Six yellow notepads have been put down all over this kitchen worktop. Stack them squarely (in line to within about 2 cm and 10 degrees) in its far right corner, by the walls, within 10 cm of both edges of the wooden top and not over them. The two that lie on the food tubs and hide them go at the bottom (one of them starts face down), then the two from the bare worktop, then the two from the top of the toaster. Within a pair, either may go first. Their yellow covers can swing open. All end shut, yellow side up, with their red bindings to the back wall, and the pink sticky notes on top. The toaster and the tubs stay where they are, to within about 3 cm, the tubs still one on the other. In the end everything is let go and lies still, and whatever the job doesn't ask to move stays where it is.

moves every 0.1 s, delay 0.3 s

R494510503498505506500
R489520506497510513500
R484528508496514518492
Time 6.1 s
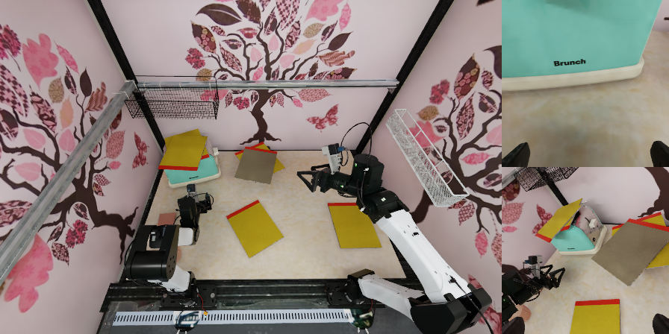C552 R547641355426529560567540563091 L437709372489538592599501512091

R484521512498517522492
R486508516501520525492
R488501518503522527500
R488500519503523528494
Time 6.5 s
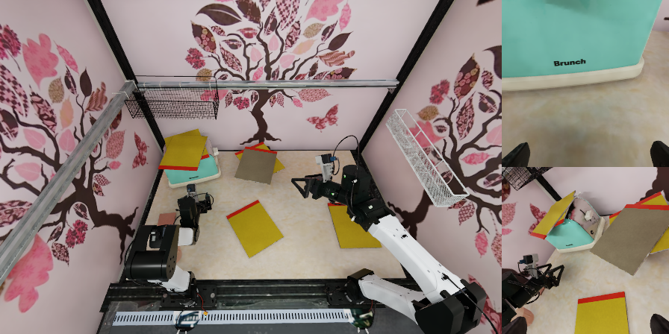C552 R543654355428530562567550554085 L437709372489538592599501512091

R488504520502523528495
R489507520502523528494
R491506519502524528500
R492505518502524529494
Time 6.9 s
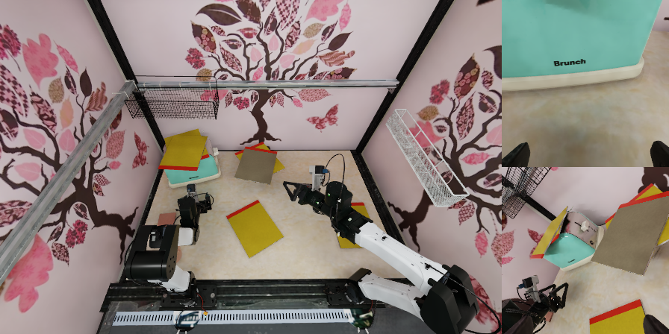C552 R536666358436519574564566538076 L437709372489538592599501512091

R493503517502524530495
R494505515502524530494
R495507514502523530500
R495509513501523530494
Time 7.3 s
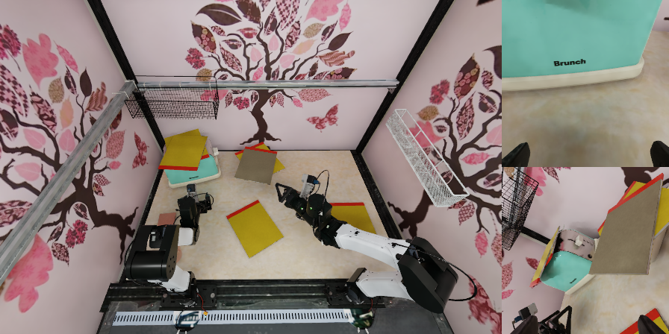C552 R530675361447512584558578525070 L437709372489538592599501512091

R495509513501523530495
R493507513501523530494
R492504513502523531500
R492508512501522531494
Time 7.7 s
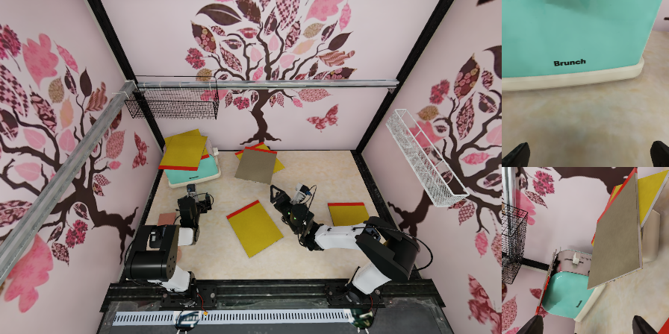C552 R525685364463507593545589511062 L437709372489538592599501512091

R493512511500521529495
R498509508500516522500
R501508509500512517500
R503508510500509512500
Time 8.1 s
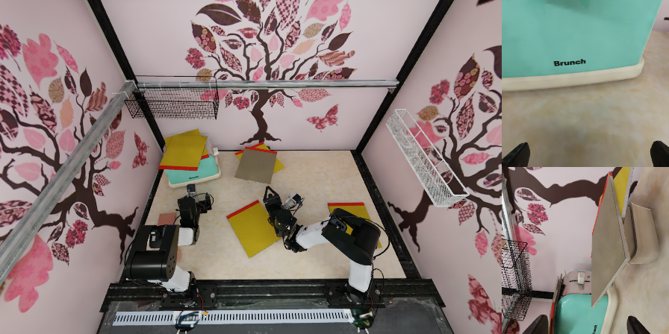C552 R519693368483501598521598502054 L437709372489538592599501512091

R500511511500507510500
R499512510500505507500
R499511508500504506500
R500508507500504505500
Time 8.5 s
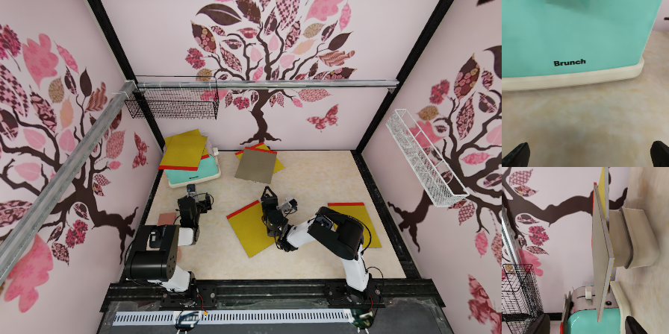C552 R518695371491500600510600500053 L437709372489538592599501512091

R500507508500504504500
R501507508500504504500
R501509509500504503500
R502508507500503503500
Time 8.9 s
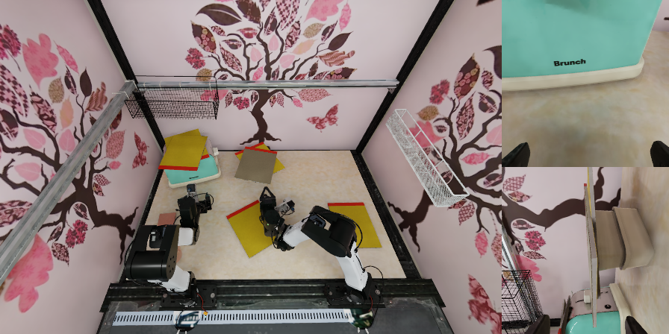C552 R517699372493501600505600499053 L437709372489538592599501512091

R502506506500503502500
R502503504501502502500
R502502504
R502502504
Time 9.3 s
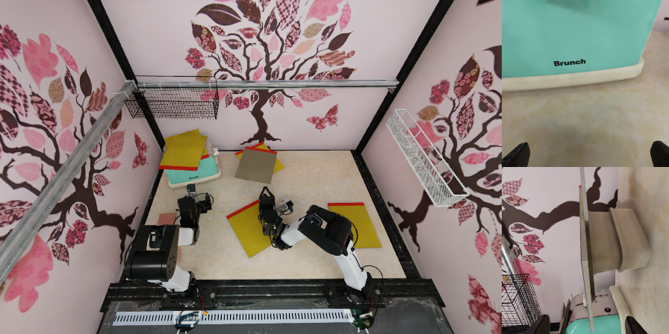C552 R517701374495501600503600499053 L437709372489538592599501512091

R502503504
R502502503
R502502503
R502503503
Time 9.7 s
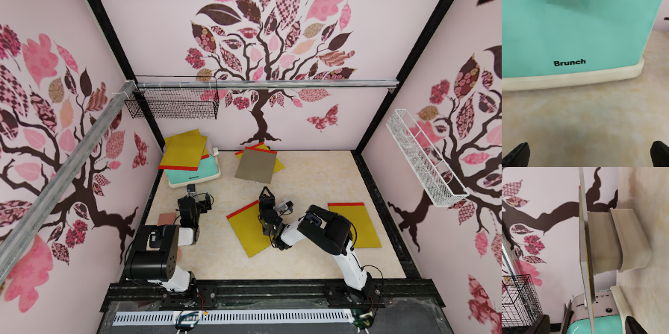C552 R517701374495501600502600500053 L437709372489538592599501512091

R502503503
R502503503
R502503503
R502503503
R502503503
R501501502
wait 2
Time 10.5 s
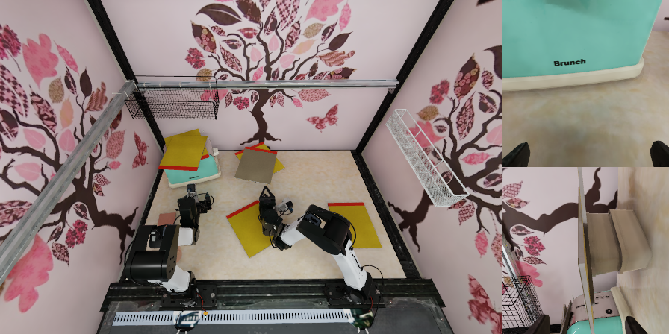C552 R517701374496500600502600500053 L437709372489538592599501512091

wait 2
R499500512
R499500523
R498501530
R498503530
R495506527497498497500
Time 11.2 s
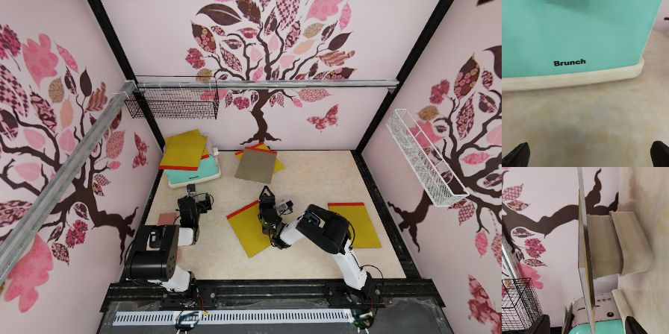C552 R517701376498499600501600501053 L437709372489538592599501512091

R493507526497497496500
R493508518497497496480
R494509510497496496480
R494510503497496496473
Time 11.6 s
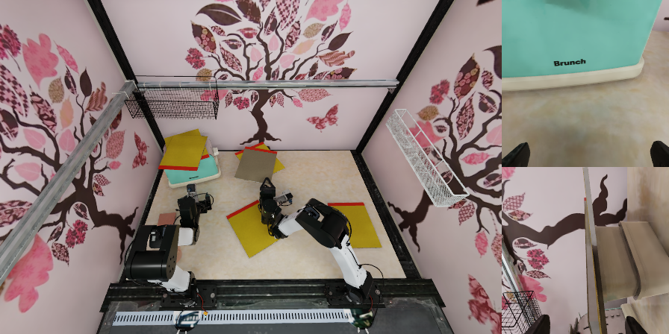C552 R519699387501498600499600502053 L437709372489538592599501512091

R494508501497497497482
R495506502498497497473
R496505503498498498482
R496504502498498498495
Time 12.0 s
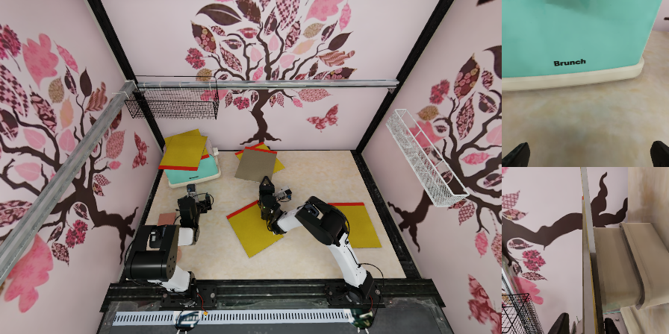C552 R518700390500499600500600501022 L437709372489538592599501512091

R497501502499498499495
R497483499503498499495
R497465497507498499495
R498448495510498499495
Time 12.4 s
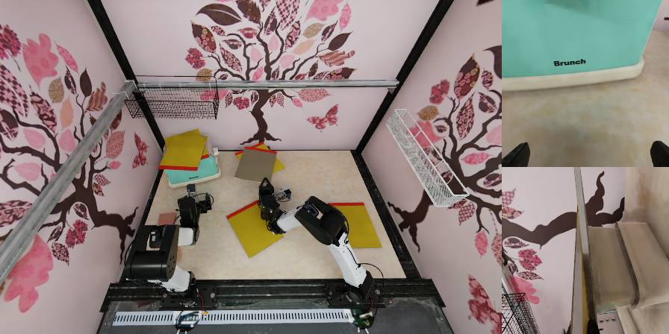C552 R518701391500500600501600500005 L437709372489538592599501512091

R499431493513498500495
R513428493513498498495
R526432493512499496495
R533444495510500495495
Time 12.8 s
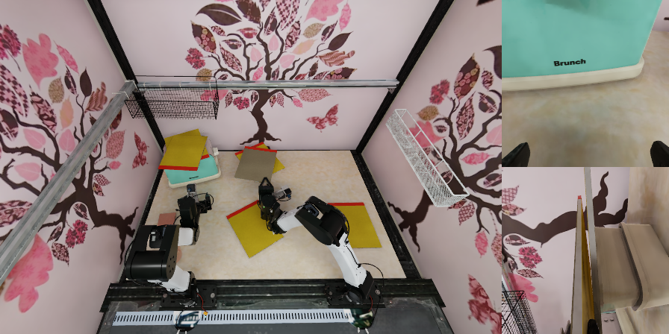C552 R518699391500498600505600502005 L437709372489538592599501512091

R539457498508501493495
R539465498506500491495
R539468497505499490495
R539466497505498489495
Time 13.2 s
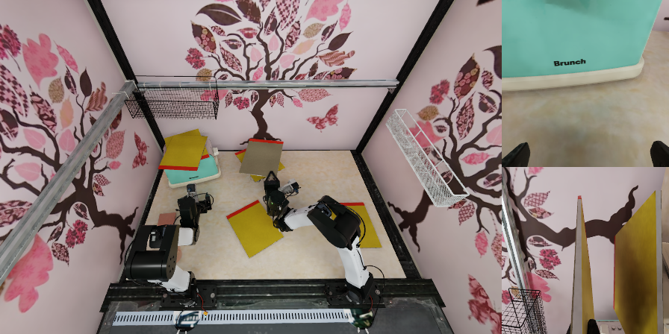C552 R525687390501493600513599507005 L437709372489538592599501512091

R539465497505498489495
R537468497504498488495
R537472497503498488495
R537474497503498487495
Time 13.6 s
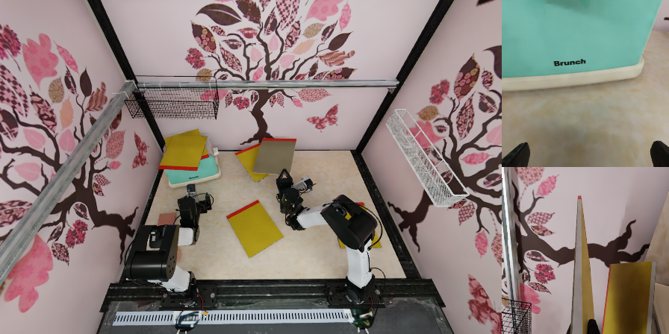C552 R540684391504494600527596505005 L437709372489538592599501512091

R536476496503498486495
R536475496503498486495
R536475496503497486495
R535474496503497486495
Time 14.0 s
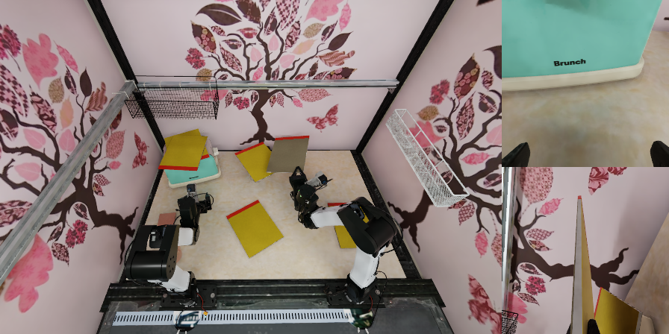C552 R555681392506495600541591502005 L437709372489538592599501512091

R536474496503497486495
R535475496503497486495
R534477496503497486495
R519479495503497468495
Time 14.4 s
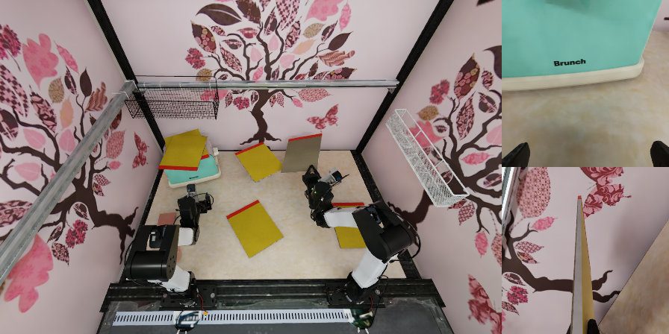C552 R570679393508497600554584498005 L437709372489538592599501512091

R504480494502497450495
R493480494501497436495
R490479494501498428495
R493477493502499425495
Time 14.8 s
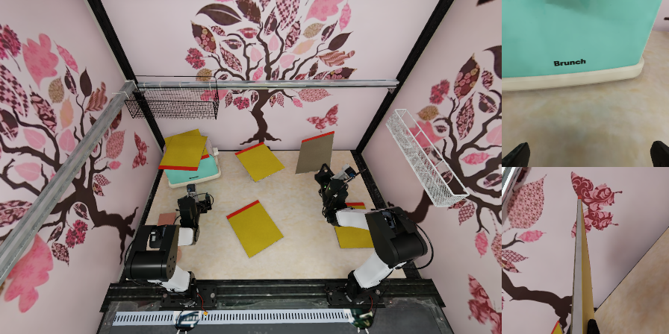C552 R584679394510499599575566493005 L437709372489538592599501512091

R494476493503500424495
R494476493503500423495
R494475493503500422495
R494475493503500422495
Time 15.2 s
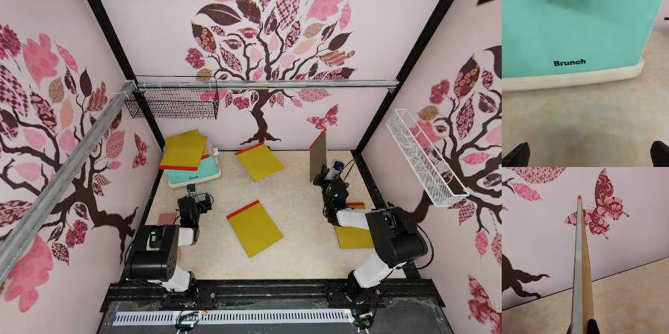C552 R583680394507500600600500493005 L437709372489538592599501512091

R494475493503500422495
R505486496501500438495
R516496499498501454495
R516499499499501471495
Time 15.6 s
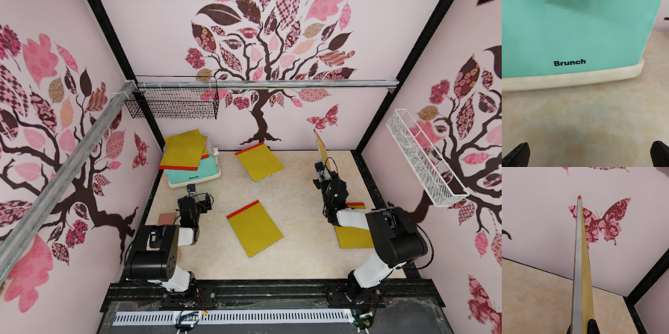C552 R583680394507501600578438495005 L437709372489538592599501512091

R522507501497502477495
R523515503495502479495
R518513502495502483495
R520515503495502483495
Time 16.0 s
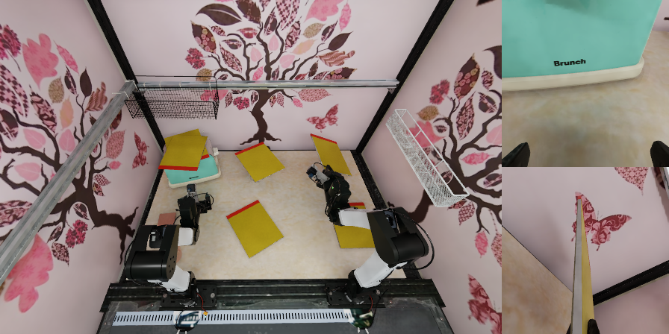C552 R588682394509503600542409499005 L437709372489538592599501512091

R521514504495502482495
R518508504497502485495
R521509506497502484495
R521508508497502483495
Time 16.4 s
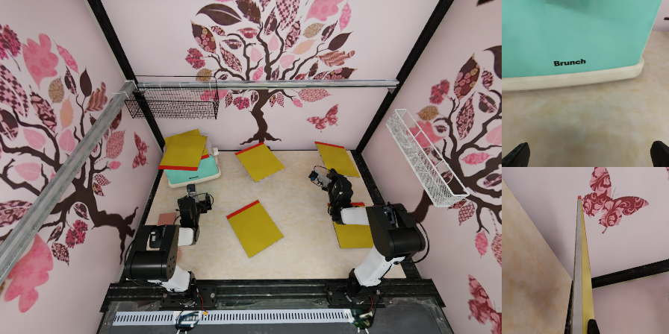C552 R596692396515513598523403510005 L437709372489538592599501512091

R519503509499502485495
R514504510499501488495
R508501510500500491495
R506501510500500493495
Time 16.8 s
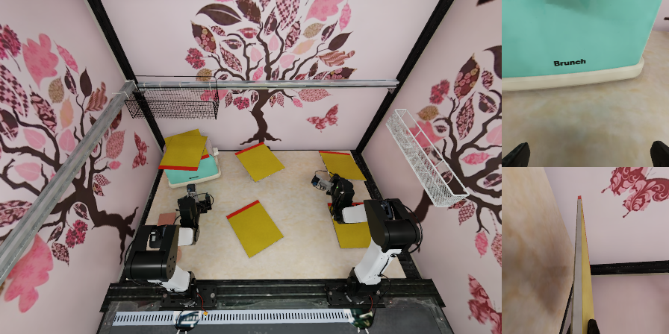C552 R603702396520522595510403520005 L437709372489538592599501512091

R505497508502500495495
R503496507502500497495
R501495507503500498495
R500493508503500499495
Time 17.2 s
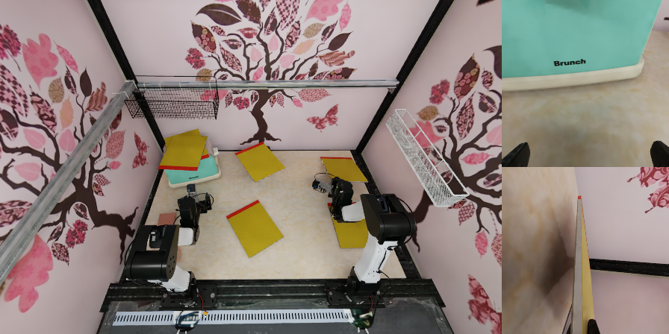C552 R607710397523529593501404529005 L437709372489538592599501512091

R500493507503500499495
R500493507
R500496505502500500495
R500499505501500500495
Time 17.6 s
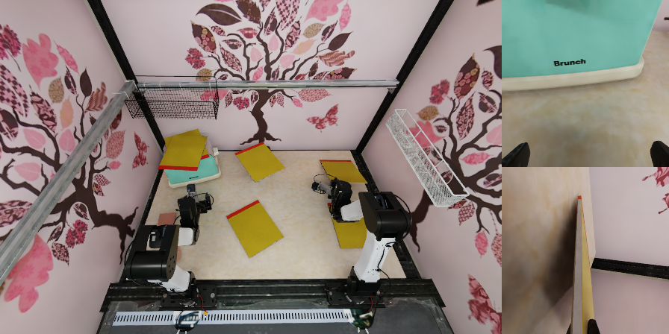C552 R607713398523531592499405532005 L437709372489538592599501512091

R500501503
R500501502
hold
hold
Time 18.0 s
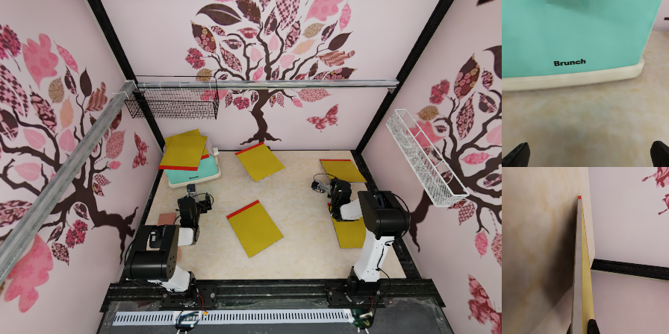C552 R607713399523530592499405531005 L437709372489538592599501512091

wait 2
R500505499496500499515
R499511497493500499515
R499516496490500500518
R498517496489500500508
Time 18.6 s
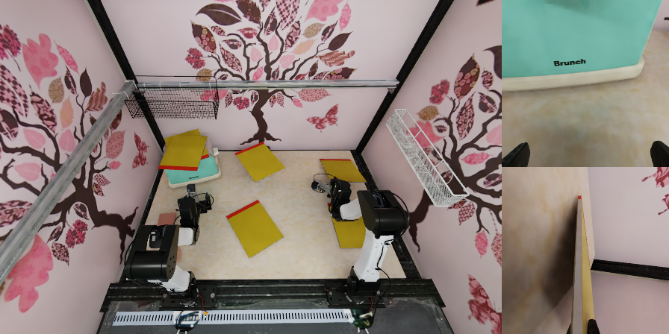C552 R607713400523530593499405531006 L437709372489538592599501512091

R497517496489500500511
R497518495489500500507
R497512484492500501500
R497505473495500501500
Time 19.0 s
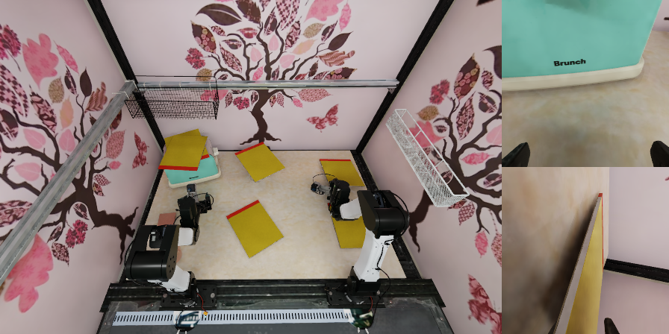C552 R607718398524539589498408540027 L437709372489538592599501512091

R498493462
R498477458
R481465467505495502500
R464457479508489504500
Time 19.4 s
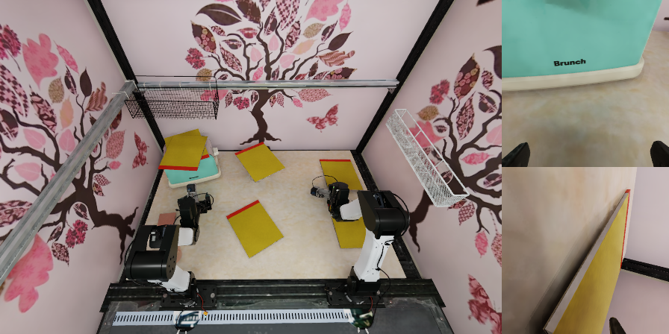C552 R608723393525546585498412548032 L437709372489538592599501512091

R452469489509485505506
R448484493507484505506
R449494496506484505500
R449494498508484506500
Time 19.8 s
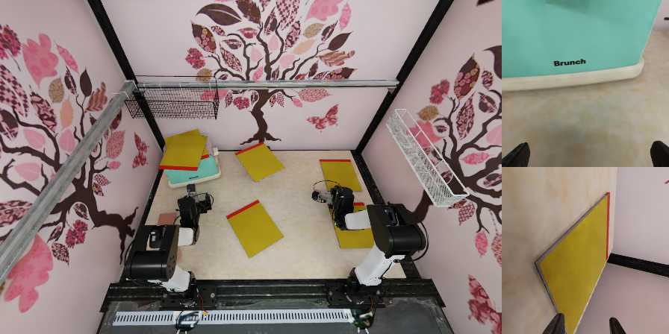C552 R603713384520541589496410543033 L437709372489538592599501512091

R449493500510484507500
R449492499510484507500
R448489499511483508506
R448486500511483508506
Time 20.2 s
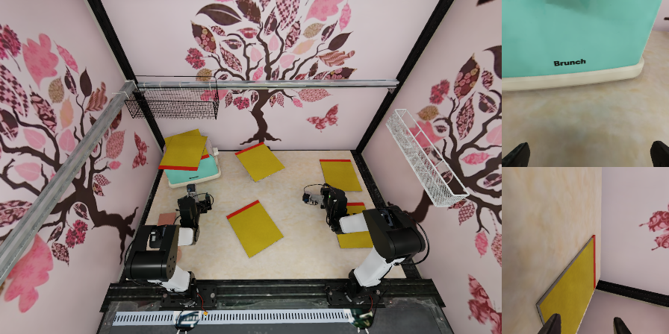C552 R588710384505536593492407537038 L437709372489538592599501512091

R448485500512483508500
R447484501512483508500
R446481503513483508500
R446477504513483509500
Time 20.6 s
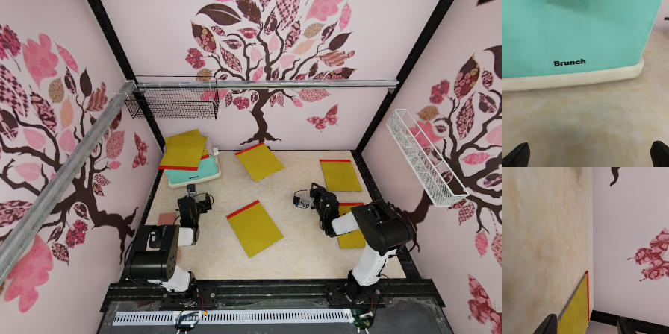C552 R573710384489529595491405528043 L437709372489538592599501512091

R446477503513483509506
R446478502513483508506
R449481500512483507500
R462483499510486506500
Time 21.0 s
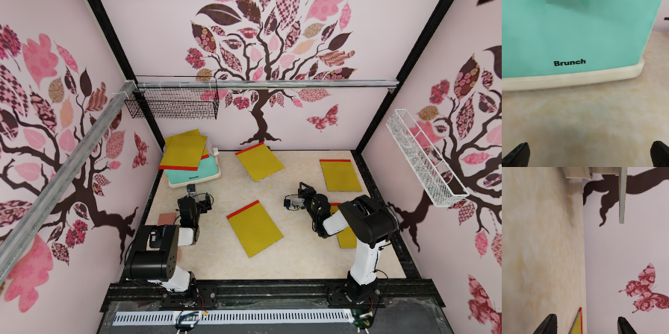C552 R556709386471519594492402517046 L437709372489538592599501512091

R469484501508489505500
R473485504507491505500
R473487506506492504500
R475491504504493503500
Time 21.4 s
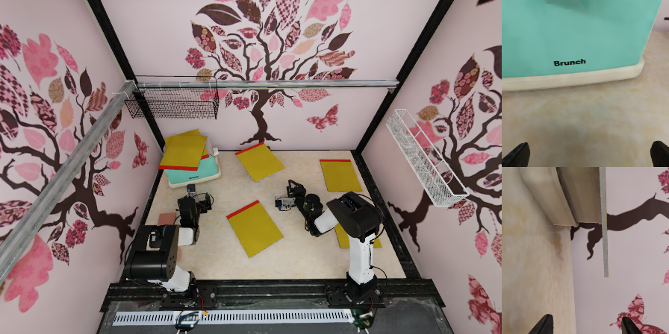C552 R545707387459510591494401509049 L437709372489538592599501512091

R479493502503494502500
R482494500502494502500
R483496500502494502500
R484497500502495502500
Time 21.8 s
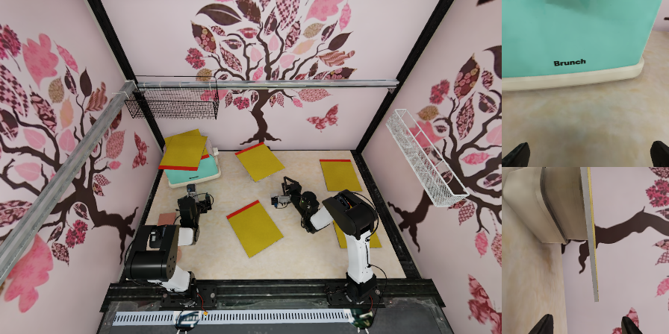C552 R540705391456506589496400504049 L437709372489538592599501512091

R484497500501495502500
R484495499502495502500
R487494498502495502500
R489497497501496501500
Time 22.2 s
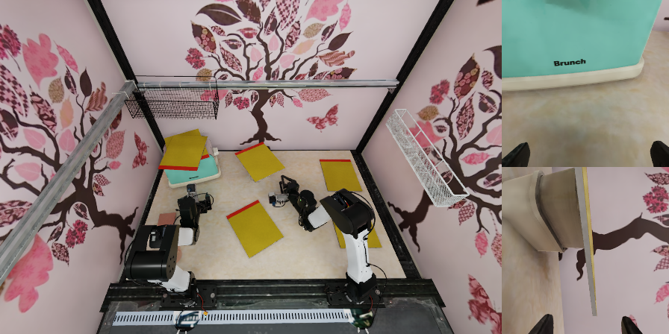C552 R537705392454504588497400503049 L437709372489538592599501512091

R491498495500496501500
R492497495500496501500
R492497495500496501500
R492497496500497501500
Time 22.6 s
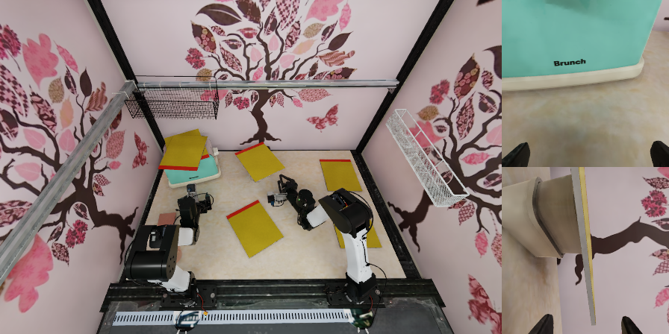C552 R535704393452503588497400502049 L437709372489538592599501512091

R492497496500497501500
R492497496500497501500
R492497496500497501500
R493497496500497501500
R492497496500497501500
R493497496500497501500
R495497497
R495497497
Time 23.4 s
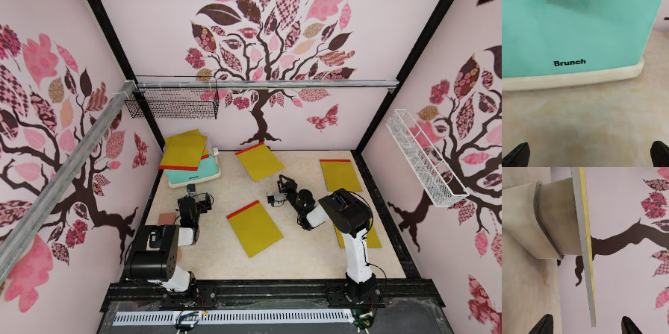C552 R535704393452503587497400502049 L437709372489538592599501512091

R495497497
R495497498
R495497498
R495497498
R495497497
R495497497
R496497498
R497497498
R497497498
R497497498
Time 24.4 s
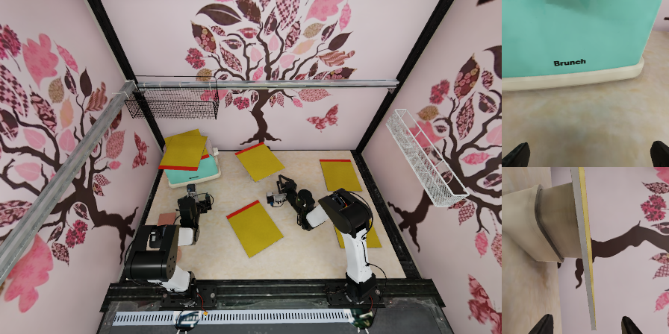C552 R534704392451503587497400502049 L437709372489538592599501512091

R497497498
R497497498
R498497499
R498497499
R499497500
R500497500
R500497500
R500497500
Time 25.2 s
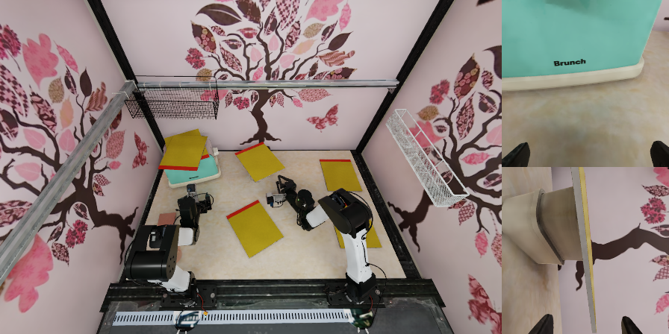C552 R533704392450503586497400502049 L437709372489538592599501512091

R500497500
R500497500
R500497500
R500497500
R500497500
R494497510
R488497520
R485498526
R485508526
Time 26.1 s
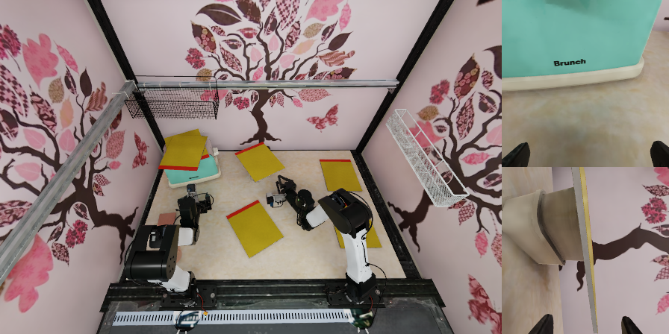C552 R533704392449503586498400502049 L437709372489538592599501512091

R486522523495500497500
R486527523494500496500
R490525517495500497485
R494523509495500497485
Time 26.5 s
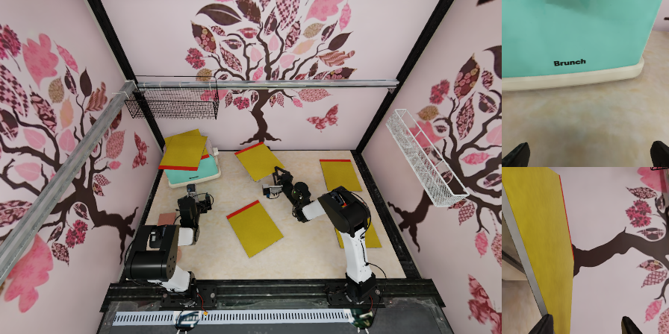C552 R528697400449496586501400496049 L437709372489538592599501512091

R498522503495500497474
R498519502496500498482
R498516503498500498473
R498515504498500499482
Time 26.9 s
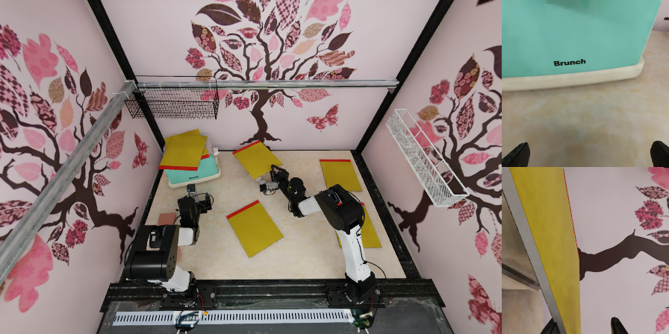C552 R525699405449499586500400499030 L437709372489538592599501512091

R498514503498501499494
R499509503500501499494
R500489501503501501495
R500470500507500503495
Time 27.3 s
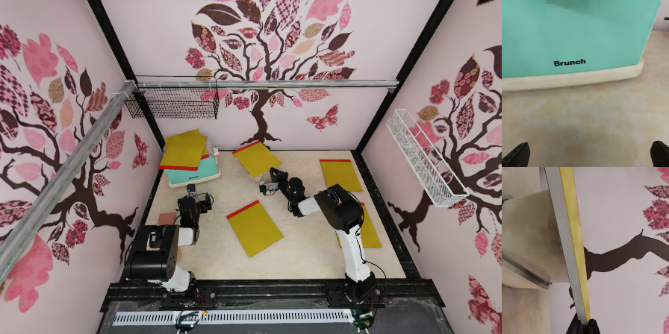C552 R525701406449502586499400501005 L437709372489538592599501512091

R500452499510500505495
R501434498513500507495
R515431496514502508495
R529436495514505508495
R534452494512505506495
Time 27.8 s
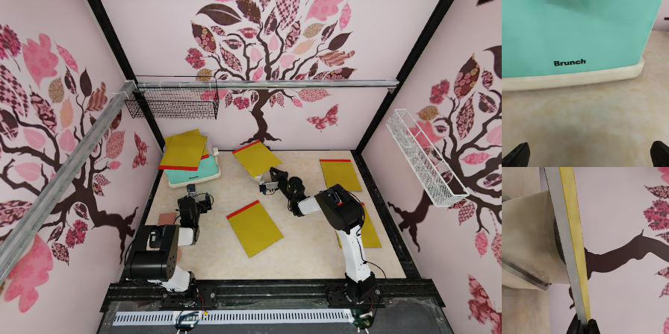C552 R525699406449502586499400501005 L437709372489538592599501512091

R543471496509507505495
R549481497507508504495
R551483495506508503495
R537476495508506504495
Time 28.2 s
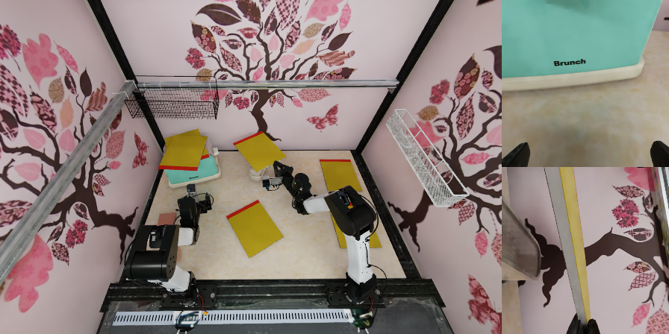C552 R530687404451494587502400495005 L437709372489538592599501512091

R536470495510505505495
R537470494510505505495
R545474492509505504495
R537474495510505504495
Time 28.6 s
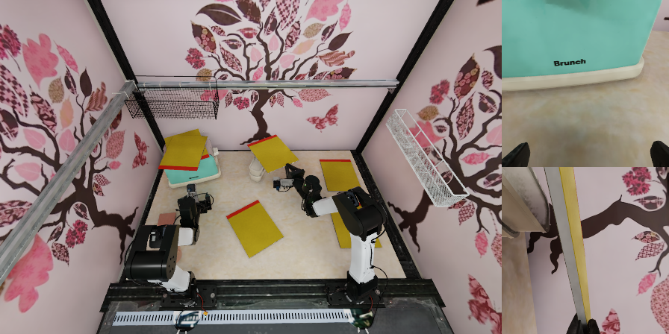C552 R544691404458499591500400499005 L437709372489538592599501512091

R537474495510506503495
R537475494510505503495
R544477491509506502495
R535475494510505503495
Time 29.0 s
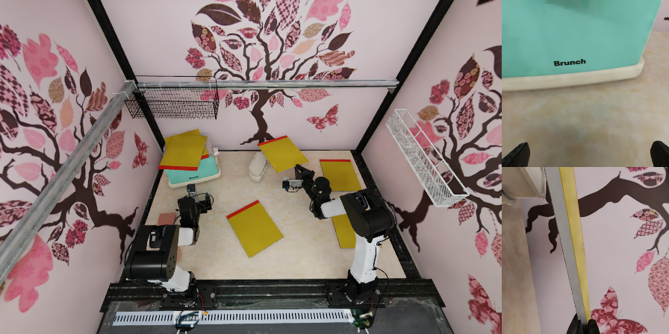C552 R556691403463500593500400500005 L437709372489538592599501512091

R537475495510506502495
R537476494509505502495
R543478492509506501495
R535477494509505502495
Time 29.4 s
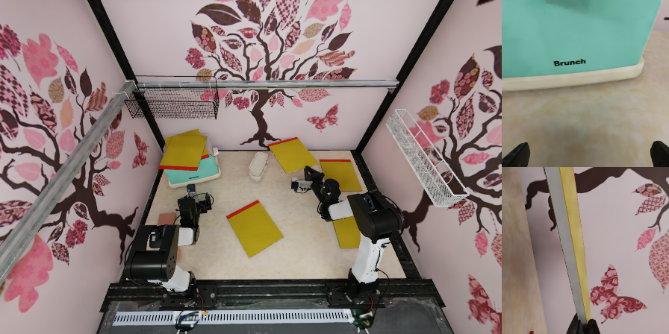C552 R568692401470501595500400501005 L437709372489538592599501512091

R535478494509505501495
R535480493509505501495
R541481492508505500495
R533479494509504500495
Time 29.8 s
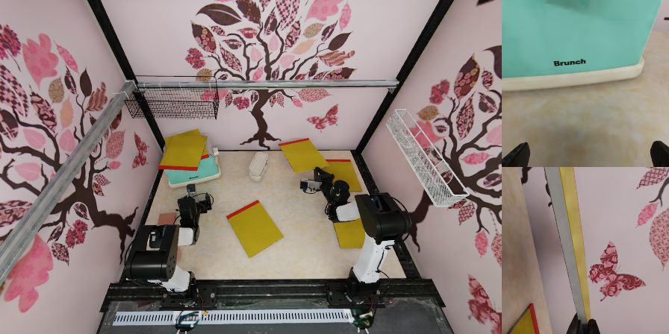C552 R579693400475503597500400503005 L437709372489538592599501512091

R534479494509504500495
R534480493508504499495
R540483492507505499495
R532482493508504499495
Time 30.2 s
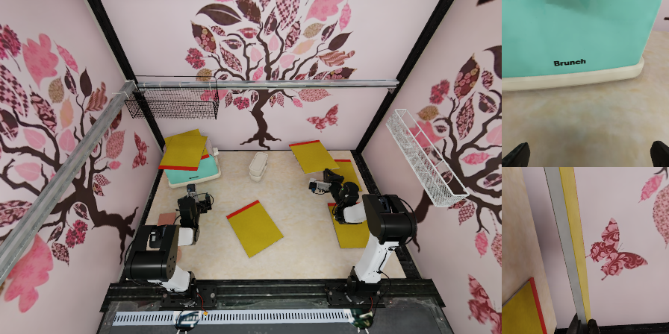C552 R591694399481504598501400504005 L437709372489538592599501512091

R533485494506505498495
R533489494503504498495
R539492494501505498495
R532492495502504497495
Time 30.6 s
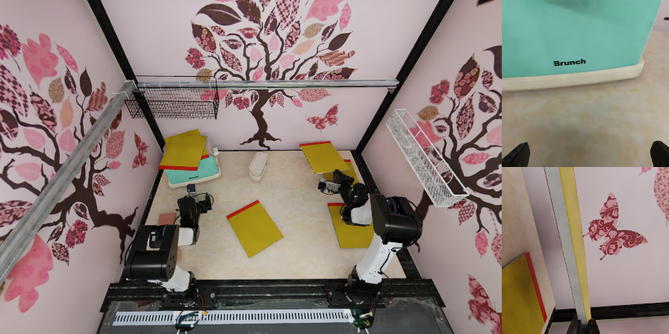C552 R602694398487504599501400505005 L437709372489538592599501512091

R532497498498505497495
R531502500495505496495
R534504502493505496495
R532508504493505496495
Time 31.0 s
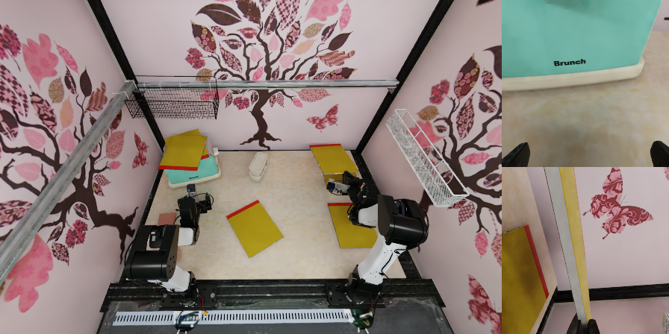C552 R614697396493509599502400509005 L437709372489538592599501512091

R524511505493503496495
R515513505494501496495
R510511505496501496495
R508513504497500497495
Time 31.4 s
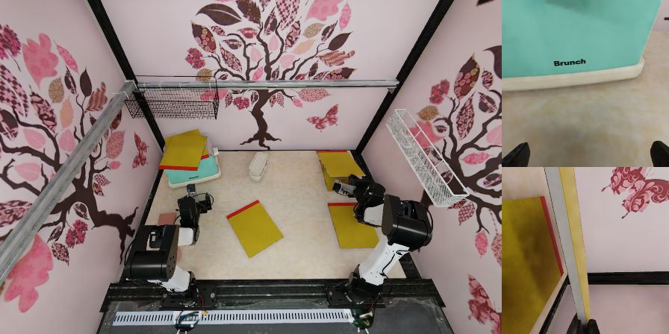C552 R622702396498520598503402520005 L437709372489538592599501512091

R506513504497500497495
R507511505498500497495
R507508505
R507506506501501497495
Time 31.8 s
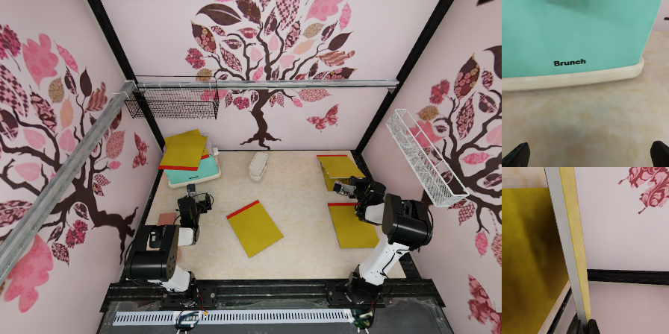C552 R624706396498527596502404527005 L437709372489538592599501512091

R506505505501501497495
R506507505500501498495
R506509504
R506508504
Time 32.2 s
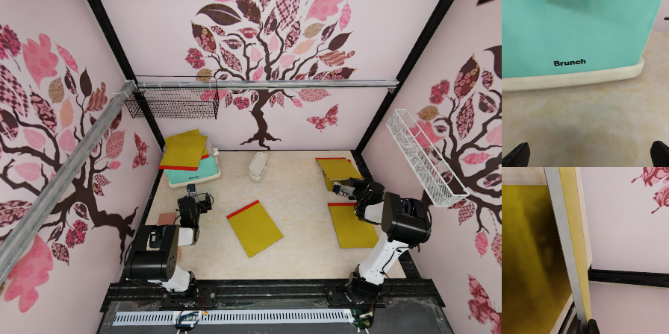C552 R624710397498530595501405530005 L437709372489538592599501512091

R505506503
R505504502
R505504502
R505504502
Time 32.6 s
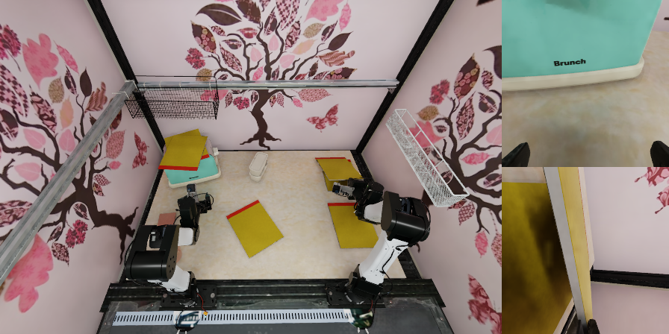C552 R624711397498531595501405531005 L437709372489538592599501512091

R505504502
R505504502
R505503502
R504502501
R504502500
R503501500
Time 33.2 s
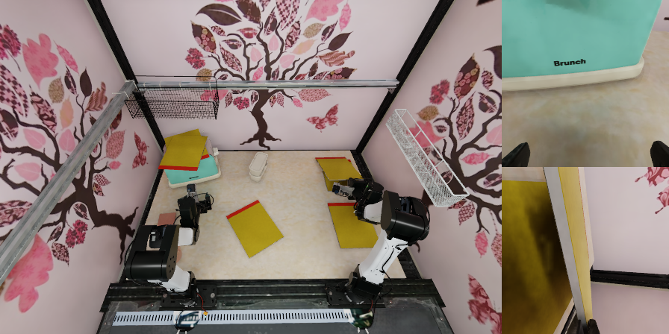C552 R624711398498530595500405530005 L437709372489538592599501512091

R503501499
R503501499
R503501499
R503501499
R503501499
R503501499
R503501499
R503501499
R502501500
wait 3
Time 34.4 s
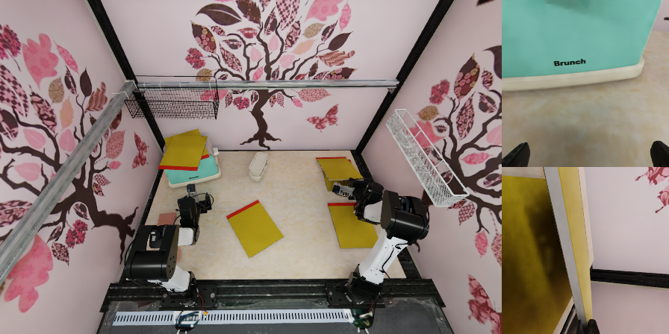C552 R625711398498530595500405530005 L437709372489538592599501512091

R504497496499503500495
R507493492499506500495
R508495491499505500495
R508498490499505500495
R506501490499503500495
R504502490
R503502491
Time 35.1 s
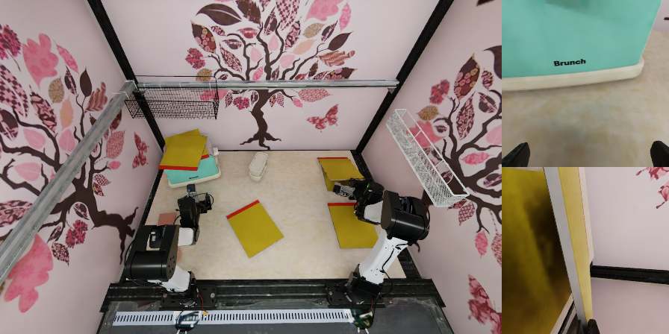C552 R626711397501530595500405530005 L437709372489538592599501512091

R502501492
R501501493
R500501493
R500502493
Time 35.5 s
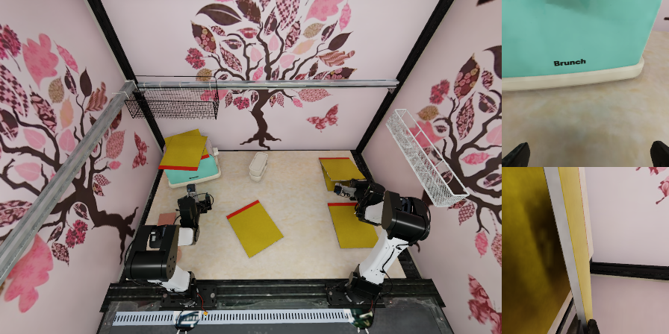C552 R627711397502530595500405530005 L437709372489538592599501512091

R501501493
R501501493
R501501493
R500501493
R500501493
R500501494
R500501494
R500501494
R500501494
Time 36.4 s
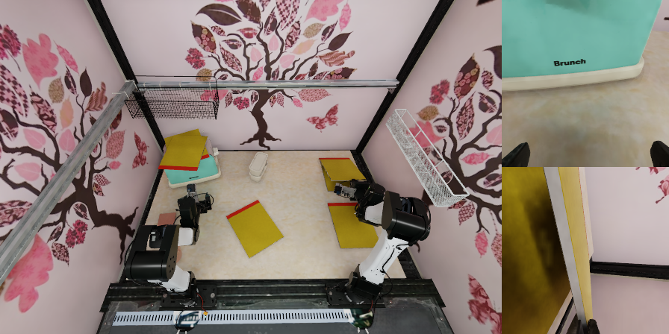C552 R627712396502530595500405530005 L437709372489538592599501512091

R500501494
R500501494
R500501494
R500501495
R500501496
R500502498
R500502498
R500502498
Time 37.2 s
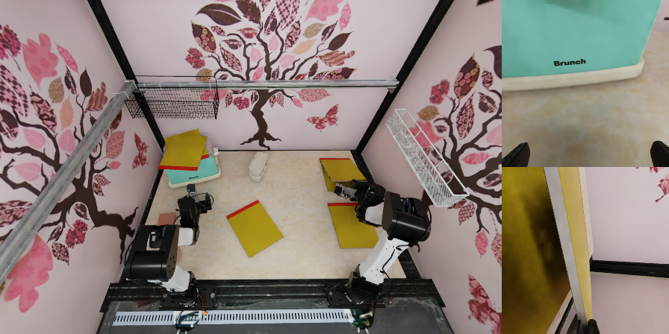C552 R628711395503530595500405530005 L437709372489538592599501512091

R500502498
R500502498
R500502498
R500502499
R500502499
R499502499
R499502500
R499508500496500501515
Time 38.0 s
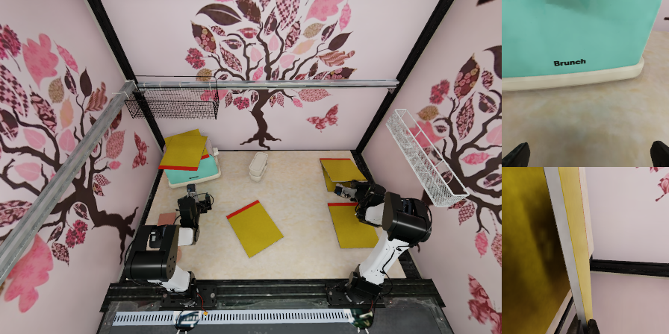C552 R628711395503530595500405530005 L437709372489538592599501512091

R499513500493500501515
R499518501490500501519
R499516503491499499508
R498514507492498499511
R498513509492498498507
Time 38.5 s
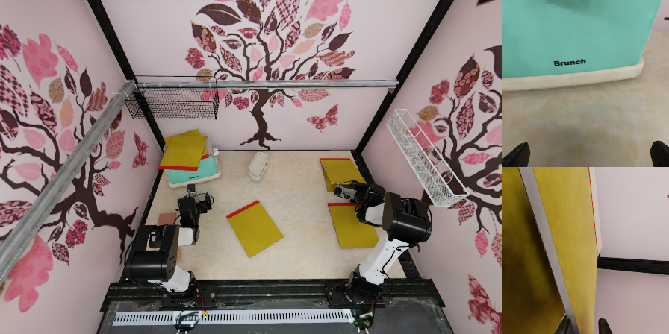C552 R628716393505538592503407538022 L437709372489538592599501512091

R497508497495497498500
R496504483497497499500
R494493471499497499500
R495481464500497499500
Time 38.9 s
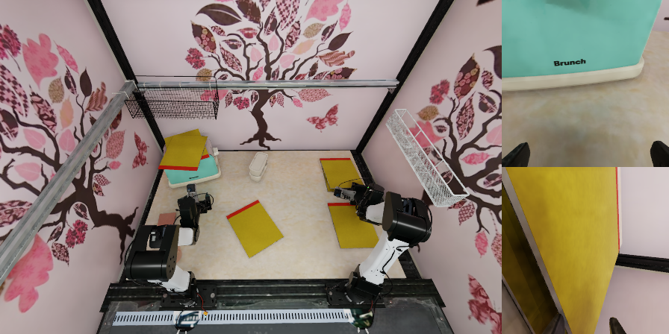C552 R629720392506546588503411546032 L437709372489538592599501512091

R487465468496495500511
R480460470490493502511
R471472470482491504519
R466491468474491507514
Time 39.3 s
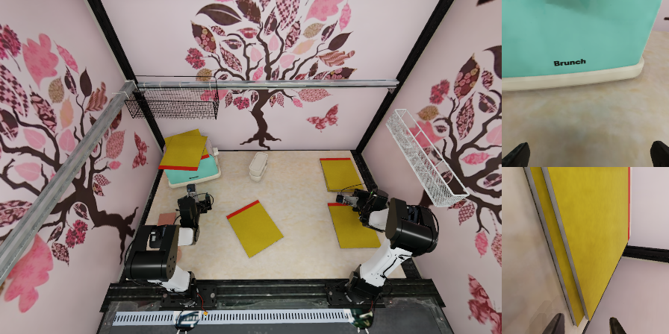C552 R630718382508549587503413549035 L437709372489538592599501512091

R464507468468491508520
R462513465465491509513
R462513462465492508517
R463511460466493507511
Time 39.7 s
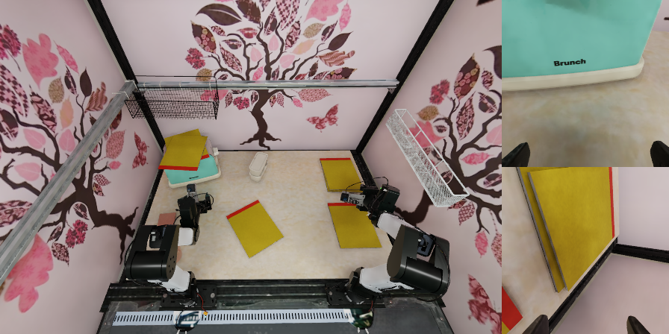C552 R624703373504560580502420560062 L437709372489538592599501512091

R463512458467493507513
R464514457467493506508
R465517456468494506507
R464521457469495507500
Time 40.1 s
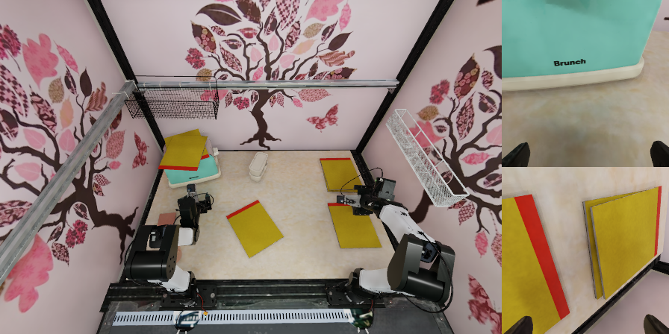C552 R615705364495581558502442582082 L437709372489538592599501512091

R473519467476497506500
R475521469477497506500
R476519474479497505500
R475519476480497505500
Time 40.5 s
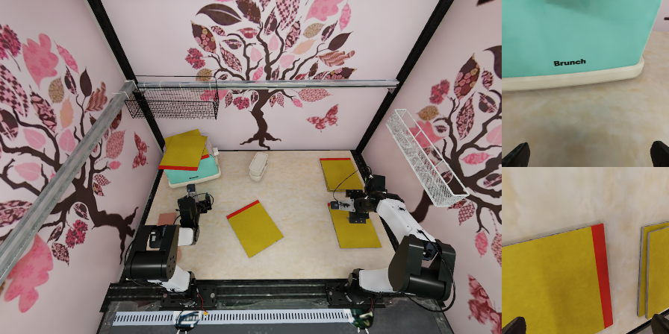C552 R607708354490593537500463593089 L437709372489538592599501512091

R480512483486497504500
R484509485488498504500
R484509487489498504500
R483511486488498504500
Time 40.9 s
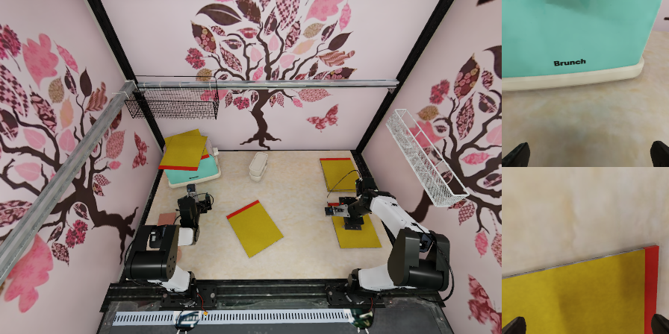C552 R601714346487597519499481598089 L437709372489538592599501512091

R484510486488498504500
R486509487489498503500
R486508488490498503500
R486508488491498503500
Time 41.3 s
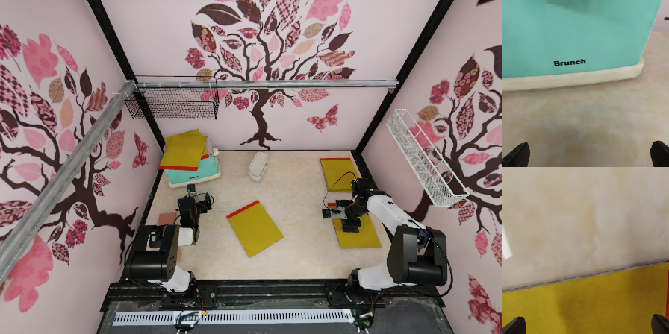C552 R598716343486598512499488599089 L437709372489538592599501512091

R487508488491498504500
R488508488490498504500
R489508488491498504500
R489506490492498503500
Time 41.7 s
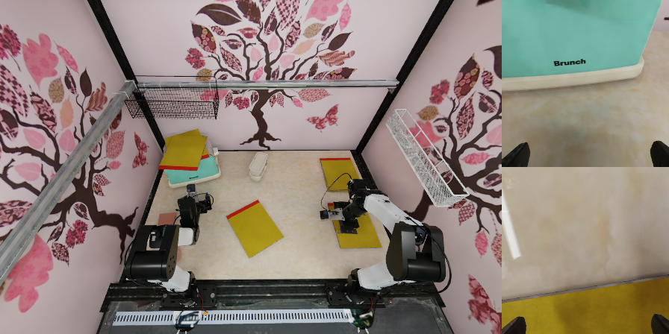C552 R596718341485599507498492600089 L437709372489538592599501512091

R489504491494498503500
R490504492494498503500
R491504492494498503500
R491504492494498503500
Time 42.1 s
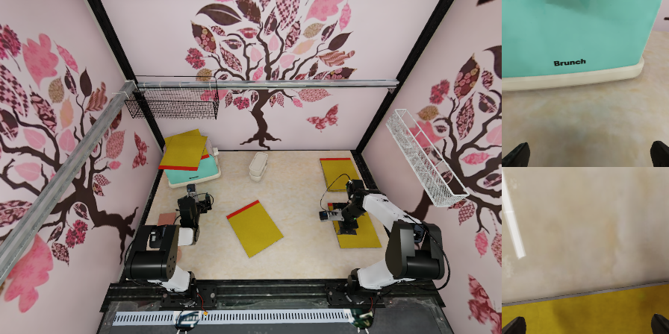C552 R596719340485599504498495600089 L437709372489538592599501512091

R491504492494498503500
R491504492494498503500
R491504492494498503500
R491504492494498503500
R493503493495498503500
R495500496497499503500
R496499499
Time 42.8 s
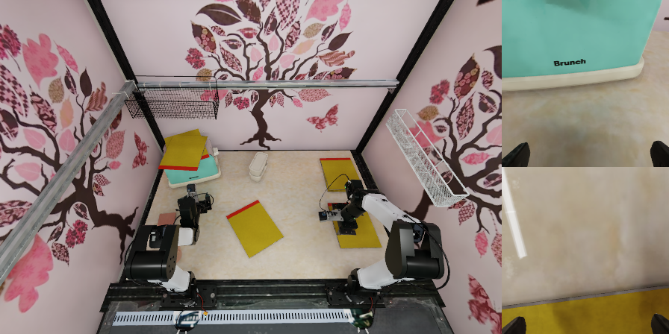C552 R595719339484599502497498600089 L437709372489538592599501512091

R497498500
R497498501
R497498501
R498498501
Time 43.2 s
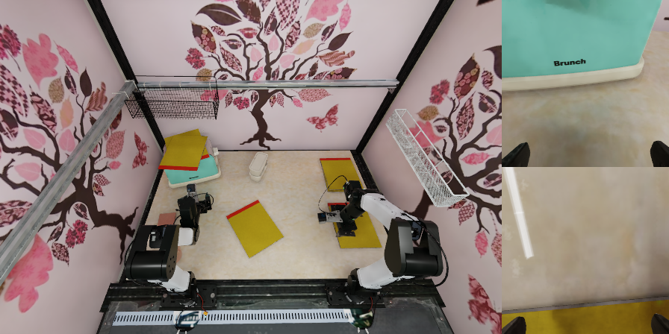C552 R594720338483599499497500600089 L437709372489538592599501512091

R498499502
R498498502
R498498502
R498498502
R498498502
R497509502
R497520502
R498523502
R498522501
R498517504
R498515505
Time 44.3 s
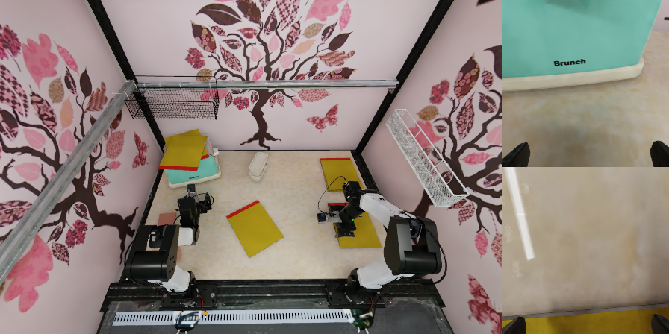C552 R593723338482598498497502600089 L437709372489538592599501512091

R502512504
R505508504
R508507503
R510507502
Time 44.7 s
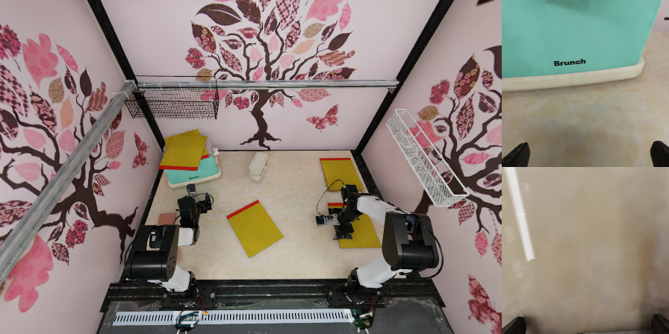C552 R593727338482598498497502600089 L437709372489538592599501512091

R513507503
R516507503
R520506506500500497500
R524505507500500496500
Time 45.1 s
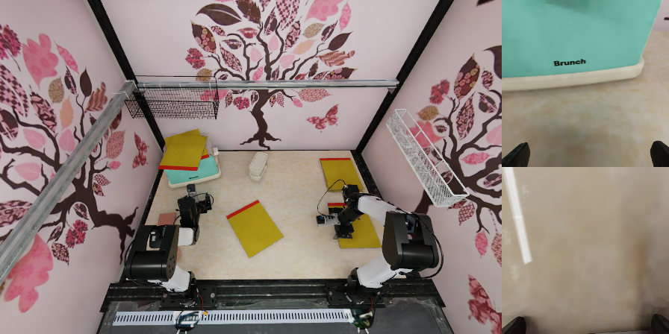C552 R593727339479598499496500600089 L437709372489538592599501512091

R530505509499500494500
R534505509499500493500
R538505510499500490500
R542504510499499487500
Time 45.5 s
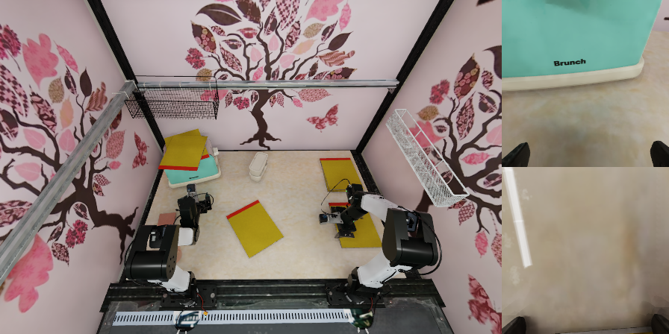C552 R596727340476597499497500600089 L437709372489538592599501512091

R545504511499499486500
R548503512498499485500
R545503510498499486500
R541503509498499486500
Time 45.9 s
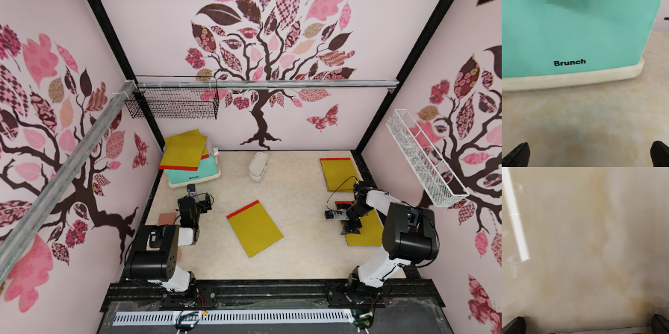C552 R605727344480598499499500600089 L437709372489538592599501512091

R533503505498498488500
R530503504498499489500
R524503502499499491500
R520502500501500493500
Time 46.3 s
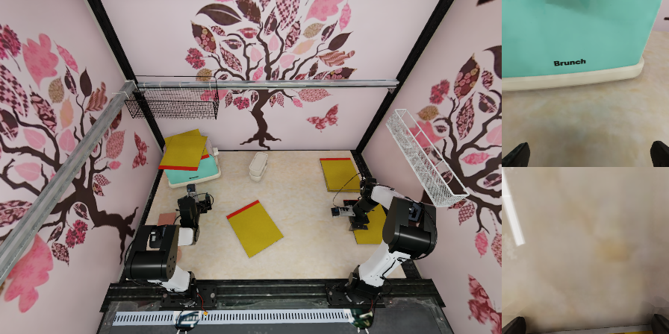C552 R615727348489599499499501600089 L437709372489538592599501512091

R516483497503501493500
R514463495506503493500
R521461489512507492495
R529467484517511492495
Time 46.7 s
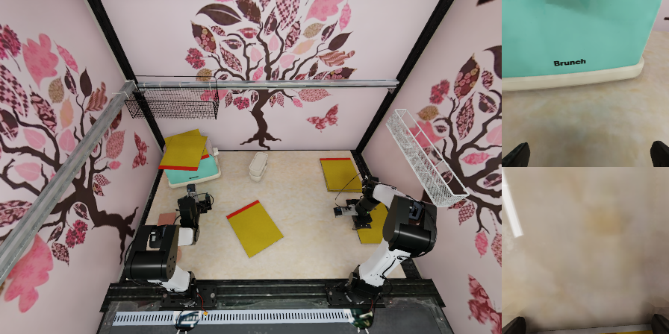C552 R619727349494600499498501600089 L437709372489538592599501512091

R534483478519514492492
R534495479520514493495
R534495487522513493493
R535491493525512492495
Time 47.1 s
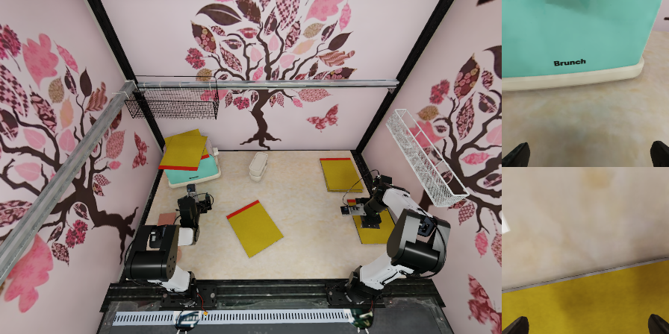C552 R625717345501599511506489599083 L437709372488538592599501512091

R537489496527511491493
R536489495527511490495
R536488495527511490493
R537486496527510489495
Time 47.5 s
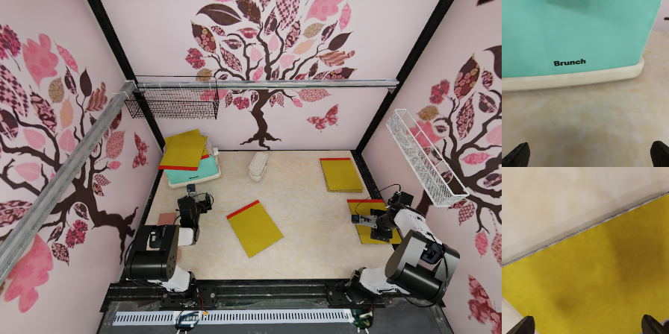C552 R634717335508596527523472593075 L437709372488538592599501512091

R538484496527510489493
R538483496527510488495
R538482495527510488493
R535482496526509487495
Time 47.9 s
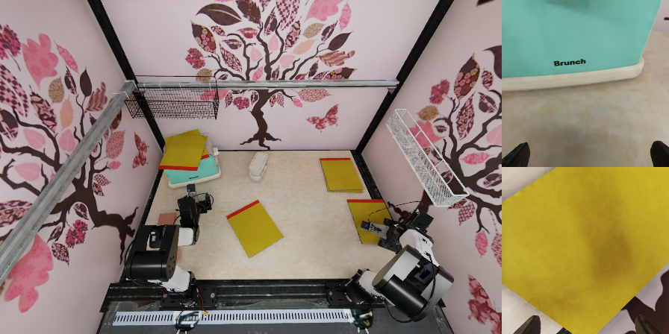C552 R643717329519587545535451580066 L437709372488538592599501512091

R529481501521506488500
R525485505517503489500
R524488506513502490500
R522494503511502492500
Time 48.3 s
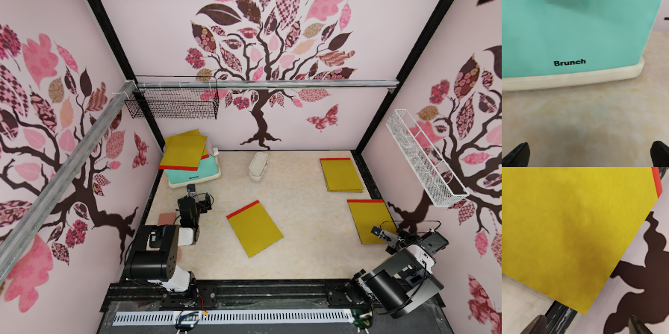C552 R652717324530576558543435562058 L437709372488538592599501512091

R519497502509502493500
R517495502508502493500
R516494502507502493500
R515494501507502493500
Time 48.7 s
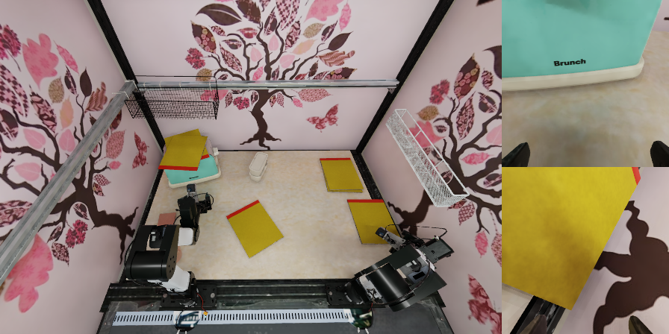C552 R657717324535568564542427554058 L437709372488538592599501512091

R515496500506502493500
R513496500506502494500
R511494501505502494500
R509492501504501494500
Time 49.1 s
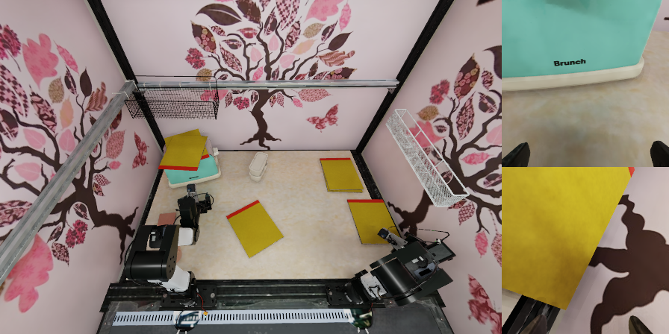C552 R660718324537565566542425551058 L437709372488538592599501512091

R507492501503501495500
R506494500503501495500
R506494500503501496500
R506494500503501496500
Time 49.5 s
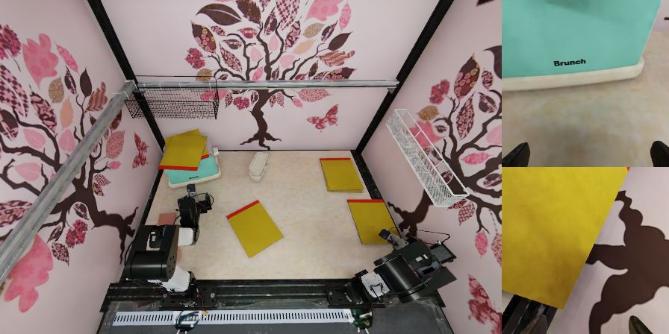C552 R662718324538563567541423549058 L437709372488538592599501512091

R506494500502501496500
R506494500502501496500
R506494500502501496500
R506494500502501496500
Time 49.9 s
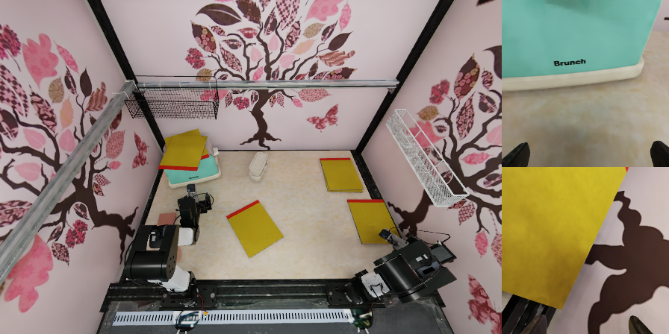C552 R662718324538563568541423549058 L437709372488538592599501512091

R506494500502501496500
R506494500502501496500
R505495500502501496500
R504496500502501497500
R502498500
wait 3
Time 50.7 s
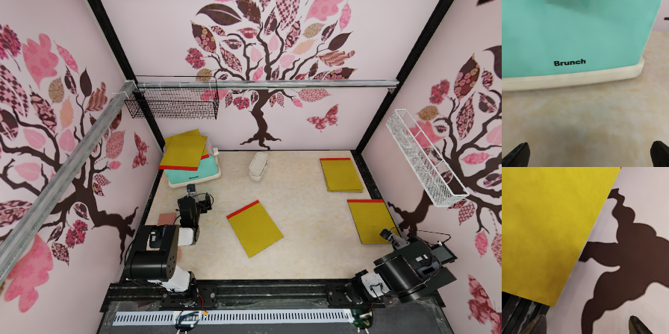C552 R663717324541561568539421548058 L437709372488538592599501512091

hold
R500504487501505502500
R501507475502510503500
R501511479502509502500
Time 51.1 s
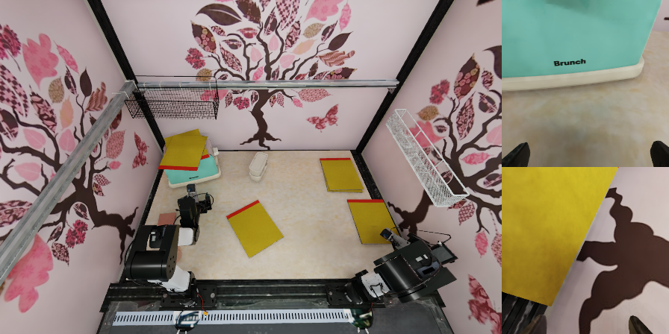C552 R663717324541560568538420547058 L437709372488538592599501512091

R501510492502504500500
R502510503
R503511505
R502511505
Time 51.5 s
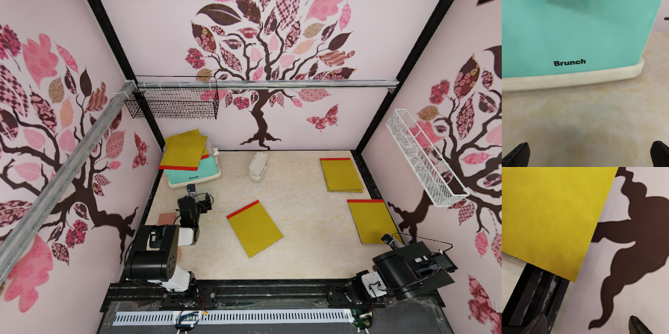C552 R663720317545561565546422542058 L437709372488538592599501512091

R503510506501499497500
R501508510
R498506514
R495507515
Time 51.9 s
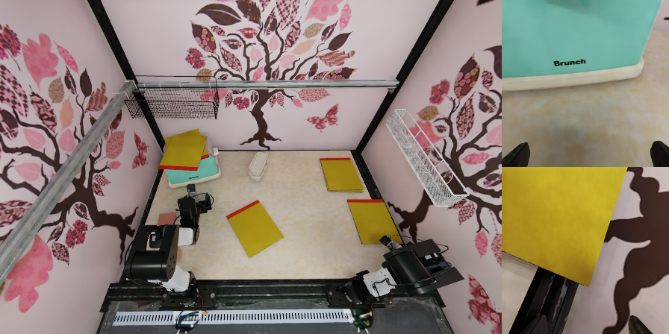C552 R664724317546560565545421541058 L437709372488538592599501512091

R496507514498502503500
R498507513497502503500
R498507513497502503500
R499507513497502503500
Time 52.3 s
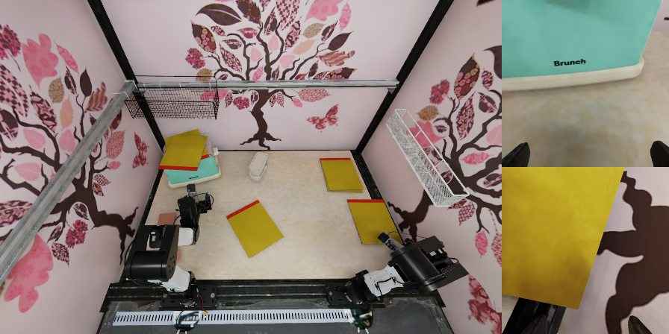C552 R664724322546557568541419540058 L437709372488538592599501512091

R499508514497502503500
R499507515497502503500
R498507516497502503500
R498506511497502503500
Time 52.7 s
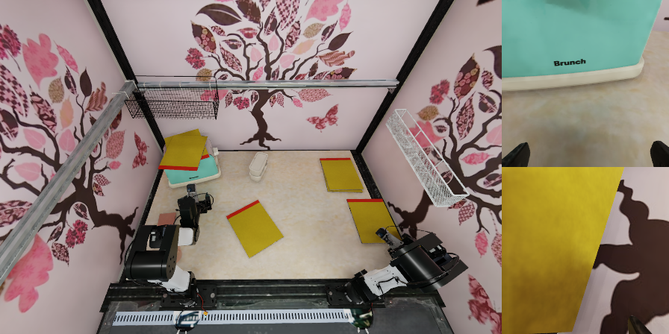C552 R664724327546557568541418540057 L437709372488538592599501512091

R498505506498502503500
R496498506501496499500
R494491509504489494500
R491485512507483490500
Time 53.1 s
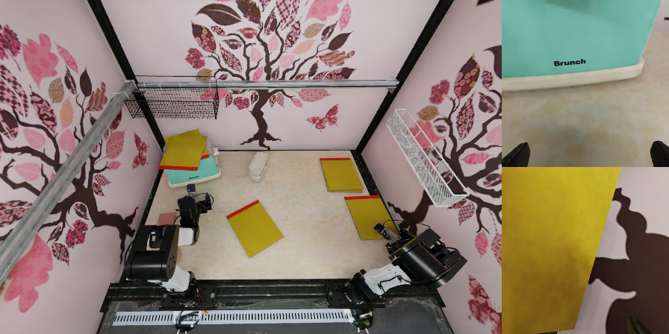C552 R664724331547557567542419540057 L437709372488538592599501512091

R489479515510479486500
R488476516511477485500
R486473519512475484500
R480475520512475486500
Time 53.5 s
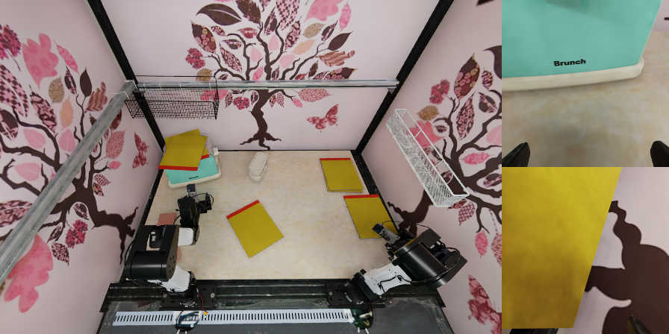C552 R662723333543554573536416541057 L437709372488538592599501512091

R474479520511476489500
R470483519510477491500
R468484519509477493500
R468485519509477494500
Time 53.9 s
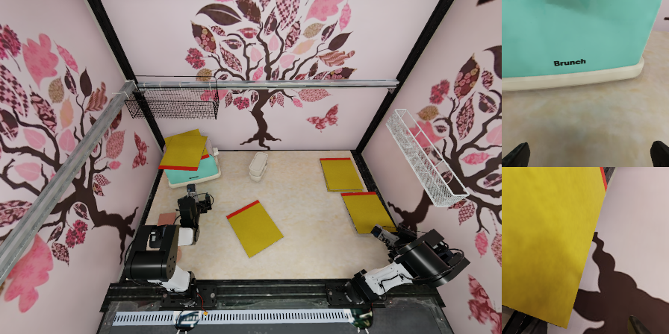C552 R658718337531542585520409537057 L437709372488538592599501512091

R466486519509477495500
R474490515507482496500
R483493510504488496500
R491495506503493497484
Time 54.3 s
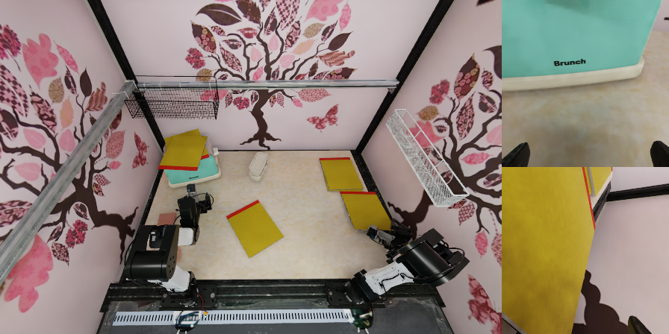C552 R651715341516534593509406533057 L437709372488538592599501512091

R494495504502495497484
R495496503501496497477
R496496502501497498485
R496496501501497498478
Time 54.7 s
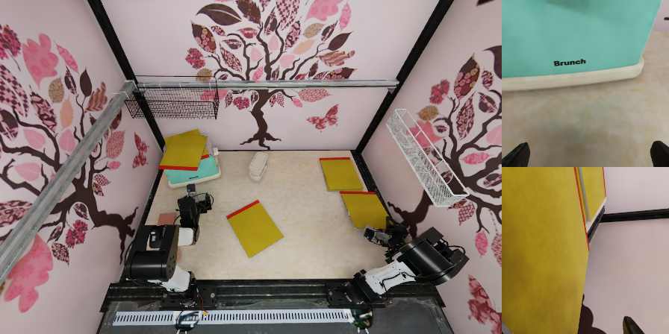C552 R647714343507530595505405530042 L437709372488538592599501512091

R496496500501497498485
R496496500501497498478
R496496499501498498485
R497495499501498499495
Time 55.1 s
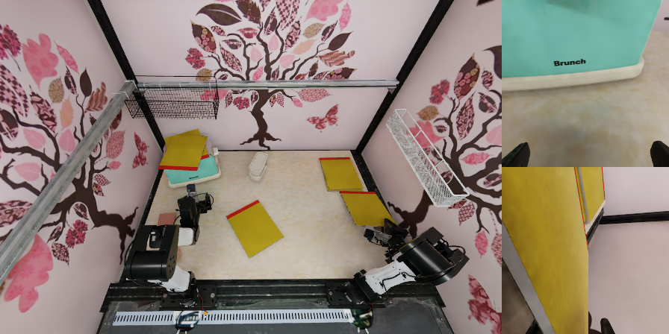C552 R646714343506529595504404529017 L437709372488538592599501512091

R498494499501498499495
R498480489504499498495
R499467479508500498495
R498447481513499497495
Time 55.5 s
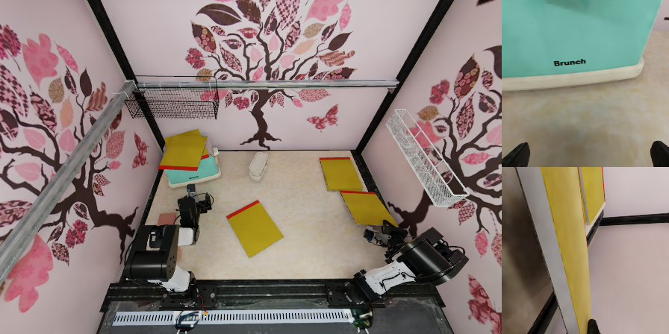C552 R646714343506529595504404529005 L437709372488538592599501512091

R495436489515497498495
R487439512514495501495
R484445530513495503495
R486464542509496503495
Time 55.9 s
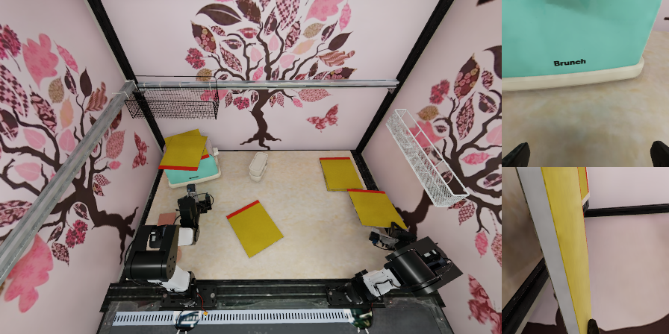C552 R648703337511521597500402521005 L437709372488538592599501512091

R494474546506500501495
R502480546505504498495
R509481533505506496495
R510481534505507495495
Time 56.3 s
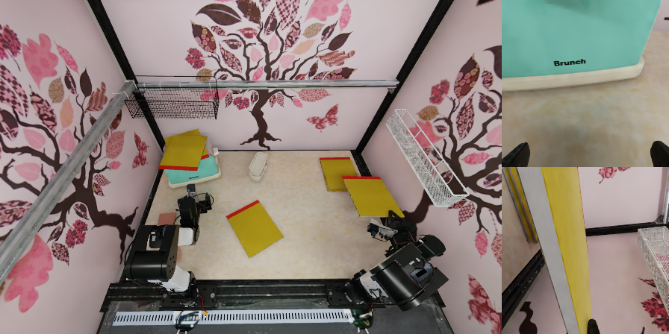C552 R639692347500512599503401512005 L437709372488538592599501512091

R508480537505507494495
R503479547505505494495
R504479536506504494495
R507480536506505494495
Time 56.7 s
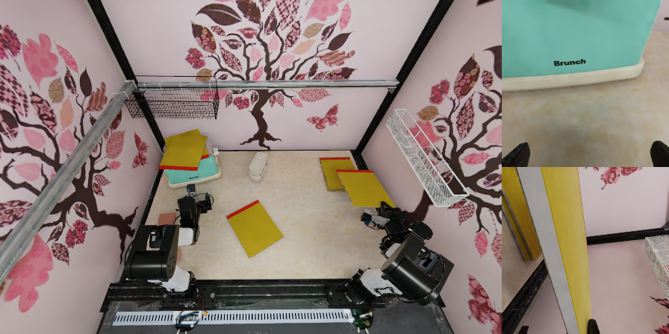C552 R637693357501514599506401514005 L437709372488538592599501512091

R507482539506505494495
R504482548506503494495
R503480538507503494495
R504481537507503495495
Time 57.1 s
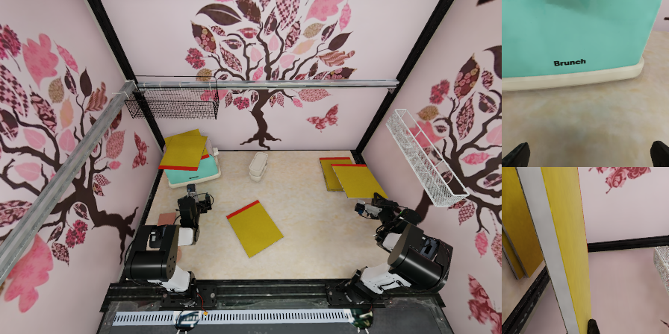C552 R635694367500516599505401516005 L437709372488538592599501512091

R504482540506502495495
R502485548506501495495
R501483538506501495495
R501489536504501496495
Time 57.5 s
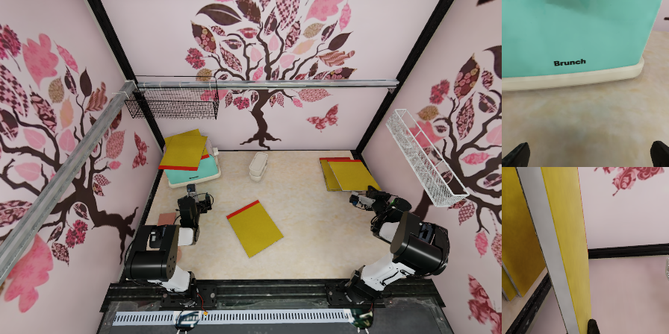C552 R634697378499519598504402519005 L437709372488538592599501512091

R500492539503501496495
R499496546502500497495
R498504540499500497495
R501508530498500496495
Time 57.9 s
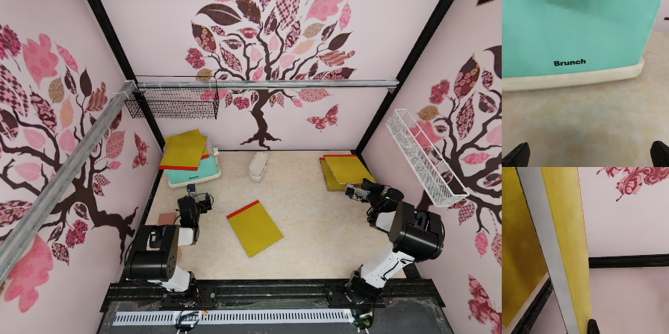C552 R632698390497519598503402519005 L437709372488538592599501512091

R503509522497501496495
R503503517499501496495
R502499514500501496495
R501496513501501495495
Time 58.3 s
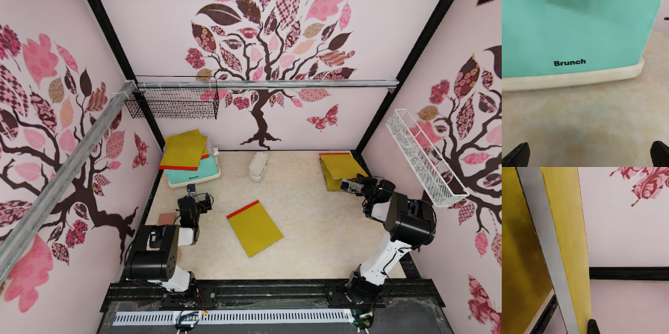C552 R631704399495525597503403525005 L437709372488538592599501512091

R502496512502501495495
R502496512502501495495
R502496511502501496495
R502499511501501497495
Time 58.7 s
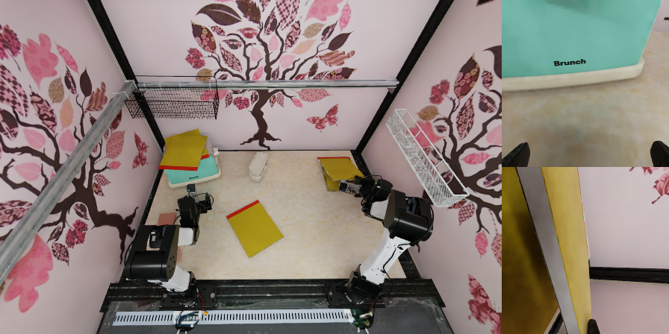C552 R631709400495530595503405530005 L437709372488538592599501512091

R501502510500501497495
R501504509
R501504508
R501503507
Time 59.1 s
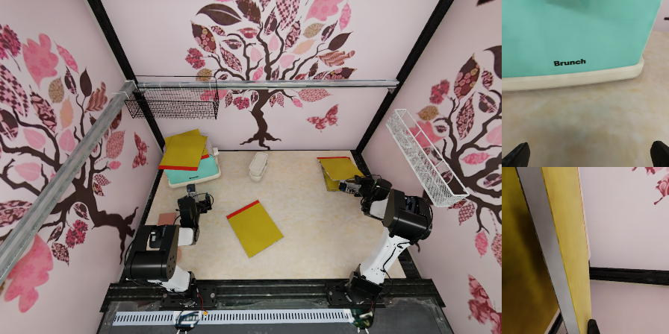C552 R631710401495530595501405530005 L437709372488538592599501512091

R500502506
R500502506
R500502506
R501502506
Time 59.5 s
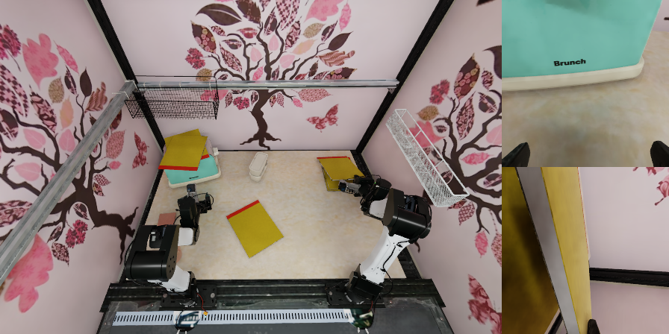C552 R632711402495530595500405530005 L437709372488538592599501512091

R500502506
R500502506
R500502506
R500502506
R500502506
R501501504
R501501502
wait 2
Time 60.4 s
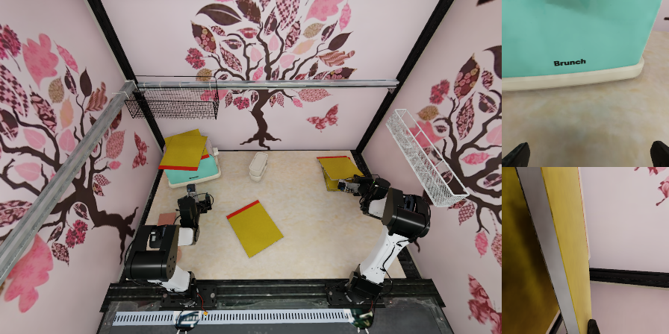C552 R631711403496530595499405530005 L437709372488538592599501512091

R505500496499502500495
R510500492
R513500488499504500495
R514500485499504500495
R514502485499504500495
R512504487499504501495
R510508488495504500515
R508512487492503500515
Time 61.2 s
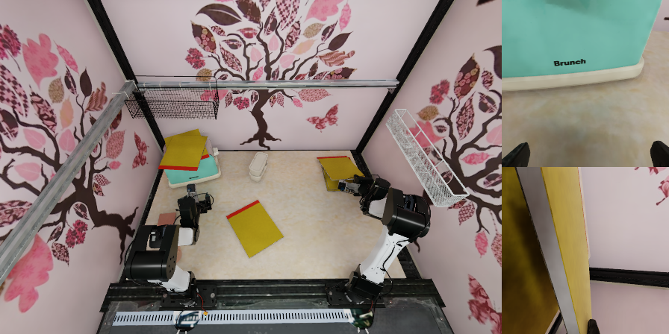C552 R632711402496530595499405530005 L437709372488538592599501512091

R508516486489503500519
R506513487490502499508
R505510489490501498511
R505506491490501498507
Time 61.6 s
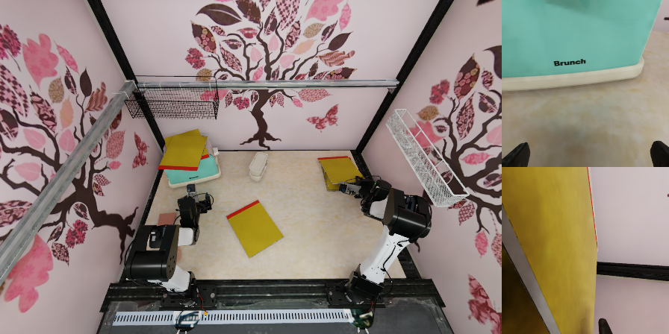C552 R634716400498536593501407536022 L437709372488538592599501512091

R505498481494500497500
R505493470497501498500
R505485459
R504476455
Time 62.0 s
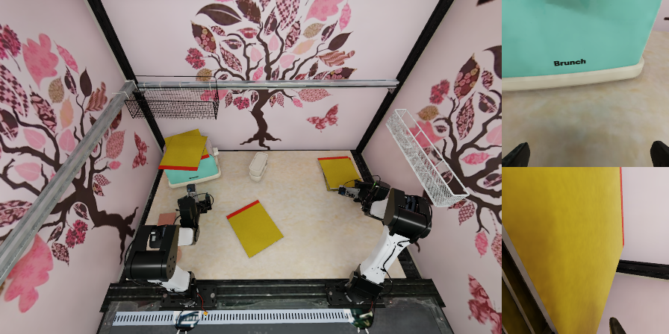C552 R634721397498545589502411545032 L437709372488538592599501512091

R486465460498496498506
R468458465495493498506
R455469471492491499512
R449487474488491500509
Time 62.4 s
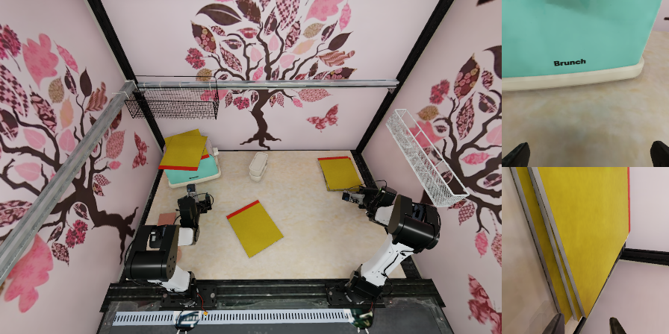C552 R636718386502549587503413549034 L437709372488538592599501512091

R450508473484493501505
R466516475484496501500
R469512476486497500509
R468505477487497499509
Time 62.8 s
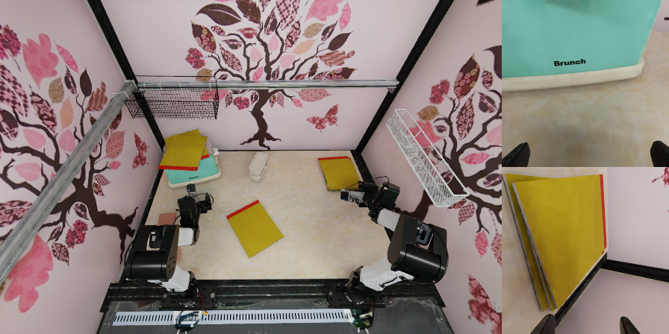C552 R623704380496550586496414550046 L437709372488538592599501512091

R462500476488496498505
R469499481491497499500
R472499481490498499509
R471499481489499499509
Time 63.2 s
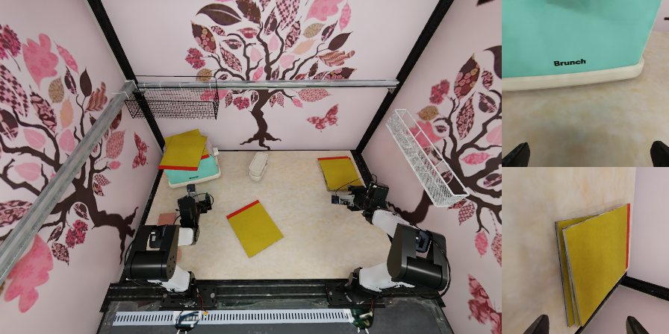C552 R609706374490563577491422562055 L437709372488538592599501512091

R464495481489498499505
R472490486493498500500
R475491486493499500508
R473493484491499499508
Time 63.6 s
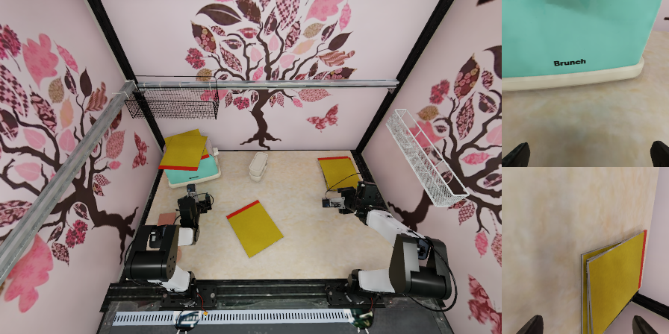C552 R597707369487571569487430570063 L437709372488538592599501512091

R464492482490497499505
R472491485493498500500
R475492484493499500508
R473494483491500499507
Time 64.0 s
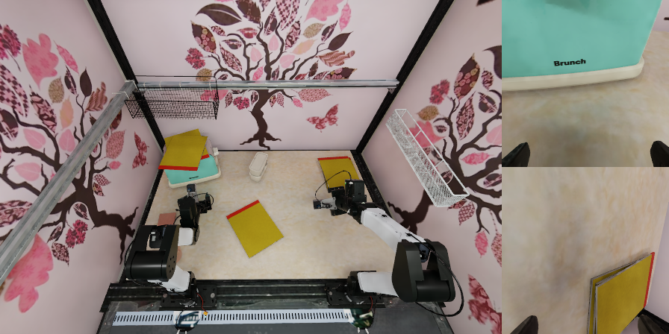C552 R586706366484577562482436575071 L437709372488538592599501512091

R465492482491498499500
R473493486493499500500
R476500485491500499506
R474504483489499499506
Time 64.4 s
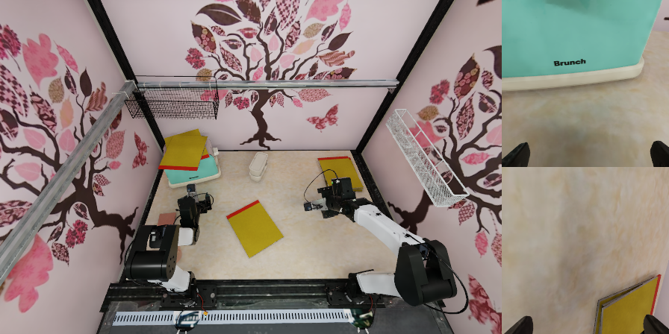C552 R577704363482581556479441578078 L437709372488538592599501512091

R465502482489498499500
R473500485491498499500
R474500485491499499500
R473502484491499499500
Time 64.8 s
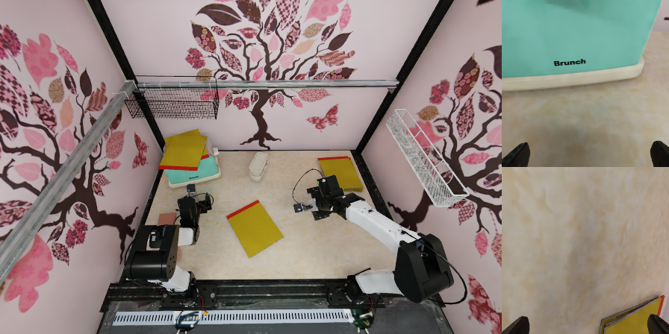C552 R565704359481585548475448582084 L437709372488538592599501512091

R466503482490498499500
R473502484492498499500
R475503485491499499506
R473503485491499499506
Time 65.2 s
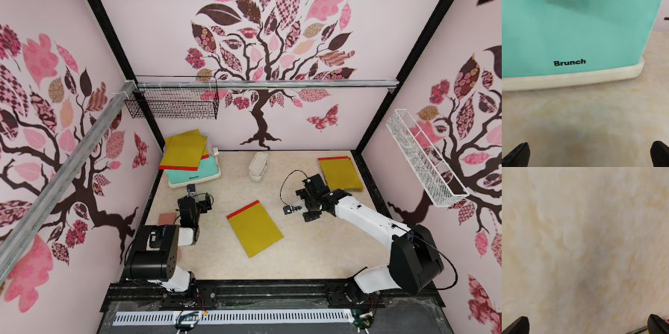C552 R554704355479589540471455584084 L437709372488538592599501512091

R466505484490498499500
R473504484492498499500
R474505484491499499500
R472505483491499499500
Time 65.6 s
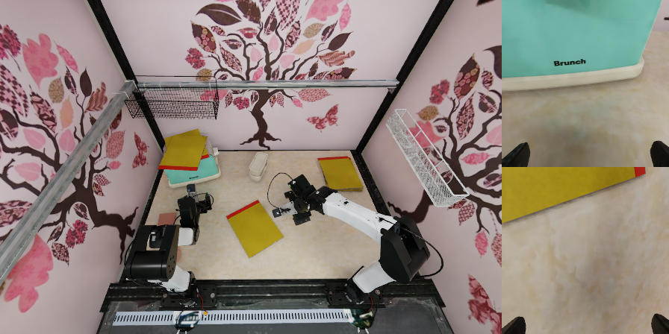C552 R543706352479592532467462586089 L437709372488538592599501512091

R465506483490497500500
R473505483491497500500
R474506482490498500500
R471506482490498500500
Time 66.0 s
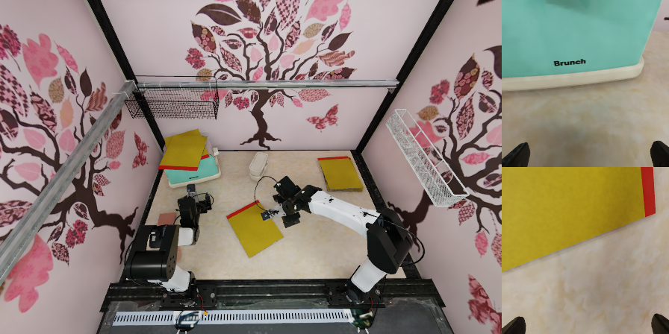C552 R532708349479594526464468588089 L437709372488538592599501512091

R464507481489497500500
R472506481490497500500
R474506481490497499500
R472506481489497499500
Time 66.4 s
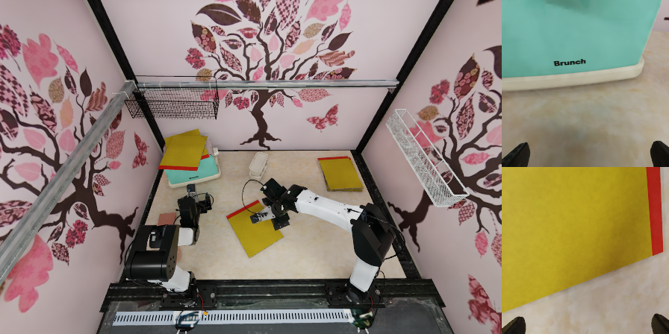C552 R519710345478596518460475588089 L437709372488538592599501512091

R465507480488496499500
R474507480490497499500
R476508478489497498500
R474507479488497498500
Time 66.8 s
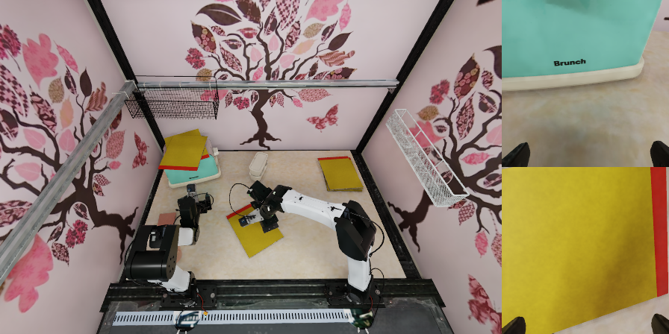C552 R508713342478597510457481588089 L437709372488538592599501512091

R468507481488496499500
R475507480489496498500
R483506479489497497500
R487504481490497497500
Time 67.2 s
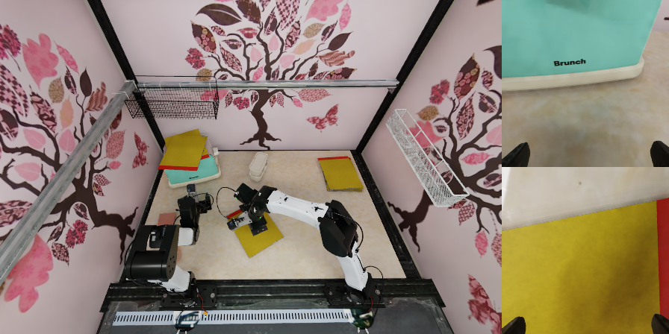C552 R498715339478597504454486588089 L437709372488538592599501512091

R487504483491498498500
R490504484491498498500
R493504485492498498500
R495503486492498497500
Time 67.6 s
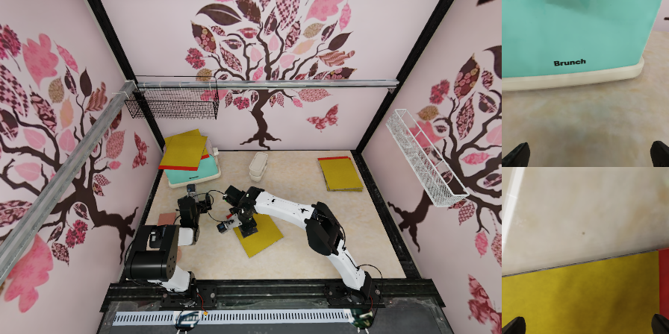C552 R489717336478597498451491587089 L437709372488538592599501512091

R497503487493498497500
R497503487493498498500
R498503487493498498500
R497503488493498498500
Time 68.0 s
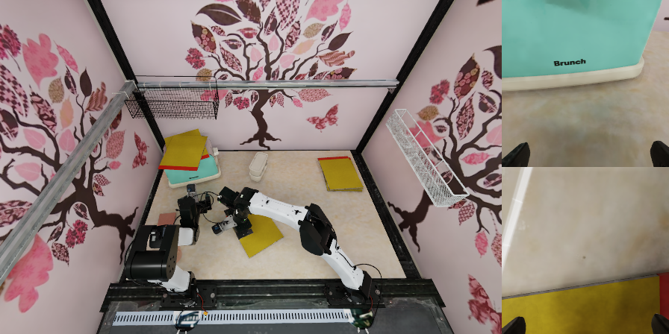C552 R484718334478597494450494586089 L437709372488538592599501512091

R498502489494499498500
R502502490494499498500
R505502490495499498500
R505501491495499498500
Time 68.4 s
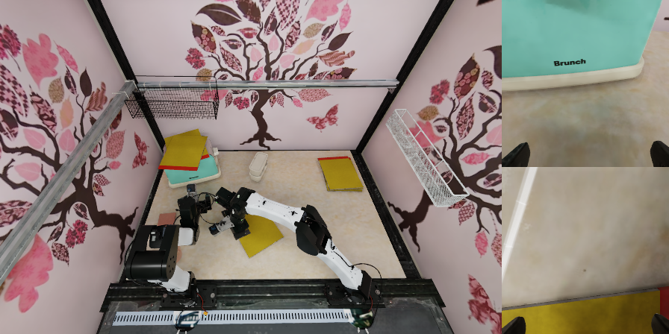C552 R482718333478597492449496586089 L437709372488538592599501512091

R504501492496499498500
R504501492496499498500
R504501492496499499500
R504501493496499499500
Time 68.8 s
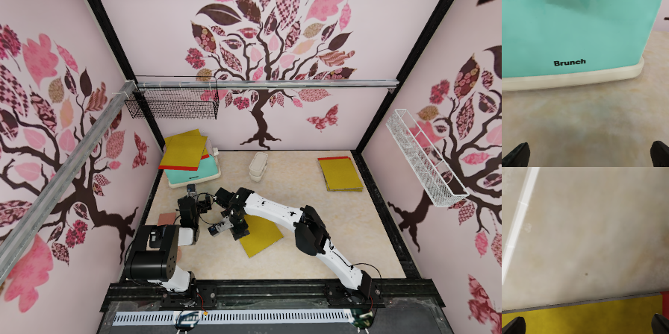C552 R482719332479597491449497586089 L437709372488538592599501512091

R504501493496499499500
R504501492496499498500
R504502492496499498500
R504501492496499498500
R504501493496499499500
R504501493496499499500
R503511490494500498500
R503521487492500498500
R504525487492500497500
R504526487493499497500
R503522490494499498500
R502518491495499499500
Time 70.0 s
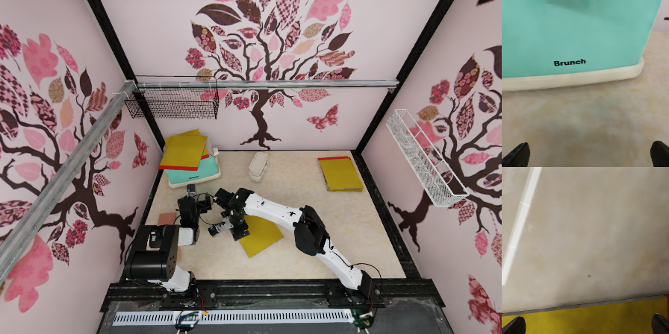C552 R482720332479597489449499586089 L437709372488538592599501512091

R502516492496499500500
R503517492496499500500
R506514494496500499500
R507509497496500499500
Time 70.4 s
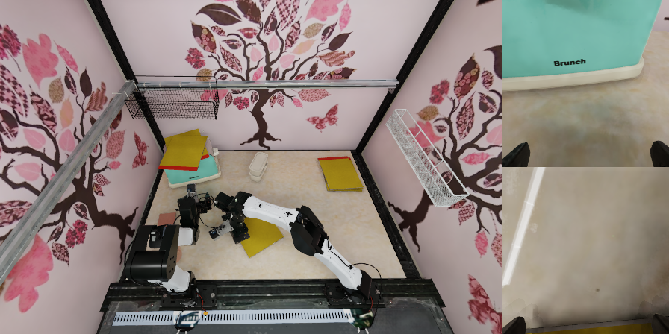C552 R482725331480597487449501586089 L437709372488538592599501512091

R512508497496501497500
R514508499496501497500
R515508499496501497500
R518508501497502496500
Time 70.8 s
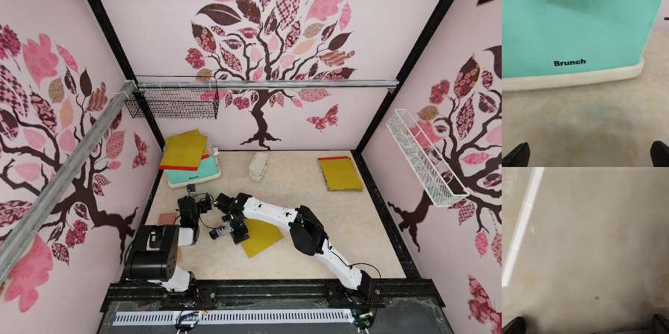C552 R481727331479597488449500586089 L437709372488538592599501512091

R521506505497503495500
R524504509498505494500
R529503514499507494500
R533503518500509493500
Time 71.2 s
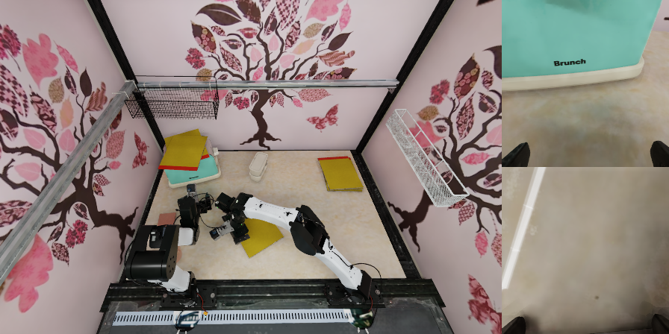C552 R482727331478597487450500586089 L437709372488538592599501512091

R540502523500511492500
R542501526501512491500
R546501526501513490500
R549501524501513490500
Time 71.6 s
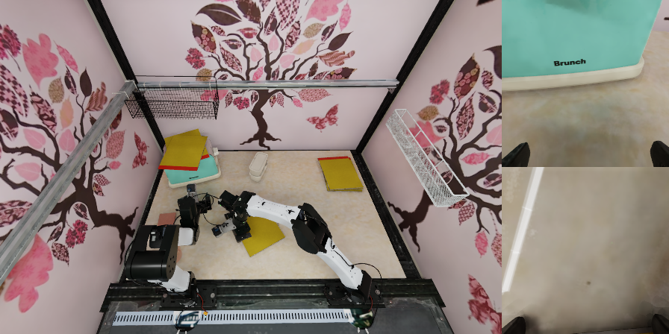C552 R484727334477596487454500589089 L437709372488538592599501512091

R552500522501513490500
R555500521500513489500
R557500520500512489500
R559500519500512489500
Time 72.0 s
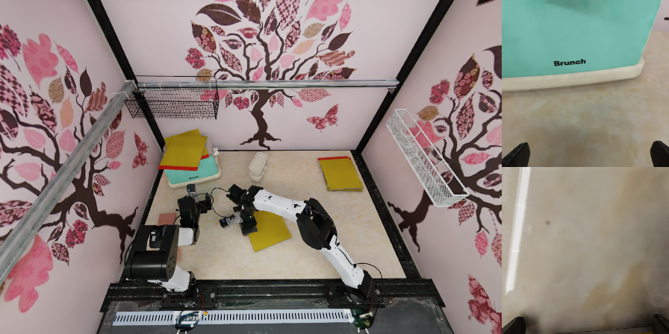C552 R493727342479597492464500593089 L437709372488538592599501512091

R562500515500511489500
R562500514499511489500
R548500508499507491500
R547500506498507493500
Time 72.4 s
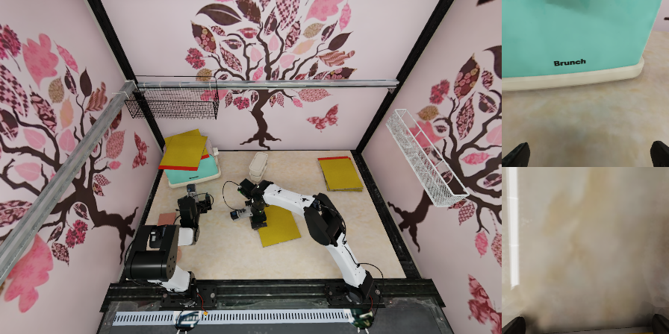C552 R506727349484599495475501597089 L437709372488538592599501512091

R550500503498506495500
R546500501498505495500
R549500503498505495500
R550500503498505496500
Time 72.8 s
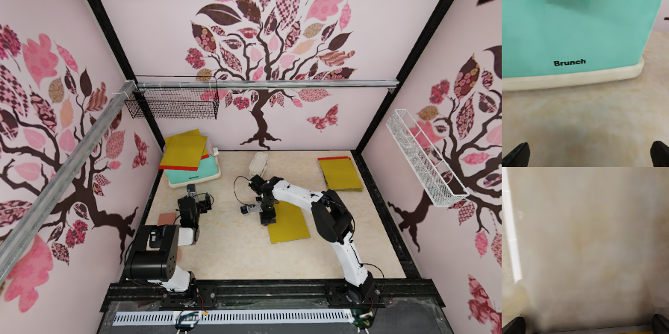C552 R517727353488599498484500599089 L437709372488538592599501512091

R543500499497503497500
R548500500497503497500
R549500500497502497500
R543500496497501497500
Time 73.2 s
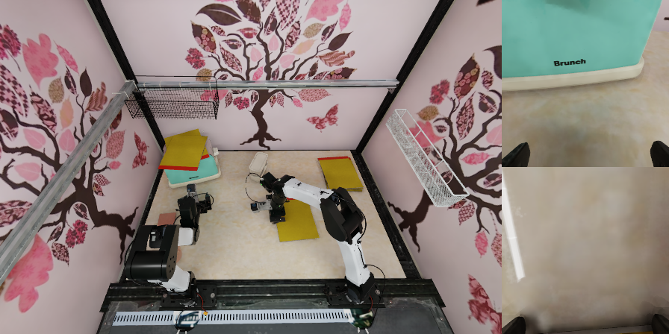C552 R529727356489599499490500600089 L437709372488538592599501512091

R547500496497502497500
R548500495498501497500
R542500493497501497500
R545500494497501497500
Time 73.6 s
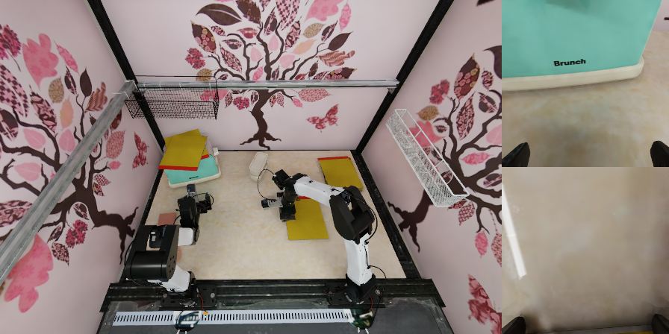C552 R541727359489599499495500600089 L437709372488538592599501512091

R547500494497500497500
R540500491497499497500
R544500491497499497500
R546500491497499498500
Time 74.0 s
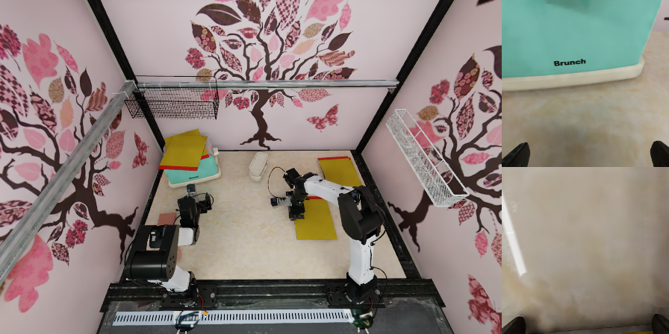C552 R551727360489599499499500600089 L437709372488538592599501512091

R538500490497499498500
R542500490497499498500
R542500489497498498500
R548500488497498498500
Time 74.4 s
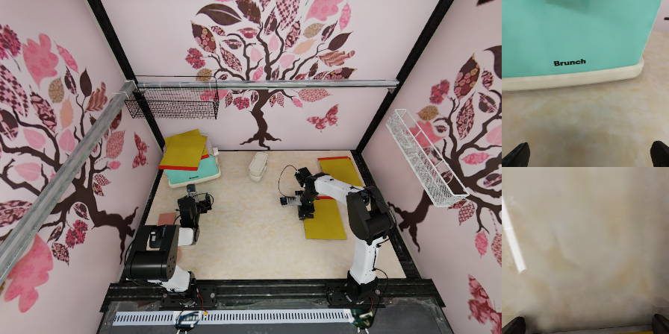C552 R562727361489599500501500600089 L437709372488538592599501512091

R551500488497499498500
R549500487497498498500
R547500487497497497500
R546500486497496497500
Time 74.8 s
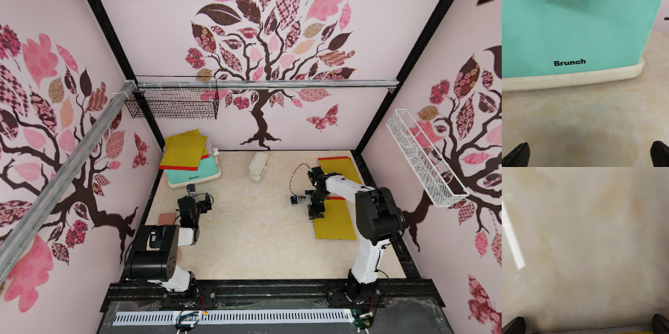C552 R573727362488599500503500600089 L437709372488538592599501512091

R546500486497496498500
R546500485497495498500 L501495499503498493500
R546500485497495498500 L501489498506496485500
R545500484497495498500 L501484497509494479492
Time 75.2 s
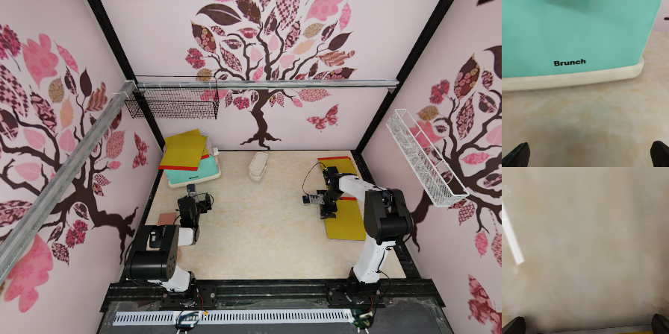C552 R587727362488599500505500600089 L437709372488538592599501512091

R544501484497494498500 L502480497511493476492
R543502484497494498500 L502478497512493474492
R542502484496494498500 L503478498513493473500
R539502485496494496500 L503478497513493472494
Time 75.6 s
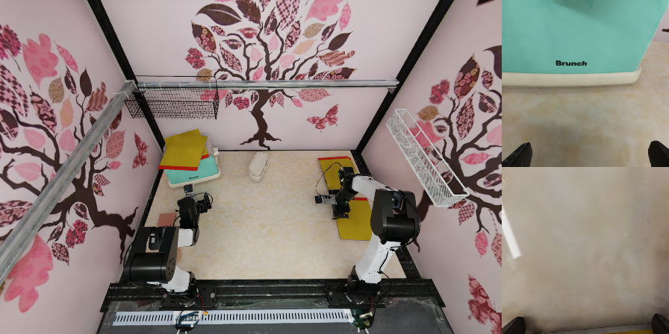C552 R602727362489599501505499600089 L437707371489535593597486517084

R536502486495493495500 L503478497513493472500
R531502487495494494500 L502477497513493472494
R527502488496494494500 L502477497513493473500
R519502488496495496500 L503477497513493473494
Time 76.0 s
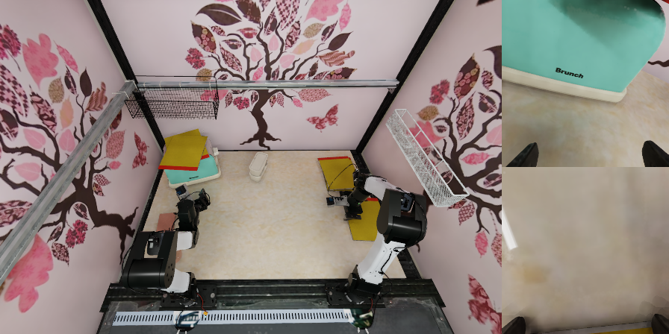C552 R613727360491600502503498600089 L438703371489528595590463522077

R514503489497496497500 L502478496512492473500
R508488489499499498500 L501479496511492475494
R505473487501500498500 L500481496511492477500
R504463485502501498500 L499485496509493480500
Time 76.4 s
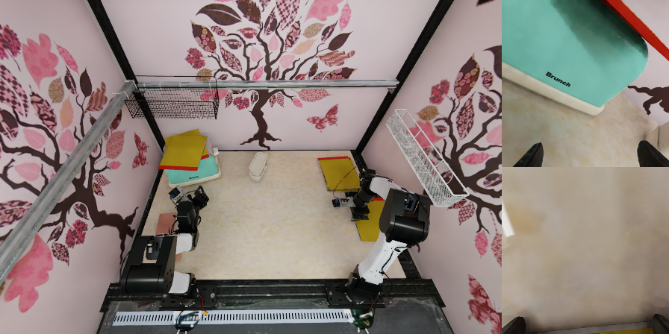C552 R620727360496600501500499600089 L439697370489520597576438522070

R513464478508506497495 L499485495509493479500
R521473470513509497495 L499483495510492477500
R527485463515512496492 L500480495512492475493
R528492467518512496495 L499481495512491474493
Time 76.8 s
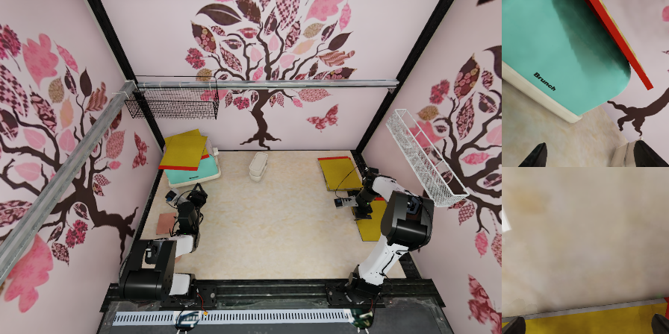C552 R623720359500600506501494600088 L439692370486514598557420520066

R528492476521511495493 L498481494511491473492
R529491481524511495495 L498480494512491473500
R529490483525510495493 L497480496512491473494
R527489485524509494495 L497483499510491474500
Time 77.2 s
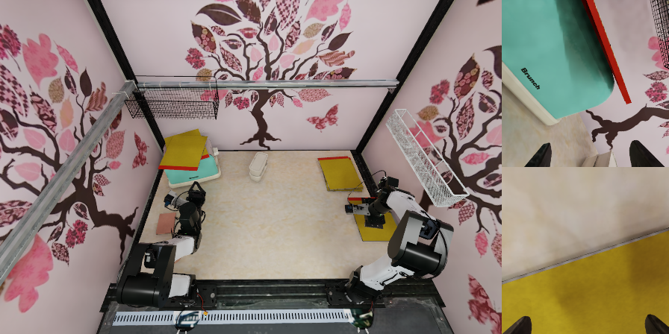C552 R631717347506598518515481597079 L441687369482508598538409515058

R518491492519504495500 L496486500508493480500
R512491497515502496495 L494486508507495486500
R508493500512500497495 L493490514504496491500
R506495497511501498500 L493493518503497494500
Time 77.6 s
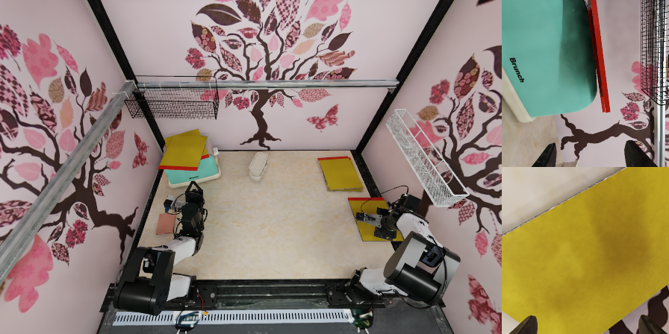C552 R641716339516592536528460588072 L441683368476504597514401507051

R505495496509500498500 L494495518502498495500
R503495496508500499500 L494497514502498496500
R502495497507499499500 L495495512502499497500
R501496497507499499500 L496494511502499498500
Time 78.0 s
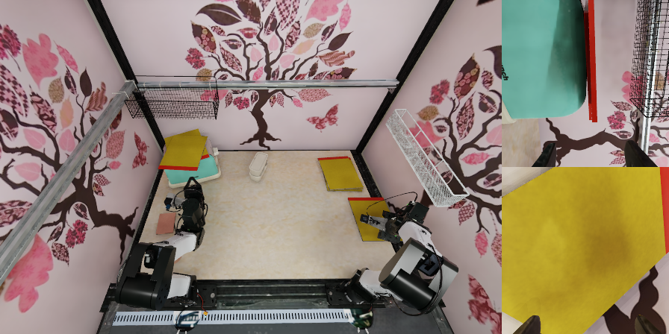C552 R644715337520587545530451582067 L440680372473502596504400503051

R501497496506499499500 L495494511502499498500
R501497496506500499500 L497495512
R500497497505499499500 L497496510
R498497498504499499500 L499497508
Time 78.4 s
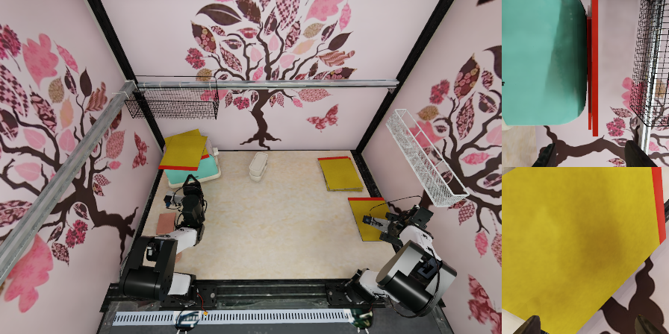C552 R646714336522584549531447579067 L438680375471502596502400503051

R497497499504498499500 L500496505
R497498499503498499500 L501497504
R497498499503498500500 L501497504
R497498498 L501497504
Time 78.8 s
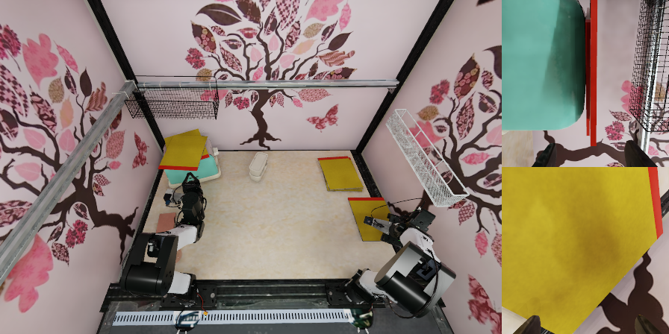C552 R647714336523583551531444577067 L437680377470502595501400503051

R497498498 L501496504
R497499498 L501496504
R496499499 L501496504
R497499498 L501496504
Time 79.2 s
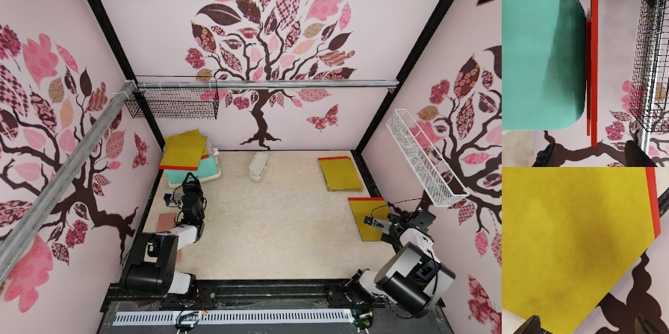C552 R647714336523583551531444576067 L437680377470502595501400503051

R496499498 L501496504
R496499498 L500498503
R496499498
R496499498
R496499498
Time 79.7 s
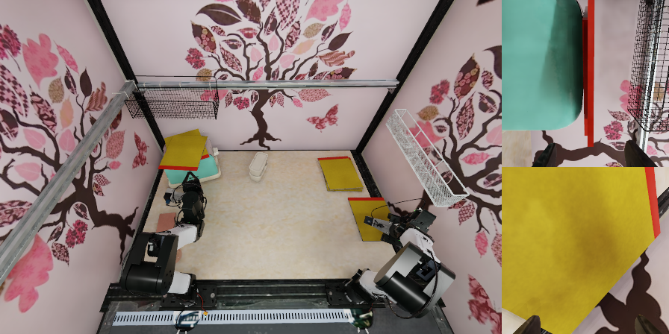C552 R647714336523583551531444576067 L438679378471502596501400502051

R497499499
hold
hold
hold
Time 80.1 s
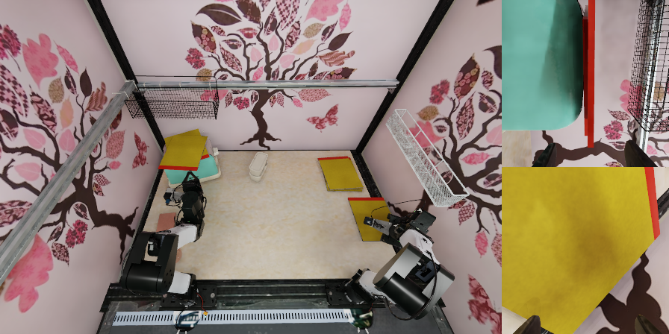C552 R647714335523582553531443576067 L437679378471502596501400502051

hold
R511502490506505498500
R522503480511510497500
R530503473515513496492
R533499477518513495492
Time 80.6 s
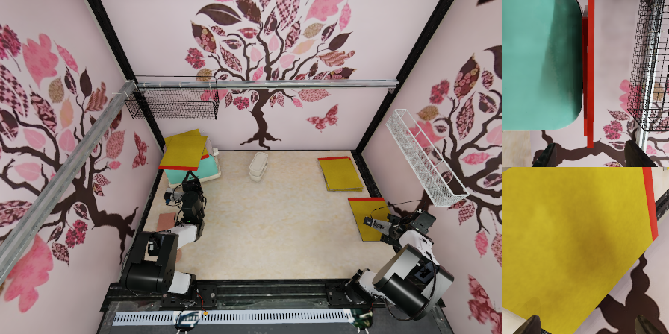C552 R647714335523581554530442575067 L437679378471501596501400502051

R535497482520511493492
R535495483521511492500
R527499492517507493500
R519502500513503494500
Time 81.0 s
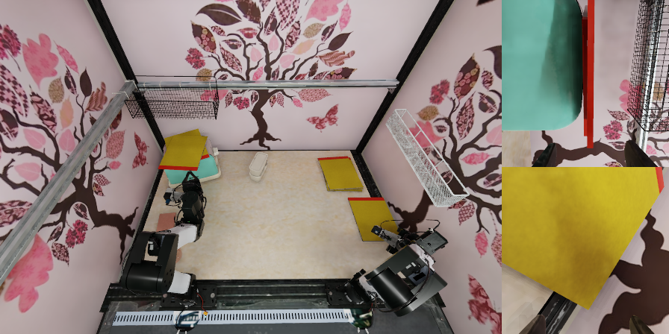C552 R655718324534574558542433561059 L437679378471501596501400502051

R512503507509500495500
R508505508506499497500
R506506507504500497500
R505508506503501498500
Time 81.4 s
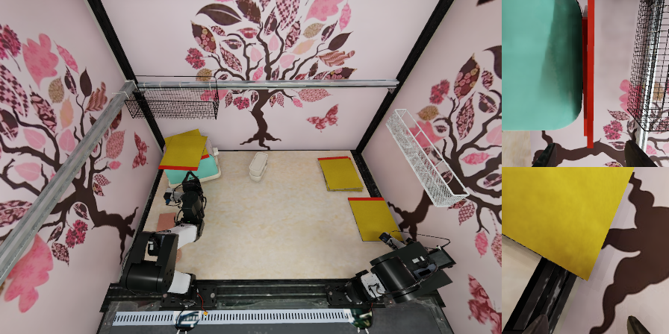C552 R662721319542564565544423547056 L437679378471501596501400502051

R503511505
R503511505
R503507510
R500506514
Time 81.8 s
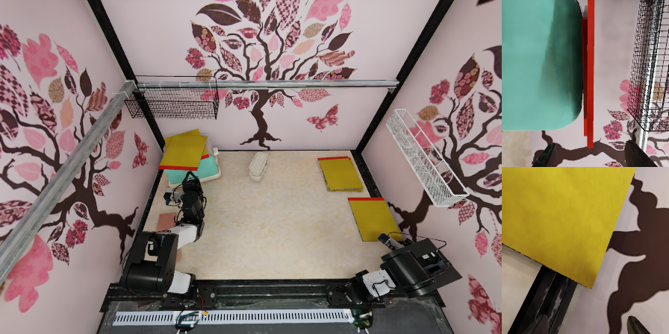C552 R663724320543562566542422545056 L437679378471501596501400502051

R498505516
R499506515499502503500
R500506514499503503500
R501506515499503504500
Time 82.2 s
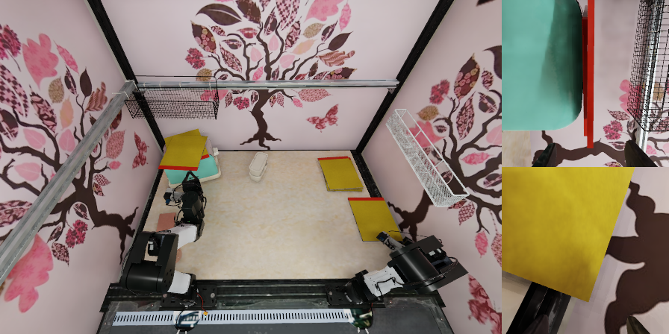C552 R664724324544558568539419544056 L437679378471501596501400502051

R501507515499503504500
R501507515499503504500
R501506516499503504500
R500506517498503504500
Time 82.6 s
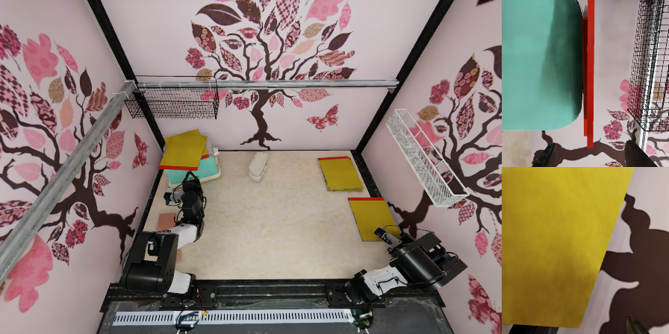C552 R663724328544558568538419544055 L437679378471501596501400502051

R501505513498503504500
R501504508499503503500
R499498506502498499500
R497491508505492495500
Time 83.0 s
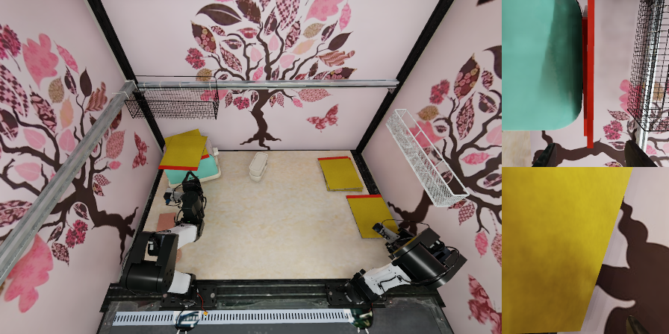C552 R663724333544558568539419544055 L437679378471501596501400502051

R494485511509486492500
R492480514511482489500
R491477515513480487500
R488475517513479486500
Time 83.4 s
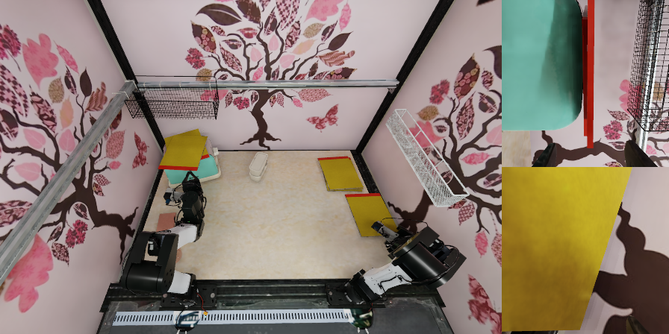C552 R662724335543557570537418544055 L437679378471501596501400502051

R483478518513478489500
R478481518511478491500
R474487516509478495500
R472490515508479496500
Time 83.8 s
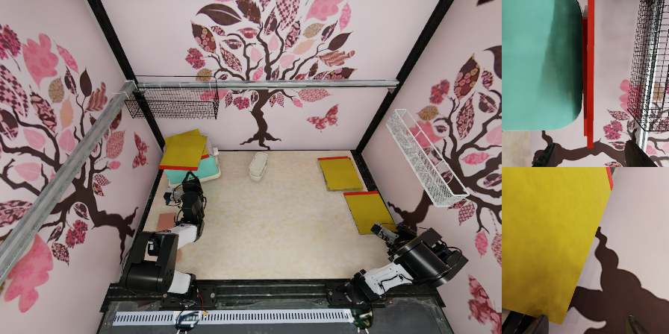C552 R659717339533542584518410538055 L437679378471501596501400502051

R470493514508479498500
R469495514507479499500
R477497510505485499500
R485498508503490499500
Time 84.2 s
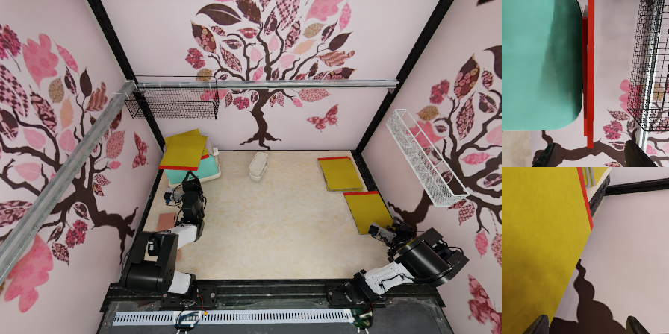C552 R653714343518533593507406533055 L437679378471501596501400502051

R492499505502494500486
R495501502501497501486
R496501501500498501478
R498502500500498501485
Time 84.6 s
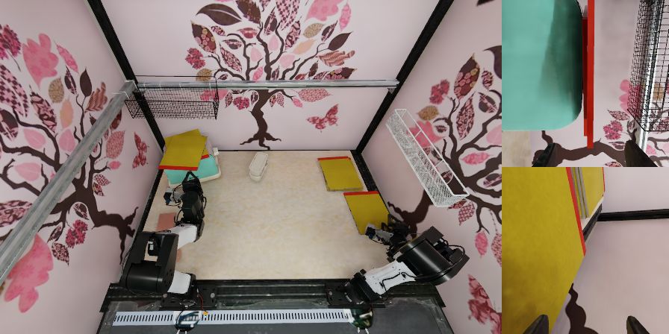C552 R648712344508529595502404529052 L437679378471501596501400502051

R498502500500499501478
R497502500499499501485
R498502499499499501478
R498501498499499501486
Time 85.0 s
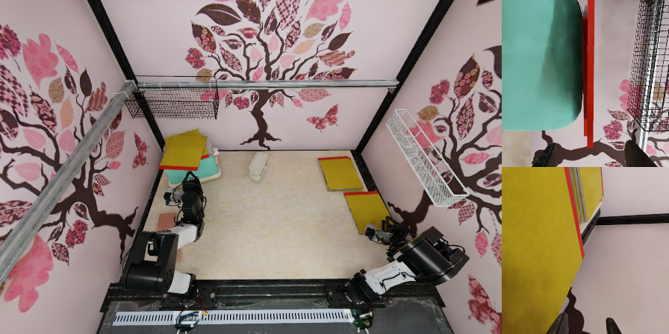C552 R647712345506528596501404528024 L437679378471501596501400502051

R499500498
R499499498
R499487488503501502500
R499475478506502502500
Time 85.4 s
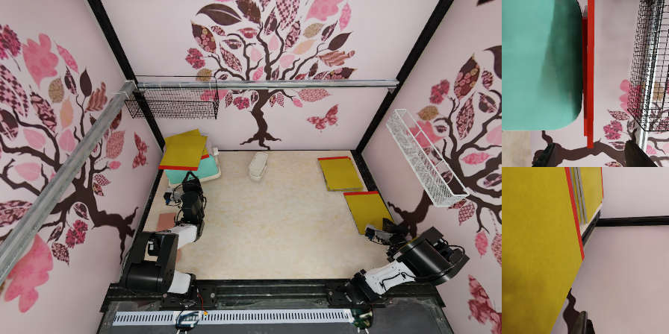C552 R647712344505528596500404528000 L437679378471501596501400502051

R498457479511501502500
R495447487513499503500
R489448509513497505500
R486452525511497507500
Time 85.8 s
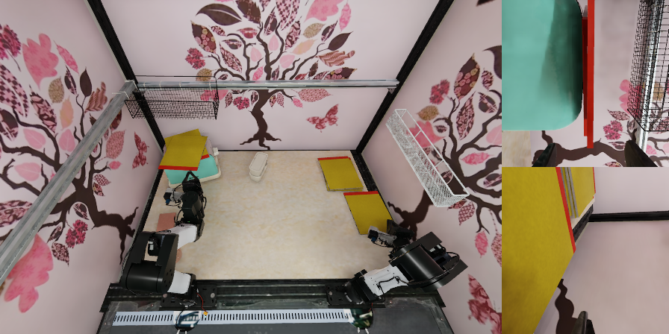C552 R649703339510522597497403522000 L437679378471501596501400502051

R487470538507498508500
R492481543504501506500
R500489544503505503500
R507492532502507502500
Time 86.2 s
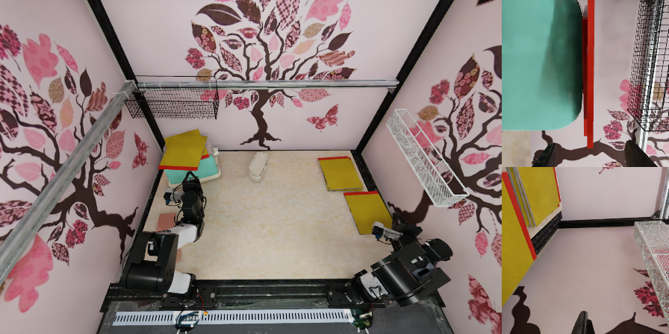C552 R644690342504511599497401511000 L437679378471501596501400502051

R508493532502508501500
R507491536502507499500
R502492545502505499500
R505492533502505499500
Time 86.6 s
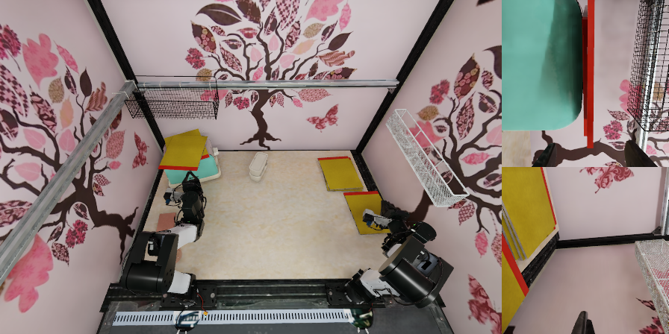C552 R639689354501510599501401510000 L437679378471501596501400502051

R506493533502506499500
R505495537502506500500
R501497546501504500500
R503496535501504500500
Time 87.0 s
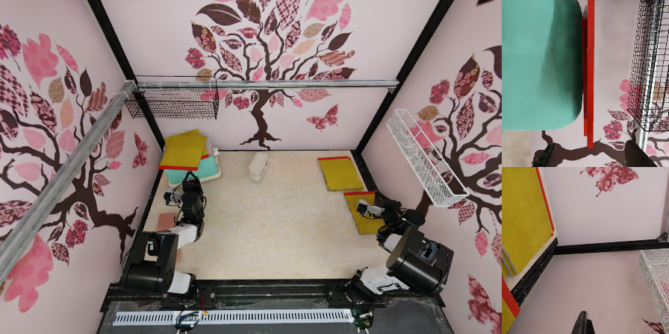C552 R636689365499511599500401511000 L437679378471501596501400502051

R506496534501505500500
R504500537500504500500
R502505546499502500500
R501504535
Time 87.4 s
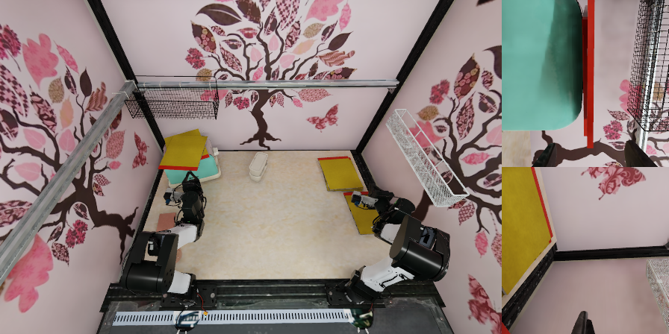C552 R634690376499512599500401512000 L437679378471501596501400502051

R503507533497502501500
R502511536496502501500
R500514543495501501500
R499524536493501501500
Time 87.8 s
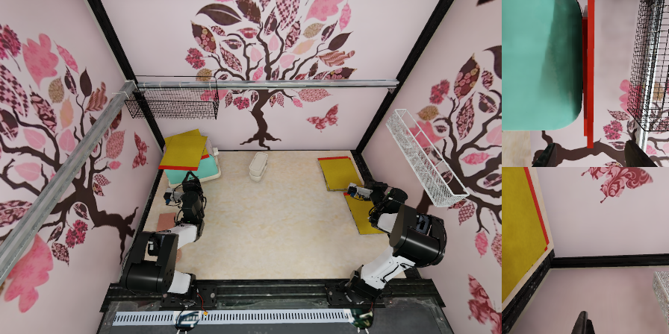C552 R633691387498513599499401513000 L437679378471501596501400502051

R501529525491502500500
R503529518491503500500
R503522514493503500500
R502518511494502499500
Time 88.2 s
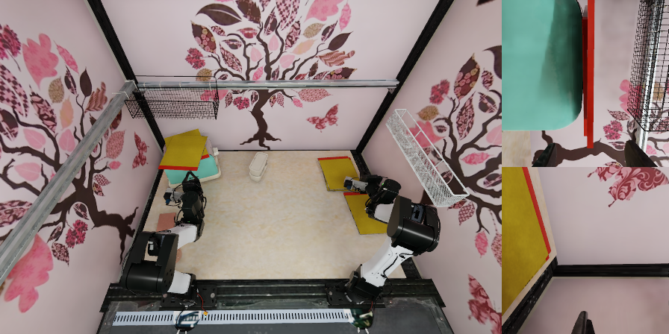C552 R632697398496518598499402518000 L437679378471501596501400502051

R501516509495502499500
R501516508495502499500
R501516508496502500500
R501515508496502500500
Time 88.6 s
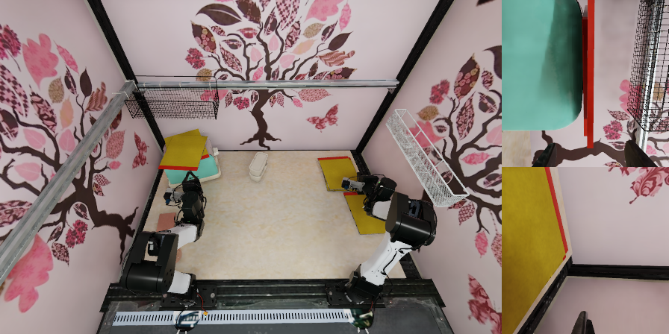C552 R633702400497524597499403524000 L437679378471501596501400502051

R502513508497502499500
R501512508497502499500
R501511508497502499500
R501509507
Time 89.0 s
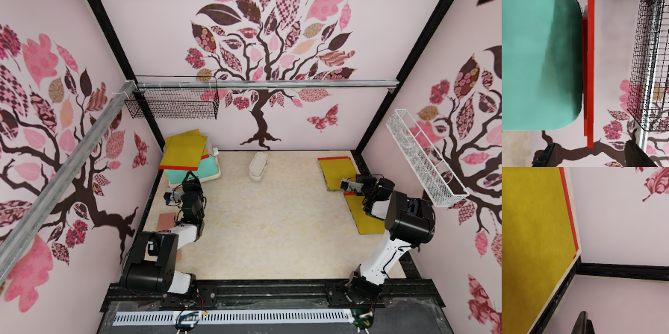C552 R633706400498528596499404528000 L437679378471501596501400502051

R501506507
R501504507
R501504507
R501504507
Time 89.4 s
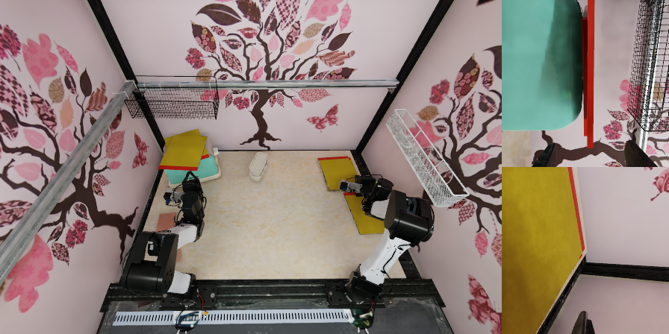C552 R633708400498530595499405530000 L437679378471501596501400502051

R501503507
R501504507
R501503507
R501503507
R501503507
R501503507
R501503507
R501503506
R501503503
R501502501
hold
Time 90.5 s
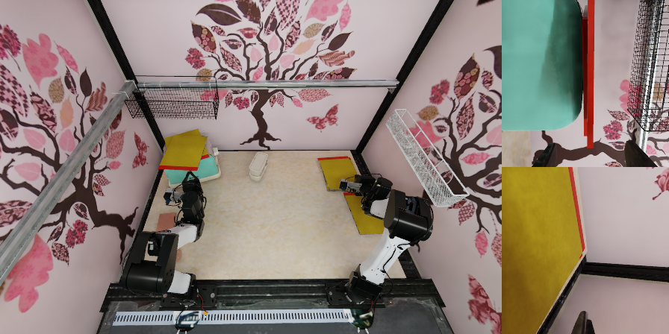C552 R633709402499531595499405531000 L437679378471501596501400502051

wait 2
R506501487498503501514
R512501473496506502510
R517500460494509503506
R516495464496508502500
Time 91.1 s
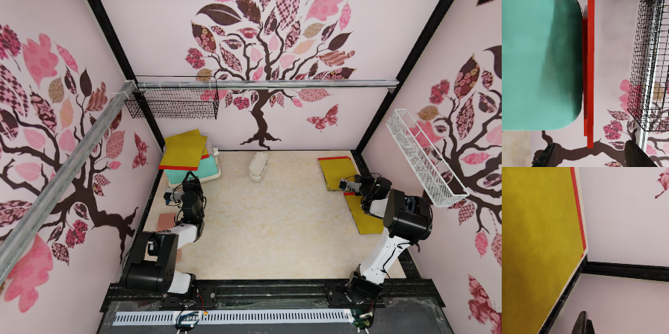C552 R633709402500531595499405531001 L437679378471501596501400502051

R518490464497509501509
R517493462497509502510
R518498454494510503506
R515497463496508502500
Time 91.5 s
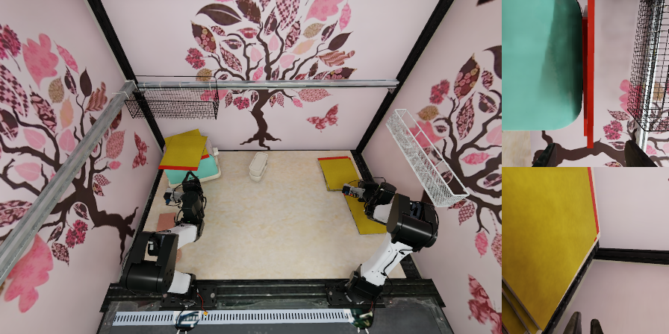C552 R637710392506536593503407536012 L437679378471501596501400502051

R515497463496508502510
R514499460495509502510
R516501453493510503505
R513499463495508502500
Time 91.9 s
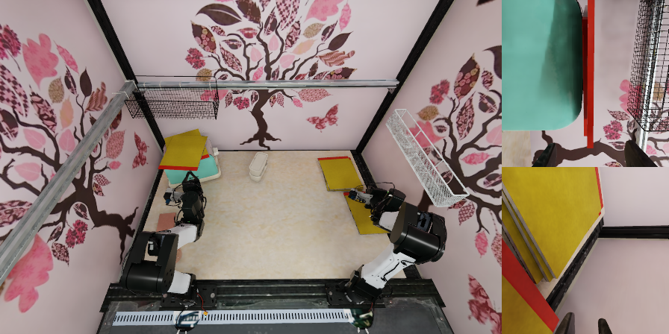C552 R642709382513540591508409540020 L437679378471501596501400502051

R513501463495507502510
R512504459493508503510
R514506452492509503506
R509503462494507503500
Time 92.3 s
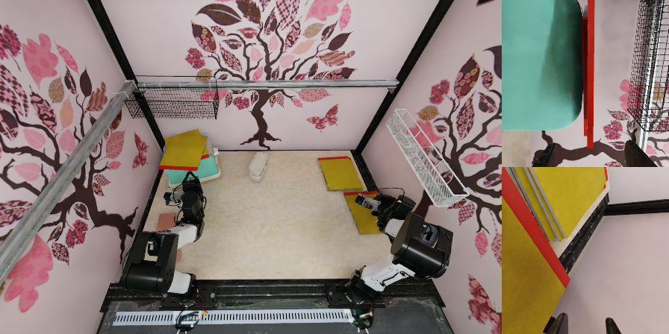C552 R648708370521545587514411543032 L437679378471501596501400502051

R508504462494506503510
R507507459493506504510
R510507453493508504505
R505505463494505504500
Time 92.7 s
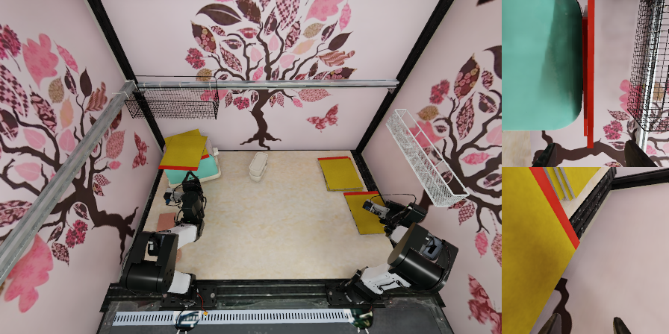C552 R653707359529549582519413546040 L437679378471501596501400502051

R503509464495504504507
R503513462494504505507
R505513459495504504500
R504518463496502503500
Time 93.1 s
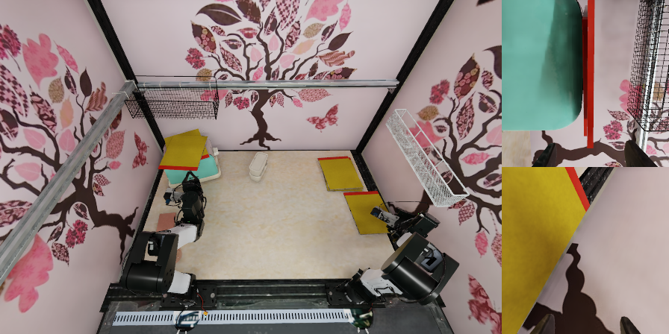C552 R659707347536554576525416548048 L437679378471501596501400502051

R501524469498499503500
R496523479499497503500
R495523488500496502500
R495518496502496499500
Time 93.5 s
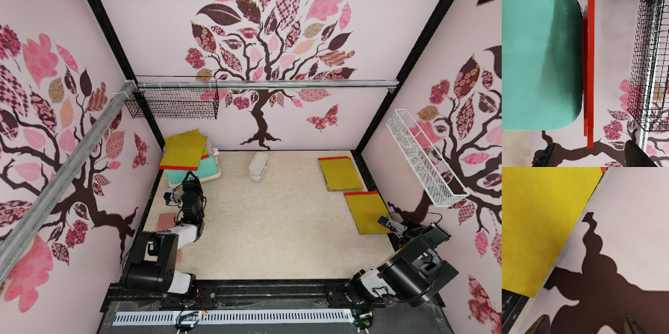C552 R664712334540560569532420551053 L437679378471501596501400502051

R496512499503497499500
R497511500503498498500
R498507502503498498500
R498509501503498498500
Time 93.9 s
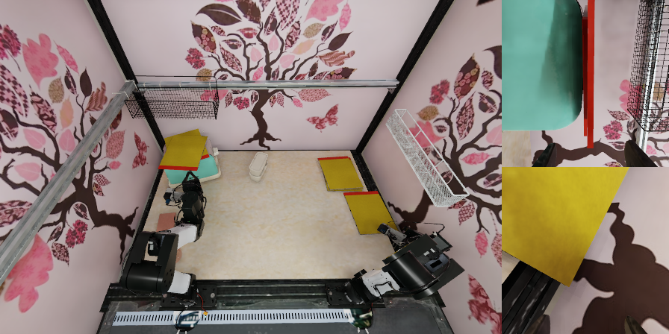C552 R664719331537563568534422553053 L437679378471501596501400502051

R496506501502498499500
R496505501502498499500
R496505501503498499500
R495508501
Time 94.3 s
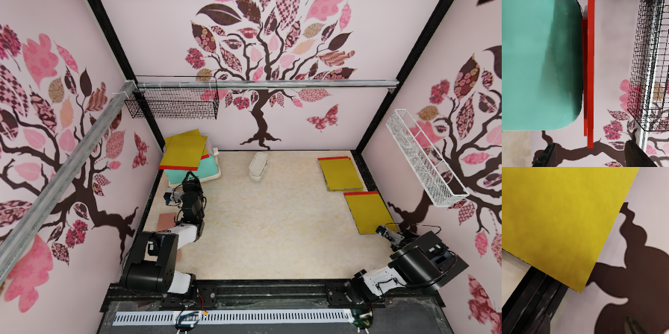C552 R664723331537562569533422553053 L437679378471501596501400502051

R493510501
R494507501
R494504501
R493504499
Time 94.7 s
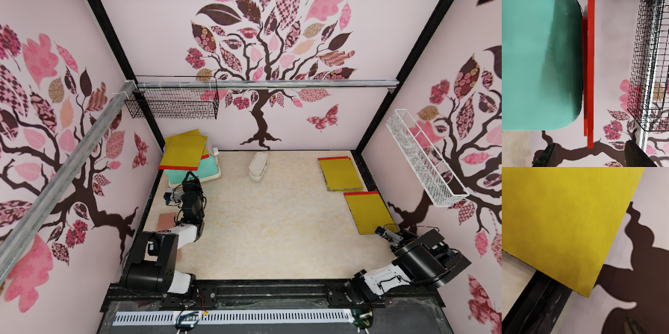C552 R665725332538562569532421552053 L437679378471501596501400502051

R492504498
R492504498
R492504498
R491504498
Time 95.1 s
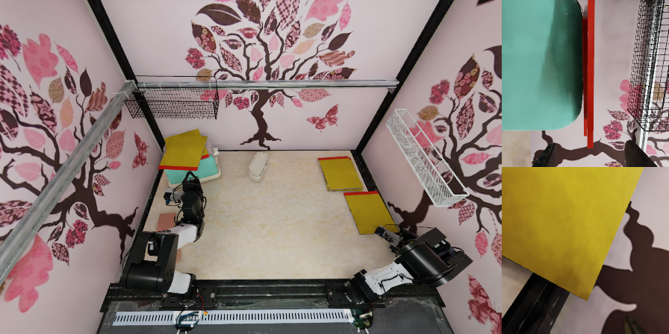C552 R666725332539560570531420551053 L437679378471501596501400502051

R491504498
R492504498
R492504498
R492504498
R492504498
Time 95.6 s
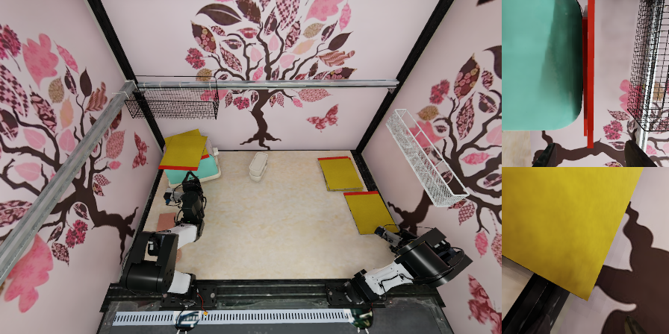C552 R665725332539559570530420551053 L437679378471501596501400502051

R492504498
R492504498
R492504503
R493504507
R494504511
R496504512
R499504512499502502500
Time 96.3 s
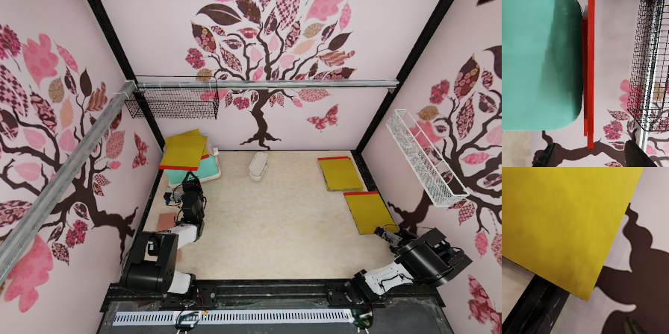C552 R665725333539559571530419551053 L437679378471501596501400502051

R499504512499502503500
R500504512498502503500
R500505512498502503500
R500504508498502503500
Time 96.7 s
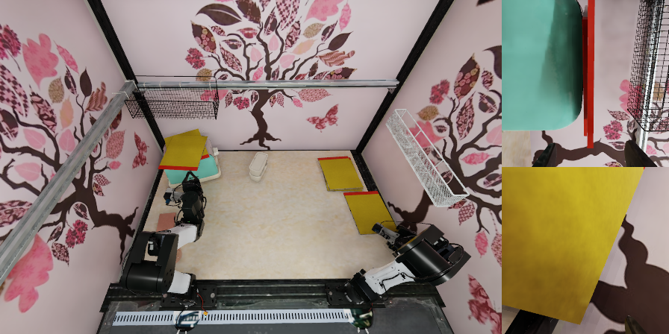C552 R664725338537558572529419551053 L437679378471501596501400502051

R500502505499502502500
R496495504503499500500
R493488505508496498500
R490482506512493495500
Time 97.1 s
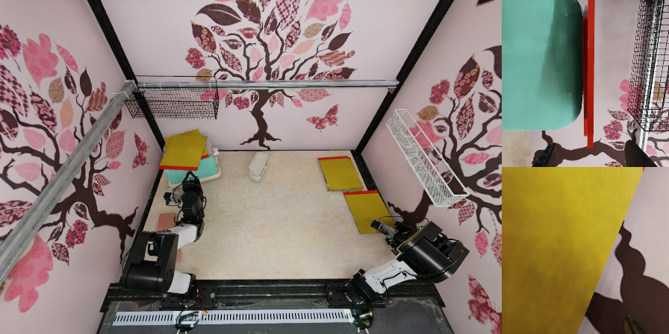C552 R664725340538559571529419551053 L437679378471501596501400502051

R489475508515490493500
R485471510517487492500
R483468512518484491500
R479467513517481491500
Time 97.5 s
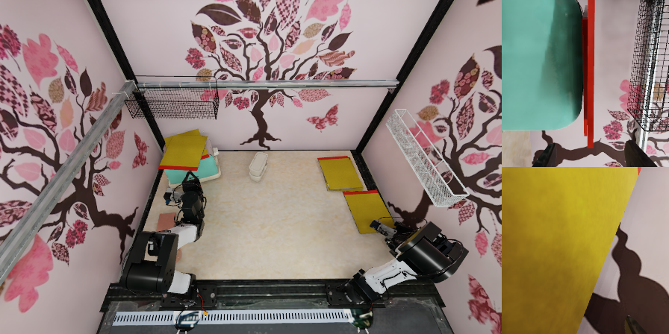C552 R663724340538556574527417549053 L437679378471501596501400502051

R476468514516479491500
R473472512515478492500
R470475510513478493500
R469478508512478494500
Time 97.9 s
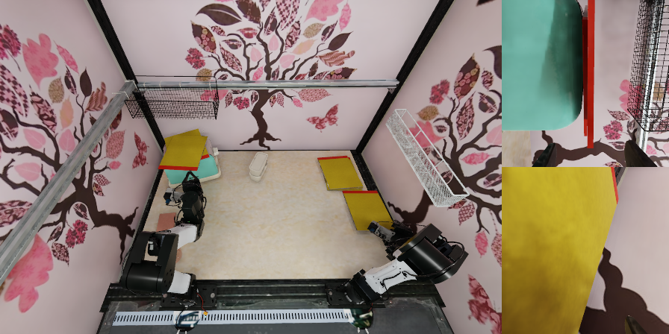C552 R658721342530545584519411541053 L437679378471501596501400502051

R468480507511478494500
R476483505509483495500
R485486504507489496500
R493488502505494496488
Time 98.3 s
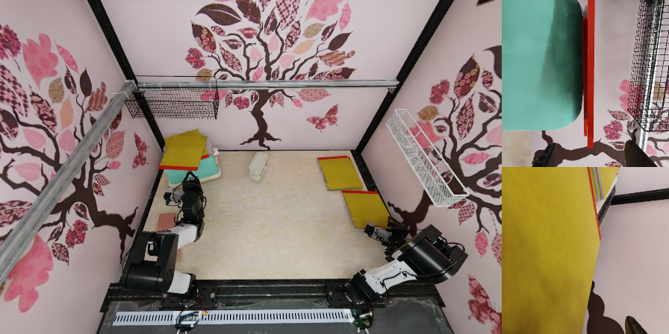C552 R650717344515536592509407535053 L437679378471501596501400502051

R496490500504496497488
R497491498503497497479
R498491498503498497485
R498492497503498497478
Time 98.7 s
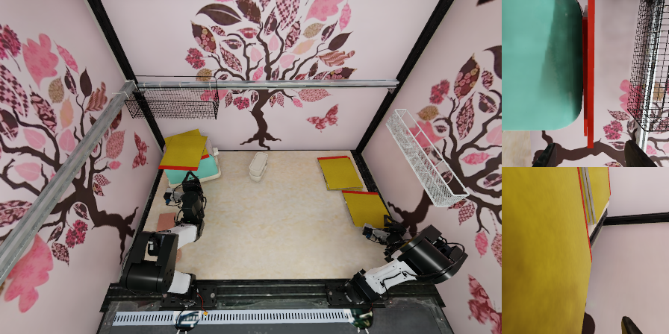C552 R646715345506531595505405531042 L437679378471501596501400502051

R498492497502499498485
R499491496502499498478
R500491496502499498485
R499492496502499498495
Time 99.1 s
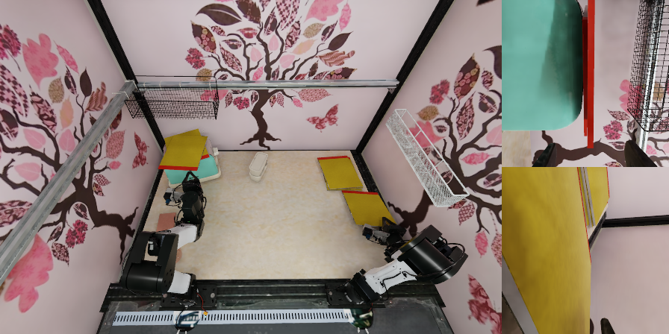C552 R645714345505531595504405531018 L437679378471501596501400502051

R499492497502499498495
R499479488505500498495
R499466478509500498495
R498446478514500497495
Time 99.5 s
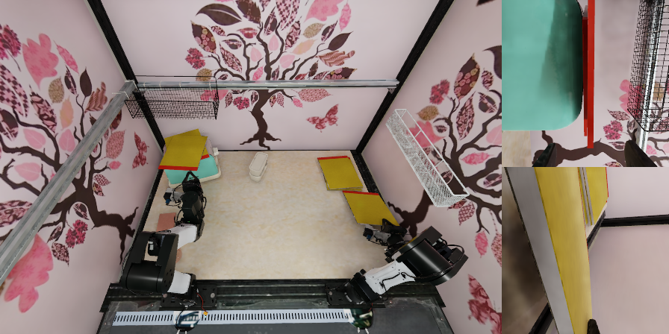C552 R646714344505531595503405531005 L437679378471501596501400502051

R495435486516497497495
R488436508516495500495
R485441524514495502495
R486460537510496503495
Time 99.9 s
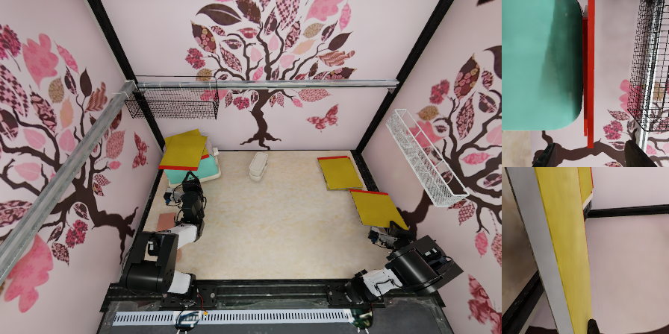C552 R648701338511521597499402521005 L437679378471501596501400502051

R492469543508499500495
R499476543506503498495
R507479530506506497495
R509478530506507495495
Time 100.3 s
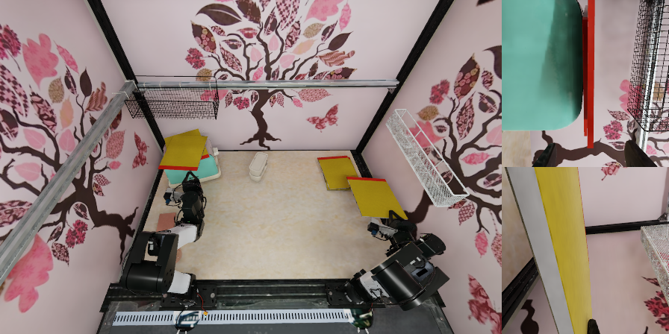C552 R641692345502514599503401513005 L437679378471501596501400502051

R508477535507506494495
R503477544507504494495
R504476533507504494495
R507476532508505494495
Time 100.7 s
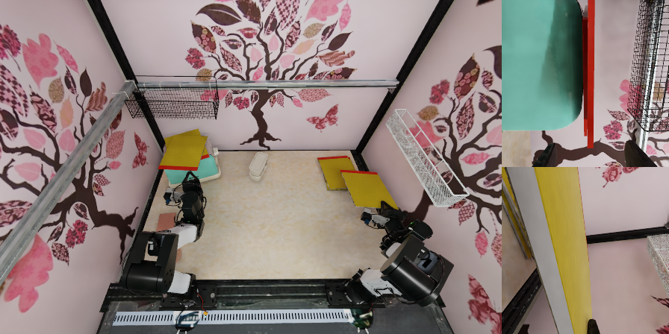C552 R638693356501515599506401515005 L437679378471501596501400502051

R506476536508505494495
R504479545507503494495
R503477534508503494495
R506477533508503494495
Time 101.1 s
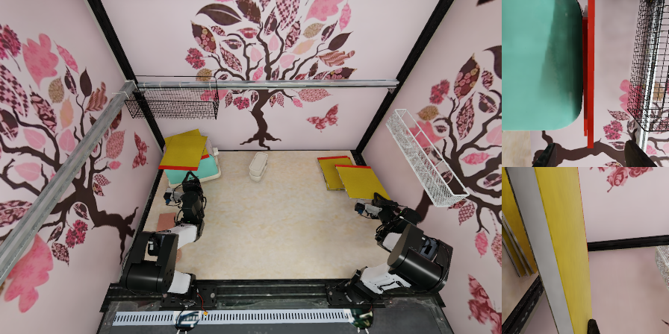C552 R635694367501517599505402517005 L437679378471501596501400502051

R506479537507503495495
R505481546506502495495
R503479535507501495495
R503484533505501496495
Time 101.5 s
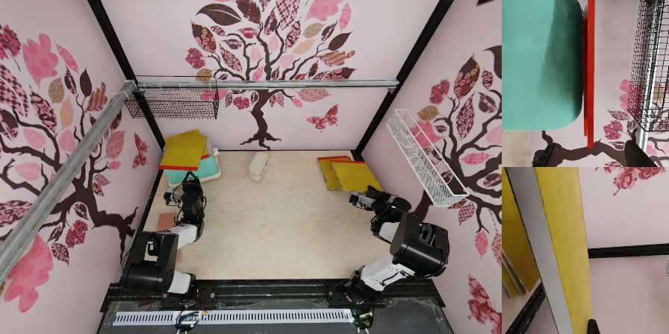C552 R634697379501519598504402519005 L437679378471501596501400502051

R503490535503501497495
R502493541502501497495
R501500536500501497495
R502504526499501496495
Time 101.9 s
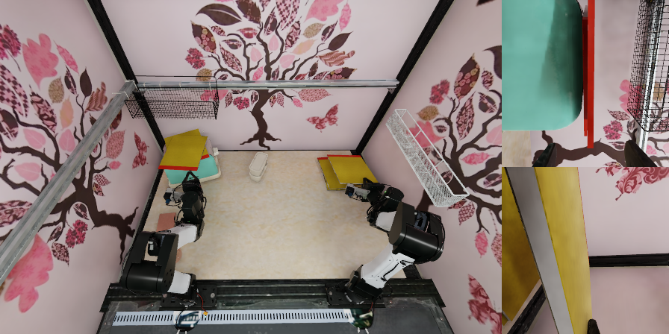C552 R633697389499520598502402520005 L437679378471501596501400502051

R505505518499502496495
R506498514501502496495
R505494511502501496495
R505490511503501496495
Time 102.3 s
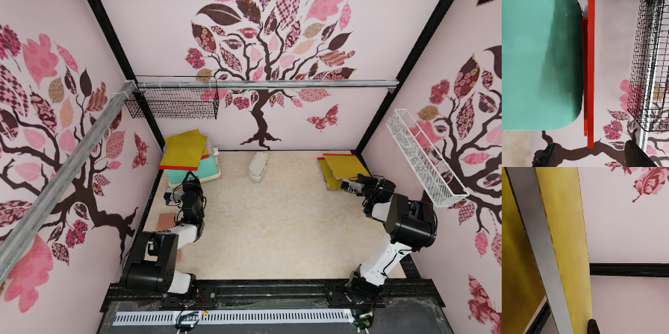C552 R632704398498526596502404526005 L437679378471501596501400502051

R504490511504501496495
R504491510504501496495
R504493509503501497495
R504496508502501497495
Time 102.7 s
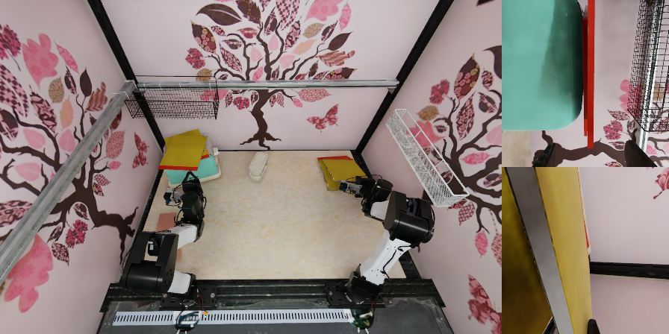C552 R632709399498532595502405532005 L437679378471501596501400502051

R503498508501501498495
R503500507
R503500506
R503499505
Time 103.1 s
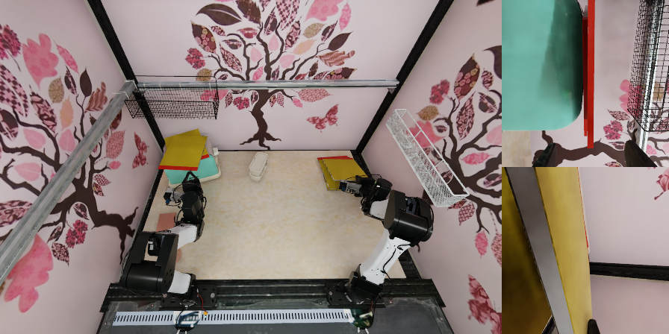C552 R632709400499531595500405531005 L437679378471501596501400502051

R502499504
R502499504
R502499504
R502499504
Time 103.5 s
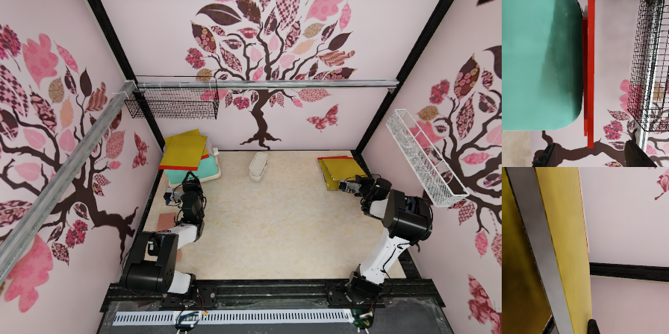C552 R632709401499531595500405531005 L437679378471501596501400502051

R502499504
R502499504
R502499503
R502498502
R501498501
R501498501
R501498500
R501498500
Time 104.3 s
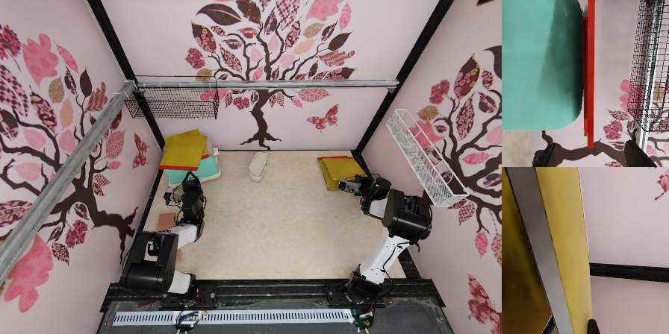C552 R632709402499531595500405531005 L437679378471501596501400502051

R501498500
R501498500
R501498500
R501498500
R501498500
R499498502500500500495 L497500511
R496498505500499500495 L494500522
R496500505 L492498530
R497503503 L493491533503502499500
R498508500497499499515 L495489531504502499500
R499512498494499499515 L496490531503502499500
R499516496491499499518 L499492523503502499482
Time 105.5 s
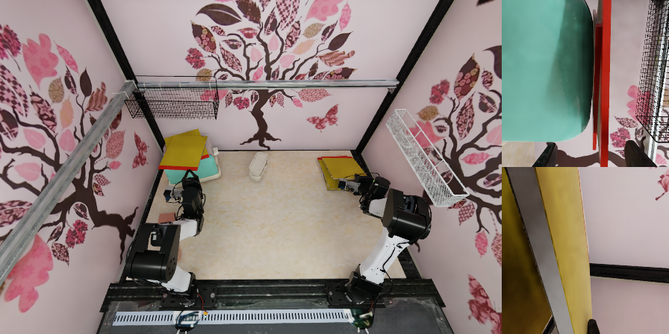C552 R632709402499531595500405531005 L435682383470504595501400504051

R499515496490499499508 L500492515503502499482
R499515496490498499511 L501494508502502499473
R498515495489498499508 L501494507502502499482
R498508484493498499500 L501494507502502499474
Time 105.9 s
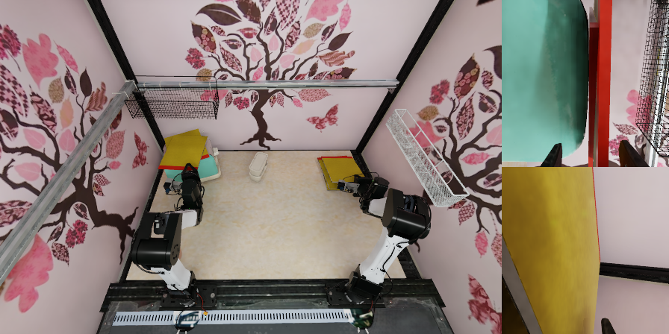C552 R632713401500538593500407538024 L433681391470503595500400503038

R499502472496498499500 L500495508502501499483
R499488463 L500499507500501500494
R499475458 L501501506499501500495
R500474469 L501501505499501500495
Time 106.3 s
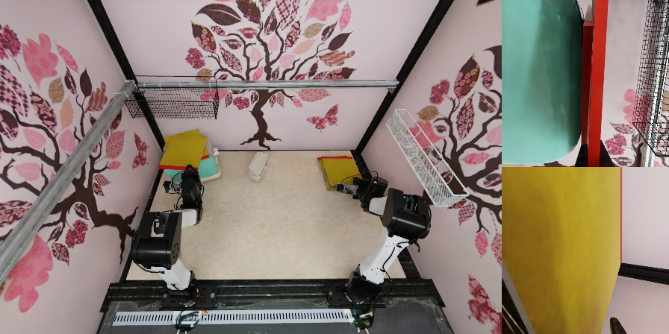C552 R632719399499547588500412547033 L433679392471501596500400501006

R484462475506493500500 L502483500503501502495
R466460475508489502500 L503464496508501503495
R454465475508486503510 L508458492510504504495
R451469480510485504510 L512452489511507504495
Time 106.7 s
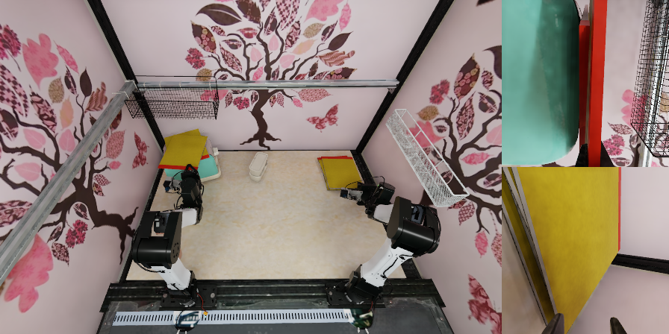C552 R632713389501547588499412547033 L433679393471500596499400500006

R450476485509484505506 L516449487513509503495
R462486488507488505500 L515456489512508503495
R463480489509488504507 L518466489510511502495
R462475489511488503506 L521474489507514502495
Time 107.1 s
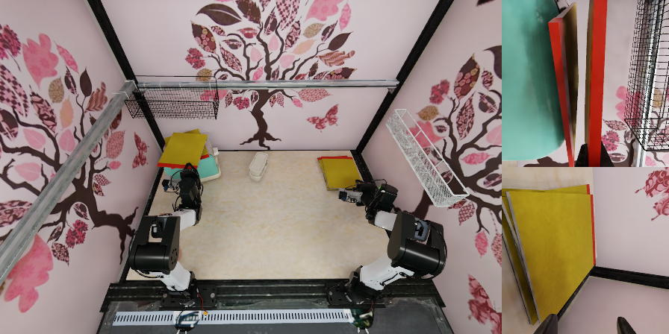C552 R621702383491540591495408539043 L434674391473498596501400498006

R456472487513486503500 L525477487507517501495
R464475489511488503500 L522474489508515501495
R464475488511488504506 L524473489508516500495
R462475487511487504506 L525474488508516499495
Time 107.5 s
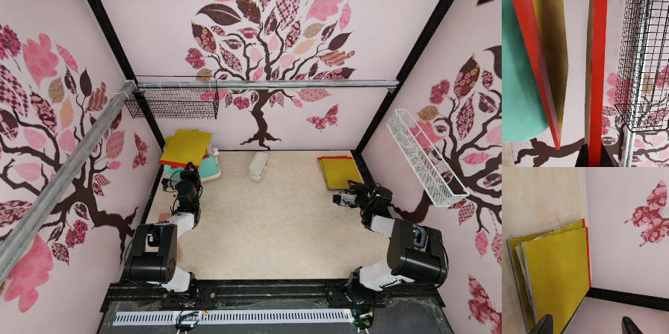C552 R610699380480534592494406534049 L437671388482496598502400496006

R455474484512484504500 L526474486508518499495
R466478487510487503500 L521474488508514499495
R466479486509485504500 L523474488508516499495
R463479484509483504500 L525475485508518499495
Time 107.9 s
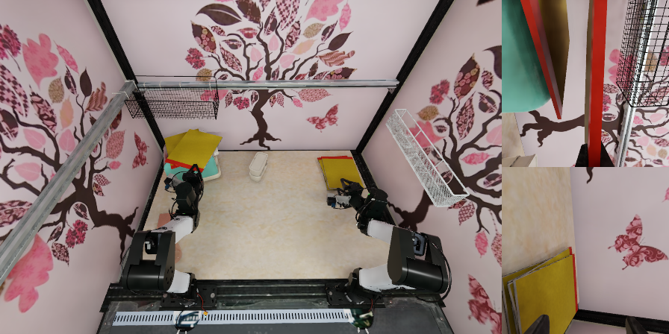C552 R599693377469526592494403525054 L444670385496497600501400497006

R460480483509482504500 L526475484508518499495
R457479480509478504505 L531475481508521499495
R457479478508476504505 L536475479508524499495
R467483481507481504500 L529476483508519499495
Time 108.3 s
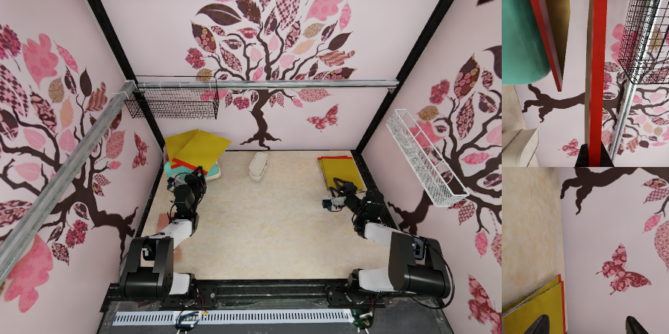C552 R589688375456518588494402517054 L450670382510498599499400498006

R467484480506478504500 L531477481508521499495
R466484479506476504500 L534478479508523498495
R461485477505472504500 L541480474508526498495
R458485477505469504500 L544480471509528498495
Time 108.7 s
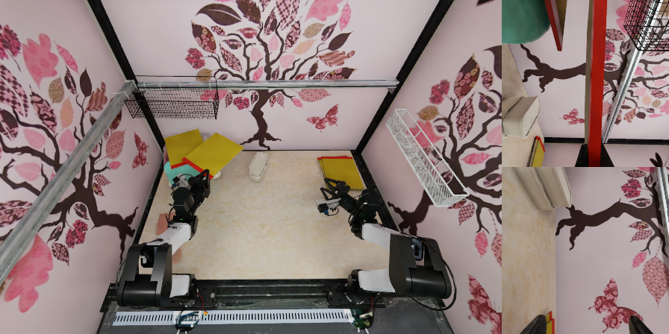C552 R578684371440512579494401511059 L458670377528498596497400499006

R459483477505468504500 L546479470510529498495
R460484476505468504500 L548477468511530498495
R461485474505469503500 L549476468512530498495
R462486473505469503500 L548480468512530498495
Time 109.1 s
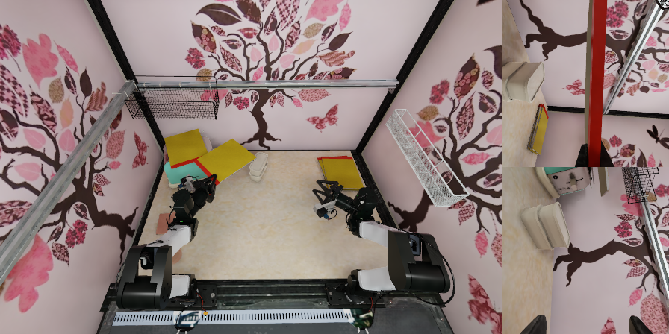C552 R565681366419507559496400506059 L469674371551500586494400504006

R474488479504477503500 L546485472510528499495
R487492486503486502500 L541489476508525500495
R496495490502493501500 L535488479508521500495
R498495493501495500500 L528487486508517501495
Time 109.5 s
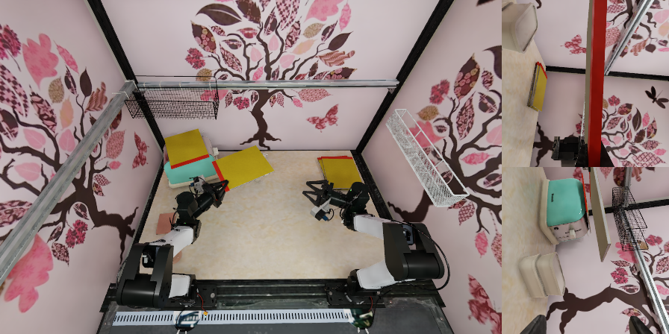C552 R555678361407503537498400502059 L481673364570497571493400503006

R499496494501496500500 L523485492509514502495
R499497495501497500500 L519483496509511502495
R500498495 L516483498509509502495
R500498496 L515485499509508502495
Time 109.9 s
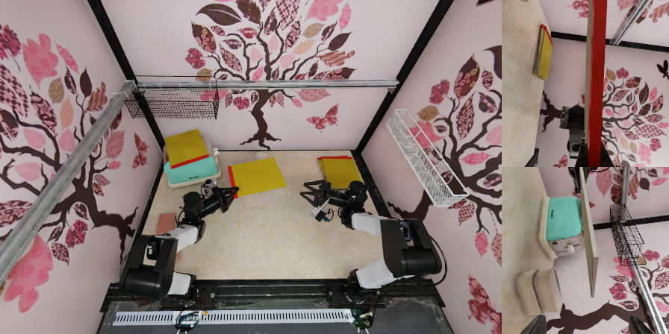C552 R553677360405501530499400501059 L490677358583500556495400508006

R500498496 L514488499508507502495
R500498496 L514488500507507502495
R500498496 L513487500507507502495
R500498496 L511486500508506501495
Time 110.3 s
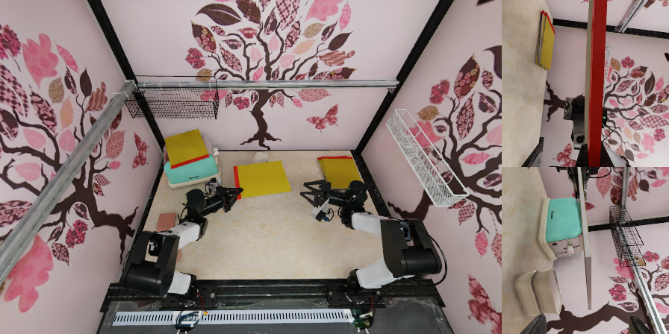C552 R553677359405501530499400501059 L494678358587502550497400508006

R500498496 L509485500508505501495
R500498497 L507484500508504500495
R500498498 L506483500508503500495
R500498499 L506481501509503499495
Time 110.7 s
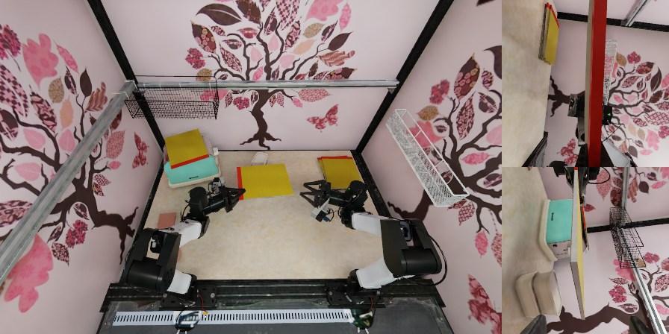C552 R552677359404501529499400501059 L496679357588504546500400509006

R500498499 L506481501509503499495
R500498499 L506480501509503499495
R500498499 L506480501509503499495
R500498499 L506480501509503499495
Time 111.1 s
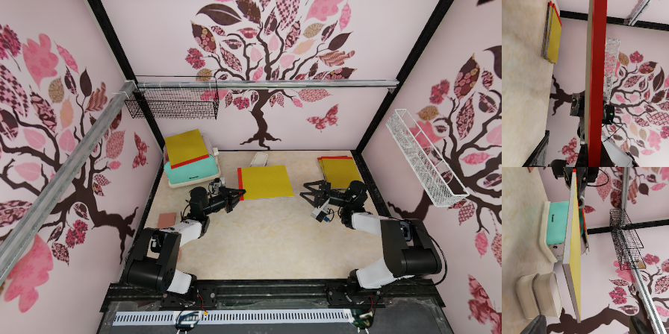C552 R552677359404501528499400501059 L497680357589505546501400510006

L506480501509503499495
L506480501509503499495
L505482500508502499495
L502488499506501499495
L501492499504501499495
L500494499504500500495
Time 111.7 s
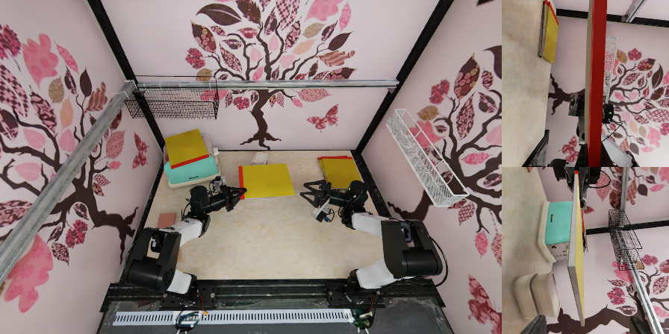C552 R552676358404501528499400500059 L498677358589503545500400507006

L500494499503500500495
L499494500503500500495
L499494500
L499494500
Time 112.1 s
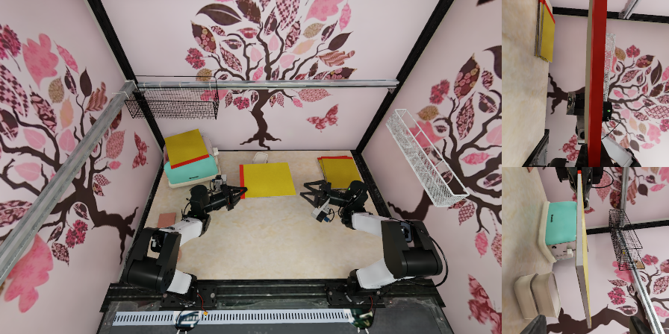C552 R552676358404501528499400500059 L498676358590502544500400505006

L499494500
L499495500
L499495500
L499495500
L499495500
L499495500
R491500506498502501500 L499495500
R482500511497503502500 L499495500
R474499514497503502500 L499495500
R473499518498503502500 L499495500
R475498519499504502500 L500496500
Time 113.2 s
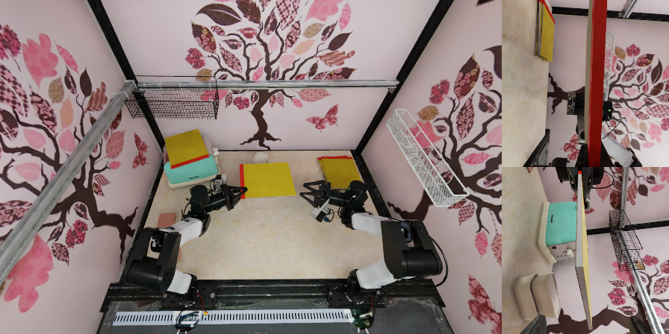C552 R551676358404501527499400501059 L498676358590502543501400504006

R475498519500504501500 L500497500
R483499515500504501480 L499497500
R491499512500504501480 L499497500
R497501510499504501469 L499497500
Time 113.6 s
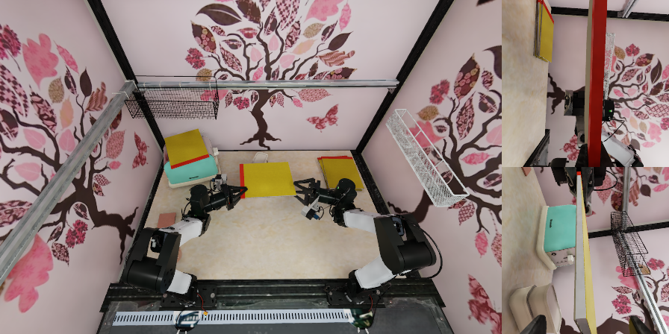C552 R542677361404501527500400503059 L498676358590502543501400503006

R498501508499503501480 L500497500
R497501507499502501469 L500497500
R496501507499501501479 L500497500
R496500506499501501494 L499497500
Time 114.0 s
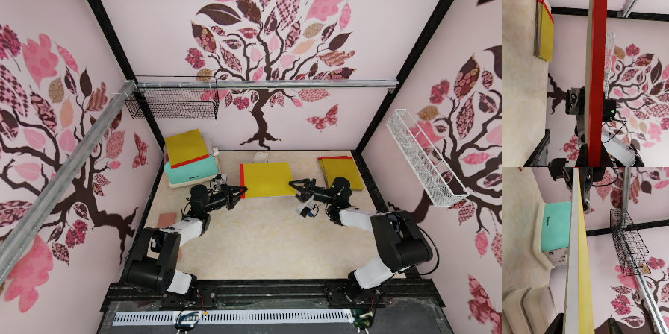C552 R539676363404501529500400502025 L498676358590502543501400503006

R496500506500501501495 L499497500
R497500506500501501495 L500497499501500499517
R497499506 L499497499501500499517
R497498506 L499498499501500499536
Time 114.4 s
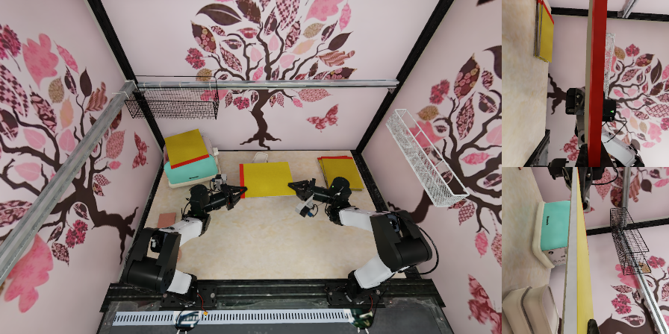C552 R538676363404500529500400503005 L498676358590502544501400503006

R498496505 L499502499499500500523
R512489506503501503495 L487505493497500500512
R525483507506501505495 L474509487495500500500
R523483506506501504495 L476512487494500501500
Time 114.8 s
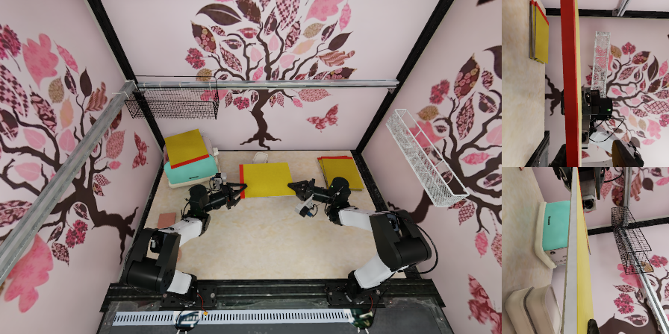C552 R538677363404501529500400505005 L498673358590499544500400498038

R530486509506508504495 L472517487493497501500
R532489508506512503495 L471522487491495500500
R527489506506511503495 L476526488489496500500
R530488510507516502495 L477525498489489500500
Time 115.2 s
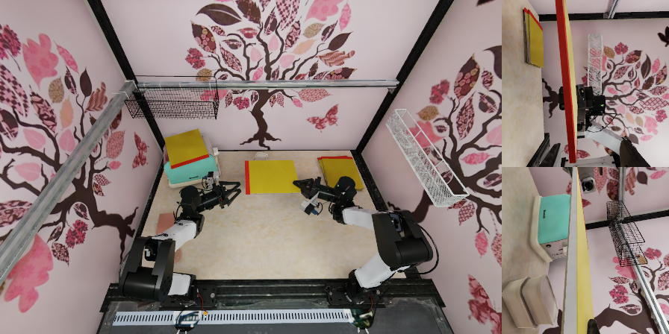C552 R544675366406499533503400504005 L491669356589496545499400493044

R530488513508521501495 L480523506489484499500
R535492515507526501495 L476526511488477499500
R539493519507529500495 L472528517488472498500
R540494522507530499495 L469530520487469498500
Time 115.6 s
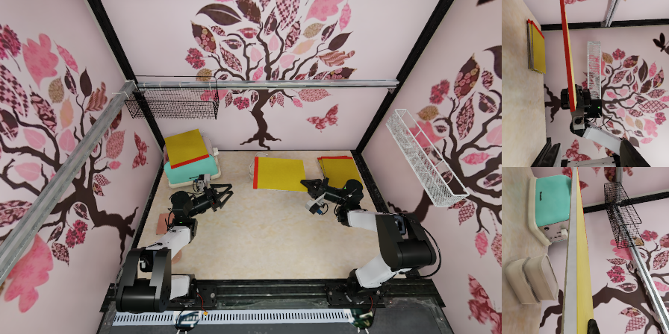C552 R552676368410498543504400505005 L484669354586495551500400491044

R541493522508531499495 L467532522487468498500
R542494521507531499495 L466532522487468498500
R543494521507532499495 L466533522488468498500
R545492521507532498495 L466534520488468498500
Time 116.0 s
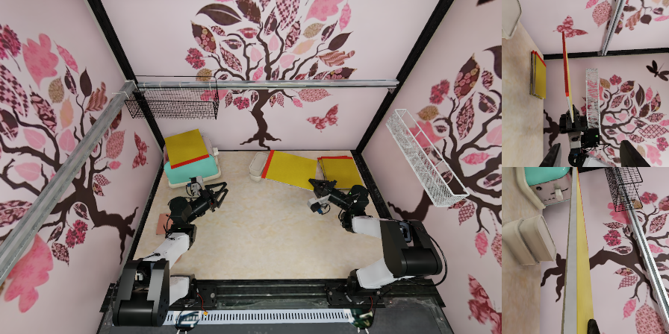C552 R562678372424500565504400504005 L478668357572494569500400490044

R546490521508532498495 L466535519488468498500
R547490522507532497495 L464533518489467498500
R548492522506532497495 L464532517490467498500
R548496523504532497495 L463533517490467498500
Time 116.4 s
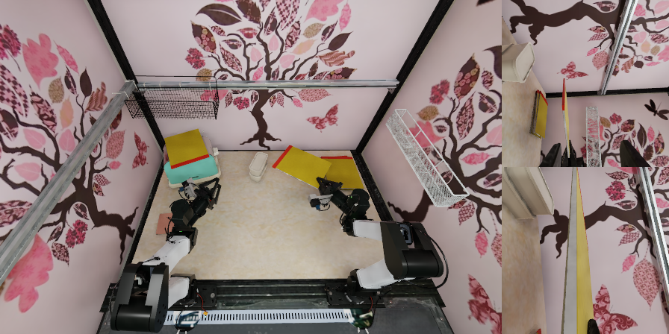C552 R574683378448503585502400505005 L469670364547493588500400492044

R549499524503532497495 L462535517490466498500
R548502527501532497495 L461533516490466499500
R548498529501531496495 L461528515491466499500
R548495530502531496495 L461523515493467499500
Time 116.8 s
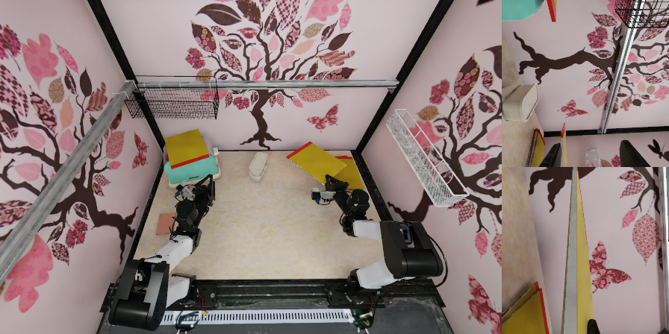C552 R585685383471506595500400506005 L462671369524493597500400493044

R548494530502530496495 L462521515494467499500
R535491521503522497495 L470522509494475499500
R534494520502522497495 L471523507493475500505
R535496521502523497495 L470523507493474500505
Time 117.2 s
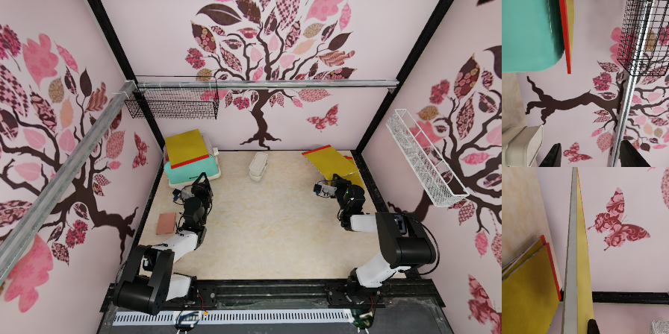C552 R598692390500515599498401515005 L453674374495496600500400496044

R529493520503519498495 L477523506493479500500
R525502517501516498495 L477525506492479500500
R519507513500512498495 L476526505492479500500
R516509514500510499495 L478526506492480500500
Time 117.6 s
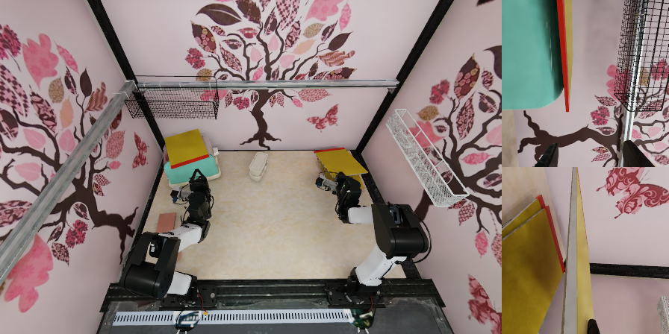C552 R607696396521521596498402522005 L446673378473495596499400495049

R511508512500507499495 L480527508492484500500
R507501510502505499495 L481527508491487501500
R505495510504504500495 L482526509491490501500
R504493510505503500495 L484526509491492501500
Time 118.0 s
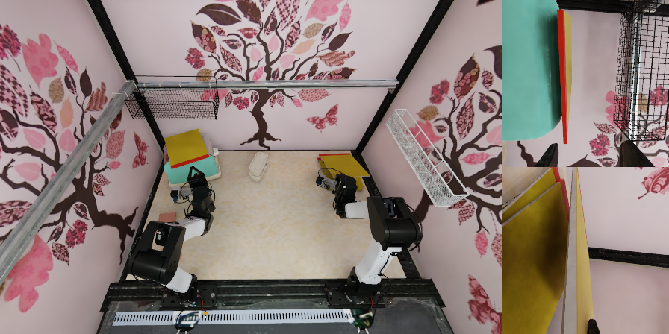C552 R612705398531530590498405532005 L439674382455495589499400494049

R504495509505503500495 L485528507491493501500
R503498508504502500495 L487529506490494501500
R503500507503502500495 L489530505490495501500
R503502507503502500495 L489529505490495501500
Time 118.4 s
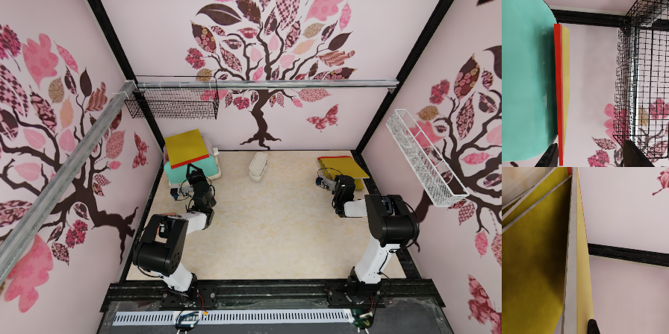C552 R613706399533531589498406533005 L437673385450494586499400493049

R502504506502502500495 L489529506490495501500
R502504506 L490530504490495501500
R503503504 L492530502490496501500
R503503504 L494530500489497501500
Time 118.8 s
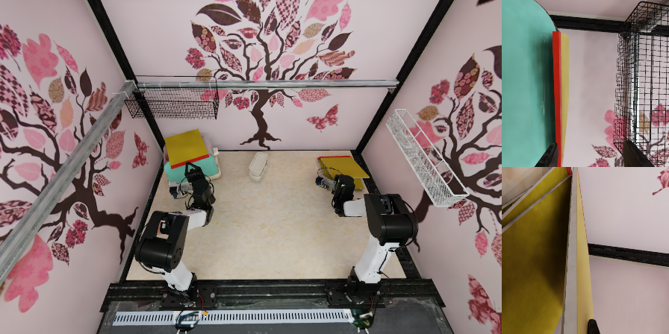C552 R613706399533530589498406533005 L435673387447494585499400492049

R503503504 L494529499490497501500
R502503504 L494529499490497501500
R503503504 L495529499490497501500
R503503504 L495529499490497501500
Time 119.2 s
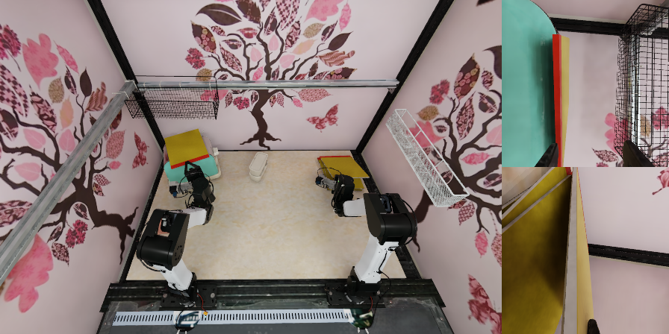C552 R613707400533530589498405532005 L434673388446494584499400492049

R502502502 L495529499490497501500
R502502501 L495529500490497501500
R502502501 L495529500490497501500
R503502501 L496526499490498501500
R502502501 L496522499491498501500
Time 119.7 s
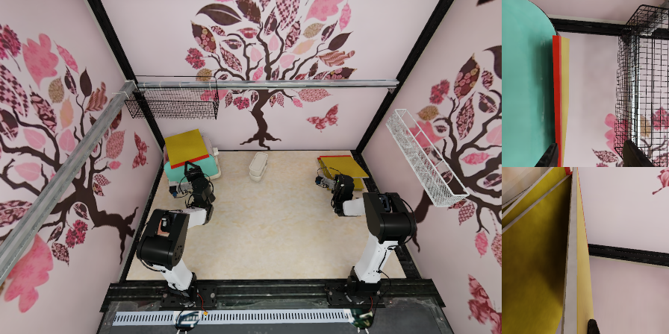C552 R613707400534530589499405532005 L433673388446494584499400492049

R502502501 L496522499492498501500
R502502501 L496521499492498501500
R502502501 L496521499492498501500
R502502501 L496521499492498501500
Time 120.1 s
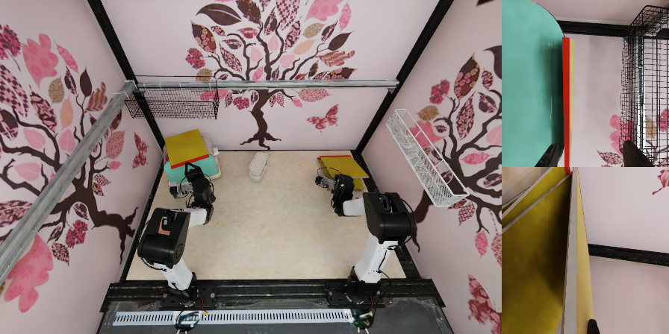C552 R613707400534530589499405532005 L433675388445495584500400494049

R502501501 L496521499492498501500
R502501501 L496521499492498501500
R502501501 L497519499493499501500
R502501501 L498515498494499500500
R502501501 L499509498496500500500
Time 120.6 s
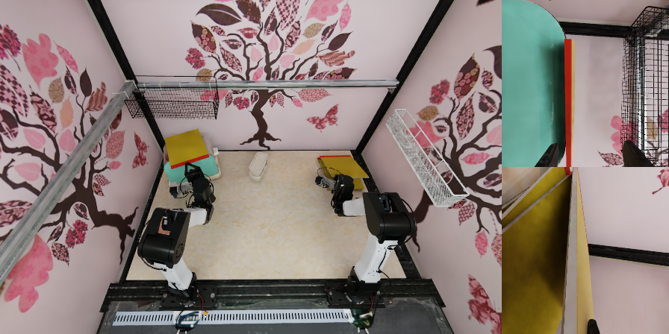C552 R613707400534529589499405532005 L433677388444497583500400496049

R502501501 L499507498
L500505498
L500504498
L500503498
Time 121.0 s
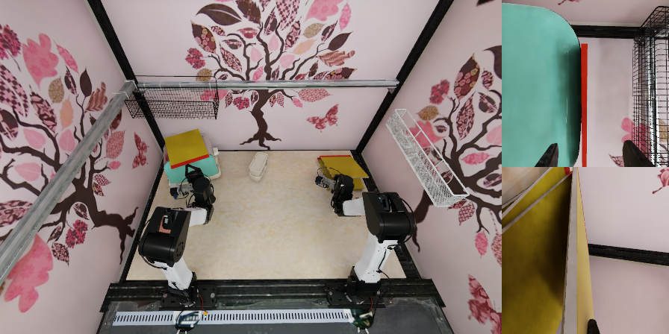C552 R613707401534529589499405531005 L432679388444500583501400500049

L500503498
L500503498
L500503498
L500503498
L500503498
L500503498
L500502498
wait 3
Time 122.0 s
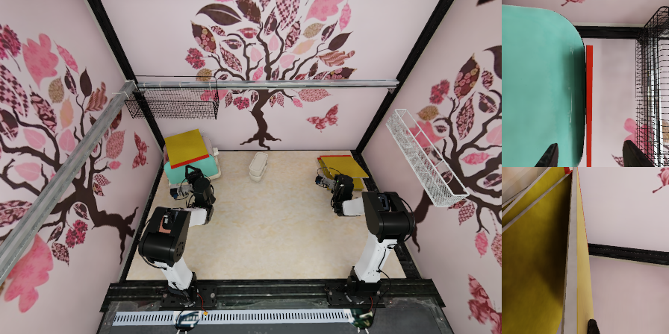C552 R613707401534529589499405531005 L432680388444501583500400502049

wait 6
R499505498497500500515 L494498508
R499511497494500500515 L489498516
R498516496491500500519 L486498522
R496517496490499501508 L488499528
R494516497490498502511 L491503529
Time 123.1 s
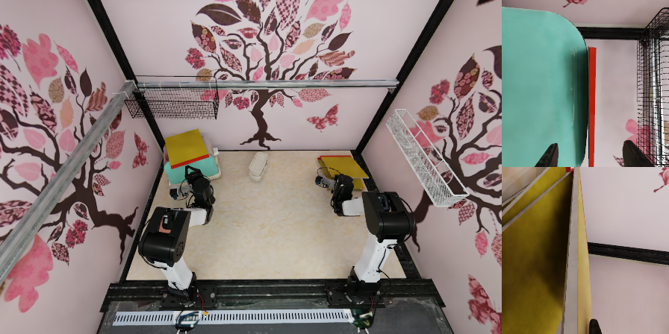C552 R614708400535530588498406533013 L431681388443502582500400502049

R493515498490498502507 L492505528
R493508488494498502500 L495504523499503500484
R493501478498497502500 L498504518500503500484
R494490467500497503500 L500504515500503500475
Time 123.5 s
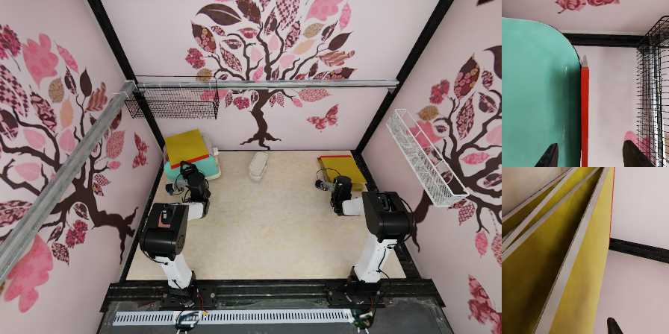C552 R615715398538540583498410544031 L425679394441501581500400501049

R494478461502497503500 L500504514500502500483
R494478475503497503500 L500503512500502500491
R489470483505493504500 L500502512500502500483
R483468486505489505500 L500503512500502500483
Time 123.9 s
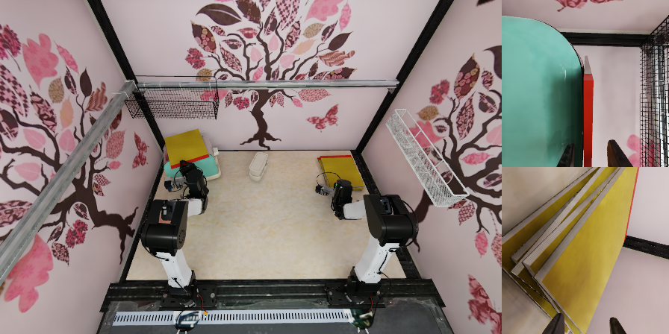C552 R615717390538545581498413550033 L423680397442501582500400501021

R481471484504487505500 L500502512500502500495
R474472487506481507508 L500503511499502500495
R468479489507476508508 L501503509499501501495
R466486488506474508508 L503488505502501503495
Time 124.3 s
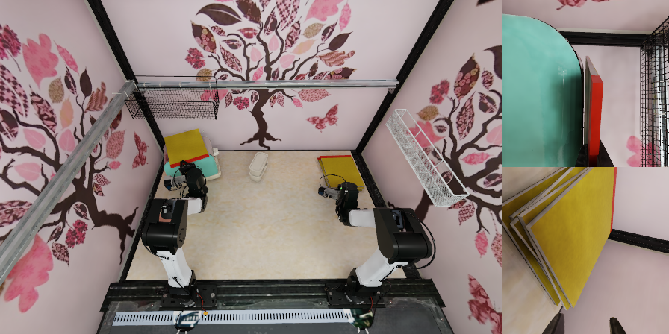C552 R613705383535541584496411545033 L423680399442501582499400500005

R467484490508474508505 L506473502506501505495
R469481494509477508500 L507464500507501507495
R467476494511476508505 L514455493510506507495
R465472492512474509500 L522447487512511507495
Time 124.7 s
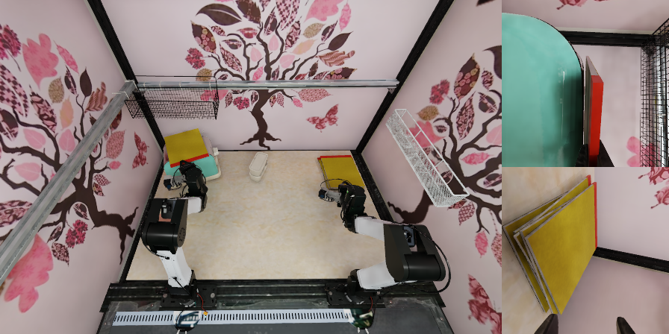C552 R608701380519539590493409541043 L422680399443501582499400501005

R470475493511478508500 L523450487513511505495
R468473491512476508500 L531457486512518503495
R464473490512474508500 L537467485511523501495
R461471487513471508507 L544474481508528500495
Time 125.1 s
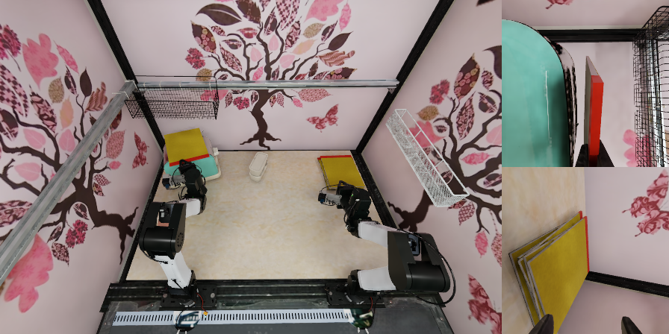C552 R601697378500534594492406534048 L424675396446498584505400501005

R458469485513469508507 L548473481509530499495
R457470484512467508506 L551472481509532498495
R456472482511466508500 L551474481508533497495
R456474480510466508500 L551477481507533497495
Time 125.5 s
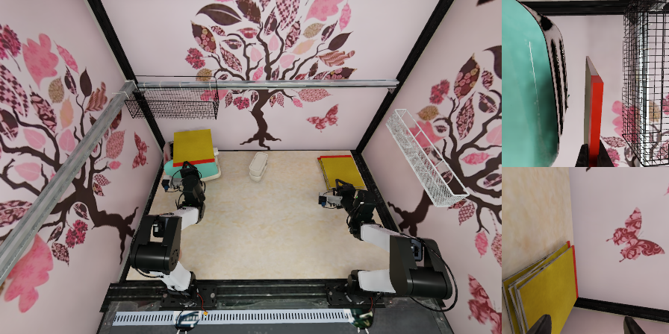C552 R593692377477524594492403523055 L434671389465496594506400498005

R456475480509466507500 L551478481507533497495
R456478480507465507500 L550480483506533498495
R457479481506465506500 L549481484506533498495
R458479481506465506500 L547482487507533498495
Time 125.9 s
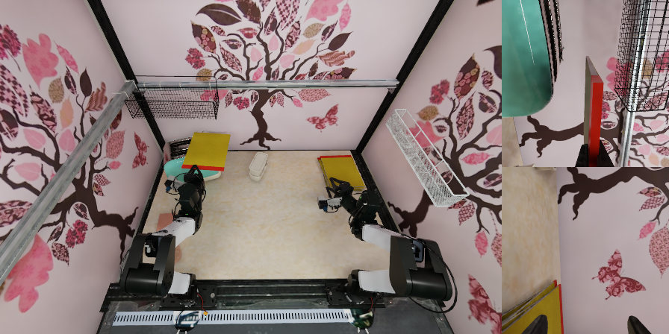C552 R583687373452515586492401513057 L446669382493496600502400497005

R459480479505466506500 L545482488507533498495
R459482477504465506500 L542483490507532497495
R458482476503465505500 L540483492508532497495
R459482475503465505500 L539485495508532498495
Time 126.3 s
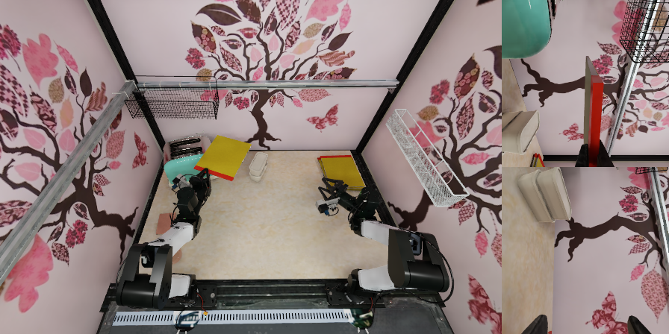C552 R575684371432511572494401508057 L458670379520498598499400498005

R460483474503465505500 L538482497509532498495
R462486473502465505500 L538475499511533497495
R463487473501465504500 L537469499514533497495
R475488477501474503500 L537470498514533497495
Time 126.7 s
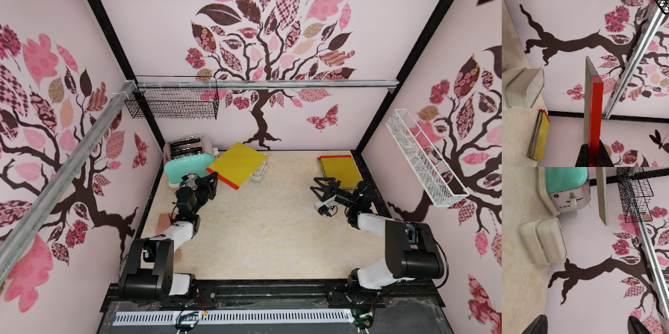C552 R563680368412505548496400502057 L469675376549502587495400505005

R486490480500482502500 L535474495514532498495
R494494483499489502500 L537479494512532499495
R496496487498492502500 L536483494511530500495
R497497489498493501500 L528484494510523500495
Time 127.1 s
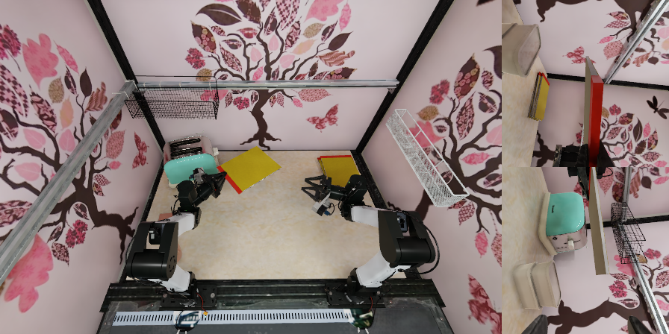C552 R555678365404502528498400499057 L477674377570499572493400505005

R497499489497493501500 L525488494508518502495
R497499490497494501500 L523491494507515503495
R497499490497494501500 L521493498507512504495
R497499490497494501500 L518497500505510504495
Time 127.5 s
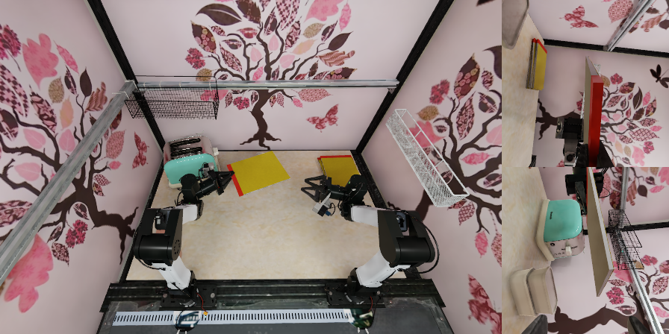C552 R554677364403501525499400498057 L485674376586496551493400505005

R497500490497494500500 L515500501504508503495
R497500490497494500500 L514500502504507503495
R497500490497494500500 L514500502504507503495
R497499490497494501500 L514499502504507503495
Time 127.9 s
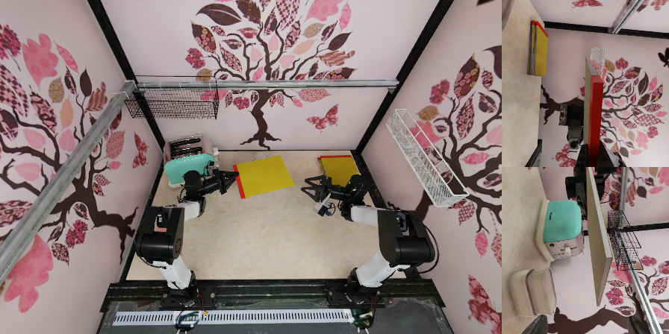C552 R554676364403500525499400498057 L490674375590499543496400505005

R497499490497494501500 L512497502505507502495
R497499490497494501500 L510496502505505502495
R497500490497494500500 L508495502505504501495
R497500490497494500500 L507493502505504500495
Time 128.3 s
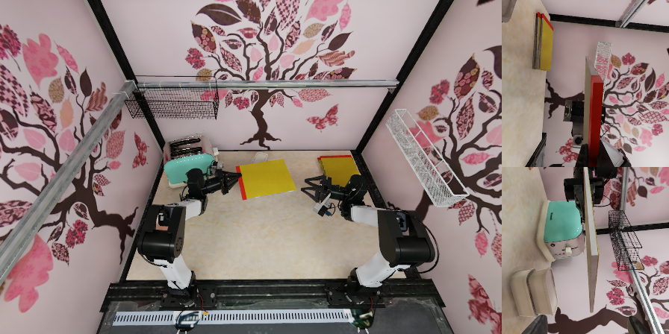C552 R554677364403501525499400498057 L492676375592501540499400506005

R497500490497494500500 L506492502506503500495
R497499490497494501500 L506491502506503500495
R497499490497494501500 L506491503506503500495
R497499490497494501500 L506491503506503500495
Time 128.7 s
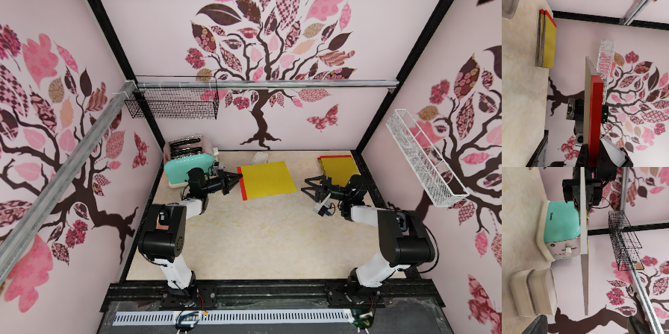C552 R554677364403501525499400498057 L493677375592503538500400507005

R497499490497494501500 L506491503506503500495
R497500491497494500500 L506491503506503500495
R497500490497494500500 L506490503507503500495
R497500490497494500500 L506490503507503500495
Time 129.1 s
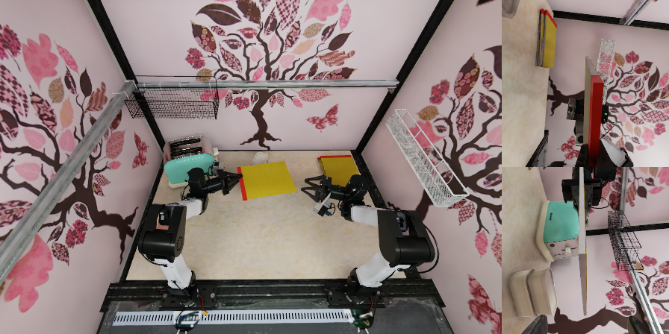C552 R554676364403500525499400498057 L493677375592503538500400508005

R497499491497494501500 L506490503507503500495
R497499491497494501500 L506490503506503500495
R497499490497494501500 L506490503506503500495
R497499490497494500500 L506490503506503500495
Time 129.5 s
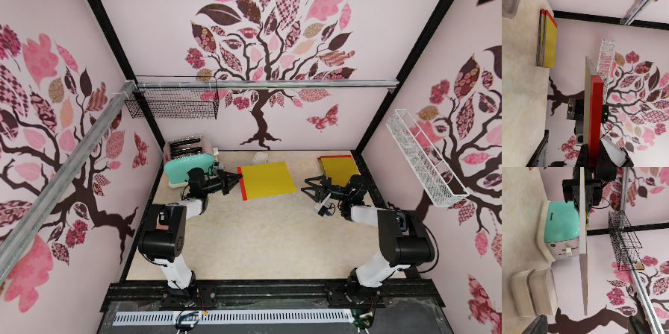C552 R554677364403501524499400498057 L493677375592503538500400507005

R497499490497494500500 L506490502507503500495
R497499490497494500500 L506490502507503500495
R497497490498494501500 L505491502506503500495
R497497490498494501500 L504493501505503499495
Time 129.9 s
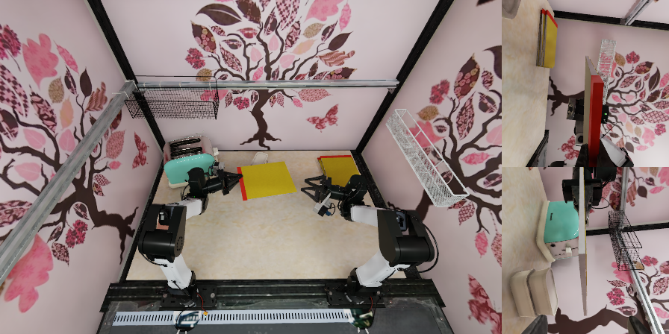C552 R554677364403501524499400499057 L493677375592503538500400507005

R497497490498494501500 L504493501505502499495
R497498490498494501500 L504494501505502499495
R497498490498494500500 L503493501505502499495
R497499490497494500500 L503494501504502499495
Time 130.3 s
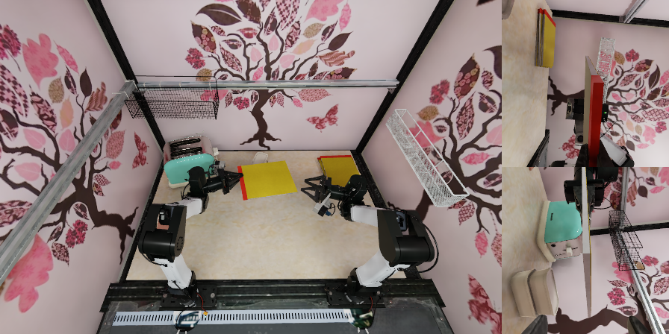C552 R554677364403501524499400499057 L493676375593503537500400506005

R497499490497494500500 L504494501504502500495
R497498490497494501500 L503494501504502500495
R497497490498494501500 L503494501504502499495
R497497490498494501500 L503494501504502499495
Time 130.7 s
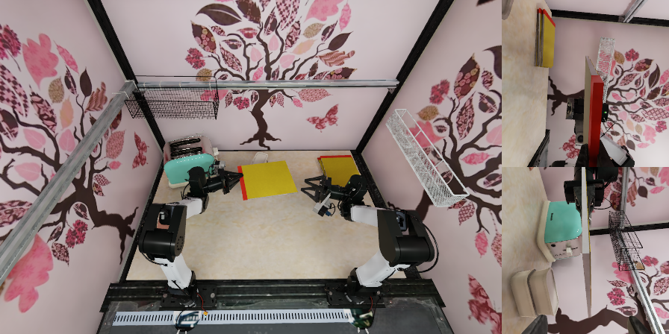C552 R554677364403501524499400499057 L493676375593502537500400505005

R497498490498494501500 L503494501504502499495
R497498490497494500500 L504494501504502499495
R497499490497494500500 L503494501504502499495
R497499490497494500500 L503494501504502500495
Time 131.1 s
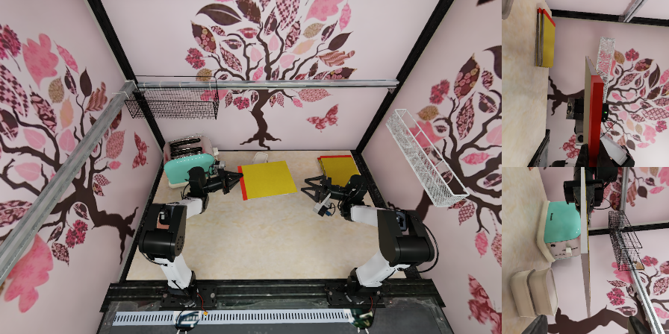C552 R554677364403500524499400498057 L493676375593502537500400505005

R497497490498494501500 L503493501503501500495
R497497490498495501500 L503493501503501500495
R497497490498494501500 L502494501503501500495
R497498490498494500500 L502494501503501500495
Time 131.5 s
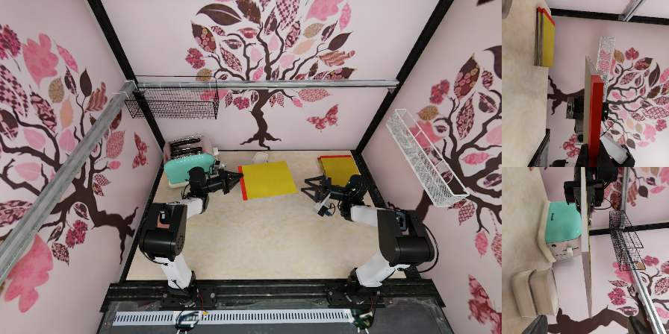C552 R554677364403501524499400499057 L494676375593502537500400505005

R497498490497494500500 L502494501503501500495
R497499490497495500500 L502494501503501500495
R497497490498495501500 L502494501503501500495
R497496490498494501500 L502496501
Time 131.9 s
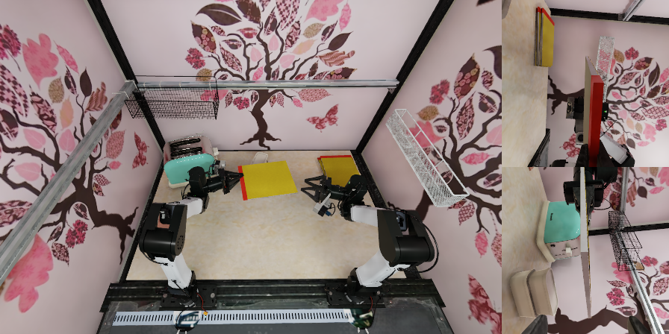C552 R554677364403501524499400498057 L494676375593502537500400505005

R497496490498494501500 L502498500
R497497490498494501500
R497498490498494501500
R497498490498495500500
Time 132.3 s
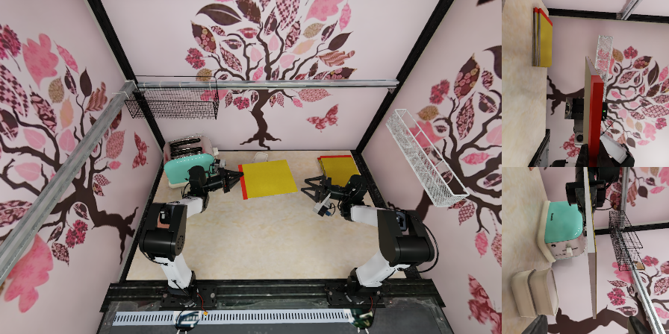C552 R554677364403501524499400499057 L494675376593501536500400503005

R497499490497495500500
R497499490497494500500
R497498490497494501500
R497497490498494501500
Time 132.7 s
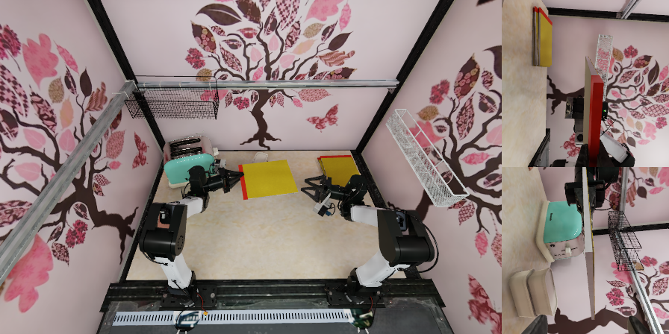C552 R554677364403501524499400498057 L494675375593501536500400503005

R497497490498495501500
R497498490498494500500
R497499490497494500500
R497499490497494500500
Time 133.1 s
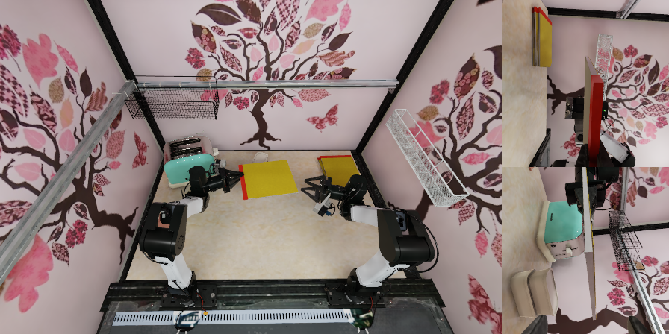C552 R554677364403501524499400498057 L494675375593501536500400502005

R497498490497494501500
R497497490498495501500
R497497490498495501500
R497498490498495501500
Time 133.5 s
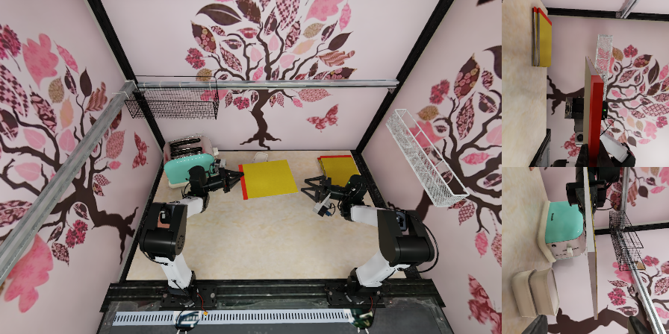C552 R554677364403501524499400499057 L494675375593501536500400502005

R497498490497494500500
R497499490497494500500
R497499490497494500500
R497497491498495501500
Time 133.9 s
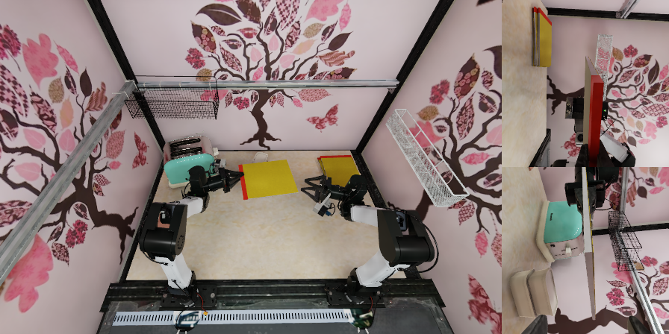C552 R554677364403500524499400498057 L494675375593501536500400502005

R497497490498495501500
R497497490498494501500
R497498490498494501500
R497498490497494500500
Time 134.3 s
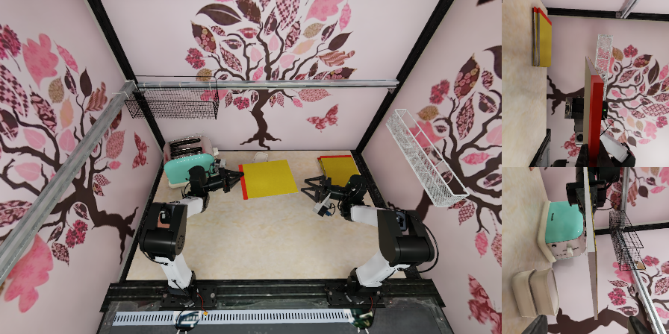C552 R554677364403501524499400498057 L494675376593501536500400502005

R497499490497495500500
R497499490497495500500
R497497490498494501500
R497497490498494501500
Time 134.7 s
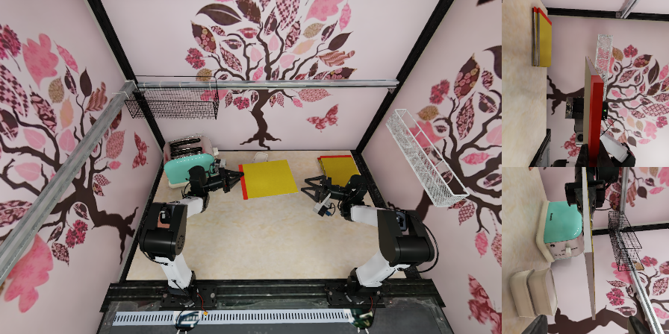C552 R554677364403501524499400498057 L494675376593501536500400502005

R497497490498494501500
R497498490498495501500
R497498490497495500500
R497499490497494500500
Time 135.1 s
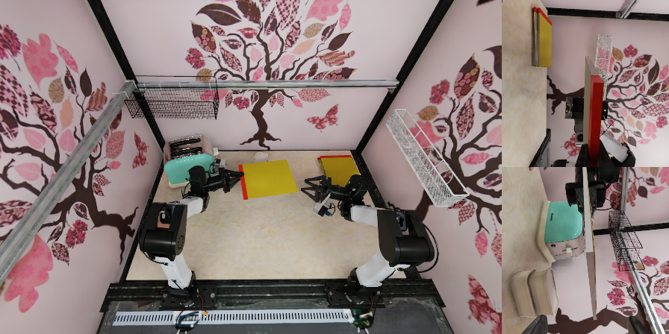C552 R554677364403501524499400498057 L494675376593501536500400502005

R497499490497494500500
R497497490498494501500
R497497490498494501500
R497497490498495501500
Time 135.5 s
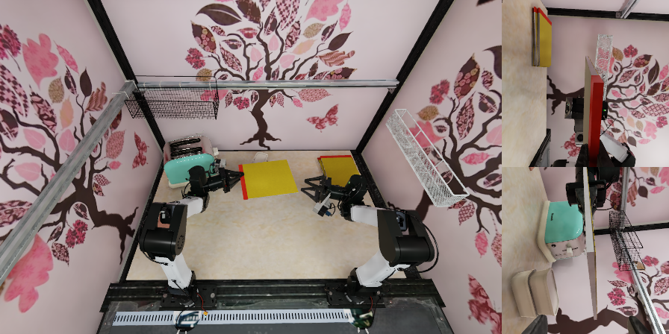C552 R554677364403501524499400499057 L494675376593501536500400502005

R497498490498495501500
R497498490497494500500
R497499490497494500500
R497499490497494500500
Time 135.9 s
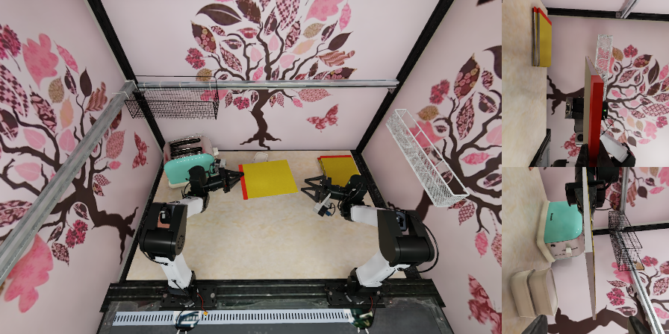C552 R554677364403500524499400498057 L494675376593501536500400502005

R497497490498495501500
R497497490498495501500
R497497490498494501500
R497498490497494501500
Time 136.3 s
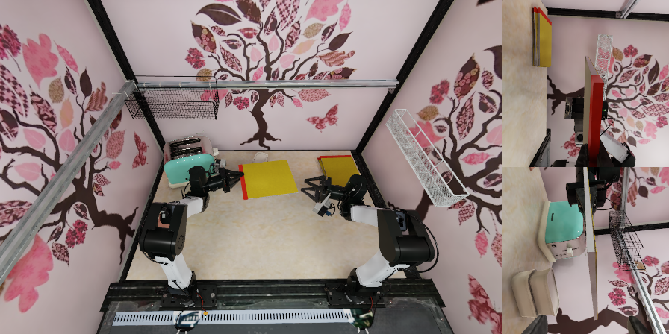C552 R554677364403501524499400499057 L494675376593501536500400502005

R497498490497494500500
R497499490497495500500
R497499490497495500500
R497497490498494501500
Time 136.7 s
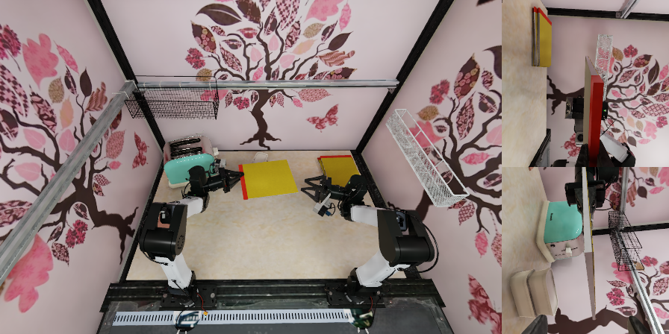C552 R554677364403501524499400498057 L494675376593501536500400502005

R497497490498494501500
R497496490498494501500
R497497490498495501500
R497498490498495501500
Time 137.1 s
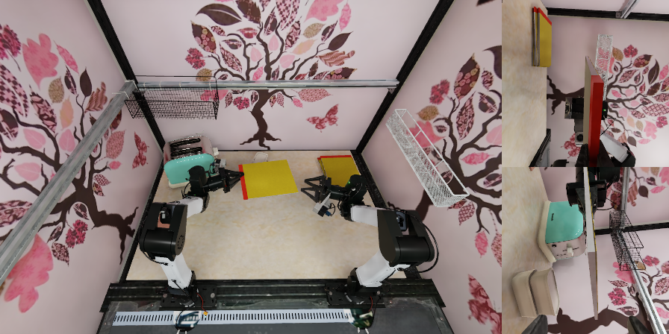C552 R554677364403501524499400499057 L494675376593501536500400502005

R497498490498494500500
R497499490497494500500
R487497492497496501500
R477494494497498502500
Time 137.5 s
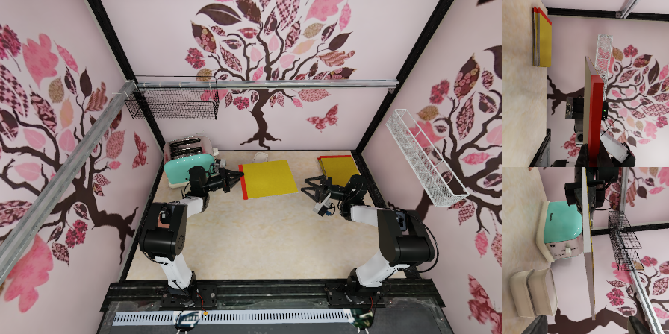C552 R554677364403500524499400498057 L494675376593501536500400502005

R470494496497498502500
R470495499497498502500
R473495503498499501500
R474496505
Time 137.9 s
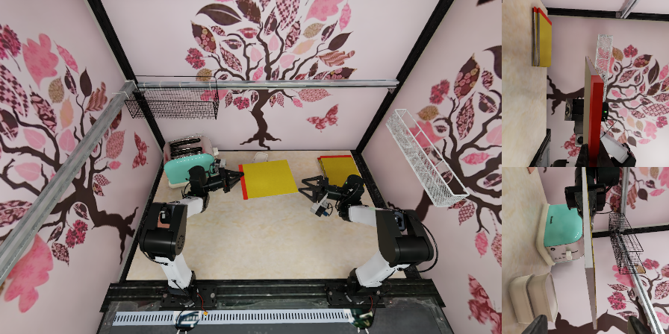C552 R548676363403500523499400499057 L494675376593501536500400502005

R481496503498499501482
R489499501497499501482
R495500499496498501470
R496499498497497501479
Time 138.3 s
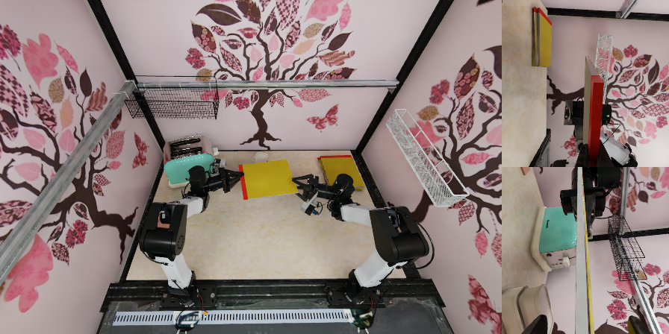C552 R541675365403500523500400498053 L494675376593501536500400502005

R495497496497497501469
R494497495498496501480
R495498494497496500494
R495498494498496500495
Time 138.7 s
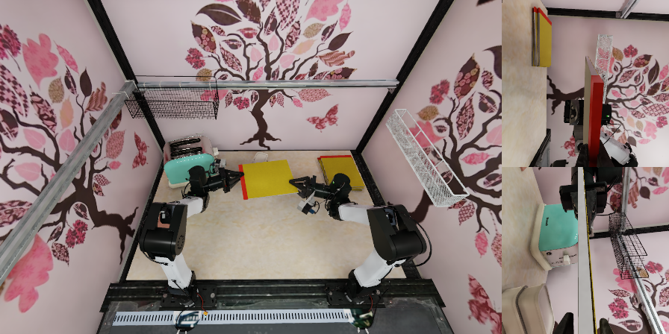C552 R539676366403500525500400499012 L494675376593501536500400502005

R495497496499496500495 L500499500499500499517
R496497497499496500495 L499499499499500499517
R496496499499496500495 L499499499500500500536
R497493500500496500495 L499501499500500500524
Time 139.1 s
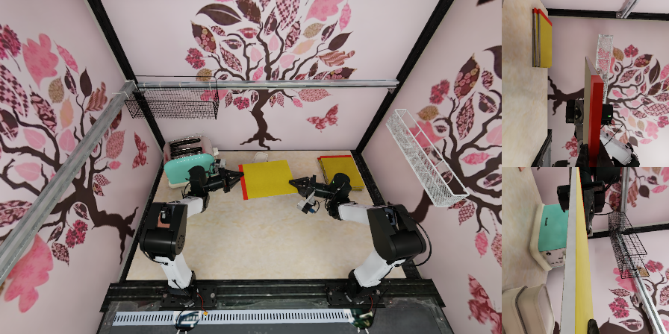C552 R539676366403499525501400500005 L494675376593501536500400501007

R511486501501497503495 L485501494500500500512
R525479501503497505495 L471501489
R535479503504502506495 L460503484500499504500
R539481503504507505495 L453504480501497506500
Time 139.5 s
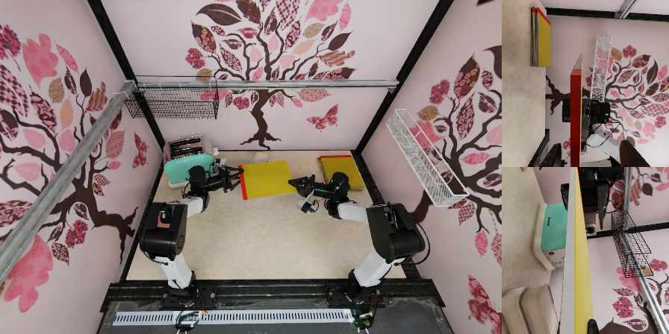C552 R539677367403501525500400502005 L494674375594500535499400502044

R527485497504506504495 L467504479501499507500
R522491496502510502495 L472510479500498513508
R523490498503515501495 L471518480498495518508
R528489502505520501495 L466519480498493523510
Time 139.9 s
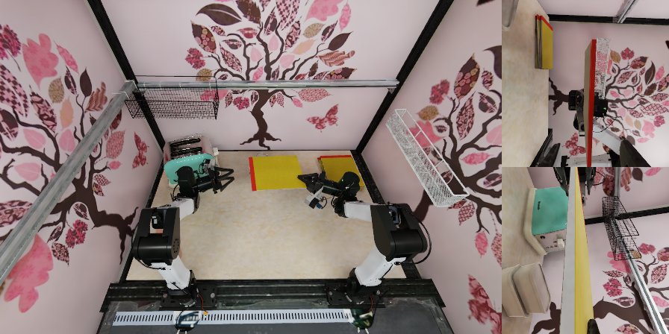C552 R550674372406497533504400501005 L482672374592501539502400499044

R531491506505524500495 L462518480499491526506
R532495508504525500495 L462523479498490528509
R532495509504526500495 L463529476496490528506
R533494509504526500495 L462529475496490529509
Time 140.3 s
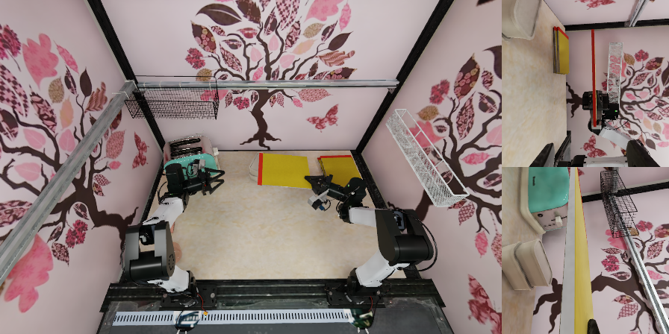C552 R559676373414497551504400501005 L471671370587516546521402495057

R533493509504526500495 L462525476497490529506
R534492509505526499495 L461521476498490529509
R535491509505526499495 L461518477499490529506
R536491510505527499495 L460518478499490530509
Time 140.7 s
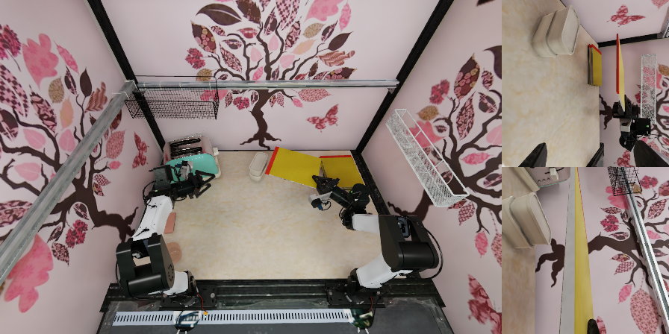C552 R567679376429499570503400502005 L461675367576535554543410498067

R536491510505527499495 L459517478498490530506
R537491511504527499495 L456518478497491530508
R536490512504526499495 L454519478495492530505
R536492513503525499495 L452522477492494530506
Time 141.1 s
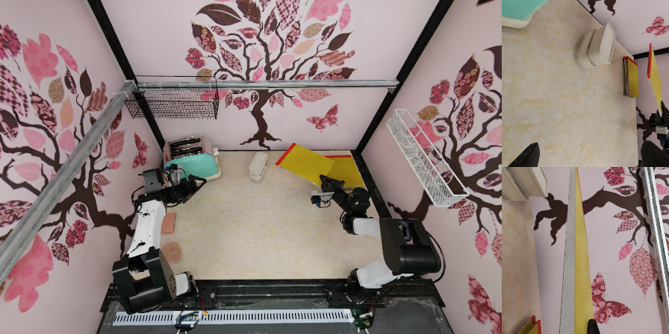C552 R577683381451502587501400503005 L450677362558551563565424502078

R534493515502524499495 L453524477490497530500
R524491512503517500495 L465521479491499523500
R523490515503516499495 L466524478487501521500
R524487518504517499495 L465528478484503520500
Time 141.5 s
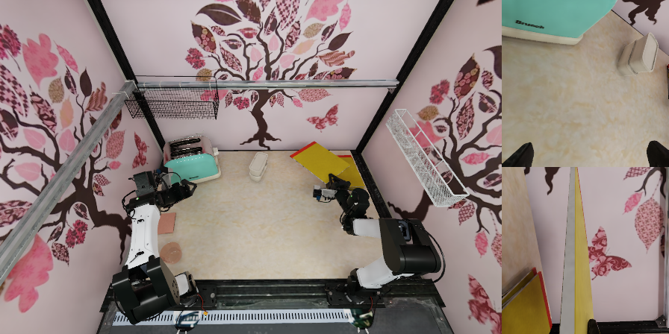C552 R591687385482508598498400508005 L434681358533567567585448510087

R518483517505514500495 L469525480485503516500
R521485518504515500495 L468530478481504516500
R524487520503517499495 L468533476478506516500
R519486517504513500495 L474527478481505512500
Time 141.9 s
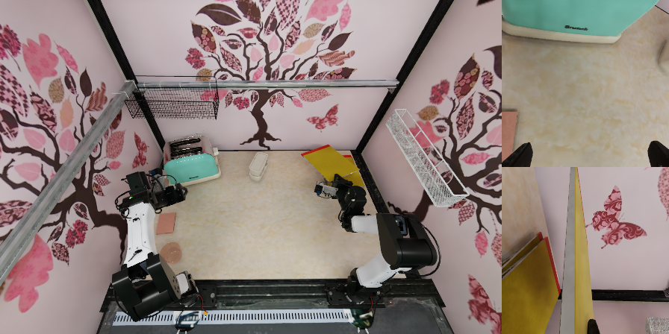C552 R599691389502514599497401514005 L423685355519577561593466514087

R522489518503515500495 L472530476479506512500
R524492519502517500495 L470531473477507513500
R518489518503513500495 L476526477480506511500
R513495515502509500495 L479533475481505510500
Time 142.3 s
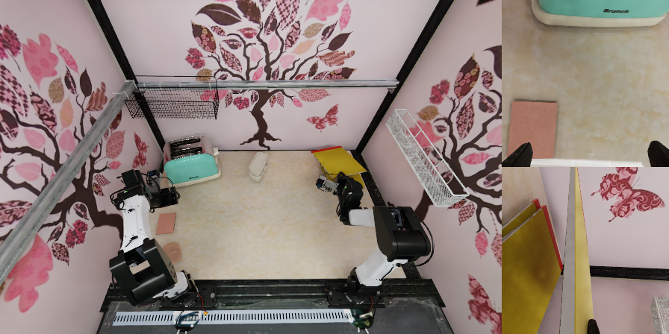C552 R606694393517518597497402519005 L415690353511585551597479515087

R508502511501506501495 L482538473481505509500
R506506512500505501495 L481542473481505508500
R502504511500503502495 L486546474484504505500
R499498510502500502495 L493543475488503503500
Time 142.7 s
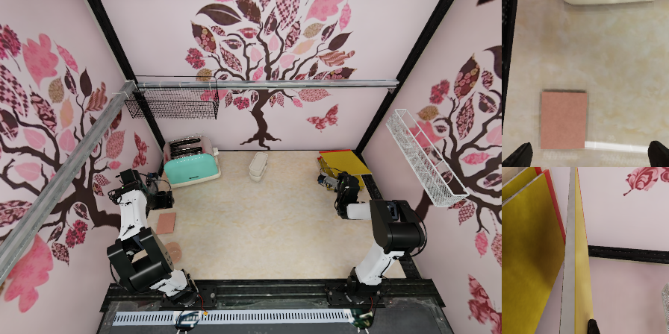C552 R613698397532523592497403526005 L407696351503592539599492512087

R496491510505499503495 L498537478491502501500
R495493509505498503495 L499530482493502501500
R495494508504498502495 L499527484494501500500
R495496507503498502495 L500525484494501499500
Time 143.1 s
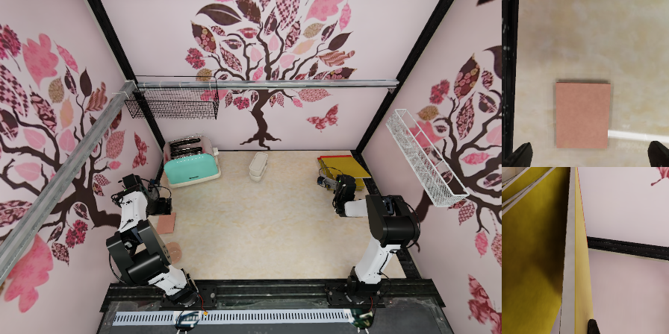C552 R615705398537530588497406533005 L403706348498595530599499511087

R495497506503498502495 L501524483493501499500
R495499506502498502495 L502523483493501499500
R495500505501497502495 L503523482493501498500
R495502505501497502495 L504524481492501498500
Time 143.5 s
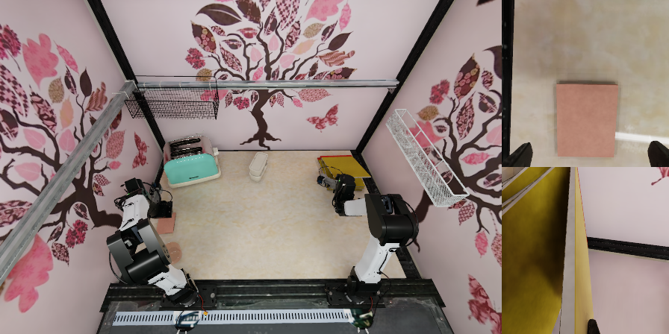C552 R615705399537529588498405532005 L402710347497595530599500510087

R495502504500497502495 L504522481492501498500
R494502504500497502495 L504519481492501498500
R494501503500497502495 L504516482492501498500
R495501503500497502495 L504515482492501498500
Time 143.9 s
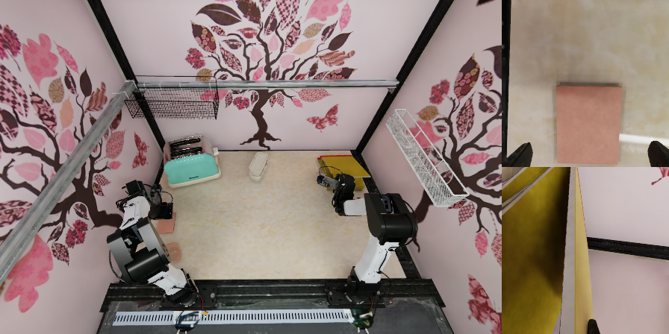C552 R615705400537529588498405532005 L402713347496595530599501510087

R494501503500497502495 L504515481492501498500
R494501503500497502495 L504515481492501498500
R494501503500497502495 L505515481492501498500
R494501503500497502495 L505515481492501497500
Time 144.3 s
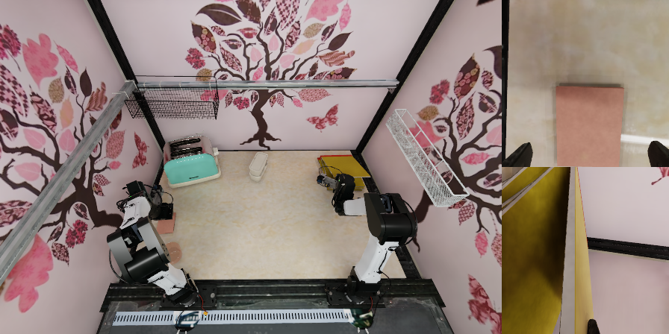C552 R615705400537529588498405532005 L402714348496595531600501510087

R495501503500497502495 L505515481492501497500
R495501503500497502495 L505515481492501497500
R495501502 L505515481492501497500
R495501502 L505515481492501497500
R495501502 L505513482493500497500
R495501502 L505509487494500498500
R495501502 L503504492496500499500
R496501502 L502502495
R496501502 L502501496
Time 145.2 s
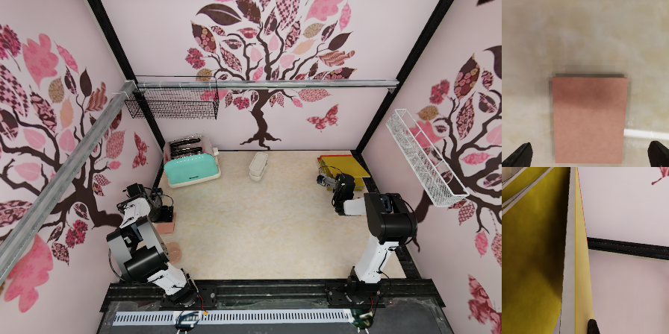C552 R615705400537529588499405532005 L402717344498596527600500509087

R496501501 L502501497
R496501501 L502501497
R496501501 L502501497
R496501501 L502501497
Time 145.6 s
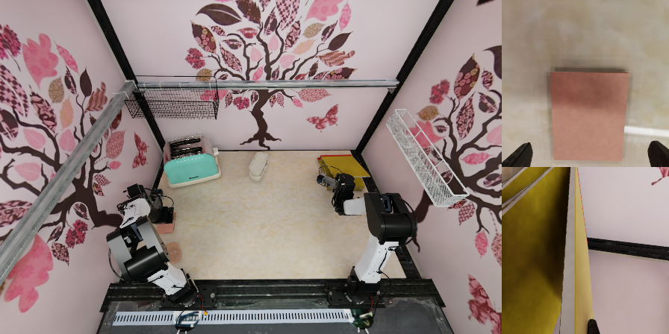C552 R615705400537529588499405532005 L402717343498597525600500509087

R496501501 L502501497
R496501501 L502501497
R496501501 L502501497
R496501501 L502500497
R497501501 L502500498
R497501501
R497501501
R497501501
R496506499497498501515 L499510501
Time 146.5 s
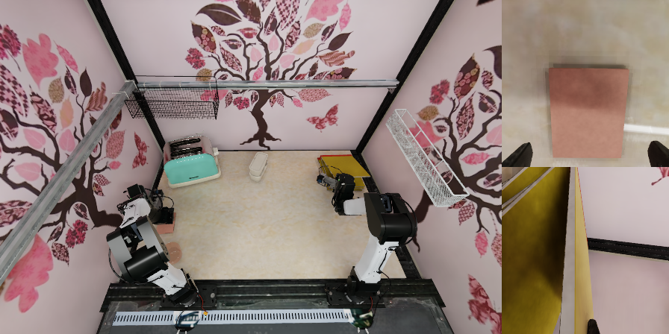C552 R615705400537529588499405532005 L403717343498597524600500510087

R495512498494498501515 L497520501501499500500
R497516496491500500519 L497524501
R502514495492503498508 L497521503
R506510495492504497511 L495514507503499502500
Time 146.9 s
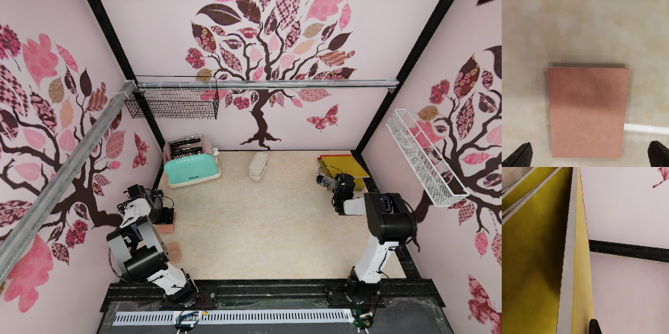C552 R613708400533533588499406535018 L403720342499597523600499510087

R507509495492505497507 L494510508504499502500
R509503483495505497500 L495511507503499502500
R509496473498505497500 L496512505503499501500
R510485462501505497500 L496508505503499501500
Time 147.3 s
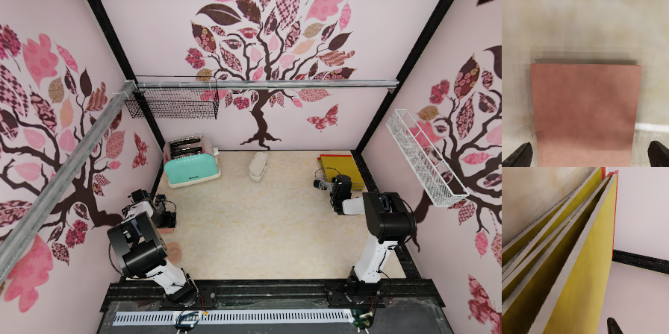C552 R611714399531543585499411545031 L404726341499598522600499510087

R510477455501505496500 L497504504
R510476468502505496500 L498504502
R502468478505500498500 L499504501501499500494
R494465482505495499500 L499504501501499500494
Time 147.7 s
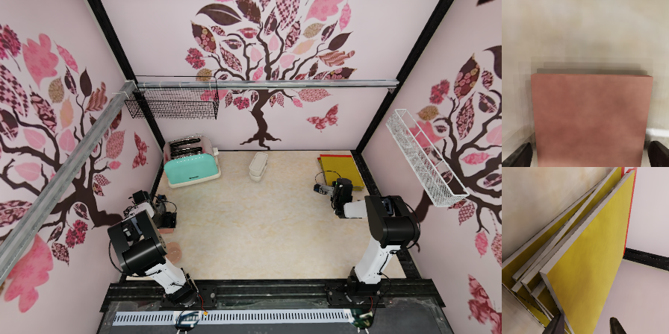C552 R611716391530547583499413550033 L403728343498597524600500510087

R493472481504495499500 L499503501
R484477486505490499506 L499503500500499500489
R477487489505485500506 L499503500500499500489
R471492489506481501506 L499503500500499500485
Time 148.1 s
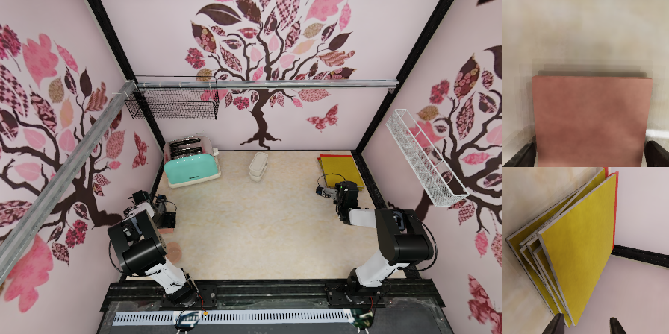C552 R609707385526544586499411546033 L403728343498597524600500510082

R468486492509479502500 L499502500500499500487
R466477496513478502505 L499502500500499500488
R464473498515478503500 L499501500500499500488
R467474497515479502505 L499486503
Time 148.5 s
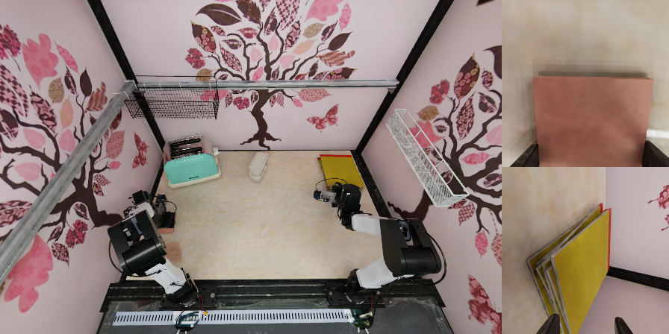C552 R600706382508544589496411545040 L403728343498597524600500510074

R470475497514481502500 L499472505
R476477497513484501500 L498462508
R477480497512485501500 L497452512
R477484496511485502500 L499446512503499501490
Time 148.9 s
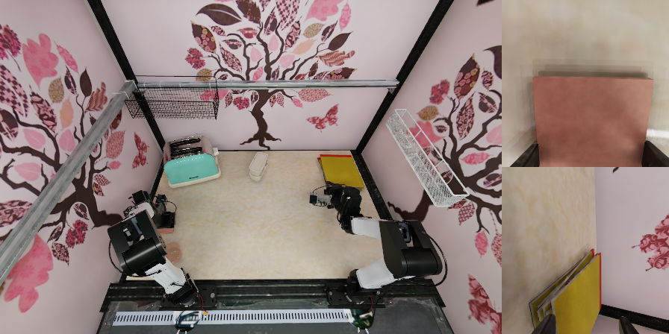C552 R588703381483537591492407536046 L403727343498597523600499510074

R479488495510487501500 L502448510
R478490495510487501505 L510450509502504500490
R478489494510486501505 L519453507501507500490
R479489495510487501500 L523455507501510500490
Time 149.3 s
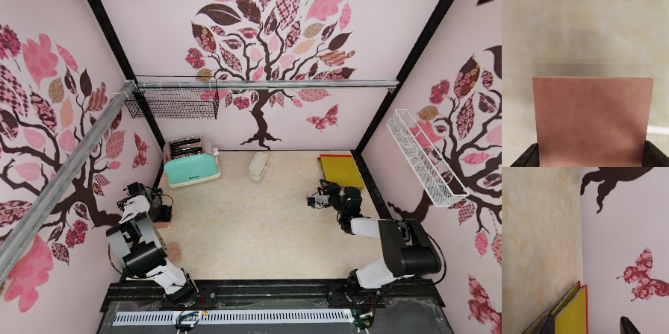C552 R579699381464529589491404527046 L401716346498597523600500510074

R475489494510484502500 L531461508501515500490
R470488493510482503500 L537467508502520500490
R478487496510487502500 L532476505502517500490
R476485496511486502500 L534478506503519500490
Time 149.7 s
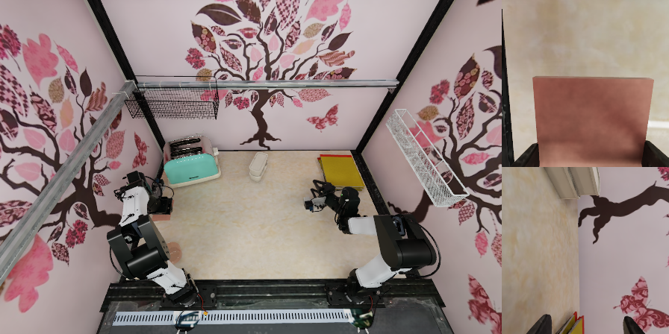C552 R571699379448523582491403522051 L406705349500597523600499503074

R473483496511484503500 L537476508504521500490
R479486498510488502500 L530477510505517500490
R476488496509487502500 L534476511506519499490
R473490495509485503500 L537477510506520499490
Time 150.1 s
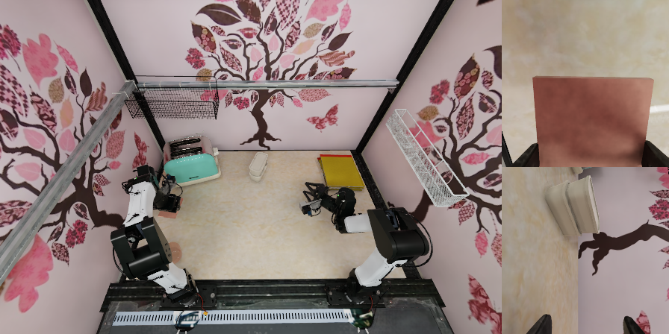C552 R561699376431519570492402518051 L416701350504598519599499484074

R478491497508488502500 L531479509505517499490
R477492496507487502500 L537480510505519498490
R476491494507486503500 L539481510505520498490
R479492497507489503500 L534483509505517498490
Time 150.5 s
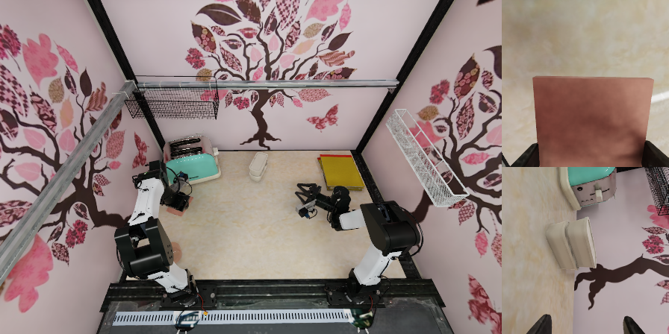C552 R550699373417513554492401512051 L427698353508598518592499462074

R477495495506488503500 L540486509504519497490
R476495494506487503500 L541489509504519497490
R478494496506488503500 L538490510503517497490
R477495496505488503500 L542493510503518497490
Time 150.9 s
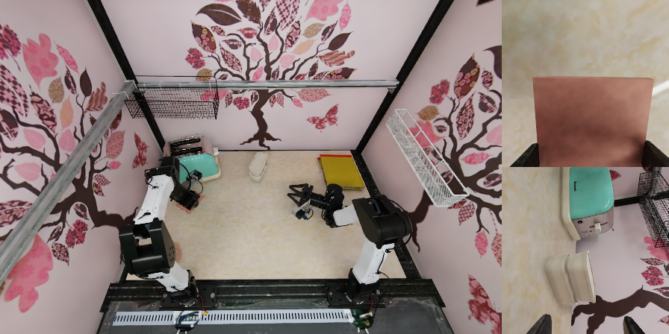C552 R542699370409509539494401509051 L437696355511598517584500446074

R476496495505487503500 L543495510502518497490
R477497496505488503500 L542496509502518497490
R476498496505488503500 L545496510502519497490
R476498495504488503500 L545497510502518496490
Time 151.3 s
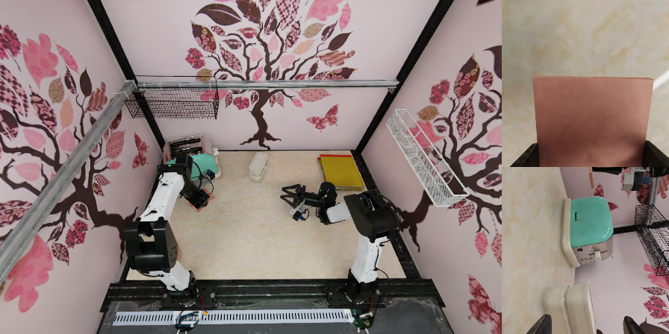C552 R534699368403506524495400506051 L448695357514598516574500432074

R477498496504488503500 L545497510502518496490
R486497499503494502500 L546498509502518496490
R495497502503499501500 L547498509502519496490
R501497505502503501500 L546497509502518496490
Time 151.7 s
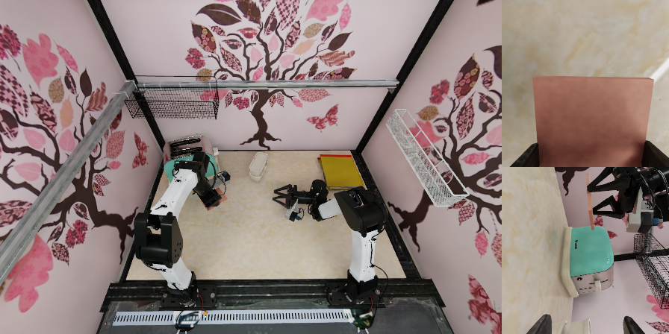C552 R525699365400503505498400503051 L461697359517598512559500419074

R502497507502505501500 L548497509502518496490
R502497508502506501500 L547497508502518496490
R502497509502506501500 L545498506501517496490
R502498509502506501500 L533497503501513496490
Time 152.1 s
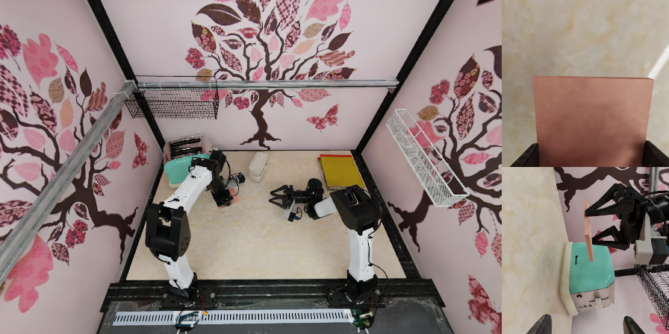C552 R522699363400502497498400503051 L474699361519598508542500409074

R502498509502506500500 L527496502500511496490
R502499509502506500500 L524495502500510496490
R502499509502506500500 L525495504500509496490
R502499510502506500500 L525496502500509496490
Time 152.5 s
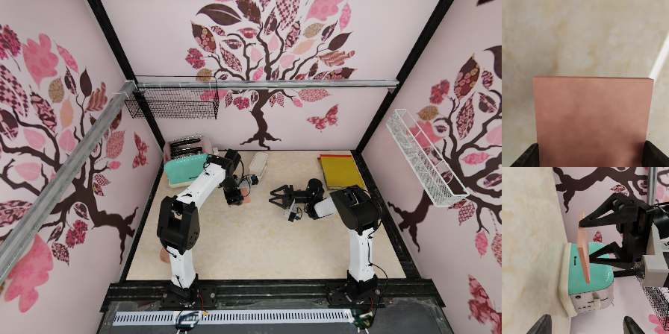C552 R522699363400501497499400502051 L486700363521598506527500404074

R502499510502507500500 L522497500499508497490
R502499510502507500500 L519496500500506497490
R502499510502507500500 L517495500500506496490
R502499510502507500500 L516495500500505496490
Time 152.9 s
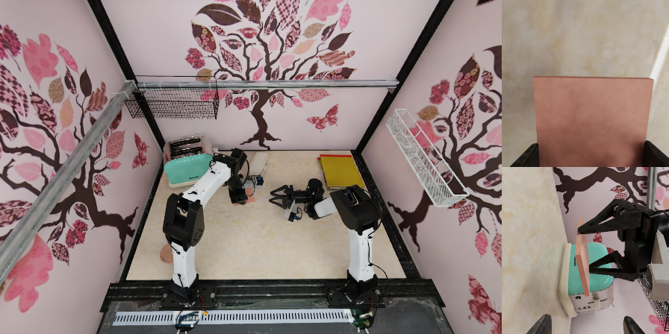C552 R522699363400501496499400502051 L491700364521598504519500402074

R502499510502507500500 L517495501500505496490
R502499510502507500500 L517496501499505496490
R502499509502506500500 L514496499499504496490
R502499507501505500500 L511495499499503496490
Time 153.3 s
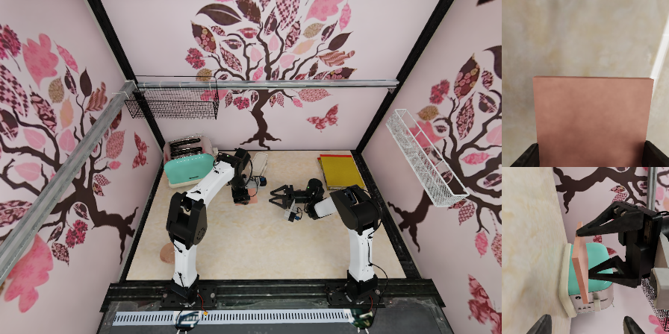C552 R522699363400501496499400502051 L494701365521598504514500401074

R501499504501503500500 L508494498499502497490
R501499503 L509494499499501497490
R501499502 L509495499500501496490
R501499502 L509495499500501496490
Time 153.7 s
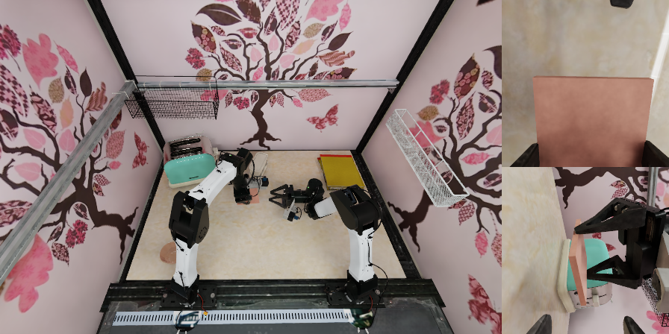C552 R522699364400501499499400501051 L496701365521598503512500401074

R501499502 L508496499500501496490
R501499502 L508496499500501496490
R501499502 L508496499500501497490
L508496499500501497490
L508496499500501496490
L508496499500501496490
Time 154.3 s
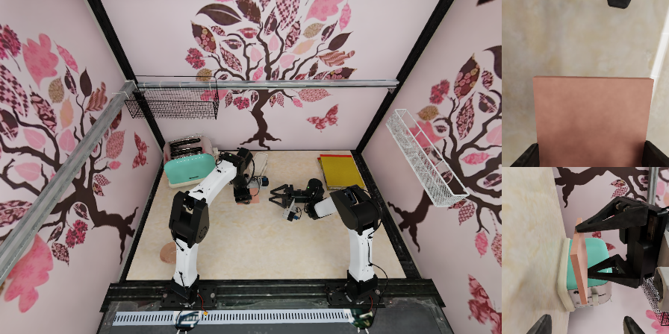C552 R522699364400501500499400501051 L496701365521598503511500401074

L508496499500501496490
L508496499500501496490
R488503497 L508496499500501496490
R475507494 L508496499500501497490
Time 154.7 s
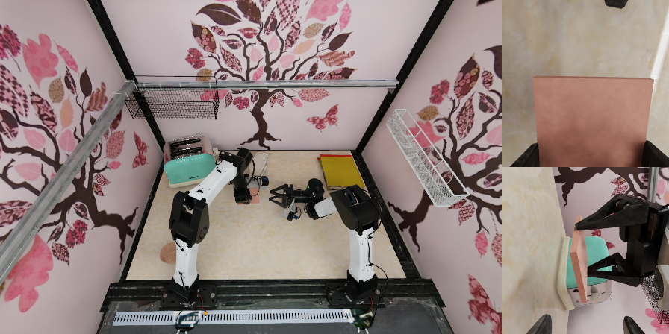C552 R522699365400501501499400501051 L496701365521598503511500401074

R467507495 L506496500
R463506498 L504497500
R466505505 L503497502
R468504508 L502497502
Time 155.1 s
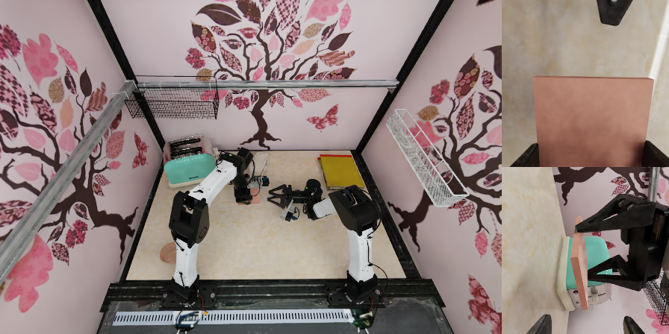C552 R518699364400501501499400501051 L497700364523597502511499401074

R477506507499503500485 L502497502
R486507505498502500485 L502497502
R494508505498502499473 L502497502
R496507505498501499481 L502497502
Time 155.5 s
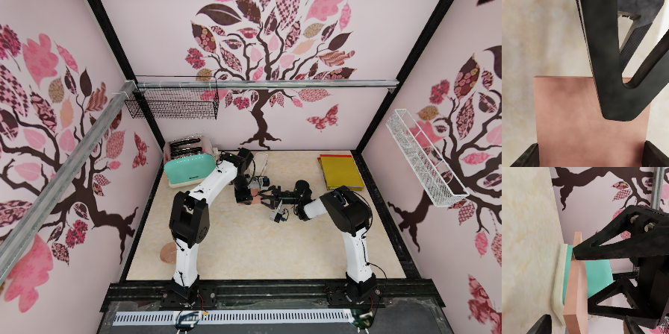C552 R506699363400500500500400499045 L497700364524597501510499401074

R495505505499501500472 L502497502
R495505504499500500481 L502497502
R496504503500500500493 L502498502
R496504503500500500493 L502498501
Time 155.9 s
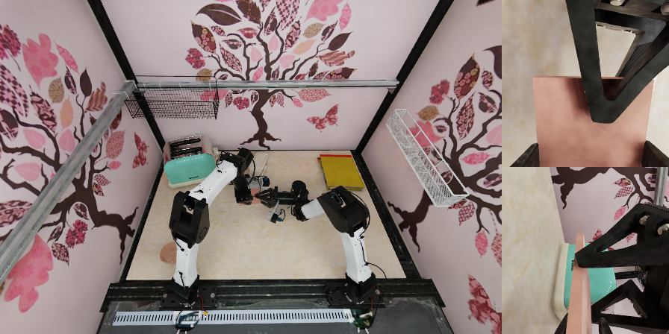C552 R505700363400501502499400500007 L497700364524597501510499401074

R496504503500500500493 L502498501500500499514
R496504503 L502498501
R496504503 L502498501500500499514
R496503502 L500500500
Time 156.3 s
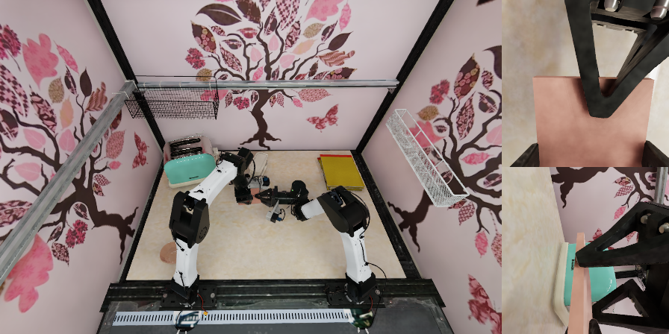C552 R505700363400501502499400500007 L497700365524597502510499401075

R510503502 L486495498
R526501503 L471490497
R526501501 L471490496
R535498504500504500493 L463486493500497500500
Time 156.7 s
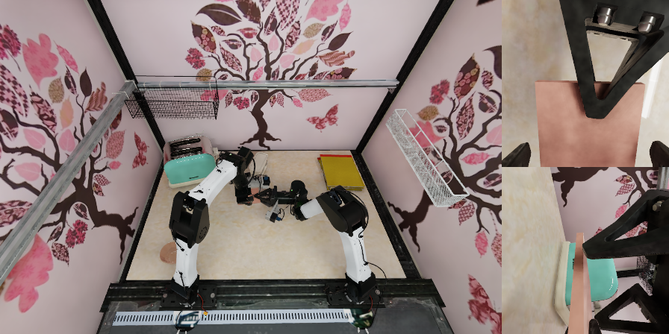C552 R504700364400501502499400501007 L498699365525597502510500401090

R538493504502506500493 L462484488500496499500
R536489502503507500493 L464484486500496498500
R539481508505511501493 L460484488500492497500
R539480510505515500493 L457485488500489495500
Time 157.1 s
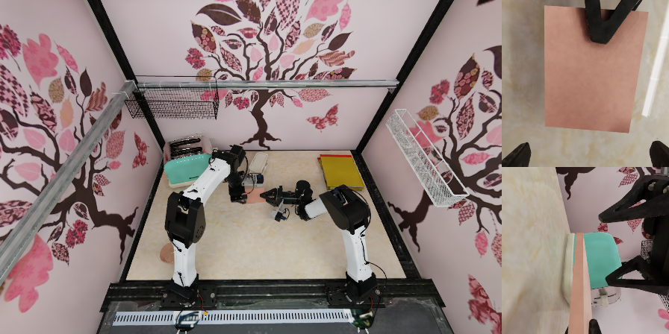C552 R512704366400504506497400505007 L491698366526597503512500401090

R533483509504514500493 L463488488500489495500
R535484512504517499493 L462488489501488494500
R538485515503519499493 L463487490502487493500
R534487512502517499493 L470490491502489494500
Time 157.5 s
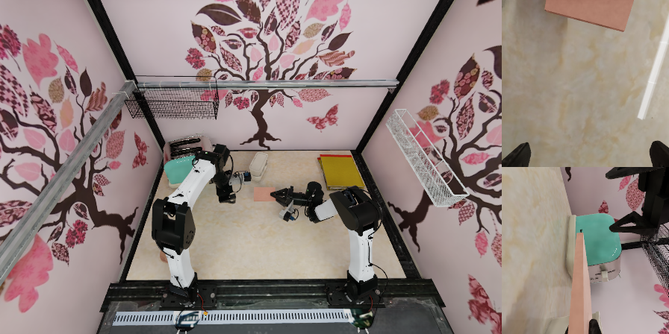C552 R524703369402506518495400506007 L478693364529596506521500402090

R537487514502518498493 L481492494501493496500
R539489515501520498493 L494495495501497498500
R534490511501517498493 L500498495
R537490513501518498493 L499499495
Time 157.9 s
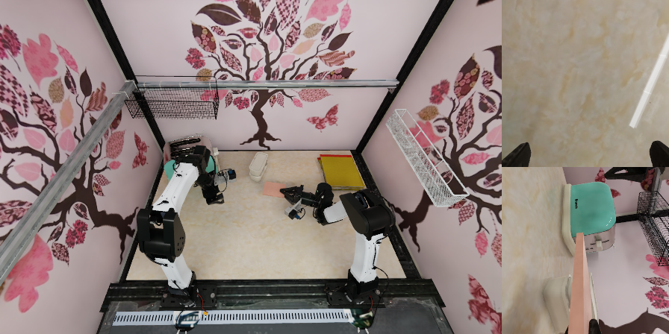C552 R535701373407507537495400506007 L465690362533594512535499406090

R539490514501520498493 L499499495
R534491511501517498493 L499499494
R537491512501518498493 L499499494
R540491513501519498493 L499499494
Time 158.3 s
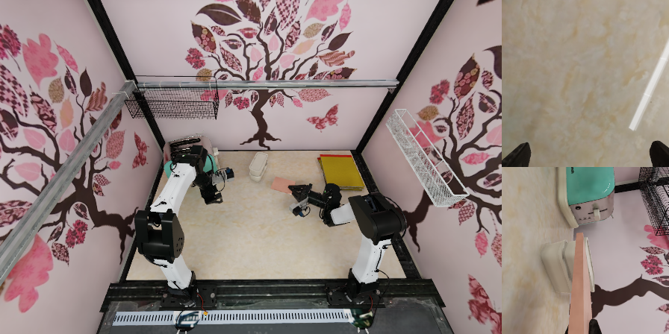C552 R545700377415510552493401508007 L466690362533593512535499406090

R536492510500517498493 L499499494
R539492511500518498493 L499499494
R540492513500519498493 L499499494
R538493511500517498493 L499498495
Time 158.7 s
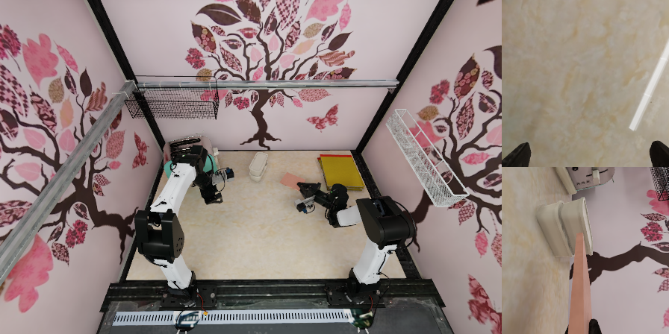C552 R556699381427513567492401511007 L466690362534593512535499406090

R541494512500518498493 L499498498
R543495513500519498493
R541495512501518498493
R542494514501518498493
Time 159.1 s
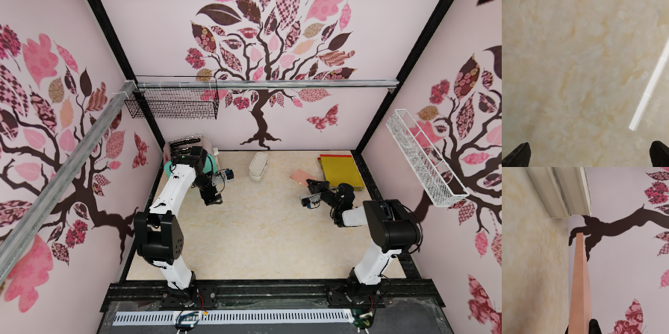C552 R569699387442517580492401515007 L466689361534593513535500406090

R544493515501518498493
R544492516501517498493
R545492519502518498493
R546493520502518498493
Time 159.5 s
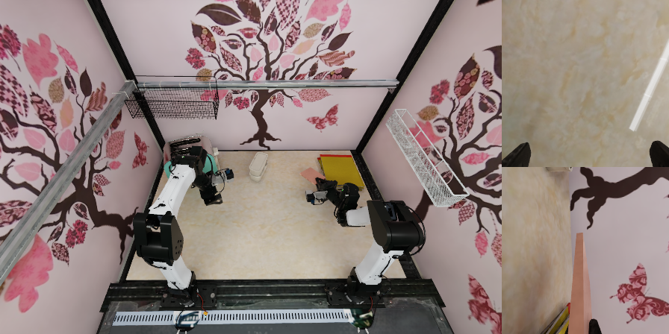C552 R579701390456521588493402519007 L466689361534593513535500406090

R546497521501518498493
R548502520500518498493
R548502520499518498493
R548502519499518498493
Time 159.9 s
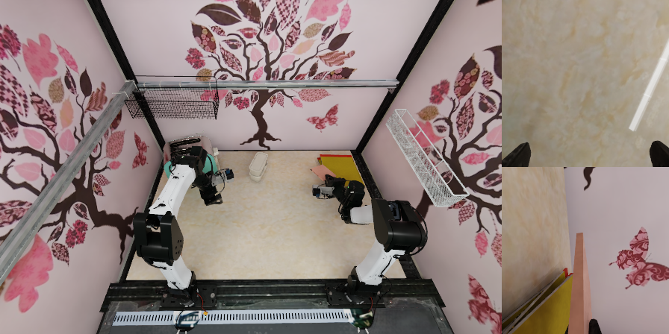C552 R592701395473522594494402521007 L466689361534593513536500407090

R534498514501513499493
R535500513501513499493
R537502514500514499493
R541502517500515499493
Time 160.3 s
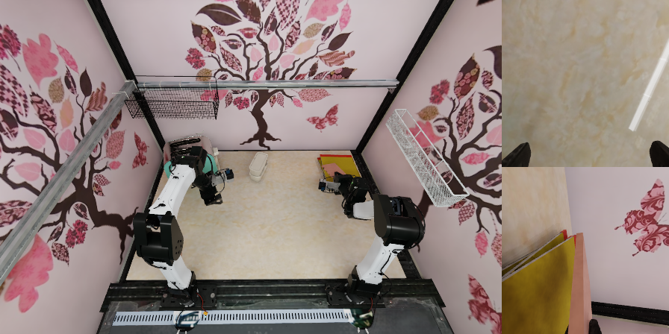C552 R606703401491526596496403525007 L466689361534593512536500407090

R535507514499513499493
R525513509499510500493
R514519504498506500493
R509521503498503501493
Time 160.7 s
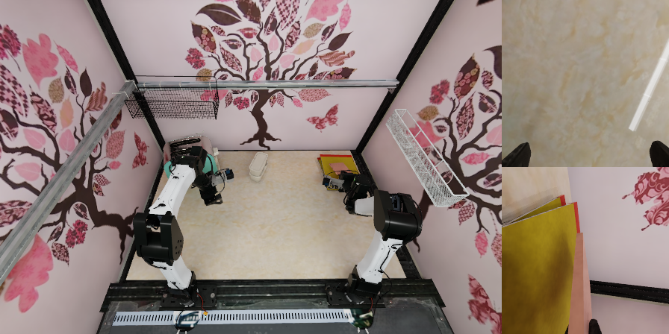C552 R616706405504528596497404528007 L466689361534593512536500407090

R506510503497502500514
R504505502493501501506
R504505499489501501517
R503502499488501500509
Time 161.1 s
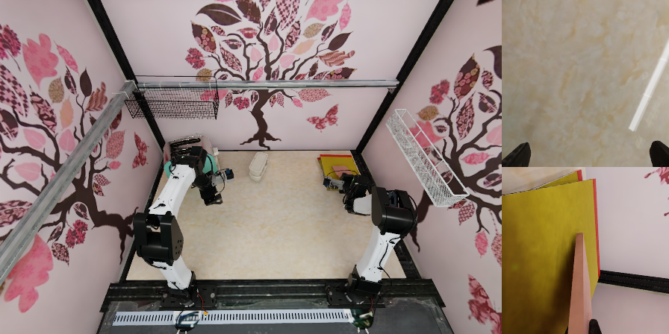C552 R619713407509532594498405533008 L466689361534593512536500407090

R502494490493500500507
R501495479495500500500
R501494472
R502493469
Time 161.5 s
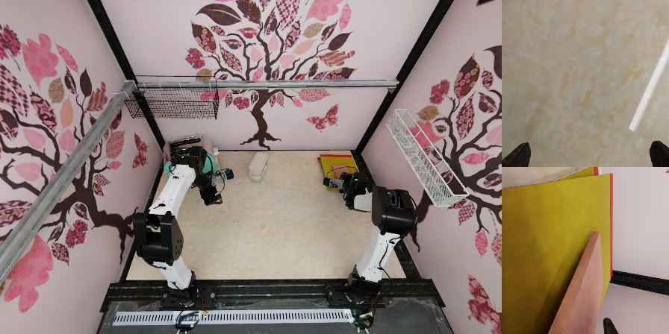C552 R620716407510541590499409542024 L466689361534593512536500407090

R504488468
R504483466
R502472466503500500514
R500465469503499500514
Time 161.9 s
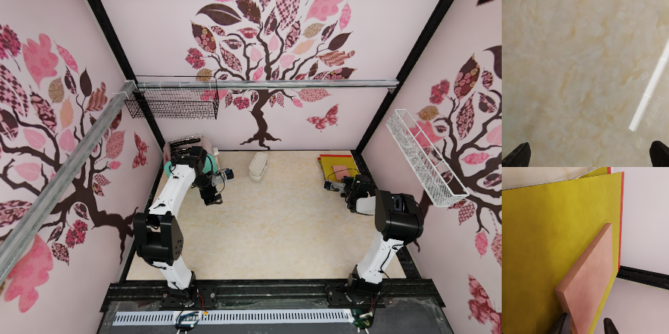C552 R620716399511546588499411546025 L466689361534593512536500407090

R499464474503498500507
R499476482
R499487482500498501511
R498494482498498502511
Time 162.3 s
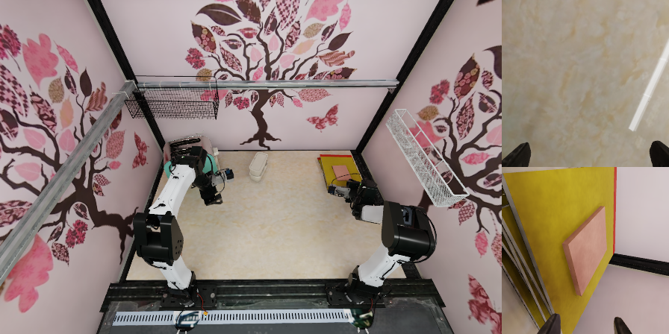C552 R621708389513544589499411545038 L466689361534593512536500407090

R498492481498498502506
R499486485
R498487487
R498492488
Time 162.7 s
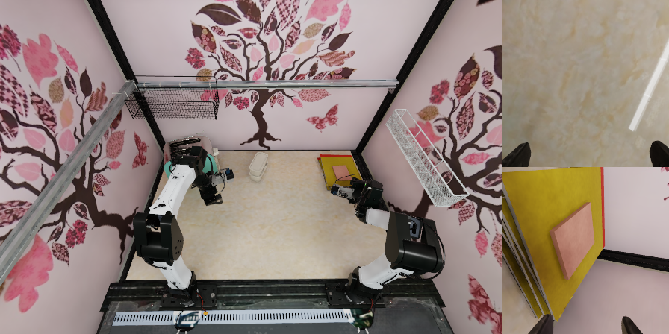C552 R621703385512544589499411545049 L466689361534593512536500407090

R498494488
R499494488
R499493488
R498493490
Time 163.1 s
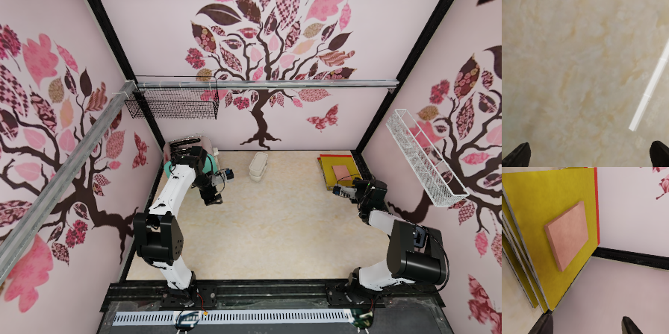C552 R621699383512544589499411545049 L466689361534593512536500407090

R498496492
R498498494
R499499495
R499498495
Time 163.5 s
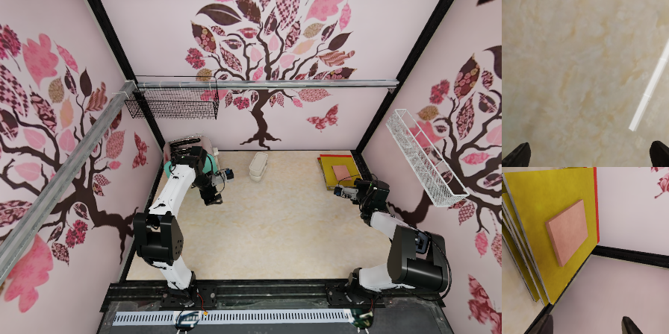C552 R621697380512545589499411545049 L466689361534593512536500407090

R499498496
R499497496
R499497496
R499497496
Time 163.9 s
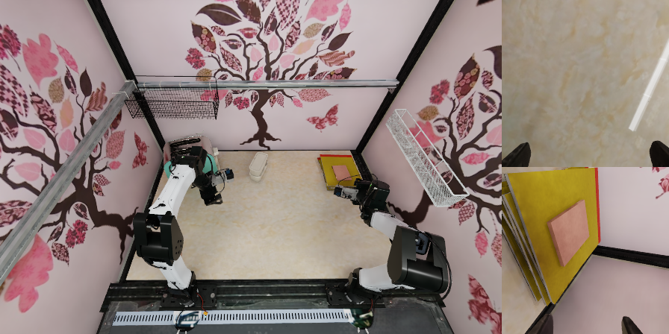C552 R621697380512545588499411546049 L466689361534593512536500407090

R499497496
R499497496
R499497497
R498496499
R499497500
R499498500
R500498500
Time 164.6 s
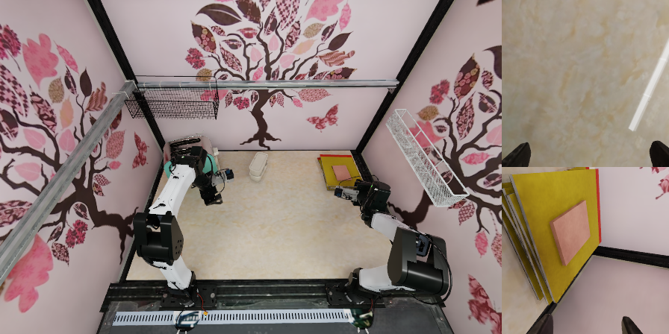C552 R621697379511545589499411546049 L466689361534593512536500407090

R500498500
R500497501
R500497501
R500497501
R500497501
R500497501
R500497501
R500497500
R500498500
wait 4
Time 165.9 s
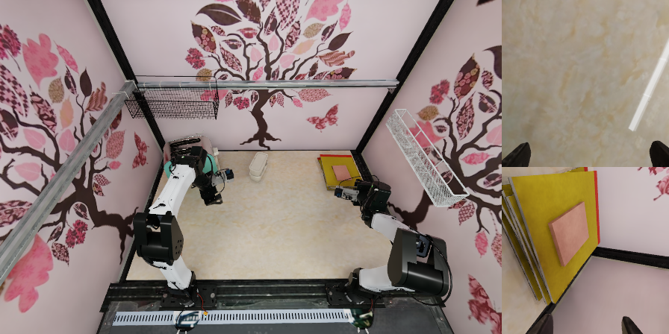C552 R621697379510545589499411545049 L466689361534593512536500407090

hold
hold
hold
hold
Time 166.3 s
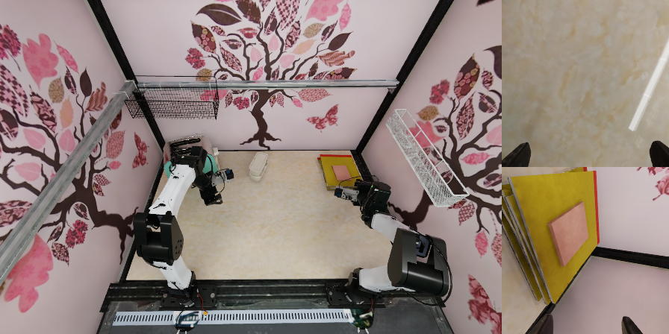C552 R621697379510544589499411545049 L466689361534593512536500407090

done
